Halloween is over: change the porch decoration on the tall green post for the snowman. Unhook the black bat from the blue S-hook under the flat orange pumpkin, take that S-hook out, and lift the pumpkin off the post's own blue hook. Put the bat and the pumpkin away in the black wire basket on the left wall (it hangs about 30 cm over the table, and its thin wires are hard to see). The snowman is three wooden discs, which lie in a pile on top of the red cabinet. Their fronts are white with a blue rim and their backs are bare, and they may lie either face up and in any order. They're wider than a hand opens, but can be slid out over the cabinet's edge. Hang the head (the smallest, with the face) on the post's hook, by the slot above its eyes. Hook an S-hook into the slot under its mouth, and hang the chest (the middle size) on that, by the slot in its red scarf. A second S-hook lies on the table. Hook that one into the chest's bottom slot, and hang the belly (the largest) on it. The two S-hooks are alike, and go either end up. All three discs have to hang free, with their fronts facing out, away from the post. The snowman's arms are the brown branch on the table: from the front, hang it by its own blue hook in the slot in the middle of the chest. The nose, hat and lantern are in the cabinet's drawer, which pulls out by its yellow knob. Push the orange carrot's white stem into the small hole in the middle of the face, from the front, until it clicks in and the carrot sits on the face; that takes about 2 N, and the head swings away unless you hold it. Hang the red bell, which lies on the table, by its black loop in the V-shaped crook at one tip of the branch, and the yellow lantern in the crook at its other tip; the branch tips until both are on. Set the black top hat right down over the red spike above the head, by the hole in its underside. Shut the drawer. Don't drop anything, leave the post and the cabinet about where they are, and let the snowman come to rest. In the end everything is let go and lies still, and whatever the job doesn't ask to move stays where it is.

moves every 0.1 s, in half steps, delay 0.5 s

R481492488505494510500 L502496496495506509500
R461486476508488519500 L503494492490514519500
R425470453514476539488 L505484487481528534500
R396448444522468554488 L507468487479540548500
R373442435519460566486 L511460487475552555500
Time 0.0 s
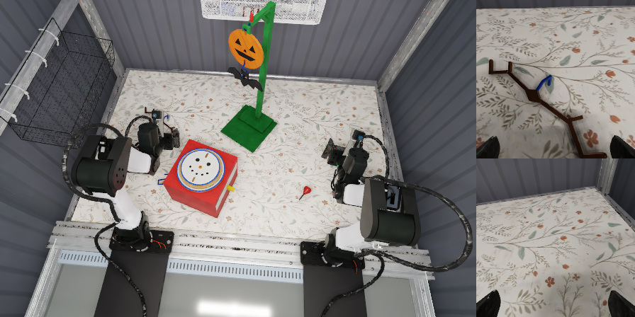C563 R595717378522537590596507474094 L431727400502545589600504496093

R366452431512456573492 L512468479472558557500
R366462427500454576489 L513482467466564556500
R365476423490450577492 L512486461463568552500
R367482419482448576488 L515478454465572550500
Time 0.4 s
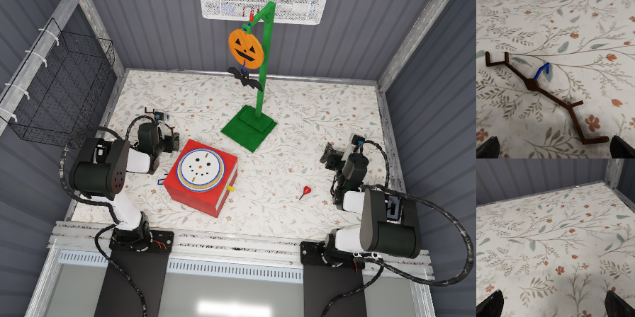C563 R587714371510535593596520482082 L432727398503553584598516486093

R369486417474448575492 L521468450466576546500
R371488417465448572490 L530458439466578544500
R375484418461448568493 L533454432466578542500
R379482420454448565489 L542446421466580540500
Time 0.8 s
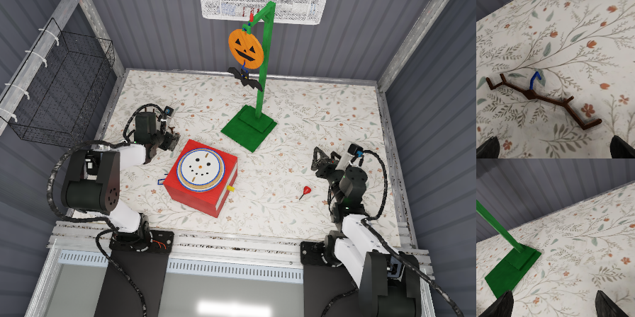C563 R566702361478521595585552508068 L434722396509566575583536458093

R383470422454450561492 L547442411466580538500
R386454423456450559500 L552432400465580536494
R388438425458452559500 L551426394465580534494
R390422431457452555500 L549424388465578534488
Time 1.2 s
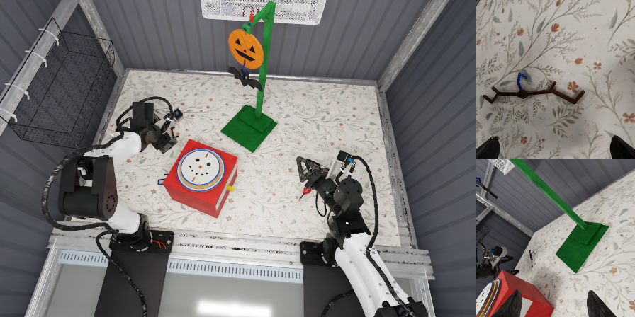C563 R545696347445514582557578525054 L437717391515579560554544428093

R389406433460452556500 L544424385465578536491
R428406461476470545500 L538426383463576536486
R462414484494486535500 L534428384463576536491
R490424499505498528500 L529436386462576538495
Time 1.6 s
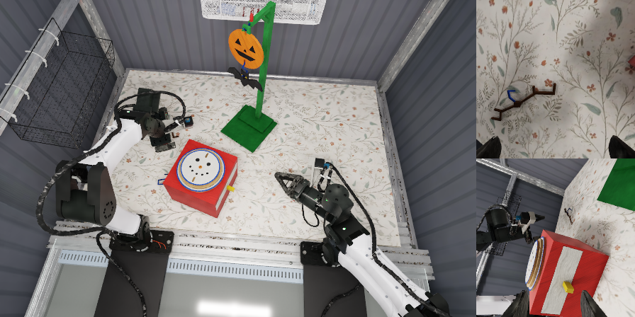C563 R524696333419516557528595513047 L447707380520589541514539409088

R496430502510500521500 L524444385460574540500
R496440502512500517500 L508488405459554534500
R498446504512502515500 L490528427459534530500
R498454502511500513500 L475540450466516524500
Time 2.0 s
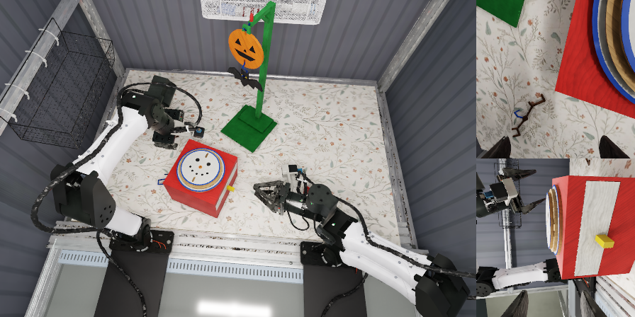C563 R511694324408514537513599494047 L458692367519595525472530409071

R500470502509500507500 L476528466476510517500
R500486500 L481512472483506512500
L485506473487504507500
L485506475487504507500
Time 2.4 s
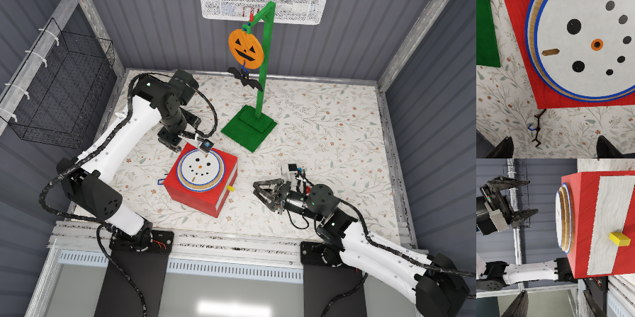C563 R510689324407508537506600495047 L464687356511599508441512420070

R500506500 L486506477489502507500
R500506500 L488504479488502505500
R500506500 L492504485492502505500
R500504500 L495504490494500503500
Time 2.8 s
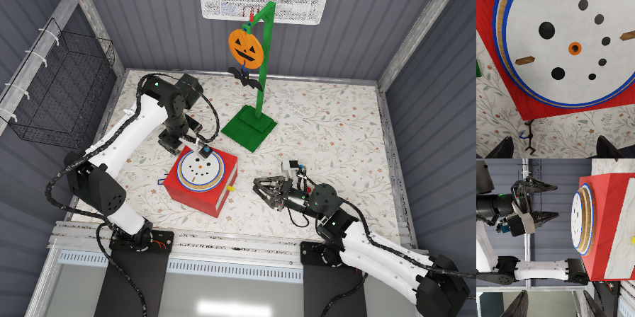C563 R510685324407503537502600499047 L463690355506600503439506421070

R500504500 L498504496
R500504500
R500504500
R500504500
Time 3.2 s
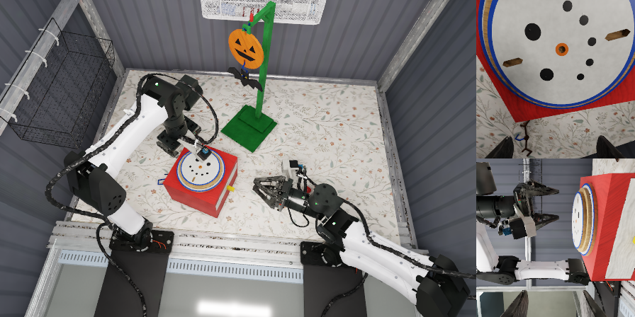C563 R510685324407503537502600499047 L462690352504600499438501422070

R500504500
R500504500
R500504500
R500504500
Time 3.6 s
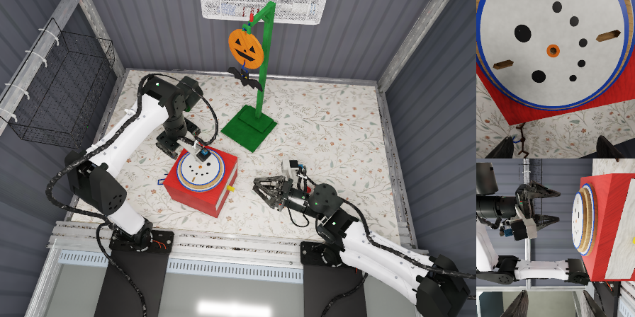C563 R510685324407503537503600499047 L461690351503600497438500422070

R500504500
hold
hold
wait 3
L504514500
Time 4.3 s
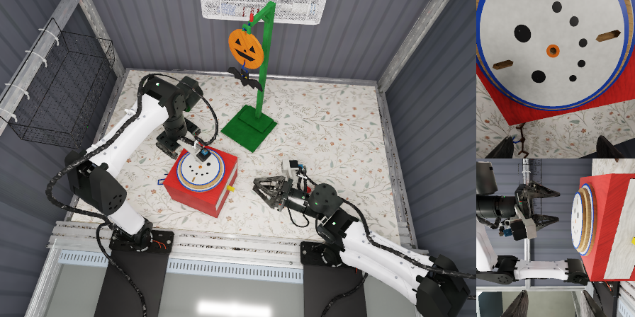C563 R510685324407503537503600499047 L461690351503600497438500422070

L504524500500502500500
L504524500
L506518503
L509514505506502495500
L506514503506502497500
L506508503506502495500
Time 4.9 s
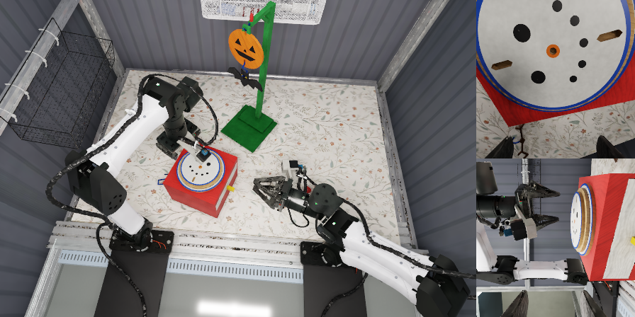C563 R510685324407503537503600499047 L461693351502600496438498422070

L506506501506502495500
L506506501506502495500
L506506499506502495500
L506498501506502495500
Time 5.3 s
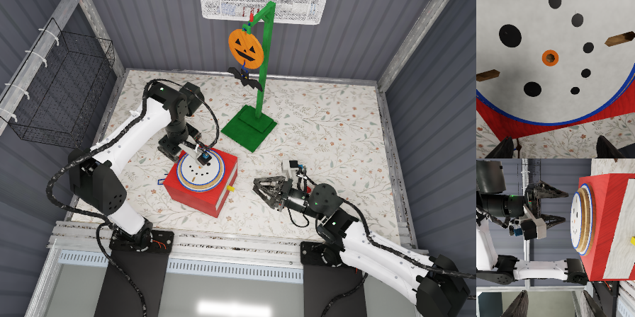C563 R510685324407503537503600499047 L461697351502600495438497422070

L506492499506502495500
L504488498506502497500
L504488498504502498500
L504488498
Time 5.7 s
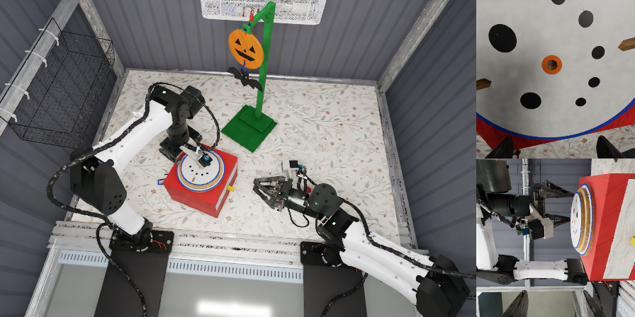C563 R510685324407503537503600499047 L461700351502600495438497422070

L504488498
L504488498
L502490498
L502492498
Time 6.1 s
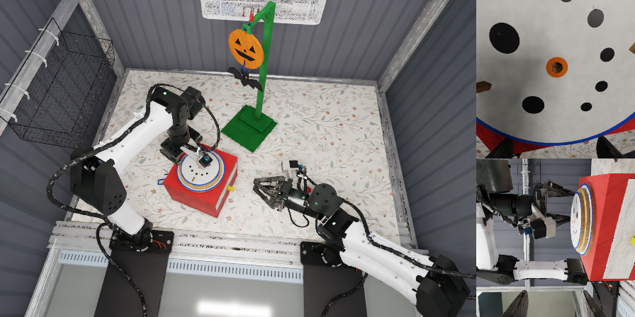C563 R510685324407503537503600499047 L461701352502600496438498422070

L502496500
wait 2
L511498493
L523498486
L530498481
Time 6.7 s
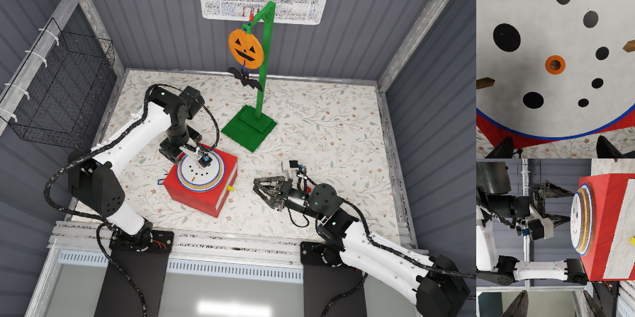C563 R510685324407503537503600499047 L461699352503600497438500422070

L532498479
L530498479
L530498479
L528498481502494498500
L524498483502494498500
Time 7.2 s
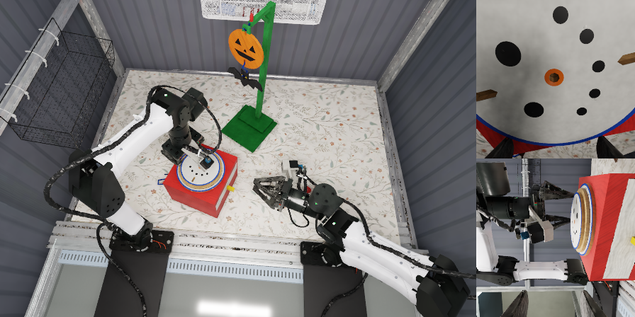C563 R510685324407503537503600499047 L464699349503600497435499424070

L521498486502494498500
L513498493500494498500
L511498493500494498500
L511498493500494498500
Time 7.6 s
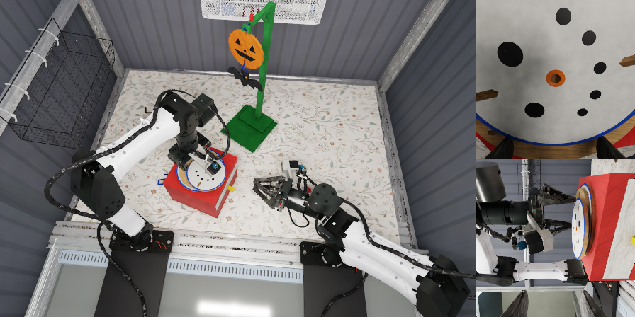C563 R510685324407503537503600499047 L469699346502600497435499424070

L515498488
L517498488
L515498490
L510498495
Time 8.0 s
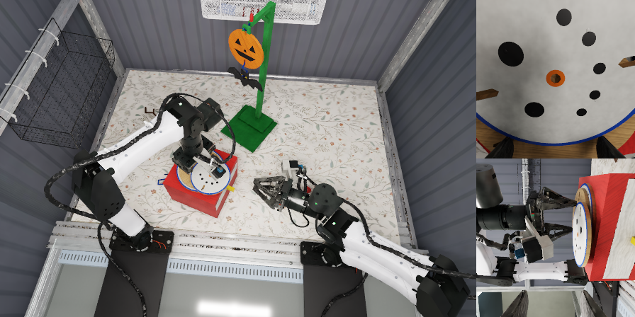C563 R510685324407503537503600499047 L472699343503600497435499424070

L506498499
hold
hold
hold
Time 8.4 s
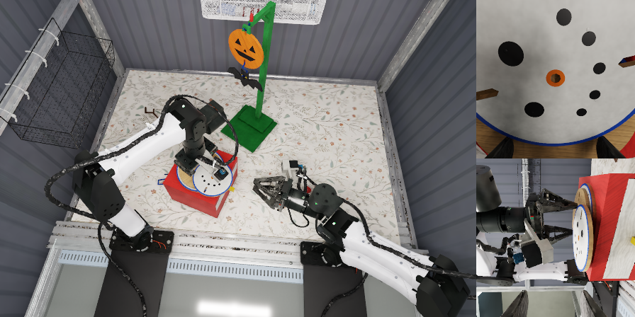C563 R510685324407503537503600499047 L474699341503600497435499424070

hold
hold
hold
hold
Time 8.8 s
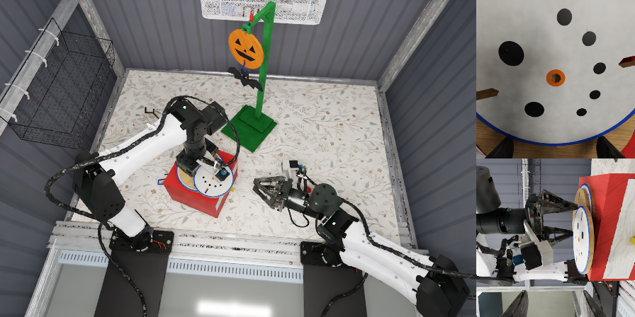C563 R510685324407503537503600499047 L474699341503600497436499423070

hold
R482508498 L500486500
R465514496 L500470502
R456522503 L503440506506494495500
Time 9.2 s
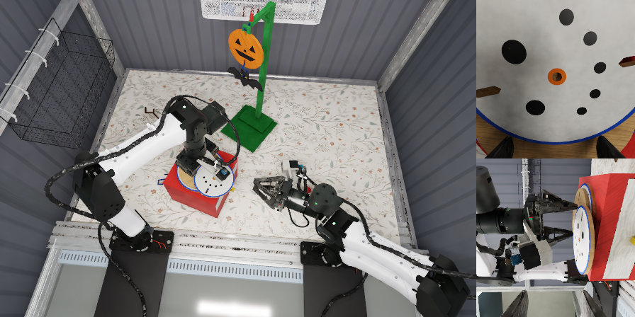C563 R510685324407503537503600499047 L474699341503600497437500422070

R459526516502506502500 L501422508507488493500
R480504518505510508500 L506436519516470480500
R495486513507508511500 L509456529523456471500
R505470506510506515500 L514472537526448461491
R504482504507506509500 L521474552531442451491
R506494501503504506500 L531474563532440442491
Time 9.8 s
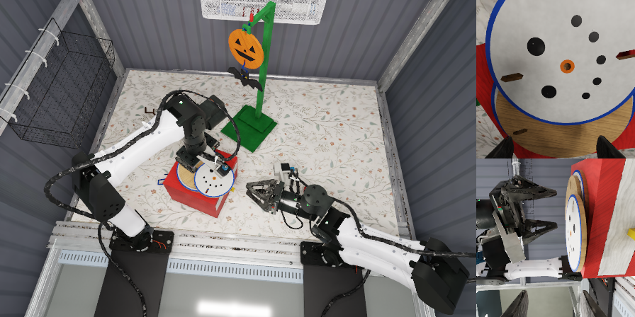C563 R503692323406509534508600495047 L476690343509600502439507421070

R506502501 L537472571534440438495
R504504500 L542466576533442432493
R502504500 L544460580533444428500
L547452582532448422493
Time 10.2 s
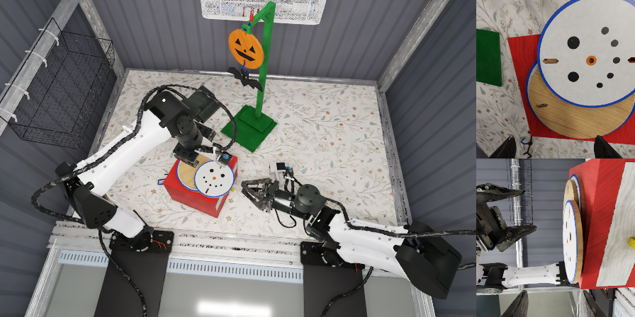C563 R502690325407505536505600498047 L478682347523596517459525412062

L547446584532450418495
R500504500 L547438584531452414493
R500504498 L547432584531456410495
L547424584531460408493
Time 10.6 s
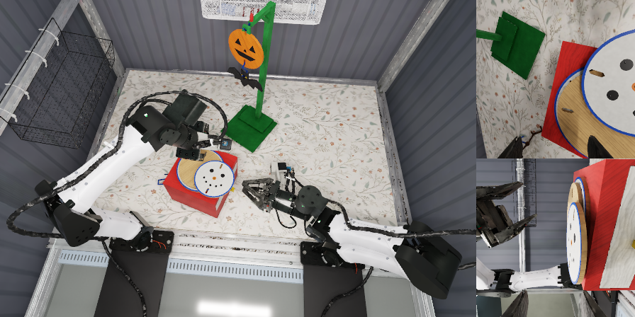C563 R503690325407503538503600499047 L481680354540583538494544410053

L543418584532462404495
L541410582532468400500
L536404579534470398500
L532396575536476396500
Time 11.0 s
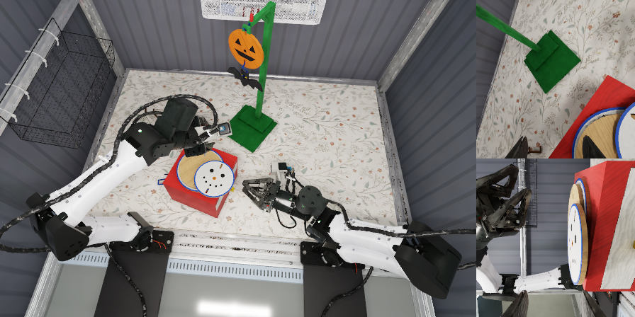C563 R503690325408503538503600499047 L486677362554563556530548417045

L532396573536480396500
L528398574534484398500
L525394570534488400500
L523396566532490422500
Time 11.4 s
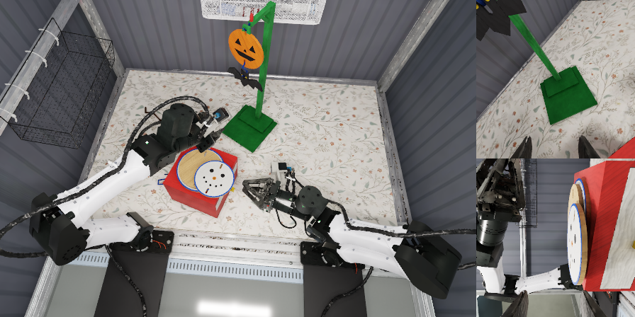C563 R503690325408503538503600499047 L491673372562535570560535428040

L520404560529492445500
L506410542524492463500
L494410525525492471500
L483430512522490478500
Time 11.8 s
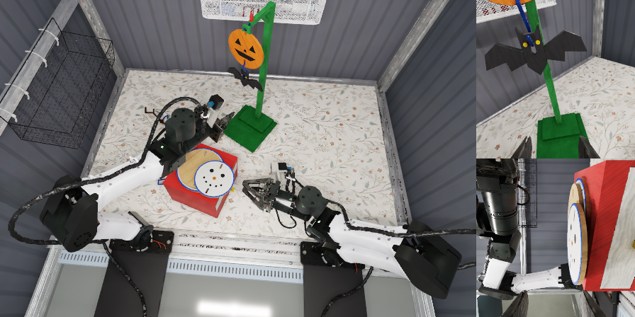C563 R503690325407503538503600499047 L498667383565504576575511435040

L481448510516490484500
L483456510515490486500
L483460510515492488500
L485462508515492488500
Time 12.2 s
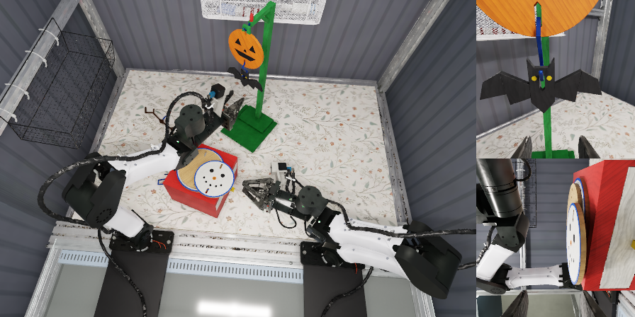C563 R503690325407504538503600499047 L503662389564490576576500435040

L489470507511494491500
L494478503508496495500
L498490502
L500496500
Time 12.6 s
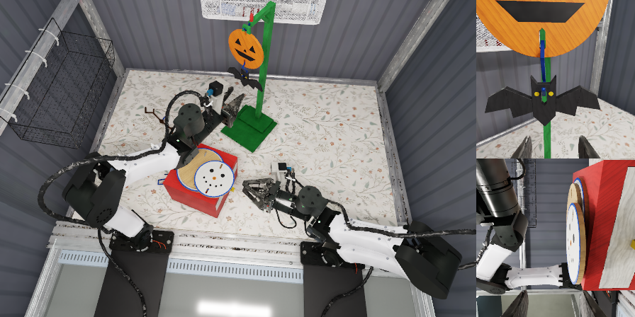C563 R503690325407504538503600498047 L501659389562485577577500437040

hold
hold
hold
L502504500
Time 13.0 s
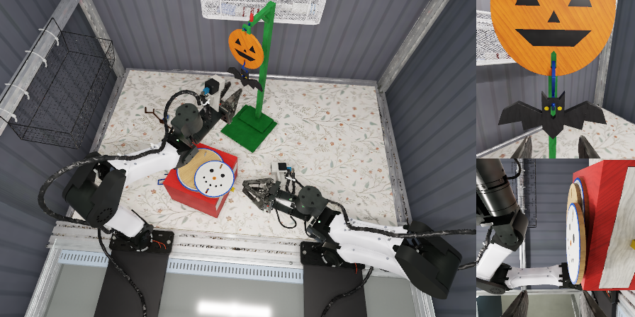C563 R503690325407504538503600498047 L500655390560480577579499439040

hold
L502504500
hold
hold
L502504500
L502504500
L502504500
L502504500
L502504500
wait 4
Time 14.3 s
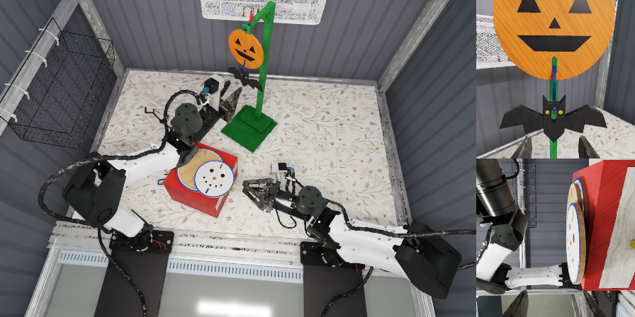C563 R503690325407504538503600498047 L500655390560480577579500439040

hold
R496508502 L503496506500502500493
R492518503 L507492509500502500493
R486534505 L512484519500500500493
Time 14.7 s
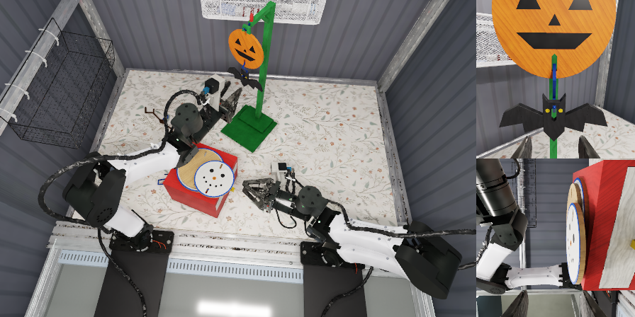C563 R503690325407504538503600498047 L500655390560480578579500439040

R483538508 L515480525
R475518513507502507500 L517482526
R470490517511504513500 L517488528
R466462522514504517500 L515496525
R465452528514504517500 L512502521
R465448530514506517500 L508504515
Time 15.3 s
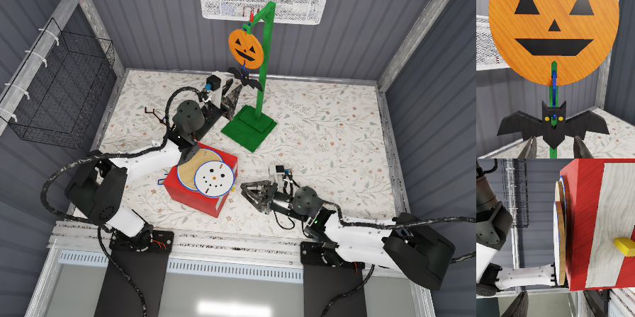C563 R501701325407512536510599493047 L503652393560479577579500439030

R474458523511504513500 L503504510
R480470518507504509500 L503500508
R482474518507504507500 L503500508
R476476521507504507500 L503498510
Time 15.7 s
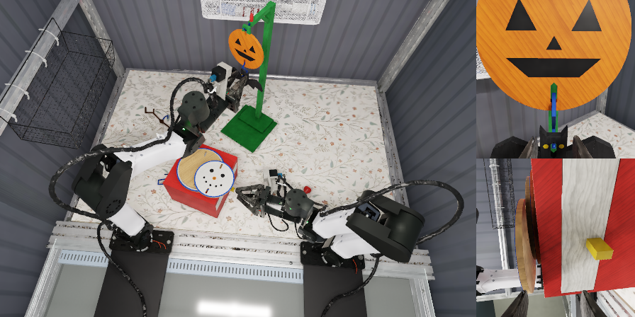C563 R497703326407511536510599494047 L505650396560479577579500439030

R476478521505504508500 L503498510
R476478521505504508500 L503500510
R482476518507504507500 L503500508
R486476516507504507500 L501500506
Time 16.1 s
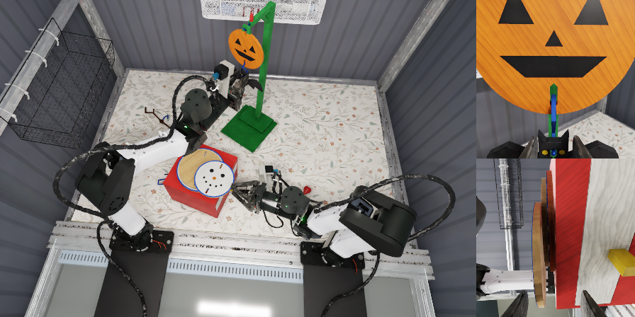C563 R494701327407508536507600496047 L507650398560480578579500439030

R489478513505504508500 L498502504
R491478511505504506500
R491480513505504506500
R491480513505504506500
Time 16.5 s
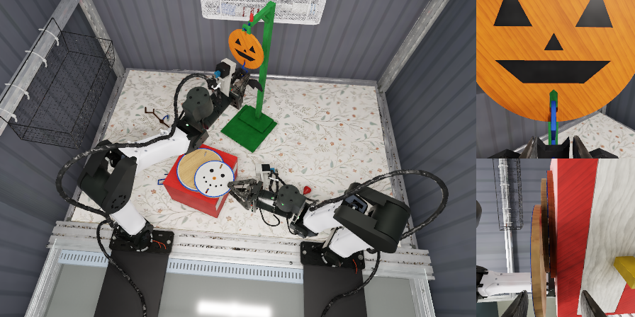C563 R492701328407508536507600496047 L507650399560480578579500439030

R493484511505504506500
R497490506
R498496502
R500496500
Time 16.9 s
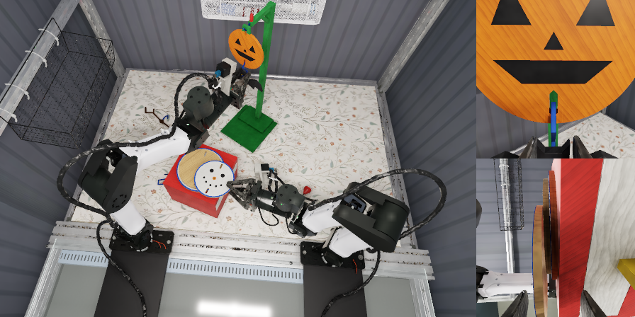C563 R491700329407507536506600497047 L508650399560480578579500439030

hold
hold
hold
hold
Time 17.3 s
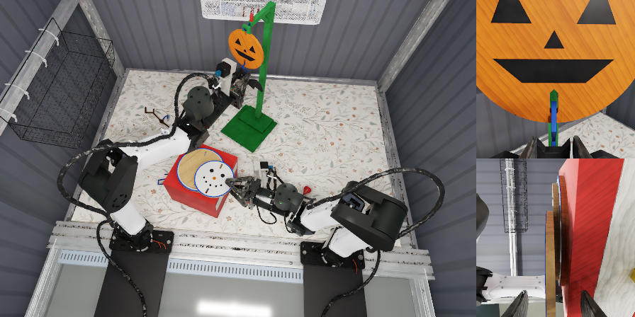C563 R490698330408504538504600498047 L507651399560480578579500439030

hold
R500502500500498500460 L500498498500502500482
R500502500500498500460 L500498498500502500482
R500502500500498500476 L500498498500502500488
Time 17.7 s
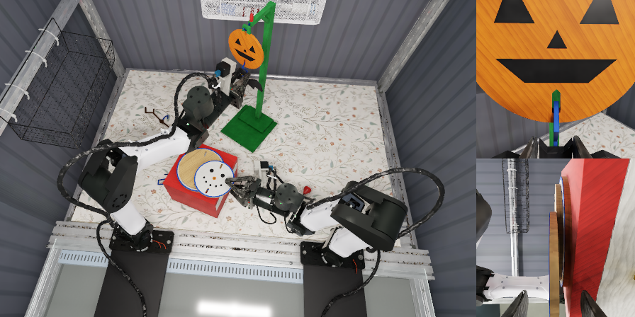C563 R490698330408504538503600499047 L507651399560480578579500439030

R500502500500500498494 L502498498500502500488
R500504500500500498495 L502498498500502500488
R500504500498500498495 L502498498
hold
hold
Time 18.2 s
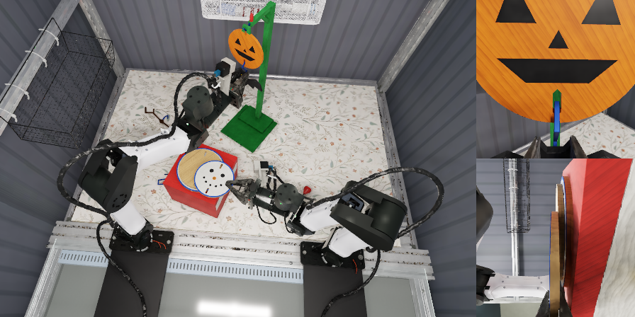C563 R490697330408503538503600499006 L507651400559480578579500439025

hold
hold
hold
hold
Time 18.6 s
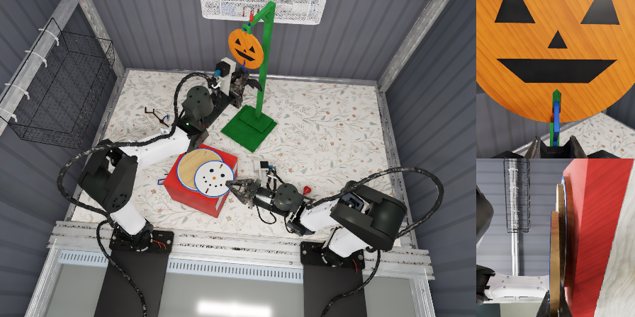C563 R490697330408503538503600499006 L507651399560480578579500439025

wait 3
R502504500
R502504500
R502504500
R500504498
R500504498
R500504500
R502504500
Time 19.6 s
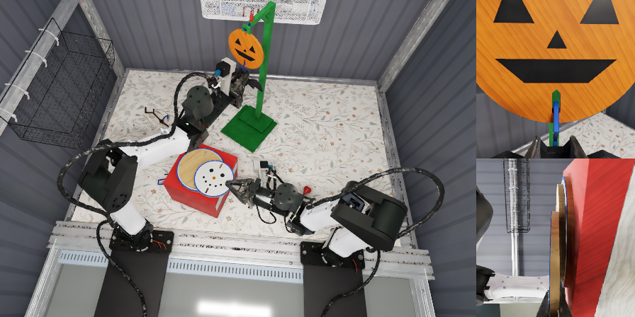C563 R490697330408503538503600499006 L507651399560481577579500439025

R502504500
R500504498
R500504500
hold
R502504500
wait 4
R510484495 L500496498
R517466492 L498492498
R515468492 L498492498
R515462492 L498492496
R516468494 L498490496
R517460494 L498490496
R516450494507500507495 L498488496
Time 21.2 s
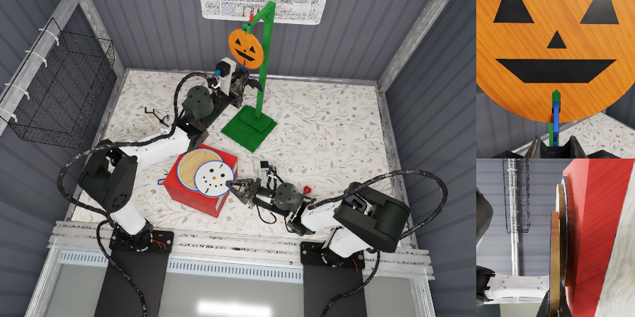C563 R491696330408505538505600498006 L507651400560481577579500439025

R512456497507498507495 L498488496
R508460499507498505495 L498488496
R506458499507500507495 L498488496
R504450498509500509495 L498488496
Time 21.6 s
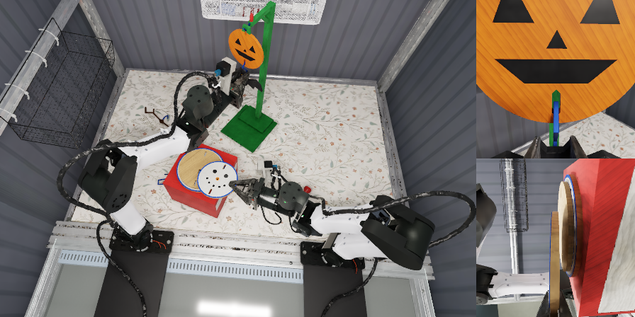C563 R494692328408508538507600496006 L507651400560481578579500439025

R504444500509500511495 L498488496
R502442502511500513495 L498490496
R498442502511500513495 L498494498
R494444505512500515495
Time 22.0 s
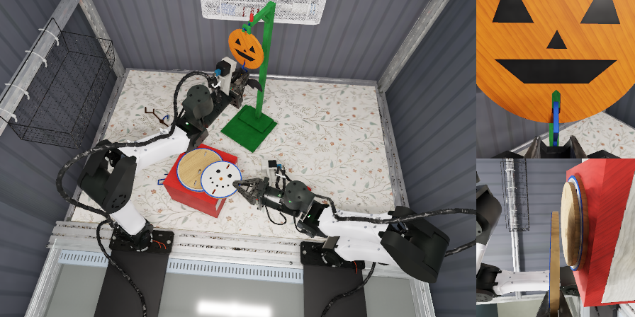C563 R496692327408511538509599494006 L507650399560482578579500439025

R495444507512500515495
R493442507514500517495
R493440507514500517495
R493440507514500517495
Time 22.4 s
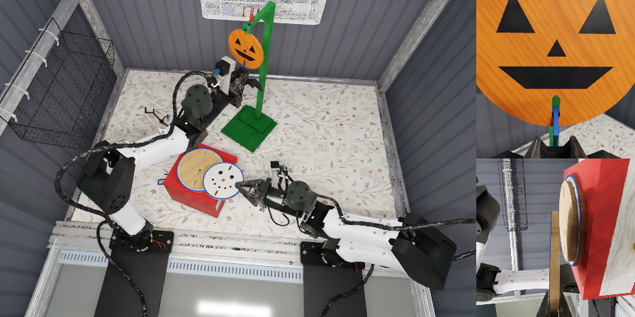C563 R498691326408512538511599493006 L507649399560481577579500439025

R495444507514500517495
R498454504511500513495
R500468502509500509495
R500480500507500505495
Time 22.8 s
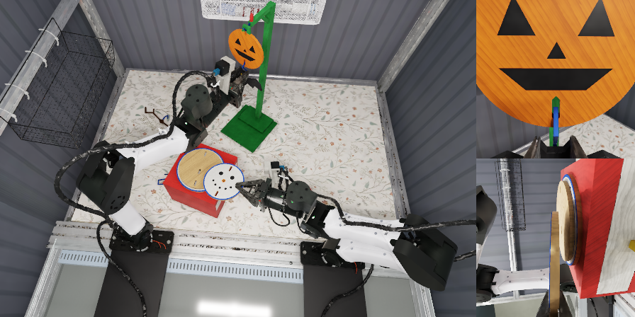C563 R498691326408513538511599493006 L507649399560481577579500439025

R500488500504500504495
R500496500
hold
hold
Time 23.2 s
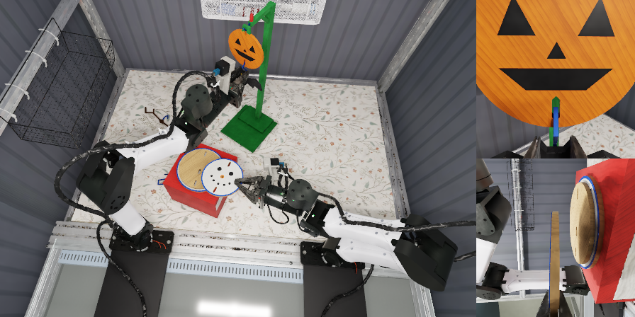C563 R497686327408506538506600497006 L507649399560481577579500439025

hold
hold
hold
hold
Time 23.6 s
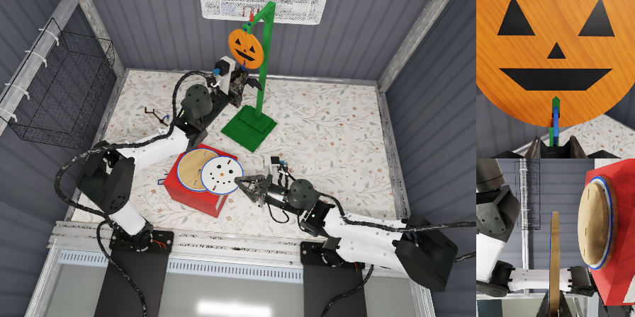C563 R497684327408504538503600499006 L507649399560481577579500439025

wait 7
R509488509510502495495 L500498498498500502490
R518474518521504488495 L498496498494500505490
R534446533540506478495 L495494494489500507490
R544426542555506468495 L493490491483500512490
R549426545562508459495 L491492489480500516490
R549440543561506451495 L491502487476500519490
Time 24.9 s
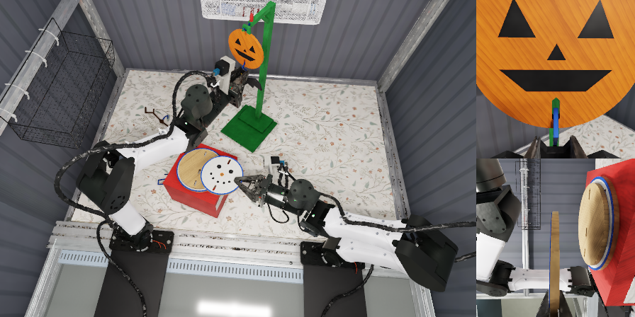C563 R498683328408504539504600501006 L507649399560481577579500439025

R544456540559504446495 L489518487472500523490
R544458540558504442495 L488532485468500525490
R546452539558504442495 L488538485466500526490
R546446539559504444495 L486536483466500526490
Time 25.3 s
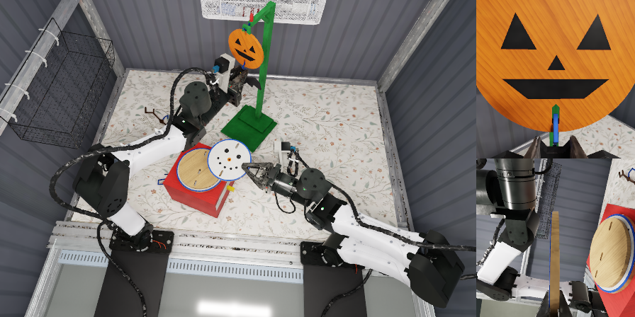C563 R506666337412498547514594530006 L506644397561485578579500439025

R544450542556502442495 L491534487474500521490
R543454544554502442495 L493532491482500516490
R543454546554502440495 L495532494487500511490
R545450546554502442495 L498526496491500509490
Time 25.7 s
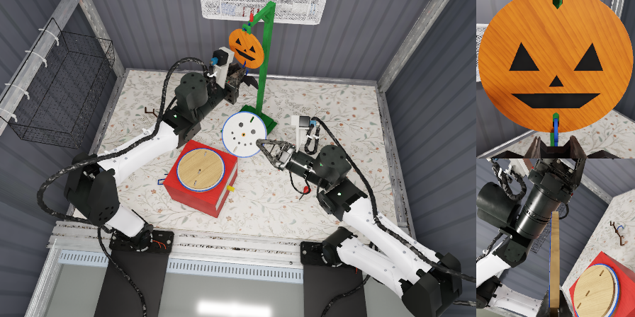C563 R515651346416501554538573557006 L504644395561499579579500439025

R545448546552502442495 L498518498493500507490
R545446546552502442495 L498514498494500505490
R527476527532500457495 L500508498
R509508509511496473495
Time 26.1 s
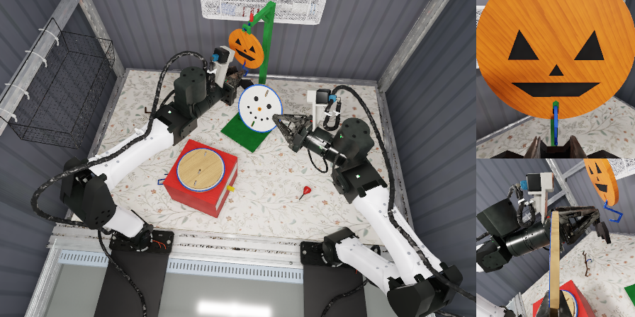C563 R523639354420503560555543572006 L503646394561507579579500439025

R496534498494494484495
R494536499489496493495 L500496500
R494528501488496497495 L500494500
R494526503488498499495 L500496500
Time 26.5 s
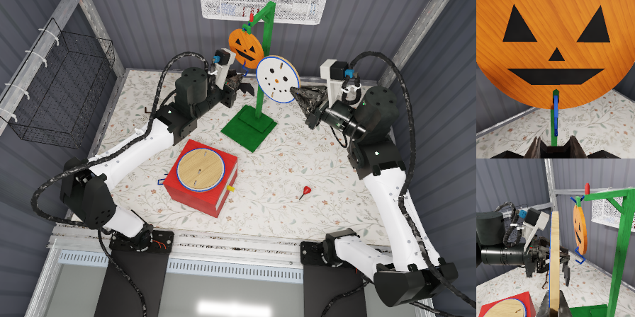C563 R532624363424503565565501576006 L503648394561511579579500439025

R496522502490498499495 L500496500
R496518502492498499495
R498512502494500501495
R498508502
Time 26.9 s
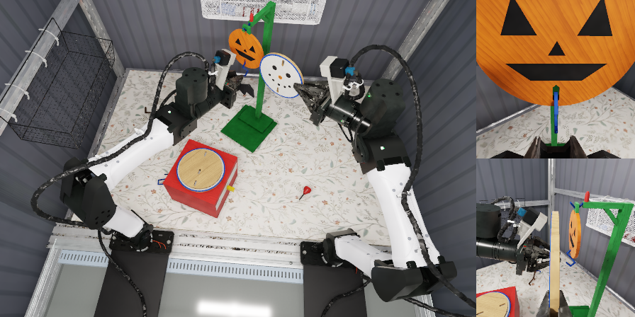C563 R532626362424505564564497577006 L503648394561512578579500439025

hold
hold
hold
hold
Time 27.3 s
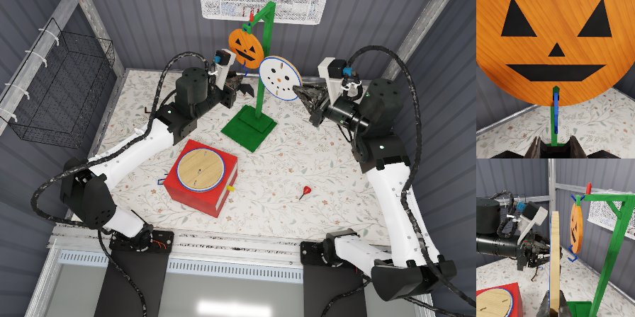C563 R532628362423508563564500577006 L503648394561512578579500439025

hold
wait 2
R500496500
R500496500
R500496500 L481496494
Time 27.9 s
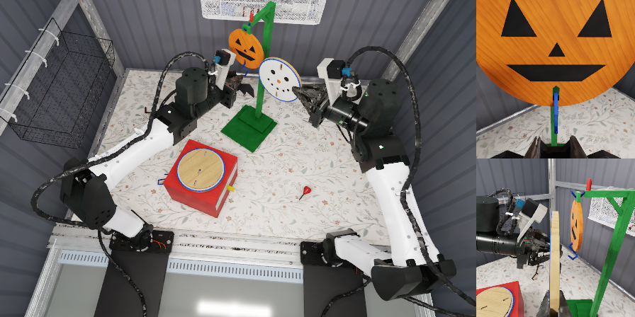C563 R532629363423509563564500577006 L503648394561512578579500439025

R500496498 L463492490
R500496498 L424490480498494502490
L394504471491488509490
L374524467480476518490
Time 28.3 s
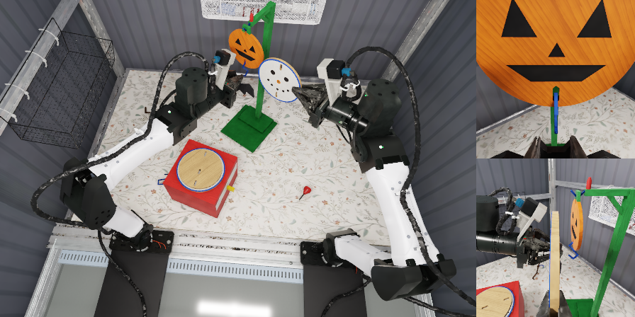C563 R532630363423509563564501577006 L503648394561512578579500439025

L366540468470464525490
L362554472463456528490
L355560477457450531490
L347552480457448531490
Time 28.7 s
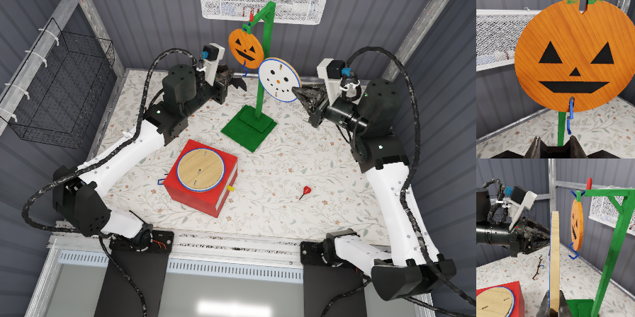C563 R532629363423509563564501577006 L491639392558505582582500442025

L343544476457446529490
L342542470455448527490
L344544468452448525490
L344546466450450523490
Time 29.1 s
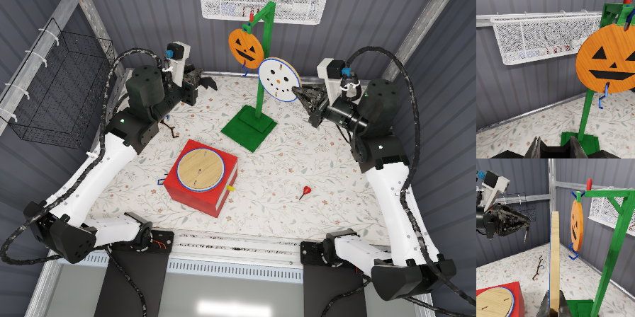C563 R532629363423509563564501577006 L470636387541514590591502459025

L347550463448452521490
L350552465446452518490
L354556467441454516490
L356556467441456512490
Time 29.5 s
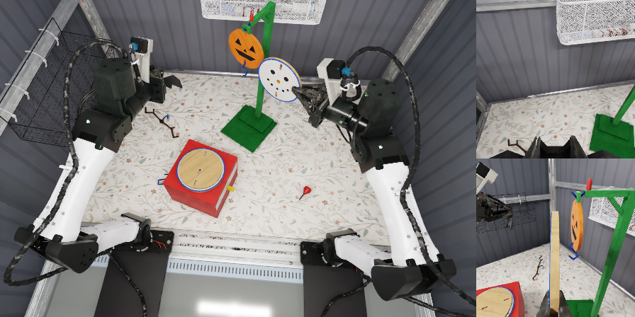C563 R532629363423509563564501577006 L444632384513528595599507485025

L356552465441458508490
L357550462440460504490
L361548462442462500490
L382578466437470492490
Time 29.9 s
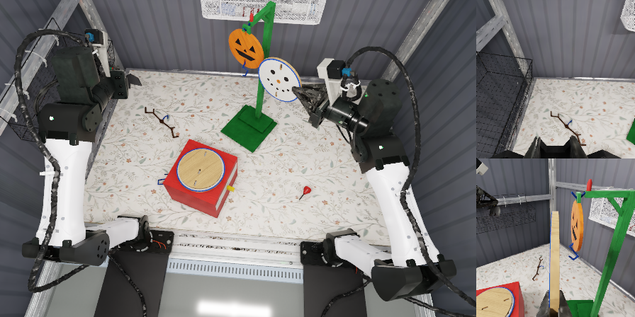C563 R532629362423508563564500577006 L414629378480542589598514515025

L402606468434476485490
L441640476433488479490
L470652483437496474490
L491648487445502473490
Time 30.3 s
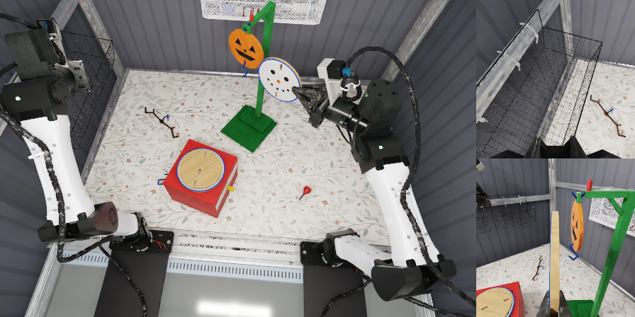C563 R532629362423508563564500577006 L388626374457554572590522538025

L493642493453502475490
L492628497464502480490
L494614499474502485490
L496576500485502491490
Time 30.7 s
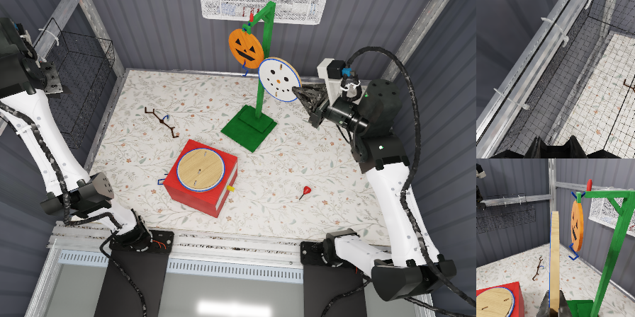C563 R532629362423508563564500577006 L376638371454570555588526541025

L500540498491502495490
L502518498
L503522494492500497490
L505526493489500495490
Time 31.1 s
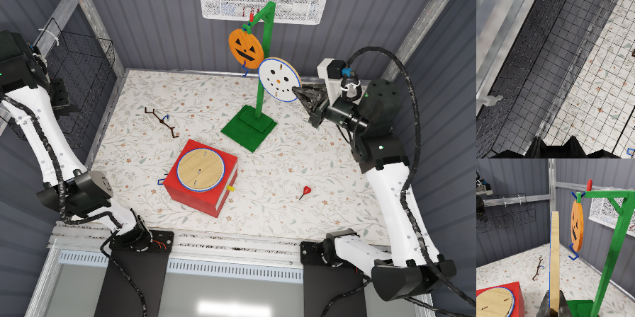C563 R532629362423508563564500577006 L375655370461582542590524536025

L505528491489500495490
L505528491489500493490
L505524491489500495490
L505514493494500497490
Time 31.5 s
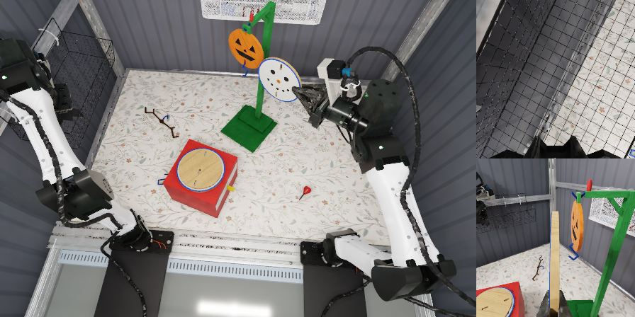C563 R532629362423508563564500577006 L374657371461581543590524536025

L503514494494500497490
L504510496496500496490
L502506498
hold
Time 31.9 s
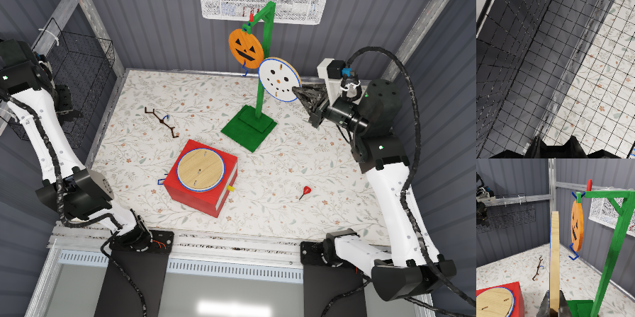C563 R532629362423508563564500577006 L374659371462582542590524535025

hold
hold
L494506503
L490512503
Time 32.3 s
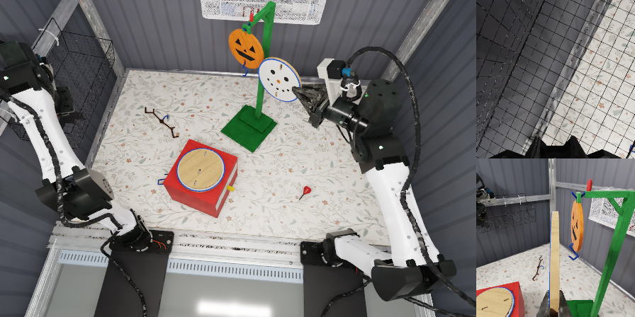C563 R532629362423508563564500577006 L375660370463584540591524535025

L484516504
L483514506
L485504510
L489498511
L491496511504502504514
L493496509504500504514
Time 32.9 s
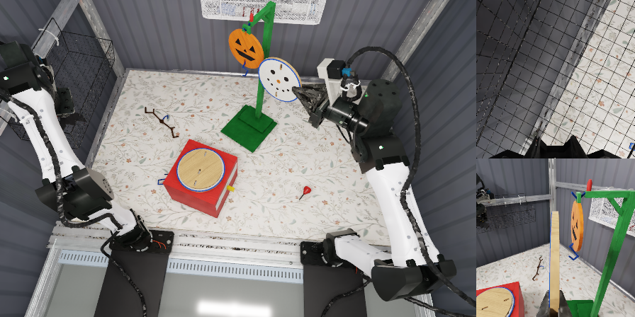C563 R532629362423508563564500577006 L374663369464585538591523535025

L493496509504500504511
L493498507
L494496505
L496498502
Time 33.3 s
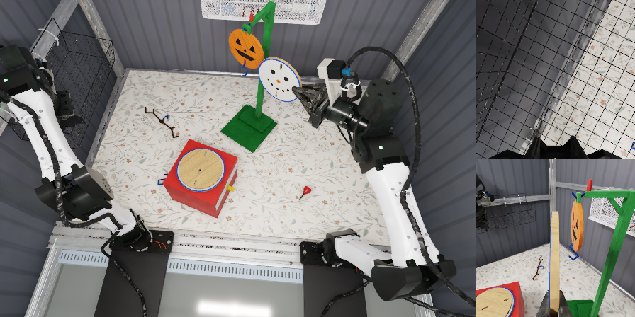C563 R532629362423508563564500577006 L374663369464585538591523534027

hold
hold
L500488498
L502476498
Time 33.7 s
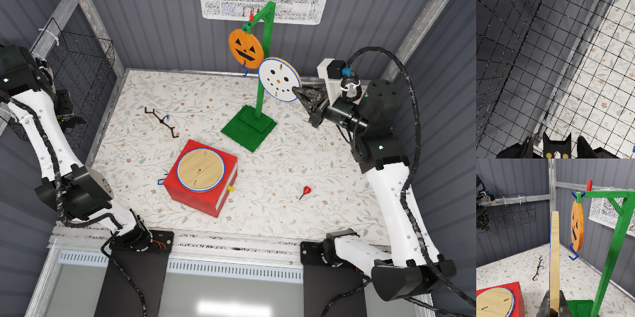C563 R532629362423508563564500577006 L373663370463584540591524535038

L504442498504500502500
L508414497509500505500
L523390494519500512500
L537382488526502515500
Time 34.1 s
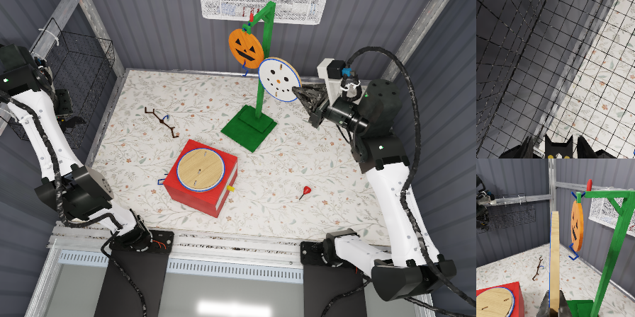C563 R532629362423508563564500577006 L372663371463584540591524535038

L561412490525508511500
L578432492525512509500
L586448493525514507500
L587464501524516504500
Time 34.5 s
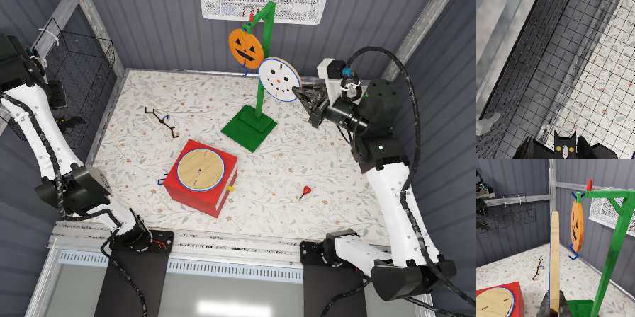C563 R532629362423508563564500577006 L372650372459578547590525537038

L583478510524516502500
L582488516522518500500
L556486514520510500500
L556480514522510498494
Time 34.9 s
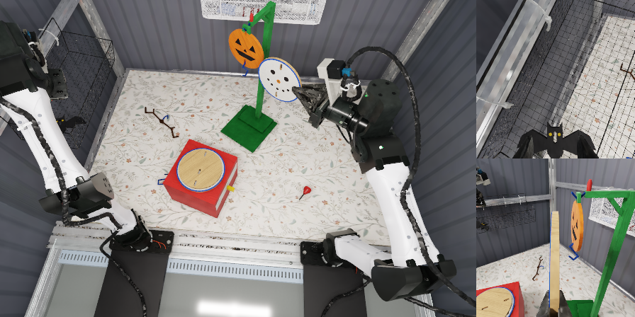C563 R532629362423508563564500577006 L384638372460570559591526531038

L564480516522512498494
L582484516524518496500
L562482512520514498500
L558480512522512496500
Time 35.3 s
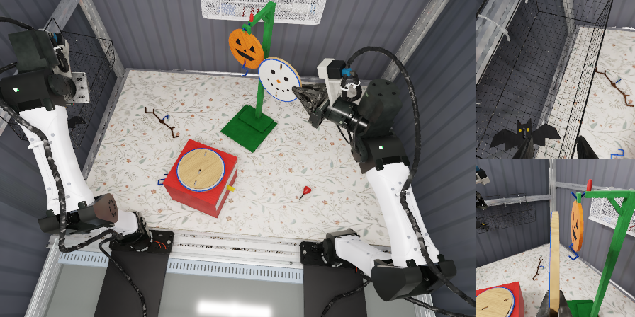C563 R532629362423508563564500577006 L399638373469566569595524520038

L564480516522512496500
L582486516523518494500
L562482512519512494500
L558478512521512492493
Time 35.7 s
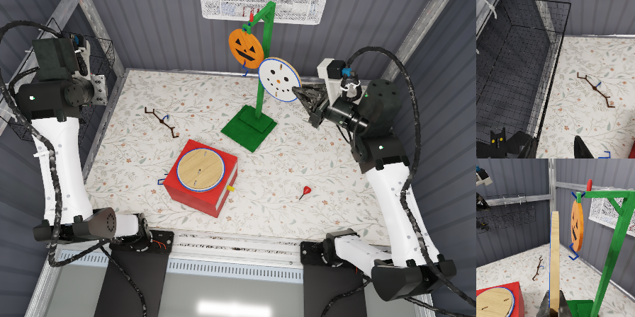C563 R532629362423508563564500577006 L411639374478562576597521511033

L564476516523512490493
L582482516523518490500
L562480514519514490500
L560476514521512490500
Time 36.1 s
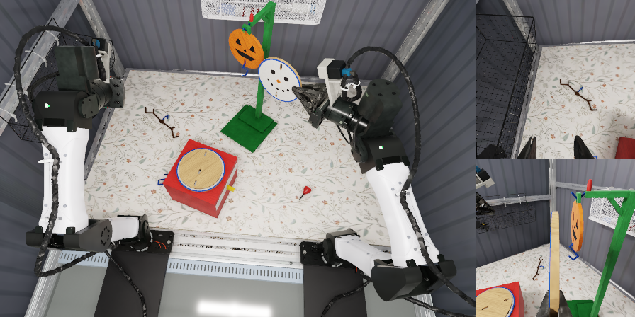C563 R532629362423508563564500577006 L423640375489558581598519500033

L566476515521514488500
L586480513521522488500
L564478512519514488500
L564476514519514486493
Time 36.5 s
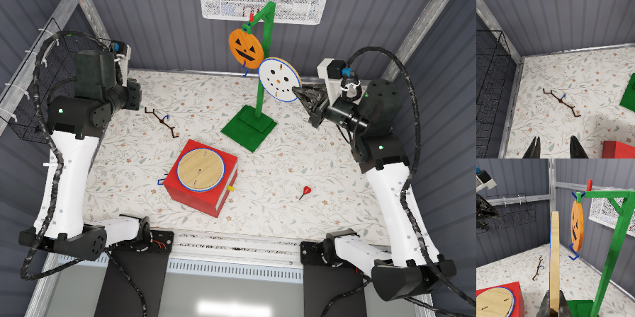C563 R532629362423508563564500577006 L435640377500552585598516490026

L572474513520518484493
L588476513520522484500
L569476511519518486500
L572474513518518484500
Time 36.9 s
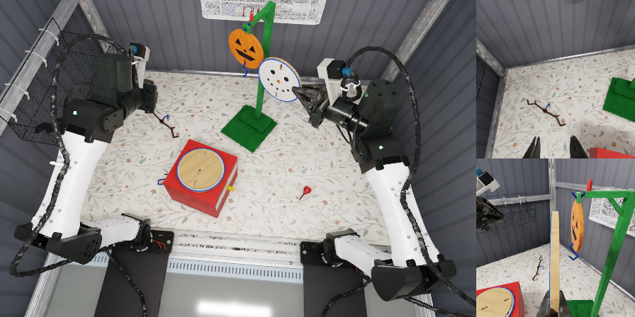C563 R532629362423508563564500577006 L447641379511548587597514480025

L580476514516522482500
L596482516516526480500
L580484514512522483500
L580484514512522483500
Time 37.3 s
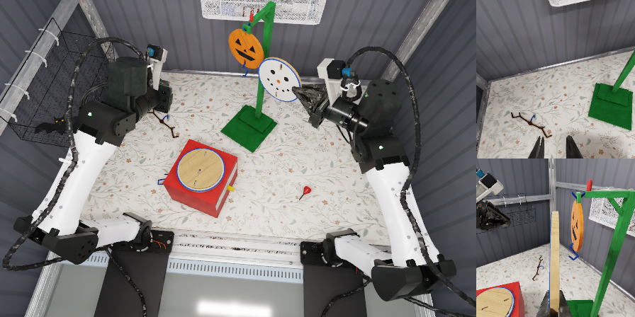C563 R532629362423508563564500577006 L457641379521543588595512471020

L586480513514524480500
L600480512514528478500
L583482510512524483500
L582482512510524481500
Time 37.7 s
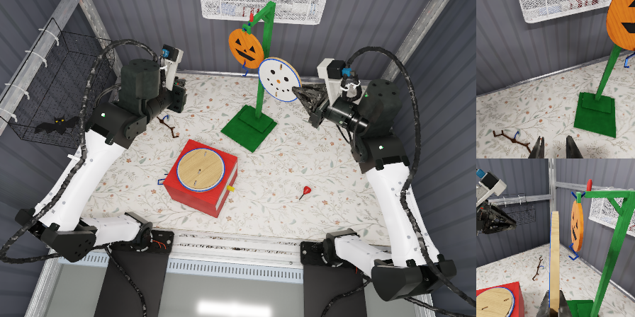C563 R532629362423508563564500577006 L468641381533538587592509461020

L586480513512524481500
L596482514512528481500
L573484511508520483500
L558486516509514485500
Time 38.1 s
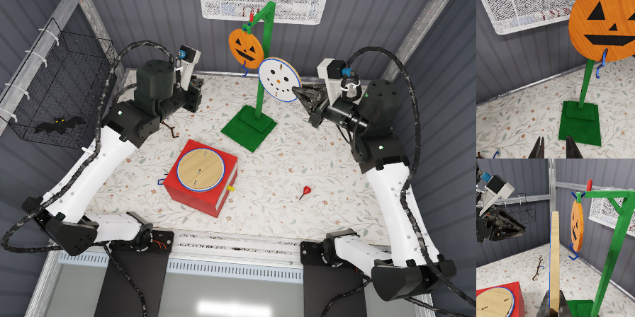C563 R532629362423508563564500577006 L480642383544533583587506451020

L546482521509510487500
L547484523507508489500
L540484520505508489500
L536474514507506489500
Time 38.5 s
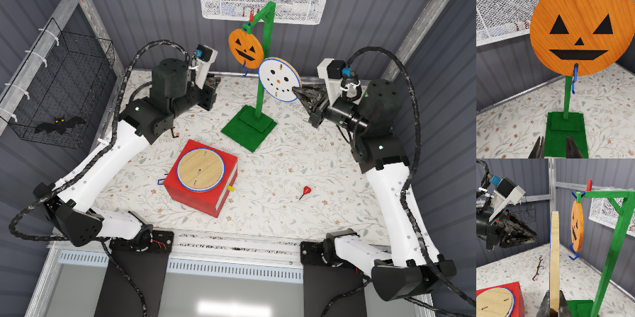C563 R532629362423508563564500577006 L491643385554529579582503443020

L529460513511506487500
L529454513511504487500
L528456513511504487500
L527458511509504489500
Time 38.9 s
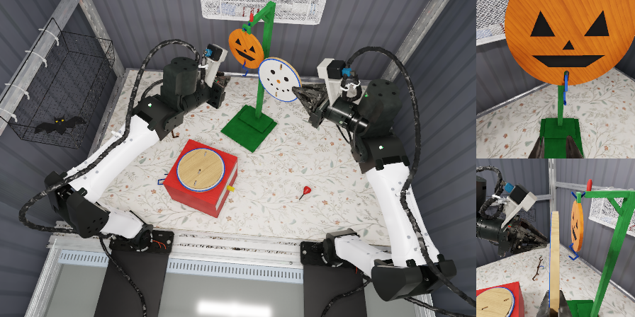C563 R532629362423508563564500577006 L496647389556530577580502441020

L527460511509504489500
L527460511509504489500
L523460506509504489500
L518460502509504489500
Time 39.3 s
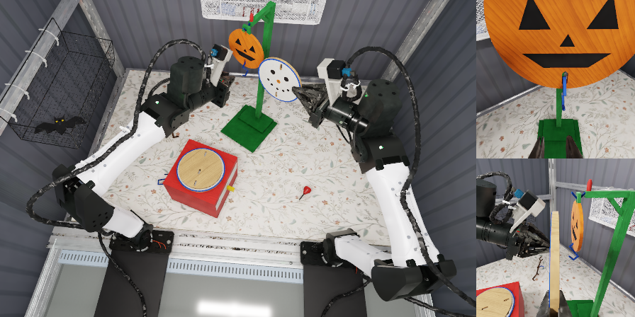C563 R532629362423508563564500577006 L498647392557529577580502440020

L516458498509504489500
L516456498509504489500
L516458498509504489500
L516458496507504489500
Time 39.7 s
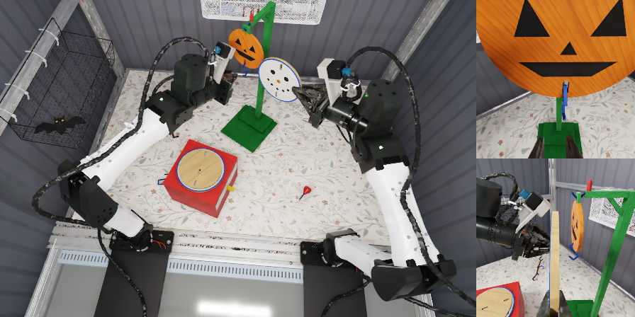C563 R532629362423508563564500577006 L500648394557529577580502440020

L514464497507502491500
L510478499503502494500
L506494499
hold
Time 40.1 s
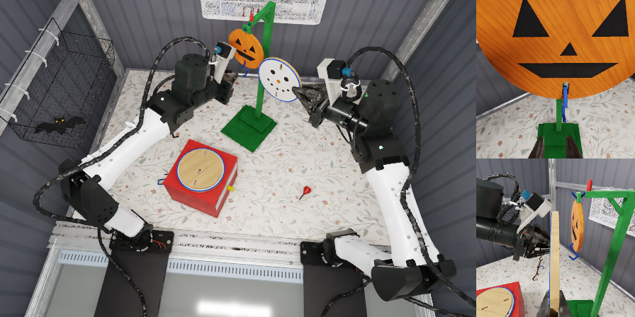C563 R532629362423508563564500577006 L500647394557528577580502440020

hold
hold
hold
L500502504500500500495
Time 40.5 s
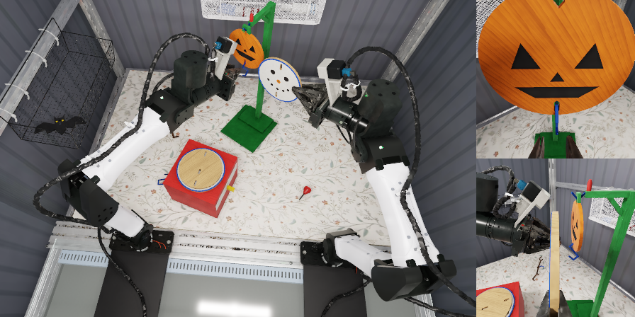C563 R532629362423508563564500577006 L502642393560523577579501439020

L505504506500500500495
L509504511
L514504515
L509500511
L509500511
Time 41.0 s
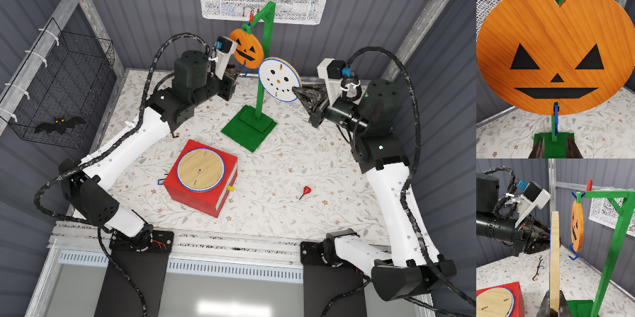C563 R532629362423508563564500577006 L502642393560523577579500439017

L509498511
L511496511
L511498511
L511500511
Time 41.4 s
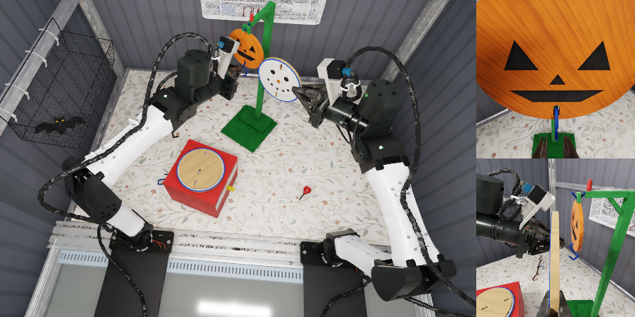C563 R532629362423508563564500577006 L504644395559524577579500439015

L511500511
L507498507
L502498504
L500496502
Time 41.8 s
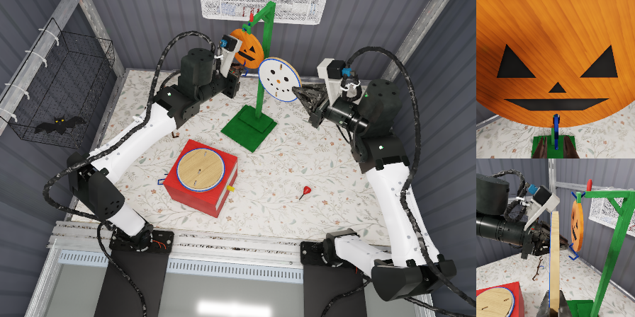C563 R532629362423508563564500577006 L506644397560524577579500439015

L500494500
L500494500
L500496500
L500496502
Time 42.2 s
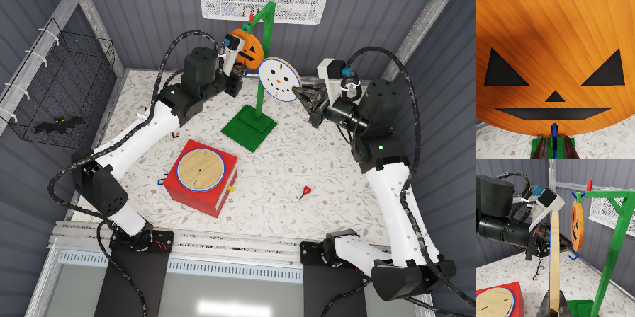C563 R532629362423508563564500577006 L507645398560524577579500439015

hold
hold
L498500500500498502485
L498502500500498502485
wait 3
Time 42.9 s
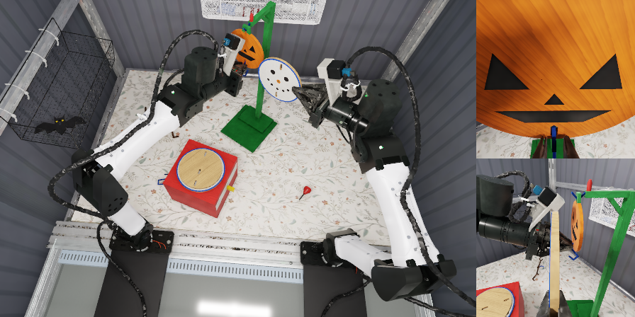C563 R532629362423508563564500577006 L507644398560523577579500438015

hold
hold
hold
hold
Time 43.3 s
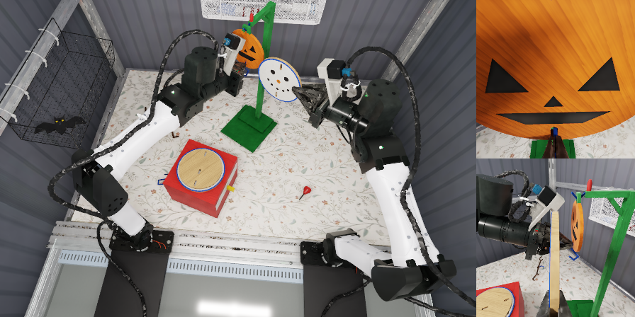C563 R532629362423508563564500577006 L507644398560523577579500439003

hold
L500500498
L498498496
L495494494496500502499
L493488491494500505499
L493488493
L493492491494500505499
L493498491492502505499
L493498493494502505498
L493492491494500505498
L493496489492500505498
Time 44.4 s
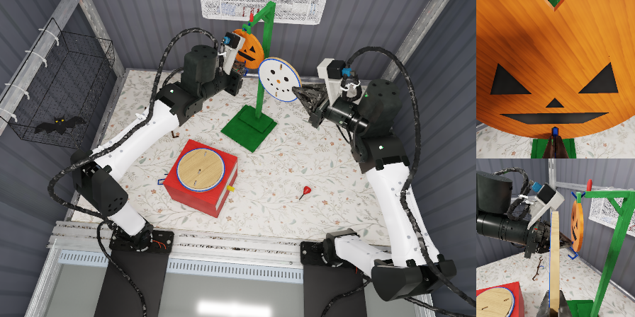C563 R532629362423508563564500577006 L506642398559524577579500439003

L491498491492500505498
L493498491493500507498
L491500489491500507498
L491498489493500507498
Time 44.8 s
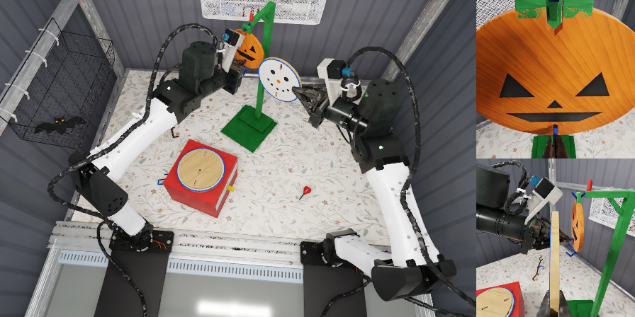C563 R532629362423508563564500577006 L505640397559526576579500439003

L491500489491502507498
L491502489491502507498
L491502489491500507498
L493506491493500507498
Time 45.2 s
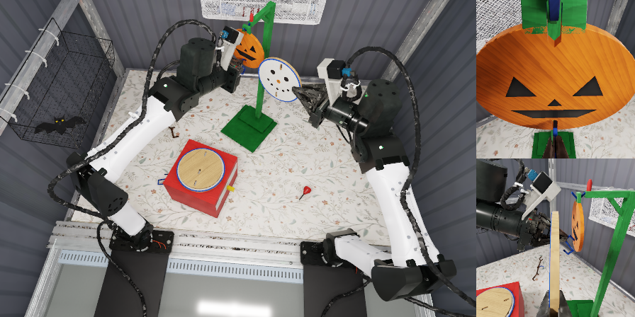C563 R532629362423508563564500577006 L505638395559529576579500439003

L495512494493500507498
L498514498494500505498
L500514500494500505498
L500510500
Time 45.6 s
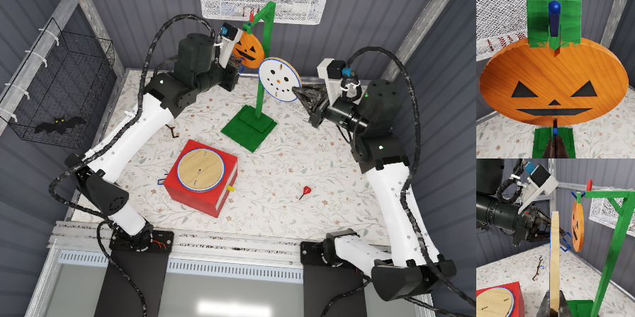C563 R532629362423508563564500577006 L503636394558531575579500439003

L500506498
L500504498
hold
hold
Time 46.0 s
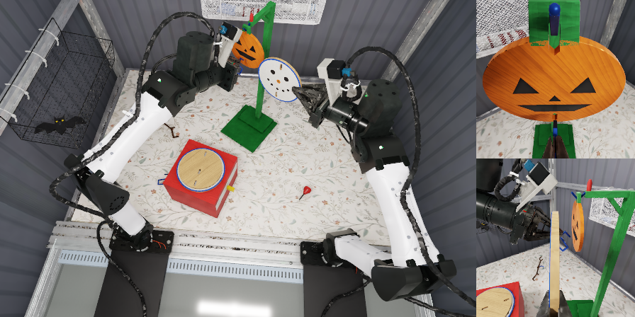C563 R532629362423508563564500577006 L503637394557534575579500439003

hold
hold
hold
hold
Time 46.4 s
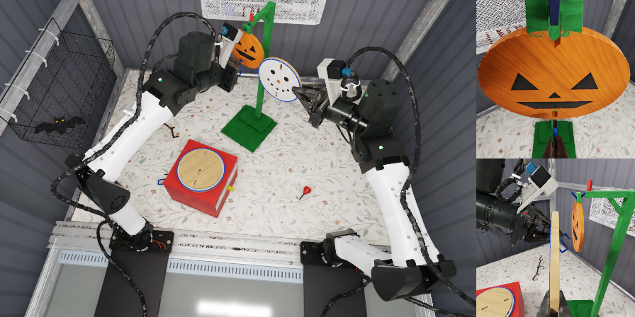C563 R532629362423508563564500577006 L503638393557536574579500439003

L493500487
L487500473
L474500446
L460498424502500498498
L463490435
L479482432509498491498
L497486430513498487498
L506502437511498489498
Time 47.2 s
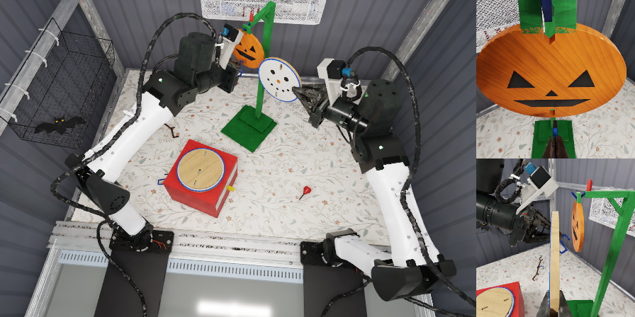C563 R532629362423508563564500577006 L503639391557537573579501438003

L518488442518496482498
L529472449526492475498
L529472453525492473498
L535468450527492471498
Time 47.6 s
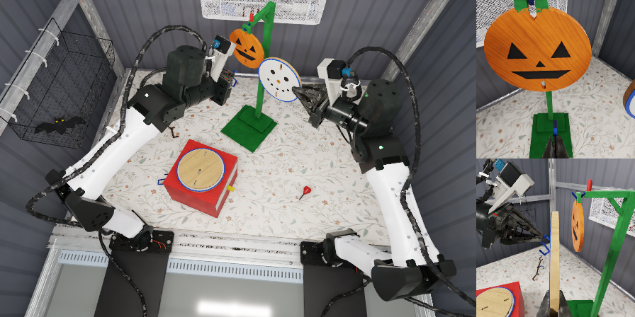C563 R532629362423508563564500577006 L501639377560534573577502436003

L532462455529490469498
L526462457529488469498
L527466465525490471498
L520468480521488474498
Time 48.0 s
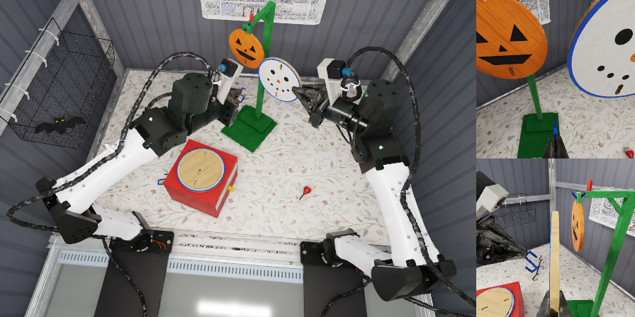C563 R532629362423508563564500577006 L507639367563526573575503434003

L515472488518490478498
L516484494514490484498
L515502505507494493498
L511514513504494498498
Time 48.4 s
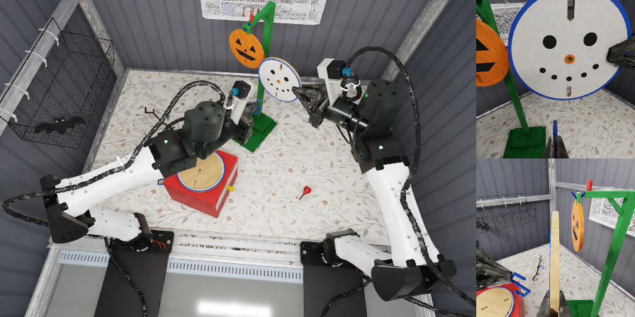C563 R532629362423508563564500577006 L515638357565511575576503435003

L508518517500496502498
L506514517
L506512517498498502498
L504508520
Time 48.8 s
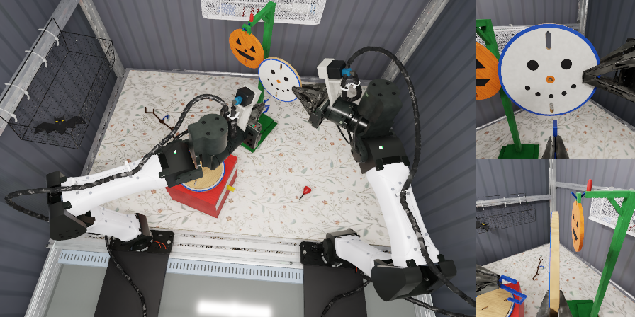C563 R532629362423508563564500577006 L519634355563500578578501437003

L502500516
L497496512
L497492506
L497490506
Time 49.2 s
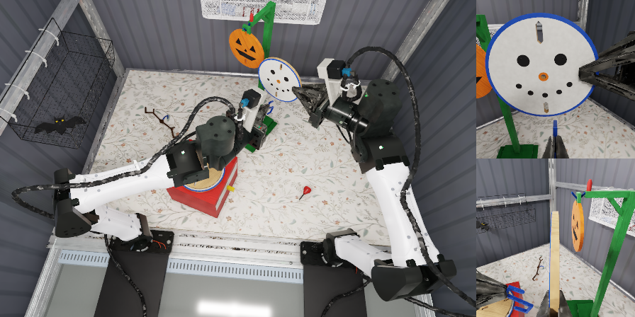C563 R532629362423508563564500577006 L521637357562502578578502438003

L496490504
L497490506
L496492504
L498492502
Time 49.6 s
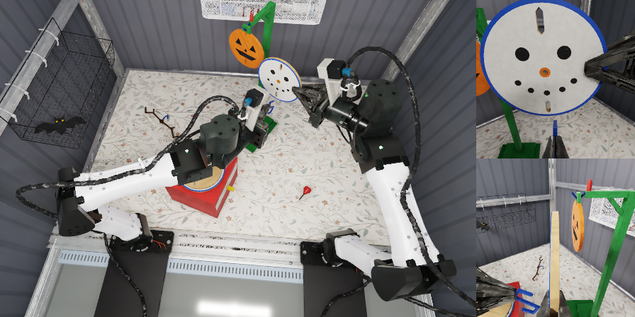C563 R532629362423508563564500577006 L521638358561503579579502439003

L500492498
L502494498
L500494498
L500496498
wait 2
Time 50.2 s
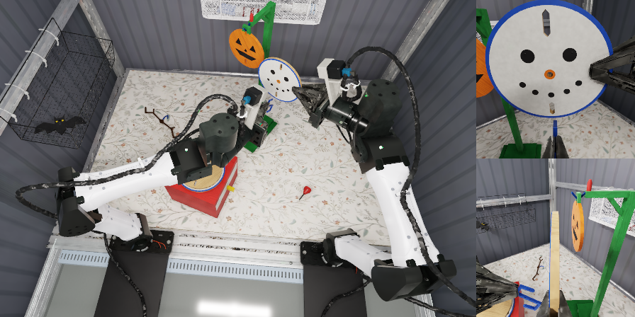C563 R532629362423508563564500577006 L521637359561503579579502439003

L503500508496500502498
L505500514
L508506517494500505498
L510522519493500509498
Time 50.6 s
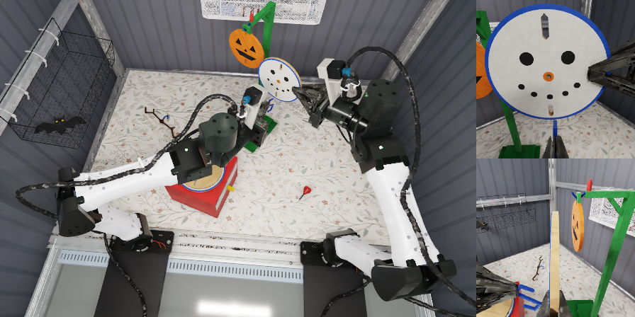C563 R532629362423508563564500577006 L521637359561502579579502439003

L512532519491502513498
L512534519489502513498
L510530515491502511498
L509528507493500511498
L506526503493500509498
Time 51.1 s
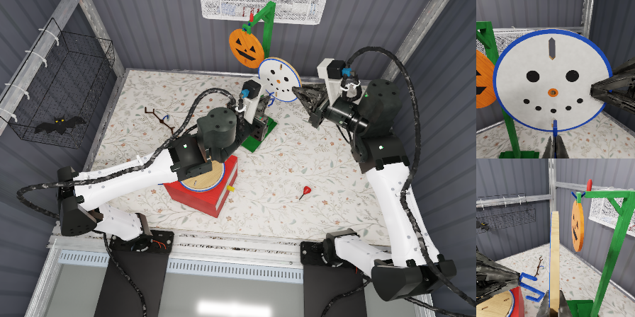C563 R532629362423508563564500577006 L521633361561500579579499439003

L504528504495500509498
L504528502495500509498
L504528502495500509498
L504528502495500509498
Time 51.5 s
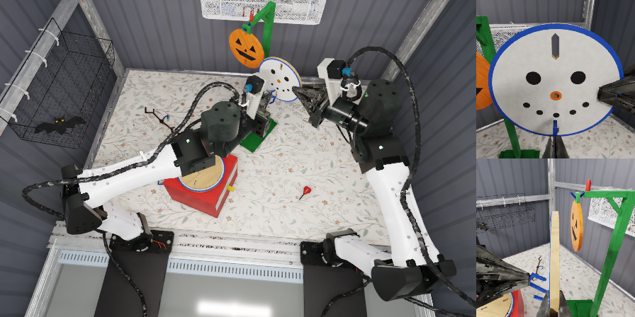C563 R532629363424508564564500577006 L522634363561503579579500439003

L504526502495500509498
L504520502497500506498
L502514502
hold
hold
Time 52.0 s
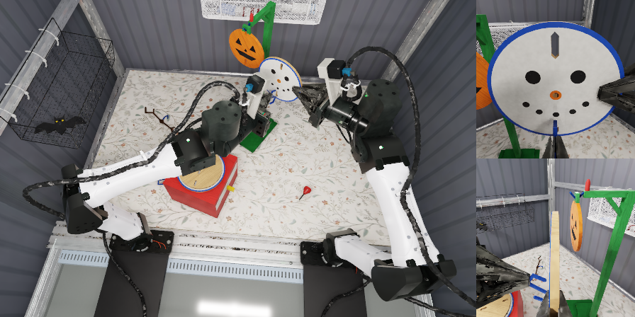C563 R532629363424508564564500577006 L522635363561504579579500439003

hold
hold
hold
L500500502
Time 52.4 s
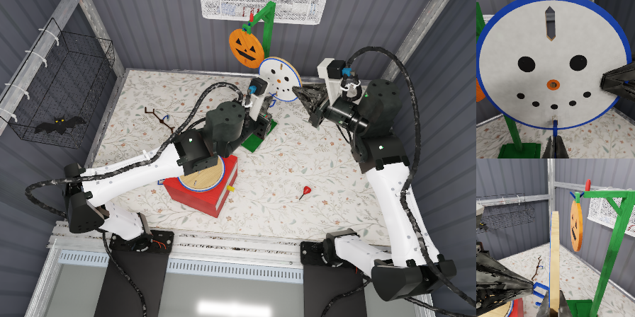C563 R532629363423508564564500577006 L523638364561507579579501438003

L503502506
L505506508498498500498
L507508509
L509510511
L509506513
L509502513500498500498
L509498511
L509496513500498500498
L509498513
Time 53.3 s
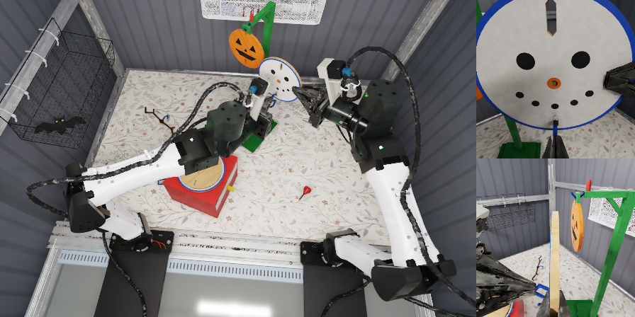C563 R532629363423508564564500577006 L524639365561509579579501439003

L509500513
L505500510
L503496508
L503494506
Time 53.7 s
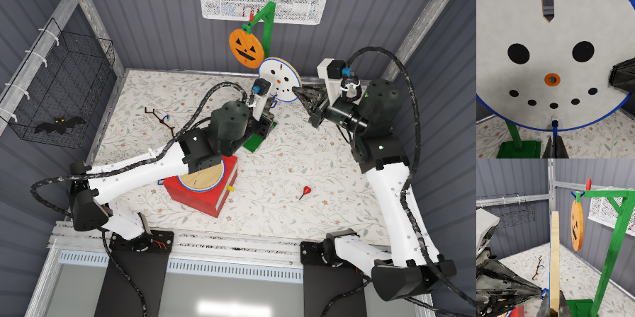C563 R532629363423509564564500577006 L525641366561510579579502439003

L503494506
L503494506
L503494506
L502494504
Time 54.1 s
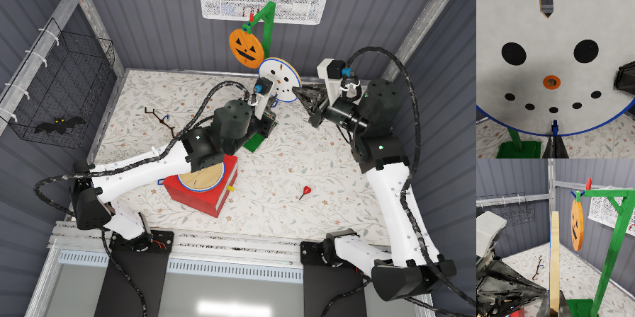C563 R532629362423509564564501577006 L526642367561510579579502439003

L500492502
L498490500
L500492500
L500494500
L500496500
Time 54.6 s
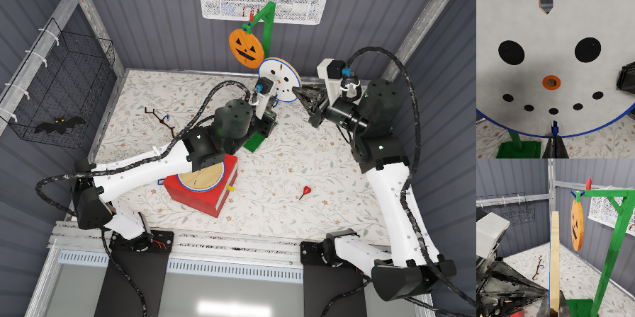C563 R532629362423509564564501577006 L526642367560511579579502439003

hold
hold
L500498500500498500514
L500498500500498500513
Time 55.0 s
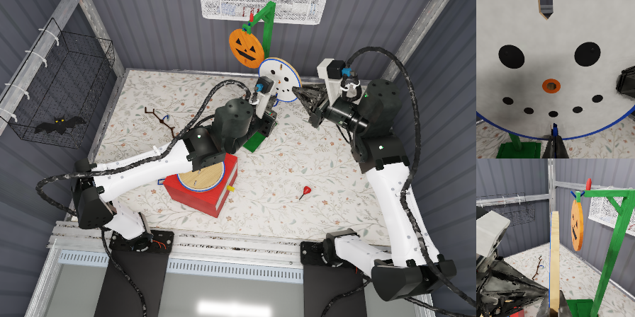C563 R532629362423509564564500577006 L526641367561510579579502439003

L500498500500498500510
hold
L500506500
L500506498
L502504498
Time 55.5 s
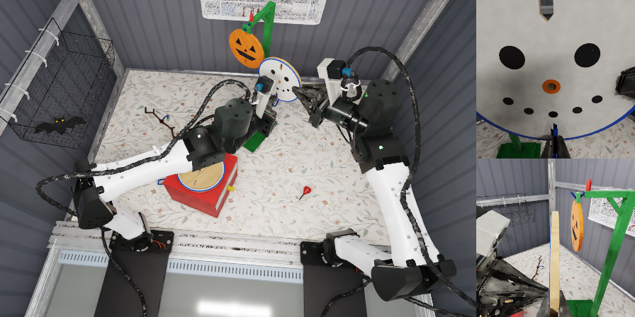C563 R532629363423508564564500577006 L526640367560510579579502439015

L502504498
L495502492
L491502487
L475498472
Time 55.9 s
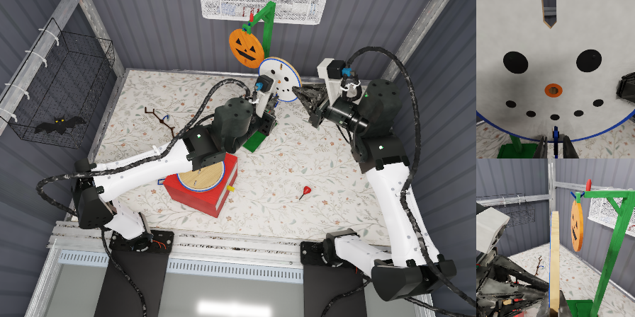C563 R532629363423508564564500577006 L526640368560509580580502440015

L461496458
L433488457502502498500
L412478463506500495500
L425484476506500495500
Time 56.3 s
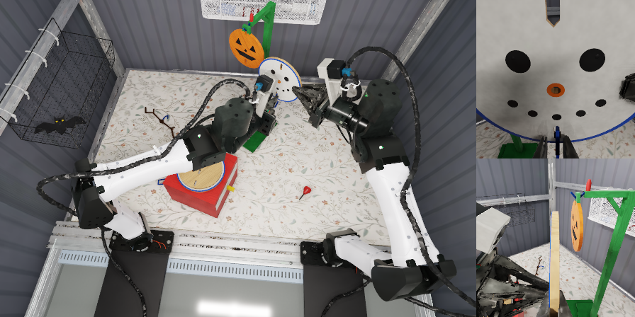C563 R532629363423508564564500577006 L526640368559509580580502440015

L439480508513500493510
L450480539519502490510
L459484548521504490506
L463466546527508485511
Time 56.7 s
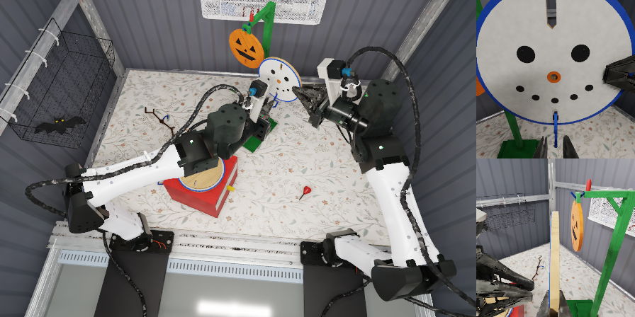C563 R532629363423508564564500577006 L519638362560507579580500439015

L464446538534512480511
L465442532534512480506
L463440532536512478500
L467440532536514478500
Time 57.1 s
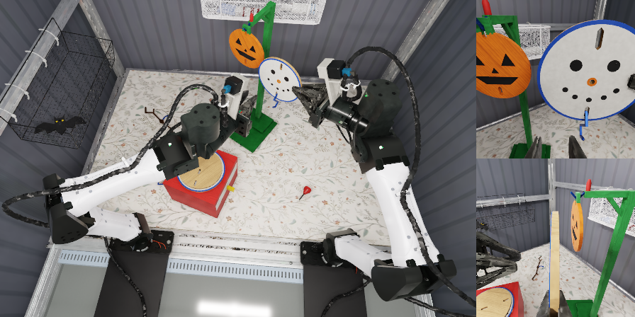C563 R532629363423508564564500577006 L508635369556499583583499444027

L471448529534514480500
L489460531529512487500
L507474527521514492500
L513478525516512494500
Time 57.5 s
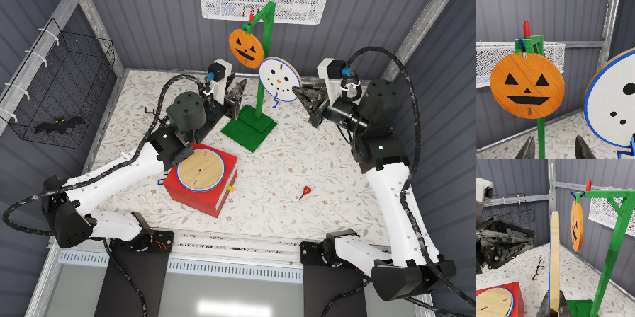C563 R532629363423508564564500577006 L502629377555484582583498444035

L508472517514510495500
L507460507514508495500
L508460501512508495500
L512470503510508497500
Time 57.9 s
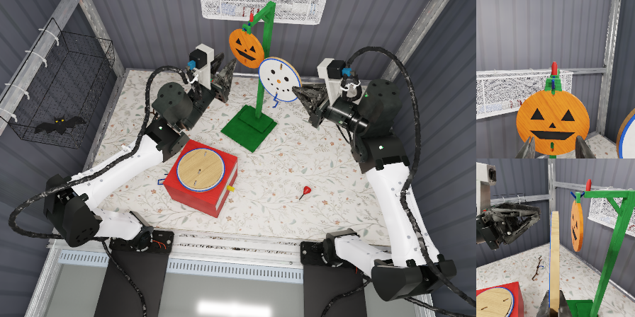C563 R532629363423508564564500577006 L497623384554469578582498442035

L513480507506506497500
L513486509504506500500
L511486509504504500500
L509486505504504500500
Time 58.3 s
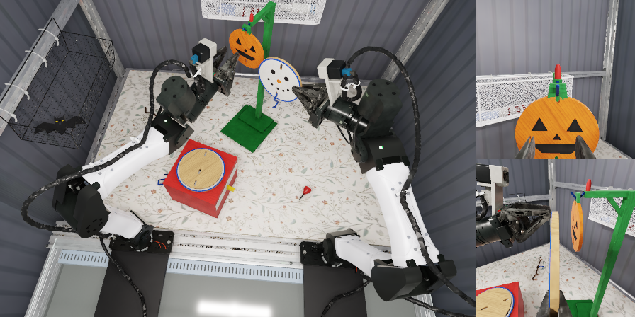C563 R532629363423508564564500577006 L498620388555466576581498441035

L504490502
L504492498
L502492496
L502492496
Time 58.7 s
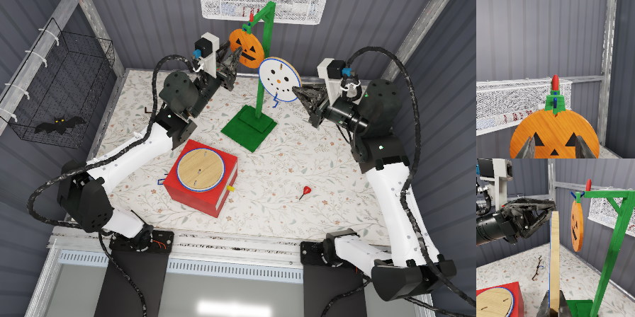C563 R532629363423508564564500577006 L500619390555464575580498440035

L502494496
L502494496
L502494496
L500494498
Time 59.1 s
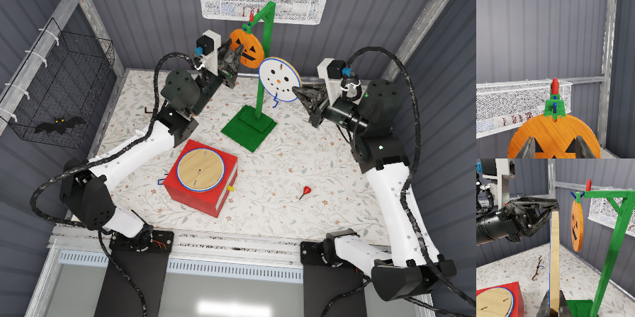C563 R532629363423508564564500577006 L501618391555464575580498440035

L500496498
hold
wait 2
L503496506
L507492513
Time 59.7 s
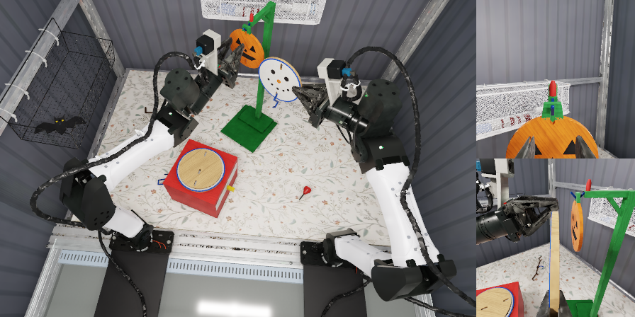C563 R532629363423508564564500577006 L501617390557463574579499439035

L515486525
L517488532
L517498530
L517506526494500505500
L516512522494500505500
L516512522494500505500
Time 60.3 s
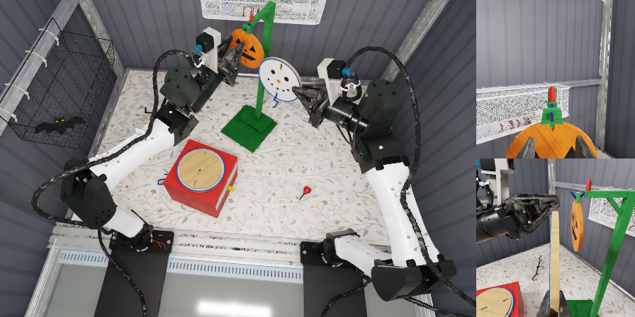C563 R532629363423508564564500577006 L502615391556461573579499439035

L512514517494500505500
L510514517494500505500
L510512517494500505500
L514510521494500505500
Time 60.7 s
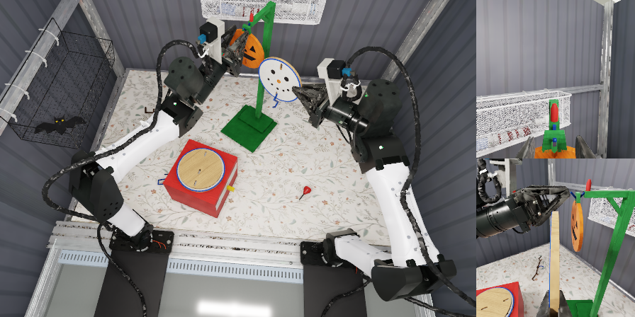C563 R532629363423508564564500577006 L504611395556460572579499439035

L514512519494500505500
L510518515494500505500
L507520511492500505500
L505518508494500505500
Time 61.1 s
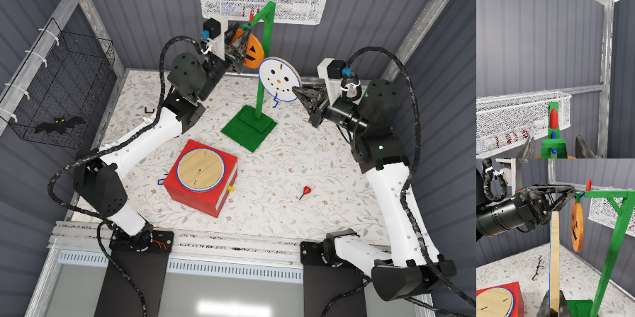C563 R532629363423508564564500577006 L505611397556460572579500438035

L505518508494500505500
L505518508494500505500
L505516508494498503500
L503512506
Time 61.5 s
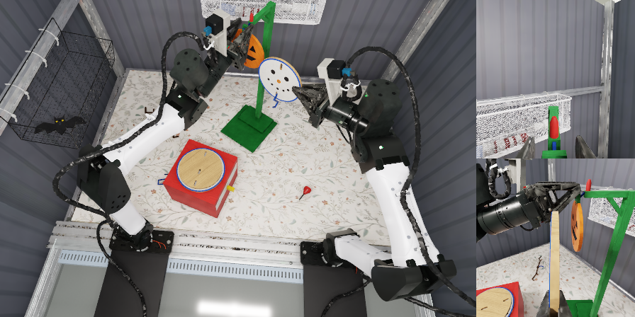C563 R532629363423508564564500577006 L507610398557460572579500438035

L500506504
hold
hold
hold
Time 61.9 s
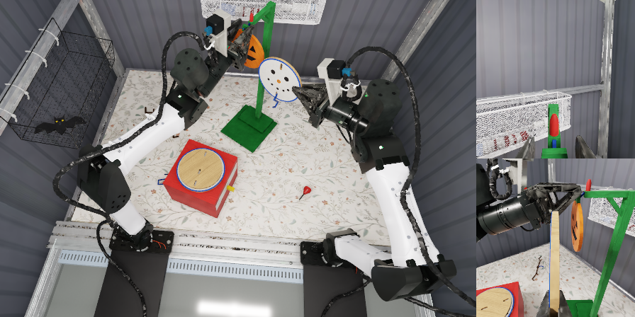C563 R532629363423508564564500577006 L507612399557462573579500438035

hold
hold
hold
hold
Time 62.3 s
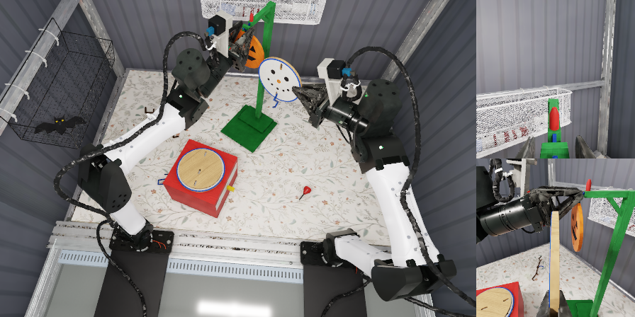C563 R532629363423508564564500577006 L507613399557463573579500438035

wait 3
L500498498502502500476
L500498498502502500476
L500498498500500500487
L500498498500500500488
L500498500500500500488
L500498500500500500488
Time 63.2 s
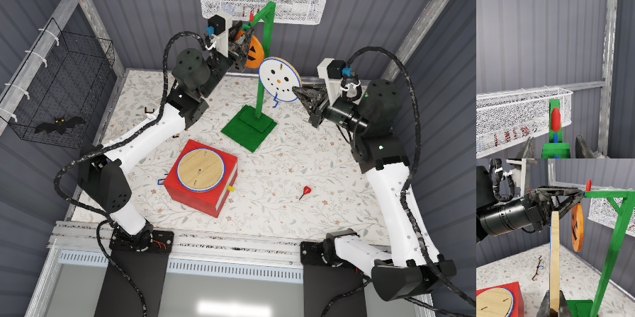C563 R532629363423508564564500577006 L507613399557463574579499438024

hold
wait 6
L498496496
L495492494502500500490
L495490494
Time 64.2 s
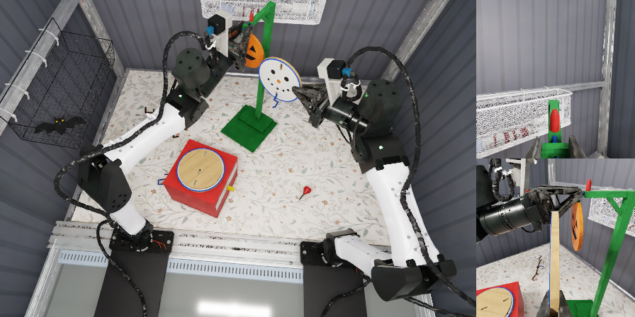C563 R532629363423508564564500577006 L507613399557463573579499438024

L495490494
L495490494
L495490494
L495490494
L495490494
L495490494
L495490494
L495492494
L495492494
L495492494
L496492496
L498494496
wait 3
L500500500
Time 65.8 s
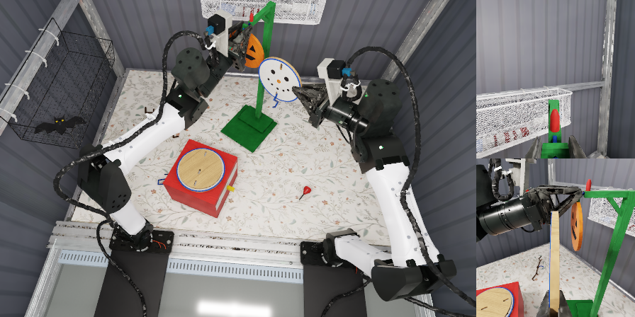C563 R532629363423508564564500577006 L507612399557463573579499438024

L498498498498500502490
L495494494494500505490
L493490493493500507490
L493486491491500507490
L493490491489500509490
L493498495485500512490
L495498494485500512490
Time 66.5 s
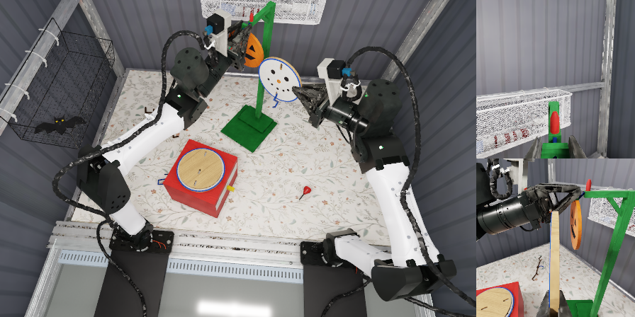C563 R532629363423508564564500577006 L507612399557464574579499438024

L496502496487500509490
L496502496489500509490
L495502494487500509490
L498504496489500509490
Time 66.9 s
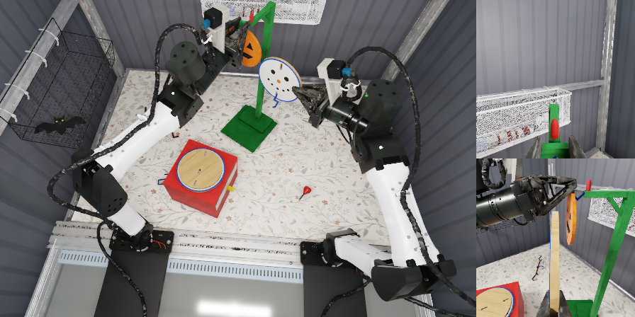C563 R532629363423508564564500577006 L505608397558469575579499438024

L496504496487500509490
L496504496487500511490
L498506498487500509490
L498512500491500507490
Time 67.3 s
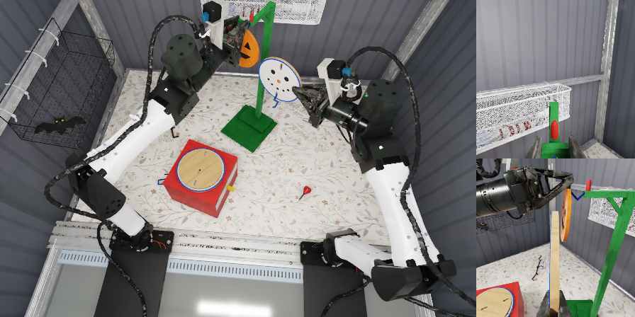C563 R532629363423508564564500577006 L504606396559475576579499438024

L502520504493500507490
L505522506492500505490
L503518506494500505490
L503514506
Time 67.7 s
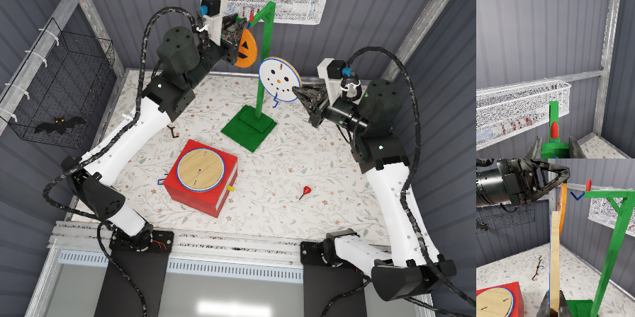C563 R532629363423508564564500577006 L503603394560479577579499439024

L503510506
L503506506
L502504504
L502504504
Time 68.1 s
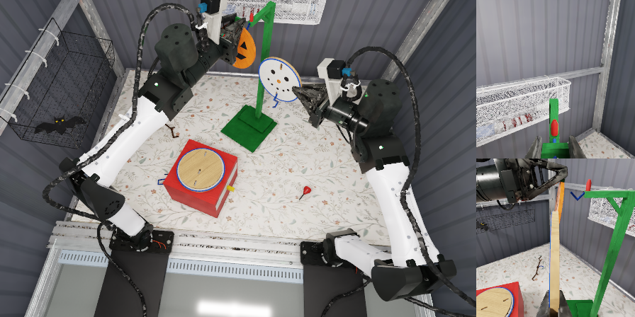C563 R532629363423508564564500577006 L503605394560483578579500439024

L502504504
L502504504
L502502504
L502502504
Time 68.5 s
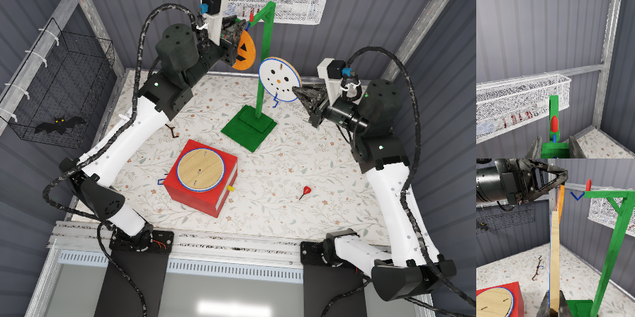C563 R532629363423508564564500577006 L503605394561483578579500439024

L502502504
L502504504
L502506504
L502506504
L502504504
L502504504
L500502502
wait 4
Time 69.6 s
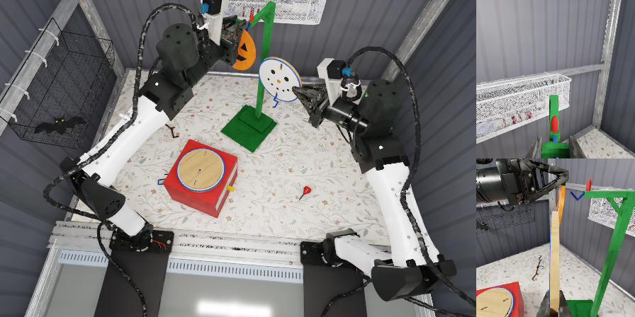C563 R532629363423508564564500577006 L504606395561484578579500439024

hold
L480498498
L462498498
L423500496500496500490
L394500487498496502490
L369500479495484507490
L361504474489476513490
L365522476480470520490
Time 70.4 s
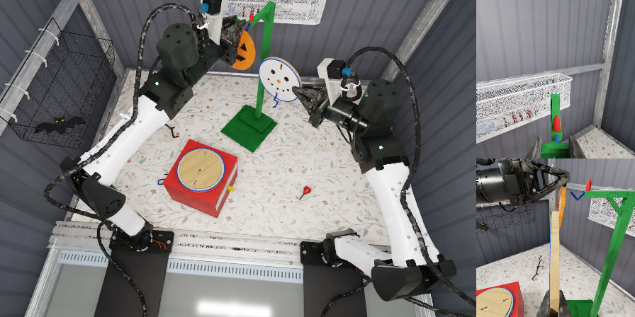C563 R532629363423508564564500577006 L500607397559485579580500440024

L366542484472466525490
L362558492464462526490
L358556492464460524490
L354546485466458522490
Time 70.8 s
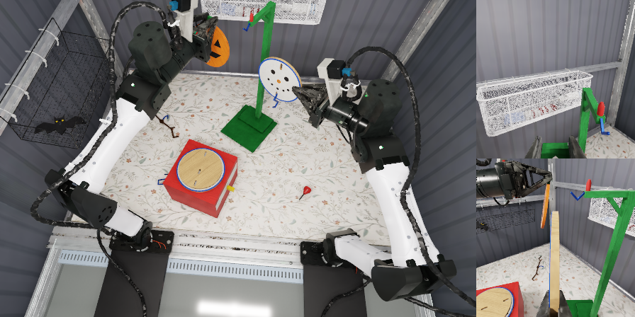C563 R532629363423508564564500577006 L478604396550486586587501450024

L351538479466458522490
L353534477466460520490
L353538477466462518490
L358550484461462514490
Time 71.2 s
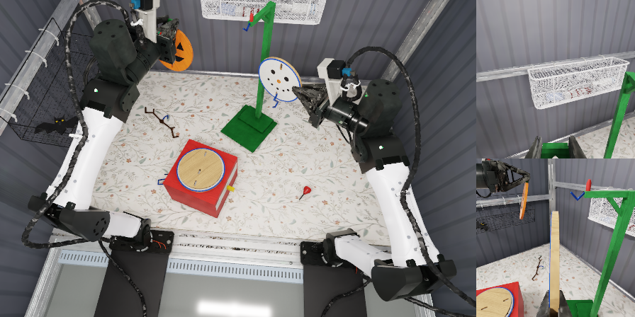C563 R532629363423508564564500577006 L458609397535500594594505465024

L360564492455464513490
L365570496453466509490
L364570492452466507490
L372580485450464505490
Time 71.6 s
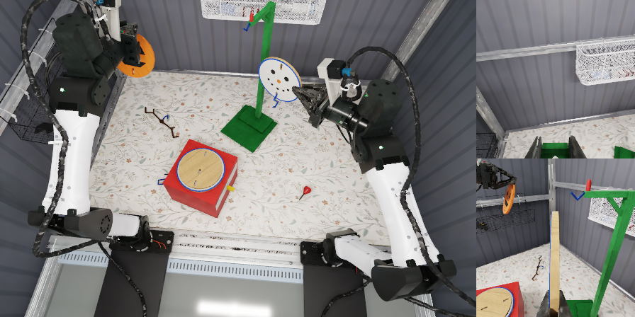C563 R532629363423508564564500577006 L432609395511513599599510488024

L377588480450464503490
L383604478446462504490
L385614478444460502490
L409622479441468498490
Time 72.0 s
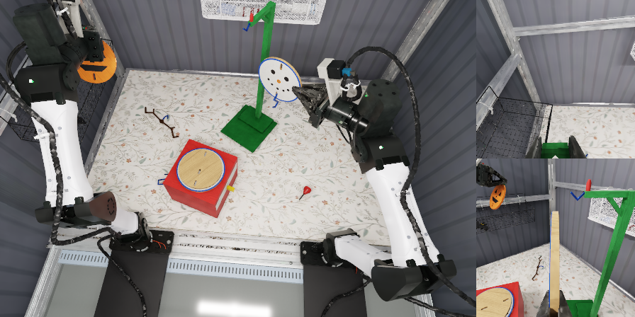C563 R532629363423508564564500577006 L406614396487529595598515509024

L429626479441476492490
L457626476442486488490
L473624475444492484490
L487616473448496483490
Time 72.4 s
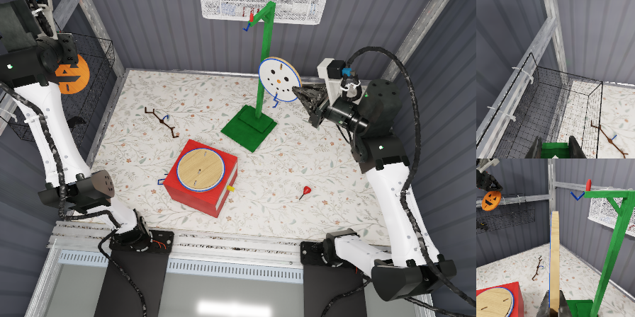C563 R532629363423508564564500577006 L386626395469548582595520524024

L491606475452498483490
L496592476460498484490
L498580476467500487490
L502556476475500491490
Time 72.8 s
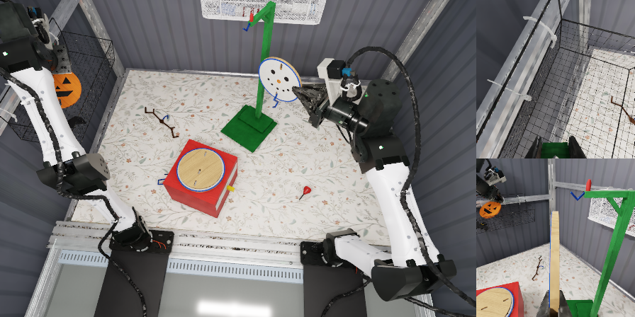C563 R532629363423508564564500577006 L376644396465568564594522527024

L504542478479500494490
L506534479483500494490
L506534481483498494490
L506534481483498494490
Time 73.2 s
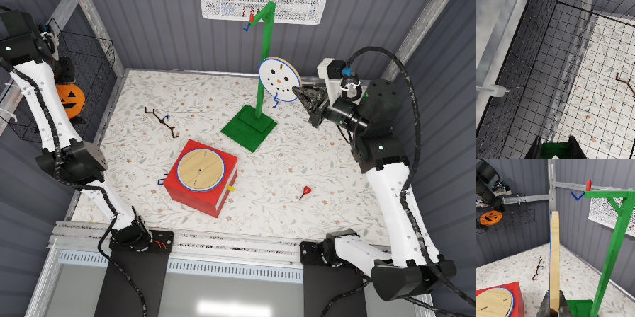C563 R532629363423508564564500577006 L373656395470580552595520525024

L506534481483498494490
L504530483485498495490
L503522490490498497490
L501512494
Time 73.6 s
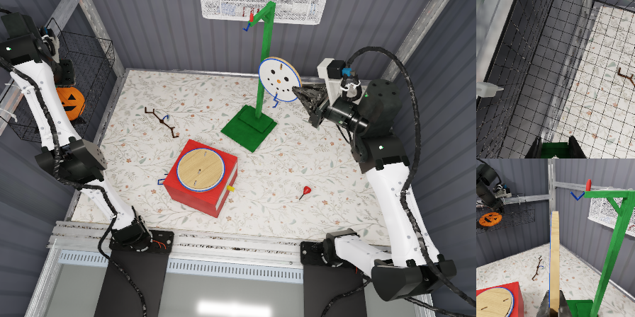C563 R532629363423508564564500577006 L373658395470581550595520524024

L502506496
L502506496
L502504498
L502502498
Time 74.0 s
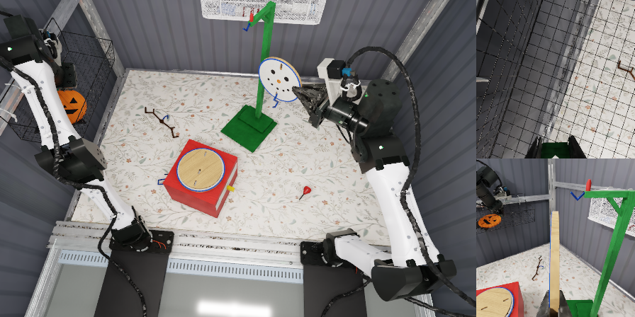C563 R532629363423508564564500577006 L374661393472584546595519523024

hold
hold
L500496504
L498496504
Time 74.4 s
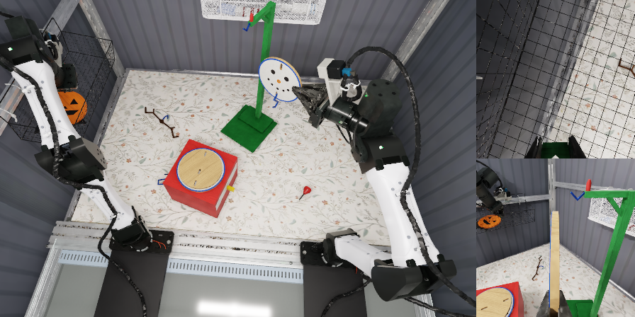C563 R532629363423508564564500577006 L374662392472585545595519523024

L498496504
L498496504
L500496504
L500496504
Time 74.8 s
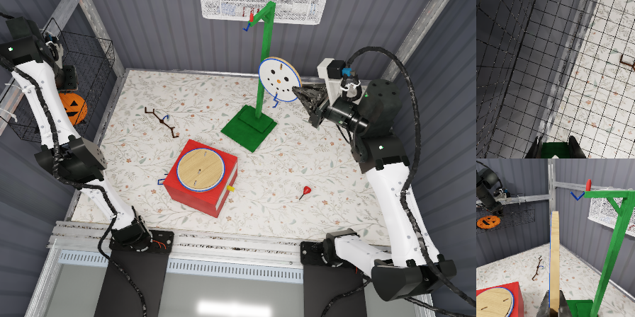C563 R532629363423508564564500577006 L374662392472585544595519523024

L498496504
L498496504
L498496504
L500496504
L498496504502502500514
L498496504502502500512
L498496502502500500508
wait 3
L502486498504502502500
L502472498509502505500
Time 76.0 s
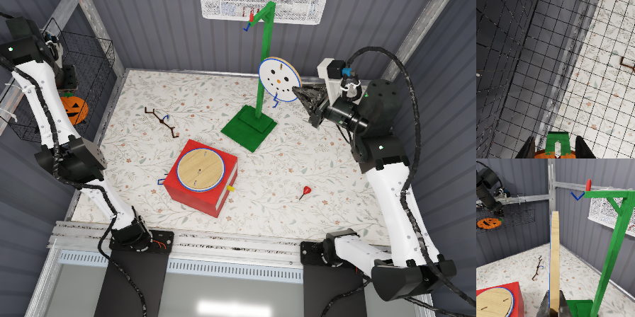C563 R532629363423508564564500577006 L373662392471585545595520524035

L506438499521502510500
L508404499532500517500
L520366496547502523500
L529338491557500526500
L569350487561510524500
L599380484558518518500
L625432485549528509500
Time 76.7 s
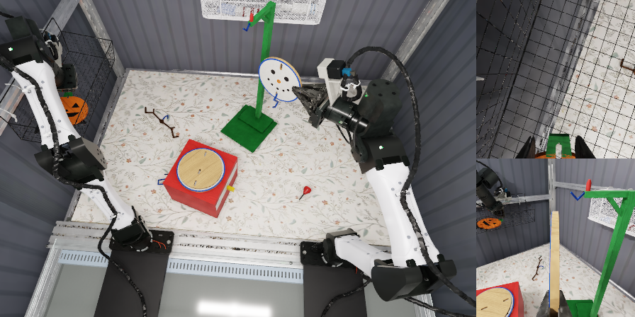C563 R532629363423508564564500577006 L373660393470583547595520524034

L632456490549534505500
L634470496546536499493
L640472498548540495493
L644464497547540491493
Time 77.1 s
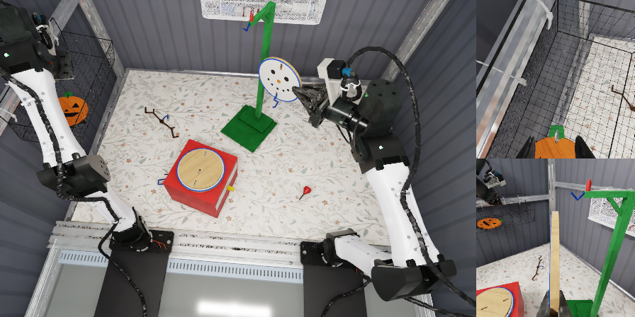C563 R532629363423508564564500577006 L386639390467563571594523523034

L646466493547542489500
L646464491547542485494
L644468489545542483500
L646468489542542480495
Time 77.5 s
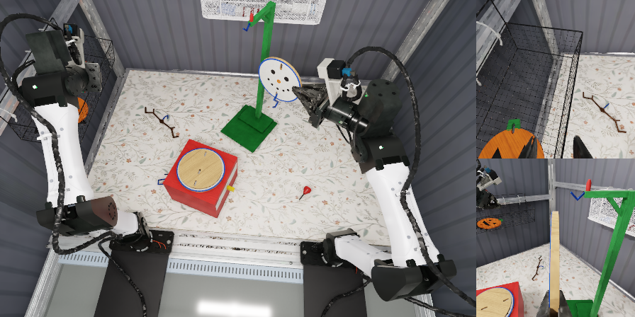C563 R532629363423508564564500577006 L406639387481552583597521509028

L645468487540540478500
L645466485540540476495
L643466483540540474500
L639464482537538470500
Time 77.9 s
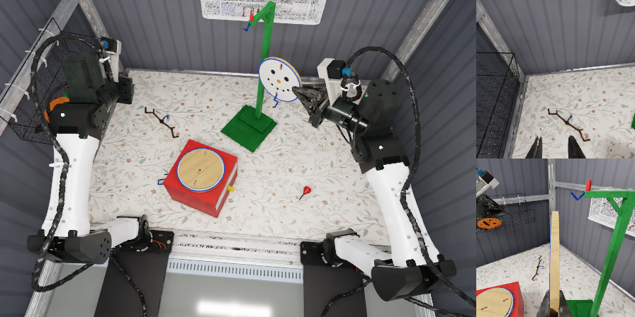C563 R532629363423508564564500577006 L435640383509536593598515485020

L637460482537540468500
L639458480535540464500
L641462481533542464500
L597466488525530471500
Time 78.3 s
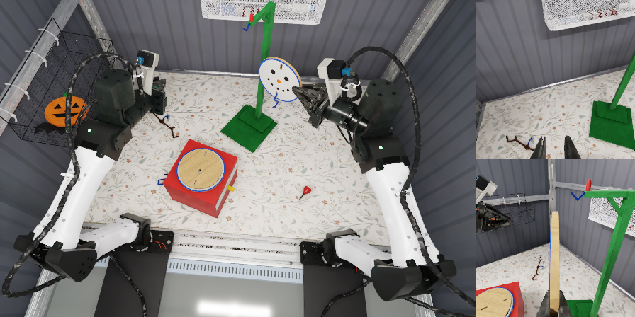C563 R532629363423508564564500577006 L458641380533525591593509464015

L550462493520516478500
L510456495516506484500
L501460494515502486500
L499472492511502491500
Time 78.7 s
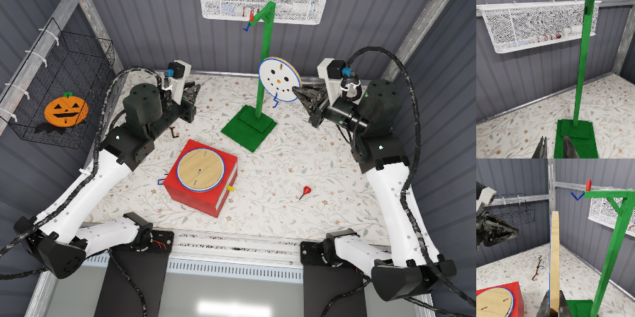C563 R532629363423508564564500577006 L482641377555509583583503445015

L499478492509502493500
L499484492508502495500
L499490494
L497492494
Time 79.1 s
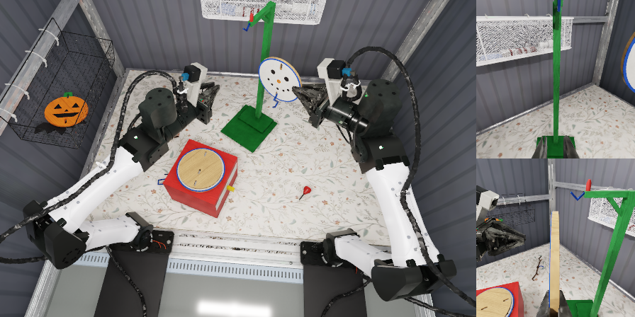C563 R532629363423508564564500577006 L488639377561502580580500439015

L500498496
hold
hold
L500504502
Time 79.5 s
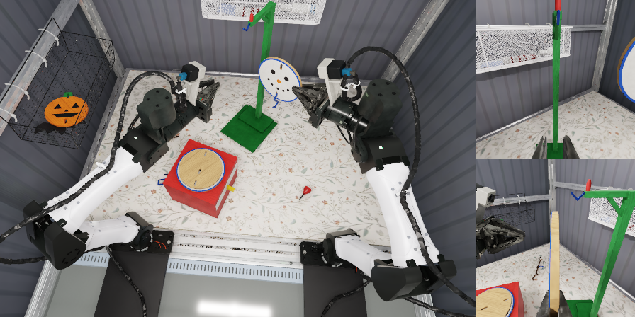C563 R532629363423508564564500577006 L488637376561497579579500439015

hold
hold
R489494507498500502495
R477488514494500503495
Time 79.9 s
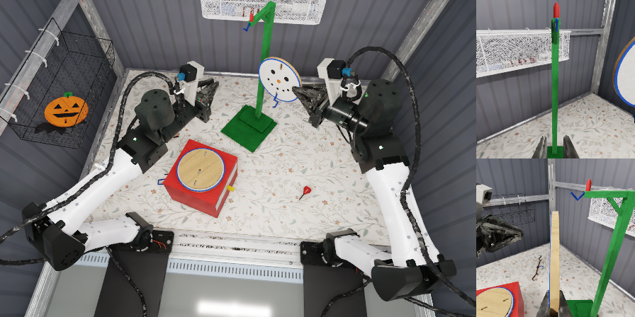C563 R532629362423508563564500577006 L488636376561496579579500439015

R456476527489500507495
R446464538485502512495
R440462542481504514495
R442464546480506516495
R444466546480508516495
R448468544479508514495
R463476534483506512495
R473482531487506509495
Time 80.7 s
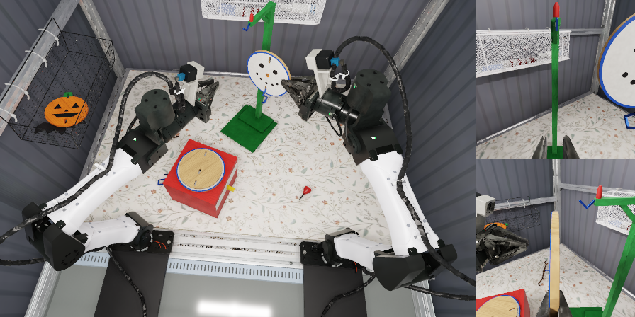C563 R522625366421509560561506579006 L488636376561496579579500439015

R479488528489506507495
R475488527491504507495
R478488522492504505495
R484492522494504505495
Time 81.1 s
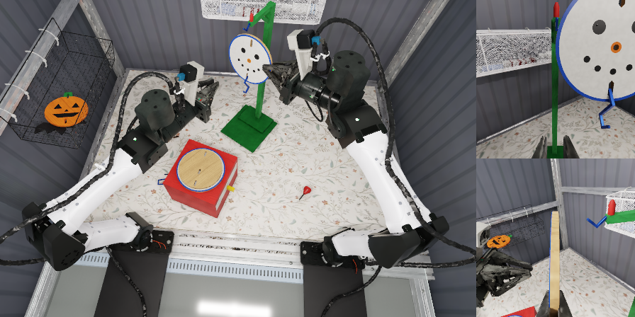C563 R512620373420509560560517578006 L488636376561496579579500439015

R490494519
R490496519
R490496519
R488494519
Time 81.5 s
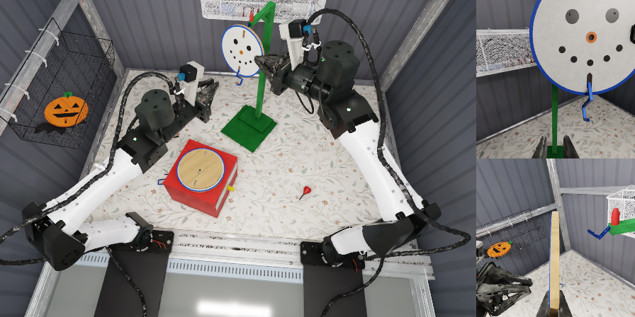C563 R508619377421509561561522576006 L488636376561496579579500439015

R491492515
R493488511
R496484504
R496482502
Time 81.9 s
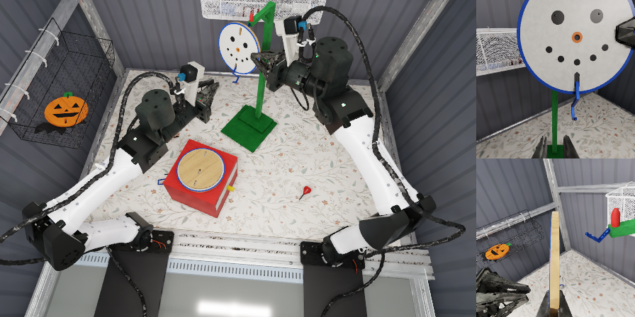C563 R507620379422511561562524575006 L488637376561497579579500439015

R496482502
R496482502
R498484502
R498490502
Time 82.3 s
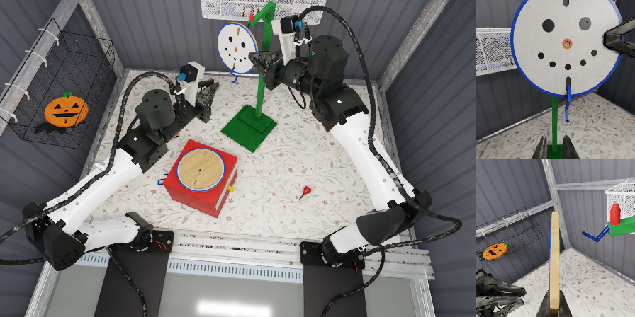C563 R506621381422512561562525574006 L488637376561497579579500439015

R498494502
R498496502
hold
hold
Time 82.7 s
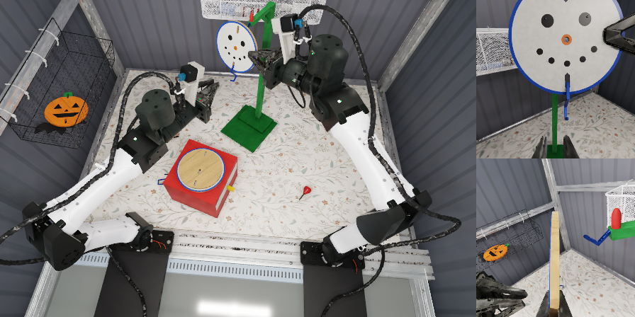C563 R506620381422510562562524575006 L488637376561497579579500439015

hold
hold
hold
R503506506
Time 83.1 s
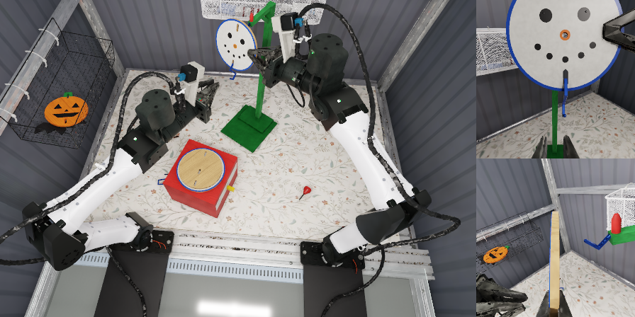C563 R506619381422509562562524575006 L488637376561497579579500439015

R505514514
R505514514
R504524516
R504530518
R506534519498500500495
R506540521
R506544521
R506538519
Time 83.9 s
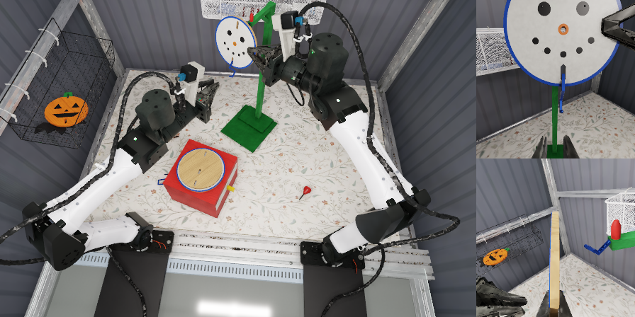C563 R505618382422507562562523575006 L488637376561497579579500439015

R503534514
R501532510
R501532508494498499495
R503530506494498499495
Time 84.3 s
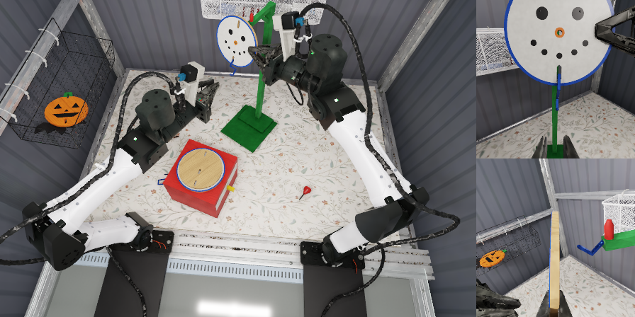C563 R506620384423506563562523575006 L488637376561497579579500439015

R503532506494498497495
R503530506494498497495
R502524504494498497495
R500516502
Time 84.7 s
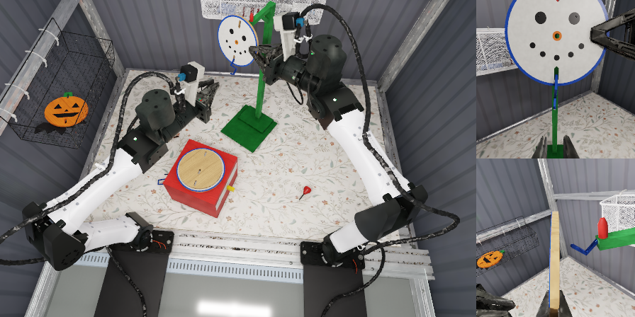C563 R506620385422505563562522575006 L488637376561497579579500439015

R500510500
R500510500
R500508502
R500506502
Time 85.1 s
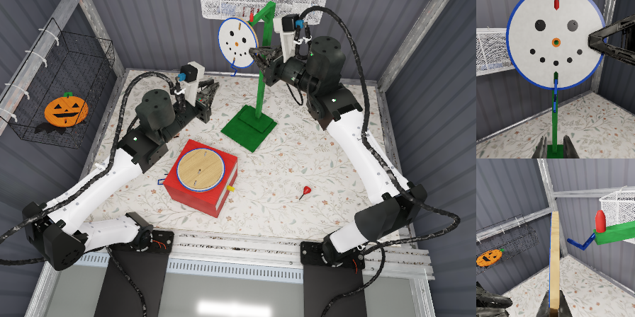C563 R507623386422506563562523575006 L488637376561497579579500439015

R500504500
R500504500
hold
hold
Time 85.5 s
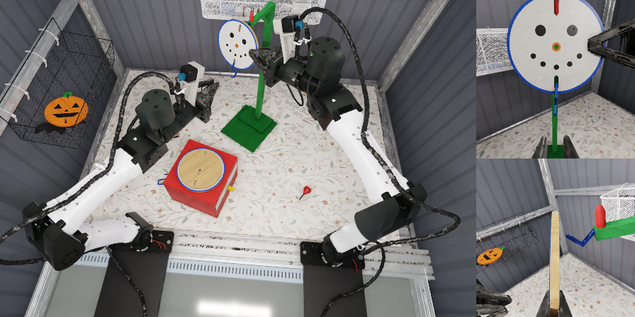C563 R507623386422507562562524575006 L488637376561497579579500439015

hold
hold
hold
hold
hold
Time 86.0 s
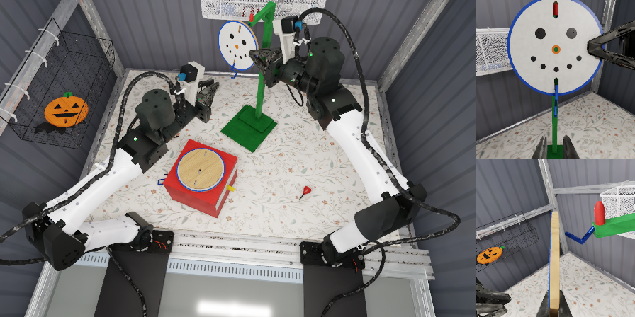C563 R507624386422508562562524575006 L488637376561497579579500439015

R504498504
R507498505
R507500505
R504498502
R500496498
R500496498
R500496498
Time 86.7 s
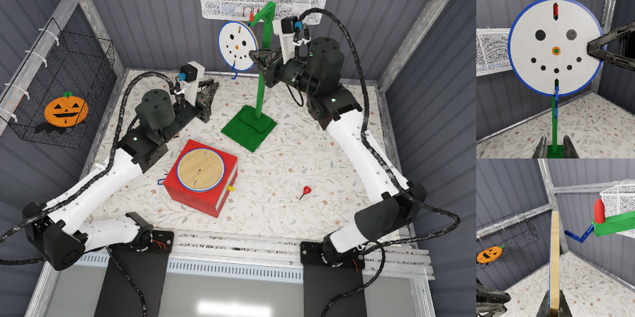C563 R507624386422508562562524575006 L488637376561497579579500439015

R500496498
R500496498
R500496498
R500496498
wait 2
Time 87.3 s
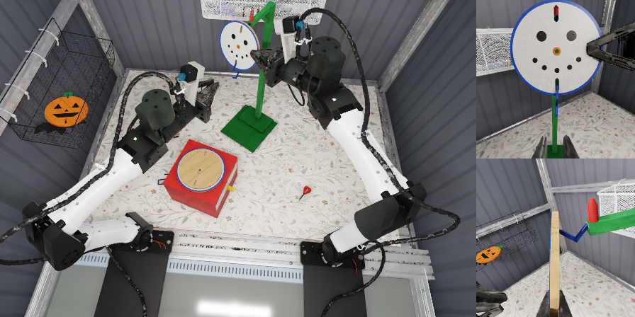C563 R508625387422508562562525574006 L488637376561497579579500439015

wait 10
R502498502500502500495
R504500504
R507502505
R509506509498504500495
R509508511
R509512511498504500495
R509516511496504500495
R509518513496504498495
R510520515496506498495
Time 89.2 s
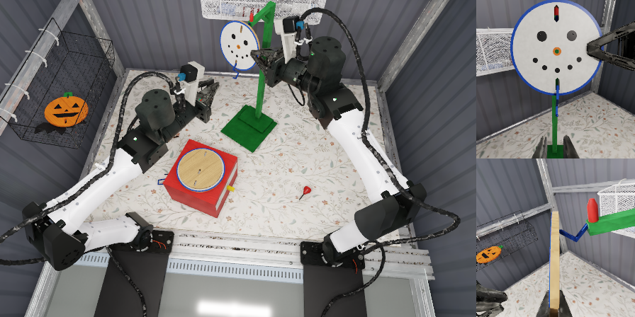C563 R508625387422508562562525574006 L488637376561497579579500439015

R512522515494506499495
R512522515494506499495
R509522513494504499495
R509522513494504499495
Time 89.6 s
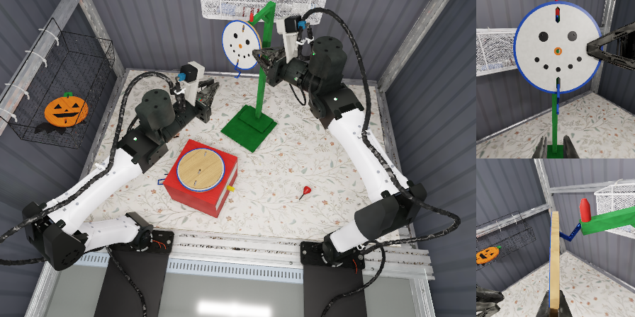C563 R509625388423508563563525574006 L488637376561497579579500439015

R509522513494504499495
R509522513494504499495
R509522513494506499495
R509520511494506499495
R505514510496504498495
R503506506
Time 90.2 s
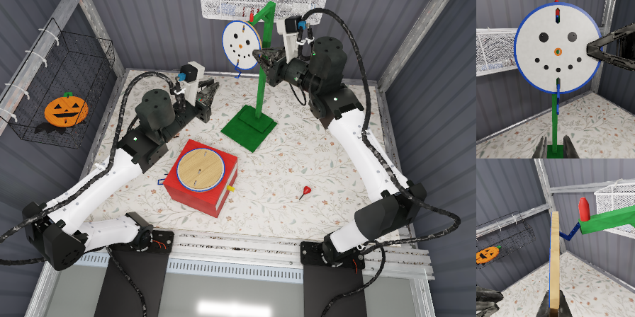C563 R509625388422508563562525574006 L488637376561497579579500439015

R500504504
hold
hold
R496502498
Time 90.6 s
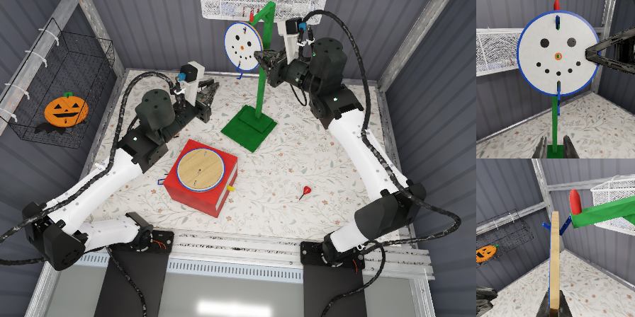C563 R510627389424510564564525573006 L488637376561497579579500439015

R496502498
R496502498
hold
R498502500502498498495 L494510497497500514500
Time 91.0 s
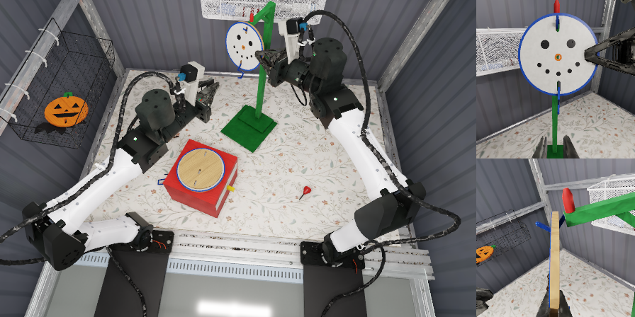C563 R511628390424510565565525572006 L488637376561497579579501439015

R500502502506498495495 L487520491497498526500
R502504504513496491495 L476538484495500551512
R503504506519496488495 L467558477491502571512
R505504508525494485495 L457572470489506586513
R505504510526494483495 L450582467487508592507
R505506512528492483495 L446594467484514596512
R505506510530492483495 L446604465480518599509
R503504508523492488517 L446608467476524599513
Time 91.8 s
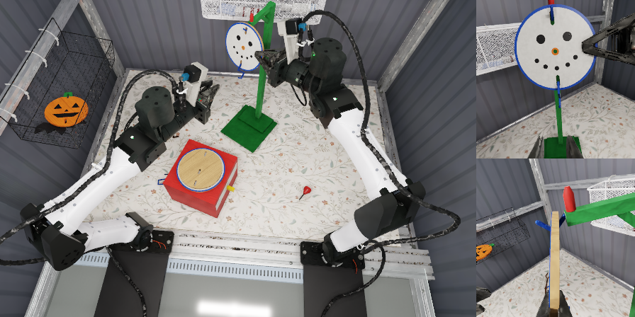C563 R511628390424510565565521573006 L487639374562508578577514438026

R500504504515494492517 L446612463472530597509
R498504500510496497513 L442610460469536594513
R498498496508496499500 L439606456467540590508
R503496490508494499500 L439600450465546586512
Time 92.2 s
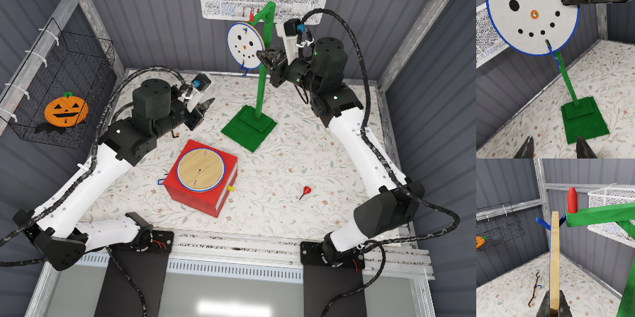C563 R512629392424509564565508576006 L483645370558534574562541433041

R511494485508496499500 L440596446462550582509
R525492473506496501500 L438594444458554577509
R536486460506496501500 L436592442453556573505
R554476434512494501500 L436590440451560567500
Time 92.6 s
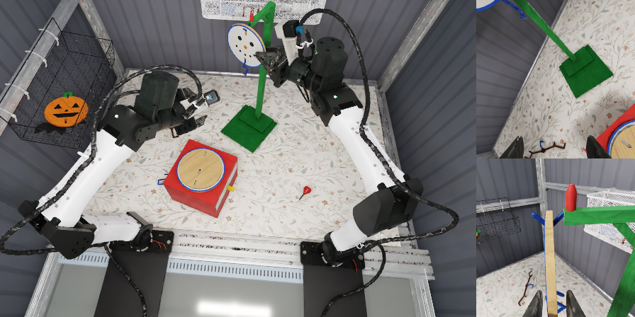C563 R512630393424509564565503576022 L477658368546564562529555422057

R563468413516492498500 L437586436446562564500
R537502392537486484505 L437582434443564556500
R504538383553478470505 L437578434439566553500
R478572382566474459507 L446582441450550539500
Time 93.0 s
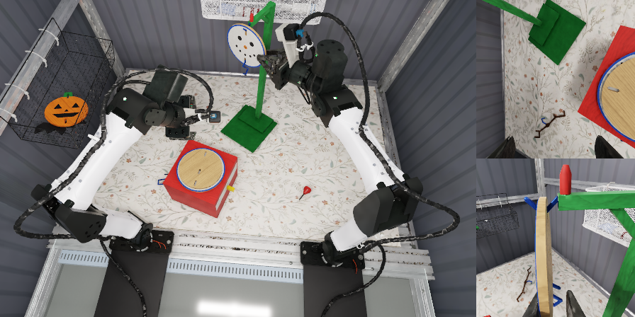C563 R515634393425512565565503576022 L471669364531586541489546412070

R466578387574474454505 L456584446460534526500
R466570387584474455508 L465562451472518517500
R468562387590474457505 L472540461479510512500
R470558388594476458507 L479516470487504507500
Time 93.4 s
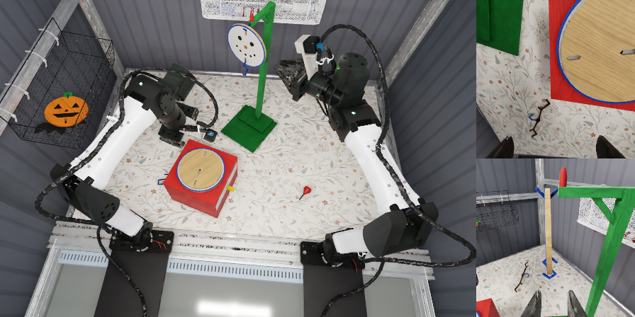C563 R524639378424510564563488577027 L464683358512598512450517415070

R471560390594476460500 L479514468487500507500
R473566394592478460507 L476514466485500510500
R475568396593480462505 L476514464483498510500
R476570400593482466500 L479508468487498507500
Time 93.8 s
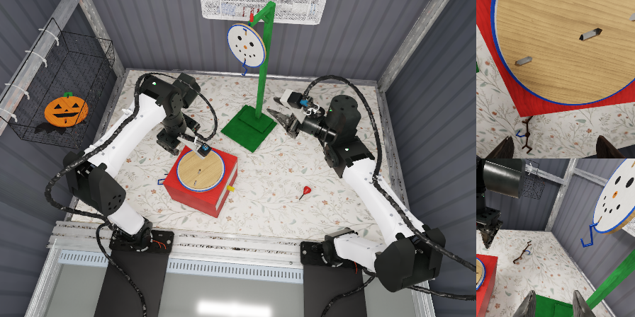C563 R520655363419510557548455576035 L462690356507600503440506420070

R478574402593484468500 L483504474489498507500
R478576406593486470500 L488502481492500505500
R480574408596488472500 L493500489
R490538443573494482500 L497500494
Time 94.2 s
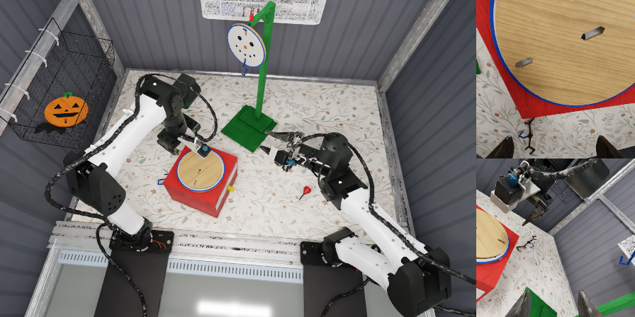C563 R514672343412507546521417552044 L461691355506600501439505421070

R500504478550500493500
R505476506530506503500
R502478504519504504500
R502484502511502505500
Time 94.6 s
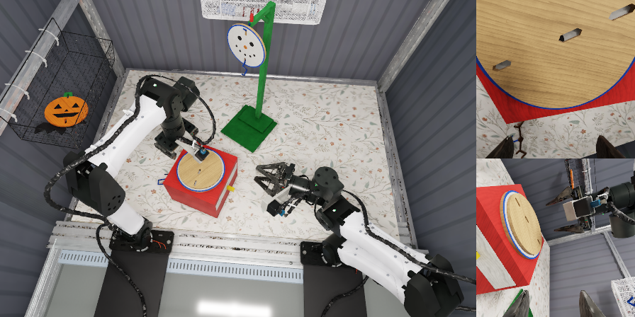C563 R510687327407506537503402521044 L459692352504600498439500420070

R502490500506502503500
R502492500
hold
hold
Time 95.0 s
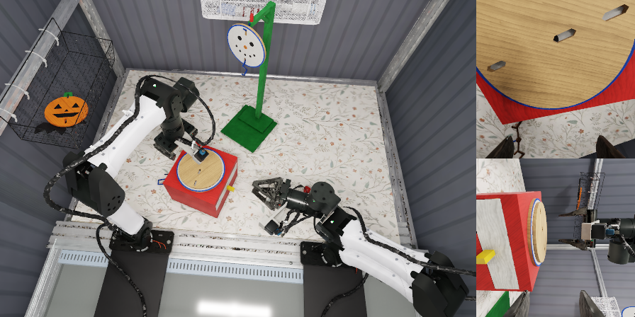C563 R510689324407503537498400503044 L459692352503600497439500420070

R500504498
R500504498
hold
hold
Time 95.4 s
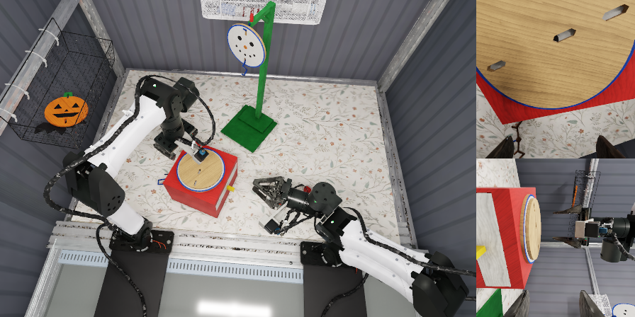C563 R510687325408500538500400499044 L459692352503600497439500420070

hold
L500506502
L500512502
L502524502
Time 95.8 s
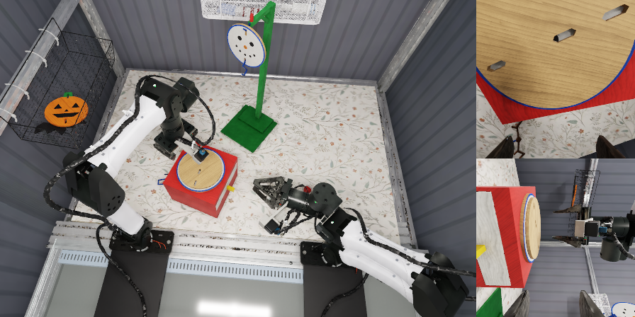C563 R510688325408500539500400499044 L459692352503600497439499420070

L504528504
L505524506
L505520508
L505516508
L505516506
L503510506
L502510504
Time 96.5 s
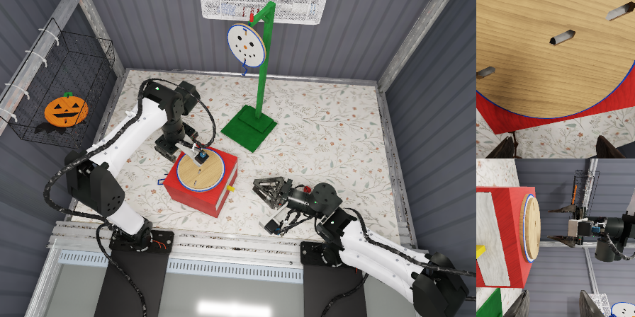C563 R510688324408500538500400499044 L459696351502600495440498420070

L502512504
L502512504
L502508504
L502502504
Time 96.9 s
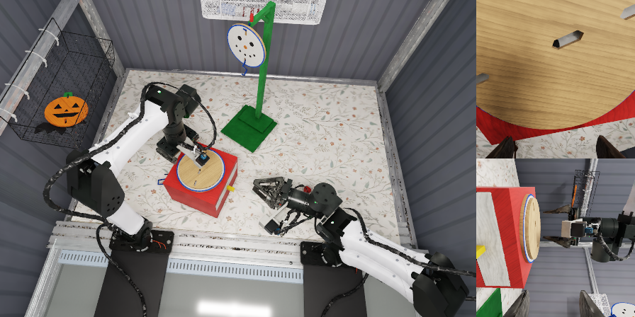C563 R510688324408500538500400499044 L459699352502600496440498420070

hold
hold
hold
L513500493
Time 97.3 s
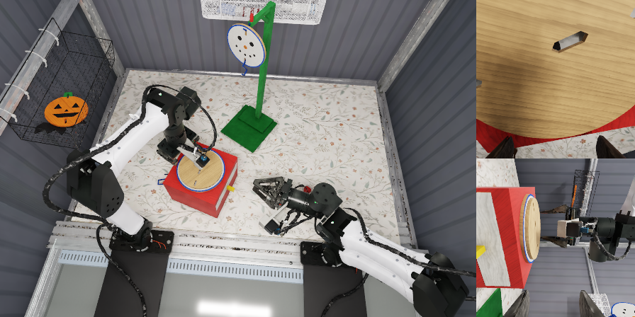C563 R510687324408500538500400499044 L459701352503600496440499420070

L527500485
L536500478
L538500476
L534500476
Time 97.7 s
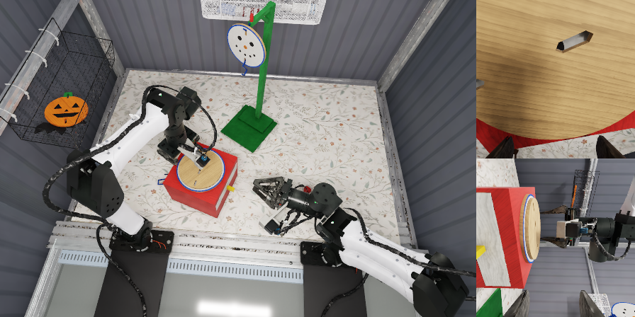C563 R510687324408500538500400500044 L459701352503600497439499420070

L530500479500494498500
L524500481500494498500
L515500486500494498500
L513500489498494498500
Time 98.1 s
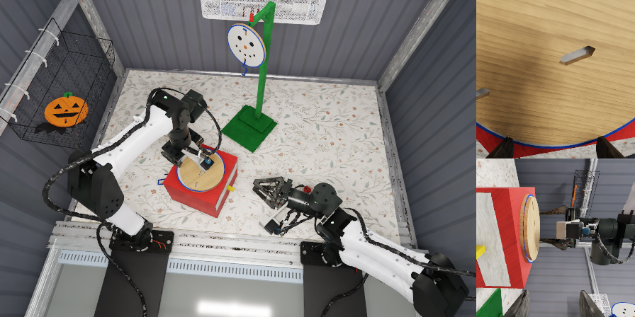C563 R510687324408500538500400500044 L465701349503600498438500422070

L515500488
L517500486
L518500484
L518500484
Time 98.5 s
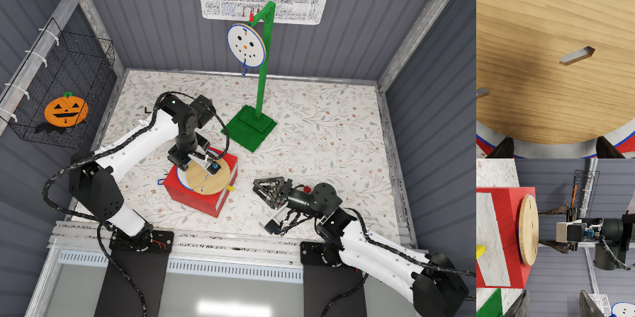C563 R510688324408500538500400500044 L468701346503600498438500421070

L513500489
L509500493
L506500495
L506500495
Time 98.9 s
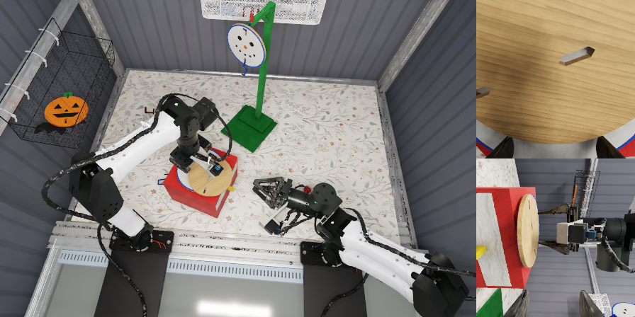C563 R510688324408500538500400500044 L469701345503600498439501421070

L506500495
L506500495
L506500495
L504500498
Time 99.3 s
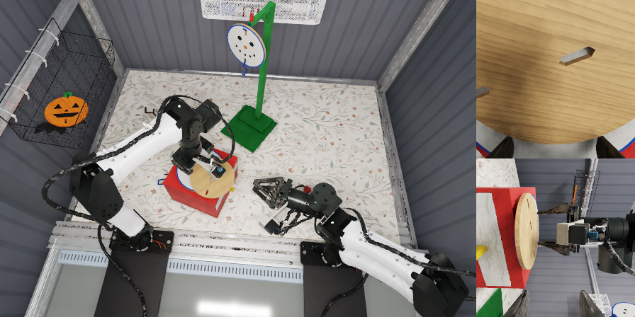C563 R510688324408500538500400500044 L470701344503600499439501421070

L504500498
hold
hold
hold
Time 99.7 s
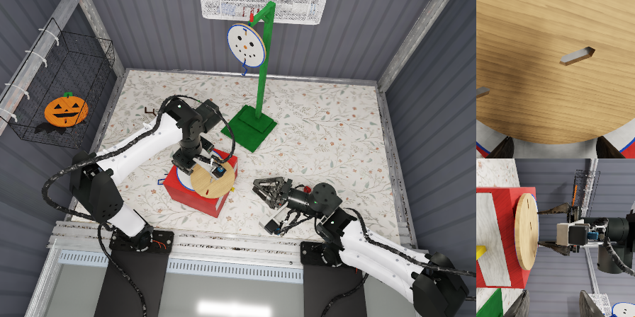C563 R510688324408500538500400500044 L471701344503600499440501420070

hold
hold
hold
hold
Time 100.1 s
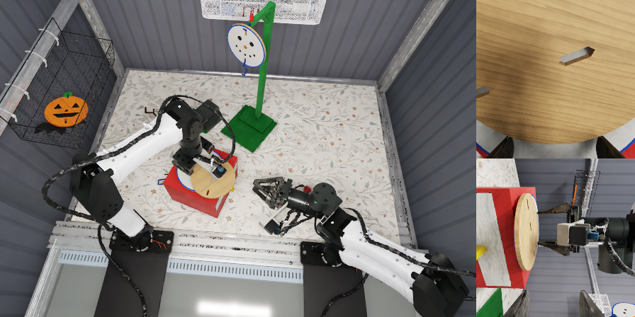C563 R510688324408500538500400500044 L471701344504600498440501420070

R496502500 L500484502
R492506501 L500468502
R486510503 L503438508508492495500
R481510506502504502500 L503418510513484491500
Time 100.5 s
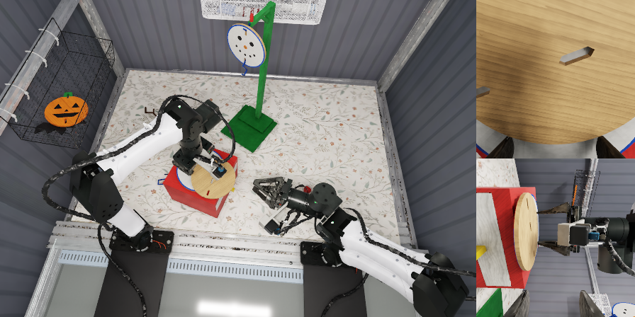C563 R510688324408500538500400500044 L471701343504600497440500420070

R479510508502506504500 L508428517522468480492
R479502508507506505500 L510444523531454469492
R483496512507508507500 L513458531534444456486
R483490512509508509500 L520462540539438448491
R489484509509508511500 L527462551538436440489
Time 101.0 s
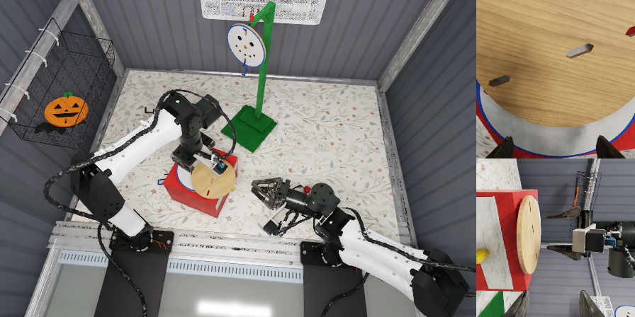C563 R508690324407503538498400502044 L473693345507600500442504419070

R497482508507506509500 L535460563538436436493
R503478506507504509500 L537454569537436430487
R502480504507502509500 L540448572536438424491
R502482504505502508500 L540442572536440418487
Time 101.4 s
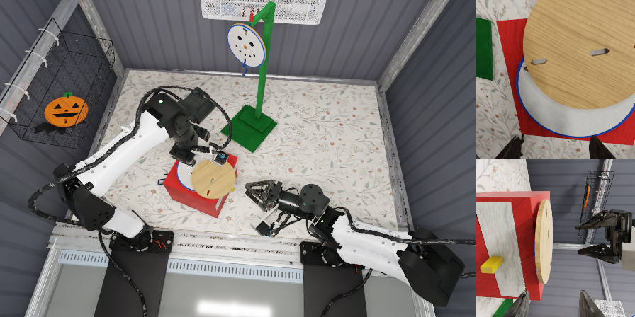C563 R504695325408506539495400503044 L474685347521596516463523410054

R502486504505502506500 L542434574535444414491
R502492502 L542426574535448410486
R502494502 L542420576535450406491
L540412574534454402488
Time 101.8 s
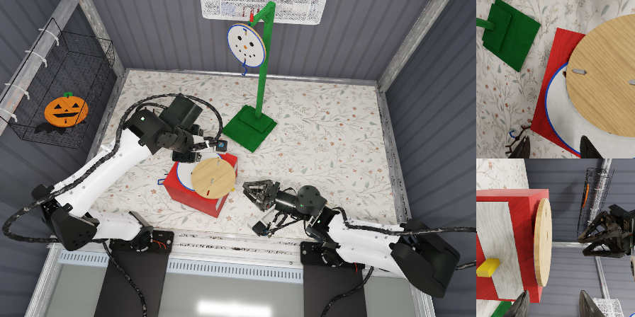C563 R503694325409504540497400502044 L477683352538585537499540408039

L538404573534458398493
L533396571536462396500
L531388569535466392500
L527380566535472390500
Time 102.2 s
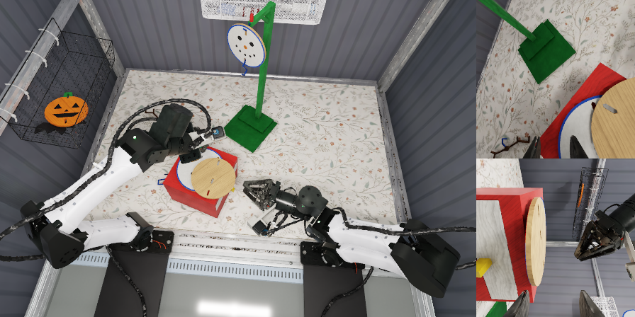C563 R503693325409501541499400500044 L481680359552565555537542417022

L522374562537476388500
L511386547533482412500
L501398528530488439500
L489404515528490459500
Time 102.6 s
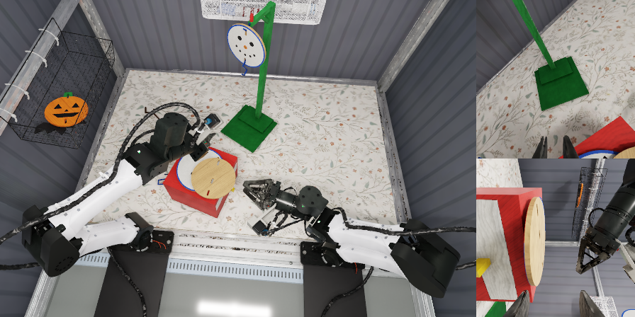C563 R503692325409501541499400500044 L486677366561540569565526428015

L487420511525490471500
L485438510522492480500
L485446508518492482500
L485454508517492486500
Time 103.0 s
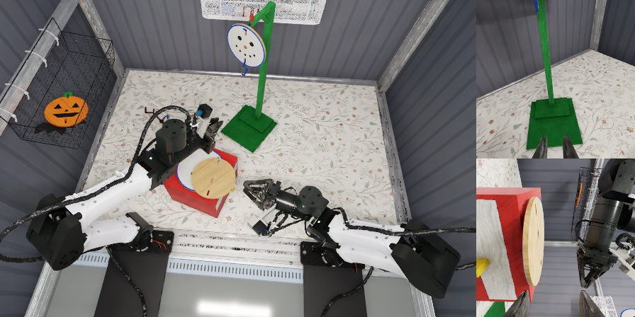C563 R504692325409500541499400500044 L490670373564512576576502435015

L488462503515494488500
L492468501513496491500
L494476501509498493500
L498486500
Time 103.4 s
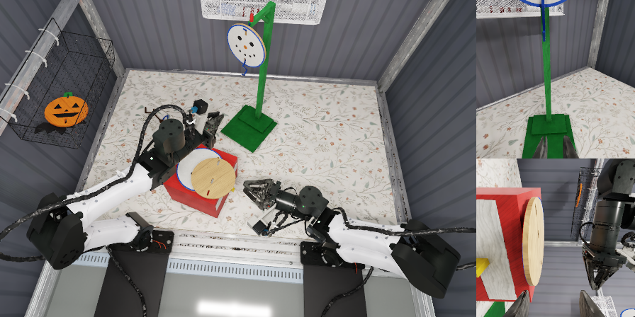C563 R504692325409500541499400500044 L490666373564505577577500436015

L500496500
hold
L502504500
L502506500
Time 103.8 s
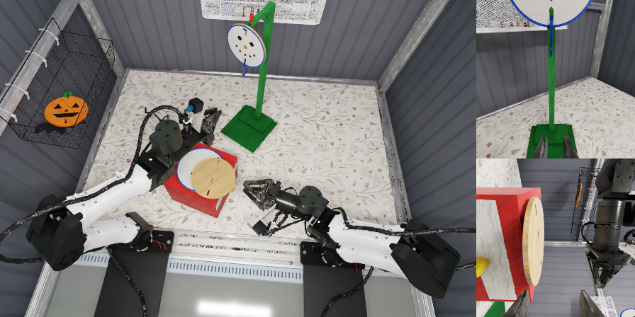C563 R504692325409500541499400500044 L488662374562498578578500438015

L502506500
L502506500
L502506500
L500506500
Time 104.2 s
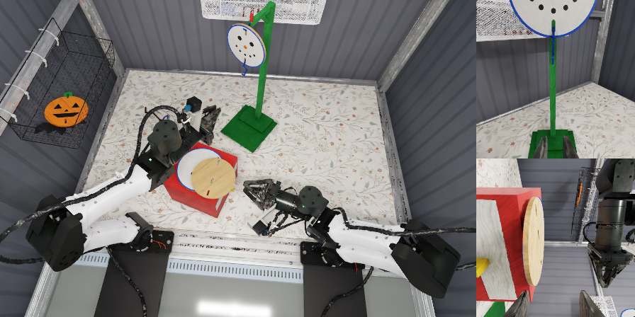C563 R504692325409501541499400500044 L488660374562495579579500438015

L500506500
L500506500
L500504500
L500504500
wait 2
R496510500
R492518503
R487532507
R483536510
R473516513507500509500
R467490515512502515500
R475462513514502519500
R472448517516502518500
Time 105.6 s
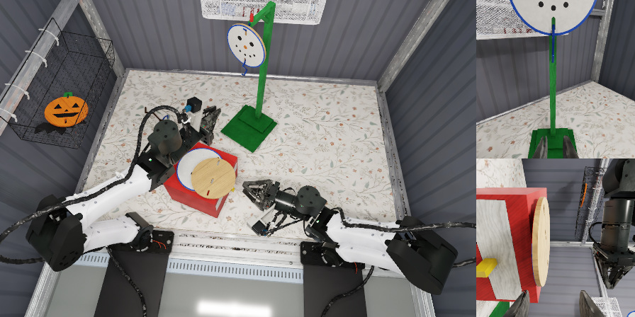C563 R503698326409505541496400503044 L488661374562496579579500438015

R468448519514502517500
R466462520509502513500
R475474515507502509500
R479478512505502508500
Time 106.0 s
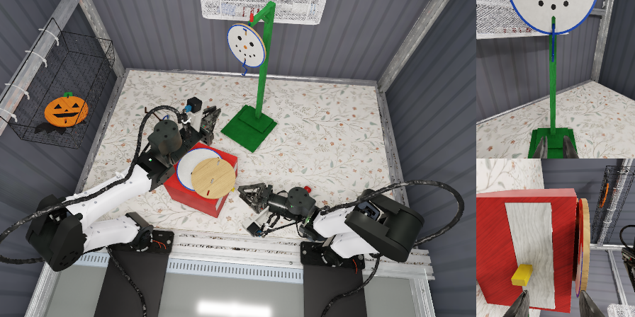C563 R500707327409510540492401506044 L488661374562497579579500438015

R479476512505502508500
R475478515505502508500
R475482515505502506500
R475484515505502506500
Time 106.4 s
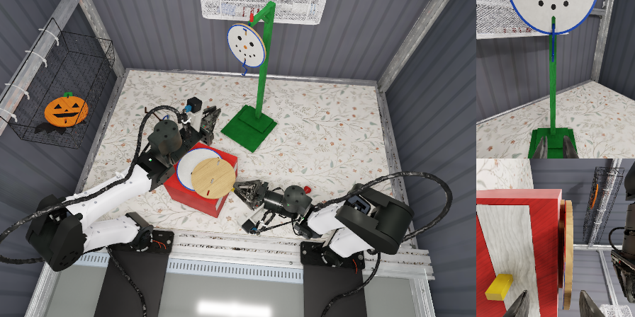C563 R496703329409505540496400502044 L488661374562497579579500438015

R481482510505502508500
R485482510505502506500
R491482507505502506500
R491480507505502508500
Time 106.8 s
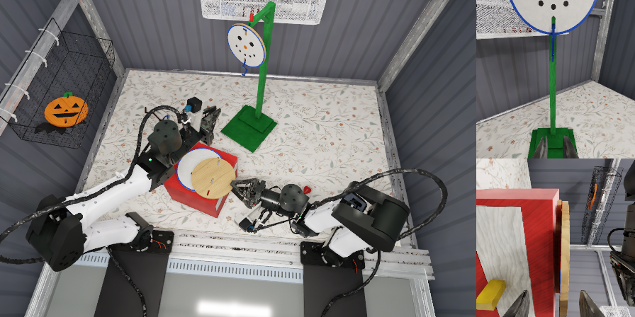C563 R493702330409504540496400502044 L488661374562497579579500438015

R491480507505502508500
R491480507505502508500
R492484505505502506500
R496490502
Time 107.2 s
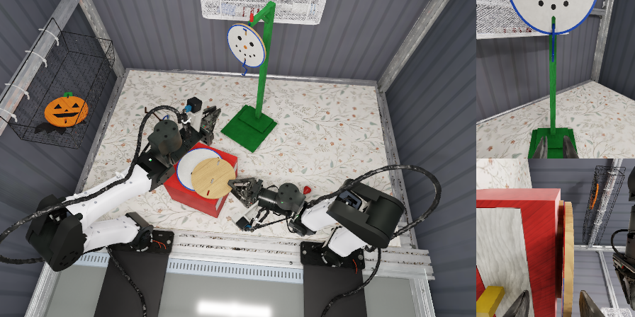C563 R492703330409504540496400502044 L488661374562497579579500438015

R498494502
hold
hold
hold
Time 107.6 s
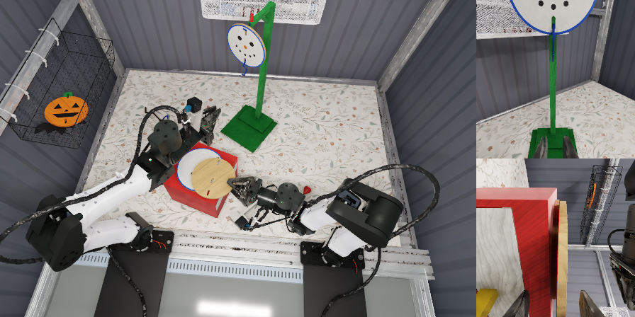C563 R491701331409501541499400500044 L488661374562497579579500438015

hold
R500502500500500500460
R500502500500500500460
R500502500500500500478
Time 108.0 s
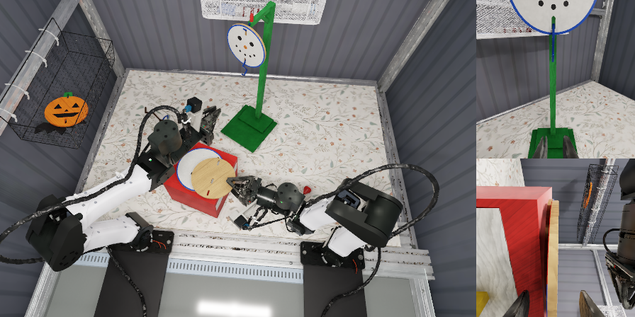C563 R491700331409500541500400499044 L488661374562497579579500438015

R500502498498500498495
R500502498498500498495
R500502498498500498495
hold
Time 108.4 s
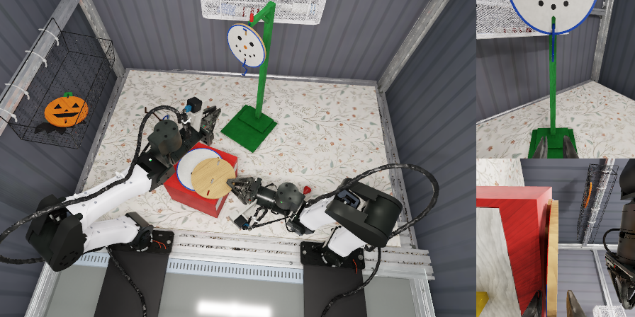C563 R491700331409500541500400499007 L488661374562497579579500438015

hold
hold
hold
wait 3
R504496498
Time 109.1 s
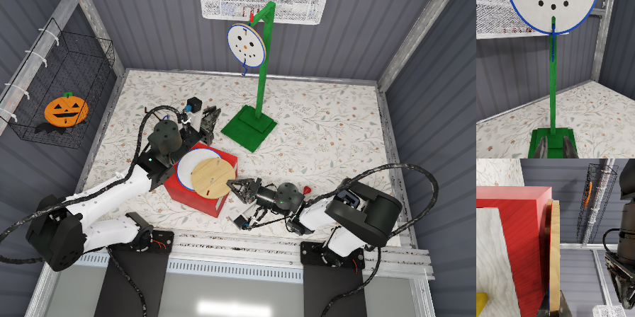C563 R491700331409500542499400499006 L488661374562497579579500438015

R508486497
R525452489
R543418484
R559412506477502510495
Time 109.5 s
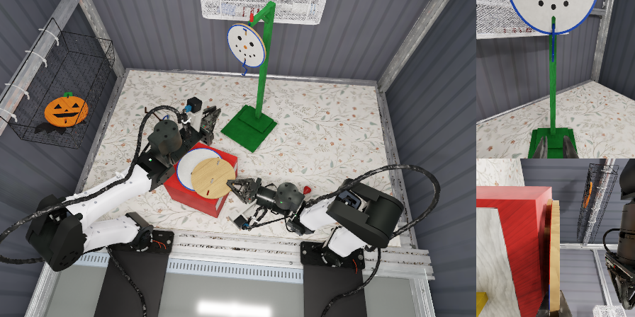C563 R491700331409500542499400499006 L488661374562497579579500438015

R564438534451506513495
R557486563425506512495
R549506565411504517495
R545502562408504526495
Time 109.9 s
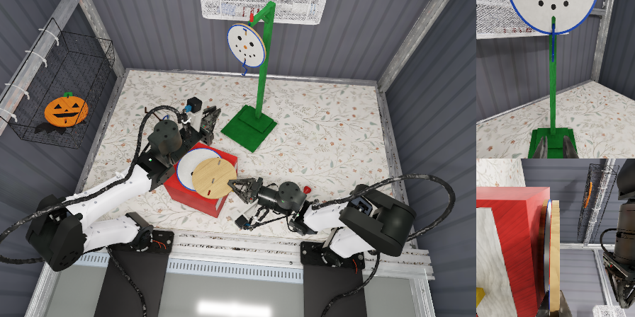C563 R494692330409499542500400499006 L488661374562497579579500438015

R542486558409504535495
R540468556414506541495
R538460558416506545495
R522456558416508547495
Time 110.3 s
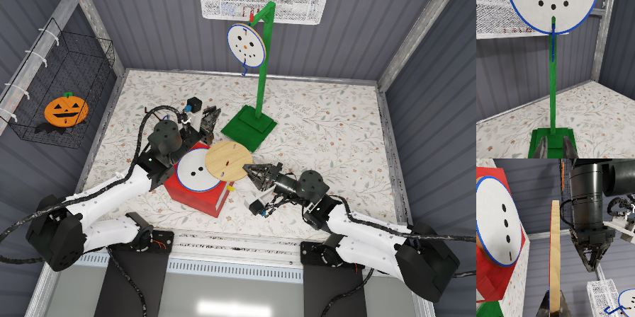C563 R506681339414501550511403522006 L488661374562497579579500438015

R508454561417508549495
R484440562417510549495
R473430567417514549495
R459418571419518551495
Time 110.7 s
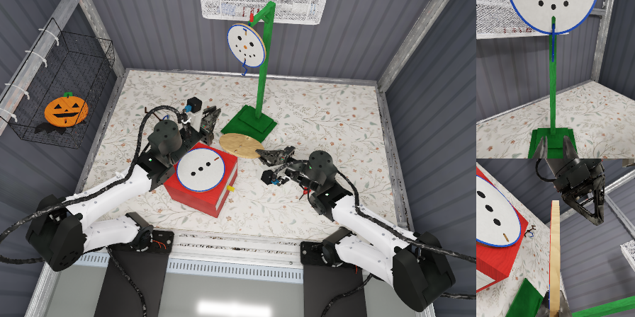C563 R514678350417508556531424557006 L488661374562497579579500438015

R453416573419522551495
R462450578430520541495
R481480584441518534495
R502520582460514520495
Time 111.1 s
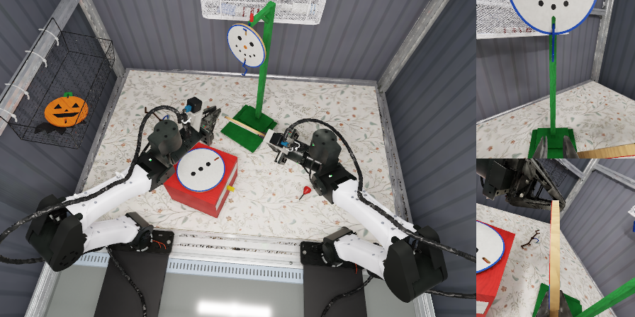C563 R513669360419512557548460578006 L488661374562497579579500438015

R512538573477508512495
R515522551491506507495
R507496529501502508495
R499474510509498509495
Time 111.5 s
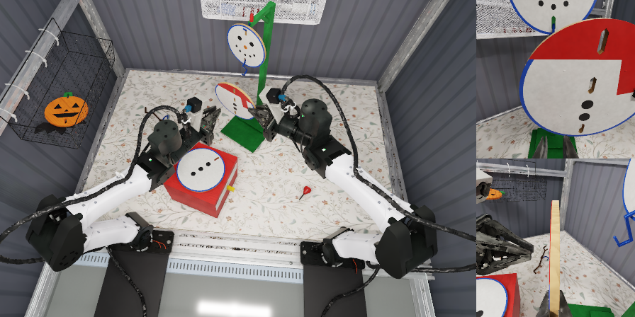C563 R506656371421515559560499580006 L488661374562497579579500438015

R497470508511496509495
R497470506513496507495
R497470506513496507495
R499474508511498505495
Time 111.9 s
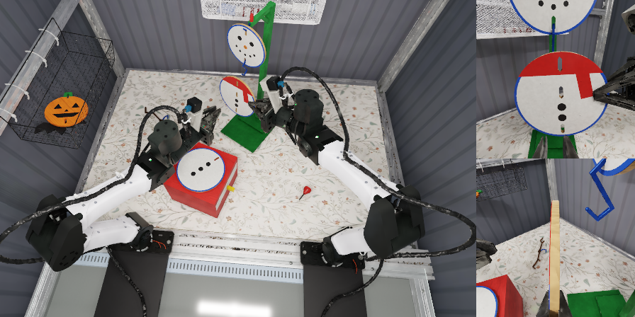C563 R508665380424523561565512575006 L488661374562497579579500438015

R501480508509498505495
R501486506506500503495
R500494504
hold
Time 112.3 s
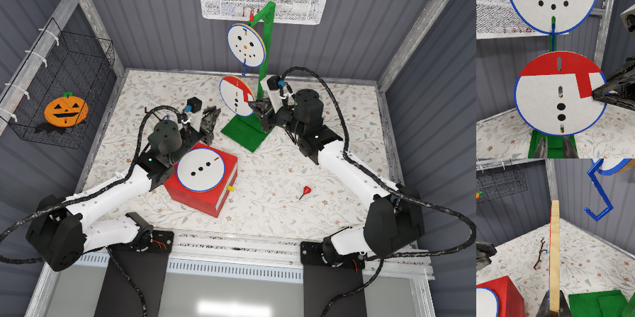C563 R507664380423521561564512576006 L488661374562497579579500438015

hold
R500504500
hold
hold
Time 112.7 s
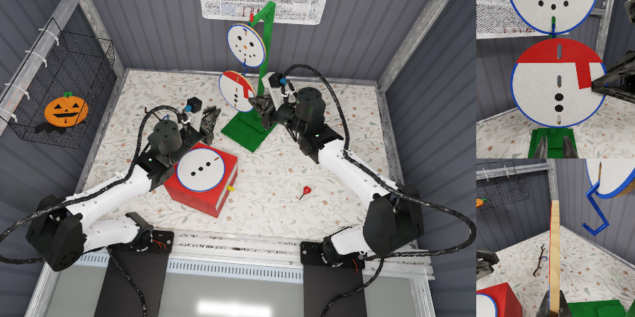C563 R508661381423517561563510577006 L488661374562497579579500438015

R503506508
R503510514
R506510519
R506506516
R505500512
R503498512
R503498514
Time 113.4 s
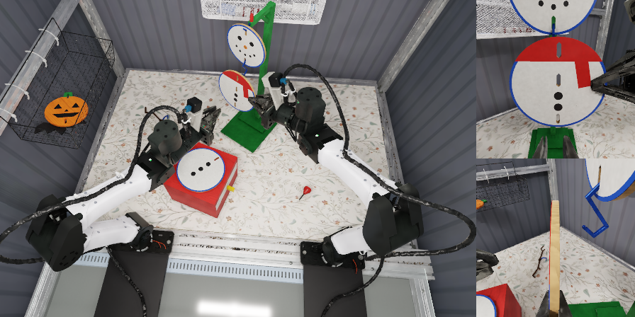C563 R508662382423517561563510577006 L488661374562497579579500438015

R504502516
R503500510
R502498504
R500494500
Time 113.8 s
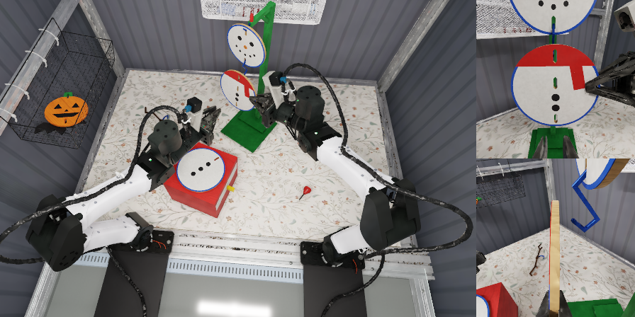C563 R508663384423518561564511576006 L488661374562497579579500438015

R500494500
R500494500
R500496500
hold
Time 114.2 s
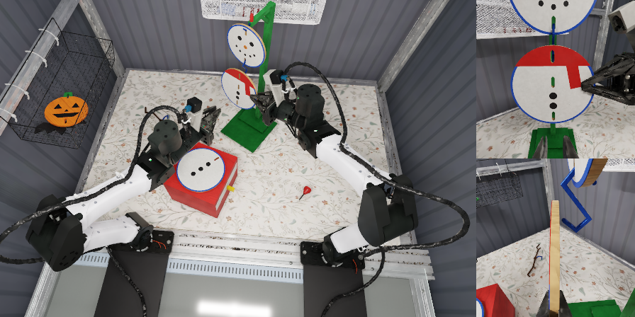C563 R509664386423518561564511576006 L488661374562497579579500438015

hold
hold
hold
hold
R502500502
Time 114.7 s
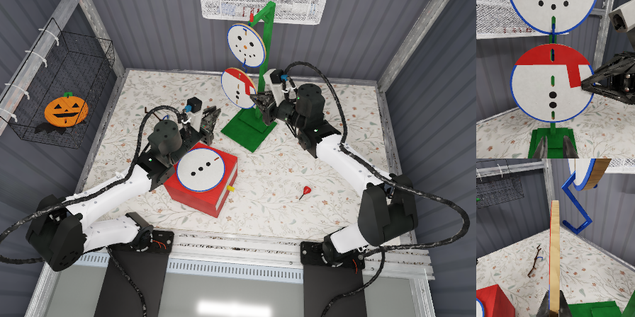C563 R509664386423517561563511577006 L488661374562497579579500438015

R504502504
R507504505500500498495
R507508507498502498495
R507510509
R507512509
R507512511496502498495
R507512509
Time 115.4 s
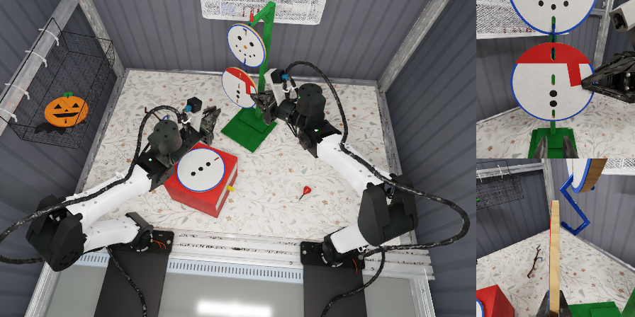C563 R510663387423517562564511576006 L488661374562497579579500438015

R505508506
R502506502
R500506500
R498506500
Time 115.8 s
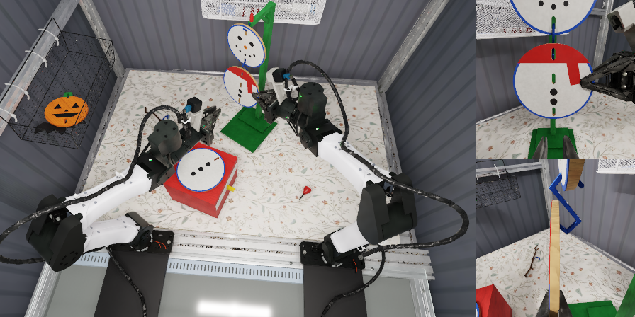C563 R511665389424518562564511576006 L488661374562497579579500438015

R498506500
R498506500
R500506500
R500504498
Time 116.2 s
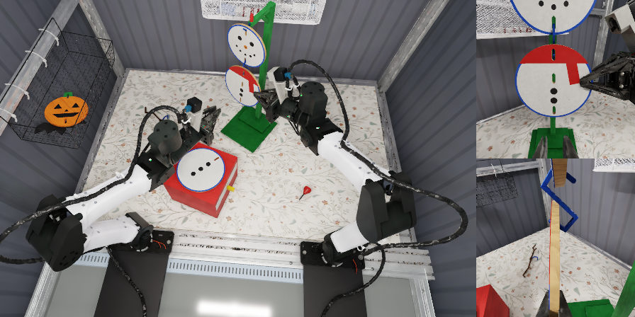C563 R512665389424518562565511575006 L488661374562497579579500438015

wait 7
R502506502502500496495 L493506495497498514505
R504510504503498494495 L485512491495498527505
R507512507507496493495 L472522483489498553512
R507514509507496493495 L461528476487500572509
R507514511511496491495 L453544473481504586512
R505510510513498489495 L447568469476508597508
R505504508513498491495 L442586466468514602513
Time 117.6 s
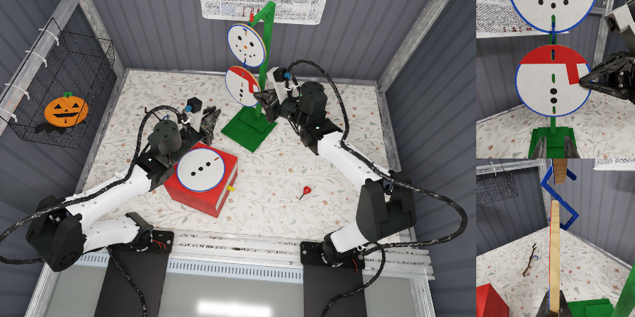C563 R512665389424518562564510576006 L487662373562500579579502438019

R502500504510500495495 L438594460464518604509
R502500504 L437596456460524601514
R502500504 L435594452458530599510
R502500504 L430590449453536595514
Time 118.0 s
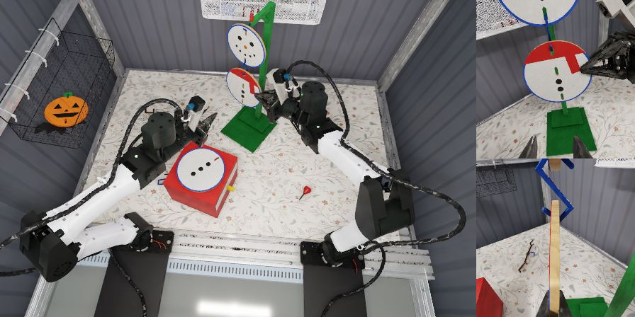C563 R513668390424520562563505577006 L483660370559520578574524437035

R502500504 L430584443453540591509
L429578439448546586513
L429574433446550580509
L427568433441554574505
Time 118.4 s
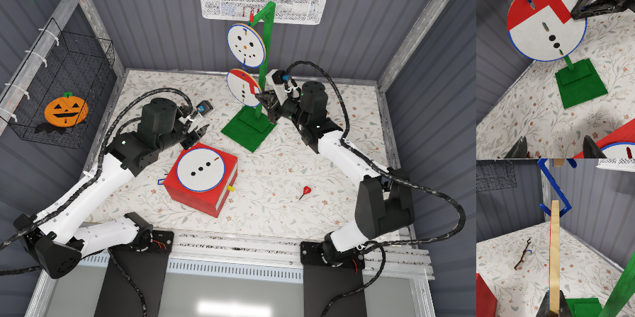C563 R513668390424520562563501578006 L477667366549554569552545427053

L426564427437556569500
L428562425432560561500
R500504500 L428558421427560556500
R500506500 L442568428438548541500
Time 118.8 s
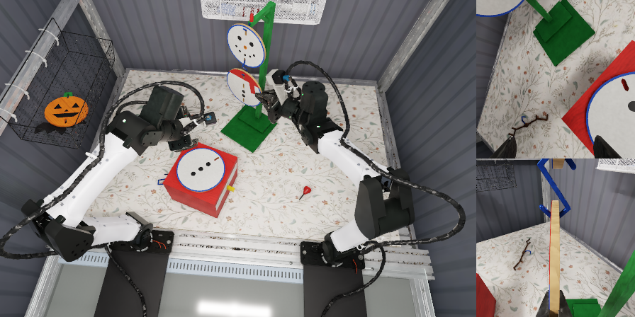C563 R513668391424519562563500577006 L469676362532581549519545413070

R500506500 L459576436453534527500
R500506500 L472560447465520516500
R500504500 L480540458473512511500
R500504498 L487518469481506506500
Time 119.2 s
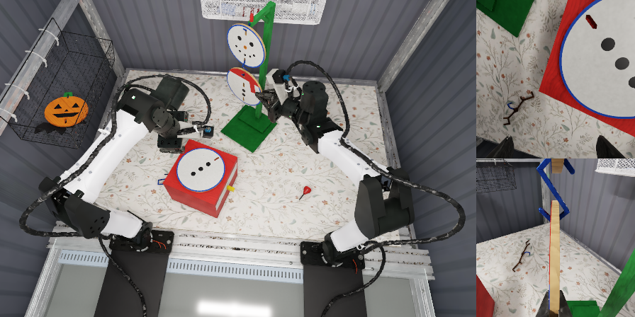C563 R513667391424518562563500577006 L460685356512598517482519404070

R500504498 L487514471482504504500
R500504498 L487514471482502504500
L487514469483502506500
L489514469483502506500
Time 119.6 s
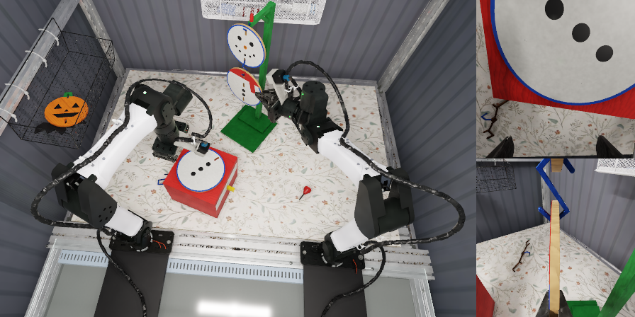C563 R513667391424518562563500577006 L457692352506600506471508404070

L491510475484500504500
L494508483488500503500
L497506490492500501500
L498504496
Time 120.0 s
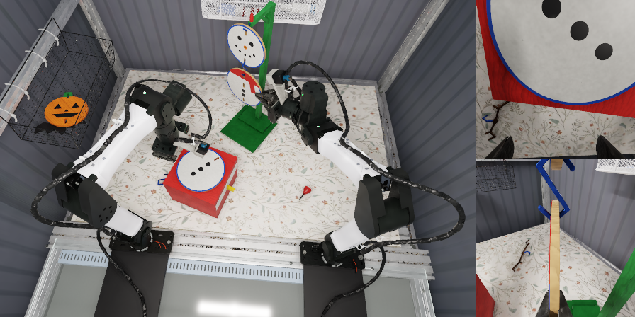C563 R513668391424519562563500577006 L456692352506600506470507405070

hold
hold
hold
hold
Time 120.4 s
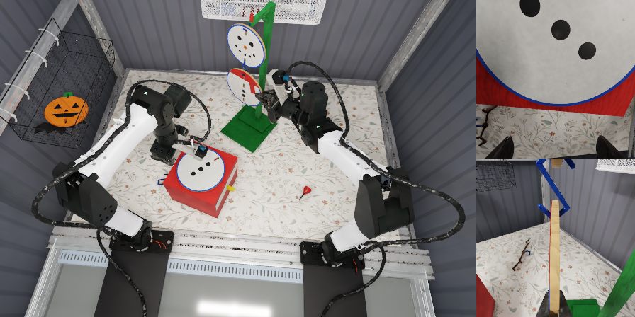C563 R513668391424519562563500577006 L455693349504600500470501405070

R500498500500500500517 L502514502
R500498500500498500517 L504530502502498500500
R500498500500500500513 L504538502
L509536507506498499500
R508498495 L511526513510498497500
R513496491 L509520513510498497500
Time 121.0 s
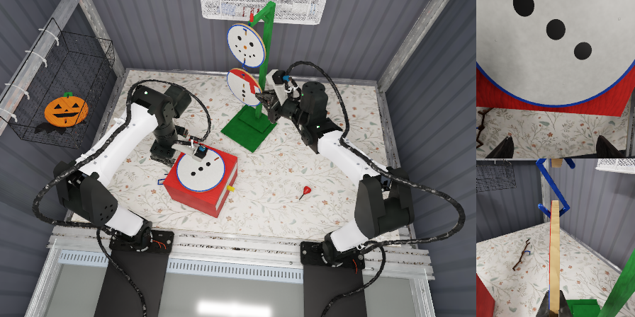C563 R513668391424519562563500577015 L455695348504600497470499405070

R526494479 L507510513510496497500
R537490470 L507500511510498497500
R553480452 L507496509510498497500
R560480440502494500500 L507496509508498497500
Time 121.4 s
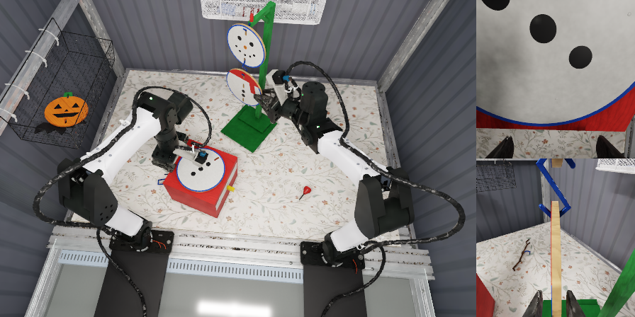C563 R513668391424519562563500577022 L454701347502600495470496405070

R541492427519484492500 L507496509508498497500
R516508422539474484500 L507496509508498497500
R488520425554468478496 L505496508506498497500
R479516430568466477500 L502496502
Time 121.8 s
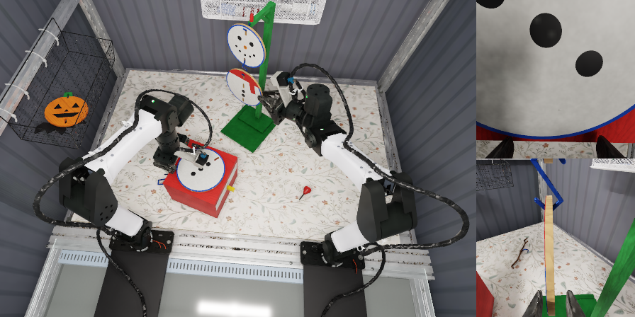C563 R519667389425518564565500576022 L454703347502600495470496405070

R473500432578468478495 L500494500
R475488432586468479500 L500496498
R475482432588470479495
R473484428590472481500
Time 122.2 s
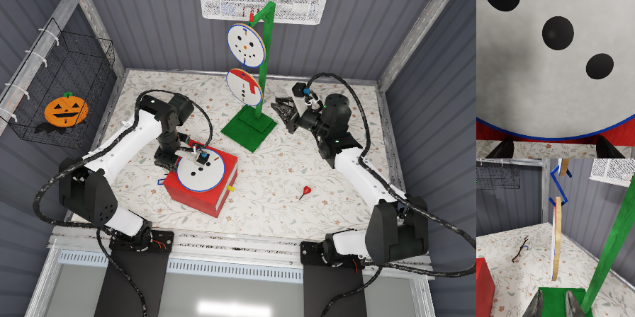C563 R525668378422514561560487579021 L455703349504600498470499404070

R472488426590474481500
R472492426591474483500
R475494430591476483500
R475500432589478485500
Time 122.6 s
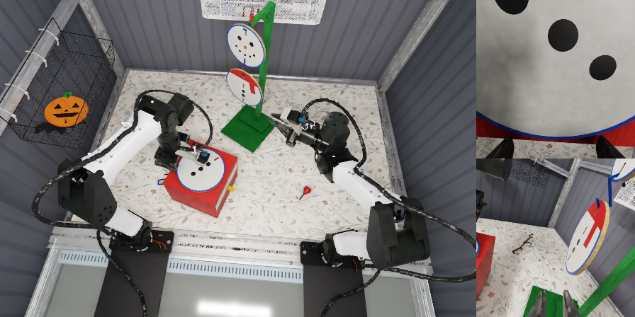C563 R522672370415503553546454576014 L455702349504600499471500404070

R475510434587480485500
R477516436585482485500
R483510453563488489500
R489504471538492494500
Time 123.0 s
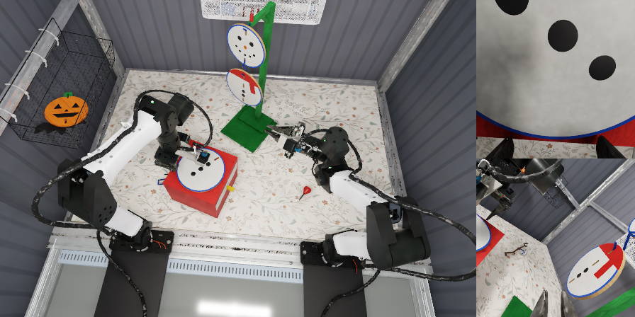C563 R519671359409491541532422554013 L456702349504600499471500404070

R495504486518496496500
R495510494506496497500
R496516496
R494518501494498497500
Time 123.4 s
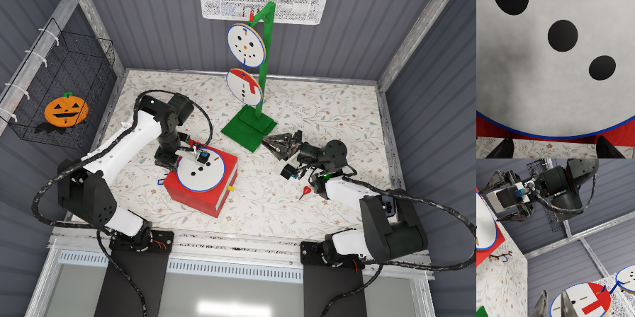C563 R516672351405483527523405521013 L455702349504600499471500404070

R496516500494498497500
R496512500494498499500
R498512502492500499500
R498510502494500499500
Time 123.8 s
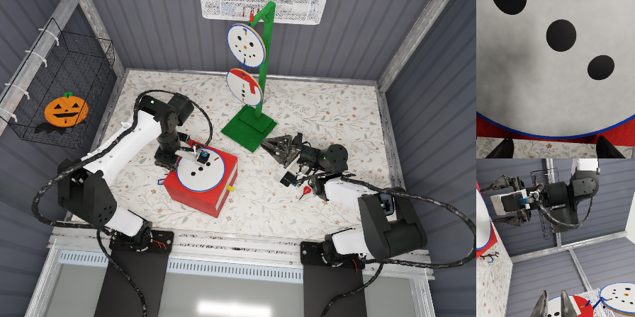C563 R515671349405481524522403510013 L455702349504600499471500404070

R500506502
hold
hold
hold
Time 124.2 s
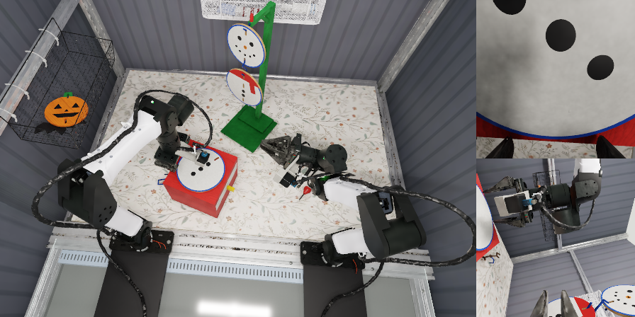C563 R515672349404482523521403512013 L455702349504600499471500404070

L511500493502492500500
L523500488502484500500
L530500481502476500500
L532500481500470500500
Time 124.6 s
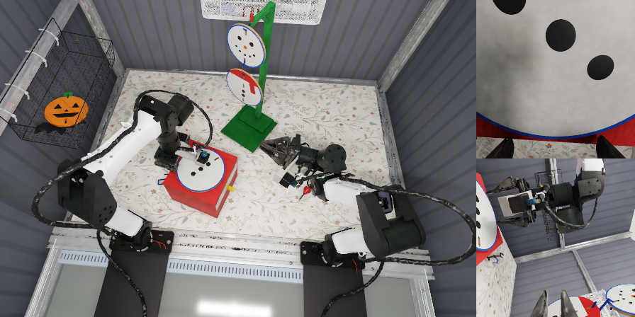C563 R515673349404483524521403513013 L455702349504600499471500404070

L530500481500468500500
L526500483500470500500
L523500486500474500500
L513500493500480500500
L514500495500482498500
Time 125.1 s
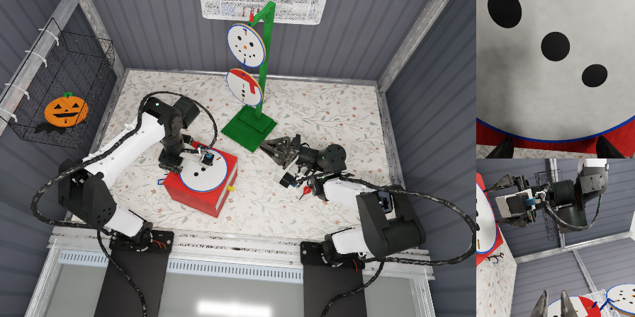C563 R515673349404483524521403513013 L460702346504600499477500403070

L513500493502484498500
L517500492502484498500
L519500490502484498500
L515500492502486498500
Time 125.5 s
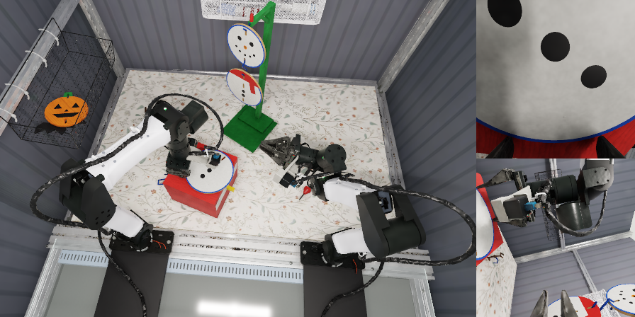C563 R515673349404483524521403513013 L463702344503600500488500401070

L512500497502488498500
L508500501502492498500
L506500501502494498500
L504500502
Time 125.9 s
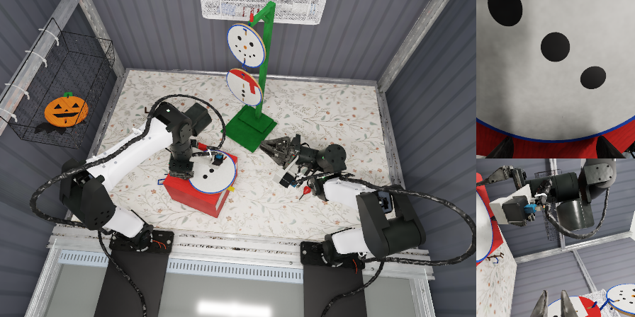C563 R515673349404483524521403513013 L465702342503600500494500400070

L504500504
L504500504
hold
hold
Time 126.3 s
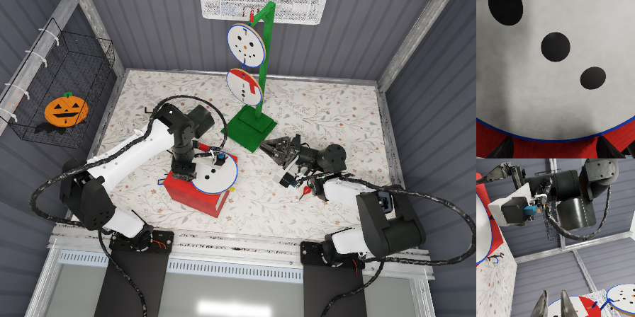C563 R515673349404483524521403513013 L466702341503600500498500400070

L502486502
L502468502
L490442505500490498500
L479420508500480498500
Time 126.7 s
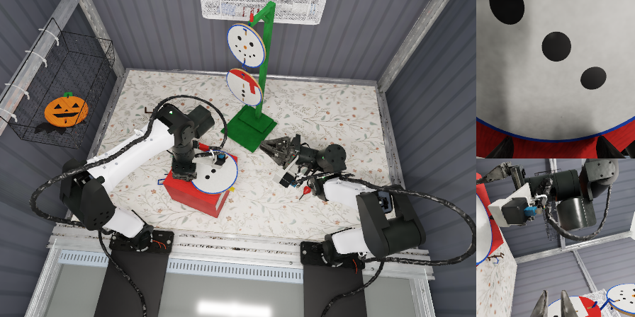C563 R515673349404483524521403513013 L466702341503600500499500400070

L449444511498458500500
L421476512494436503500
L414502509492424503500
L422512506492420503500
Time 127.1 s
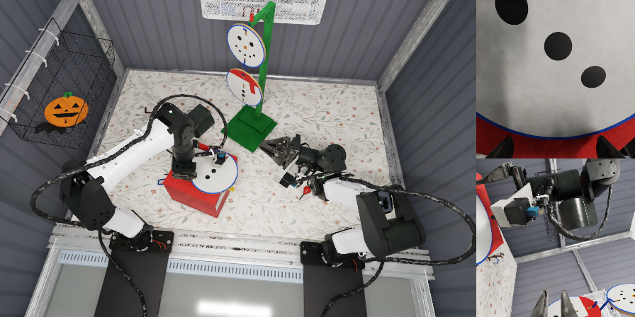C563 R515673349404483524521403513013 L466697343505600503501503400070

L444516506494418501500
L460518506496416500500
L475518507498414500488
L481518508498412498488
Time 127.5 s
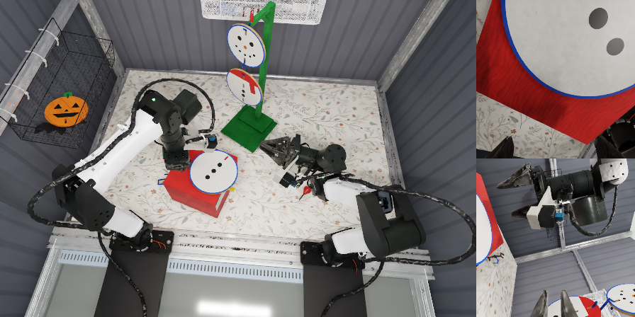C563 R515673349404483524521403513013 L455692347504600504532503405070

L481516512500410498487
L481518514500408498493
L483518512500408500488
L483520512500408500491
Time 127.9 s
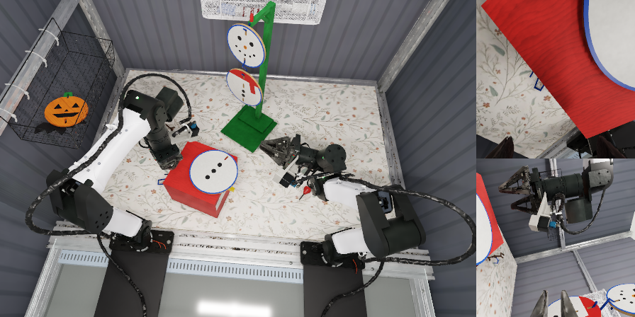C563 R515673349404483524521403513013 L449695348502600503563501423065

L483520512500408500487
L481520514500408500491
L481520514500408500489
L479522514500408500493
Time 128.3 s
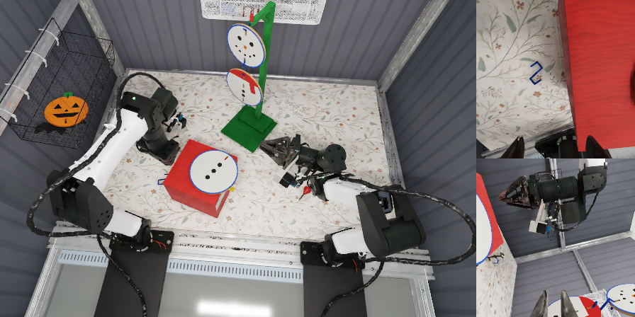C563 R515673349404483524521403513013 L445697350500600504590502457048

L479524512498406500488
L479524512498406500491
L481524514498408500487
L481524514496408500491
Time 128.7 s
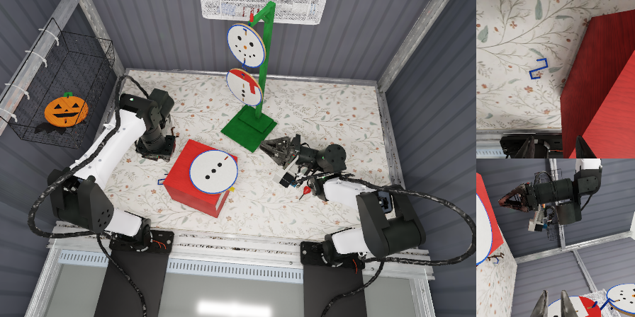C563 R515673349404483524521403513013 L442700352498600505600502500033

L479526512496408500493
L479528512496406500500
L479530510494406501500
L479530510494408501500
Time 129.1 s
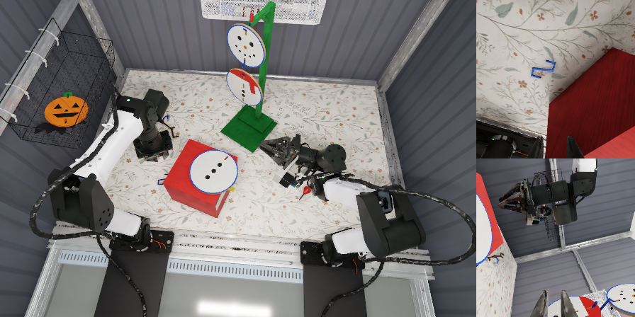C563 R515673349404483524521403513013 L438702353496600505590501543017

L479530510494408501500
L479530508494408501500
L483544506494412501500
L486560503494418501500
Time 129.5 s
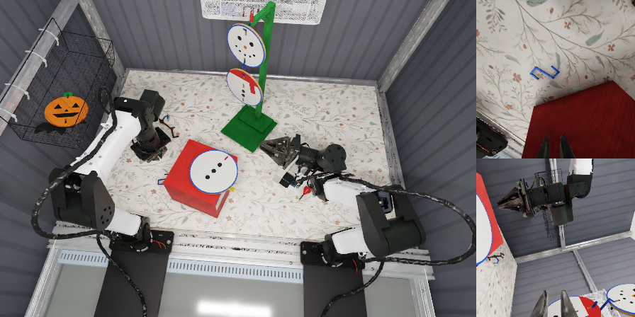C563 R515673349404483524521403513013 L435705355496600504562500578010

L494580499494440501500
L502590500494460501500
L508592501498478500500
L513592505500488500500
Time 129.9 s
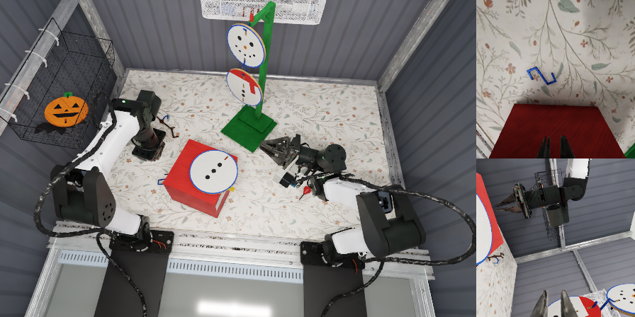C563 R515673349404483524521403513013 L433709356496600502519499598010

L509562507500494500500
L505534510
L501514510
L500510500
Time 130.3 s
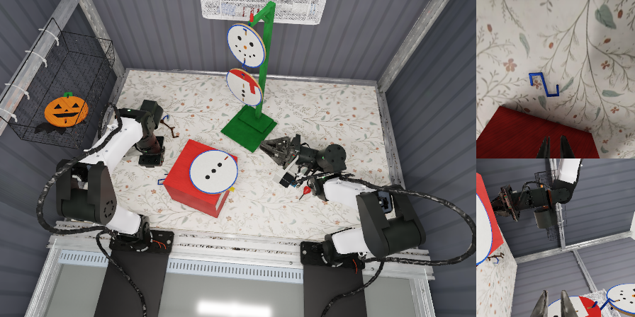C563 R515673349404483524521403513013 L433721354495600498499502600010

L497510494
L497510492494500503500
L497510490494500503500
L497506492
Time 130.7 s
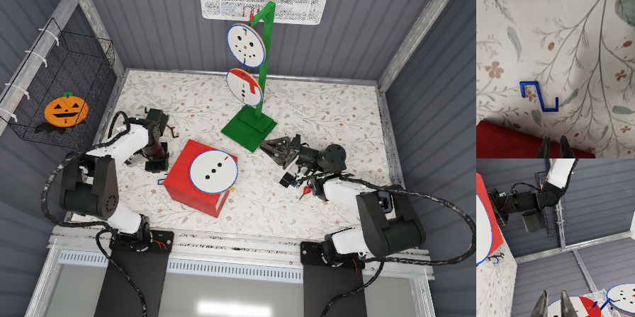C563 R515673349404483524521403513013 L434727355496600500496499600010

L497504492
L497502494
L498502496
L498500496
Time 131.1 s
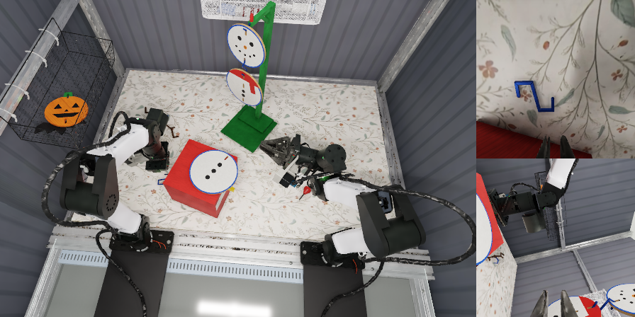C563 R515673349404483524521403513013 L434728355496600499496500600010

L498500496
hold
hold
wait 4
L498506502
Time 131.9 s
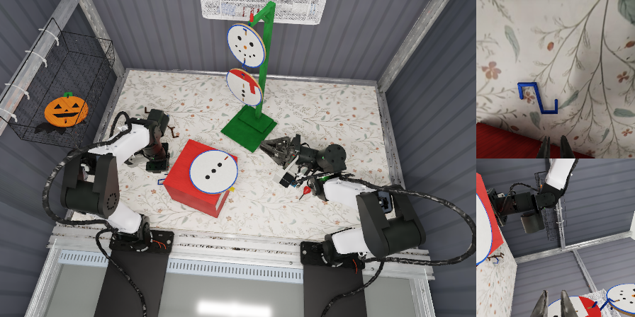C563 R515673349404483524521403513013 L434729354495600498496502600010

L498512502
L494524505500498500500
L495530509
L495526513504496500500
L497522514506496499500
L498518516508496497500
L496520517506498497500
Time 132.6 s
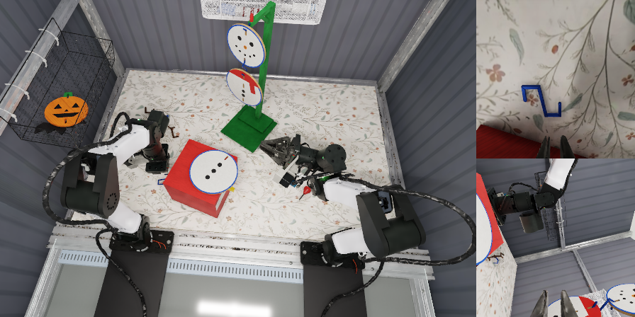C563 R515673349404483524521403513013 L434730353494600497496503600010

L497514514
L498514516
L499514514
L499516512
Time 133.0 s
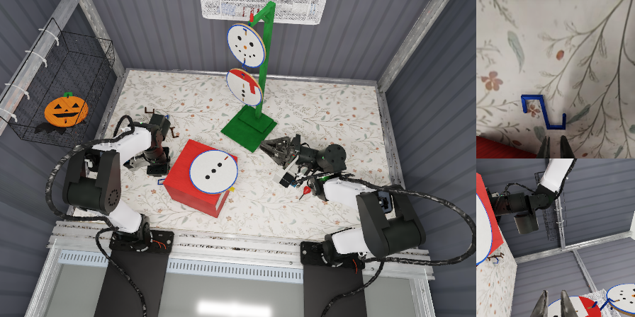C563 R515673349404483524521403513013 L433734353494600496495504600010

L499512510
L499508512
L499504512
L499502512
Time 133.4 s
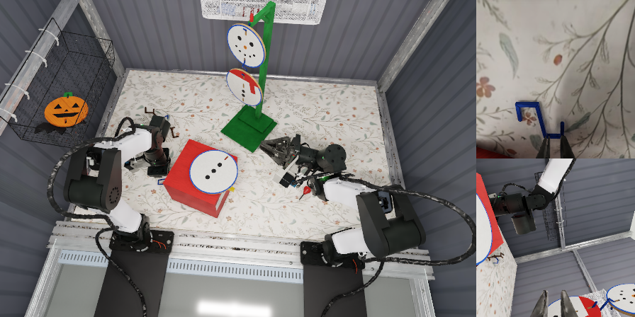C563 R515673349404483524521403513013 L433736353494600496495503600010

L499502510
L499502508
L499502508
L501500506
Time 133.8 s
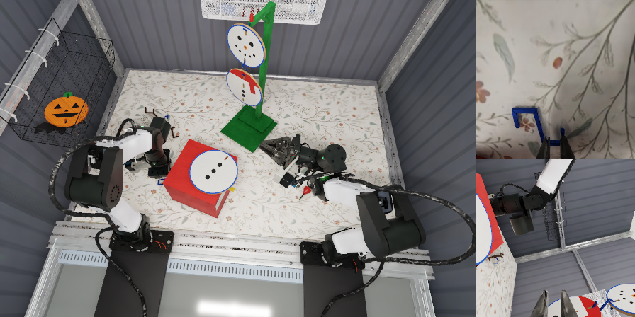C563 R515673349404483524521403513013 L433738353494600497495503600010

hold
hold
hold
L502500500
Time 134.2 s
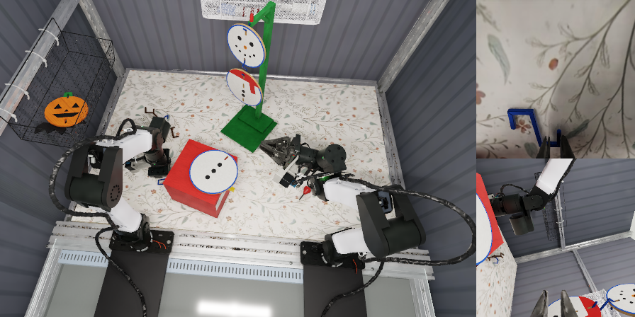C563 R515673349404483524521403513013 L433738354495600498494502600010

L502502500
L502506500
L502510500
L500512498
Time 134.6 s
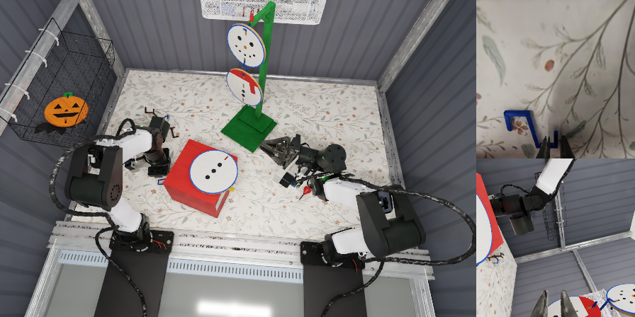C563 R515673349404483524521403513013 L433738355495600498494502600010

L500512498
L500512498
L500512500
L500500500
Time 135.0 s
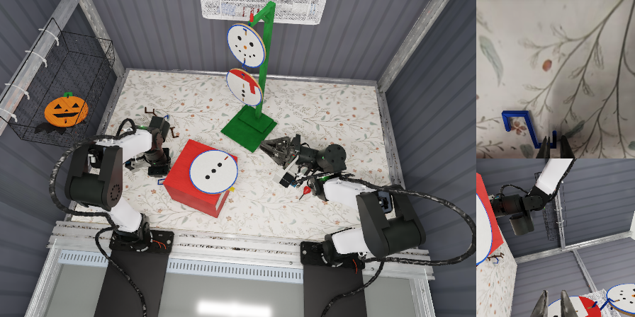C563 R515673349404483524521403513013 L433738355495600498495501600010

hold
L500498500
L500496500
L500494500
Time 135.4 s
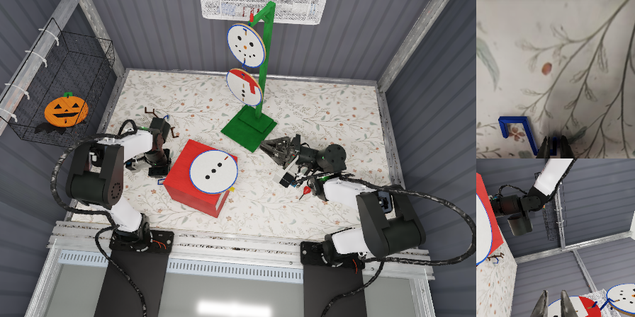C563 R515673349404483524521403513013 L433740355495600498495501600010

L500492500
L500490500
L500488500
L500488500
L500488500500500500490
L500488500500500500490
L500488500
L500490504
L501490506
L501490508
L501494506
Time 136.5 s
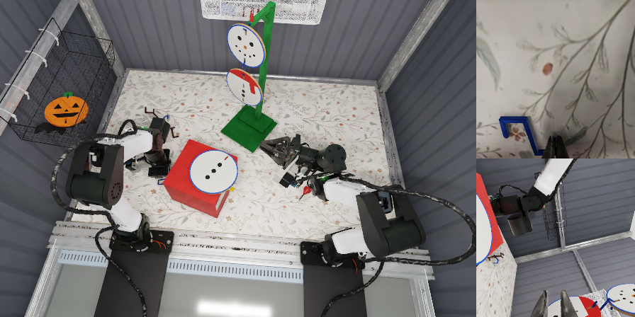C563 R515673349404483524521403513013 L433740354495600497495502600003

L500498504
hold
hold
L500486500
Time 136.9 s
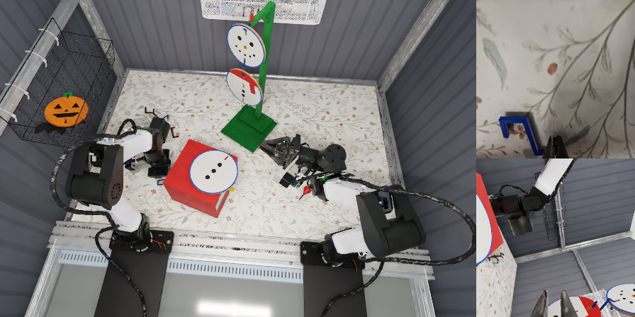C563 R515673349404483524521403513013 L433739354495600497495502600003

L498470502
L494434503
L492408501
L491384495
L492374485494502501498
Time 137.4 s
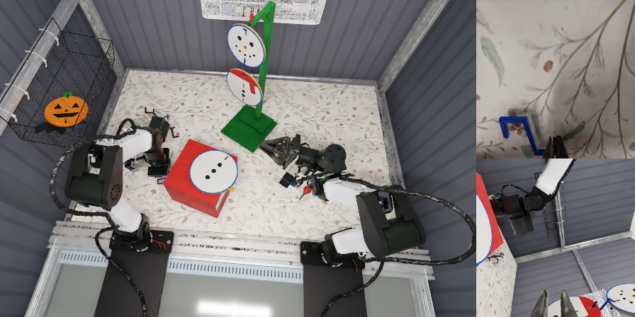C563 R515673349404483524521403513013 L433737355495600498495502600003

L506374475493508495498
L519376468495512488498
L549396465503526472498
L573414466512536459498
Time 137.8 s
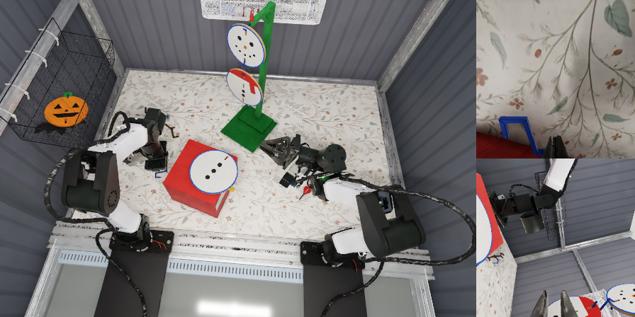C563 R515673349404483524521403513013 L432724358496600503494497600003

L593434468519548450498
L606440479527552445498
L614442490532558442498
L616442496536558440498
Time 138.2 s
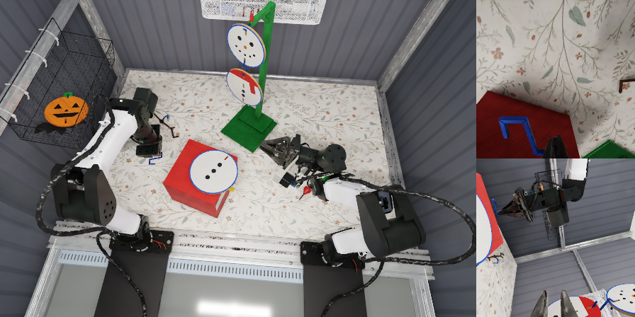C563 R515673349404483524521403513013 L435701358504600509500491600003

L615444500538560442498
L615446500540562442498
L615442502544562441498
L615440502546562441498
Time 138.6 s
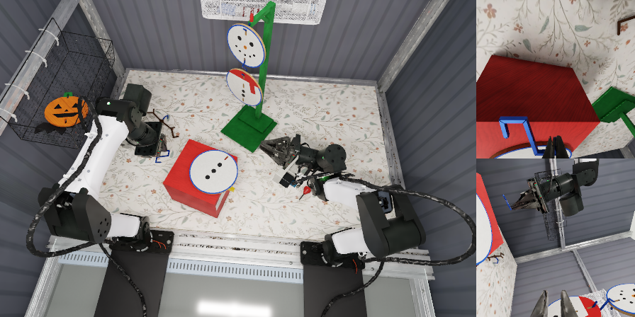C563 R515673349404483524521403513013 L449691354531593517519476595003

L613434500548564441498
L613430500550564441498
L611428501552564440498
L608432499550564441498
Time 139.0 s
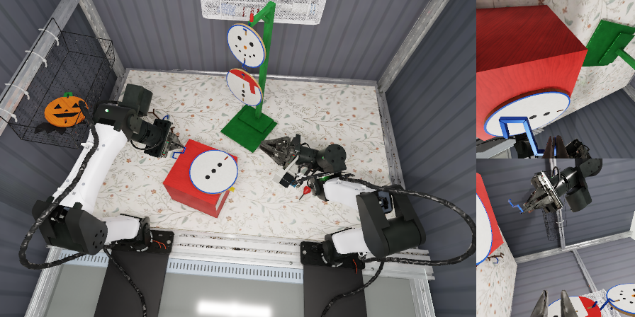C563 R515673349404483524521403513013 L464684354559579518535454582003

L606434499550566441498
L604432497552566440498
L604432493552564440498
L604430491552562442498
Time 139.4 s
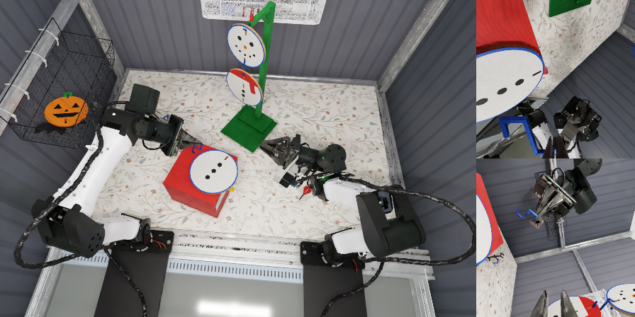C563 R515673349404483524521403513013 L480675353581557512541430558003

L599446488543546453498
L593460486533530466498
L561464490524516475498
L536476498514508482498
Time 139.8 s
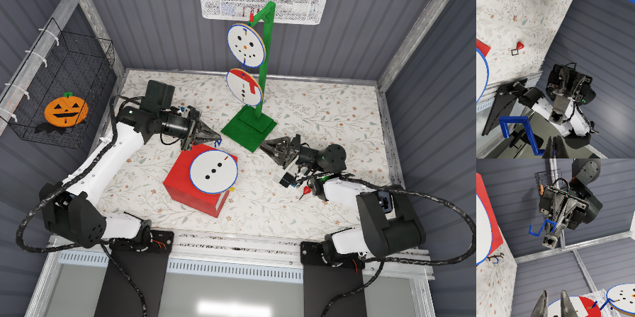C563 R515673349404483524521403513013 L494669353592538497537414536003

L517490506509504489498
L511498507507504491498
L511502505505504493498
L511502505505504493498
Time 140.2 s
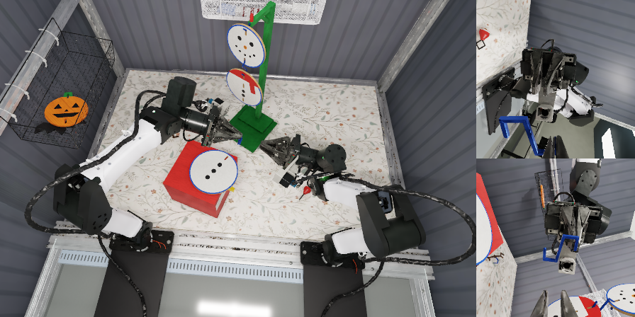C563 R515673349404483524521403513013 L508663350596525484527405517003

L508502503503504494498
L506500499504504496498
L504494498504502496498
L502494498
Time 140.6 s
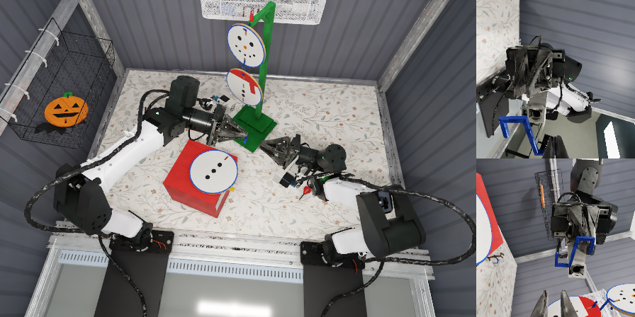C563 R515673349404483524521403513013 L509661350596523484525404515003

hold
hold
hold
L504500498
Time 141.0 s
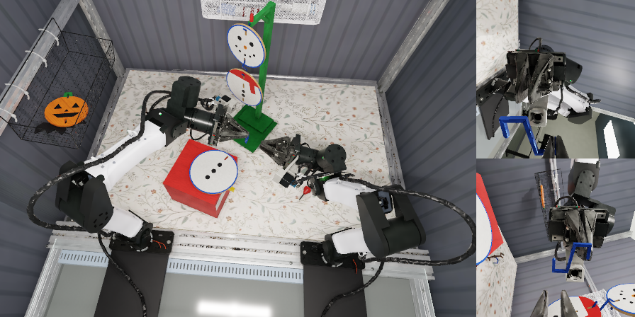C563 R515673349404483524521403513013 L510662351596521484523404514003

L510502495502500500498
L512502495
L514504497
L514504503
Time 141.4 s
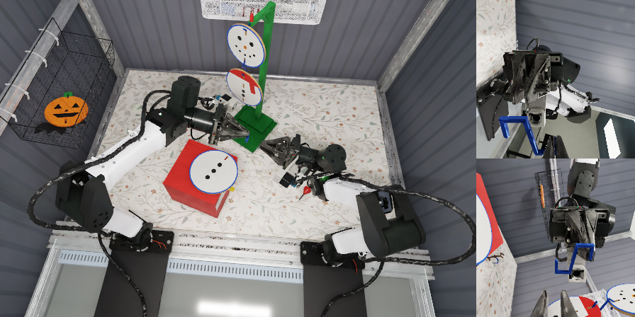C563 R515673349404483524521403513013 L510662351597520484522403513003

L519506504502498500498
L521508506
L517512508502494502498
L517512510502494504498
L517512510502492504498
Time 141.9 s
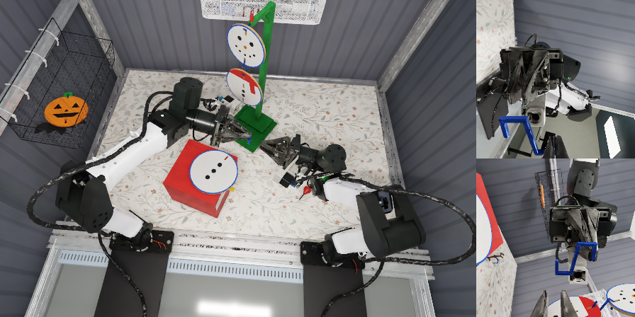C563 R515673349404483524521403513013 L512662349596519482522403512003

L521510510502492502498
L523508512502492502498
L523510512502492502498
L520512514502492504498
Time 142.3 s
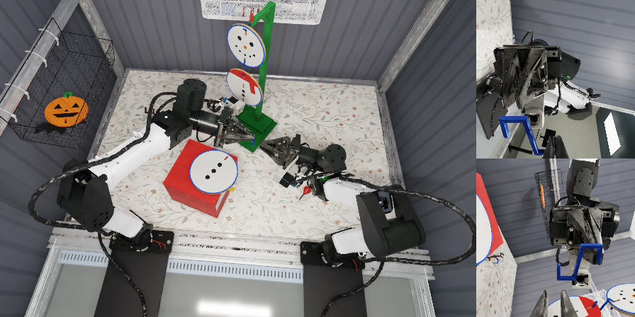C563 R515673349404483524521403513013 L514662348596519480521403512003

L519510512502492502498
L519508512502492502498
L519508512502492502498
L513508513502492502498
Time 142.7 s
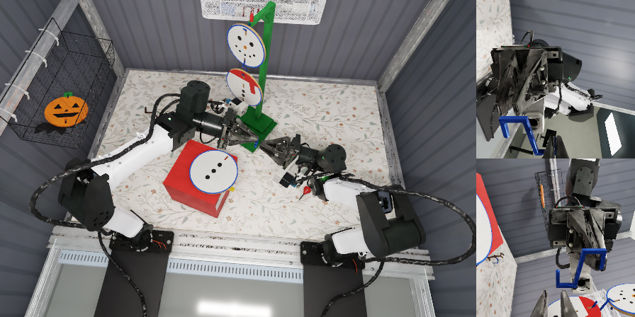C563 R515673349404483524521403513013 L517663347596519480521403511003

L511508513502494502498
L509508511502494502498
L509508511502494504498
L509508511502494504498
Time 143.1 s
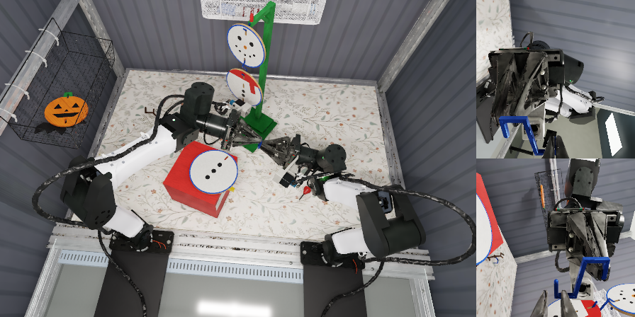C563 R515673349405483524521403513013 L519663347596519481521403511003

L509508511500494504498
R498500496 L509508509
R498498496 L507506507
R497498494 L500500500500500500498
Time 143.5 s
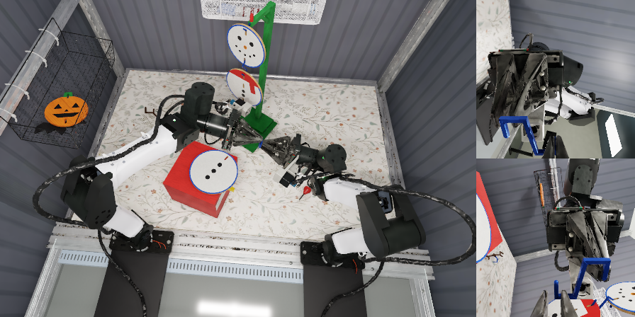C563 R515673349405482525521403513013 L519663348596519481521403511003

R497496494 L500500500
R497496494
R497496494
R499496490500498500500
R502498484500500500500
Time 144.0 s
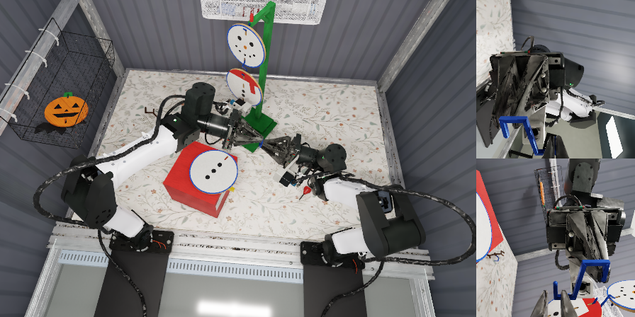C563 R515673350405483525521403514013 L520664348597519482521403511003

R503498486
R501498488
R504506498 L498496500
R506506501 L496496502
R506506503 L496496502
R506506503 L496496500
R506506503 L498496498
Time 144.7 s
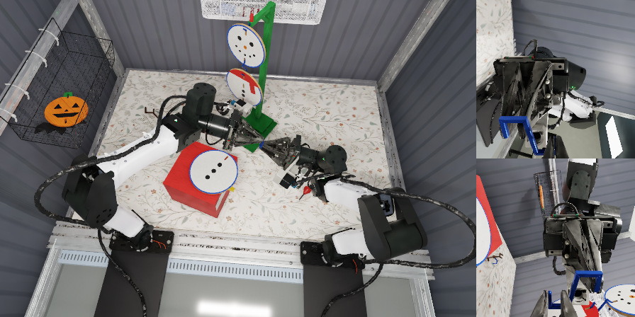C563 R515672347404482523521403513013 L520664348596519482522403512003

R507508505 L498496498
R505506506 L498496498
R503506506 L498496498
R503504506 L498496498
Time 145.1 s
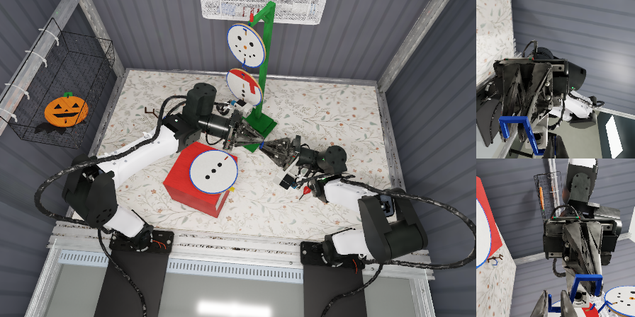C563 R515672347404482523521403513013 L520664348596519482522403511003

R503502506 L498496498
R502502504 L498496498
R500500504 L498496498
L498496498
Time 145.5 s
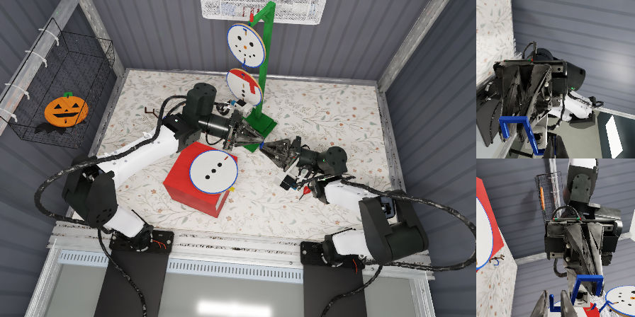C563 R515672347404483523521403514013 L520664348596519482522403511003

hold
hold
hold
hold
hold
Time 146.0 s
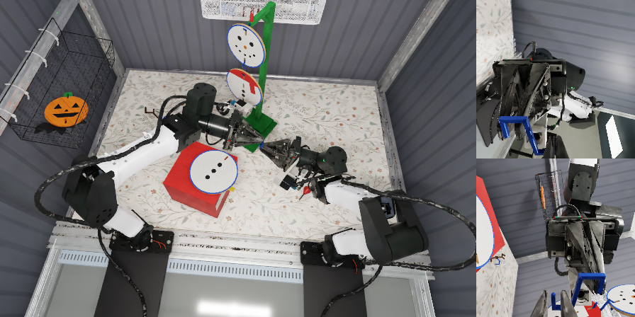C563 R515673347404483524521403514013 L520664348596519482522403511003

hold
hold
hold
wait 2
L502500500
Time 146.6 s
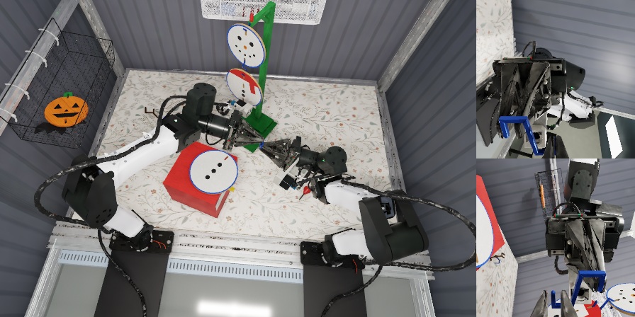C563 R515673347405483525521403514013 L520664348596519482522403512003

L506500499
L508500497
L510500497
L508500499
L508500501
L506502501
L508502501
L506500501
L506500501
L504502504
L505502506
L503504506
L502504504
L502504504
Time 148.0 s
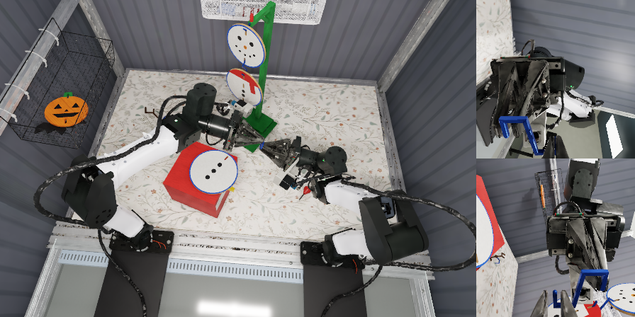C563 R515673347405483525521403514013 L520664347596519481521403511003

L502504502
L500504502
hold
hold
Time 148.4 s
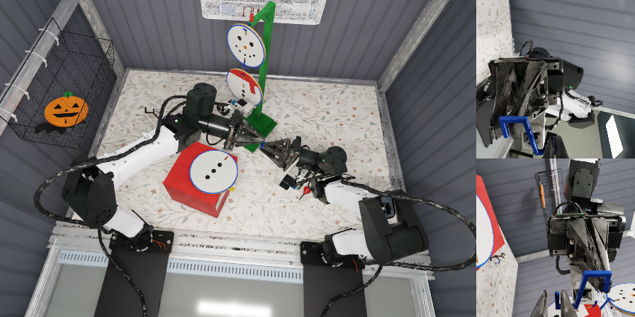C563 R515673347405483525521403514013 L521663348597519482521403511003

hold
R500500500500500500488
R500500500500500500488
hold
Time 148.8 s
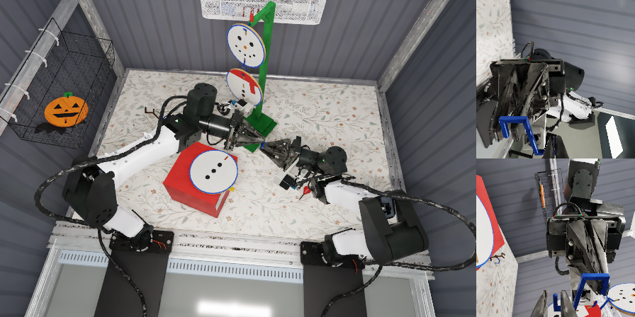C563 R515673347405483525521403514013 L521664348596519482521403511003

hold
hold
hold
hold
hold
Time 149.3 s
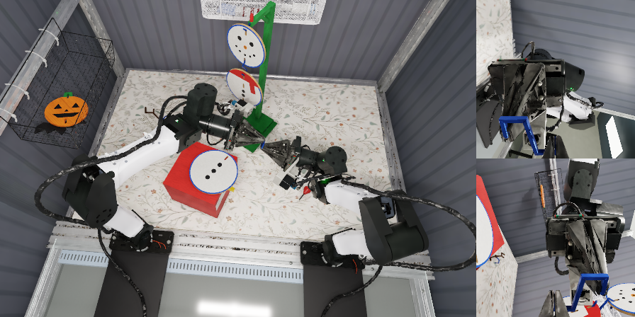C563 R515673347405483525521403514003 L521664348596519482522403511003

hold
L500500498500500500514
L500500500500500500510
L500500500500500500507
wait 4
L494498501
L488498501
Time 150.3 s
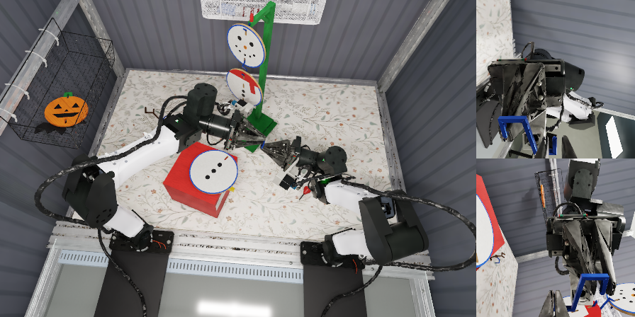C563 R515673347405483525521403514003 L520664348596519482522403511013

L463494508
L437488513
R506500499 L402484520506498501500
R512502499 L381476514514500501500
R524506498498500500498 L402484508537496504500
R534508497496502500498 L430502501555494508500
R504526536477514506498 L458524498566490513500
R471540571457524512498 L471536509572482519500
R447552610443538512498 L472546521574476520500
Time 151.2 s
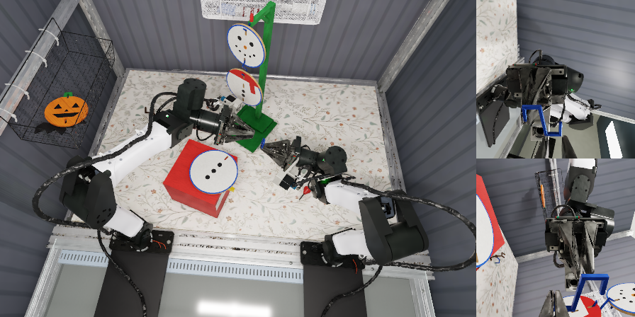C563 R515673348405483525521403514003 L509664355597521488522403511013

R442550639437550511498 L473550529577472524500
R449542648442556504498 L474546539581472524500
R453548648444556500498 L476540541585472525500
R463550624455544497498 L474534543585470527500
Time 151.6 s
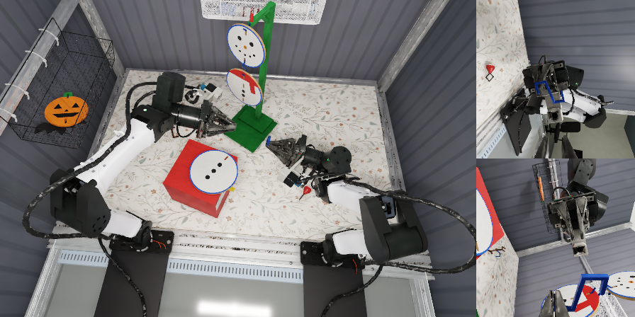C563 R517676352406484531523405521003 L500661357597526500525405483013

R468546602470532497498 L474530545587468527500
R474538581482520498498 L473526549587466529500
R471526569490510499498 L471522553586464531500
R476512543496504500498 L468518556586462533500
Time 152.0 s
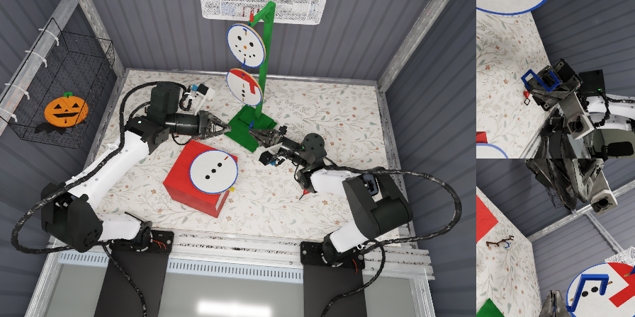C563 R506681371415493552532415541003 L496668361592533522539419455013

R484500520 L466514556584460534500
R492498503 L462512556584458536500
R492496501 L462508556582456536500
R492496501 L466492546563464524500
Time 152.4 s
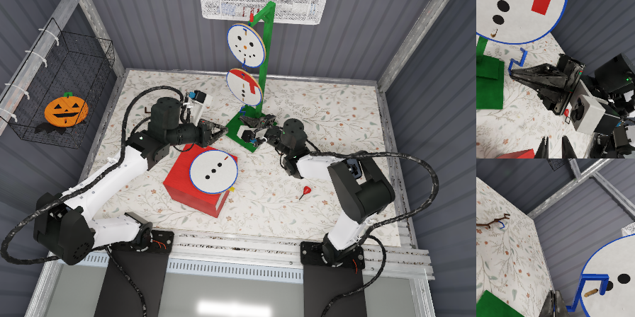C563 R501688386423503563536419547003 L494674365583533545556447436013

R492496501 L473482533542474514500
R494494501 L478478524527482505500
R496494500 L483486514516488502500
R498494500 L489494507510492501500
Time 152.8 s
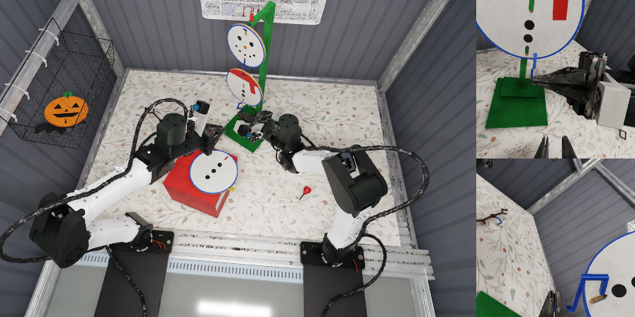C563 R500689389423503564536420547003 L491681370569528567572484432013

R498496500 L490500503506494499500
R498494500 L494504501
R500494500 L496504498
R500494500
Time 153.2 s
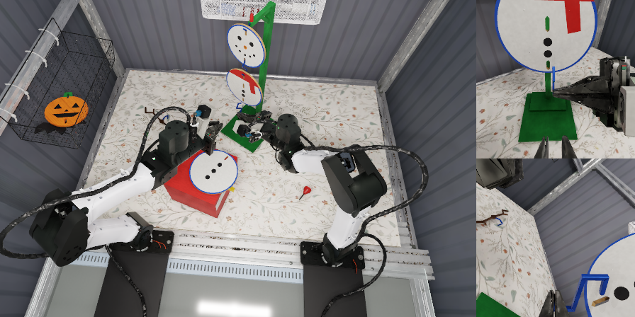C563 R499689389423503564536420548003 L489678374562520576578498437013

R500494500 L500496498
L500496498
hold
hold
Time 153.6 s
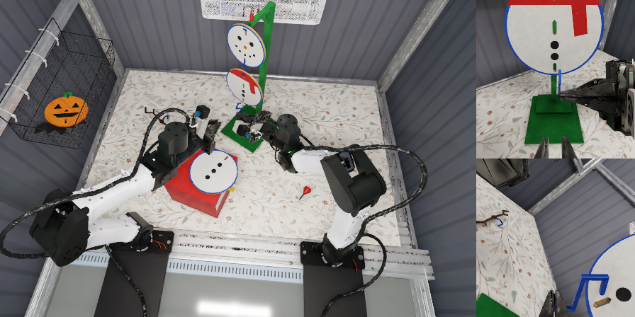C563 R499689389423503564536420548003 L488679374560519578579500439013

hold
hold
hold
hold
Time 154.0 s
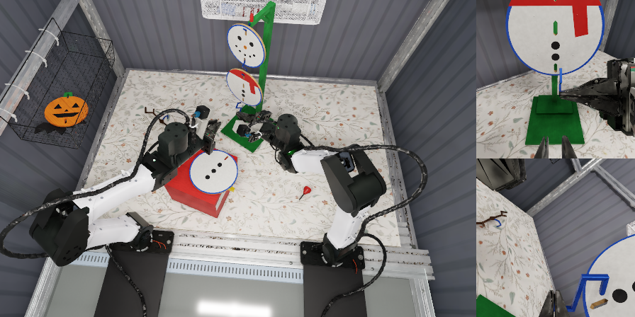C563 R499688389423502564537420547003 L488678374560518578579500439013

hold
R503504508
R503508514
R506512517
R508516517
R508516515
R510512517502500498498
R510510515
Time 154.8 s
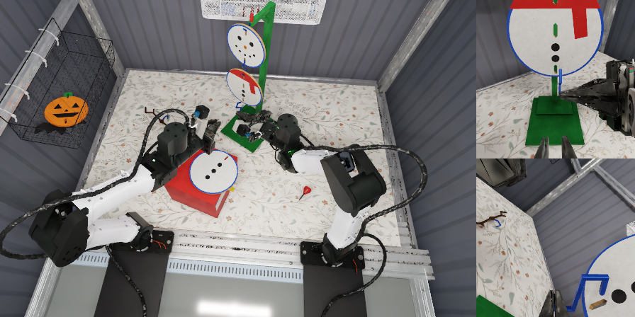C563 R499688389423502564537420547003 L488678374560518578579500439013

R507508509
R507508505
R506506503
R506506501
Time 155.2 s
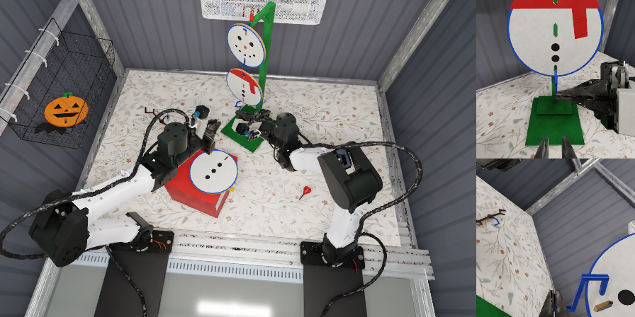C563 R499690392424502564537420547003 L488678374560518578579500439013

R506508501
R506508501
R504508502
R502506500
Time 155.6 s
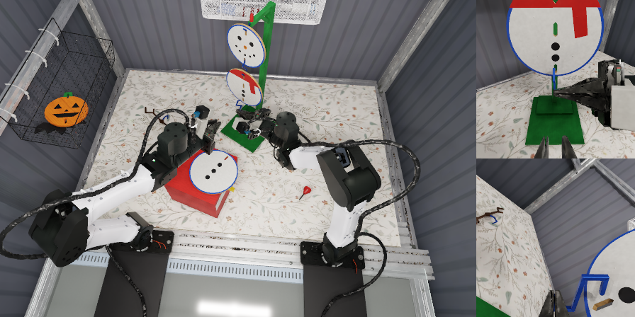C563 R499690393424502565537420546003 L487678374560518578579500439013

hold
hold
hold
hold
R504502504
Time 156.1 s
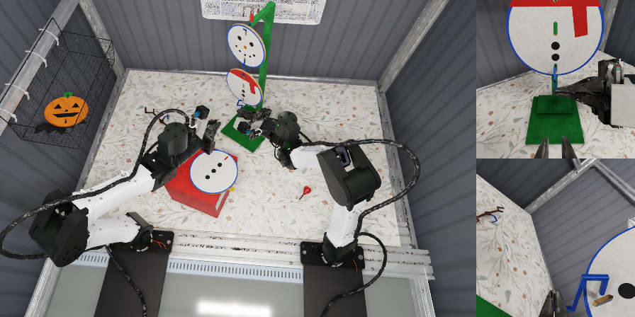C563 R500691393423502564537419547003 L487678374560518578579500439013

R507502505
R509504507498502500498
R507504507
R504502504
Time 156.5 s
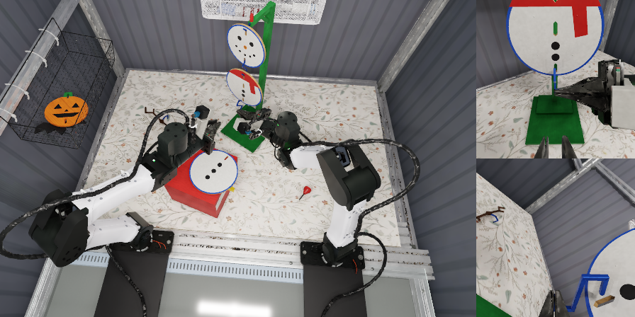C563 R500691393423502564536419546003 L487678374560518578579500439013

hold
hold
hold
hold
R500500504
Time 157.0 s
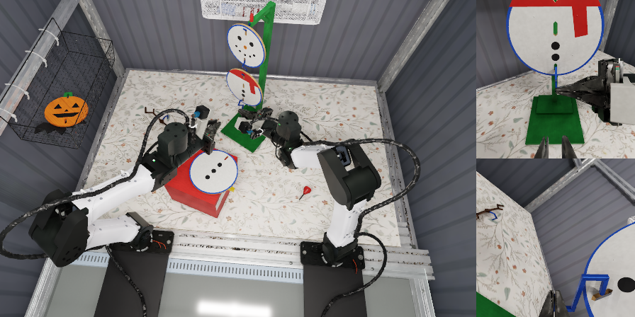C563 R501691394424502564536419546003 L487678374560518578579500439013

R501500506500502500498
R503502510
R505502512
R509504513500504500498
R509502513
R507504511500504500498
R505504512
R507504511498504500498
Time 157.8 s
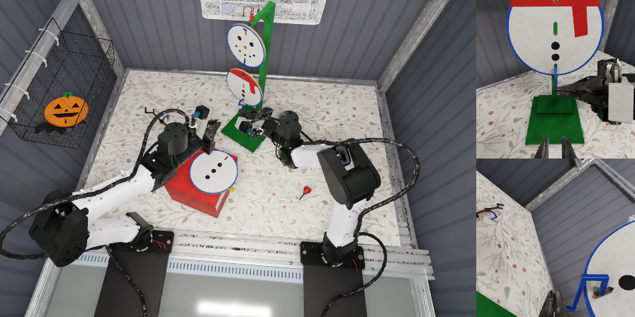C563 R501692395424503565536419546003 L487678374560518578579500439012

R507504513
R507502509
R503502508
hold
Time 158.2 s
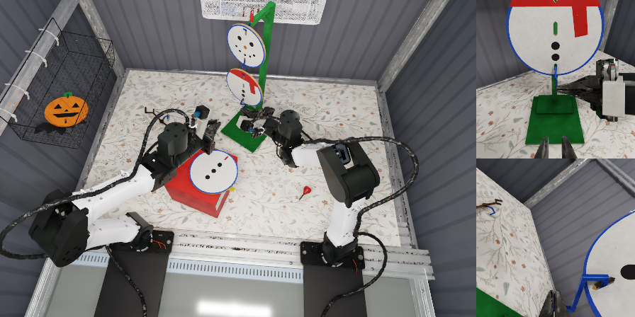C563 R503693396425504566537419547003 L487678374560518578579500439012

hold
hold
hold
R500498502500502500514
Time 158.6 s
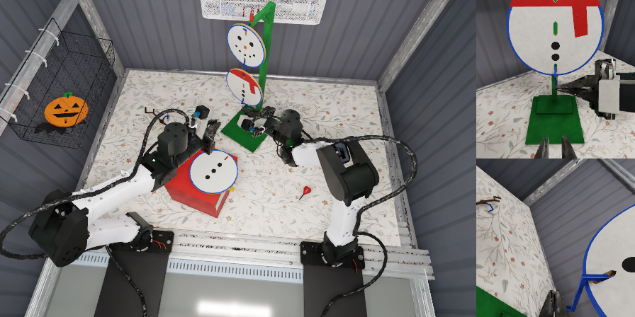C563 R504694397425504566537420546003 L487678374560518578579500439012

R500500502500502500511
R500500500500502500508
hold
hold
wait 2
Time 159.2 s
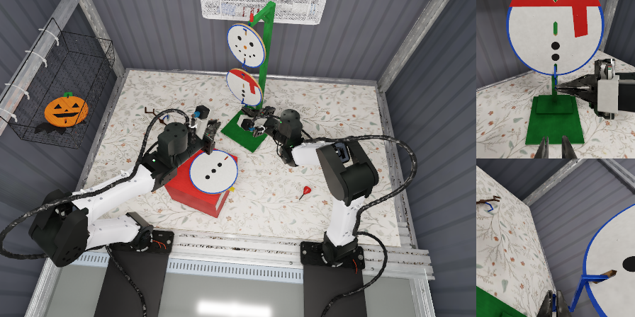C563 R504694397425504566537420546014 L487678374560518578579500439012

hold
R506500495
R509500491
R528500475
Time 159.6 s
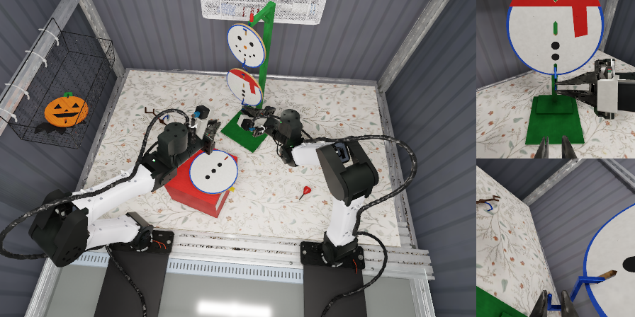C563 R504694398426504567537419546014 L487678374560518578579500439012

R544500457
R569496433498498502500
R582474419501496506500
R563464407488492521500
R540466401472490537500
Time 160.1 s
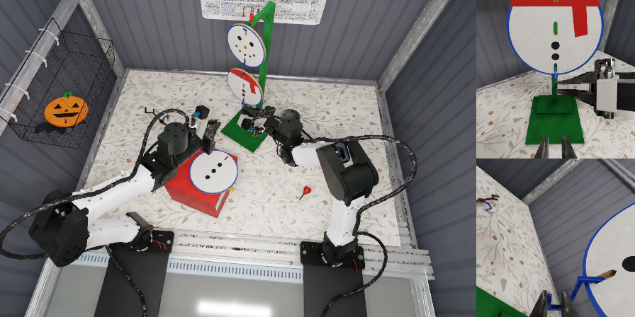C563 R504694397426504567538420546014 L487678374560518578579500439012

R510476404453488549505
R495486412439486556505
R488488419434488559508
R482490419430488560505
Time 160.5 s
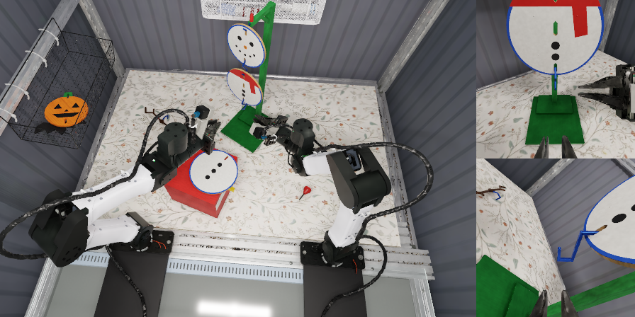C563 R518696388429506570540422548014 L487678374560518578579500439012

R481492417426488560507
R486494421424488560505
R488504423420490559508
R488510423417490557505
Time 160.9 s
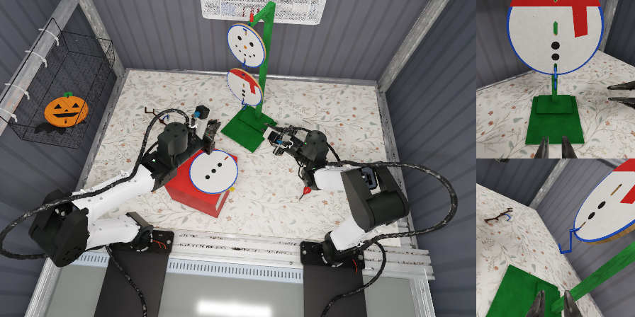C563 R519692376426504567555447565021 L487678374560518578579500439012

R488512423415490555506
R490512427415492553500
R493516428413492551507
R493520430411492549505
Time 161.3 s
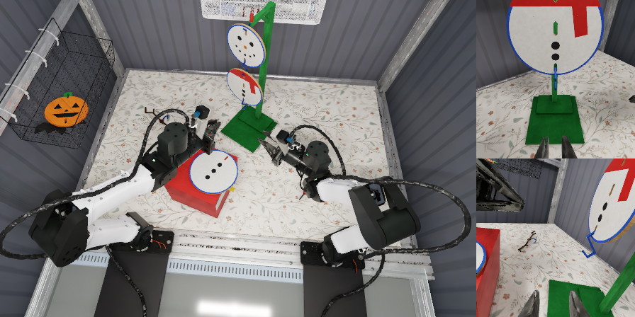C563 R516689363421502561561494579031 L487678374560518578579500439012

R493522430410492547508
R493524432410494547505
R495526432408494546500
R495528434408494544500
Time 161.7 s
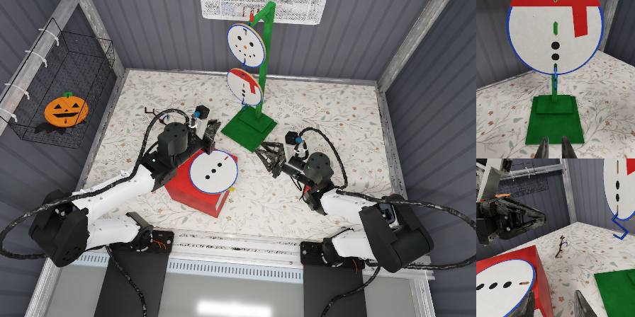C563 R514686353417501556553533578038 L487678374560518578579500439012

R497528436408494542500
R495532436408494540500
R492542443409494535500
R489548449411496533500
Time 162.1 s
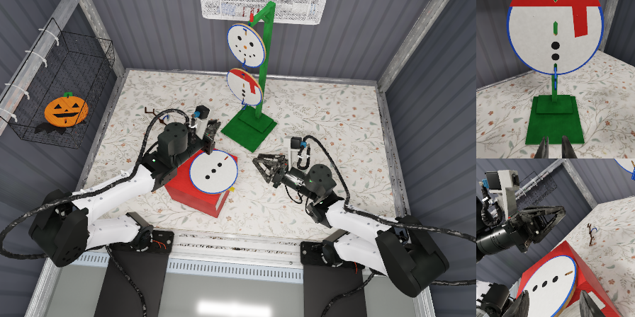C563 R512685342414500551536572560045 L487678374560518578579500439012

R476566480432500521500
R466576505455502511500
R478558516476506504500
R493522509492504505500
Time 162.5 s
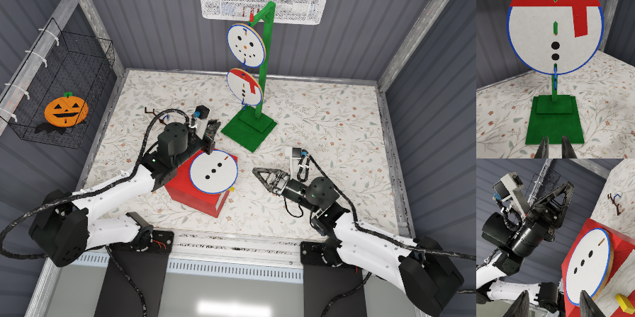C563 R510682331411498546512595528045 L487678374560518578579500439012

R508468495508502515500
R505464493511500513500
R505482493507500507500
R505494493504500504500
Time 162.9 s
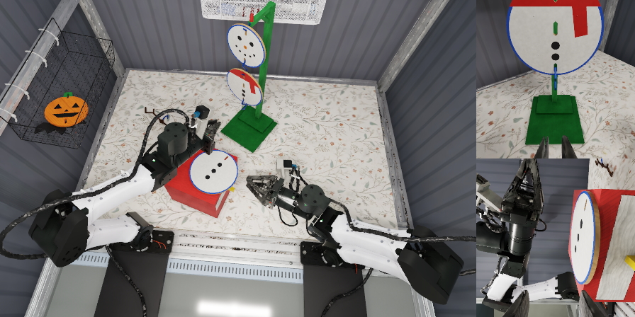C563 R504698330411512545510599494045 L487678374560518578579500439012

R505498493
R503502494
R502504496
hold
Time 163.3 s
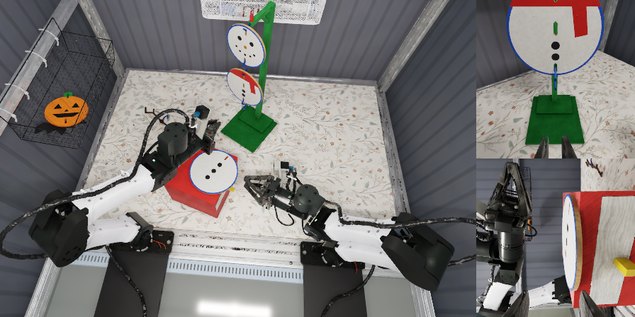C563 R504693331411505546504600497045 L487678374560518578579500439012

hold
hold
hold
hold
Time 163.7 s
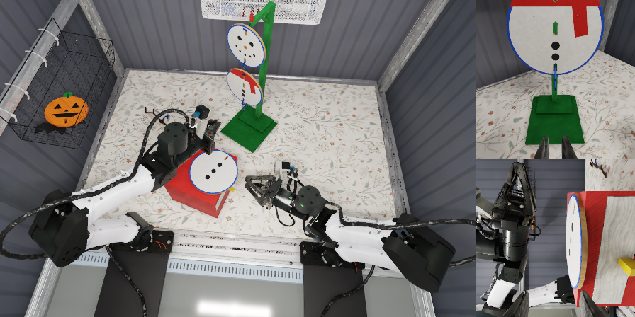C563 R505693330411503546503600498045 L487678374560518578579500439012

R494510501
R490520501
R484538504
R481544506
R473526513506502503500
R468498517509502509500
R476472517514502515500
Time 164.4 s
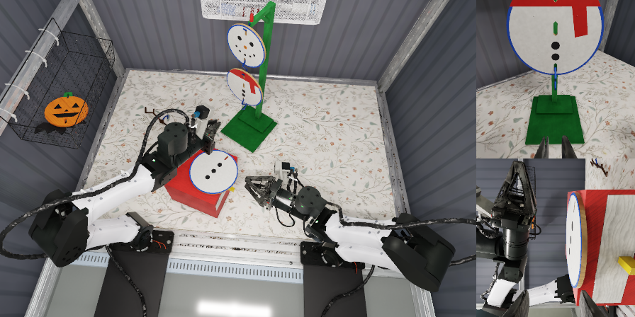C563 R504694329411504545503600498045 L487678374560518578579500439012

R470460521514502515500
R470462523511502511500
R468470523507502507500
R476482517504500504500
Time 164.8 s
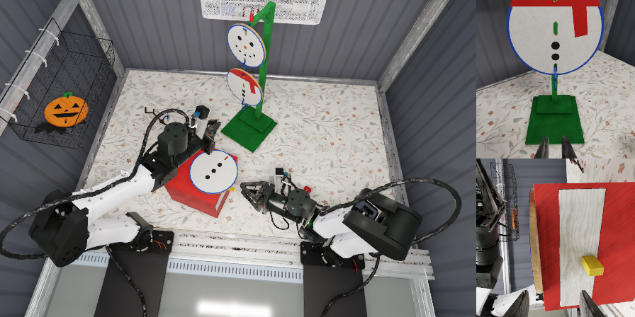C563 R501706330411512545510599493045 L487678374560518578579500439012

R477494514
R479500514
R475498515
R473498515
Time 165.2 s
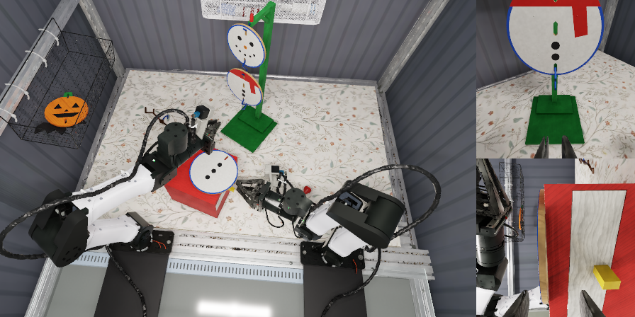C563 R497702332411505546504600497045 L487678374560518578579500439012

R473500515
R479504514
R487504511
R491504509
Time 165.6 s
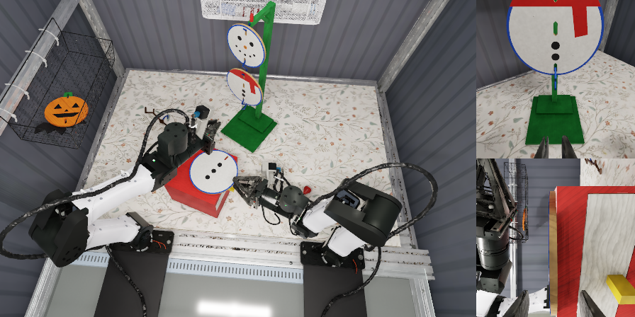C563 R495701333411504545503600498045 L487678374560518578579500439012

R491504509
R491504509
R491504509
R493506507
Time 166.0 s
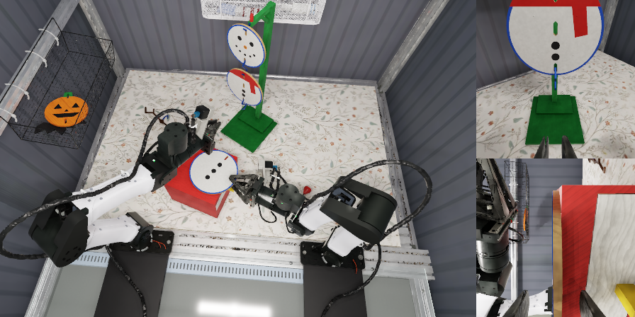C563 R493700334411503545503600498045 L487678374560518578579500439012

R496508504
R498508502
R500504502
hold
hold
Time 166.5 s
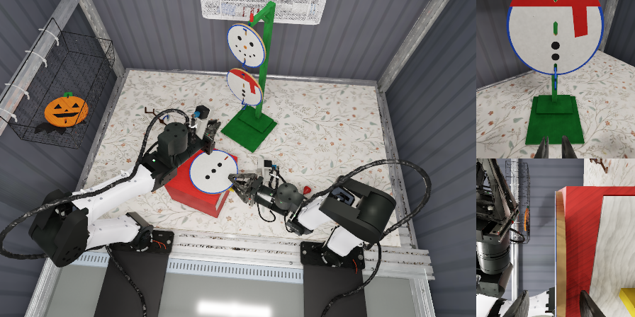C563 R492700335411503545502600499045 L487678374560518578579500439012

hold
R500498500500500502460
R500498500500500502460
R500498500500500502478
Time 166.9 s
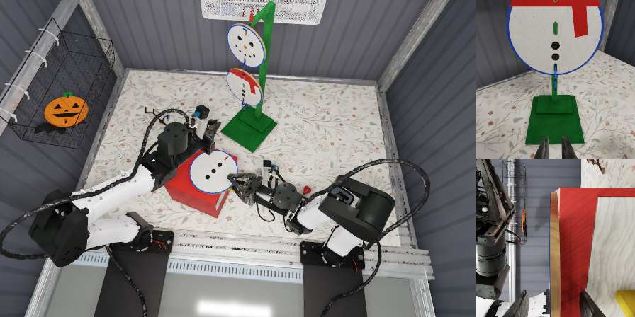C563 R492701335411504545504600498045 L487678374560518578579500439012

R502504500500500498495
R500504500500500500495
R500504500500500500495
hold
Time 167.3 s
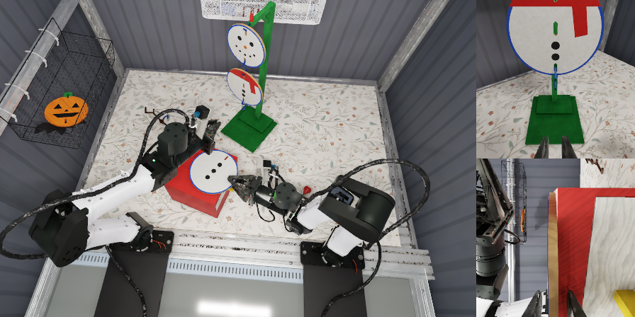C563 R492700335411503545503600499006 L487678374560518578579500439012

hold
hold
hold
R504494498
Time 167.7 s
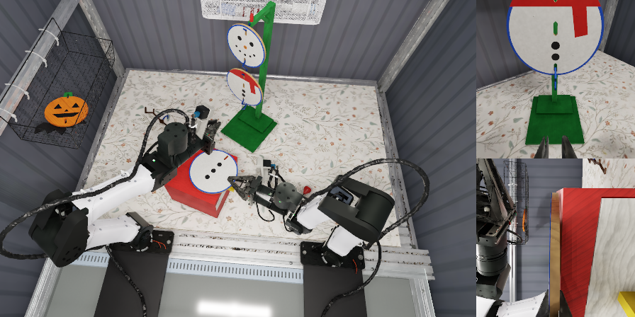C563 R492700335411503545503600499006 L487678374560518578579500439012

R506486497
R533462487502502496495
R560438476503504494495
R590430491518512480495
R602446516529520465495
R602486534530524443495
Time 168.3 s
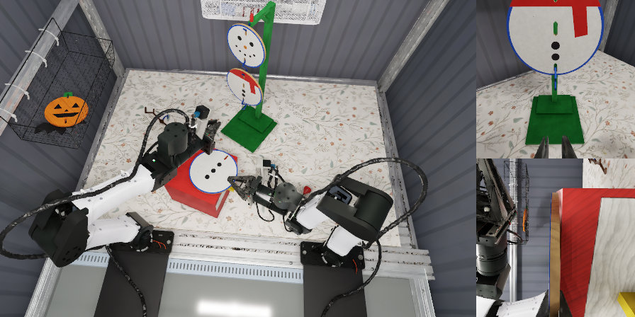C563 R492700335411503545503600499006 L487678374560518578579500439012

R598498538531524432495 L500504500
R595488541533520428495 L500504500
R592480539533514428495 L500504500
R569492541535504428495 L500504500
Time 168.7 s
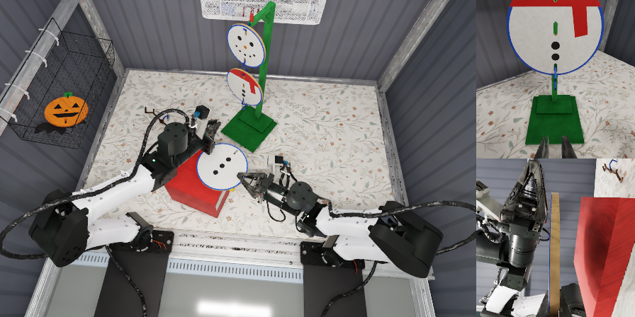C563 R504685335414499552505599509006 L488678374560517578579500439012

R545502544537494430495 L500504500
R505518548544480435495 L500504500
R478524557550470439495 L500504500
R452518563559462448495
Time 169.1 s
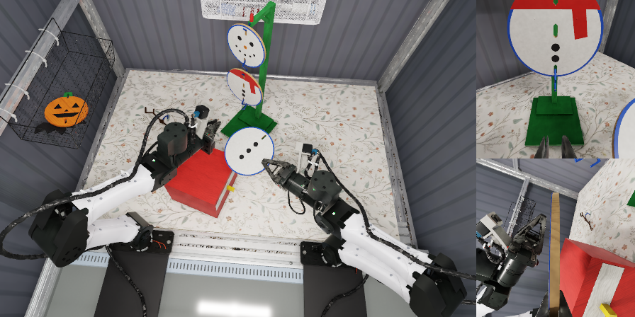C563 R524681346430516569542588522006 L488678374560517578579500439012

R441494570572458456495 L500504500
R434466579583456465495
R431456588589456469495
R433456589588460473495
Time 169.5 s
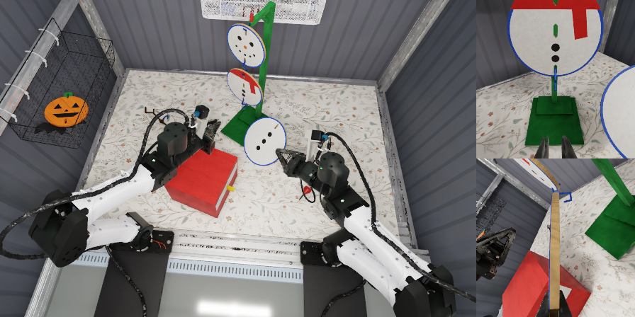C563 R527694355435535567569565533006 L488678374560517578579500439012

R437460589582462477495
R448456580565472487495
R457452575550480497495
R473444549537488504495
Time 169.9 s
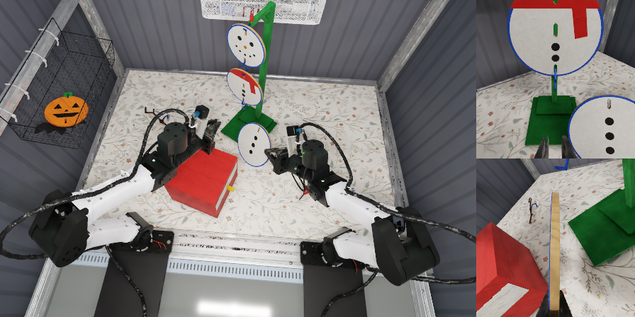C563 R520704364431539561572541556006 L487678374560518578579500439012

R483444526527492509495
R491448509521492510495
R492452505517494508495
R492458505513494509495
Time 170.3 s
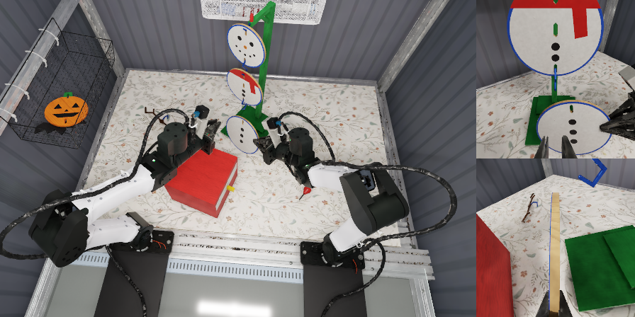C563 R512708377427535559566517573007 L487678374560518578579500439012

R492460505513494509495
R494462505511496509495
R496468504509498505495
R498480502504498504495
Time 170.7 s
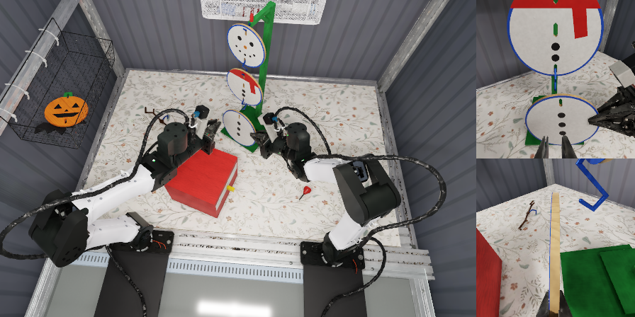C563 R511706380426531559565512575006 L487678374560518578579500439012

R498488500
R500492500
R502494500
R502494500
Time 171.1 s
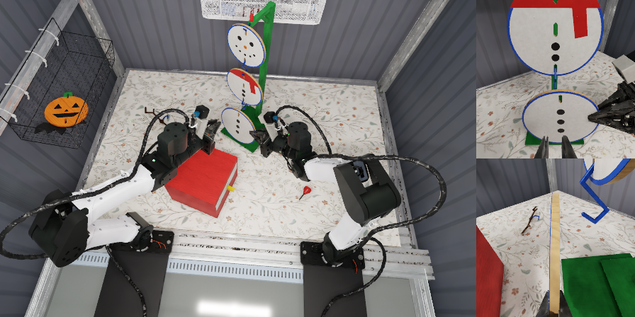C563 R510703380424526559563510577007 L488678374560518578579500439012

R502494500
R500496500
hold
hold
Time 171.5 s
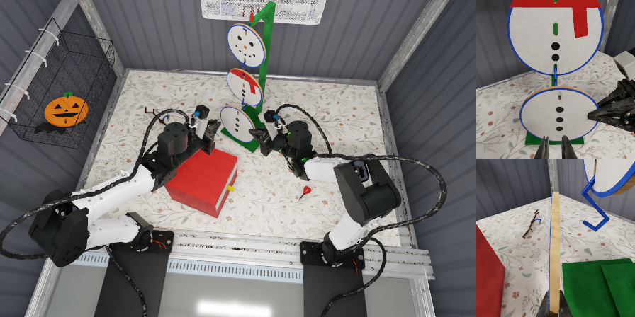C563 R510702380423525559563510577006 L488678374560518578579500439012

hold
hold
R503508506
R505514514
R505514514
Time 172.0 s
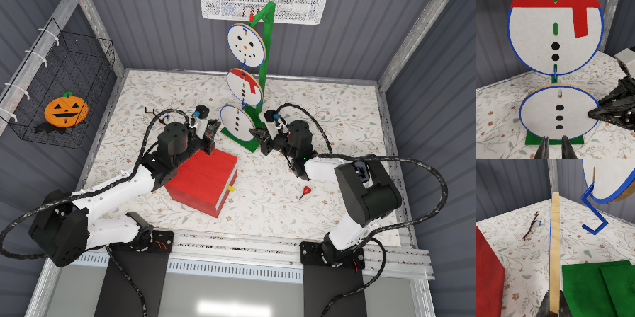C563 R510701380423524559562510577006 L488678374560518578579500439012

R503522514
R501530514
R501536514496500500495
R504534516
R504532516
R502528516
R501524512
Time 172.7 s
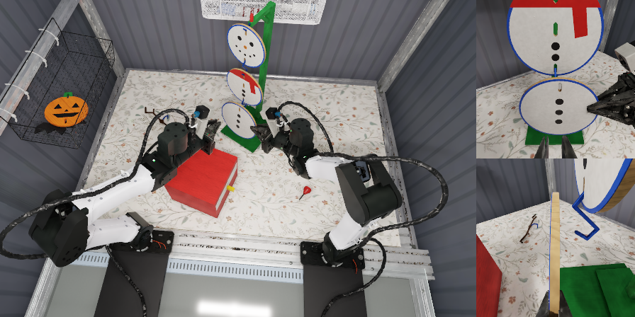C563 R511701383423524560563510577006 L488678374560518578579500439012

R499520506
R498520502
R498520502
R498522502
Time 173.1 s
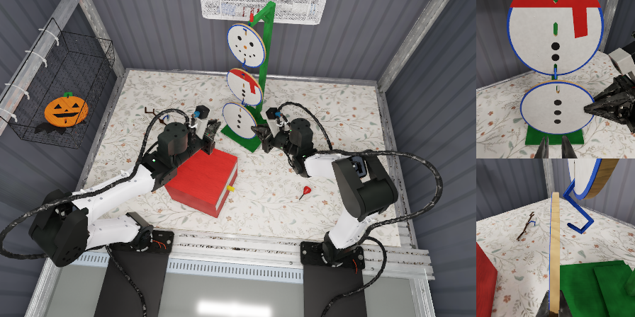C563 R512703385424524560564510576006 L488678374560518578579500439012

R498522502
R500520502
R500512502
hold
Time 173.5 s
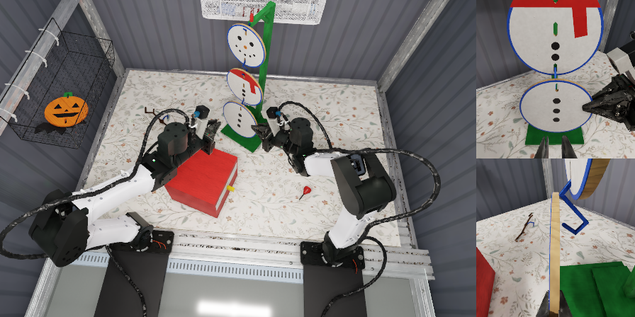C563 R512703385424523560563510577006 L488678374560518578579500439012

hold
hold
hold
hold
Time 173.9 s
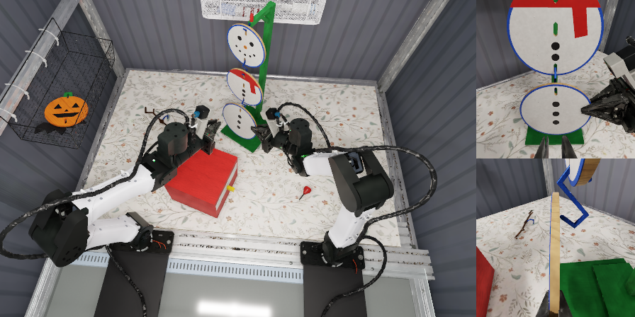C563 R512705385424524560563511577006 L488678374560518578579500439012

hold
hold
hold
hold
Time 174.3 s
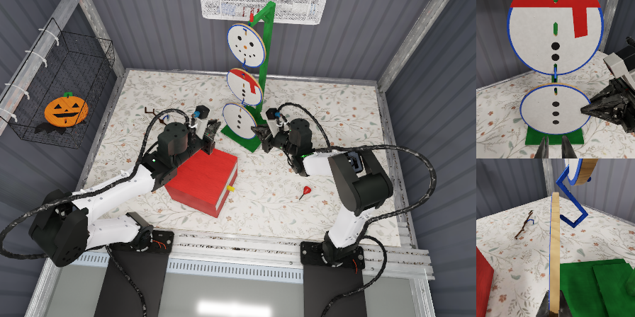C563 R511705386423524560563511577006 L488678374560518578579500439012

R502502502
R504504504
R507506507
R507506507500502498495
R505504508
R505502508
R507504509500502498495
R507504507
R502504502
hold
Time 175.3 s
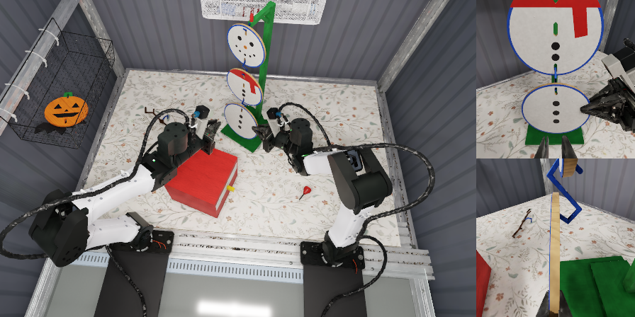C563 R513706387424524560564511576006 L488678374560518578579500439012

R500504498
R500504498
R500504498
R500504498
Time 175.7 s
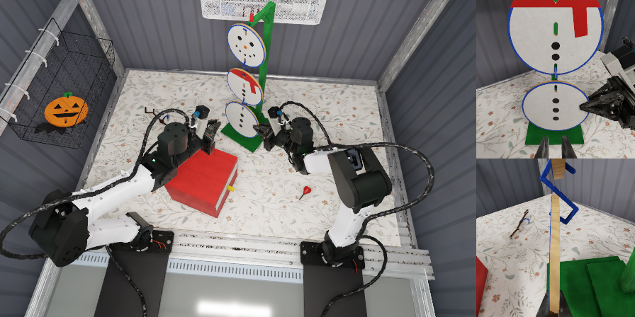C563 R513706388424524561564511576006 L488678374560518578579500439012

R500504498
R500504498
hold
hold
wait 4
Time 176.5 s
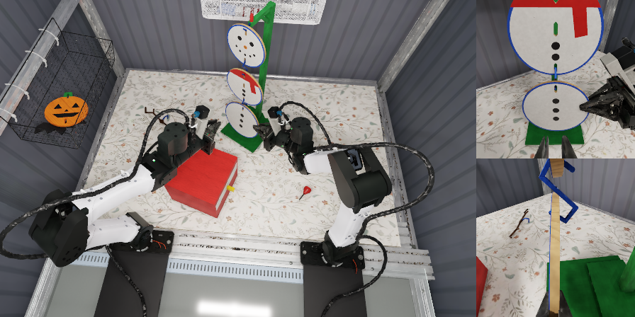C563 R513707388424525561564511576006 L488678374560518578579500439012

R502502504504500500495 L483510512497498510500
R505506508506498497495 L466520524492496521500
R507508509510498497495 L436538545484492538500
R507510511512496495495 L418542561477490551500
R507506513516496494495 L408546566470494555505
R505500512519496492495 L406554562464498558505
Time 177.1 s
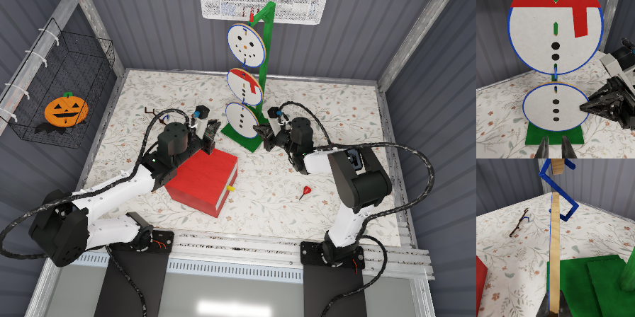C563 R513707388425525561564511576006 L486679375559520578580502440012

R503500508516496494495 L405566556455504555500
R500498504512498497495 L405570550451506551500
R500498504506498499495 L406570546448510546500
L406566544446510540500
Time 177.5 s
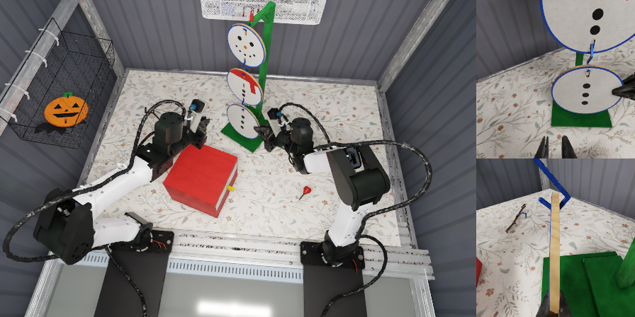C563 R515710389425526561564507576006 L474685385546538581584513447014

L406564542443512534500
R500498504 L406562540441512528500
L405564536438514520500
L405564532437514513500
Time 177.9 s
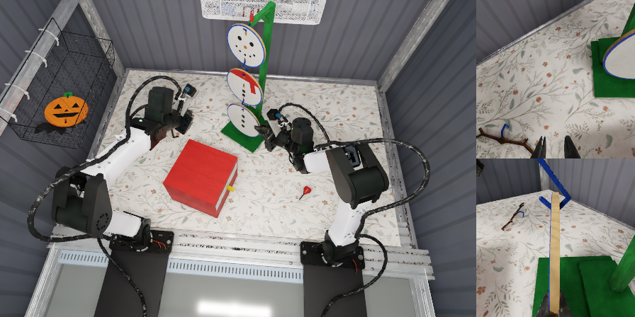C563 R515710390425525561564501577007 L458696398529565571581523446017

L416566523438514506500
L429570511442512500500
L467570489455512497500
L497568474467510495500
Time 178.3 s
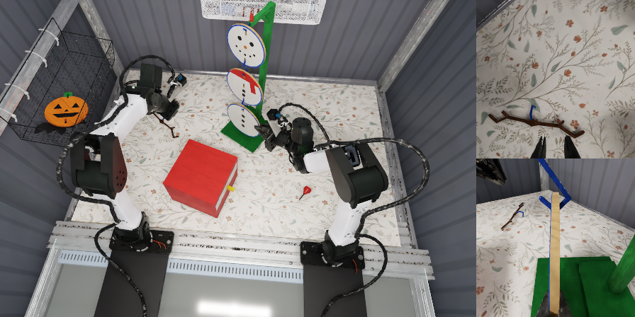C563 R515710390425525561564501577007 L441706411517585551576522439017

L514542462477508494500
L515520472485504493500
L515514474487502493500
L513514474487502493500
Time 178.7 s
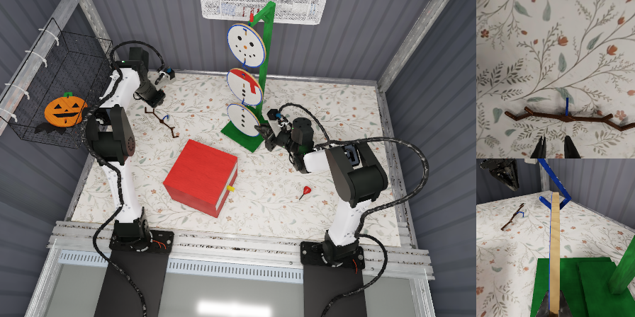C563 R515710390425524561563500577007 L427718422513594530574511433017

L515514474487502493500
L514512476487502493500
L512512479487502493500
L508510483491502495500
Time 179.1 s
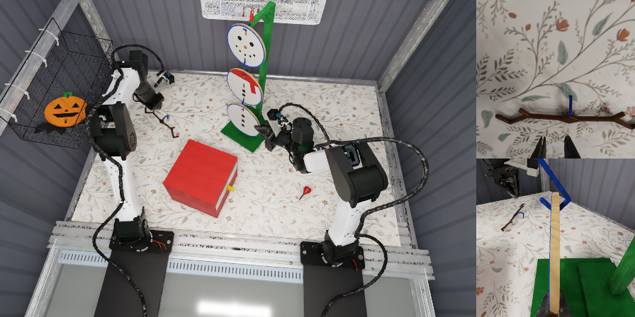C563 R515710390425524561563500577007 L426721420514596526573508432017

L505506491
hold
hold
hold
hold
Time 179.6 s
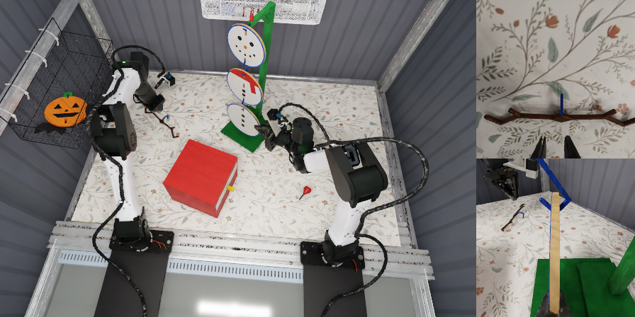C563 R515710390425524561563500577006 L428723418516596521572503431017

hold
R500500500500500500517 L500506502
R500500500500500500517 L502516504502500498500
R500500500500500500513 L505532506504500496500
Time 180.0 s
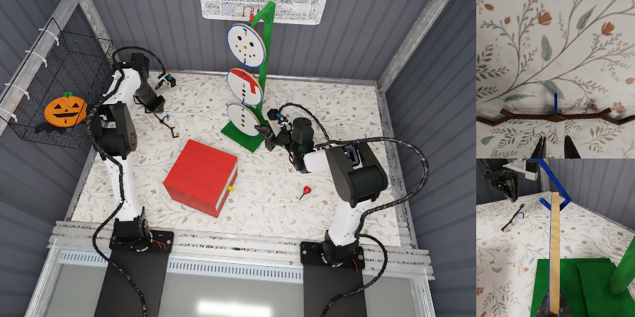C563 R515710390425524561563500577006 L428723417517596520572502430017

R502506498 L507542511505500493500
R507508491 L508542515508500495500
R515506486 L506538521510498495500
R526504475 L506534523508498497500
R535500464 L506534523508498499500
R547486447 L504524520506498499500
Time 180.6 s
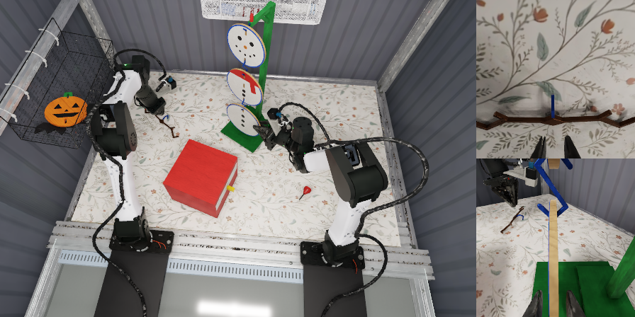C563 R515708391425523562563499577022 L429727416519596519572500430017

R556470440 L503514514
R549454433504500504500 L499504512
R539450428505502506500 L499502510
R520466436501502506500 L499502508
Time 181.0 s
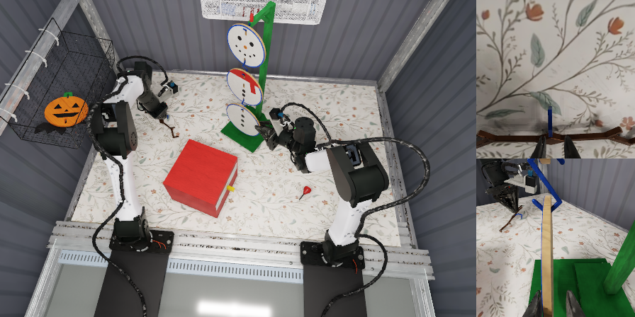C563 R518710390425524562564501577022 L430733417520596520571500430017

R506458443503508512500 L501502506502498500483
R497456450504512516500 L500502502500498500483
R495454454506516517500
R495462468505514514500
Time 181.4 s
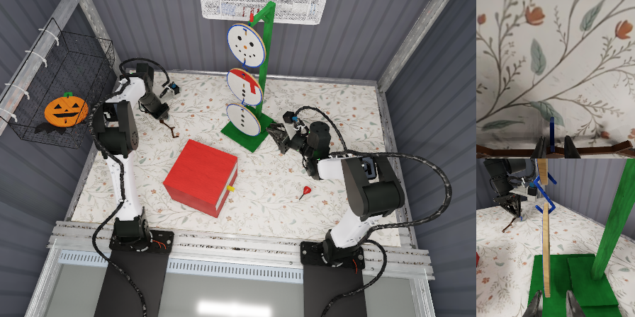C563 R527701382426519565566498575022 L430734418520596521571501430017

R502466478505516514500
R504476479503516512500
R502478478503514512500
R502478480503512512500
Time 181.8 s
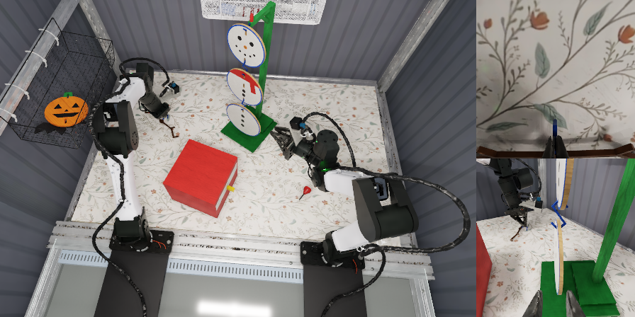C563 R527693374427511567567497574022 L430734419520595522572501430003

R504480483501512510500
R504486483501512508500
R504488483501510508500
R504494483499510508500
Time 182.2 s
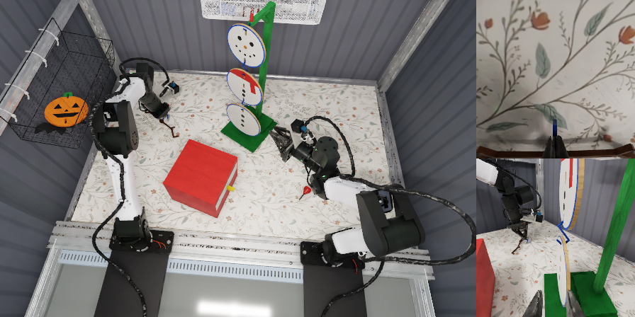C563 R526687371429504571571497571022 L430734419520595523572501431003

R505494485499510506500
R505496485499508506500
R505498489498508504500
R507508491496506504500
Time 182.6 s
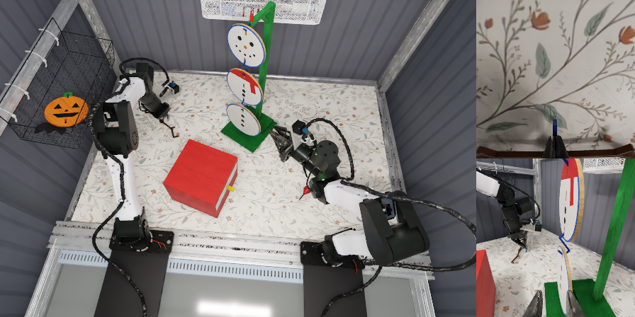C563 R525682370431499573573497569022 L430734419520595523572501431003

R505510491494506503500
R505510491494504503500
R505510491496504502500
R503510494496504500500
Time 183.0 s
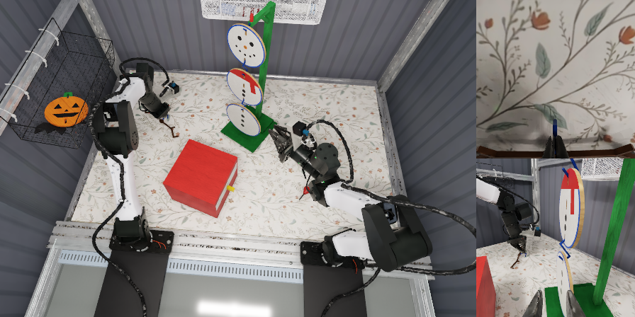C563 R525680369433496574574497567022 L430734419520595523572501431003

R502508496
hold
hold
R500506500
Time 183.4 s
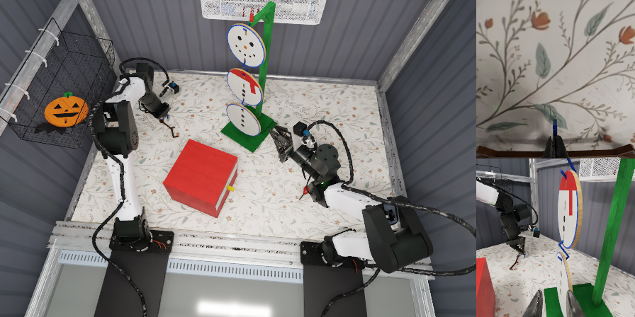C563 R526680368434496575575498566022 L430734419520595523572501431003

R500508500
R500506500
R500506500
R500504500
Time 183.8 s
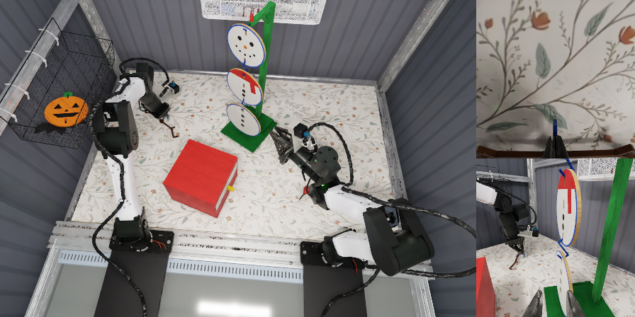C563 R526681368435496576576499565022 L430734419520595523572501431003

R500504500
hold
hold
hold
L500484496
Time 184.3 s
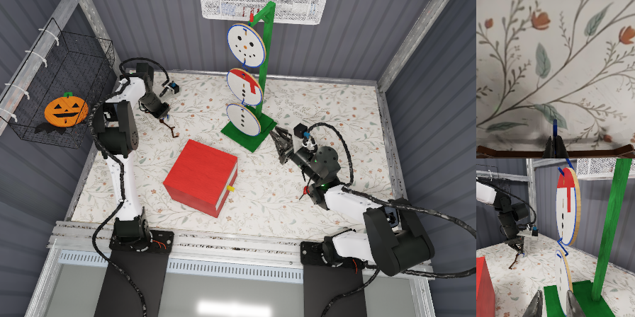C563 R526681368435497576576499565022 L430734419520595523572501431003

L499468492
L508434481504500500498
L515398474510498499498
L544366461530496497498
L572338456550494497498
L590322461567494491498
L597320484581492486498
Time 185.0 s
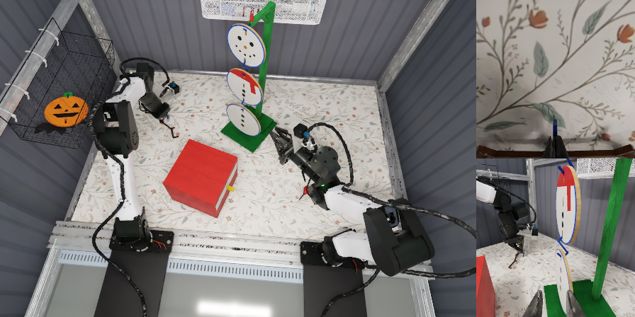C563 R526681368435497576576499565022 L431734417520596520572500430003

L592332495582488477498
L588340495582486472498
L590336495579484464498
L592328493580486456498
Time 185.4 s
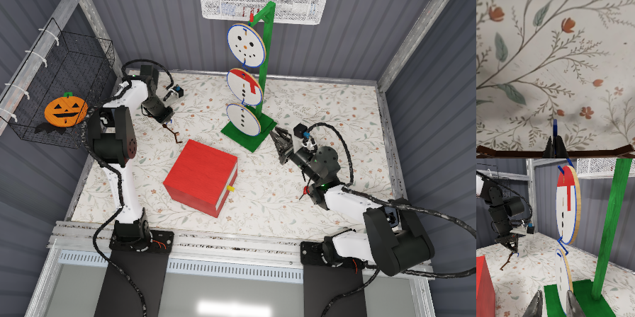C563 R526681368435497576576499565022 L444719404522593530570507429003

L595318490577488448498
L595316486576490442498
L595312482572492434498
L594310478569494427498
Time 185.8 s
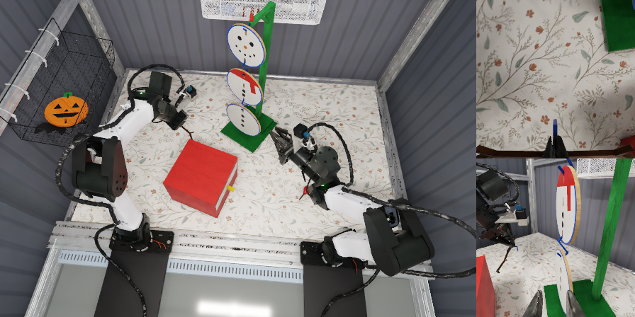C563 R526681368435497576576499565022 L457706397528581552572518433003

L592304474564496421498
L591296469564498415498
L583318485554498422498
L573340505547498431498
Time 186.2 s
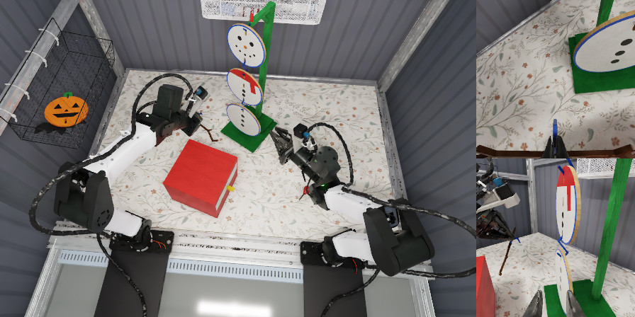C563 R526681368435497576576499565022 L474690389543558569575519437003

L555374529539494448498
L543408542530492461498
L521406532529492469498
L506384519531494469498
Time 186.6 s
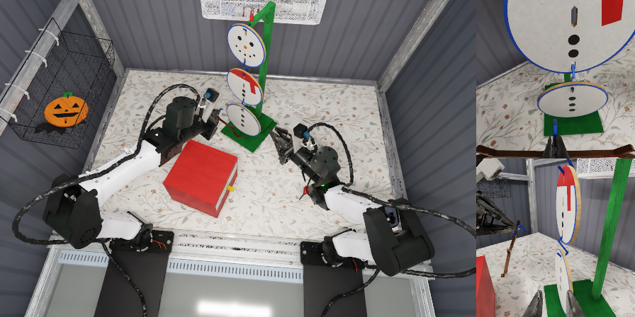C563 R526681368435497576576499565022 L493675382559531575577508436003

L495368511533494468498
L493370509531494471498
L493378507529496473498
L492384505529496473498
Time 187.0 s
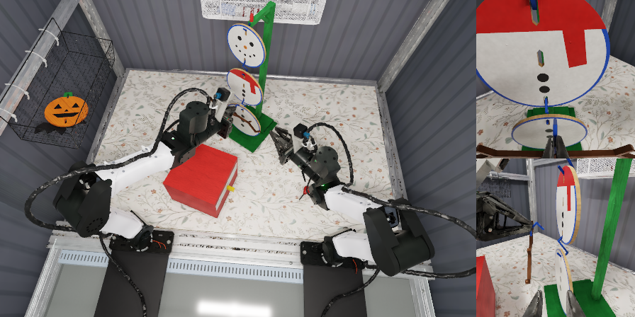C563 R526681368435497576576499565022 L502677386561523576578502437003

L492394503528496475498
L494414499522498480498
L496440498515498486498
L498470500509500493498
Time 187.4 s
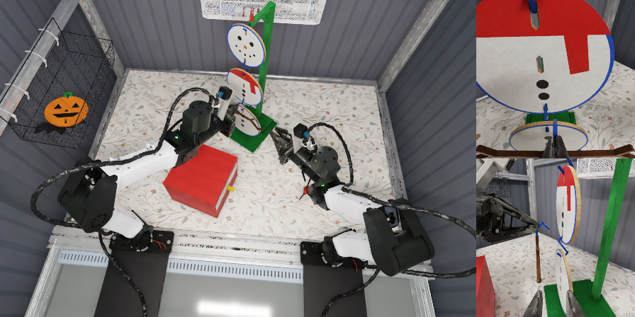C563 R526681368435497576576499565022 L502674387560520577579502438003

L500496500
L500508500
L502512500
L502514500
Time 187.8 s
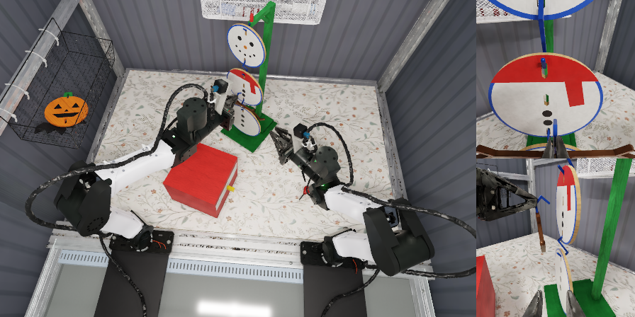C563 R526681368435497576576499565022 L501661387561505579579500439003

L500514500
L500514500
L500514500
L500514500
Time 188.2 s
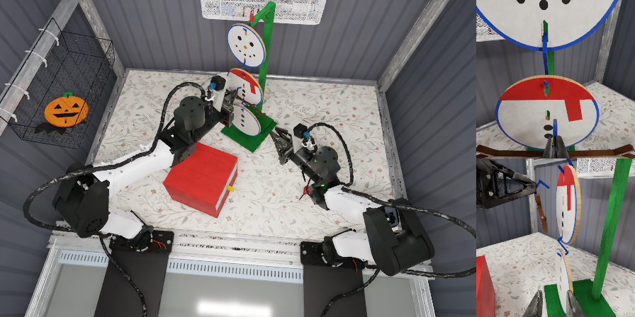C563 R526681368435497576576499565022 L501659387561502580580500439003

L500514500
L500514500
L500514500
L500512500
L500512500
L500510500
L500508500
L500506500
L500504502
L500504502
L503508510496500502498
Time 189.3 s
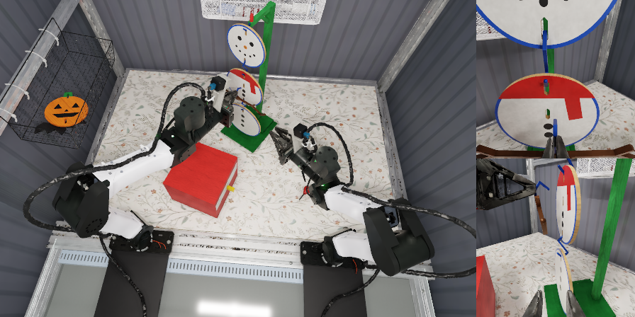C563 R526681368435497576576499565022 L501660387561503579580500439003

L506510517494500505498
L504506516494498505498
L504494520
L504478520500500498498
L504472524
L504476524502500498498
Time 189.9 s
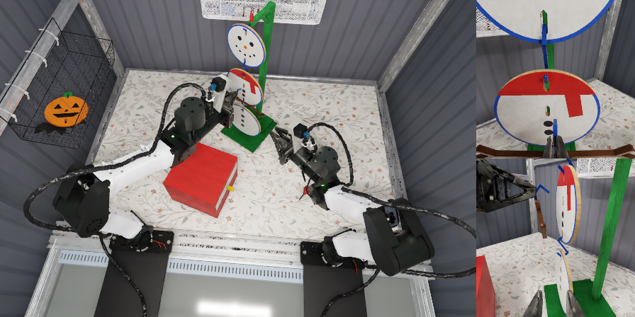C563 R526681368435497576576499565022 L501662388561506579580501439003

L506478521500500500498
L508478519
L508476515
L503476512
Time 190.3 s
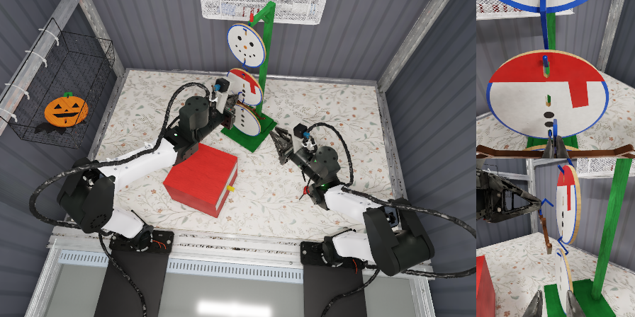C563 R526681368435497576576499565022 L502666390559510580580501440003

L503474508
L503470506
L505470506504502496498
L505470506504502496498
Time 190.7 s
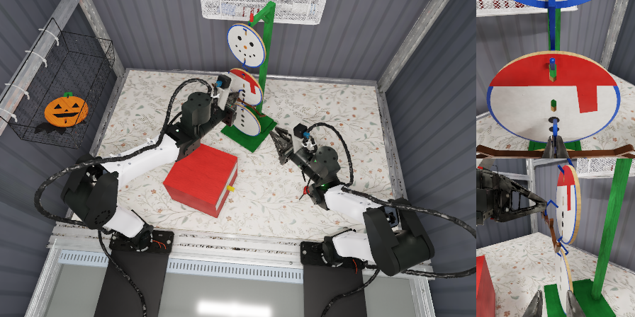C563 R526681368435497576576499565022 L502667392559513580581501441003

L505472506504502496498
L502486504
hold
hold
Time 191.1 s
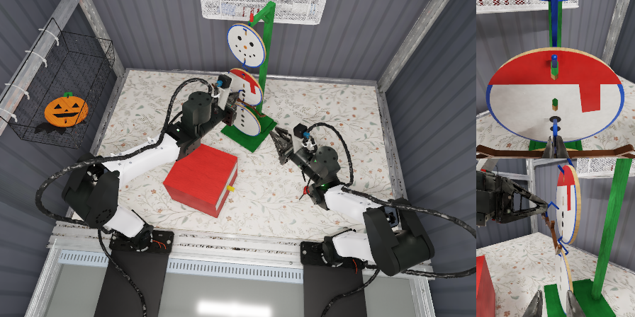C563 R526681368435497576576499565022 L502667393559513580581501441003

hold
hold
hold
hold
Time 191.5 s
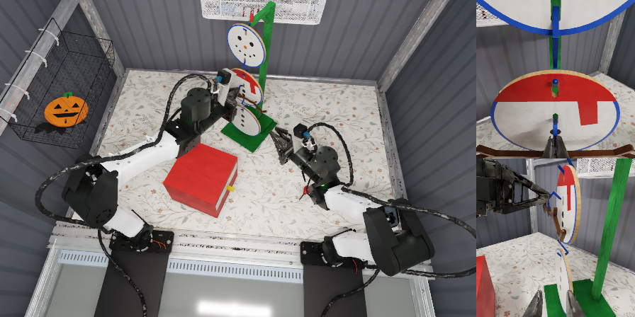C563 R526681368435497576576499565022 L503663393559511580580501440003

hold
L500500504
L503502506
L505502510
L507504509
L507502509
L507500509500500500498
L507496509
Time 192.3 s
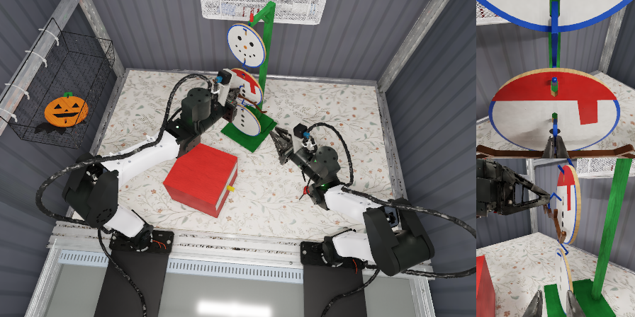C563 R526681368435497576576499565022 L503664394560511580580501440003

L507496509
L507502509
L507506509498500500498
L507504509
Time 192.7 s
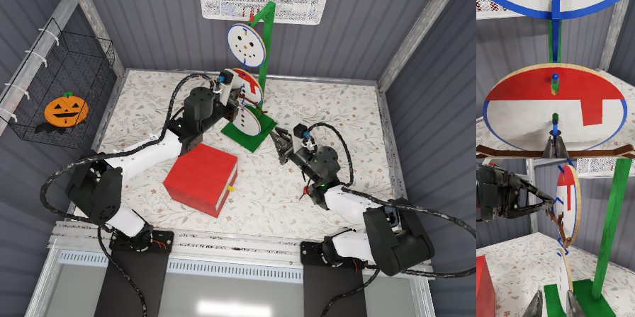C563 R526681368435497576576499565022 L504666395559513579580501440003

L505498506
L500496502
hold
hold
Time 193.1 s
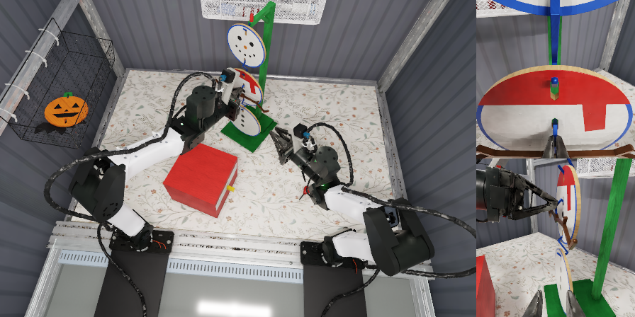C563 R526681368435497576576499565022 L505667397559514579580501440003

hold
hold
R490508485491496495500 L500498500500500500514
R481516470483492488500 L500498500500500500513
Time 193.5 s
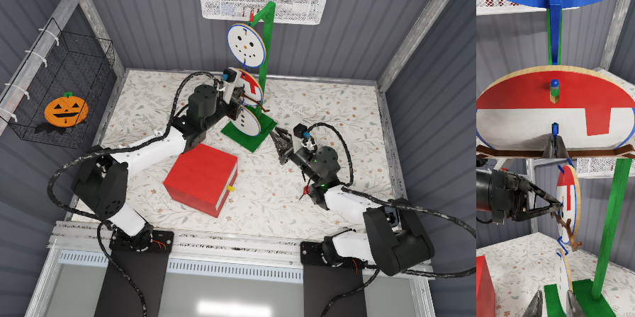C563 R526681368435497576576499565022 L506667397559514579580501440003

R464532441467484475506 L500498500500500500510
R452546421456478462506
R447562413449474451507 L495502494
R451574413444474441500 L493502491
R457590412443476433505 L484500480
R464594407446474429500 L474496466
R470588405452474428500 L456492442
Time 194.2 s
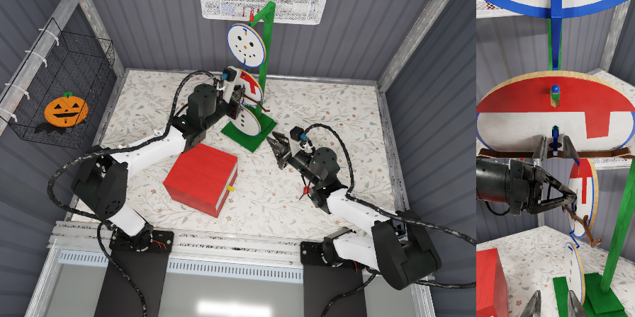C563 R521683360429508570570500571027 L506666397559513579580501440015

R476586406458472426500 L440490422
R477584416465474431500 L432492410
R480578428473476436500 L432496408
R484572457483484453500 L455510438
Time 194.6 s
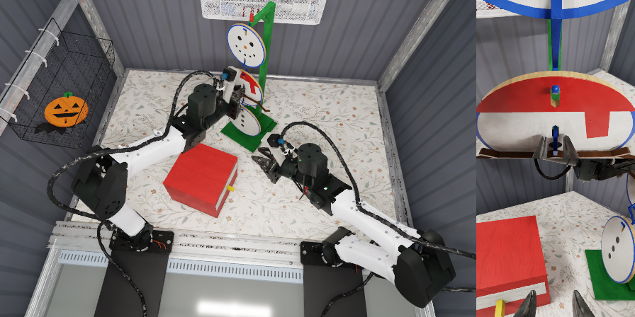C563 R509691344425545549555501583034 L504665395559513579580501440015

R486562483491492471500 L476526466494500505500
R496536500496500484500 L495538488491500507500
R498510502499500492500 L497546492491500507500
R498494500 L499540492493500507500
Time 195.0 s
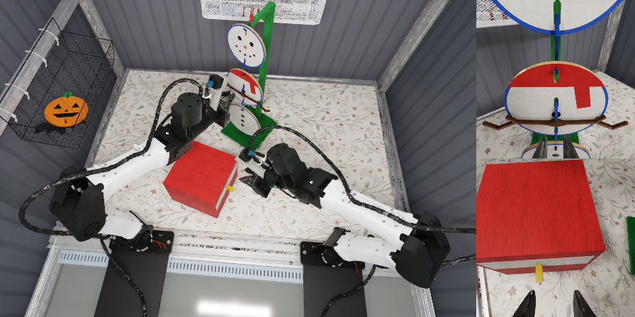C563 R502701333436570530543500590034 L495659384560510580580501440015

R498490500 L499536494492500505500
R498490500 L499526494494500505500
R498490498 L498512498
R498492500 L498506498
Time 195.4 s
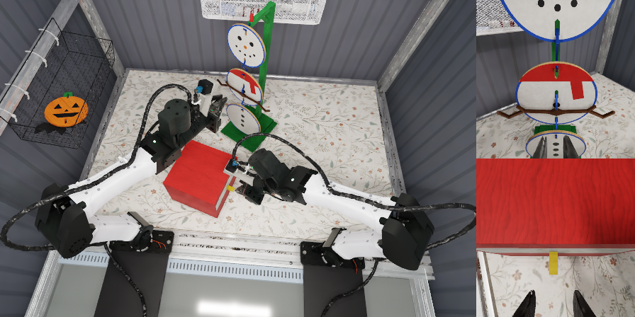C563 R501710330444579525540500592034 L492658381560509580580501440015

R500494498
hold
R504504498
R504502498 L500496500
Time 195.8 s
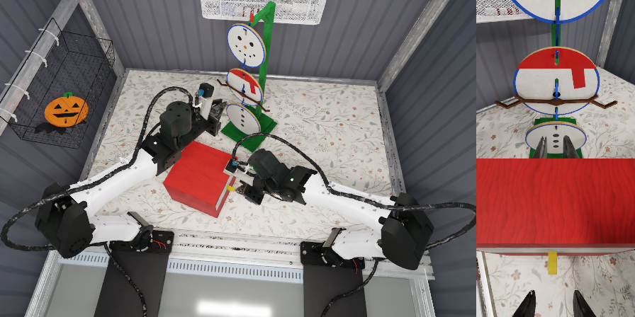C563 R500710331444579525540499591034 L492662380559513579580501440015

hold
hold
L500496500
L500496498
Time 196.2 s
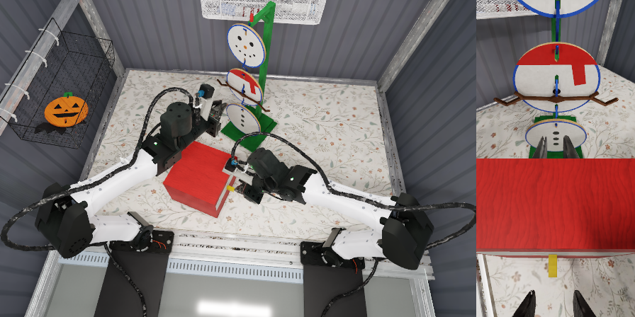C563 R500709330444579525540499592034 L492663380559514579580501440015

hold
L500496500
L500496500
L500496500
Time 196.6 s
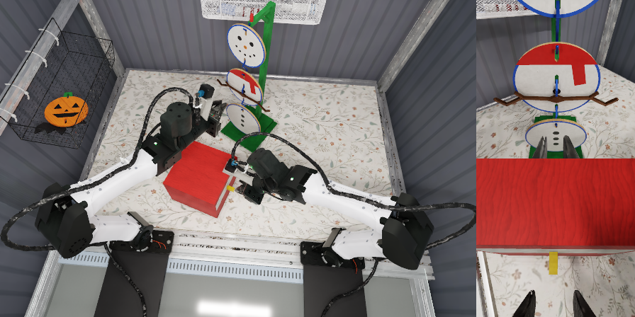C563 R500709330445579525540499592034 L492663380559514579580501440015

L500496500
L500496500
L500496500
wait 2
R496506502
R490512503
R483524506
R477532508
R481528506
R483524506
R484524506
R486528505
R490528503
R492528503
R492528501
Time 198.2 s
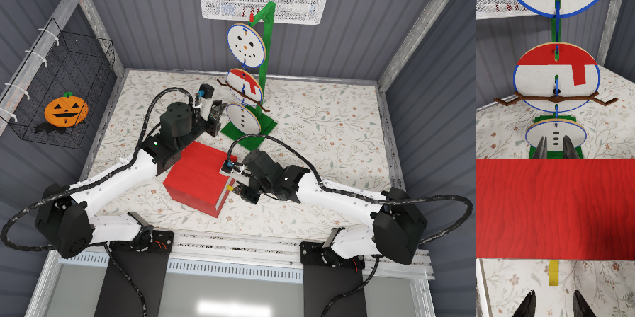C563 R497712331444579525539499592034 L492663380559514579580501440015

R492532501
R494530499
R500526498
R502522498
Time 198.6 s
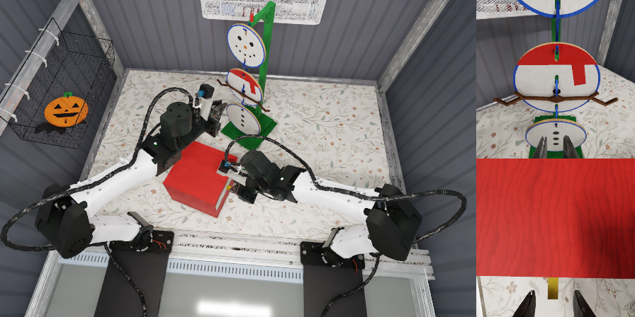C563 R495714333444579525538498592034 L492663380559514579580501440015

R504520498
R506522495
R506522495
R506520495
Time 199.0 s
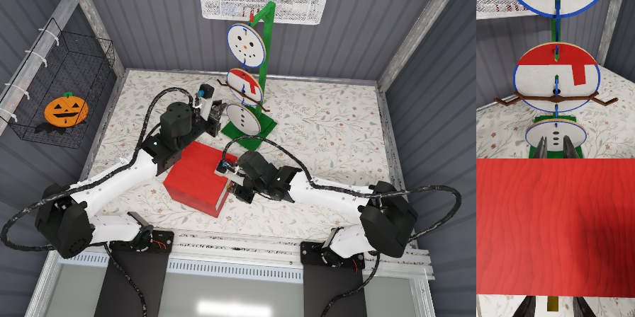C563 R494715333444579525538498592034 L492663380559514579580501440015

R504514498
R500504498
hold
hold
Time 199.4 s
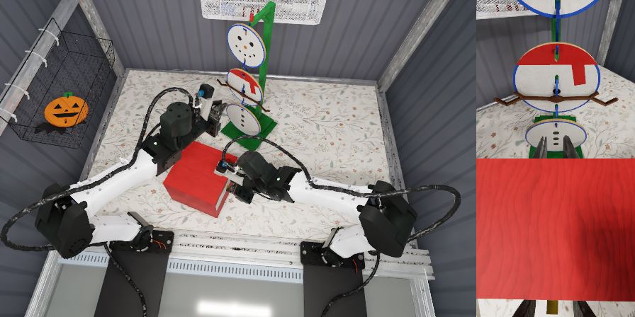C563 R494717333444579525539498592034 L492663380559514579580501440015

hold
hold
R502500500500500500467
R502500500500500500467
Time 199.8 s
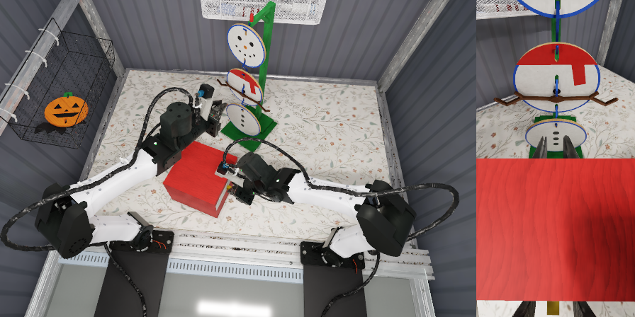C563 R494718333444579525540499592034 L492663380559514579580501440015

R502500500500500500487
R502500500500500500491
R502500500500500500491
R502500500500500500491
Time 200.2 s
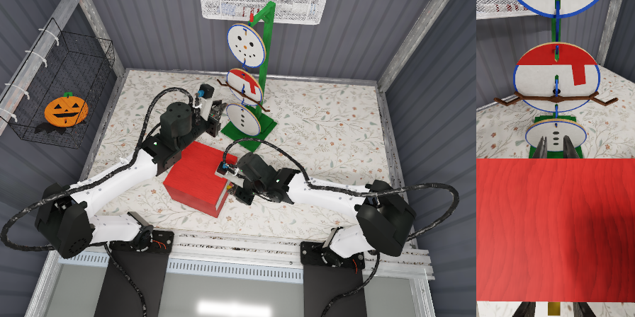C563 R494718333444579525540499592014 L492663380559514579580501440015

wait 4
R508500497
R514500495
R537500486
R558500476
R577500464
R584500459
R559500470
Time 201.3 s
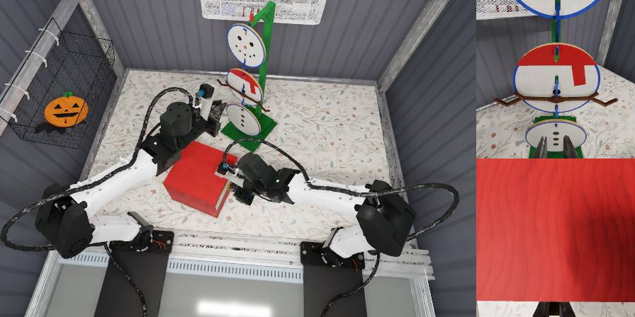C563 R494718332444579525540499592010 L492663380559514579580501440015

R559498472
R565498469
R557498472
R559498472
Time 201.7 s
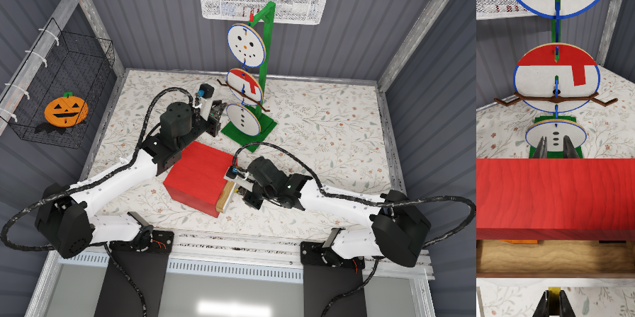C563 R504718328444578526540498592010 L492663380559514579580501440015

R552498475
R556498474
R540498480
R534498482
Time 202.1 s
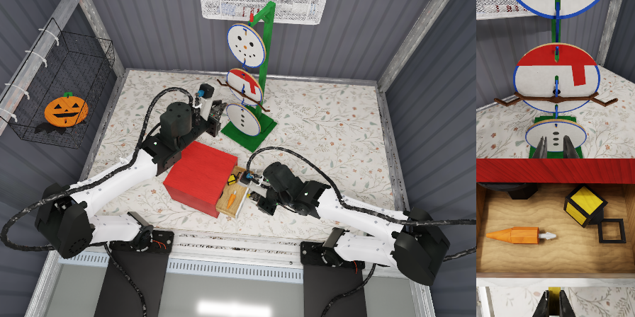C563 R513718324444578526540498592010 L492663380559514579580501440015

R531496485
R533496485
R529496485
R525496485
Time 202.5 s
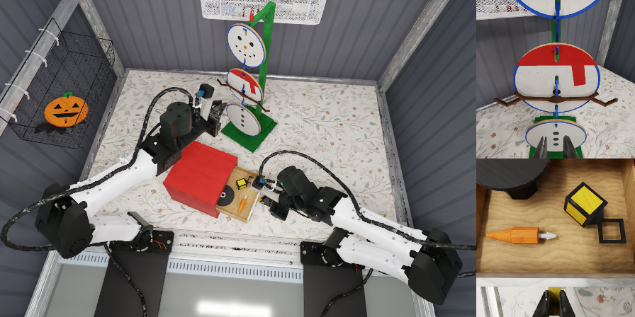C563 R521718321444578526540498592010 L492663380559514579580501440015

R523496486
R525496485
R523496488
R519496488
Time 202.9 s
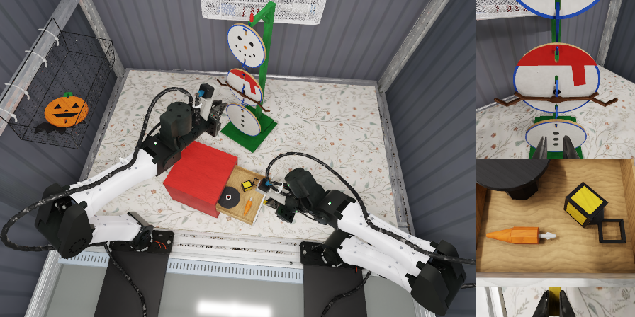C563 R525718319444578526540498592010 L492663380559514579580501440015

R513496491
R509496493
R507496493
R505496493
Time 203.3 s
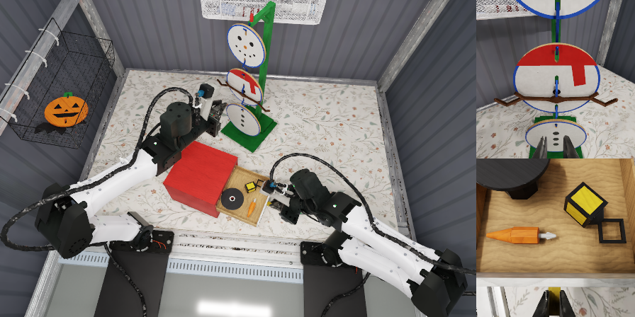C563 R527718318444578526540498592010 L492663380559514579580501440015

R505496493
R505496493
R504496496
R502496496
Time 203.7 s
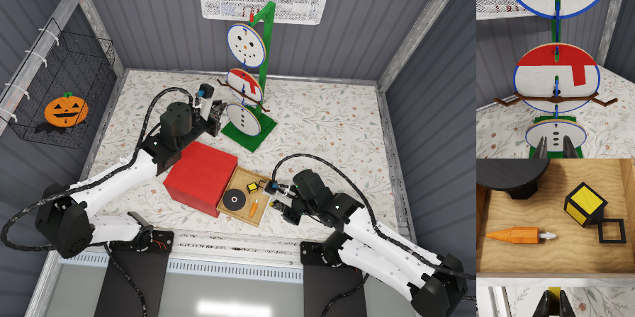C563 R528718318444578526540498592010 L492663380559514579580501440015

R500496496
R498496498
R498496498
R498496498
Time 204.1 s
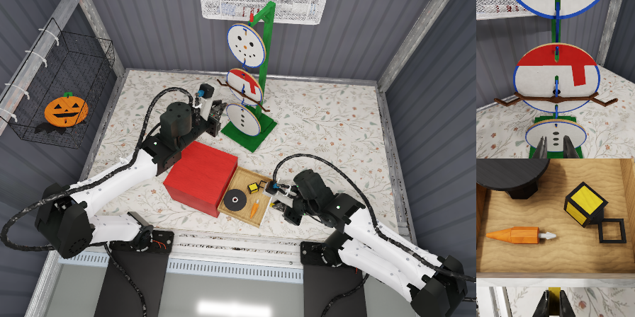C563 R529718318444579526540498592010 L492663380559514579580501440015

R496494498
R496494498
R496496498
hold
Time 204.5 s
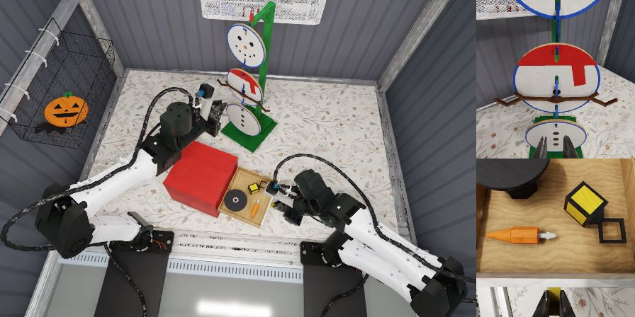C563 R529718317444579526540499592010 L492663380559514579580501440015

hold
R498498500500500502517 L502508484497506510509
R498498500500500502517 L503516470494512521509
R504488498502500502514 L506532441488526541516
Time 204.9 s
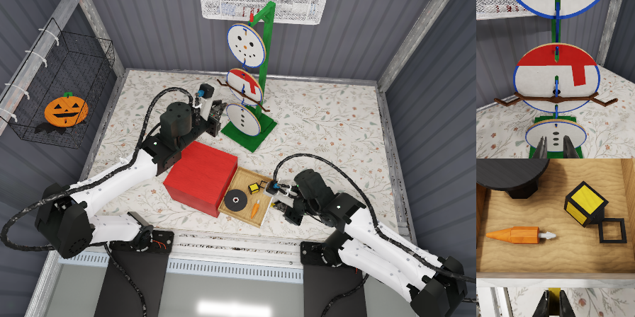C563 R529718317444579525540499592010 L492663380559514579580501440015

R512484501 L508550421484538558512
R526460495 L510570402479548571521
R535440492 L509590394476554577515
R535424492497508508500 L505604389472560581522
R531424491489514515500 L500608385472562579515
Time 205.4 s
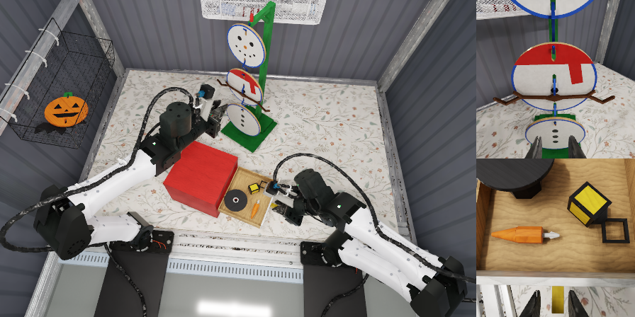C563 R529717316444579523539500592026 L492662377561517577578505438029

R516452494477524531500 L496608384470566577519
R498478500468530543500 L496612382468568578512
R485492508460532556500 L492610380467570574519
R477494514456534563500 L487604377467572572513
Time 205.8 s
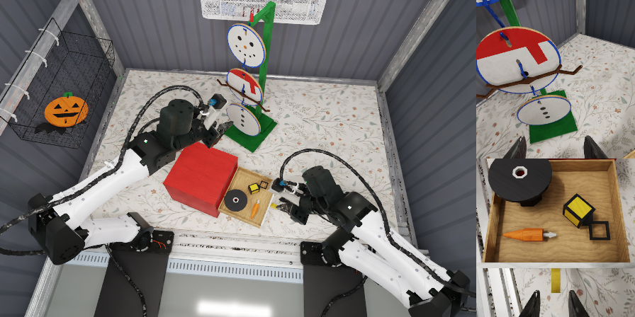C563 R532705317441576528542500591026 L496665364568540561558522421056

R472488523453530567500 L483600375467572568507
R469478527455528571500 L481592373464572564500
R467472530453524573500 L479592377464570560500
R467470532451518573500 L478592382462568556500
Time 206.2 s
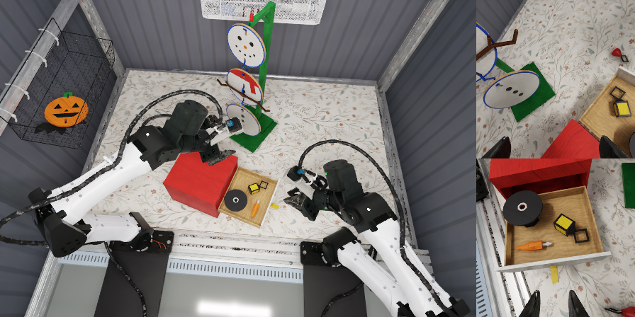C563 R535696317432567530554519582026 L499675349566567536523528407081

R467464534449512574495 L480594408468548541500
R469462535447508572495 L485594433475528529500
R470462537443500568500 L481570456482514520500
R472458537440494564500 L481554468484508516500
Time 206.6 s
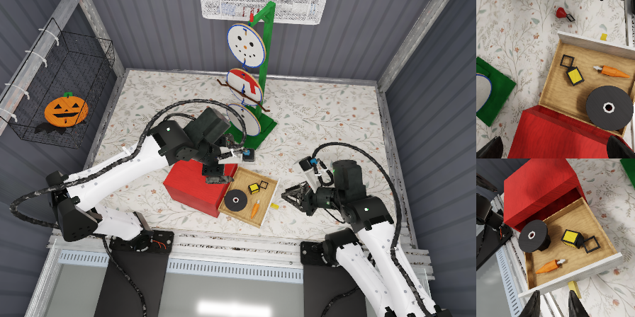C563 R531694320418550528555556562026 L501685333552585507483519403088

R474452539439486556500 L481538476485506514500
R476448537441480550500 L480536478485504514500
R458454526460482536500 L477538476486504516500
R441464514478488524500 L477538476484504516500
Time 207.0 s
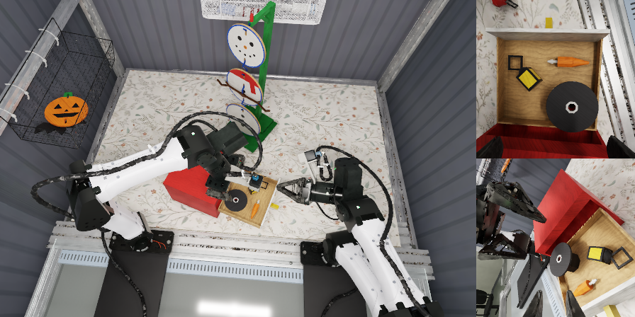C563 R527690325406527523533587536022 L502695323540591492463508407088

R452470499498494516500 L478534478486504516500
R477478506507504509500 L482522482489502511500
R497486514509512507500 L487510487495502507500
R504494516509512505500 L491502493
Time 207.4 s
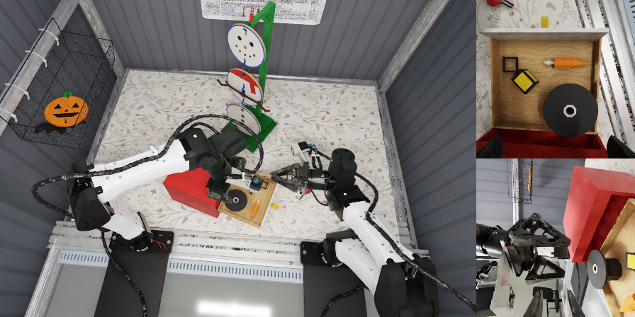C563 R520685332401508507508600498022 L502697323540591491462507408088

R503498514508512503500 L496500496
R503502514508512501500
R503506510506510501500
R503506506504506502500
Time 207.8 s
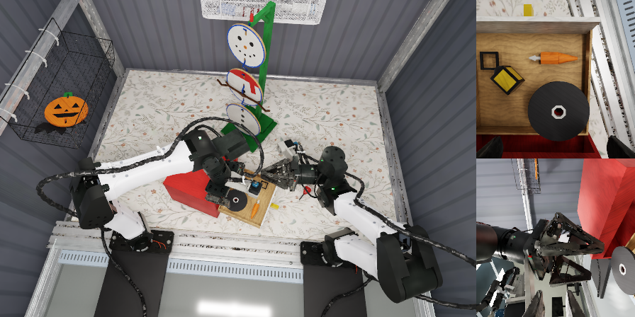C563 R515682330400504500504600495022 L500700321535593486461501408088

R502506502
hold
hold
hold
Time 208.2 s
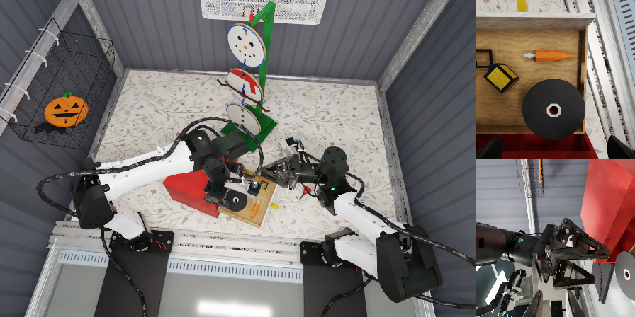C563 R515681331400503504502600497022 L500700320534593485461500408088

hold
hold
hold
hold
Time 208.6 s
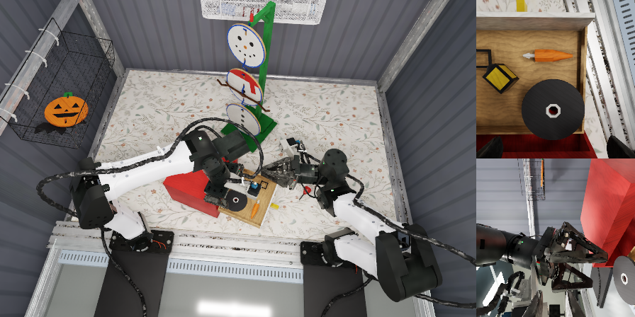C563 R515681332400502505502600500022 L500700320534593485461500408088

hold
L502506502
L506514501
L510528499
L516532500
L518530502
L521524506
L519524508
L517526508
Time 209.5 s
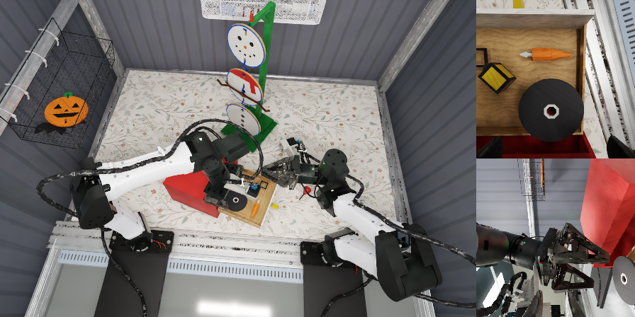C563 R516681332400502506502600499022 L499702319533593485460499408088

L513524507
L515524507
L513526507
L513528505
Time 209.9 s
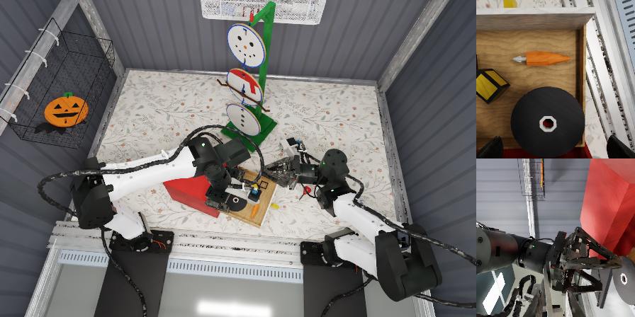C563 R516681332400502506502600499022 L501706318534593485459500409088

L513526505
L511520507
L509514509
L507512509
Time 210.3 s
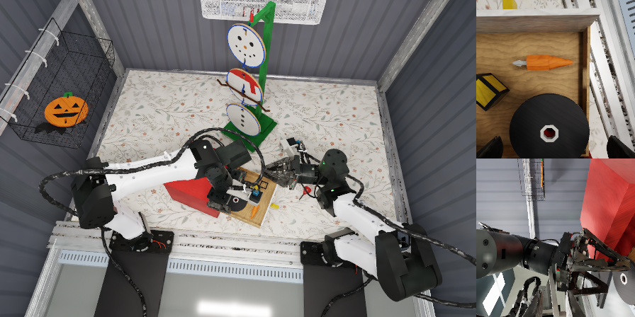C563 R516681332400502506502600499022 L502708318535593485459501409088

L505512508500494502500
L505512508500494502500
L503510508
L503506506
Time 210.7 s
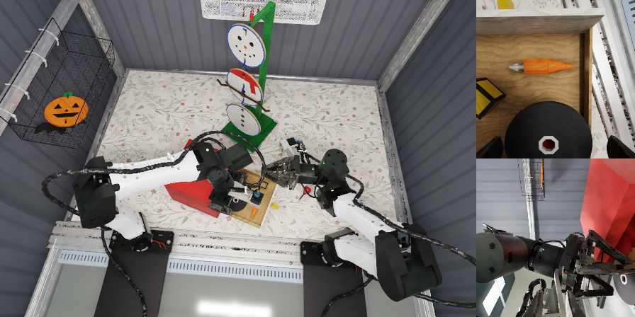C563 R516681332400502506502600499022 L502710318535592485459501409088

L500502504
hold
hold
L498500500500500502473
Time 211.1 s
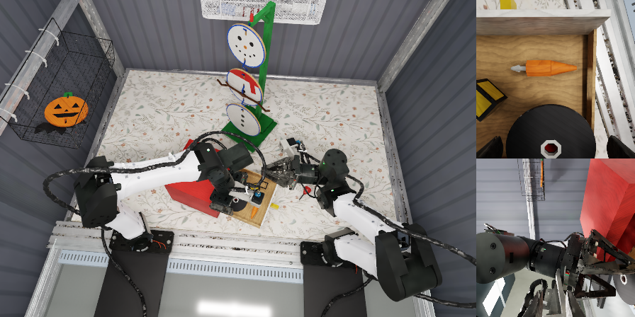C563 R516681332400502506502600499022 L503711318535592485460500408088

L500500500500502502473
L500500500498502500486
L500500500498500500491
L500500498498502500491
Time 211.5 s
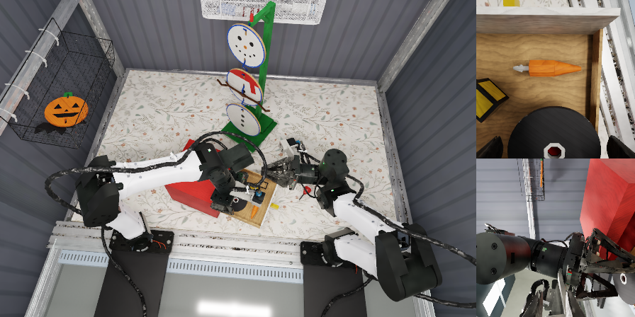C563 R516681332400502506502600499022 L503711319535593486461501408088

L500500498498502500491
hold
hold
hold
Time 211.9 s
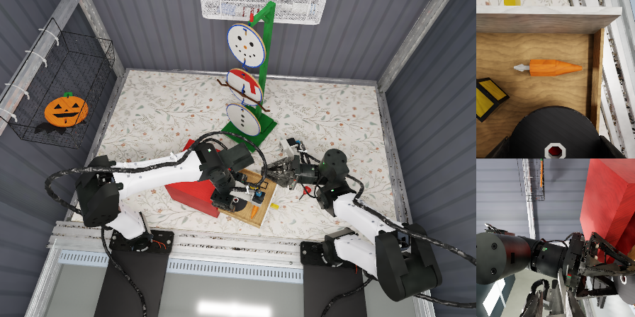C563 R516681332400502506502600499022 L503711319535593486461501408071

hold
L502486498
L502472496
L502444498500498500490
L506418501
L508404521502482496490
L504408538500470498490
L496424555498456502490
L493434565498448504490
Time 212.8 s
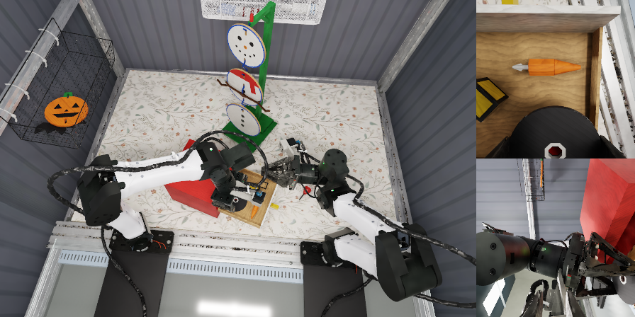C563 R516681332400502506502600499022 L503710319532593485460499408071

L490434555500454504490
L491430545502460502490
L491446527502474502490
L489468515502482502490
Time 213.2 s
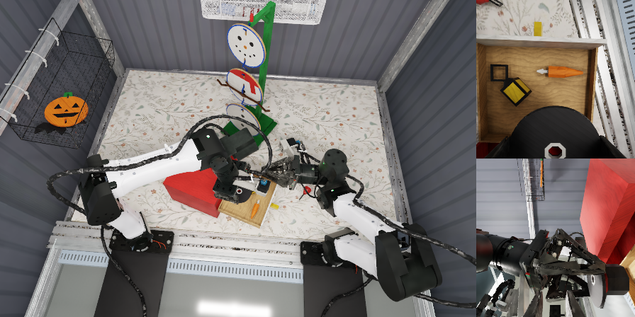C563 R516681332400502506502600499022 L506695324537592488469501405071

L487488507502488504490
L491492509502490502490
L495490511504492500490
L497488510506492497490
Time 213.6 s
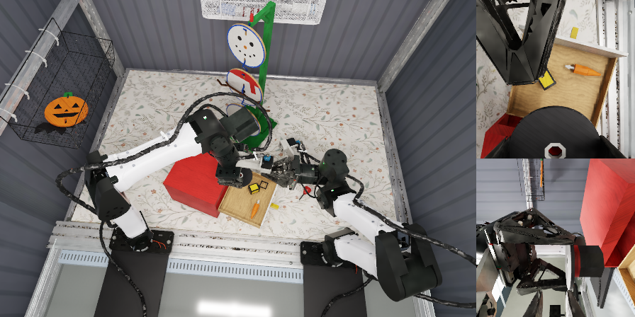C563 R516681332400502506502600499022 L507686331538592495487500401071

L497488510506494497490
L499488508506496497490
L501488506504498496490
L502488504
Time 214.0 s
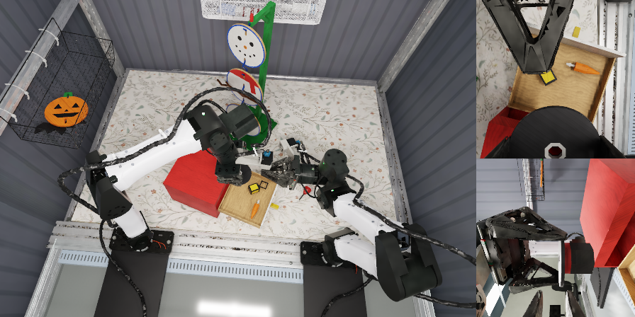C563 R516681332400502506502600499022 L506686331536593494489498401071

L502488502
L502490500
L502490498
L502494500
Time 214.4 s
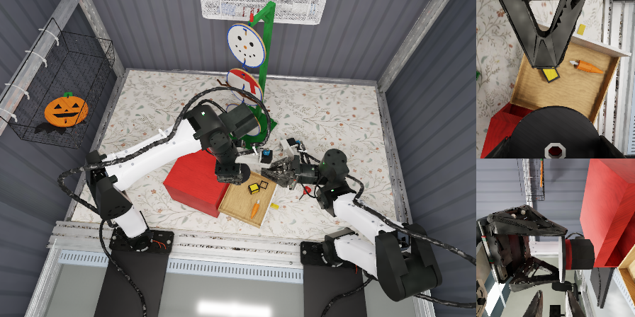C563 R516681332400502506502600499022 L505686332535594496491499400071

L502496500
hold
hold
hold
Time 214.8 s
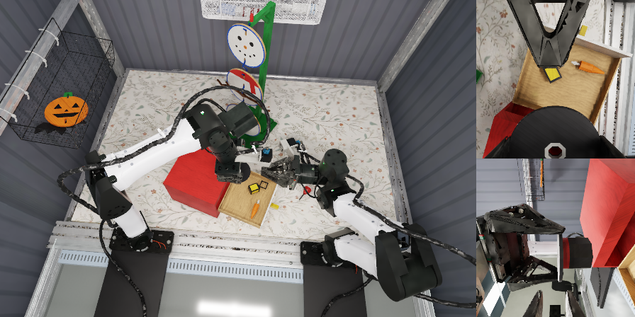C563 R516681332400502506502600499022 L505685333536593497492500400071

R492500499
R486502497
R476504496
R468502497
R474500501
R478494504506504501500
R479488508508506501500
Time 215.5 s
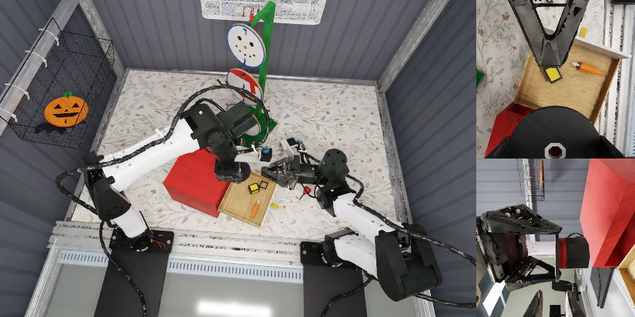C563 R515682332400502506502600498022 L505685333537593497492500400071

R477486506508504503500
R483484508508504503500
R485482510508504503500
R483478508511502505500
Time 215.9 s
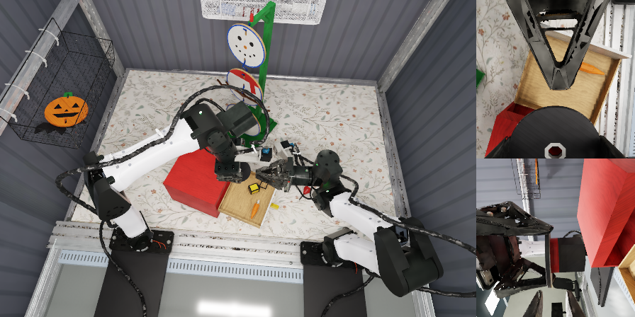C563 R511684331400504504503600495022 L505685333537593497492500400071

R477476506511502505500
R479476508511502505500
R483474508511502505500 L506500499
R487472507511502505500 L510498499
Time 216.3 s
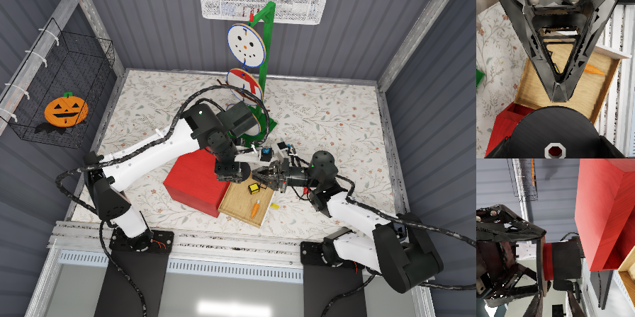C563 R509685331400505506504600494022 L505685333537593497492500400071

R489472507511500505500 L510498501
R489472507511500505500 L510498501
R489472507511500505500 L510498501
R490472505511500505500 L510498501
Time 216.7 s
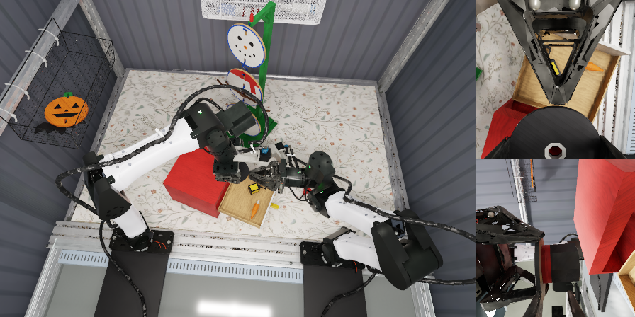C563 R507686331400505506505600494022 L504685333535594496493499400071

R492472505511500505500 L512498499
R494474505511500505500 L514500499
R494474503511500505500 L514500499
R494474503509500505479 L514500499
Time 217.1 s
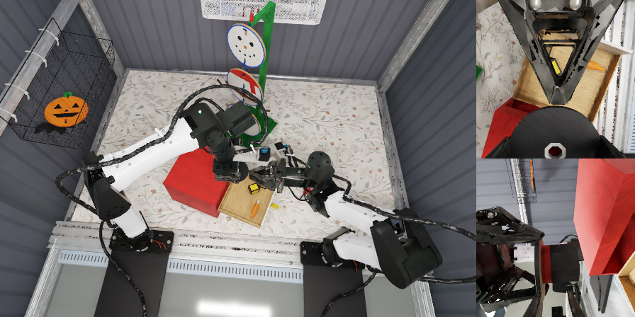C563 R507686331400505506505600494021 L503685333535594497493500400071

R494476503509500505479 L514500499
R496484502506500503494 L516500498
R500492502 L500506496
R502494502 L490508497497500506490
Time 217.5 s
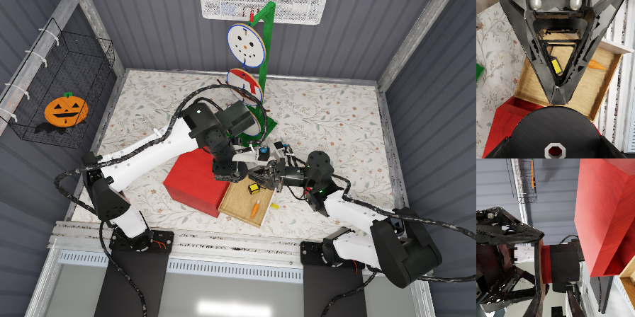C563 R506685332400504506504600495014 L503685333535594498493500400071

R502494502 L490508497499500506490
R502494502 L490508497499500506490
R502494502 L492508497499498506490
R502496502 L492508497499498506490
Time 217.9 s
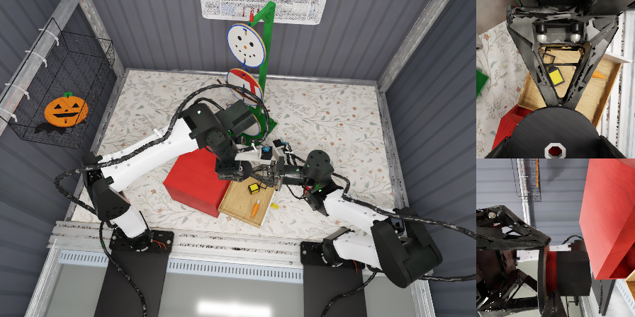C563 R506683332400503506503600498000 L506683334539592498492502400071

R500496500 L492508497499498506490
R500496500 L492508497499500506490
R500496500 L492508497499500506490
R500496500 L492508497499498506490
R500496500 L492508497499500506490
R500496500 L492508497499500506490
R500496500 L492508497499500506490
R500496500 L492506497
R500494500 L492506499
R500494500 L494506499
R500496500 L494506501
R500496500 L496506500
R500496502 L498504502
R500496502 L498504502
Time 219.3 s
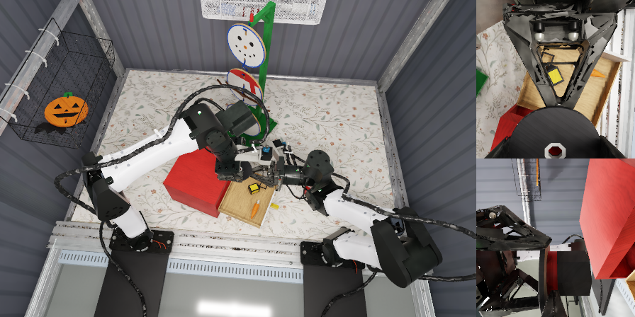C563 R506683331400503505503600498000 L506684333538592498492502400071

R500496502 L498504502
R500496500 L498504502
R500496500 L498504500
R500496502 L498504502
R500496502 L498504502
R500496502 L498504500
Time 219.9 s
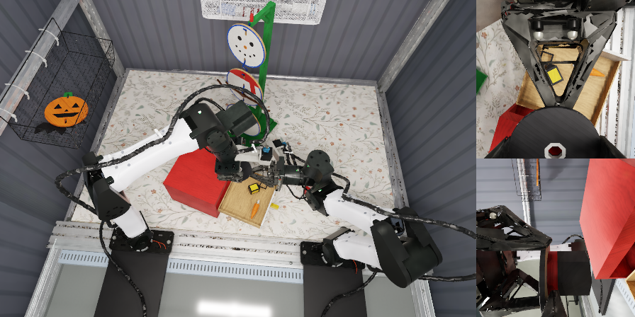C563 R506683331400503505503600498000 L506684333538592498492501400071

R510500499 L498504500
R518506498 L498504500
R526506497 L498504502
R530506495 L496504498
R529506489 L496504496
R527506485 L494502497
R520508482 L494504497
R510506483498494498522 L494502497
R502520484487494493522 L510488503503500492490
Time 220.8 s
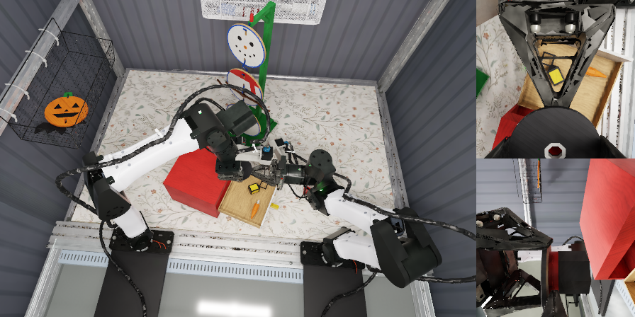C563 R508683333400502507502600498000 L506684334538592499492502400071

R499532486479494490531 L517480506505500485490
R497536488479494490517 L517480508505500485490
R497542492477494488509 L517480506505500487490
R499548494475496489500 L514482503503500488490
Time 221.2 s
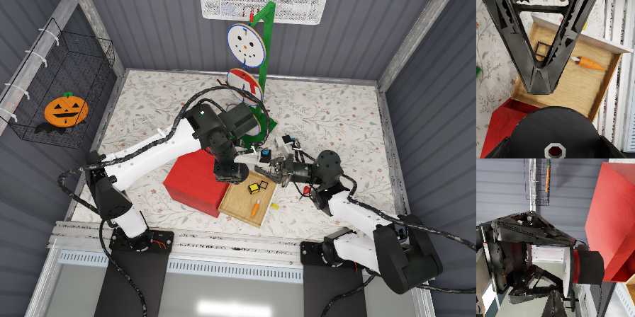C563 R511678333400498509498600508007 L503687332531595496492498400071

R499550494475496489500 L510482499503500490490
R499550492475496489500 L506484499501500492490
R499548494475496489500 L504490496
R499544494477496490500
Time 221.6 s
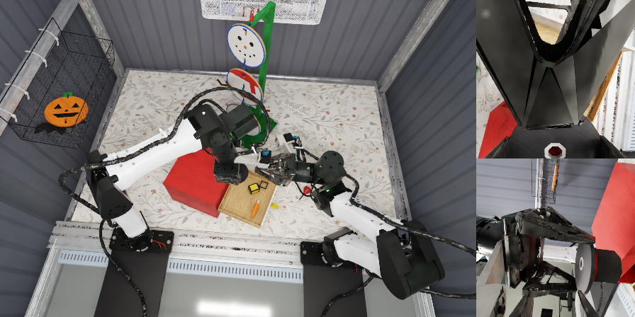C563 R511676332400497508497599510038 L504687333533594497492499400071

R499538494481496492500
R500532496485498493500
R502524496489498495500
R502514498496500496500
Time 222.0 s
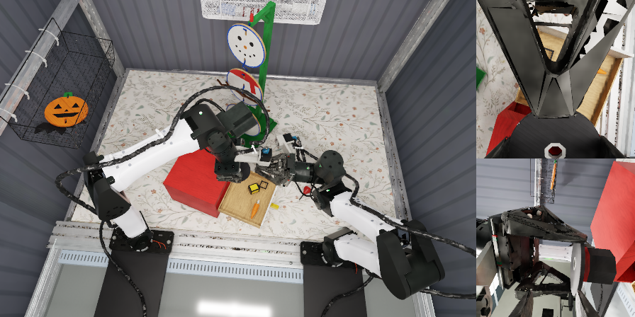C563 R511677332400498508499600507038 L505685333537593498492501400071

R500506498
hold
hold
hold
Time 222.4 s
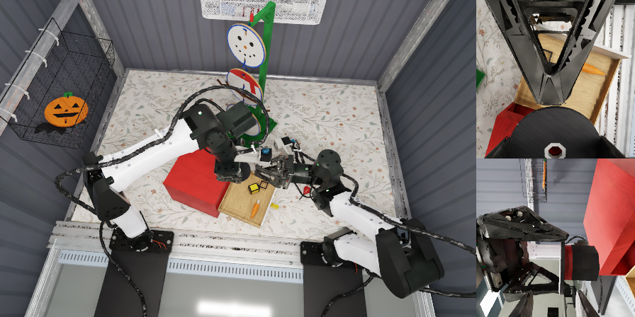C563 R511681332400502507502600499038 L505684333537593498492501400071

R500496502
R500496502
R500496500
R500496500
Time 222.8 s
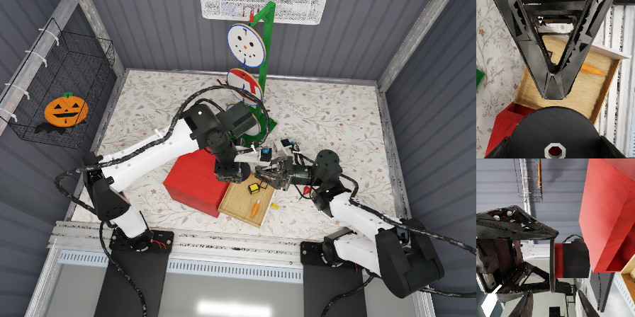C563 R511682332400503506503600498038 L505684333537593498492501400071

R500496500
R500496500
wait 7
R492496501
R484496502
R480496502
R479496508
R479496512
R479492514
R482488516
R486486518
R489486515
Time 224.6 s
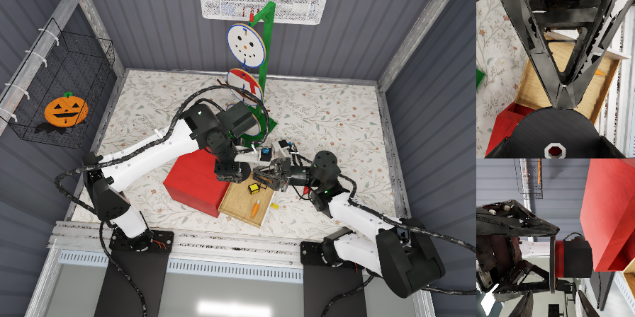C563 R509682330400503505503600499038 L505684333537593498492501400071

R493488513
R493488513
R495488513
R495488511
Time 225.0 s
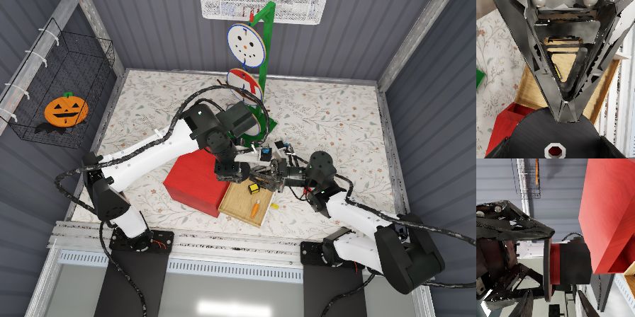C563 R507683330400504505503600498038 L505684333537593498492501400071

R495490509
R496494504
R498498502
hold
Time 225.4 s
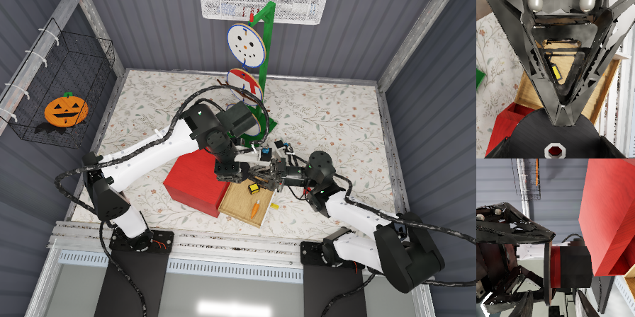C563 R506683331400504506503600498038 L505684333537593498492501400071

hold
R500500500498500500462
R500500500498500500462
R500500500498500500485
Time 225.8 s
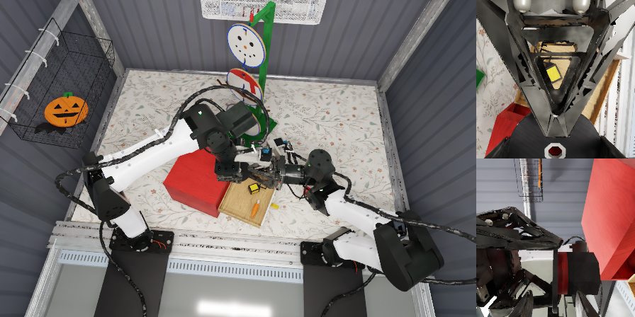C563 R506682332400503506503600500038 L505684333537593498492501400071

hold
hold
hold
hold
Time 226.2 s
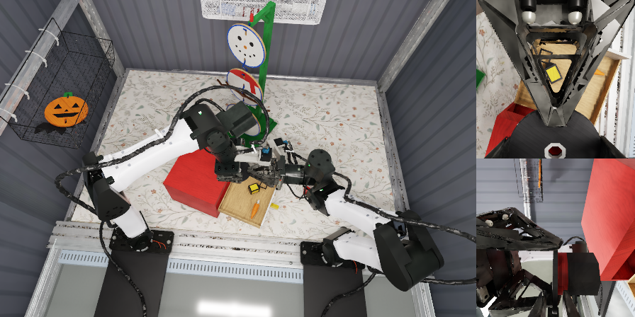C563 R506682332400503506503600500004 L505684333537593498492500400071

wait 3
L500502502500500500516
L500502502500500500516
L500502500500500500512
L500502500
hold
hold
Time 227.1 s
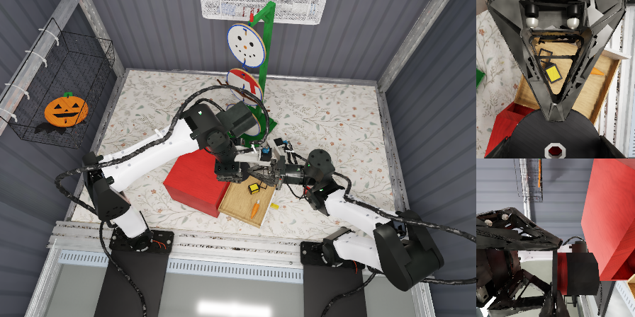C563 R506682332400503507503600499004 L505684333537593498492500400074

hold
hold
L494490501
L490478499
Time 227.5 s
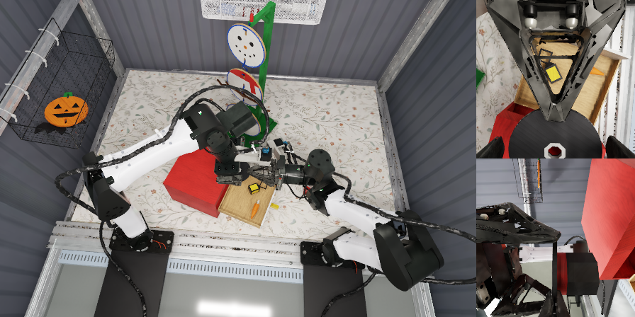C563 R506682332400503507503600497004 L505684333537593498492501400086

L477446506502502498500
L461420514503502494500
R511500513 L451402529512492485500
R521500526 L445398536518482476500
R530480541522502498498 L450398541524470463482
R533460549542504496498 L461392550533458450482
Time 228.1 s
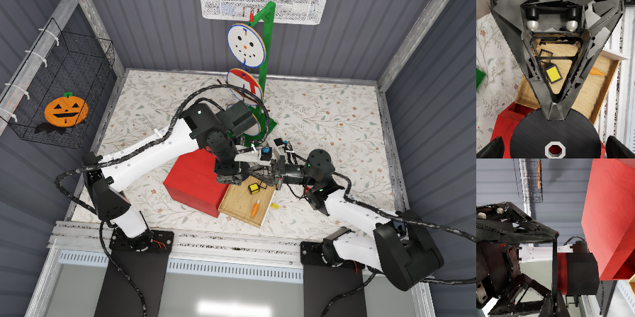C563 R506682332400503507503600499004 L505680334539592499492502400086

R526440540563506491498 L474392559536450440479
R519440530573506486498 L483402570536446436488
R516442522577508482498 L490402583535444432479
R519444526578512480498 L493396591537444428485
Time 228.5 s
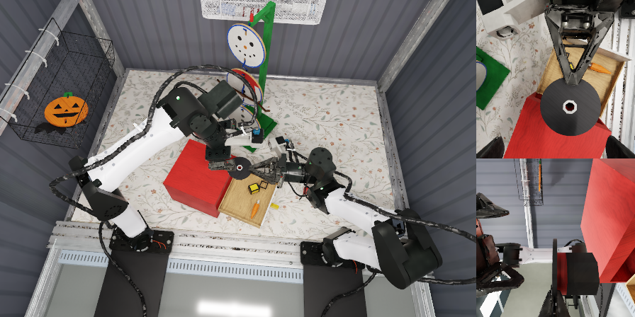C563 R508681336400503510503600501004 L499668340547588509501510400078

R519448528578514478498 L493386591538446422477
R519450530578516476498 L491374589542448417484
R520450534578518474498 L489364588543450411485
R520446536578520474498 L485356586543454409493
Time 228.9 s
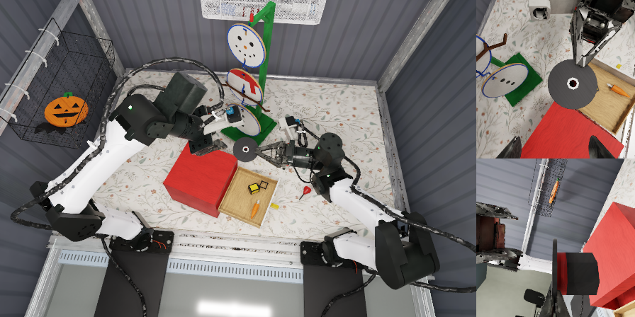C563 R512667344401500516507590544004 L493653349565566538532521408046

R520446538578520472498 L481350584545458405500
R520448538575520470498 L474346581546460403500
R520450540575520466498 L477370553538472424500
R520454542573522464498 L479392526531482447500
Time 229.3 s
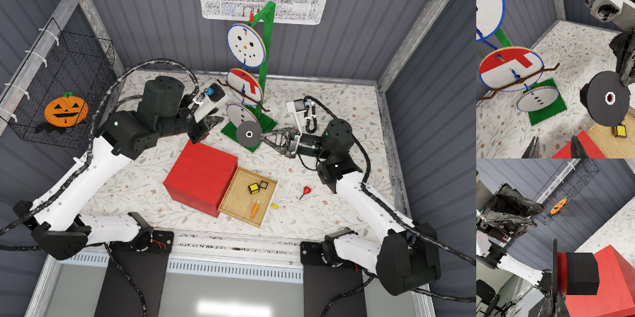C563 R514655349403500523519561577004 L491643361570536562560518422023

R521460546571522463498 L481416508523490466500
R521464548569522463498 L482444504516492478500
R521464548566522461498 L484460502511494485500
R521462546566522459498 L484468502509494487500
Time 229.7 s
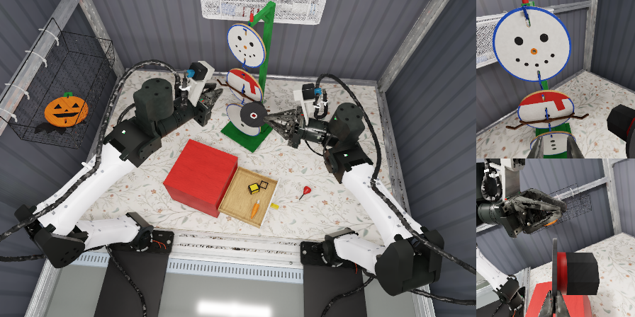C563 R516641354405499532531517593004 L490630372565503576576505435021

R521460546566522457498 L486476501507496491500
R521460546566522455498 L490482499505496493500
R521462548564522453498 L494488497
R521464548562524453498 L496494496
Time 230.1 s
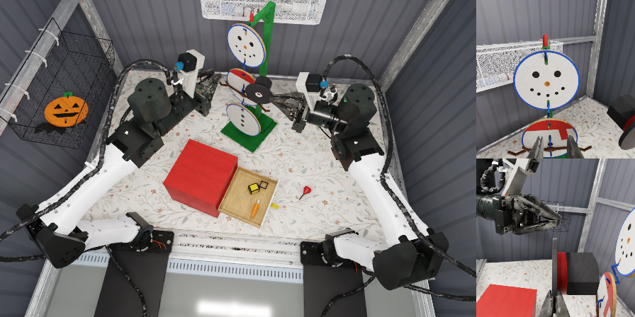C563 R518631360408498540539477589004 L489625373564493577577502436021

R523466548561524451498 L500500496
R523466548559524450498 L502504498
R523466550559522448498 L504506500
R521466550557522446498 L504504500
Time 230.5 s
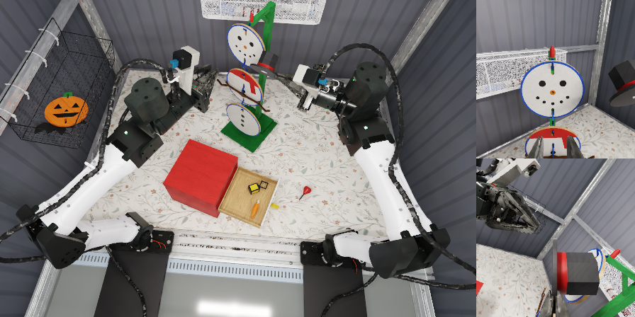C563 R521619366412497548538435566004 L488621373561489578579500438021

R507474564551522451498 L504504500
R494482577546520455498 L502504500
R473506591527516469498 L502504500
R456524599512512481498 L502504500
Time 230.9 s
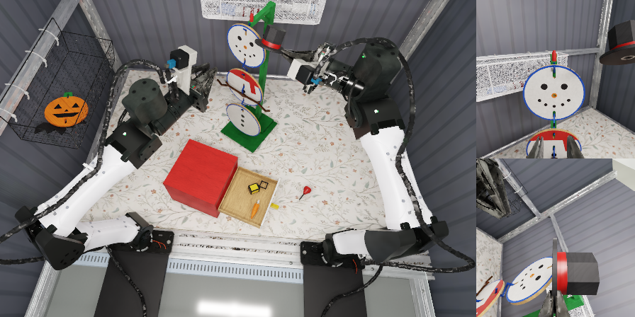C563 R523606372417495555526408530004 L487621373561488578579500439021

R444532596501508490498 L502504500
R443526594498506496498 L500504502
R463536566490506497498 L500504502
R480550538479504494498 L500504500
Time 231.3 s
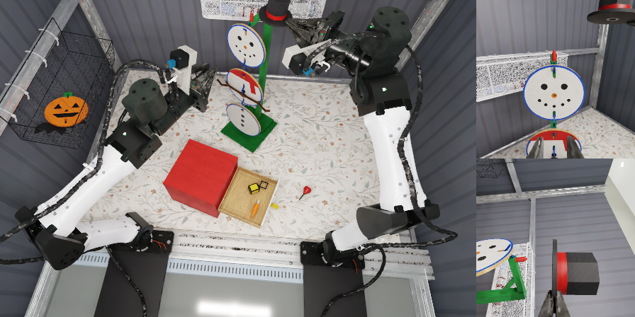C563 R522596385421492561506400495004 L487621373561488578579500439021

R495544515477504494498 L502504500
R498528504483502496498
R496524504486502499498
R495526507486500499498
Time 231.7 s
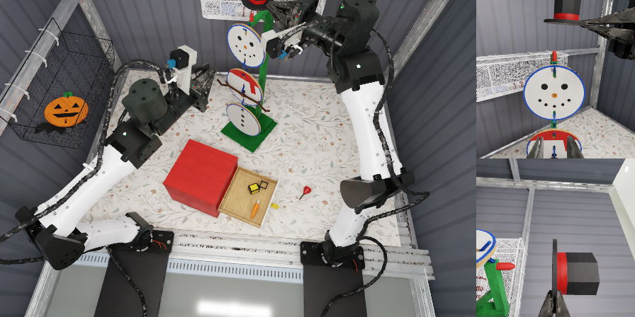C563 R514599398422492562503400491004 L487621373561488579579500439021

R495526507486500499498
R495526507486500499498
R497522506488500501498
R496516504492500501498
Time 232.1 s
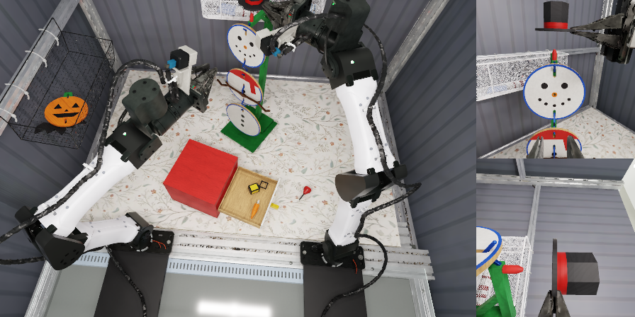C563 R514601399423496563500400494004 L487621373561488579579500439021

R498510504494500503498
R498508502
R498508502
hold
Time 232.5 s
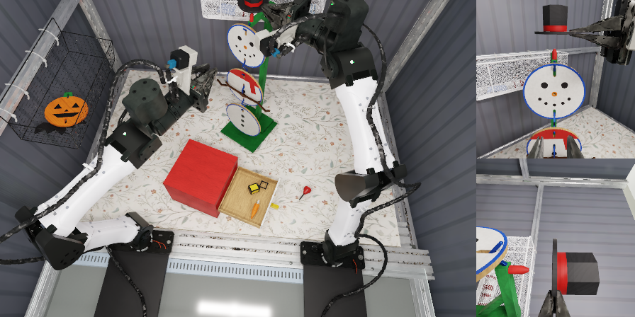C563 R513604399423499564499400498004 L487621373561488579579500439021

hold
R502494498
R502492496
R502490496
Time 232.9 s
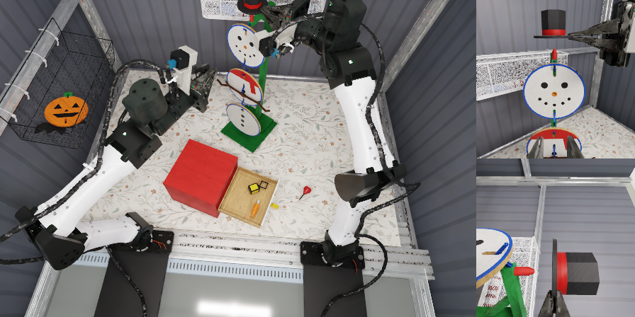C563 R513605400423500564500400500004 L487621373561488579579500439021

R502490496
R502488496
R502488496
R502490496
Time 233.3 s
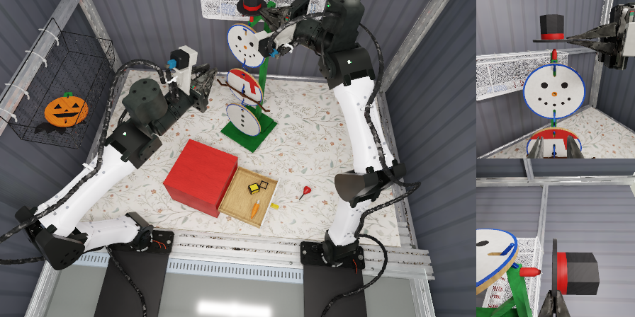C563 R513606400423501564500400502004 L487621373561488579579500439021

R502490496
R502492496
R502492496
R502494496
R502494496
R501500494
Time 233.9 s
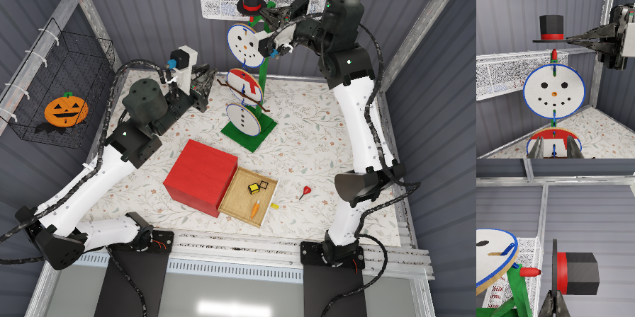C563 R513606400423501564500400501004 L487621373561488579579500439021

R501506492
R501512490
R503512488
R501504490
R501498492
R499494494
R500498496
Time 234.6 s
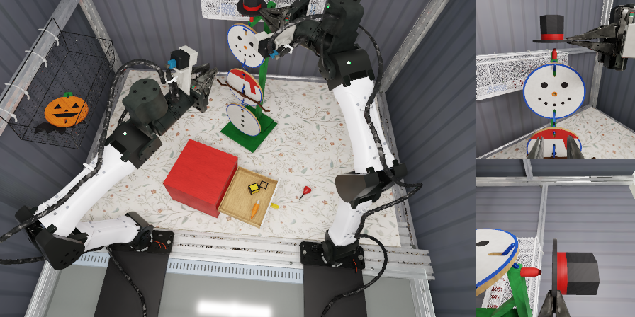C563 R513607400423501564500400502004 L487621373561488579579500439021

R500500496
R500500496
R500500496
R500500496
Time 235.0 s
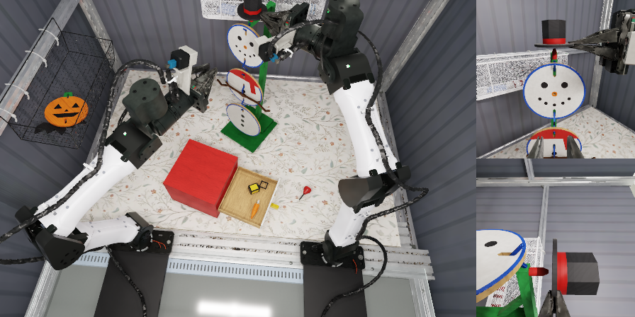C563 R513608399423500564500400500004 L487621373561488579579500439021

hold
hold
hold
hold
R500506502
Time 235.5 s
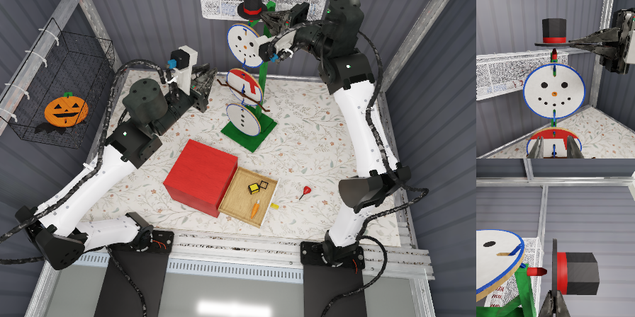C563 R513607399423500564500400500004 L487621373561488579579500439021

R500508502
R500512504
R500512504500500498498
R500512502
R500510500
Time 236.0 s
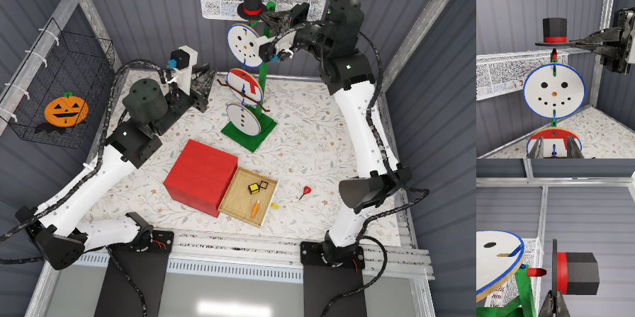C563 R513608398423500564500400500004 L487621373561488579579500439021

R502510500
R500512502
R500512502
R500510502
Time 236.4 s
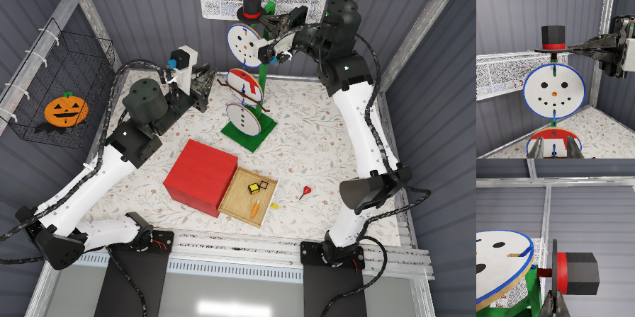C563 R513610399423501564500400502004 L487621373561488579579500439021

R500510502
R500510502
R500512502
R500508502
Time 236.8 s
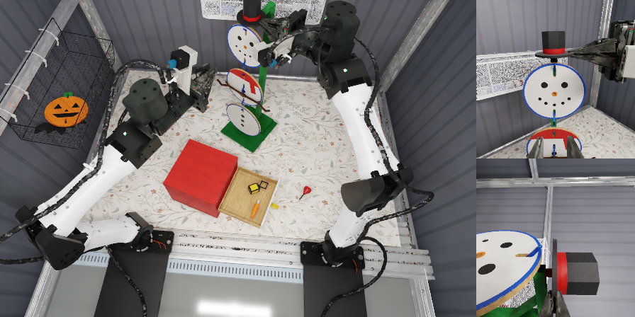C563 R513613399423502564500400502004 L487621373561488579579500439021

R500508502
R500508502
R500508502
R500508502
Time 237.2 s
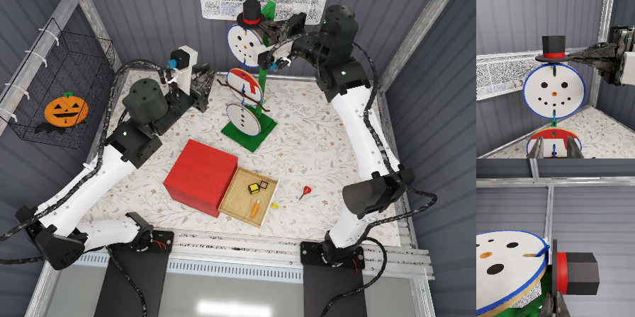C563 R513614399423501564500400501004 L487621373561488579579500439021

R500506502
R500506502
R500506502
R500506502
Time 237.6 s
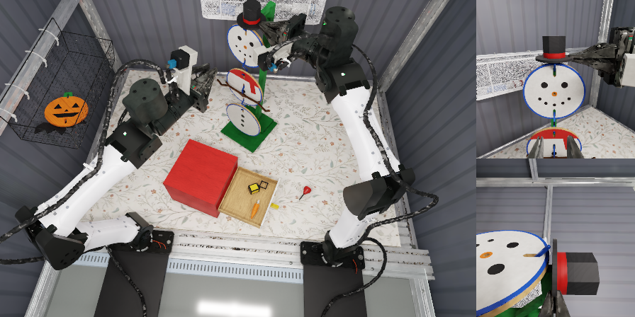C563 R513614399423500564500400500004 L487621373561488579579500439021

R500506502
R500506502
R500506502
R500506502
R500506502
R500506502
R500506502
R500506502
R500506502
R500506502
R500506502
R500506502
R500504500
R500504500
R500504502
R500506502
R500504502498500500514 L505512487501502512500
R498504500498500500512 L509526475503506526500
R498504500498500500508 L519552454505510550500
R500494502 L520570438509514569500
R506490497 L521578428514520581500
R511490493 L517582428517522587500
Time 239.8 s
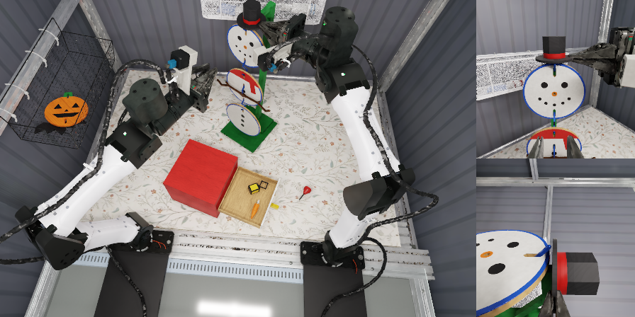C563 R513614399423501564499400500006 L487621373561489579579500439021

R524492479 L513582430521524588504
R535490468 L511576433525528588500
R553494452493500509500 L507572435529530585500
R563496443484500518500 L506570437529532584500
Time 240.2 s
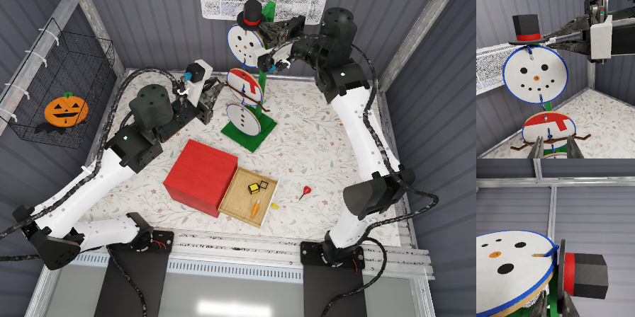C563 R513616399423503563499400502015 L494632363570506571568526431021

R545498447465498534505 L508572439530536581500
R524492455455498547505 L508576443530538581500
R505490467448498558507 L508576445532540579505
R502498476440498562500 L506572445532542577505
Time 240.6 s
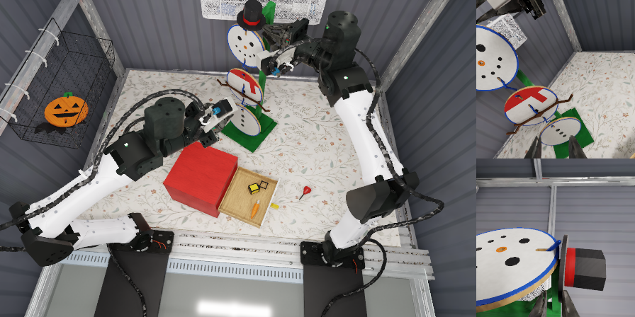C563 R517617396423503564499400504015 L499643352574527562543553427024

R504498479438500565506 L505566447534544575500
R504492478438500565500 L503564449534546573500
R506488475438500567506 L503562451535548571500
R507484475438500567500 L503562451535550569500
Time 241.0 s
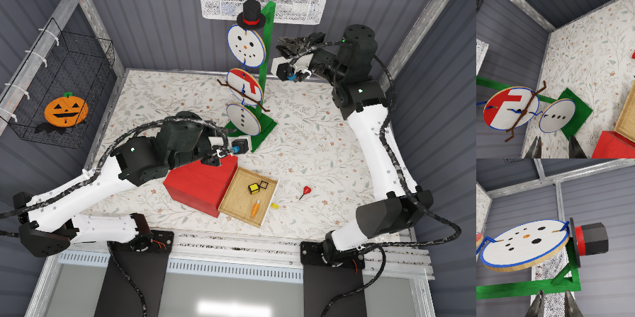C563 R524622390424506565516405527021 L504655341572547551502573431026

R507486475438502567500 L503560451535552567500
R508488477438502567500 L501560454535554567500
R506490477438502567500 L501558454535556565500
R508490479438502567500 L501558456535556565500
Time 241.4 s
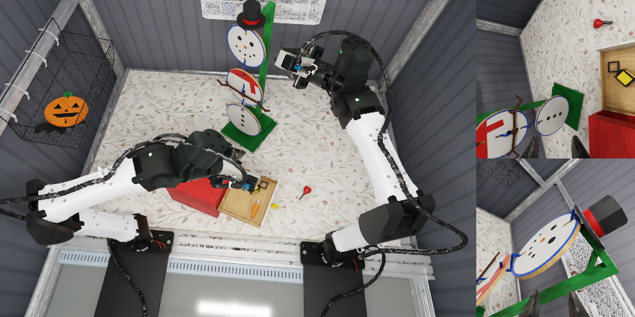C563 R524628388424508564541429557028 L507666330565563542460576448029

R490482497455500553500 L501556456535558563500
R471474515472500539500 L500556458535558563500
R472468517489500525500 L498556460535558563500
R480472516497500514500 L498558460534558561500
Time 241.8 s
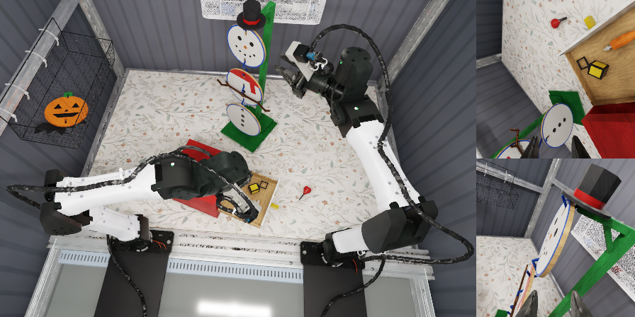C563 R524632385424509564559469575030 L510677320554576536427564477029

R493466511505502510500 L496566476527546549500
R498458504511502507500 L491576491522534538500
R498458504513502507500 L486578505515518527500
R498458504515502505500 L485586514510510519500
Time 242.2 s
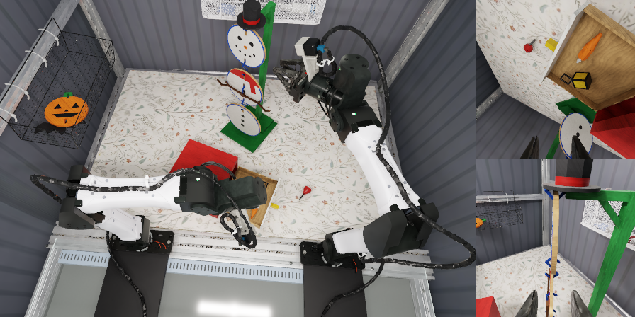C563 R522634385422508562563500578030 L513687311543584534410541511029

R498464502513502505500 L489560513505504514500
R496478502508500501500 L491534509505502510500
R496494502 L493514509503500506500
L487514509503500508500
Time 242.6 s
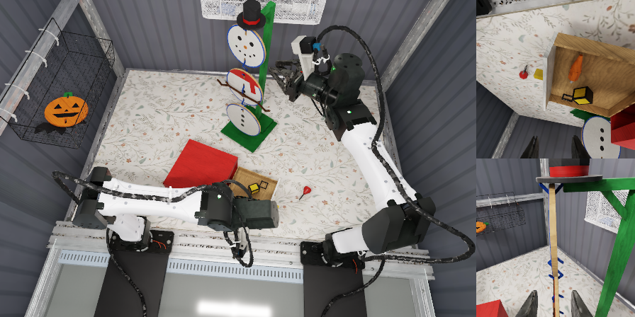C563 R521634385423508563563504578030 L514697307534587535409523534029

R500506502 L481516510503500510500
R500504500 L479516508503498512500
L479514508503498512500
R500504500 L483510508501498510500
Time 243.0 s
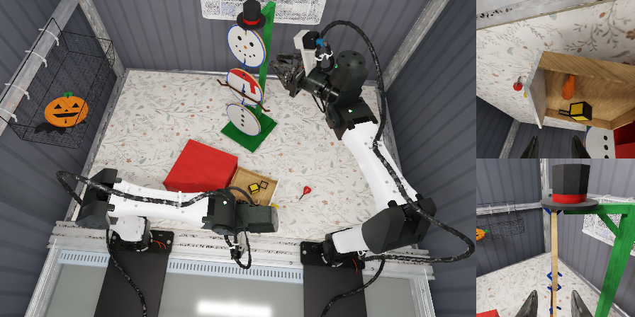C563 R521629386423503563563500577030 L515703307534587535409521536029

R500504500 L486510505501498508500
R500504500 L490508503
R500504500 L494506499
R500504500 L498502498
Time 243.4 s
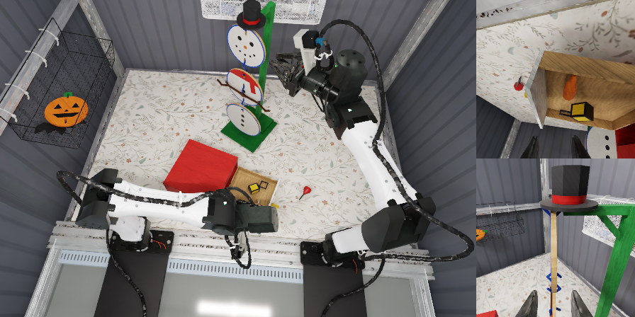C563 R521629386423503563563500577030 L514703308533587536409520537029

hold
hold
R500504500
hold
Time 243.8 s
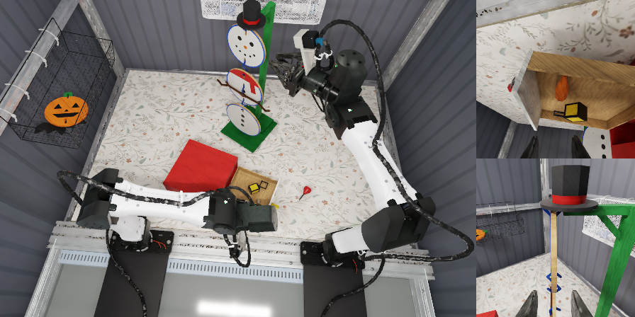C563 R521629386423503563563500577030 L512705309530588537408516536029

hold
hold
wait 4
R494500505 L505510508
R491500507 L510524515
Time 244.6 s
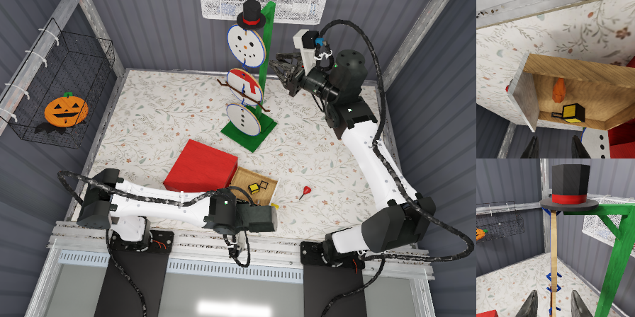C563 R521629386423504563563500577030 L512705309530588537408516536029

R481500514500500502494 L514536519
R474496519502500502494 L515546525500498498500
R482490516 L512532517
R484484516 L514526515
R487480513506504503500 L515520512
R483478512506502503500 L513524513
R487480509506502503500 L509524511
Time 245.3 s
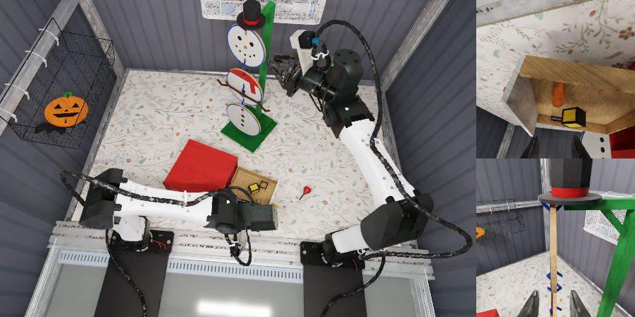C563 R518631388422506562563502578025 L513709311528588537408515535029

R489480511506502503500 L507516505
R489480511506502503500 L506510501
R487480511506502503500 L504506500
R485480512506502503500 L502506500
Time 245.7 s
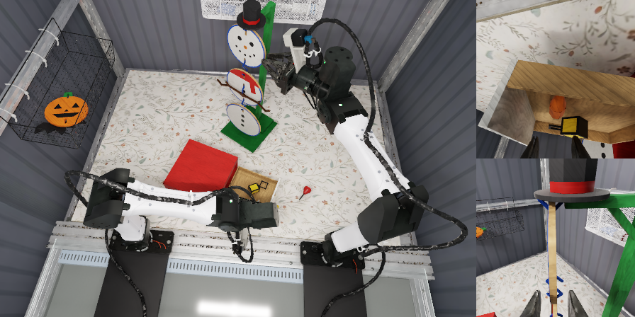C563 R515632390422506562563502578025 L514713313529588538407516535029

R491480509506502503500 L502508500
R494480505506502503500 L502508500
R498480502506502503500 L502506500
R500480500506502503500 L500504498
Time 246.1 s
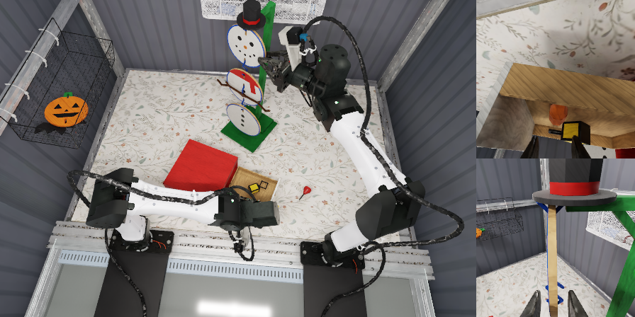C563 R514632392422506563563502578025 L515714314530587538408516535029

R500480500506502503500
R500480500506500503500
R500480500506500503500
R500484500
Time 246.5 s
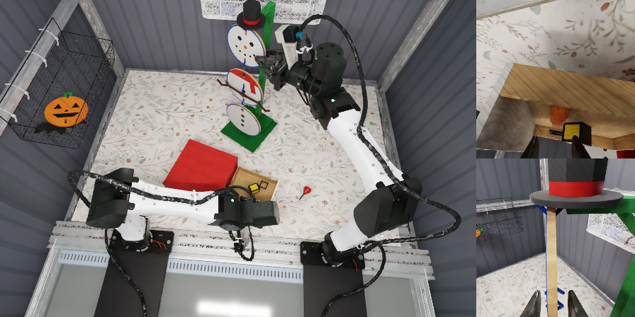C563 R512632393422507563563502578025 L515714314530588538408517535029

R498492500
hold
hold
hold
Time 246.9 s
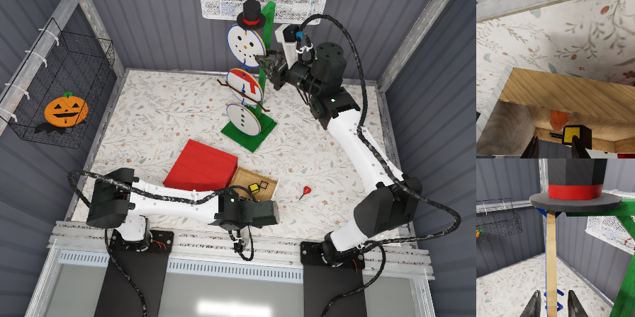C563 R512631393423505563563501577025 L515715314530588537408517535029

hold
R500502500498500500476 L500508500
R502502500498500500476 L500516500
R502502500498500500492 L500520502
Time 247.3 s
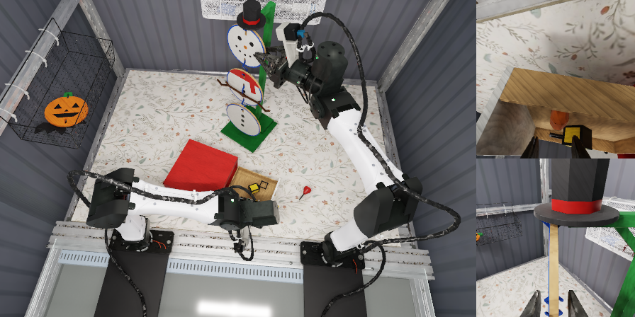C563 R512629393423503563563500578025 L515715314530588537408517535029

R502502502498502500495 L502514502
R502502502500502500495 L504514502
R502502502500502500495 L504514502500498500500
L504520502
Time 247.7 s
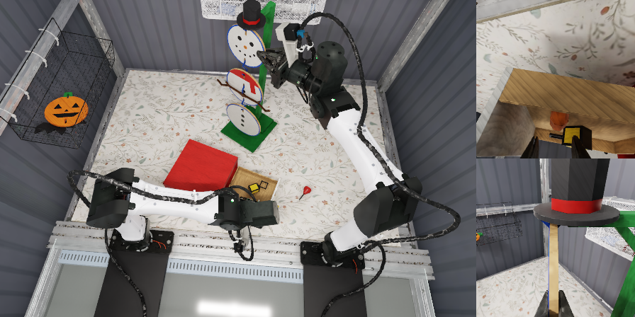C563 R512630393422503563563500578006 L515716314530588537408517535029

L504520502
L502514500
L502506500
hold
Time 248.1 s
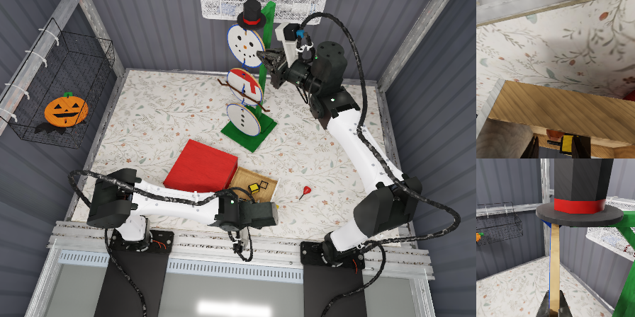C563 R512630393422503563563500578006 L515718314530588537408517535029

hold
hold
hold
hold
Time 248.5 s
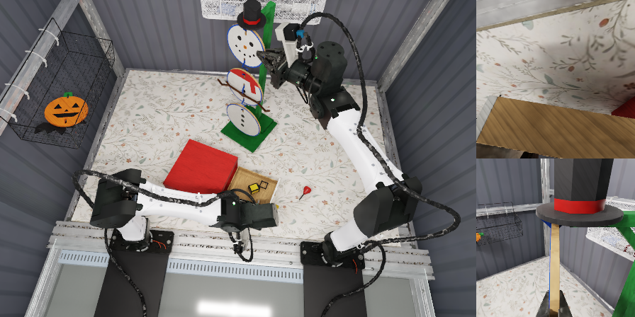C563 R512630393422503563563500578006 L515720314529588537408516535029

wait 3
L500502500500500500471
L500502500500500500471
L500500500500500500486
L500500500500500500486
L500500500500500500486
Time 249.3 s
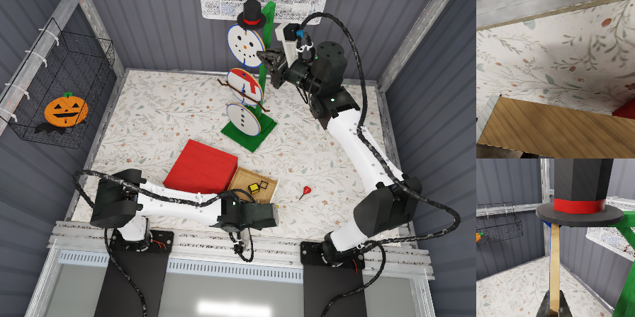C563 R512630393422503563563500578006 L515720314530588537408516535029

hold
hold
hold
hold
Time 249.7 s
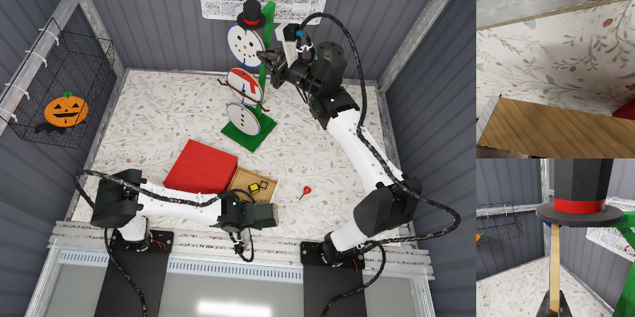C563 R512630393422503563563500578006 L515720314530588537408517535016

L500484500
L500468500
L498436502
L500404502
L499382512490490481490
L488374521481482470490
L475388535469474455490
L480400538462470446490
L486414536457472436490
L489428531455474432490
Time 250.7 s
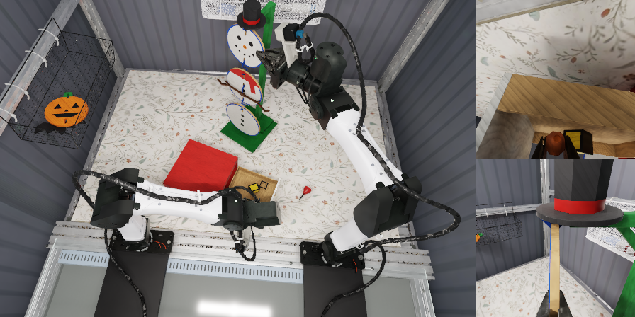C563 R512630393423503563563500578006 L517712314530588537408517534016

L497428530454478426490
L505416532456480420490
L509404533459484414490
L512396535461488410490
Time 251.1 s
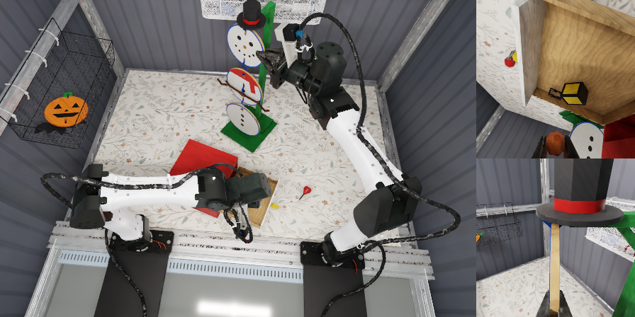C563 R512630393423503563563500578006 L512697322544584531410542513016

L512386537466494405490
L512378541470500403490
L508366543476508400490
L505354546481514397490
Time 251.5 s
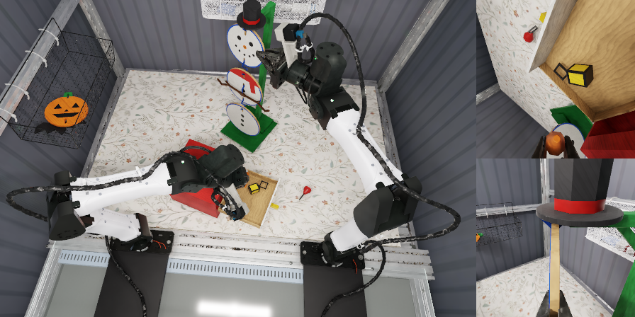C563 R512630393423503563563500577006 L508691331564573524427567487016

L499340548493522396490
L493326551501530395490
L487320554514540404490
L479320552525546413490
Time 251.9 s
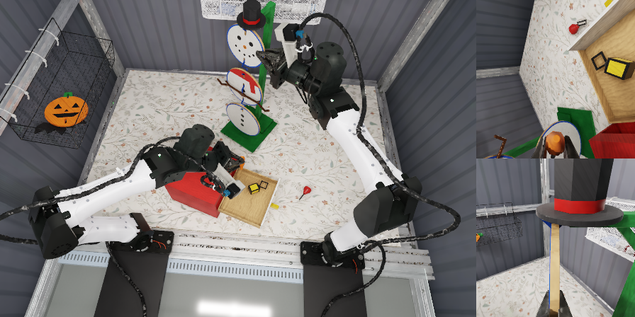C563 R512630393423503563563500577006 L506680343587544522466586462016

L470318545541550431490
L464306542555552444490
L456300539567548467490
L453320531569544489490
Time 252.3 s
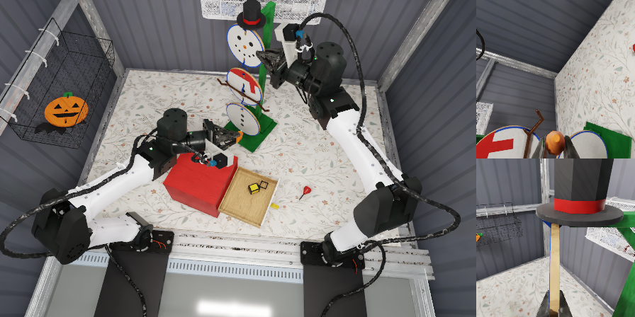C563 R512630393423503563563500577006 L504666357598508520502589455015

L470364523559532506490
L489408529544522516490
L513460531522514516490
L528488541505508512490
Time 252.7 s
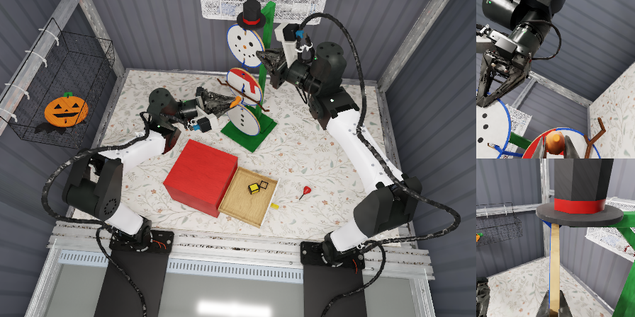C563 R512630393423503563563500577006 L499642375597476498522592467015

L521504532499504508490
L514504519496502504490
L506496501
L504486496
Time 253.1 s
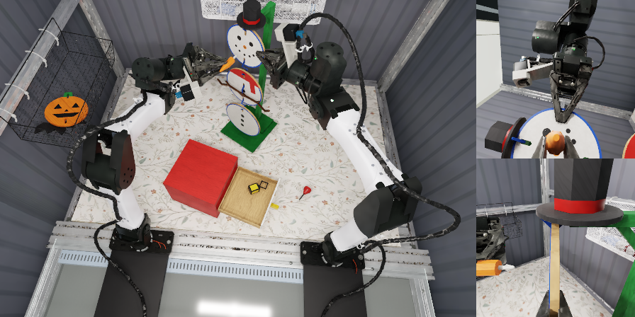C563 R512630393423503563563500577006 L497627381597481482517598489015

L502484496
L502484496
L502486496
L502492496
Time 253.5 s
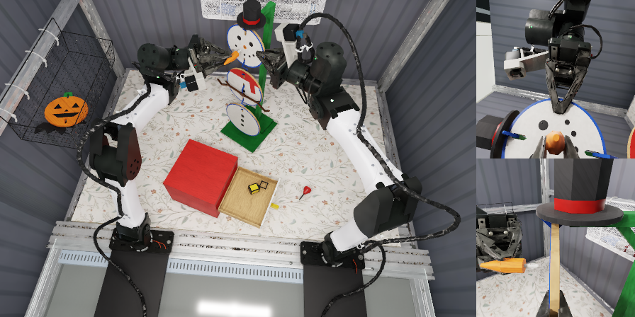C563 R512630393423503563563500577006 L499630385597483482514598486015

L502496498
L500496498
L500496498
L500496498
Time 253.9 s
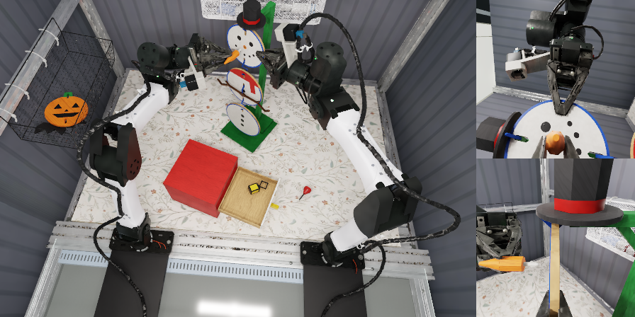C563 R512630393423503563563500577006 L499628385597484482514598487015

hold
L500496498
L500496498
hold
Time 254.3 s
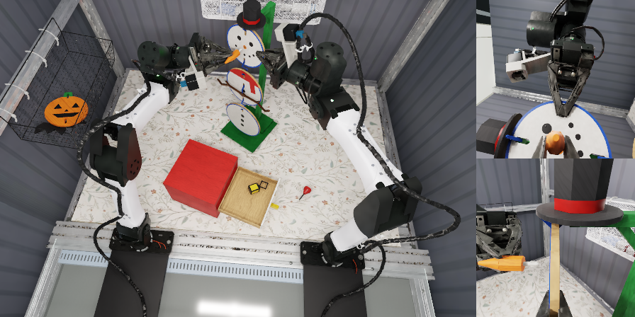C563 R512630393423503563563500577006 L499628385597484482514598487015

hold
L502500502
L505504506
L505508512
L508512515
L506516516
L506518516
L503516514
L503514512
L503512512
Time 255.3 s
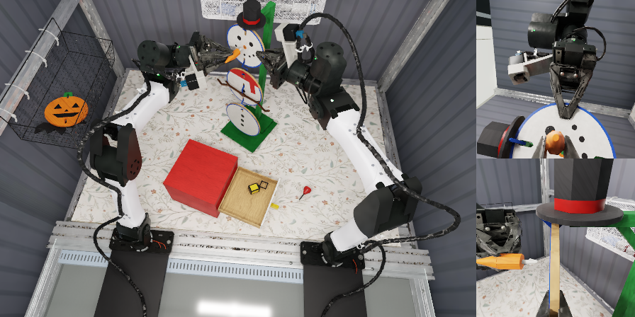C563 R512630393423503563563500577006 L500627384597484481514598489015

L503512512
L503512510
L503508506
hold
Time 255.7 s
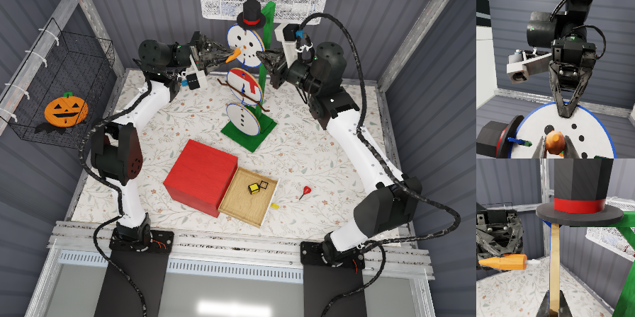C563 R512630393423503563563500577006 L500628385597484481514598489015

hold
hold
L503502506
L505502512
L503502510
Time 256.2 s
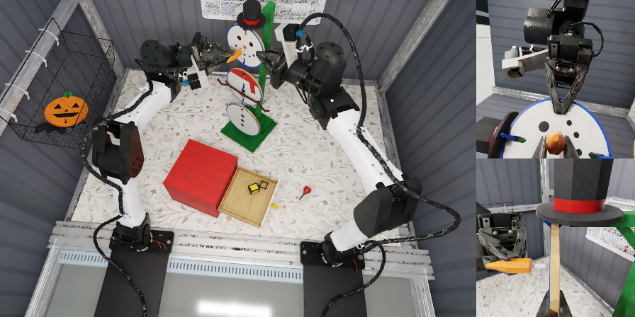C563 R512630393423503563563500577006 L500629386597484481514598488015

L503500508
L500496502
L500494502
L500494502
L500494500
L500496500
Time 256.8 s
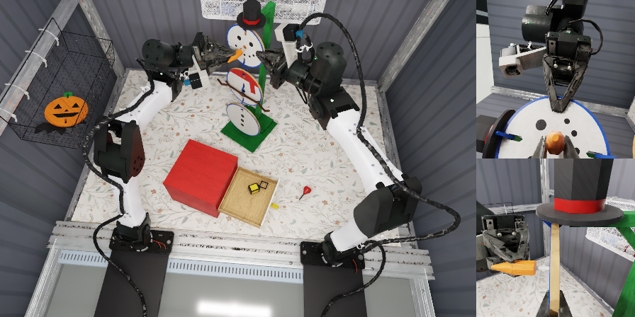C563 R512630393423503563563500577006 L501630387597484481514598487015

hold
hold
L500498502
L500498504
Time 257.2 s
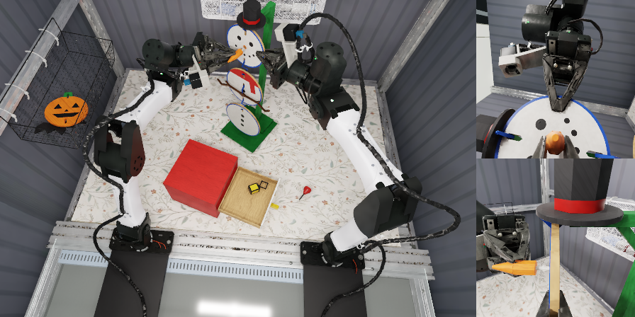C563 R512630393423503563563500577006 L501630387597484481514598487015

L503496506
L505498510
L507500513
L510502515
L514502519
L516504520
R498502496 L516504522
R495502494 L517504524496498498490
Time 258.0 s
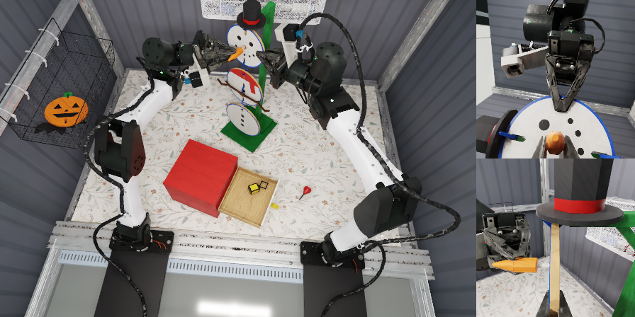C563 R512630393423503564564500577006 L501629388597484480514598489015

R495502492498494498495 L514506523494496499490
R495504492498494498495 L512506521492496499490
R493504491496494498495 L510506517492494497490
R491504491496494498495 L510506517490494497490
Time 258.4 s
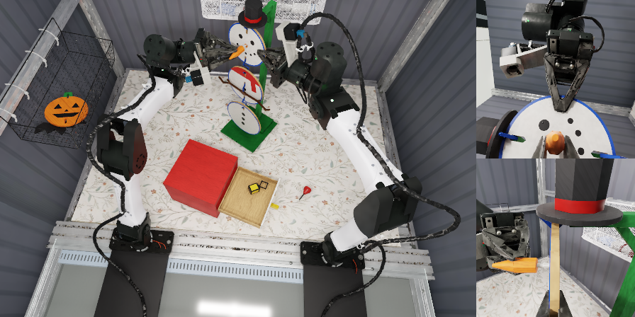C563 R513629394424503566566499576006 L502629389597485479513599490015

R491504491496494498495 L510506517490494497490
R491504491496494498495 L508506517490494497490
R491504491496494498495 L508506517490496497490
R491504491496494498495 L508506517490496497490
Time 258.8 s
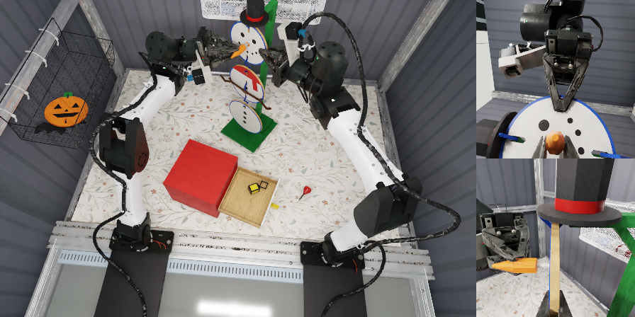C563 R513629394425502566566499575006 L503629390597486478513599492015

R491504491496494498495 L508506515488496497490
R491504491496494498495 L506508516488494497490
R491504491496494498495 L503508512488494497490
R491504493498494500495 L501508510488494497490
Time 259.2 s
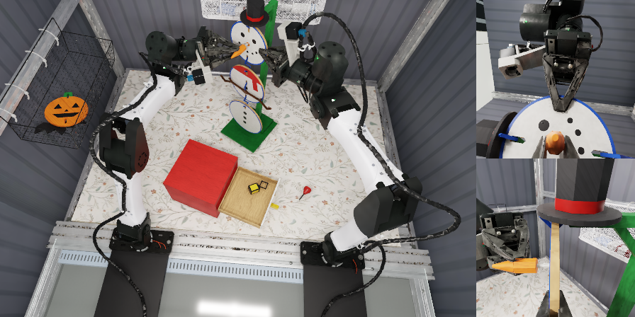C563 R514629394425502566566499575006 L503629390597486478513599493015

R491504493498494500495 L499510506488494497490
R491504493498494500495 L498510504488494497490
R493504493 L496508502486494497490
R493504495 L494508503486496497490
R496502496 L494508501486496497490
R498502498 L494508501484496498490
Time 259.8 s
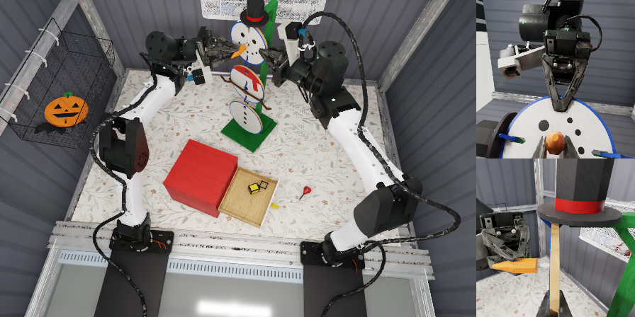C563 R513629394425503566566499575006 L503629389597486478513599494015

L494506503484496500490
L496506504484496500490
R500502504 L497506506484496500490
R500502504 L499506506484496500490
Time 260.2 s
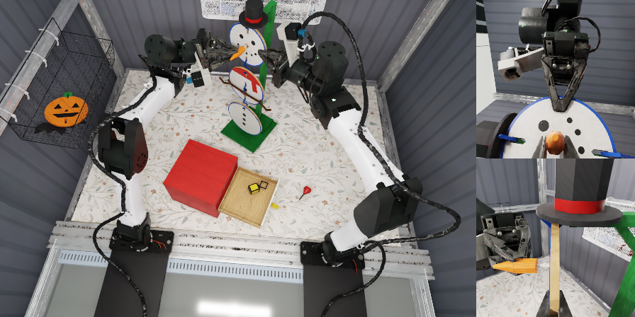C563 R513629393423503564564500577006 L502629388597486478514599495015

R500502504 L499506506484496500490
R500502504 L497504506484496500490
R500500504 L499506508484496500490
R500500504 L499504506484496500490
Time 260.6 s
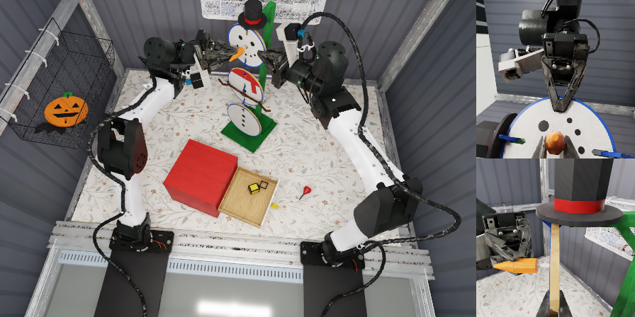C563 R512629393423503563563500577006 L502630388596485478514599495015

R500500504 L499506506484496500490
R500502504 L499504506484496500490
R503500506 L499506508486496499490
R503500506 L499504508488496501490
R503500506 L499506508492496501490
R502500504 L501506508494498501490
R502500504 L501506508
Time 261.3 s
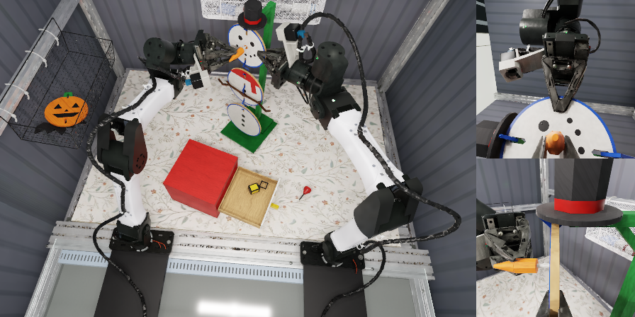C563 R512629392423503563563500577006 L502629387597485479514599492015

R502500504 L501506506
R502500504 L501506506
L503506506
L503506506
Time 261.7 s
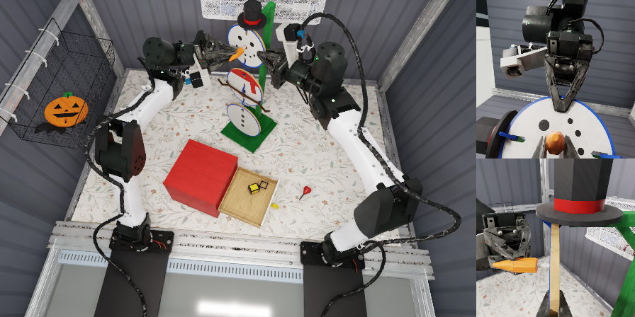C563 R512629392423503563563500577006 L502629387597484481514598488015

L503506506
L501506506
L501506506
L500506504
L500506502
R505498506 L495502492
R505498506 L495502492
R505498506 L495504492
R503498506 L495504492
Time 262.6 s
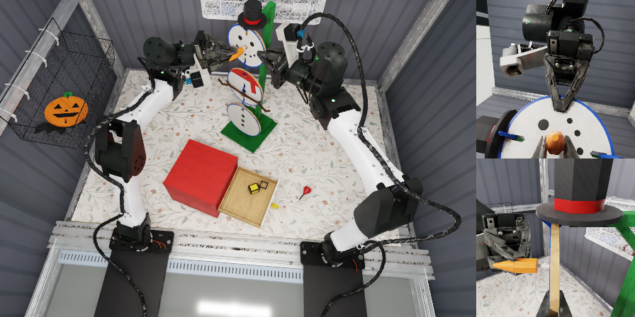C563 R512630392422503562562500578006 L502630389597483482515598487015

R502498504 L495504492
R502498504 L495504492
R502498504 L495504492
L495504492
L495502492
L497502492
L497502492
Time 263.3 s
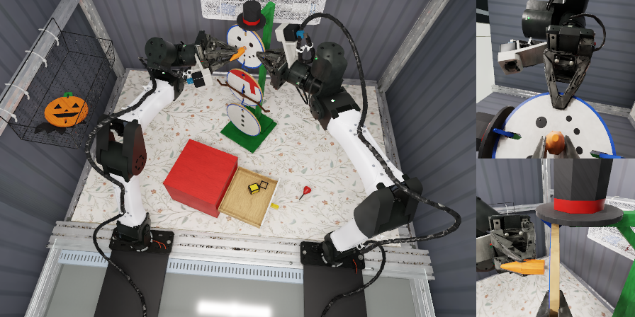C563 R512630392422503562562500578006 L502630389597483482515598487015

L497502492
L497502492
L497502492
L497502492
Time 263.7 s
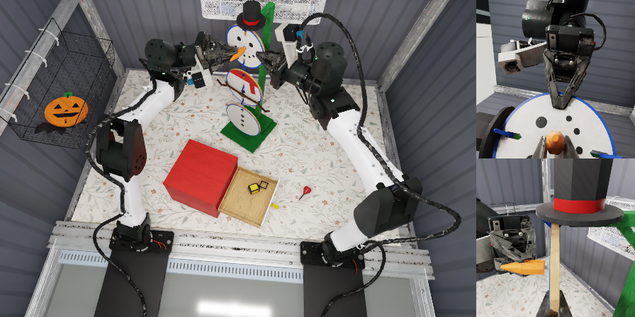C563 R512630392422503562562500578006 L502630389597482482516598488015

L497502492
L499502494
L499500494
L500500496
L500500496
L502500498
L502498500
L506498503
L509498507
L511496509
L513496513
L516496516
L520498518
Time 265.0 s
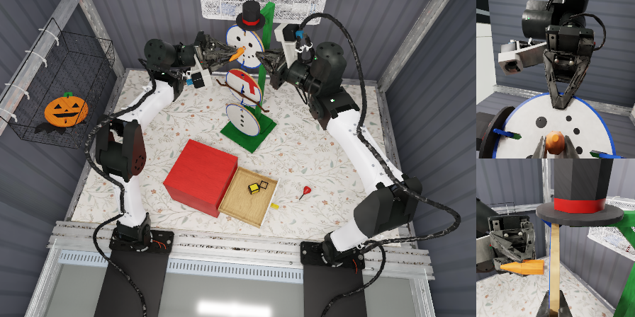C563 R511630392422503562562500578006 L502630389597483482515598488015

L520498518506498495490
L518498516505496493490
L516498516505496493490
L516498516505496493490
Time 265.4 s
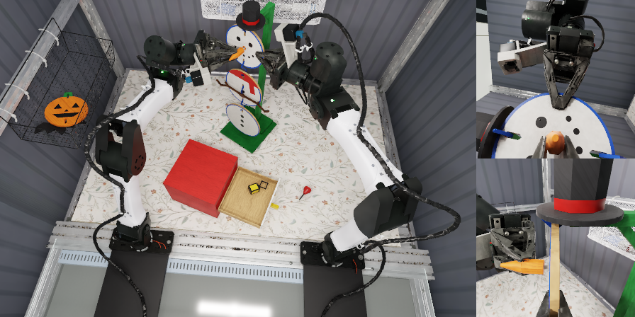C563 R511630392422503562562500578006 L502630389597485481512598485015

L516498516505496493490
L516498516503496494490
L512498517503494494490
R498502496 L509500513501494494490
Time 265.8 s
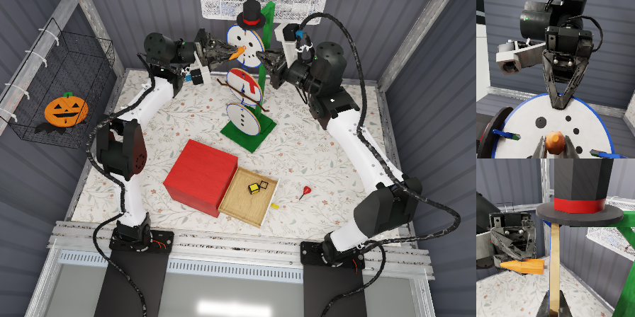C563 R511629392422503563563500578006 L502630389597486480511598486015

R495502494 L509500511499496494490
R495502494 L507500509498496496490
R495502492 L505500508
R495502494
R497502494
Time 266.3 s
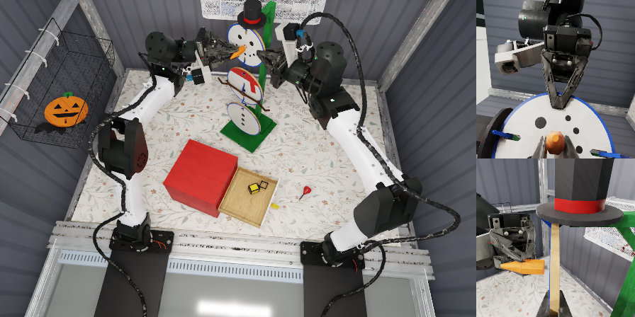C563 R512629393424503564564500576006 L503630390597486479512599489015

R498502496
R498500496
R498502496
R498502496
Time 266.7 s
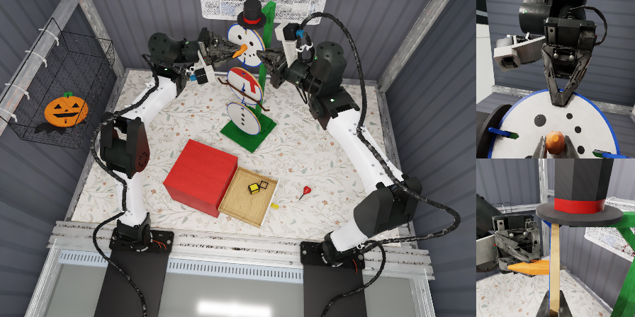C563 R512629393423503564564500577006 L504630391597484481514598489015

R498502496
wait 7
L498498498498500500514
L498498498498500500513
L498498498498500500511
R502500504 L495492492
R504498504 L495486490506500497500
R502498502 L495486490506500497500
R502500502 L495486488508500497500
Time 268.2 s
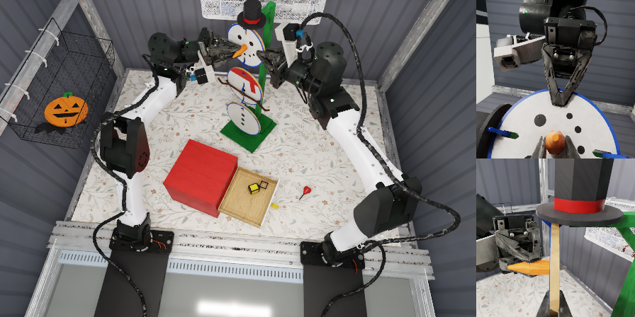C563 R511630392422503562562501578006 L504631392597484482513598486027

R502498502 L497488490508500497500
R502498502 L489490491506500499500
L479490494
R502498502500502498517 L457496490504494500500
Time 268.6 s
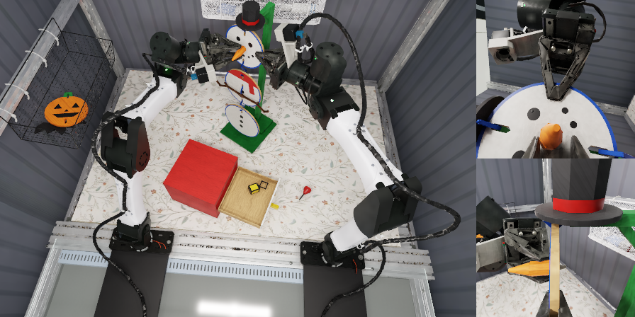C563 R511630392422503562562501578006 L505631393597484482513598485027

R502500502500502498517 L436500486504486500500
R502498502502502498513 L420506466498466500500
R500490498 L418500444496448500500
R505486491506498501500 L450506429478456502500
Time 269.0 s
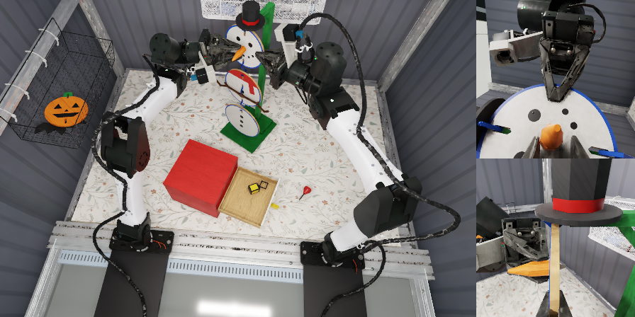C563 R511630392422503562562501578006 L504631392597484482514598486027

R511486485506498501500 L484516437458468502500
R527486473506496501500 L512550459434478505500
R542484459506496501500 L527582467414486507500
R563480431508498499500 L530588461407488512505
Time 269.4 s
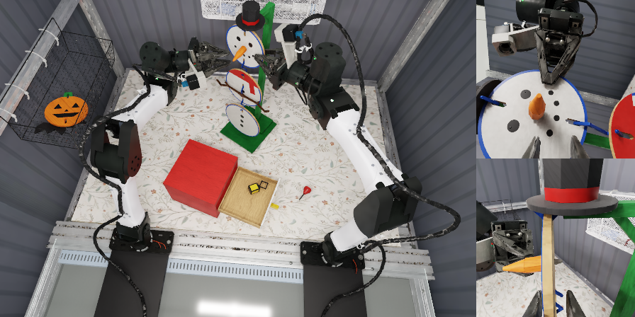C563 R512631393423506564564502577022 L494638389599484496514597478027

R573480408508496495500 L525576451409488513505
R565514391502498482500 L522570443411488519505
R548548384495498468500 L522574439412486523500
R534586382486496459500 L524584437411484529500
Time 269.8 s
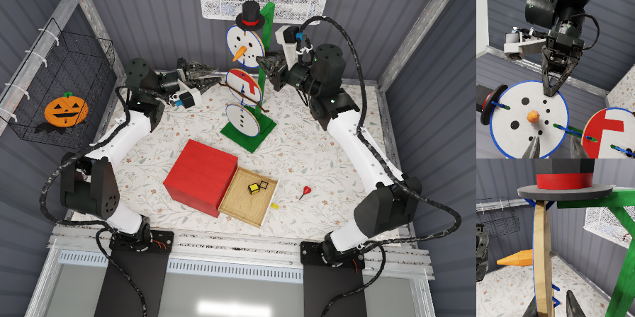C563 R515634393424508565565503576022 L493641378598487512517589458027

R535608388479496452500 L524592435411484535500
R539620389475496450506 L521594433416480543500
R541624389473494451506 L519588432420478546500
R543626387471490453500 L519572430431476551507
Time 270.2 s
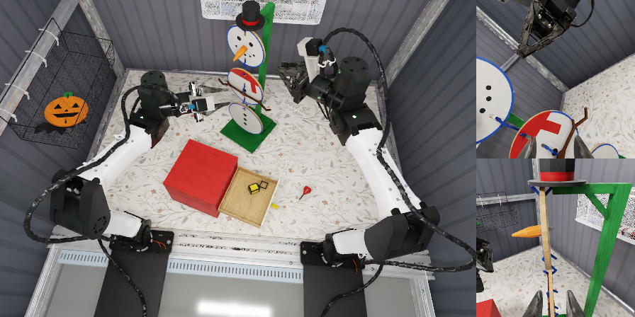C563 R527635380427512568568498573022 L498651370598503521514564424034

R545624387469488455500 L519570430435474555506
R544622385468484459500 L519578430442472562505
R544622383466480463500 L517590432447468568500
R544622379466476467500 L513594430455466575500
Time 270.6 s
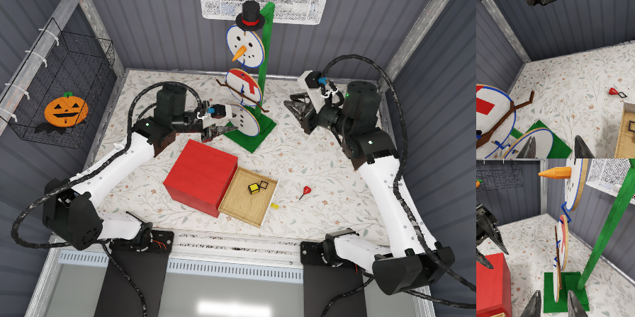C563 R534652360433538564565489575027 L505669358591537519512523403035

R540620377465472469500 L511590431466466578500
R529614374466468477500 L511590434478468581500
R523610375466464483500 L510590437488468580500
R502606385471468493500 L504586463496476557500
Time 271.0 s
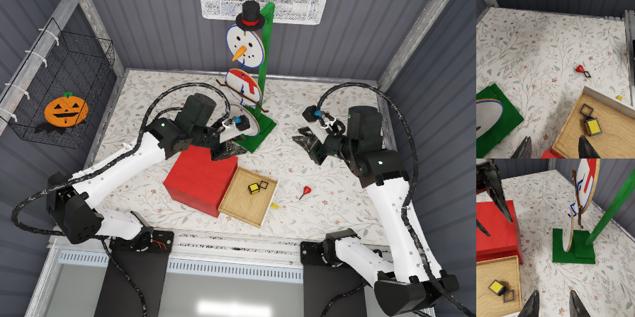C563 R541668347440557556560487579027 L510680346575564514517501401041

R483600397478470498500 L499580488499482534500
R463592415486478505500 L491544509502486516500
R453582434491484507500 L495522511503492506500
R451578455495494507500 L503508508
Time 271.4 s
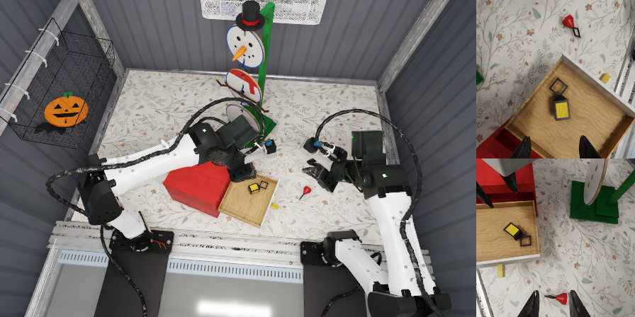C563 R550689329448576538550492586027 L516699332537592509531497405041

R453574471497502506500 L502506504
R469548491499510506500 L504504502
R485518508499514508500 L502504500
R494494519501516508500 L502504500
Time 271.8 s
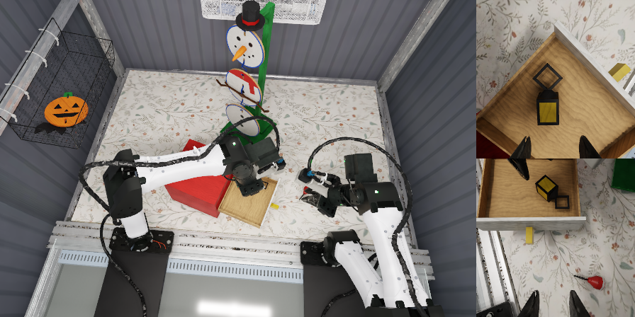C563 R547703316445579526539496592027 L515706331527596512537501407041

R493492511499510508500 L502504500
R494496503499504506500 L502504500
R494496501499502506500
R494496499
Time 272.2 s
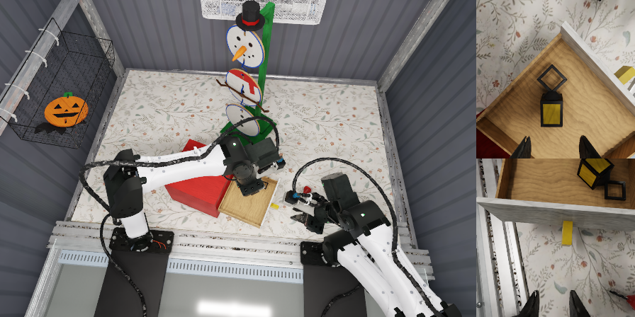C563 R542713311445580524536497593027 L515706332527595513537502407041

R494498497
R496498496
R496500496
R496500496
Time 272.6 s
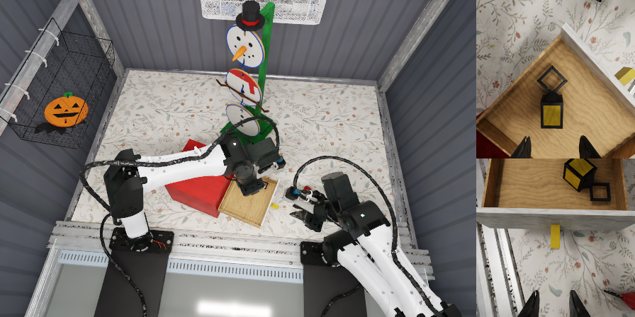C563 R542713312445579526539497592027 L516707332527596513538502407041

R498500496
hold
hold
hold
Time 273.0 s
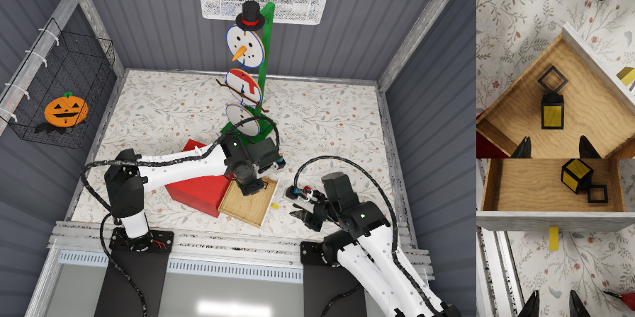C563 R541713312444578527540498592027 L515707332526596513537502407041

hold
L502508500
L502516502
L503532506
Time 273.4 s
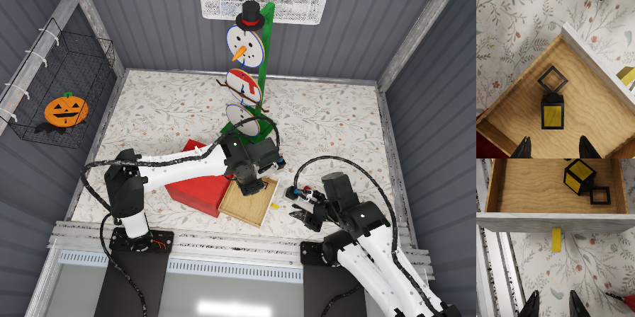C563 R541713312443578526540498592027 L515707332526596513537502407041

L503542506498502500500
L503536506
L506528503
L510522503
L510522501
L506520501
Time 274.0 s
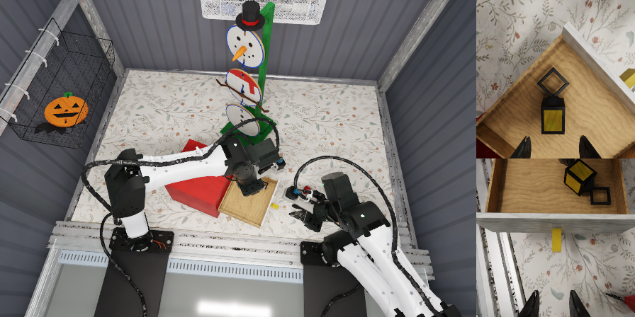C563 R541713312443578526540498592027 L515712333526596512537502407041

L504518502
L504518500
L504520502
L504522500
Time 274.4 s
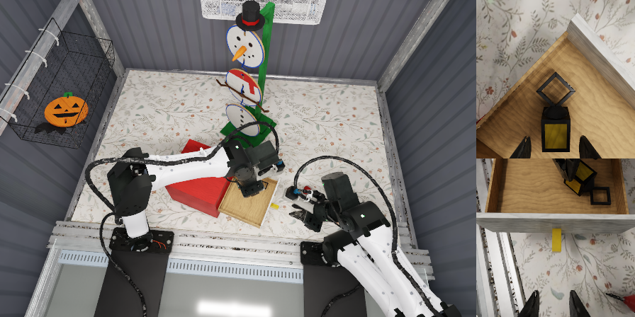C563 R541713312443578526540498592027 L516715334527596512536501407041

L502516500
L502510500
L500506498
L500504498
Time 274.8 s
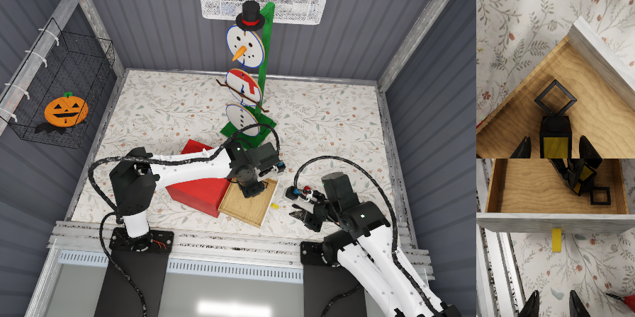C563 R541713312443578526540498592027 L517717334527596512536501407041

L498504498
L498504498
L498504498
L498504498
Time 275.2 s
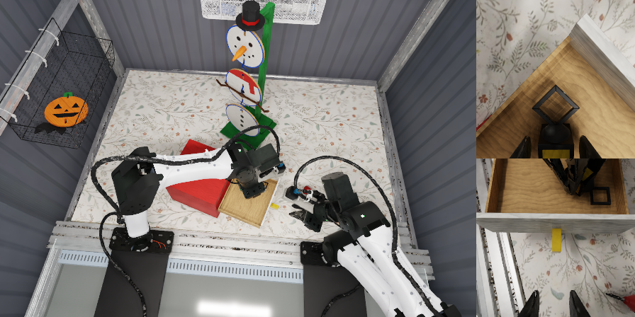C563 R541713312443578526540498592027 L518718334527595512536501407041

hold
L500502498500500502473
L500500500500500500473
L502498500500500500485
L500498500500500500492
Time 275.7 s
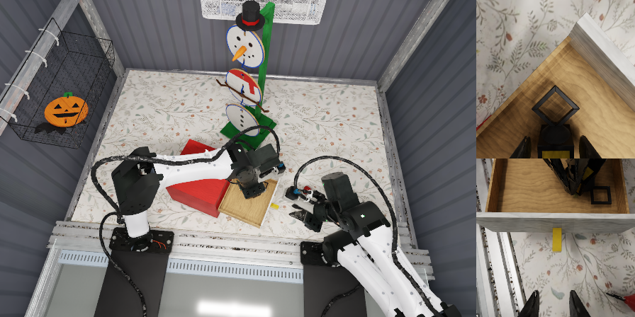C563 R541713312443578526540498592027 L517719334527596512536501407041

L502498500500500500492
L502498500500500500492
hold
hold
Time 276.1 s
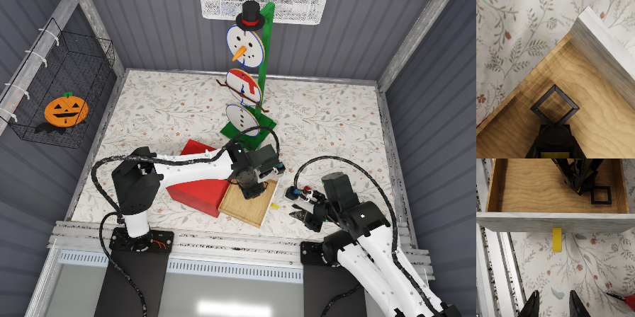C563 R541713312443578526540499592027 L517719334527596512536501407023

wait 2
L500482500
L500464500
R490506505 L498432502
R483510510 L498404504
R468520519 L471398531493502491490
R457526531500508500500 L444402558484504486490
R452524539502510500500 L412416585480506478490
R449514548504514504500 L411414592479510468490
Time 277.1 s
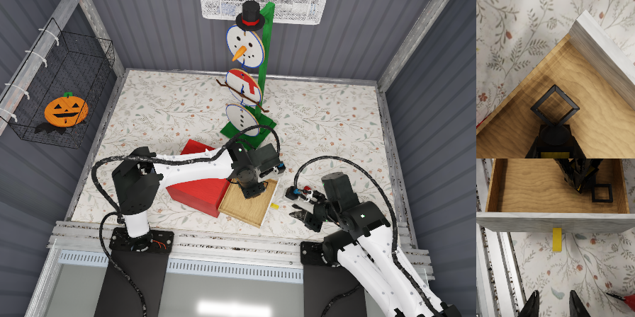C563 R541713312443578526539499592027 L518716334526596512536501407023

R451502549507514505500 L418412585486518457490
R451496547509514505500 L428412578489522449490
R448490546509512505500 L428410580498522446490
R441486548509510507500 L434408579504522441490
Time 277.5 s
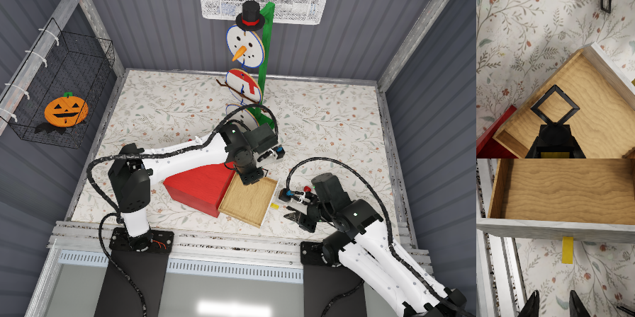C563 R535717311444580521535501594027 L512704345530595507539494408023

R423478556511508509500 L440408579512522438490
R402468564513508513500 L444416580516522438490
R387458572516506514500 L444426584520520438490
R381456575516508516500 L445428586526518437490
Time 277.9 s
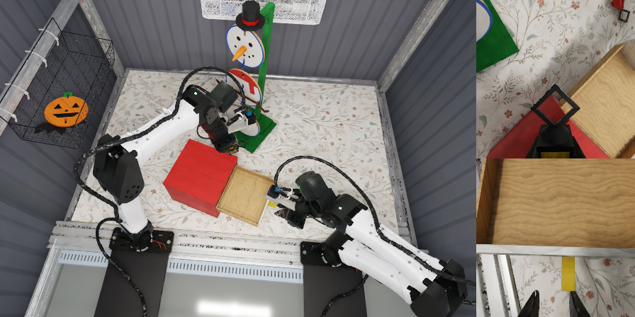C563 R529720315446582521537501593027 L496695364548588499538479410023

R379454575518508518500 L443424588534514438490
R379454573516508518500 L443416590542512439490
R385456570516508516500 L443412592550508441490
R390458566514508517500 L444410598558506442490
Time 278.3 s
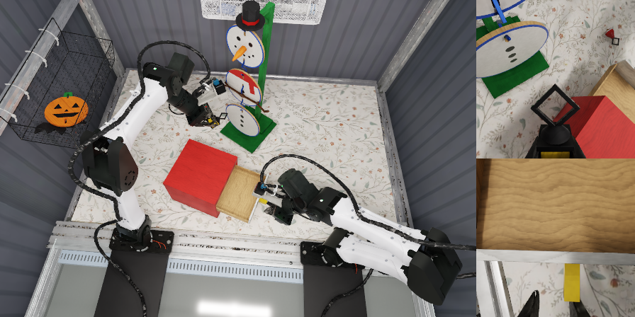C563 R520724318450585518537503593027 L483684381569572504530476408023

R413462555514506517500 L468426564546506455490
R436468543511506513500 L493442531533510470490
R453476533509506511500 L511454505520510480490
R451474531509506511500 L518460496514510484490
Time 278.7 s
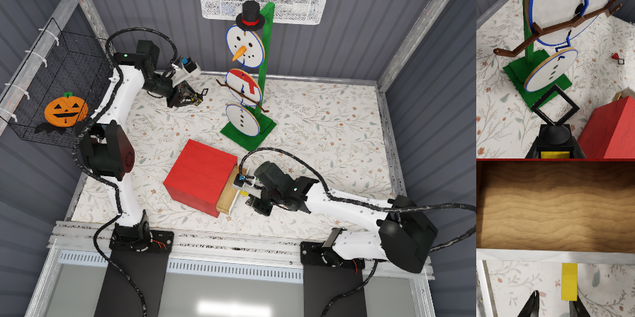C563 R505723326449584519537501593027 L469676399585552514525484405023

R459474528509504511500 L514468495511508489490
R466474526509504511500 L514472495509508489490
R472474523509504509500 L512476495507506491490
R472474521509504509500 L508482495505504493490
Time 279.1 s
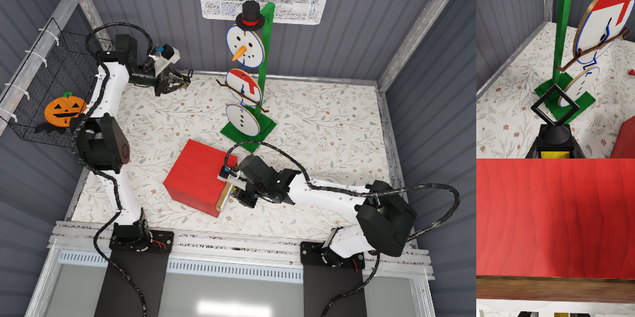C563 R496721331448582521538501592027 L463671408591536522525495403023

R472474521509504509500 L504490498
R474476521509504509500 L500494498
R478480516507504509500 L498496498
R483484514505502508500
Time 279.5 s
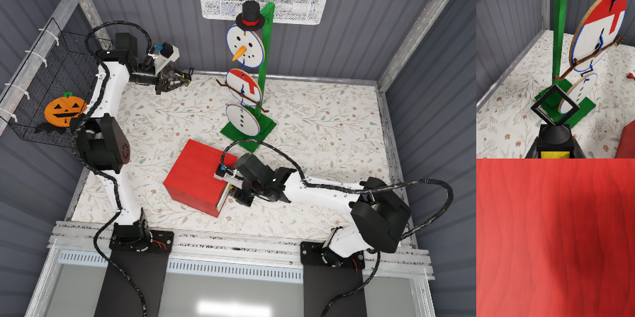C563 R494721331447582521538500592027 L464668407592532520522497403023

R489488509505502506500
R489488509505500506500
R489488509505500506500
R489488507505500506500
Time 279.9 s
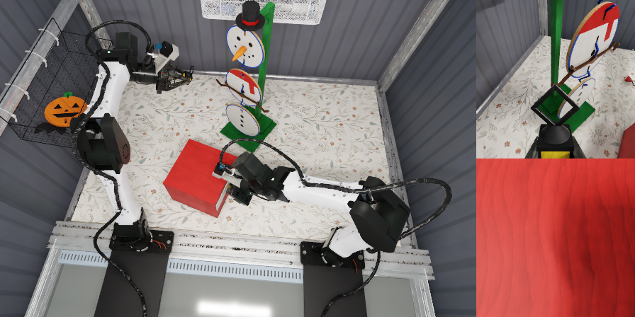C563 R492719333446581523539499592027 L465667407593530520521498402023

R489488507505500506500
R489488507505500506500
R489488507505500506500
R500488502505498506500
R512488497505500506500
R543482484505500506500
R571476471505500506500
R607472463509492491500
R629486463509486473500
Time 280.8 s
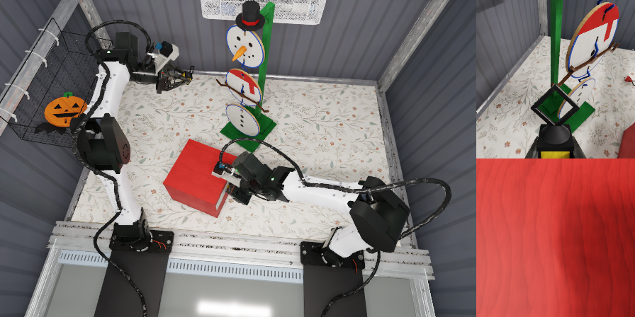C563 R492719333447581524540499592027 L465667407593530520521498402023

R636520470513474446506
R638554474514466424506
R636570478513456410507
R635560484513450408500
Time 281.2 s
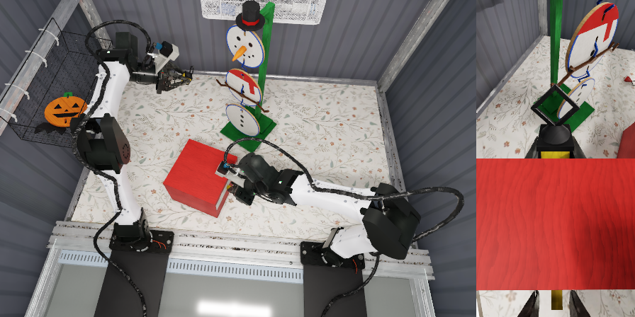C563 R497711332441575530541496591027 L465667407593530519521498402023

R633550486511446410500
R635550482505442409500
R636550478497440408505
R636546478491436408505
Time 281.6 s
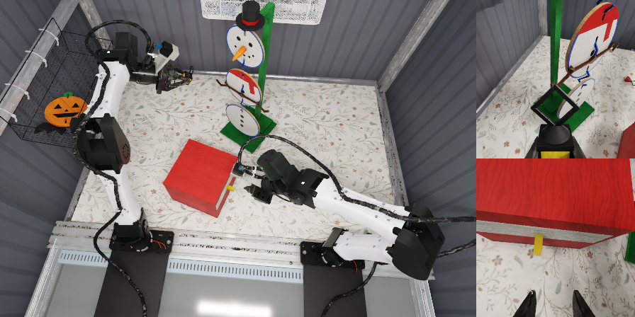C563 R511709333453581534527477593035 L465667407593530519521498402023

R636542476483434411505
R636540472477432412500
R633536468469430415500
R633532464463430415500
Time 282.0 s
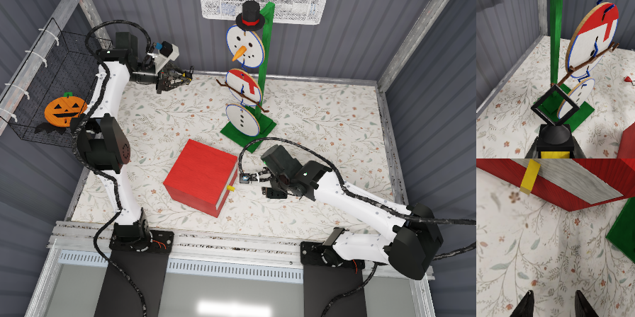C563 R525712336475590536495462592039 L465667407593530519521498402023

R631534464458430420500
R631536462454430424500
R612552458458446440500
R594566456463462456500
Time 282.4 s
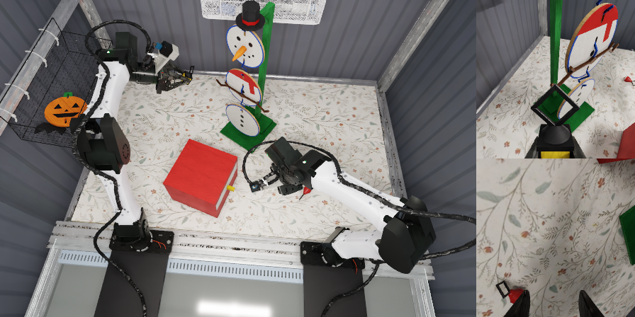C563 R538715340497594533458469585043 L465667407593530520521498402023

R571558448466476467500
R559546446469484475500
R547526447474490479500
R546522443474494481500
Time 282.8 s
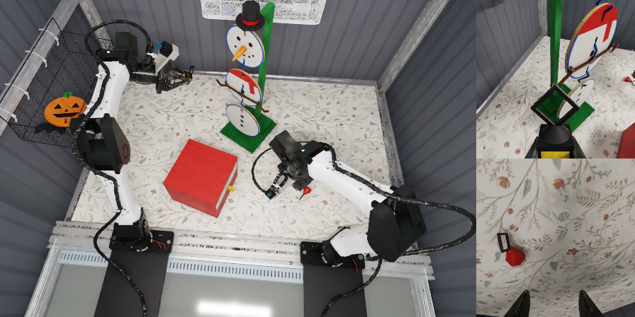C563 R551719344516595527430491571043 L465667407593530520521498402023

R548522439474496481500
R548522439474496479500
R542518443476496480500
R533508452478498486500
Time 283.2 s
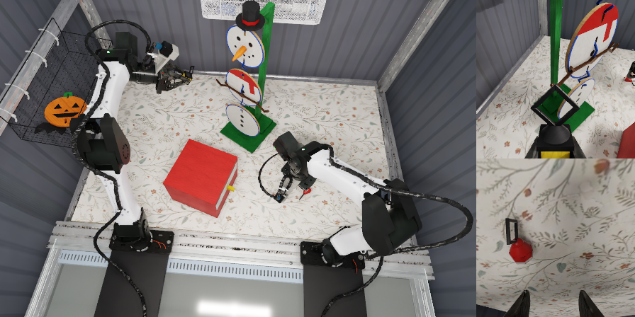C563 R555723345519595526424497565043 L465667407593530520521498402023

R526504463483500490500
R519502470487500491500
R512500479491500495500
R507500485494500497500
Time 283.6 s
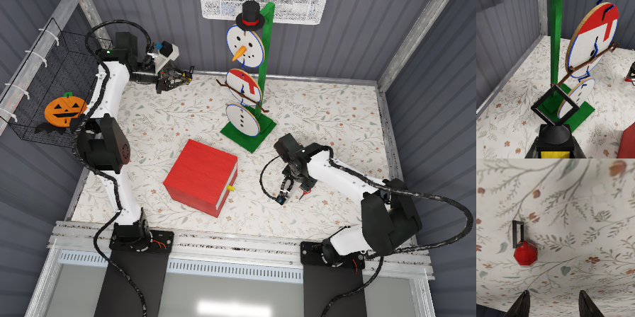C563 R557726342523595523423503564043 L465667407593530520521498402023

R503498494
hold
hold
R496498502
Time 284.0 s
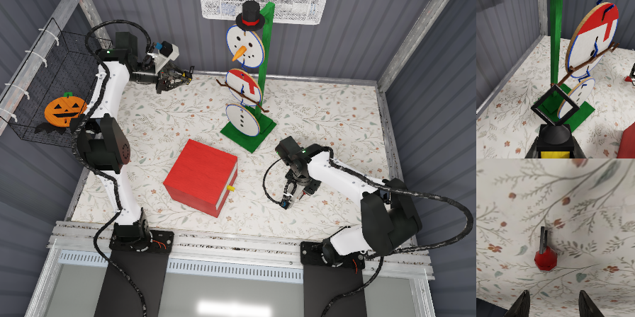C563 R560726338527595517423510564043 L465667407593530520521498402023

R496498502
R496498502
R496498502
R498498502
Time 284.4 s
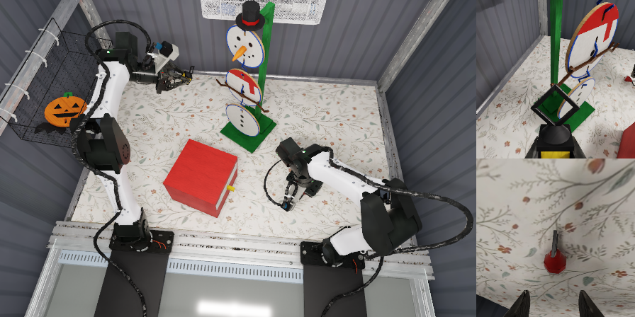C563 R561726337528595516424512563043 L465667407593530520521498402023

R498498502
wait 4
R502508504505502506500
R506516503509502509500
R511532505514502517500
R513542507516502518500
R505536512514500517500
R496532519512498515500
R492528521509496511500
R496528517507496509500
R495522513505496508500
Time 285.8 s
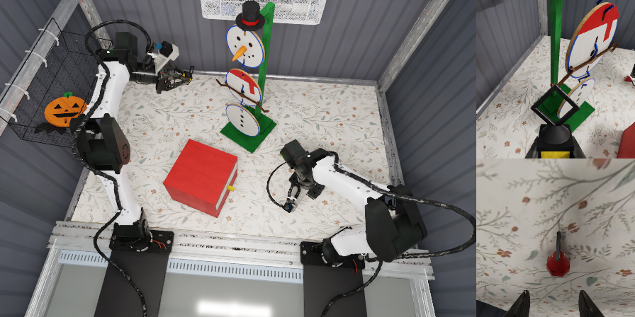C563 R564730336523595520425504566043 L465667407593530520521498402023

R495522513505498506500
R495522511
R497526508
R501530508
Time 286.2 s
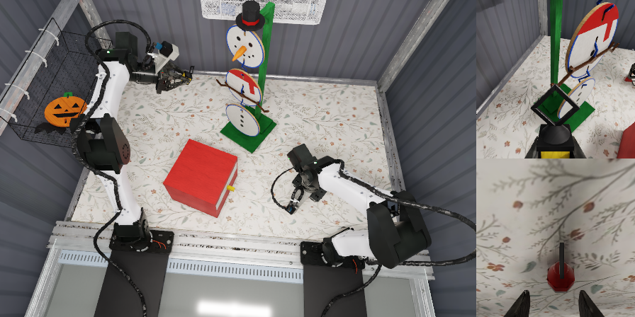C563 R565733337519595523425499566043 L465667407593530520521498402023

R499526506
R498520504
R496514502
R498512500
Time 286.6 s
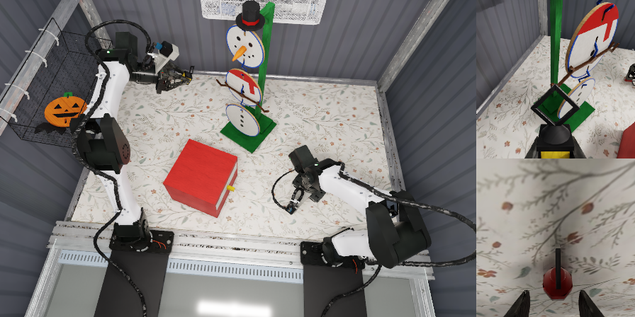C563 R565735338518595525425497566043 L465667407593530520521498402023

R498514500
R498514498
R498512498
R500506500
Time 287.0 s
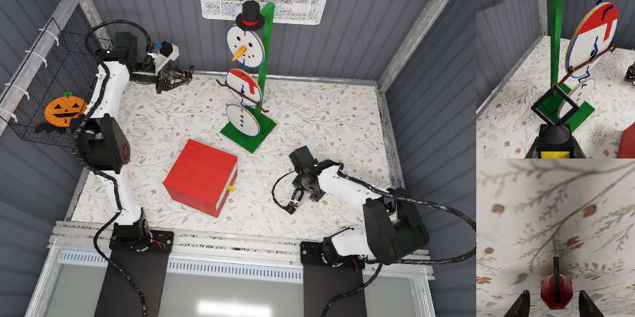C563 R565736339518595526425496566043 L465667407593530520521498402023

hold
hold
hold
hold
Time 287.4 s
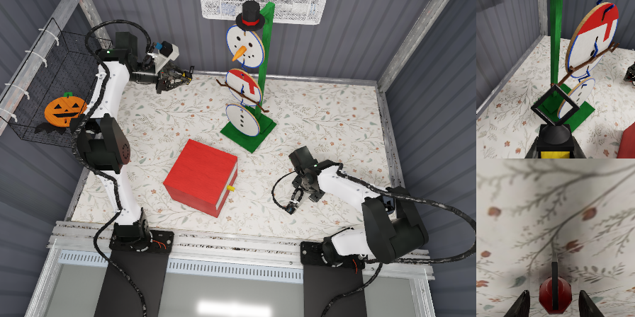C563 R565738339517595525424497565043 L465667407593530520521498402023

R500500498498500500473
R500500498498500500473
R500500500500500500486
R500500500500500500492
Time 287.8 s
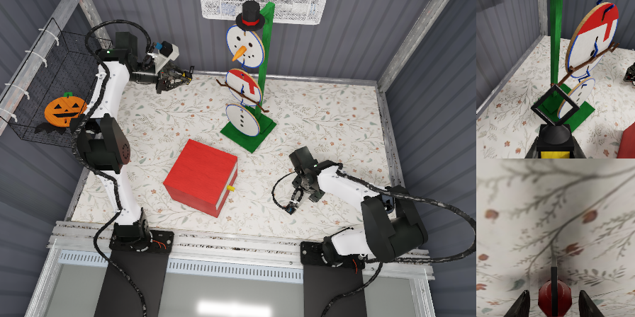C563 R564738339517595525424496565043 L465667407593530520521498402023

R500500500500500500492
R500500500500500500492
hold
hold
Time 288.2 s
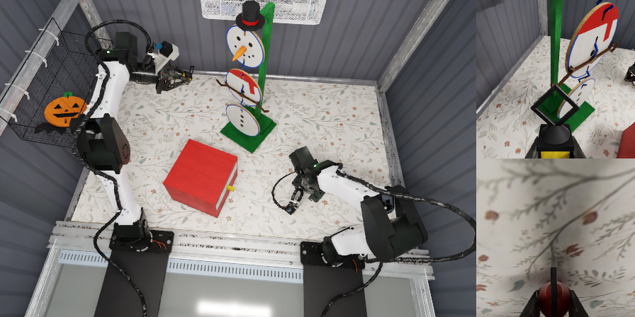C563 R564738339517595525424496565025 L465667407593530520521498402023

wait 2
R500482500
R500466500
R498432502
R497402508506502501490
R488384523522516504490
R487384529532530503490
R486400536545546505490
R483408546553556509490
R484410556562562516490
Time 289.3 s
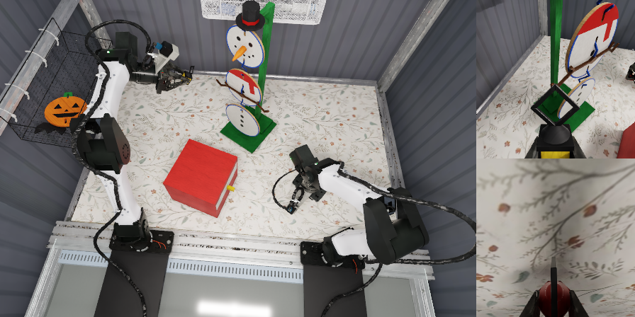C563 R564732340516595525424496565025 L465667407593530520521498402023

R483404566569566523490
R479396572576566530490
R476392577580566536490
R474388579581564544490
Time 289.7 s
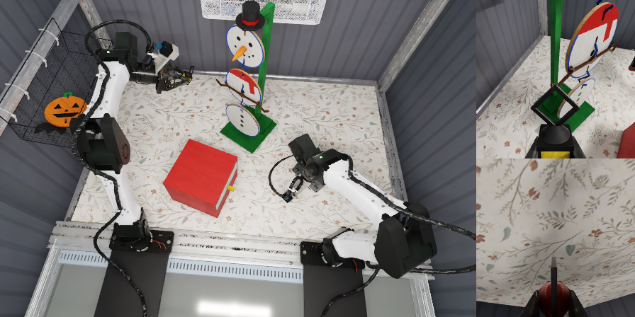C563 R561718345518591538434482573025 L465667407593530520521498402023

R474386579581562548490
R472384579582560554490
R470382577582558556490
R468384576583556560490
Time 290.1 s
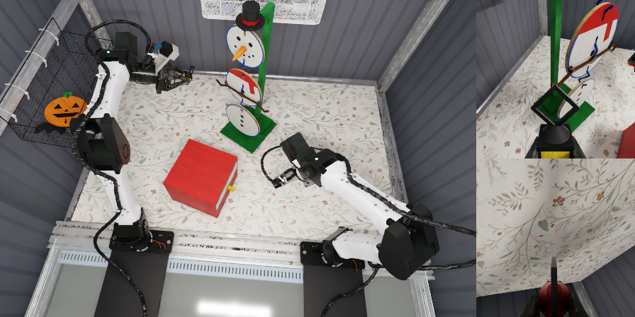C563 R558709352525580555458458580025 L465667407593530520521498402023

R468384576581554562490
R469382574581550568490
R469378572582550572490
R469376570582546574490
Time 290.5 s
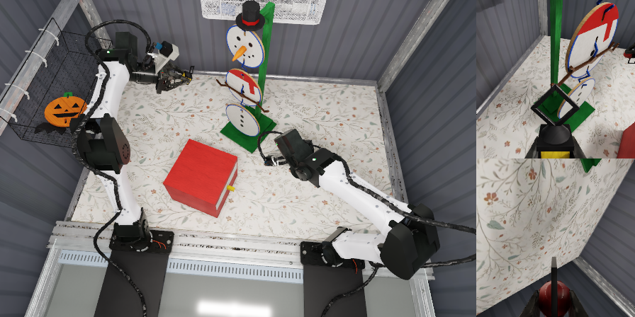C563 R554698361528565571488429570025 L465667407593530520521498402023

R467374566582546576490
R462394558576540573490
R455412551571536569490
R453444535556526553490
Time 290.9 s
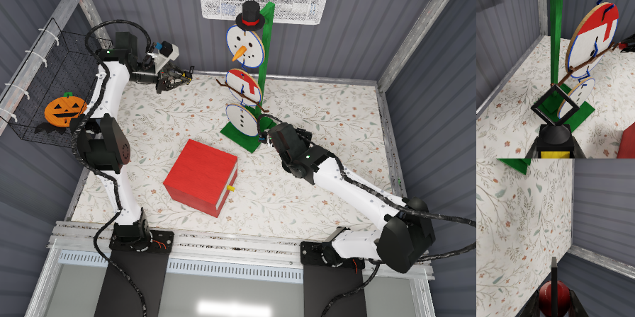C563 R550689370531550581519413546025 L465667407593530520521498402023

R452466523542518540490
R467462513533514531490
R483454508529512527490
R493448507527510523490
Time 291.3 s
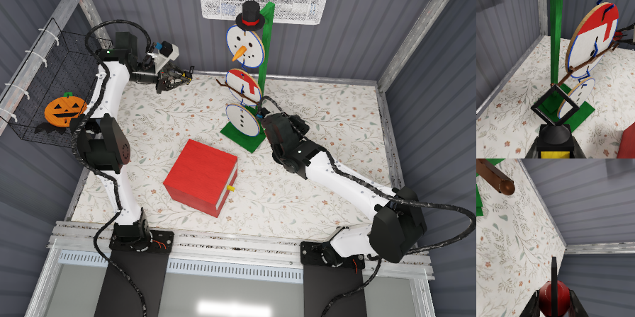C563 R545681379535536587547413517025 L465667407593530520521498402023

R495446507526508521490
R495448507524508520490
R494450505522508518490
R494456505520506516490
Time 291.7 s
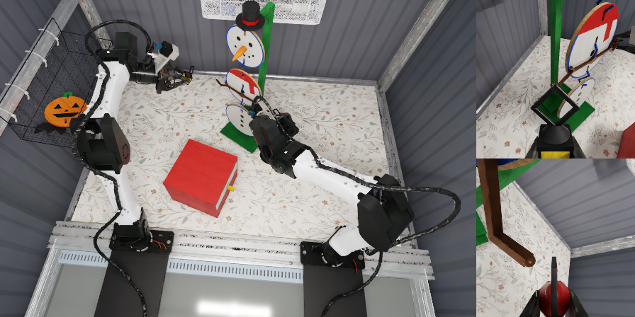C563 R540683381536532588555417508025 L465667407593530520521498402023

R494464503515504512490
R498474502511502509490
R500484500504500504490
R500490498
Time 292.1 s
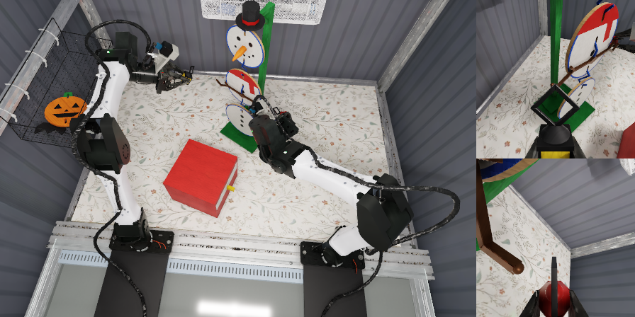C563 R539681382537529588558419502025 L465667407593530520521498402023

R502494498
R502496498
hold
R500504500
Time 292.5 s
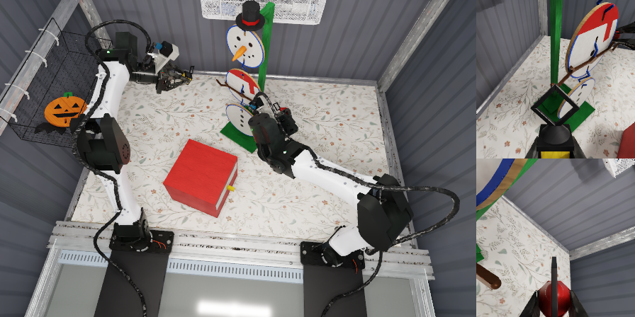C563 R539678383537525589562421497025 L465667407593530520521498402023

R498506500
R498506500
R500506500
R500504500
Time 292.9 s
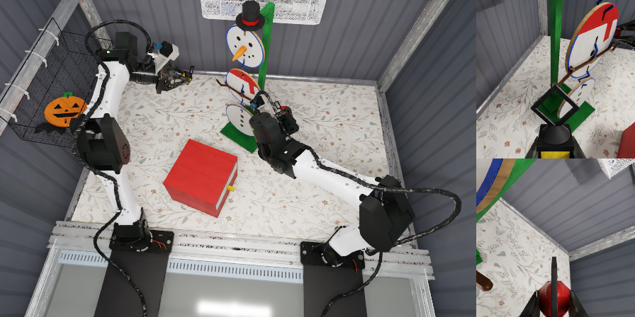C563 R539676382537525590562422496025 L465667407593530520521498402023

R498504500
R498504500
R500504500
R498504500
R498504500
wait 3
R492510501
R488518501500502500490
R484522502
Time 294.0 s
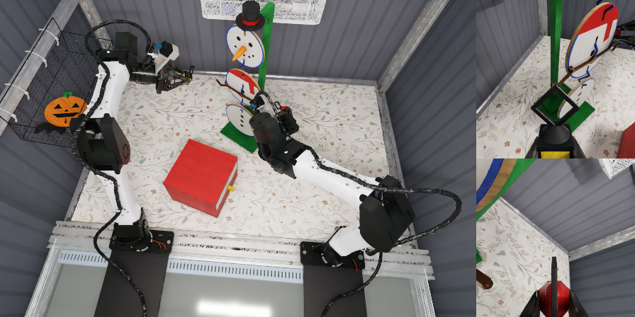C563 R539676382537525590562421497025 L465667407593530520521498402023

R488522501
R492522503502506502490
R494518503502508504490
R492522503502508502490
R492522501504508502490
R494520501504508502490
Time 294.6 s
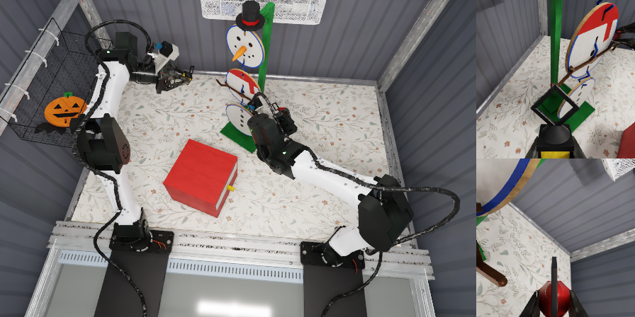C563 R537678382535526590561421499025 L465667407593530520521498402023

R498514500504508502490
R502510502504508502490
R504506502504508502490
R504506502504508502490
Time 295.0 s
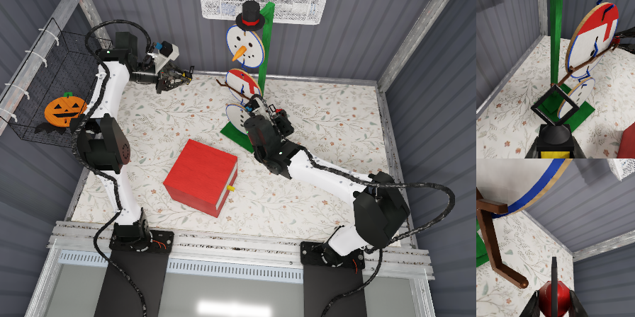C563 R535681382536527590561421499025 L465667407593530520521498402023

R504506502504508502490
R504506502504508502490
R502504502504506502490
hold
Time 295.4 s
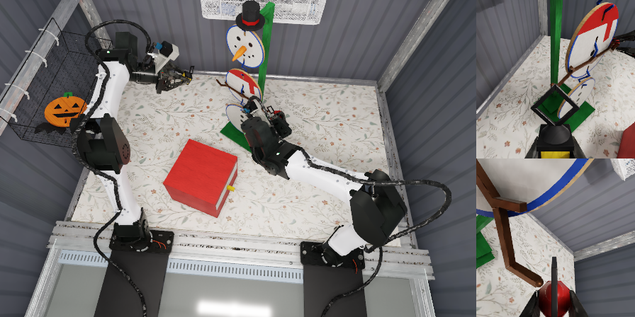C563 R534681382536527589561421499025 L465667407593530520521498402023

hold
hold
hold
hold
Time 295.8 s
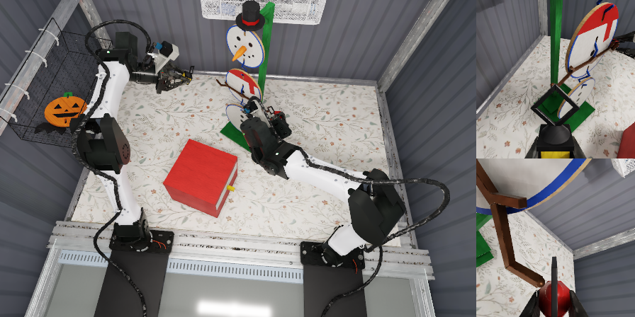C563 R535682382538526589561421497025 L465667407593530520521498402023

hold
hold
R496506498
R494510499
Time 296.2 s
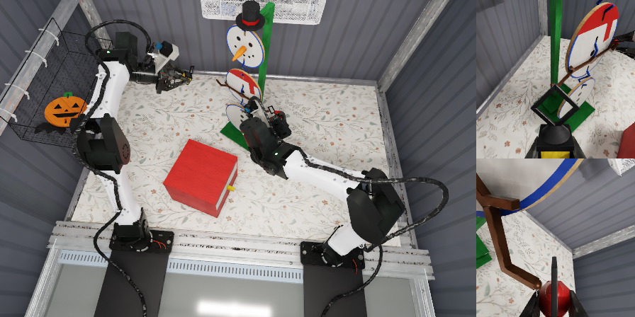C563 R535682382539525589562422495025 L465667407593530520521498402023

R490516497
R486518497
R486518497501500506490
R488518499501500514490
R492512503502500524490
R490510505501498530490
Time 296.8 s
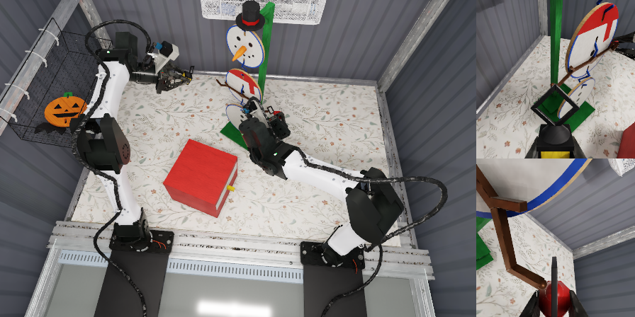C563 R534683382538525589562422495025 L465667407593530520521498402023

R489512507501496532490
R487514509499496534490
R487514509499494534490
R487514509498494536490
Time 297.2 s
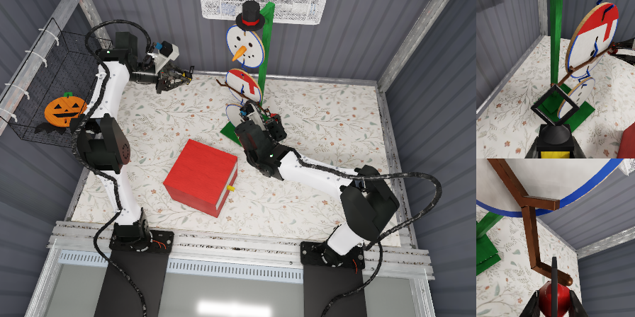C563 R532685382537526589567426494025 L465667407593530520521498402023

R489516509498496536490
R489516509498496536490
R489516507498496536490
R489516507498496536490
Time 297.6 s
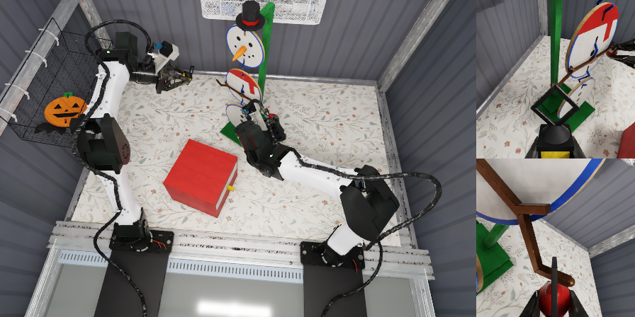C563 R530686382533529590576435493025 L465667407593530520521498402023

R489518507498496536490
R489518507500496538490
R488518505500496538490
R488522505500496538490
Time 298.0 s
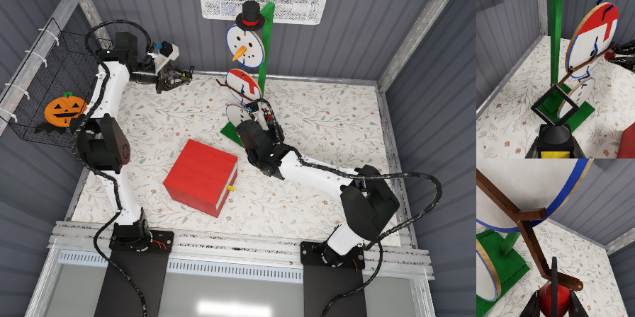C563 R528688383527533590586449493025 L465667407593530520521498402023

R490526505499496534490
R490528505501496530490
R493526507502496524490
R493526507504494520490
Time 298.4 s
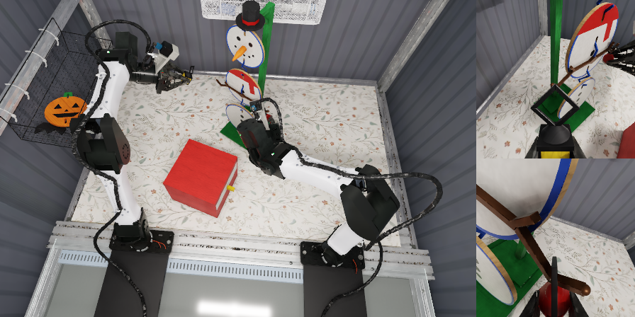C563 R525689384521536591593465492025 L465667407593530520521498402023

R493528511506494517490
R493528511506494516490
R495522509503494512490
R497514506501494508490
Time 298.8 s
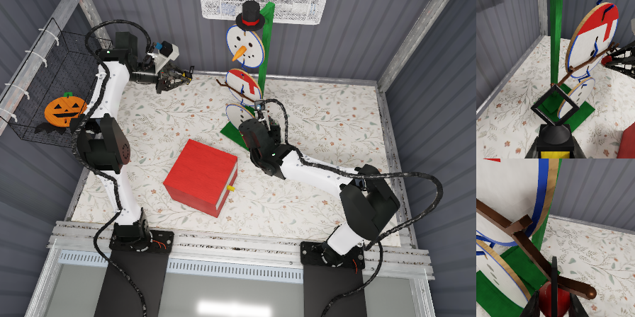C563 R523691385515537592598480492025 L465667407593530520521498402023

R500510504500496504490
R502512502
R504516500
R504516500
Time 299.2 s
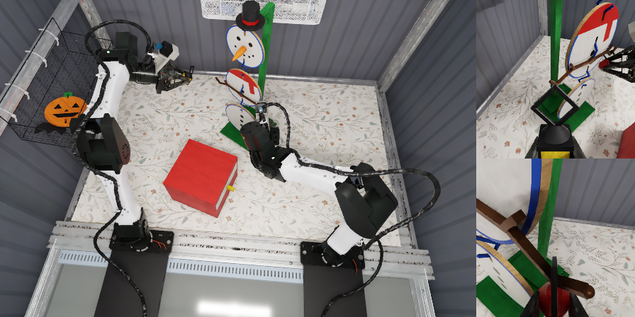C563 R522693386513535593599486492025 L465667407593530520521498402023

R504516500
R502510500
R500506500
hold
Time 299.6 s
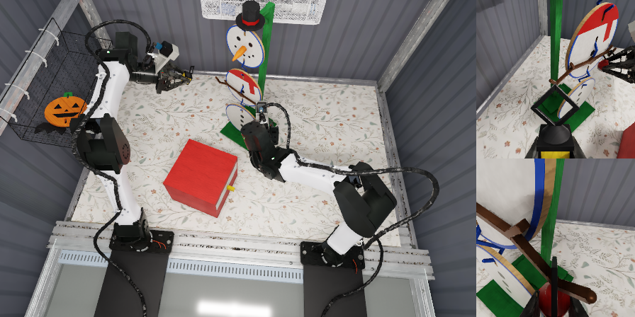C563 R522692387511533594599488492025 L465667407593530520521498402023

hold
hold
hold
hold
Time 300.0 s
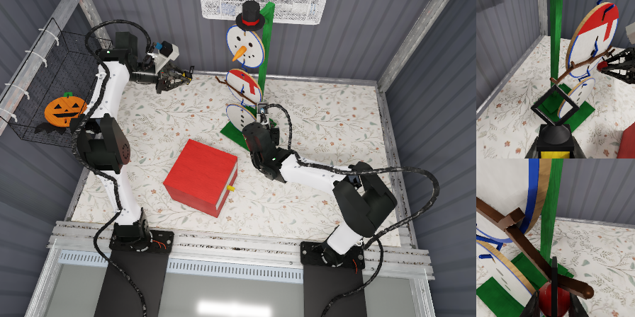C563 R522694387510535593599488493025 L465667407593530520521498402023

hold
R500500500500500500515
R500500500500500500515
R500500500500500500511
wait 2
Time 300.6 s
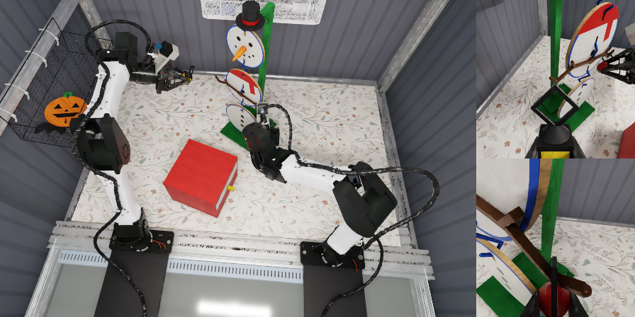C563 R522694387510535593599488494025 L465667407593530520521498402023

hold
hold
hold
R501498492
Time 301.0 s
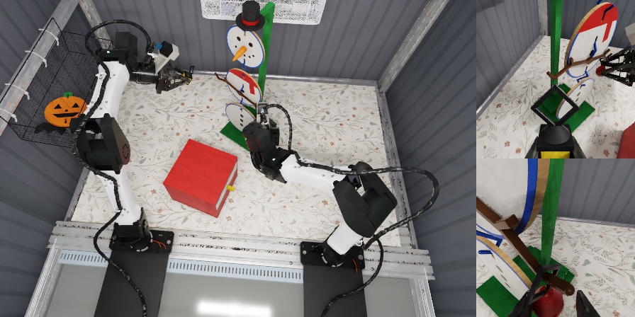C563 R522694387510535593599489494039 L465667407593530520521498402023

R500494484
R498486464
R496476446
R496462426
R500454422
R509458427502506504500
R515474450500508500500
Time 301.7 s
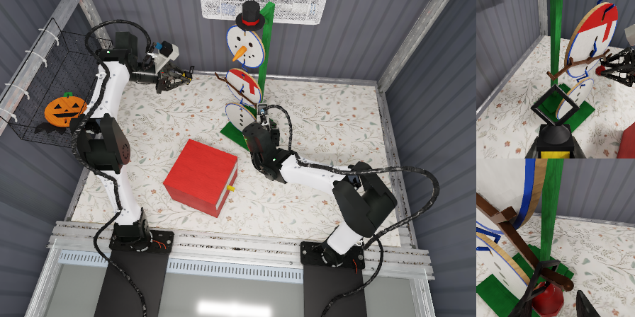C563 R522696386510535593599487494039 L465667407593530520521498402023

R518484456500508498500
R516486460500508498500
R512482459500508500500
R512476463502508502500
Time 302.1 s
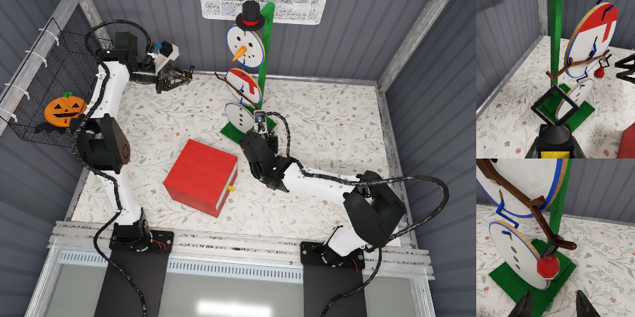C563 R519691375507534594599489497039 L465667407593530520521498402023

R515478468502508502500
R515476470502506502500
R513474472502506502500
R511476473502506502500
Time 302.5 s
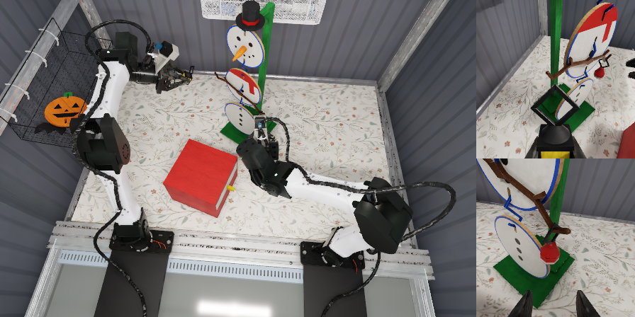C563 R519690370508536593599488497039 L465667407593530520521498402023

R511476475502506500500
R512476481504506502500
R513474487504506502500
R511474491504506504500
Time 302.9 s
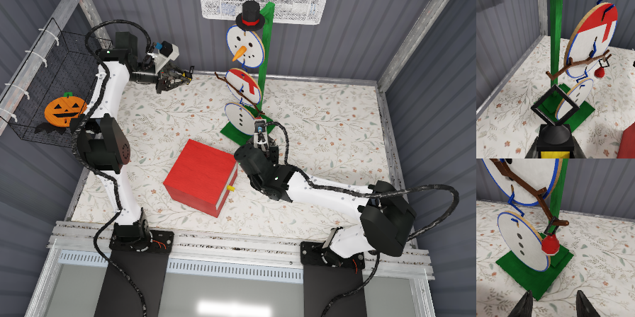C563 R519689367508536593599488496039 L465667407593530520521498402023

R511476491504506502500
R509476491504506502500
R509474491504506504500
R507476493504504504500
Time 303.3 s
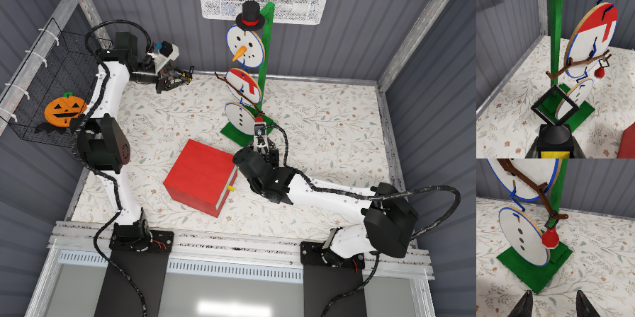C563 R519689365509536593599487496039 L465667407593530520521498402023

R504478498504502504500
R500484500
R498494500
hold
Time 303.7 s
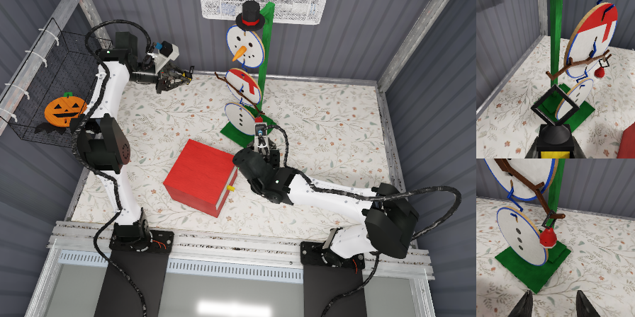C563 R520689364510536593599486495039 L465667407593530520521498402023

hold
hold
L515502505
L527504509
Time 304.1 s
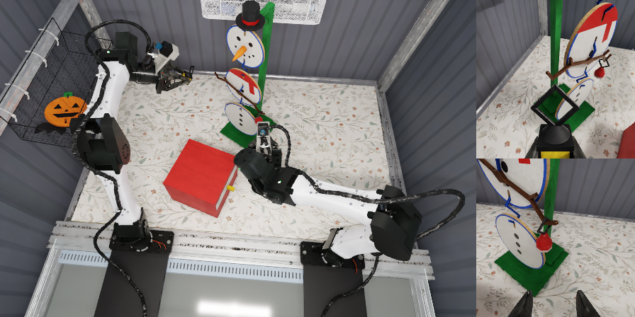C563 R521686363511535593599488493039 L465667407593530520521498402023

L546508517
L557514522
L551516523
L541520524496494502490
L531526525496492502490
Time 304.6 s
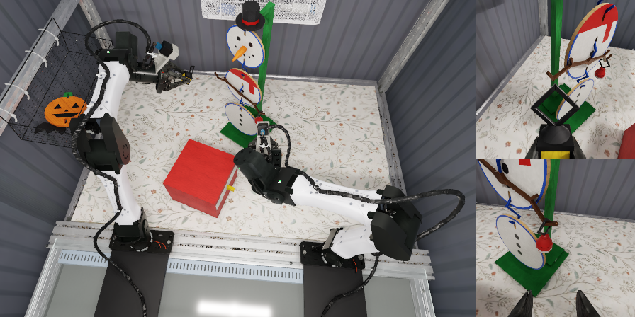C563 R521686363511535593599488493039 L466666407593530520521499402023

L525530524494492503490
L520526522496494502490
L516520518
L512526515
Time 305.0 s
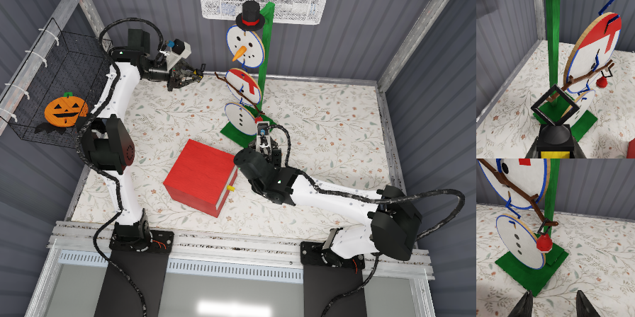C563 R521686363511535593599488493039 L476666409594529518519500402023

L508534515496496502490
L507542513494496503490
L509544513494496503490
L507538511496496502490
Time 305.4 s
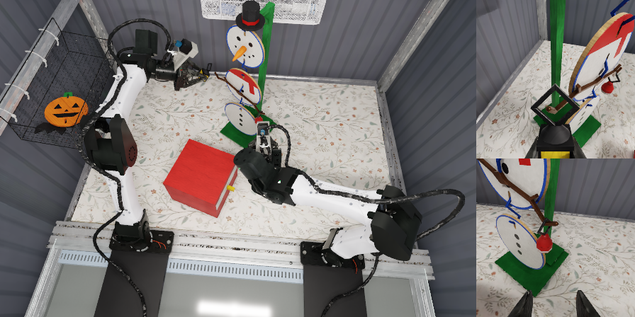C563 R521686363511535593599488493039 L479667411594529519520500402023

L505530512
L503524510
L501520510
L501522508
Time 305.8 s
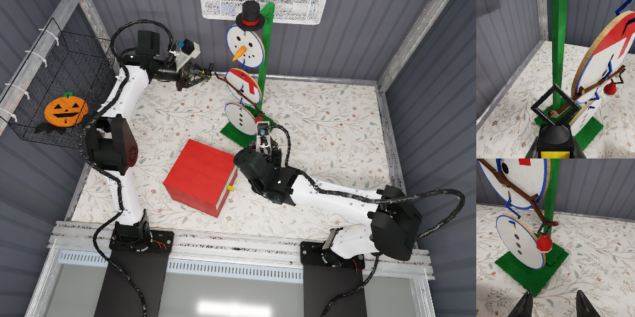C563 R521686363511535593599488493039 L480669411594529520521500402023

L501522506
L501520506
L500514504
L500508504
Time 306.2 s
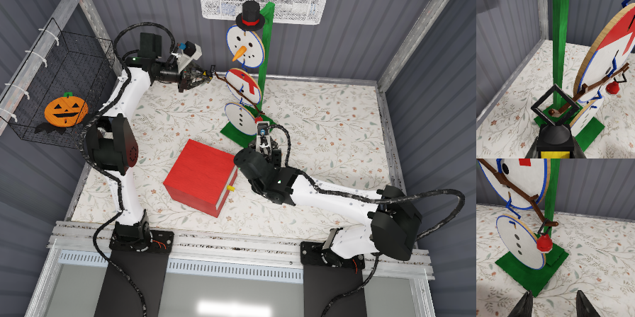C563 R521686364510534593599488493039 L480670412594529520521500402023

L500508504
L500508502
L500506502
L500504500
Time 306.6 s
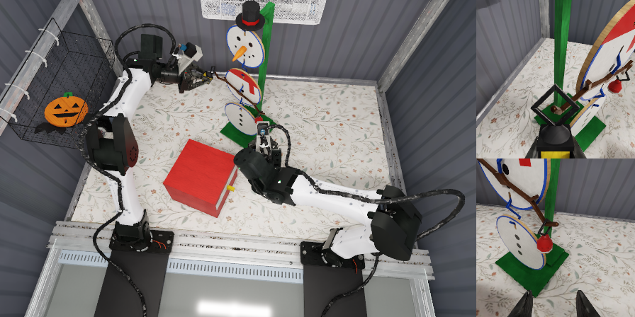C563 R521686364510534593599488493039 L480672412593530521522500403023

hold
hold
hold
L504504500
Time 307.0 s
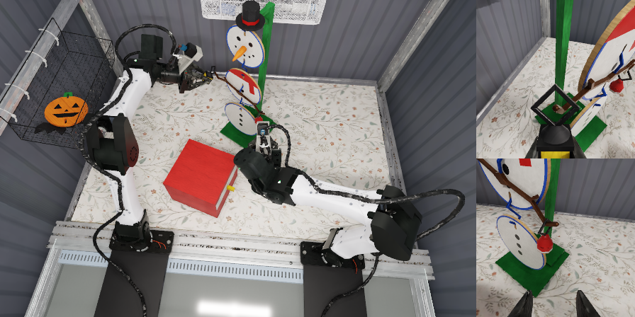C563 R521686364510534593599488493039 L480673413593530521523499403023

L506508499498502502490
L510514501
L514518501496502504490
L514518501
L514516499
L510518497503498494490
L508522497507498487490
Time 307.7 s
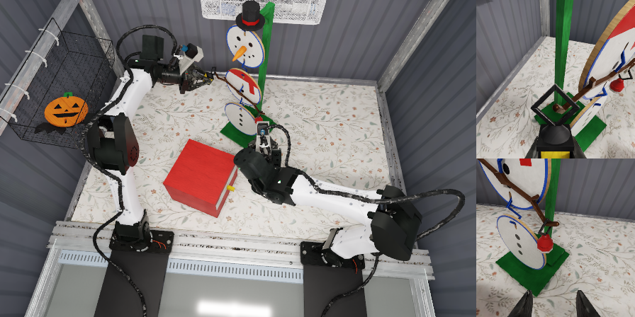C563 R520686363510535593599488494039 L481674413593531520522498402023

L506514497510498479490
L506478499519500474490
L510456501525502469490
L512446499527502469490
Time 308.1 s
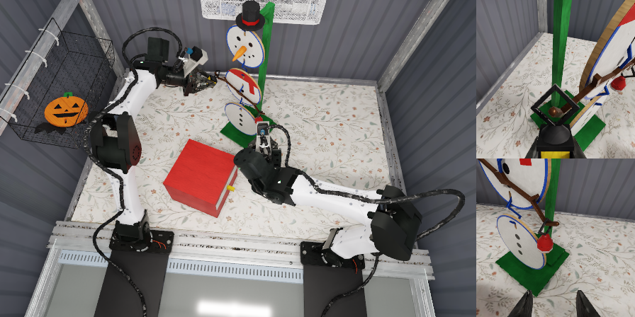C563 R521686363510535593599488494039 L484679412593532519521496402023

L514446499525502469490
L516450498523502471490
L512444499522504478490
L512450499520504480490
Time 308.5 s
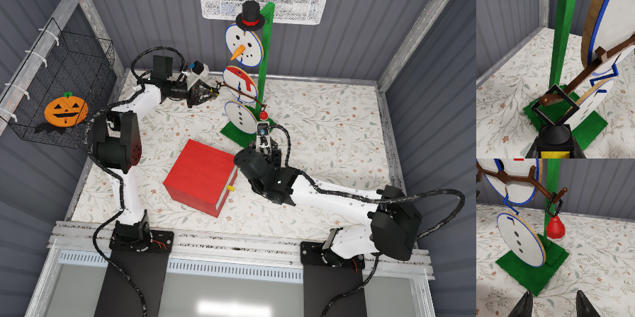C563 R521686363510535593599488494039 L485691412595525521524491403023

L510462499518504482490
L510478495514504482490
L512488497510504483490
L512494499510504483490
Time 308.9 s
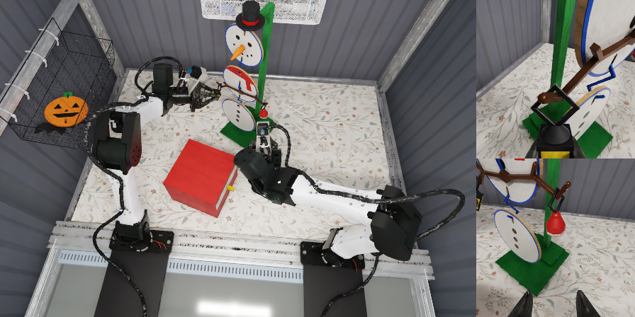C563 R521686363510535593599488494039 L486690412596513523524493403023

L512496499509502485490
L508490497509502489490
L504484498509502491490
L500480500510502495490
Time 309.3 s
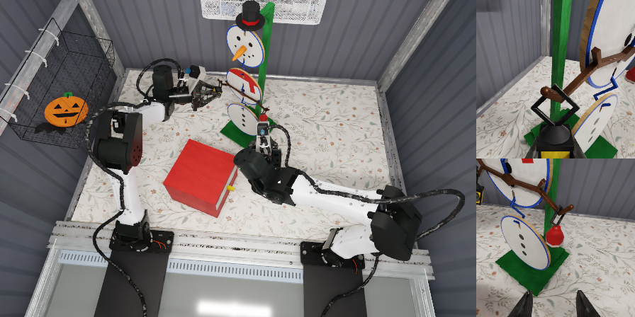C563 R521686363510535593599488494039 L488688412597505523523496403023

L500484498508502497490
L500490498
L500492498
L498492500
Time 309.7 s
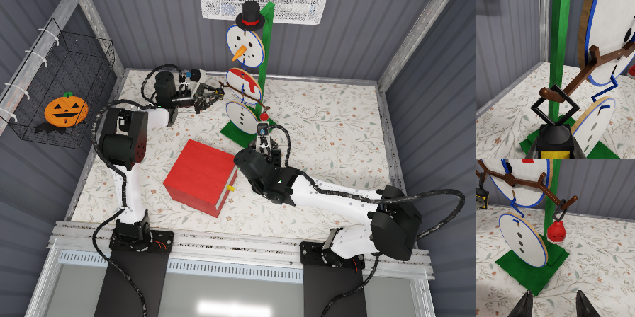C563 R521686363510535593599488494039 L489689412597499523523495403023

L498494500
L498496500
hold
hold
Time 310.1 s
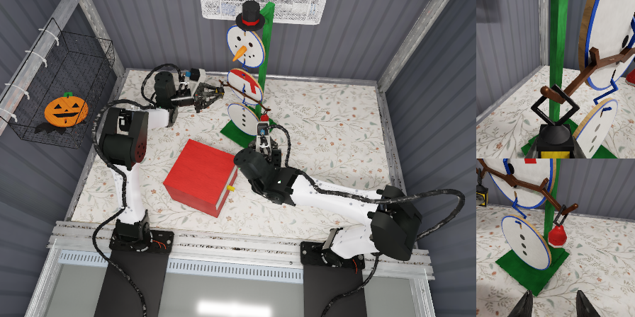C563 R521686363510535593599488494039 L489688411597498522522497403023

hold
L500498502500498500515
L500498502500498500515
L500498502500498500511
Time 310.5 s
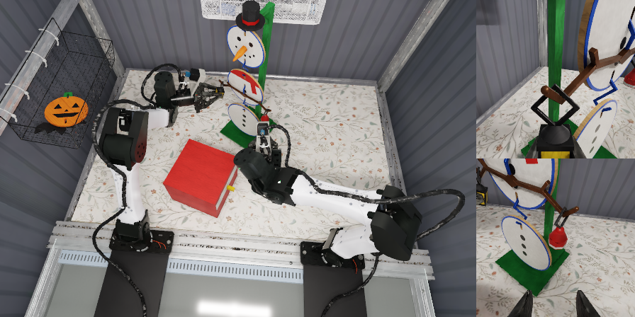C563 R521686363510535593599488494039 L489688411598498521521498402023

hold
hold
hold
hold
hold
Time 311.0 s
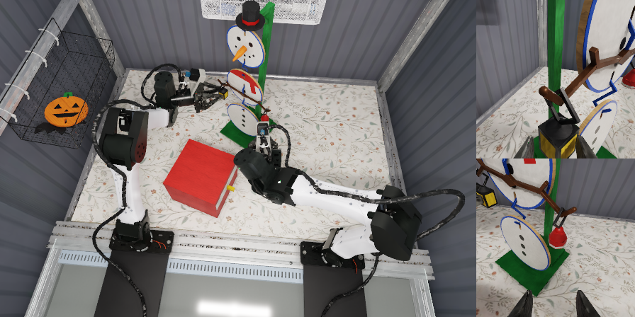C563 R521686363510535593599488494039 L489688411598498521521498402037

L492498499
L486498497
L471498493
L455496489
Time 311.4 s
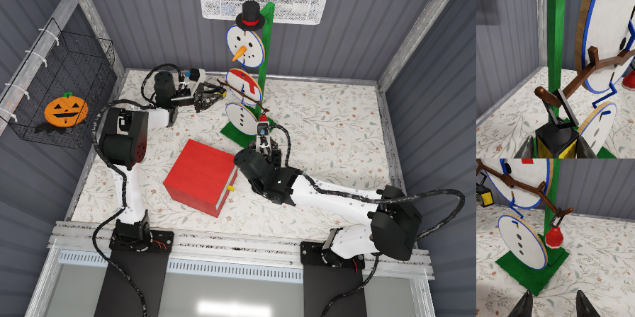C563 R521686363510535593599488494039 L489688411598498521521498402037

L434492485
L429482479504504500500
L437472474508506499500
L463470476510508499500
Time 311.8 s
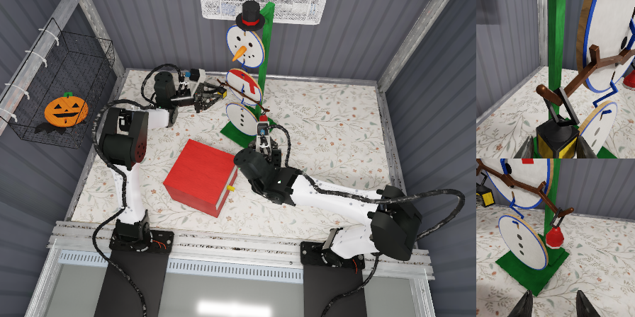C563 R521686363510535593599488494039 L489689411597498522522497403037

L473476475508508499500
L475482474508508499500
L471484477506508499500
L470480481508506499500
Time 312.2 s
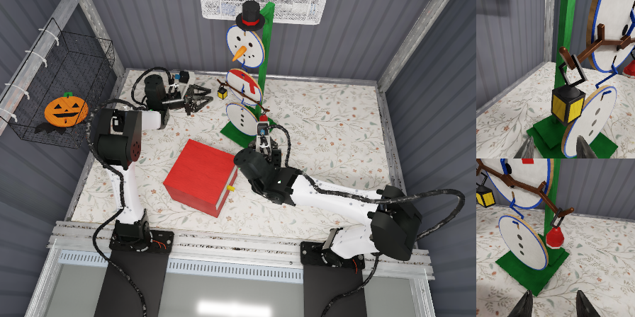C563 R521686363510535593599488494039 L477690411597499525525494403037

L476478480508506501500
L480478480508506501500
L480480480506506501500
L480484480504506500500
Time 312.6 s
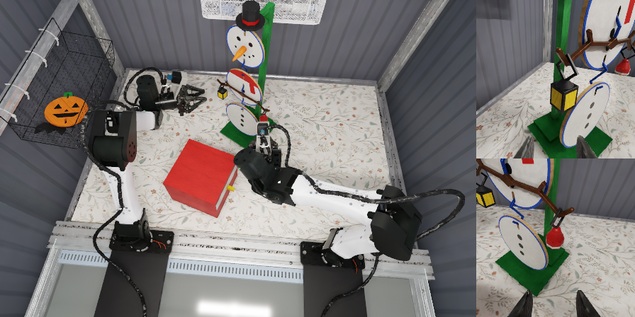C563 R521686363510535593599488494039 L473690410597498524524494403037

L482490482
L488490483
L494486484
L497486486
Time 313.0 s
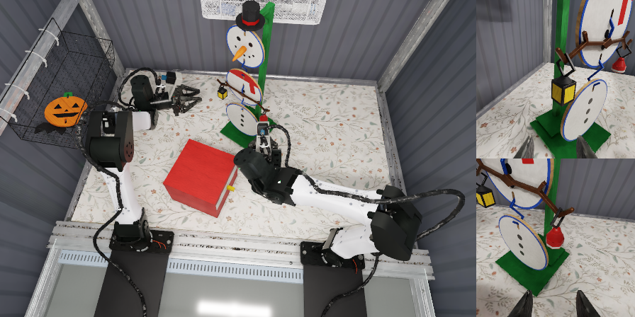C563 R521686363510535593599488494039 L470688409597497524523497403037

L497486486
L497486488
L497486490
L497490494
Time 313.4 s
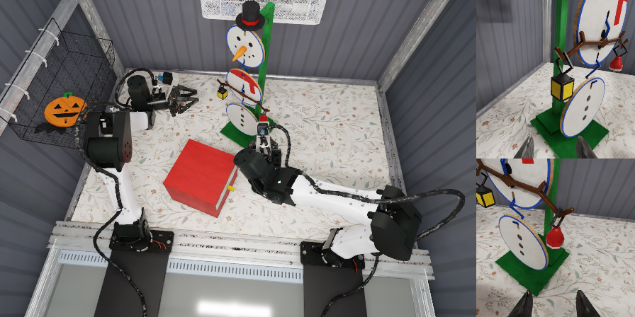C563 R521686363510535593599488494039 L468689408597497523523496403037

L498496496
hold
hold
hold
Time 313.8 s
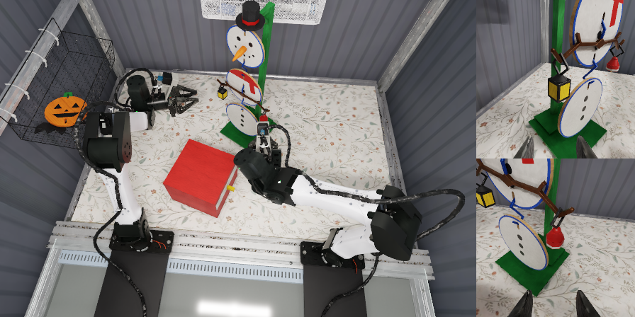C563 R521686363510535593599488494039 L468687407598497522522497402037

hold
hold
hold
hold
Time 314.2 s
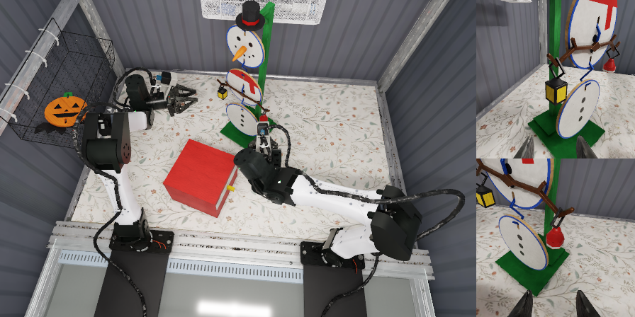C563 R521686363510535593599488494039 L468687407598497521521498402037

hold
hold
hold
hold
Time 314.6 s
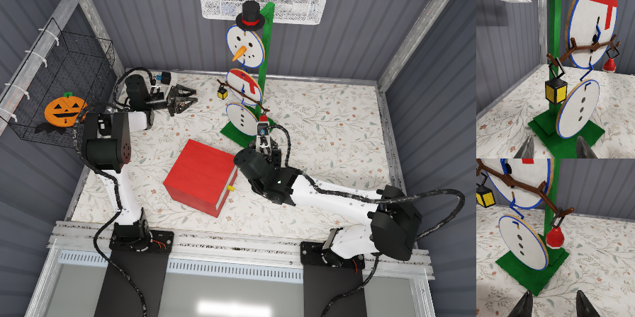C563 R521686363510535593599488494039 L468687407598497521521498402037

hold
hold
hold
hold
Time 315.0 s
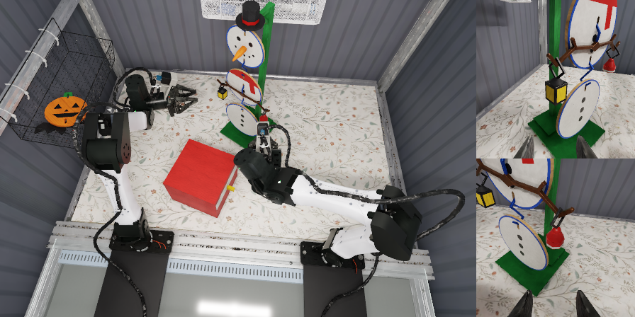C563 R521686363510535593599488494039 L468687407598497521521498402037

done
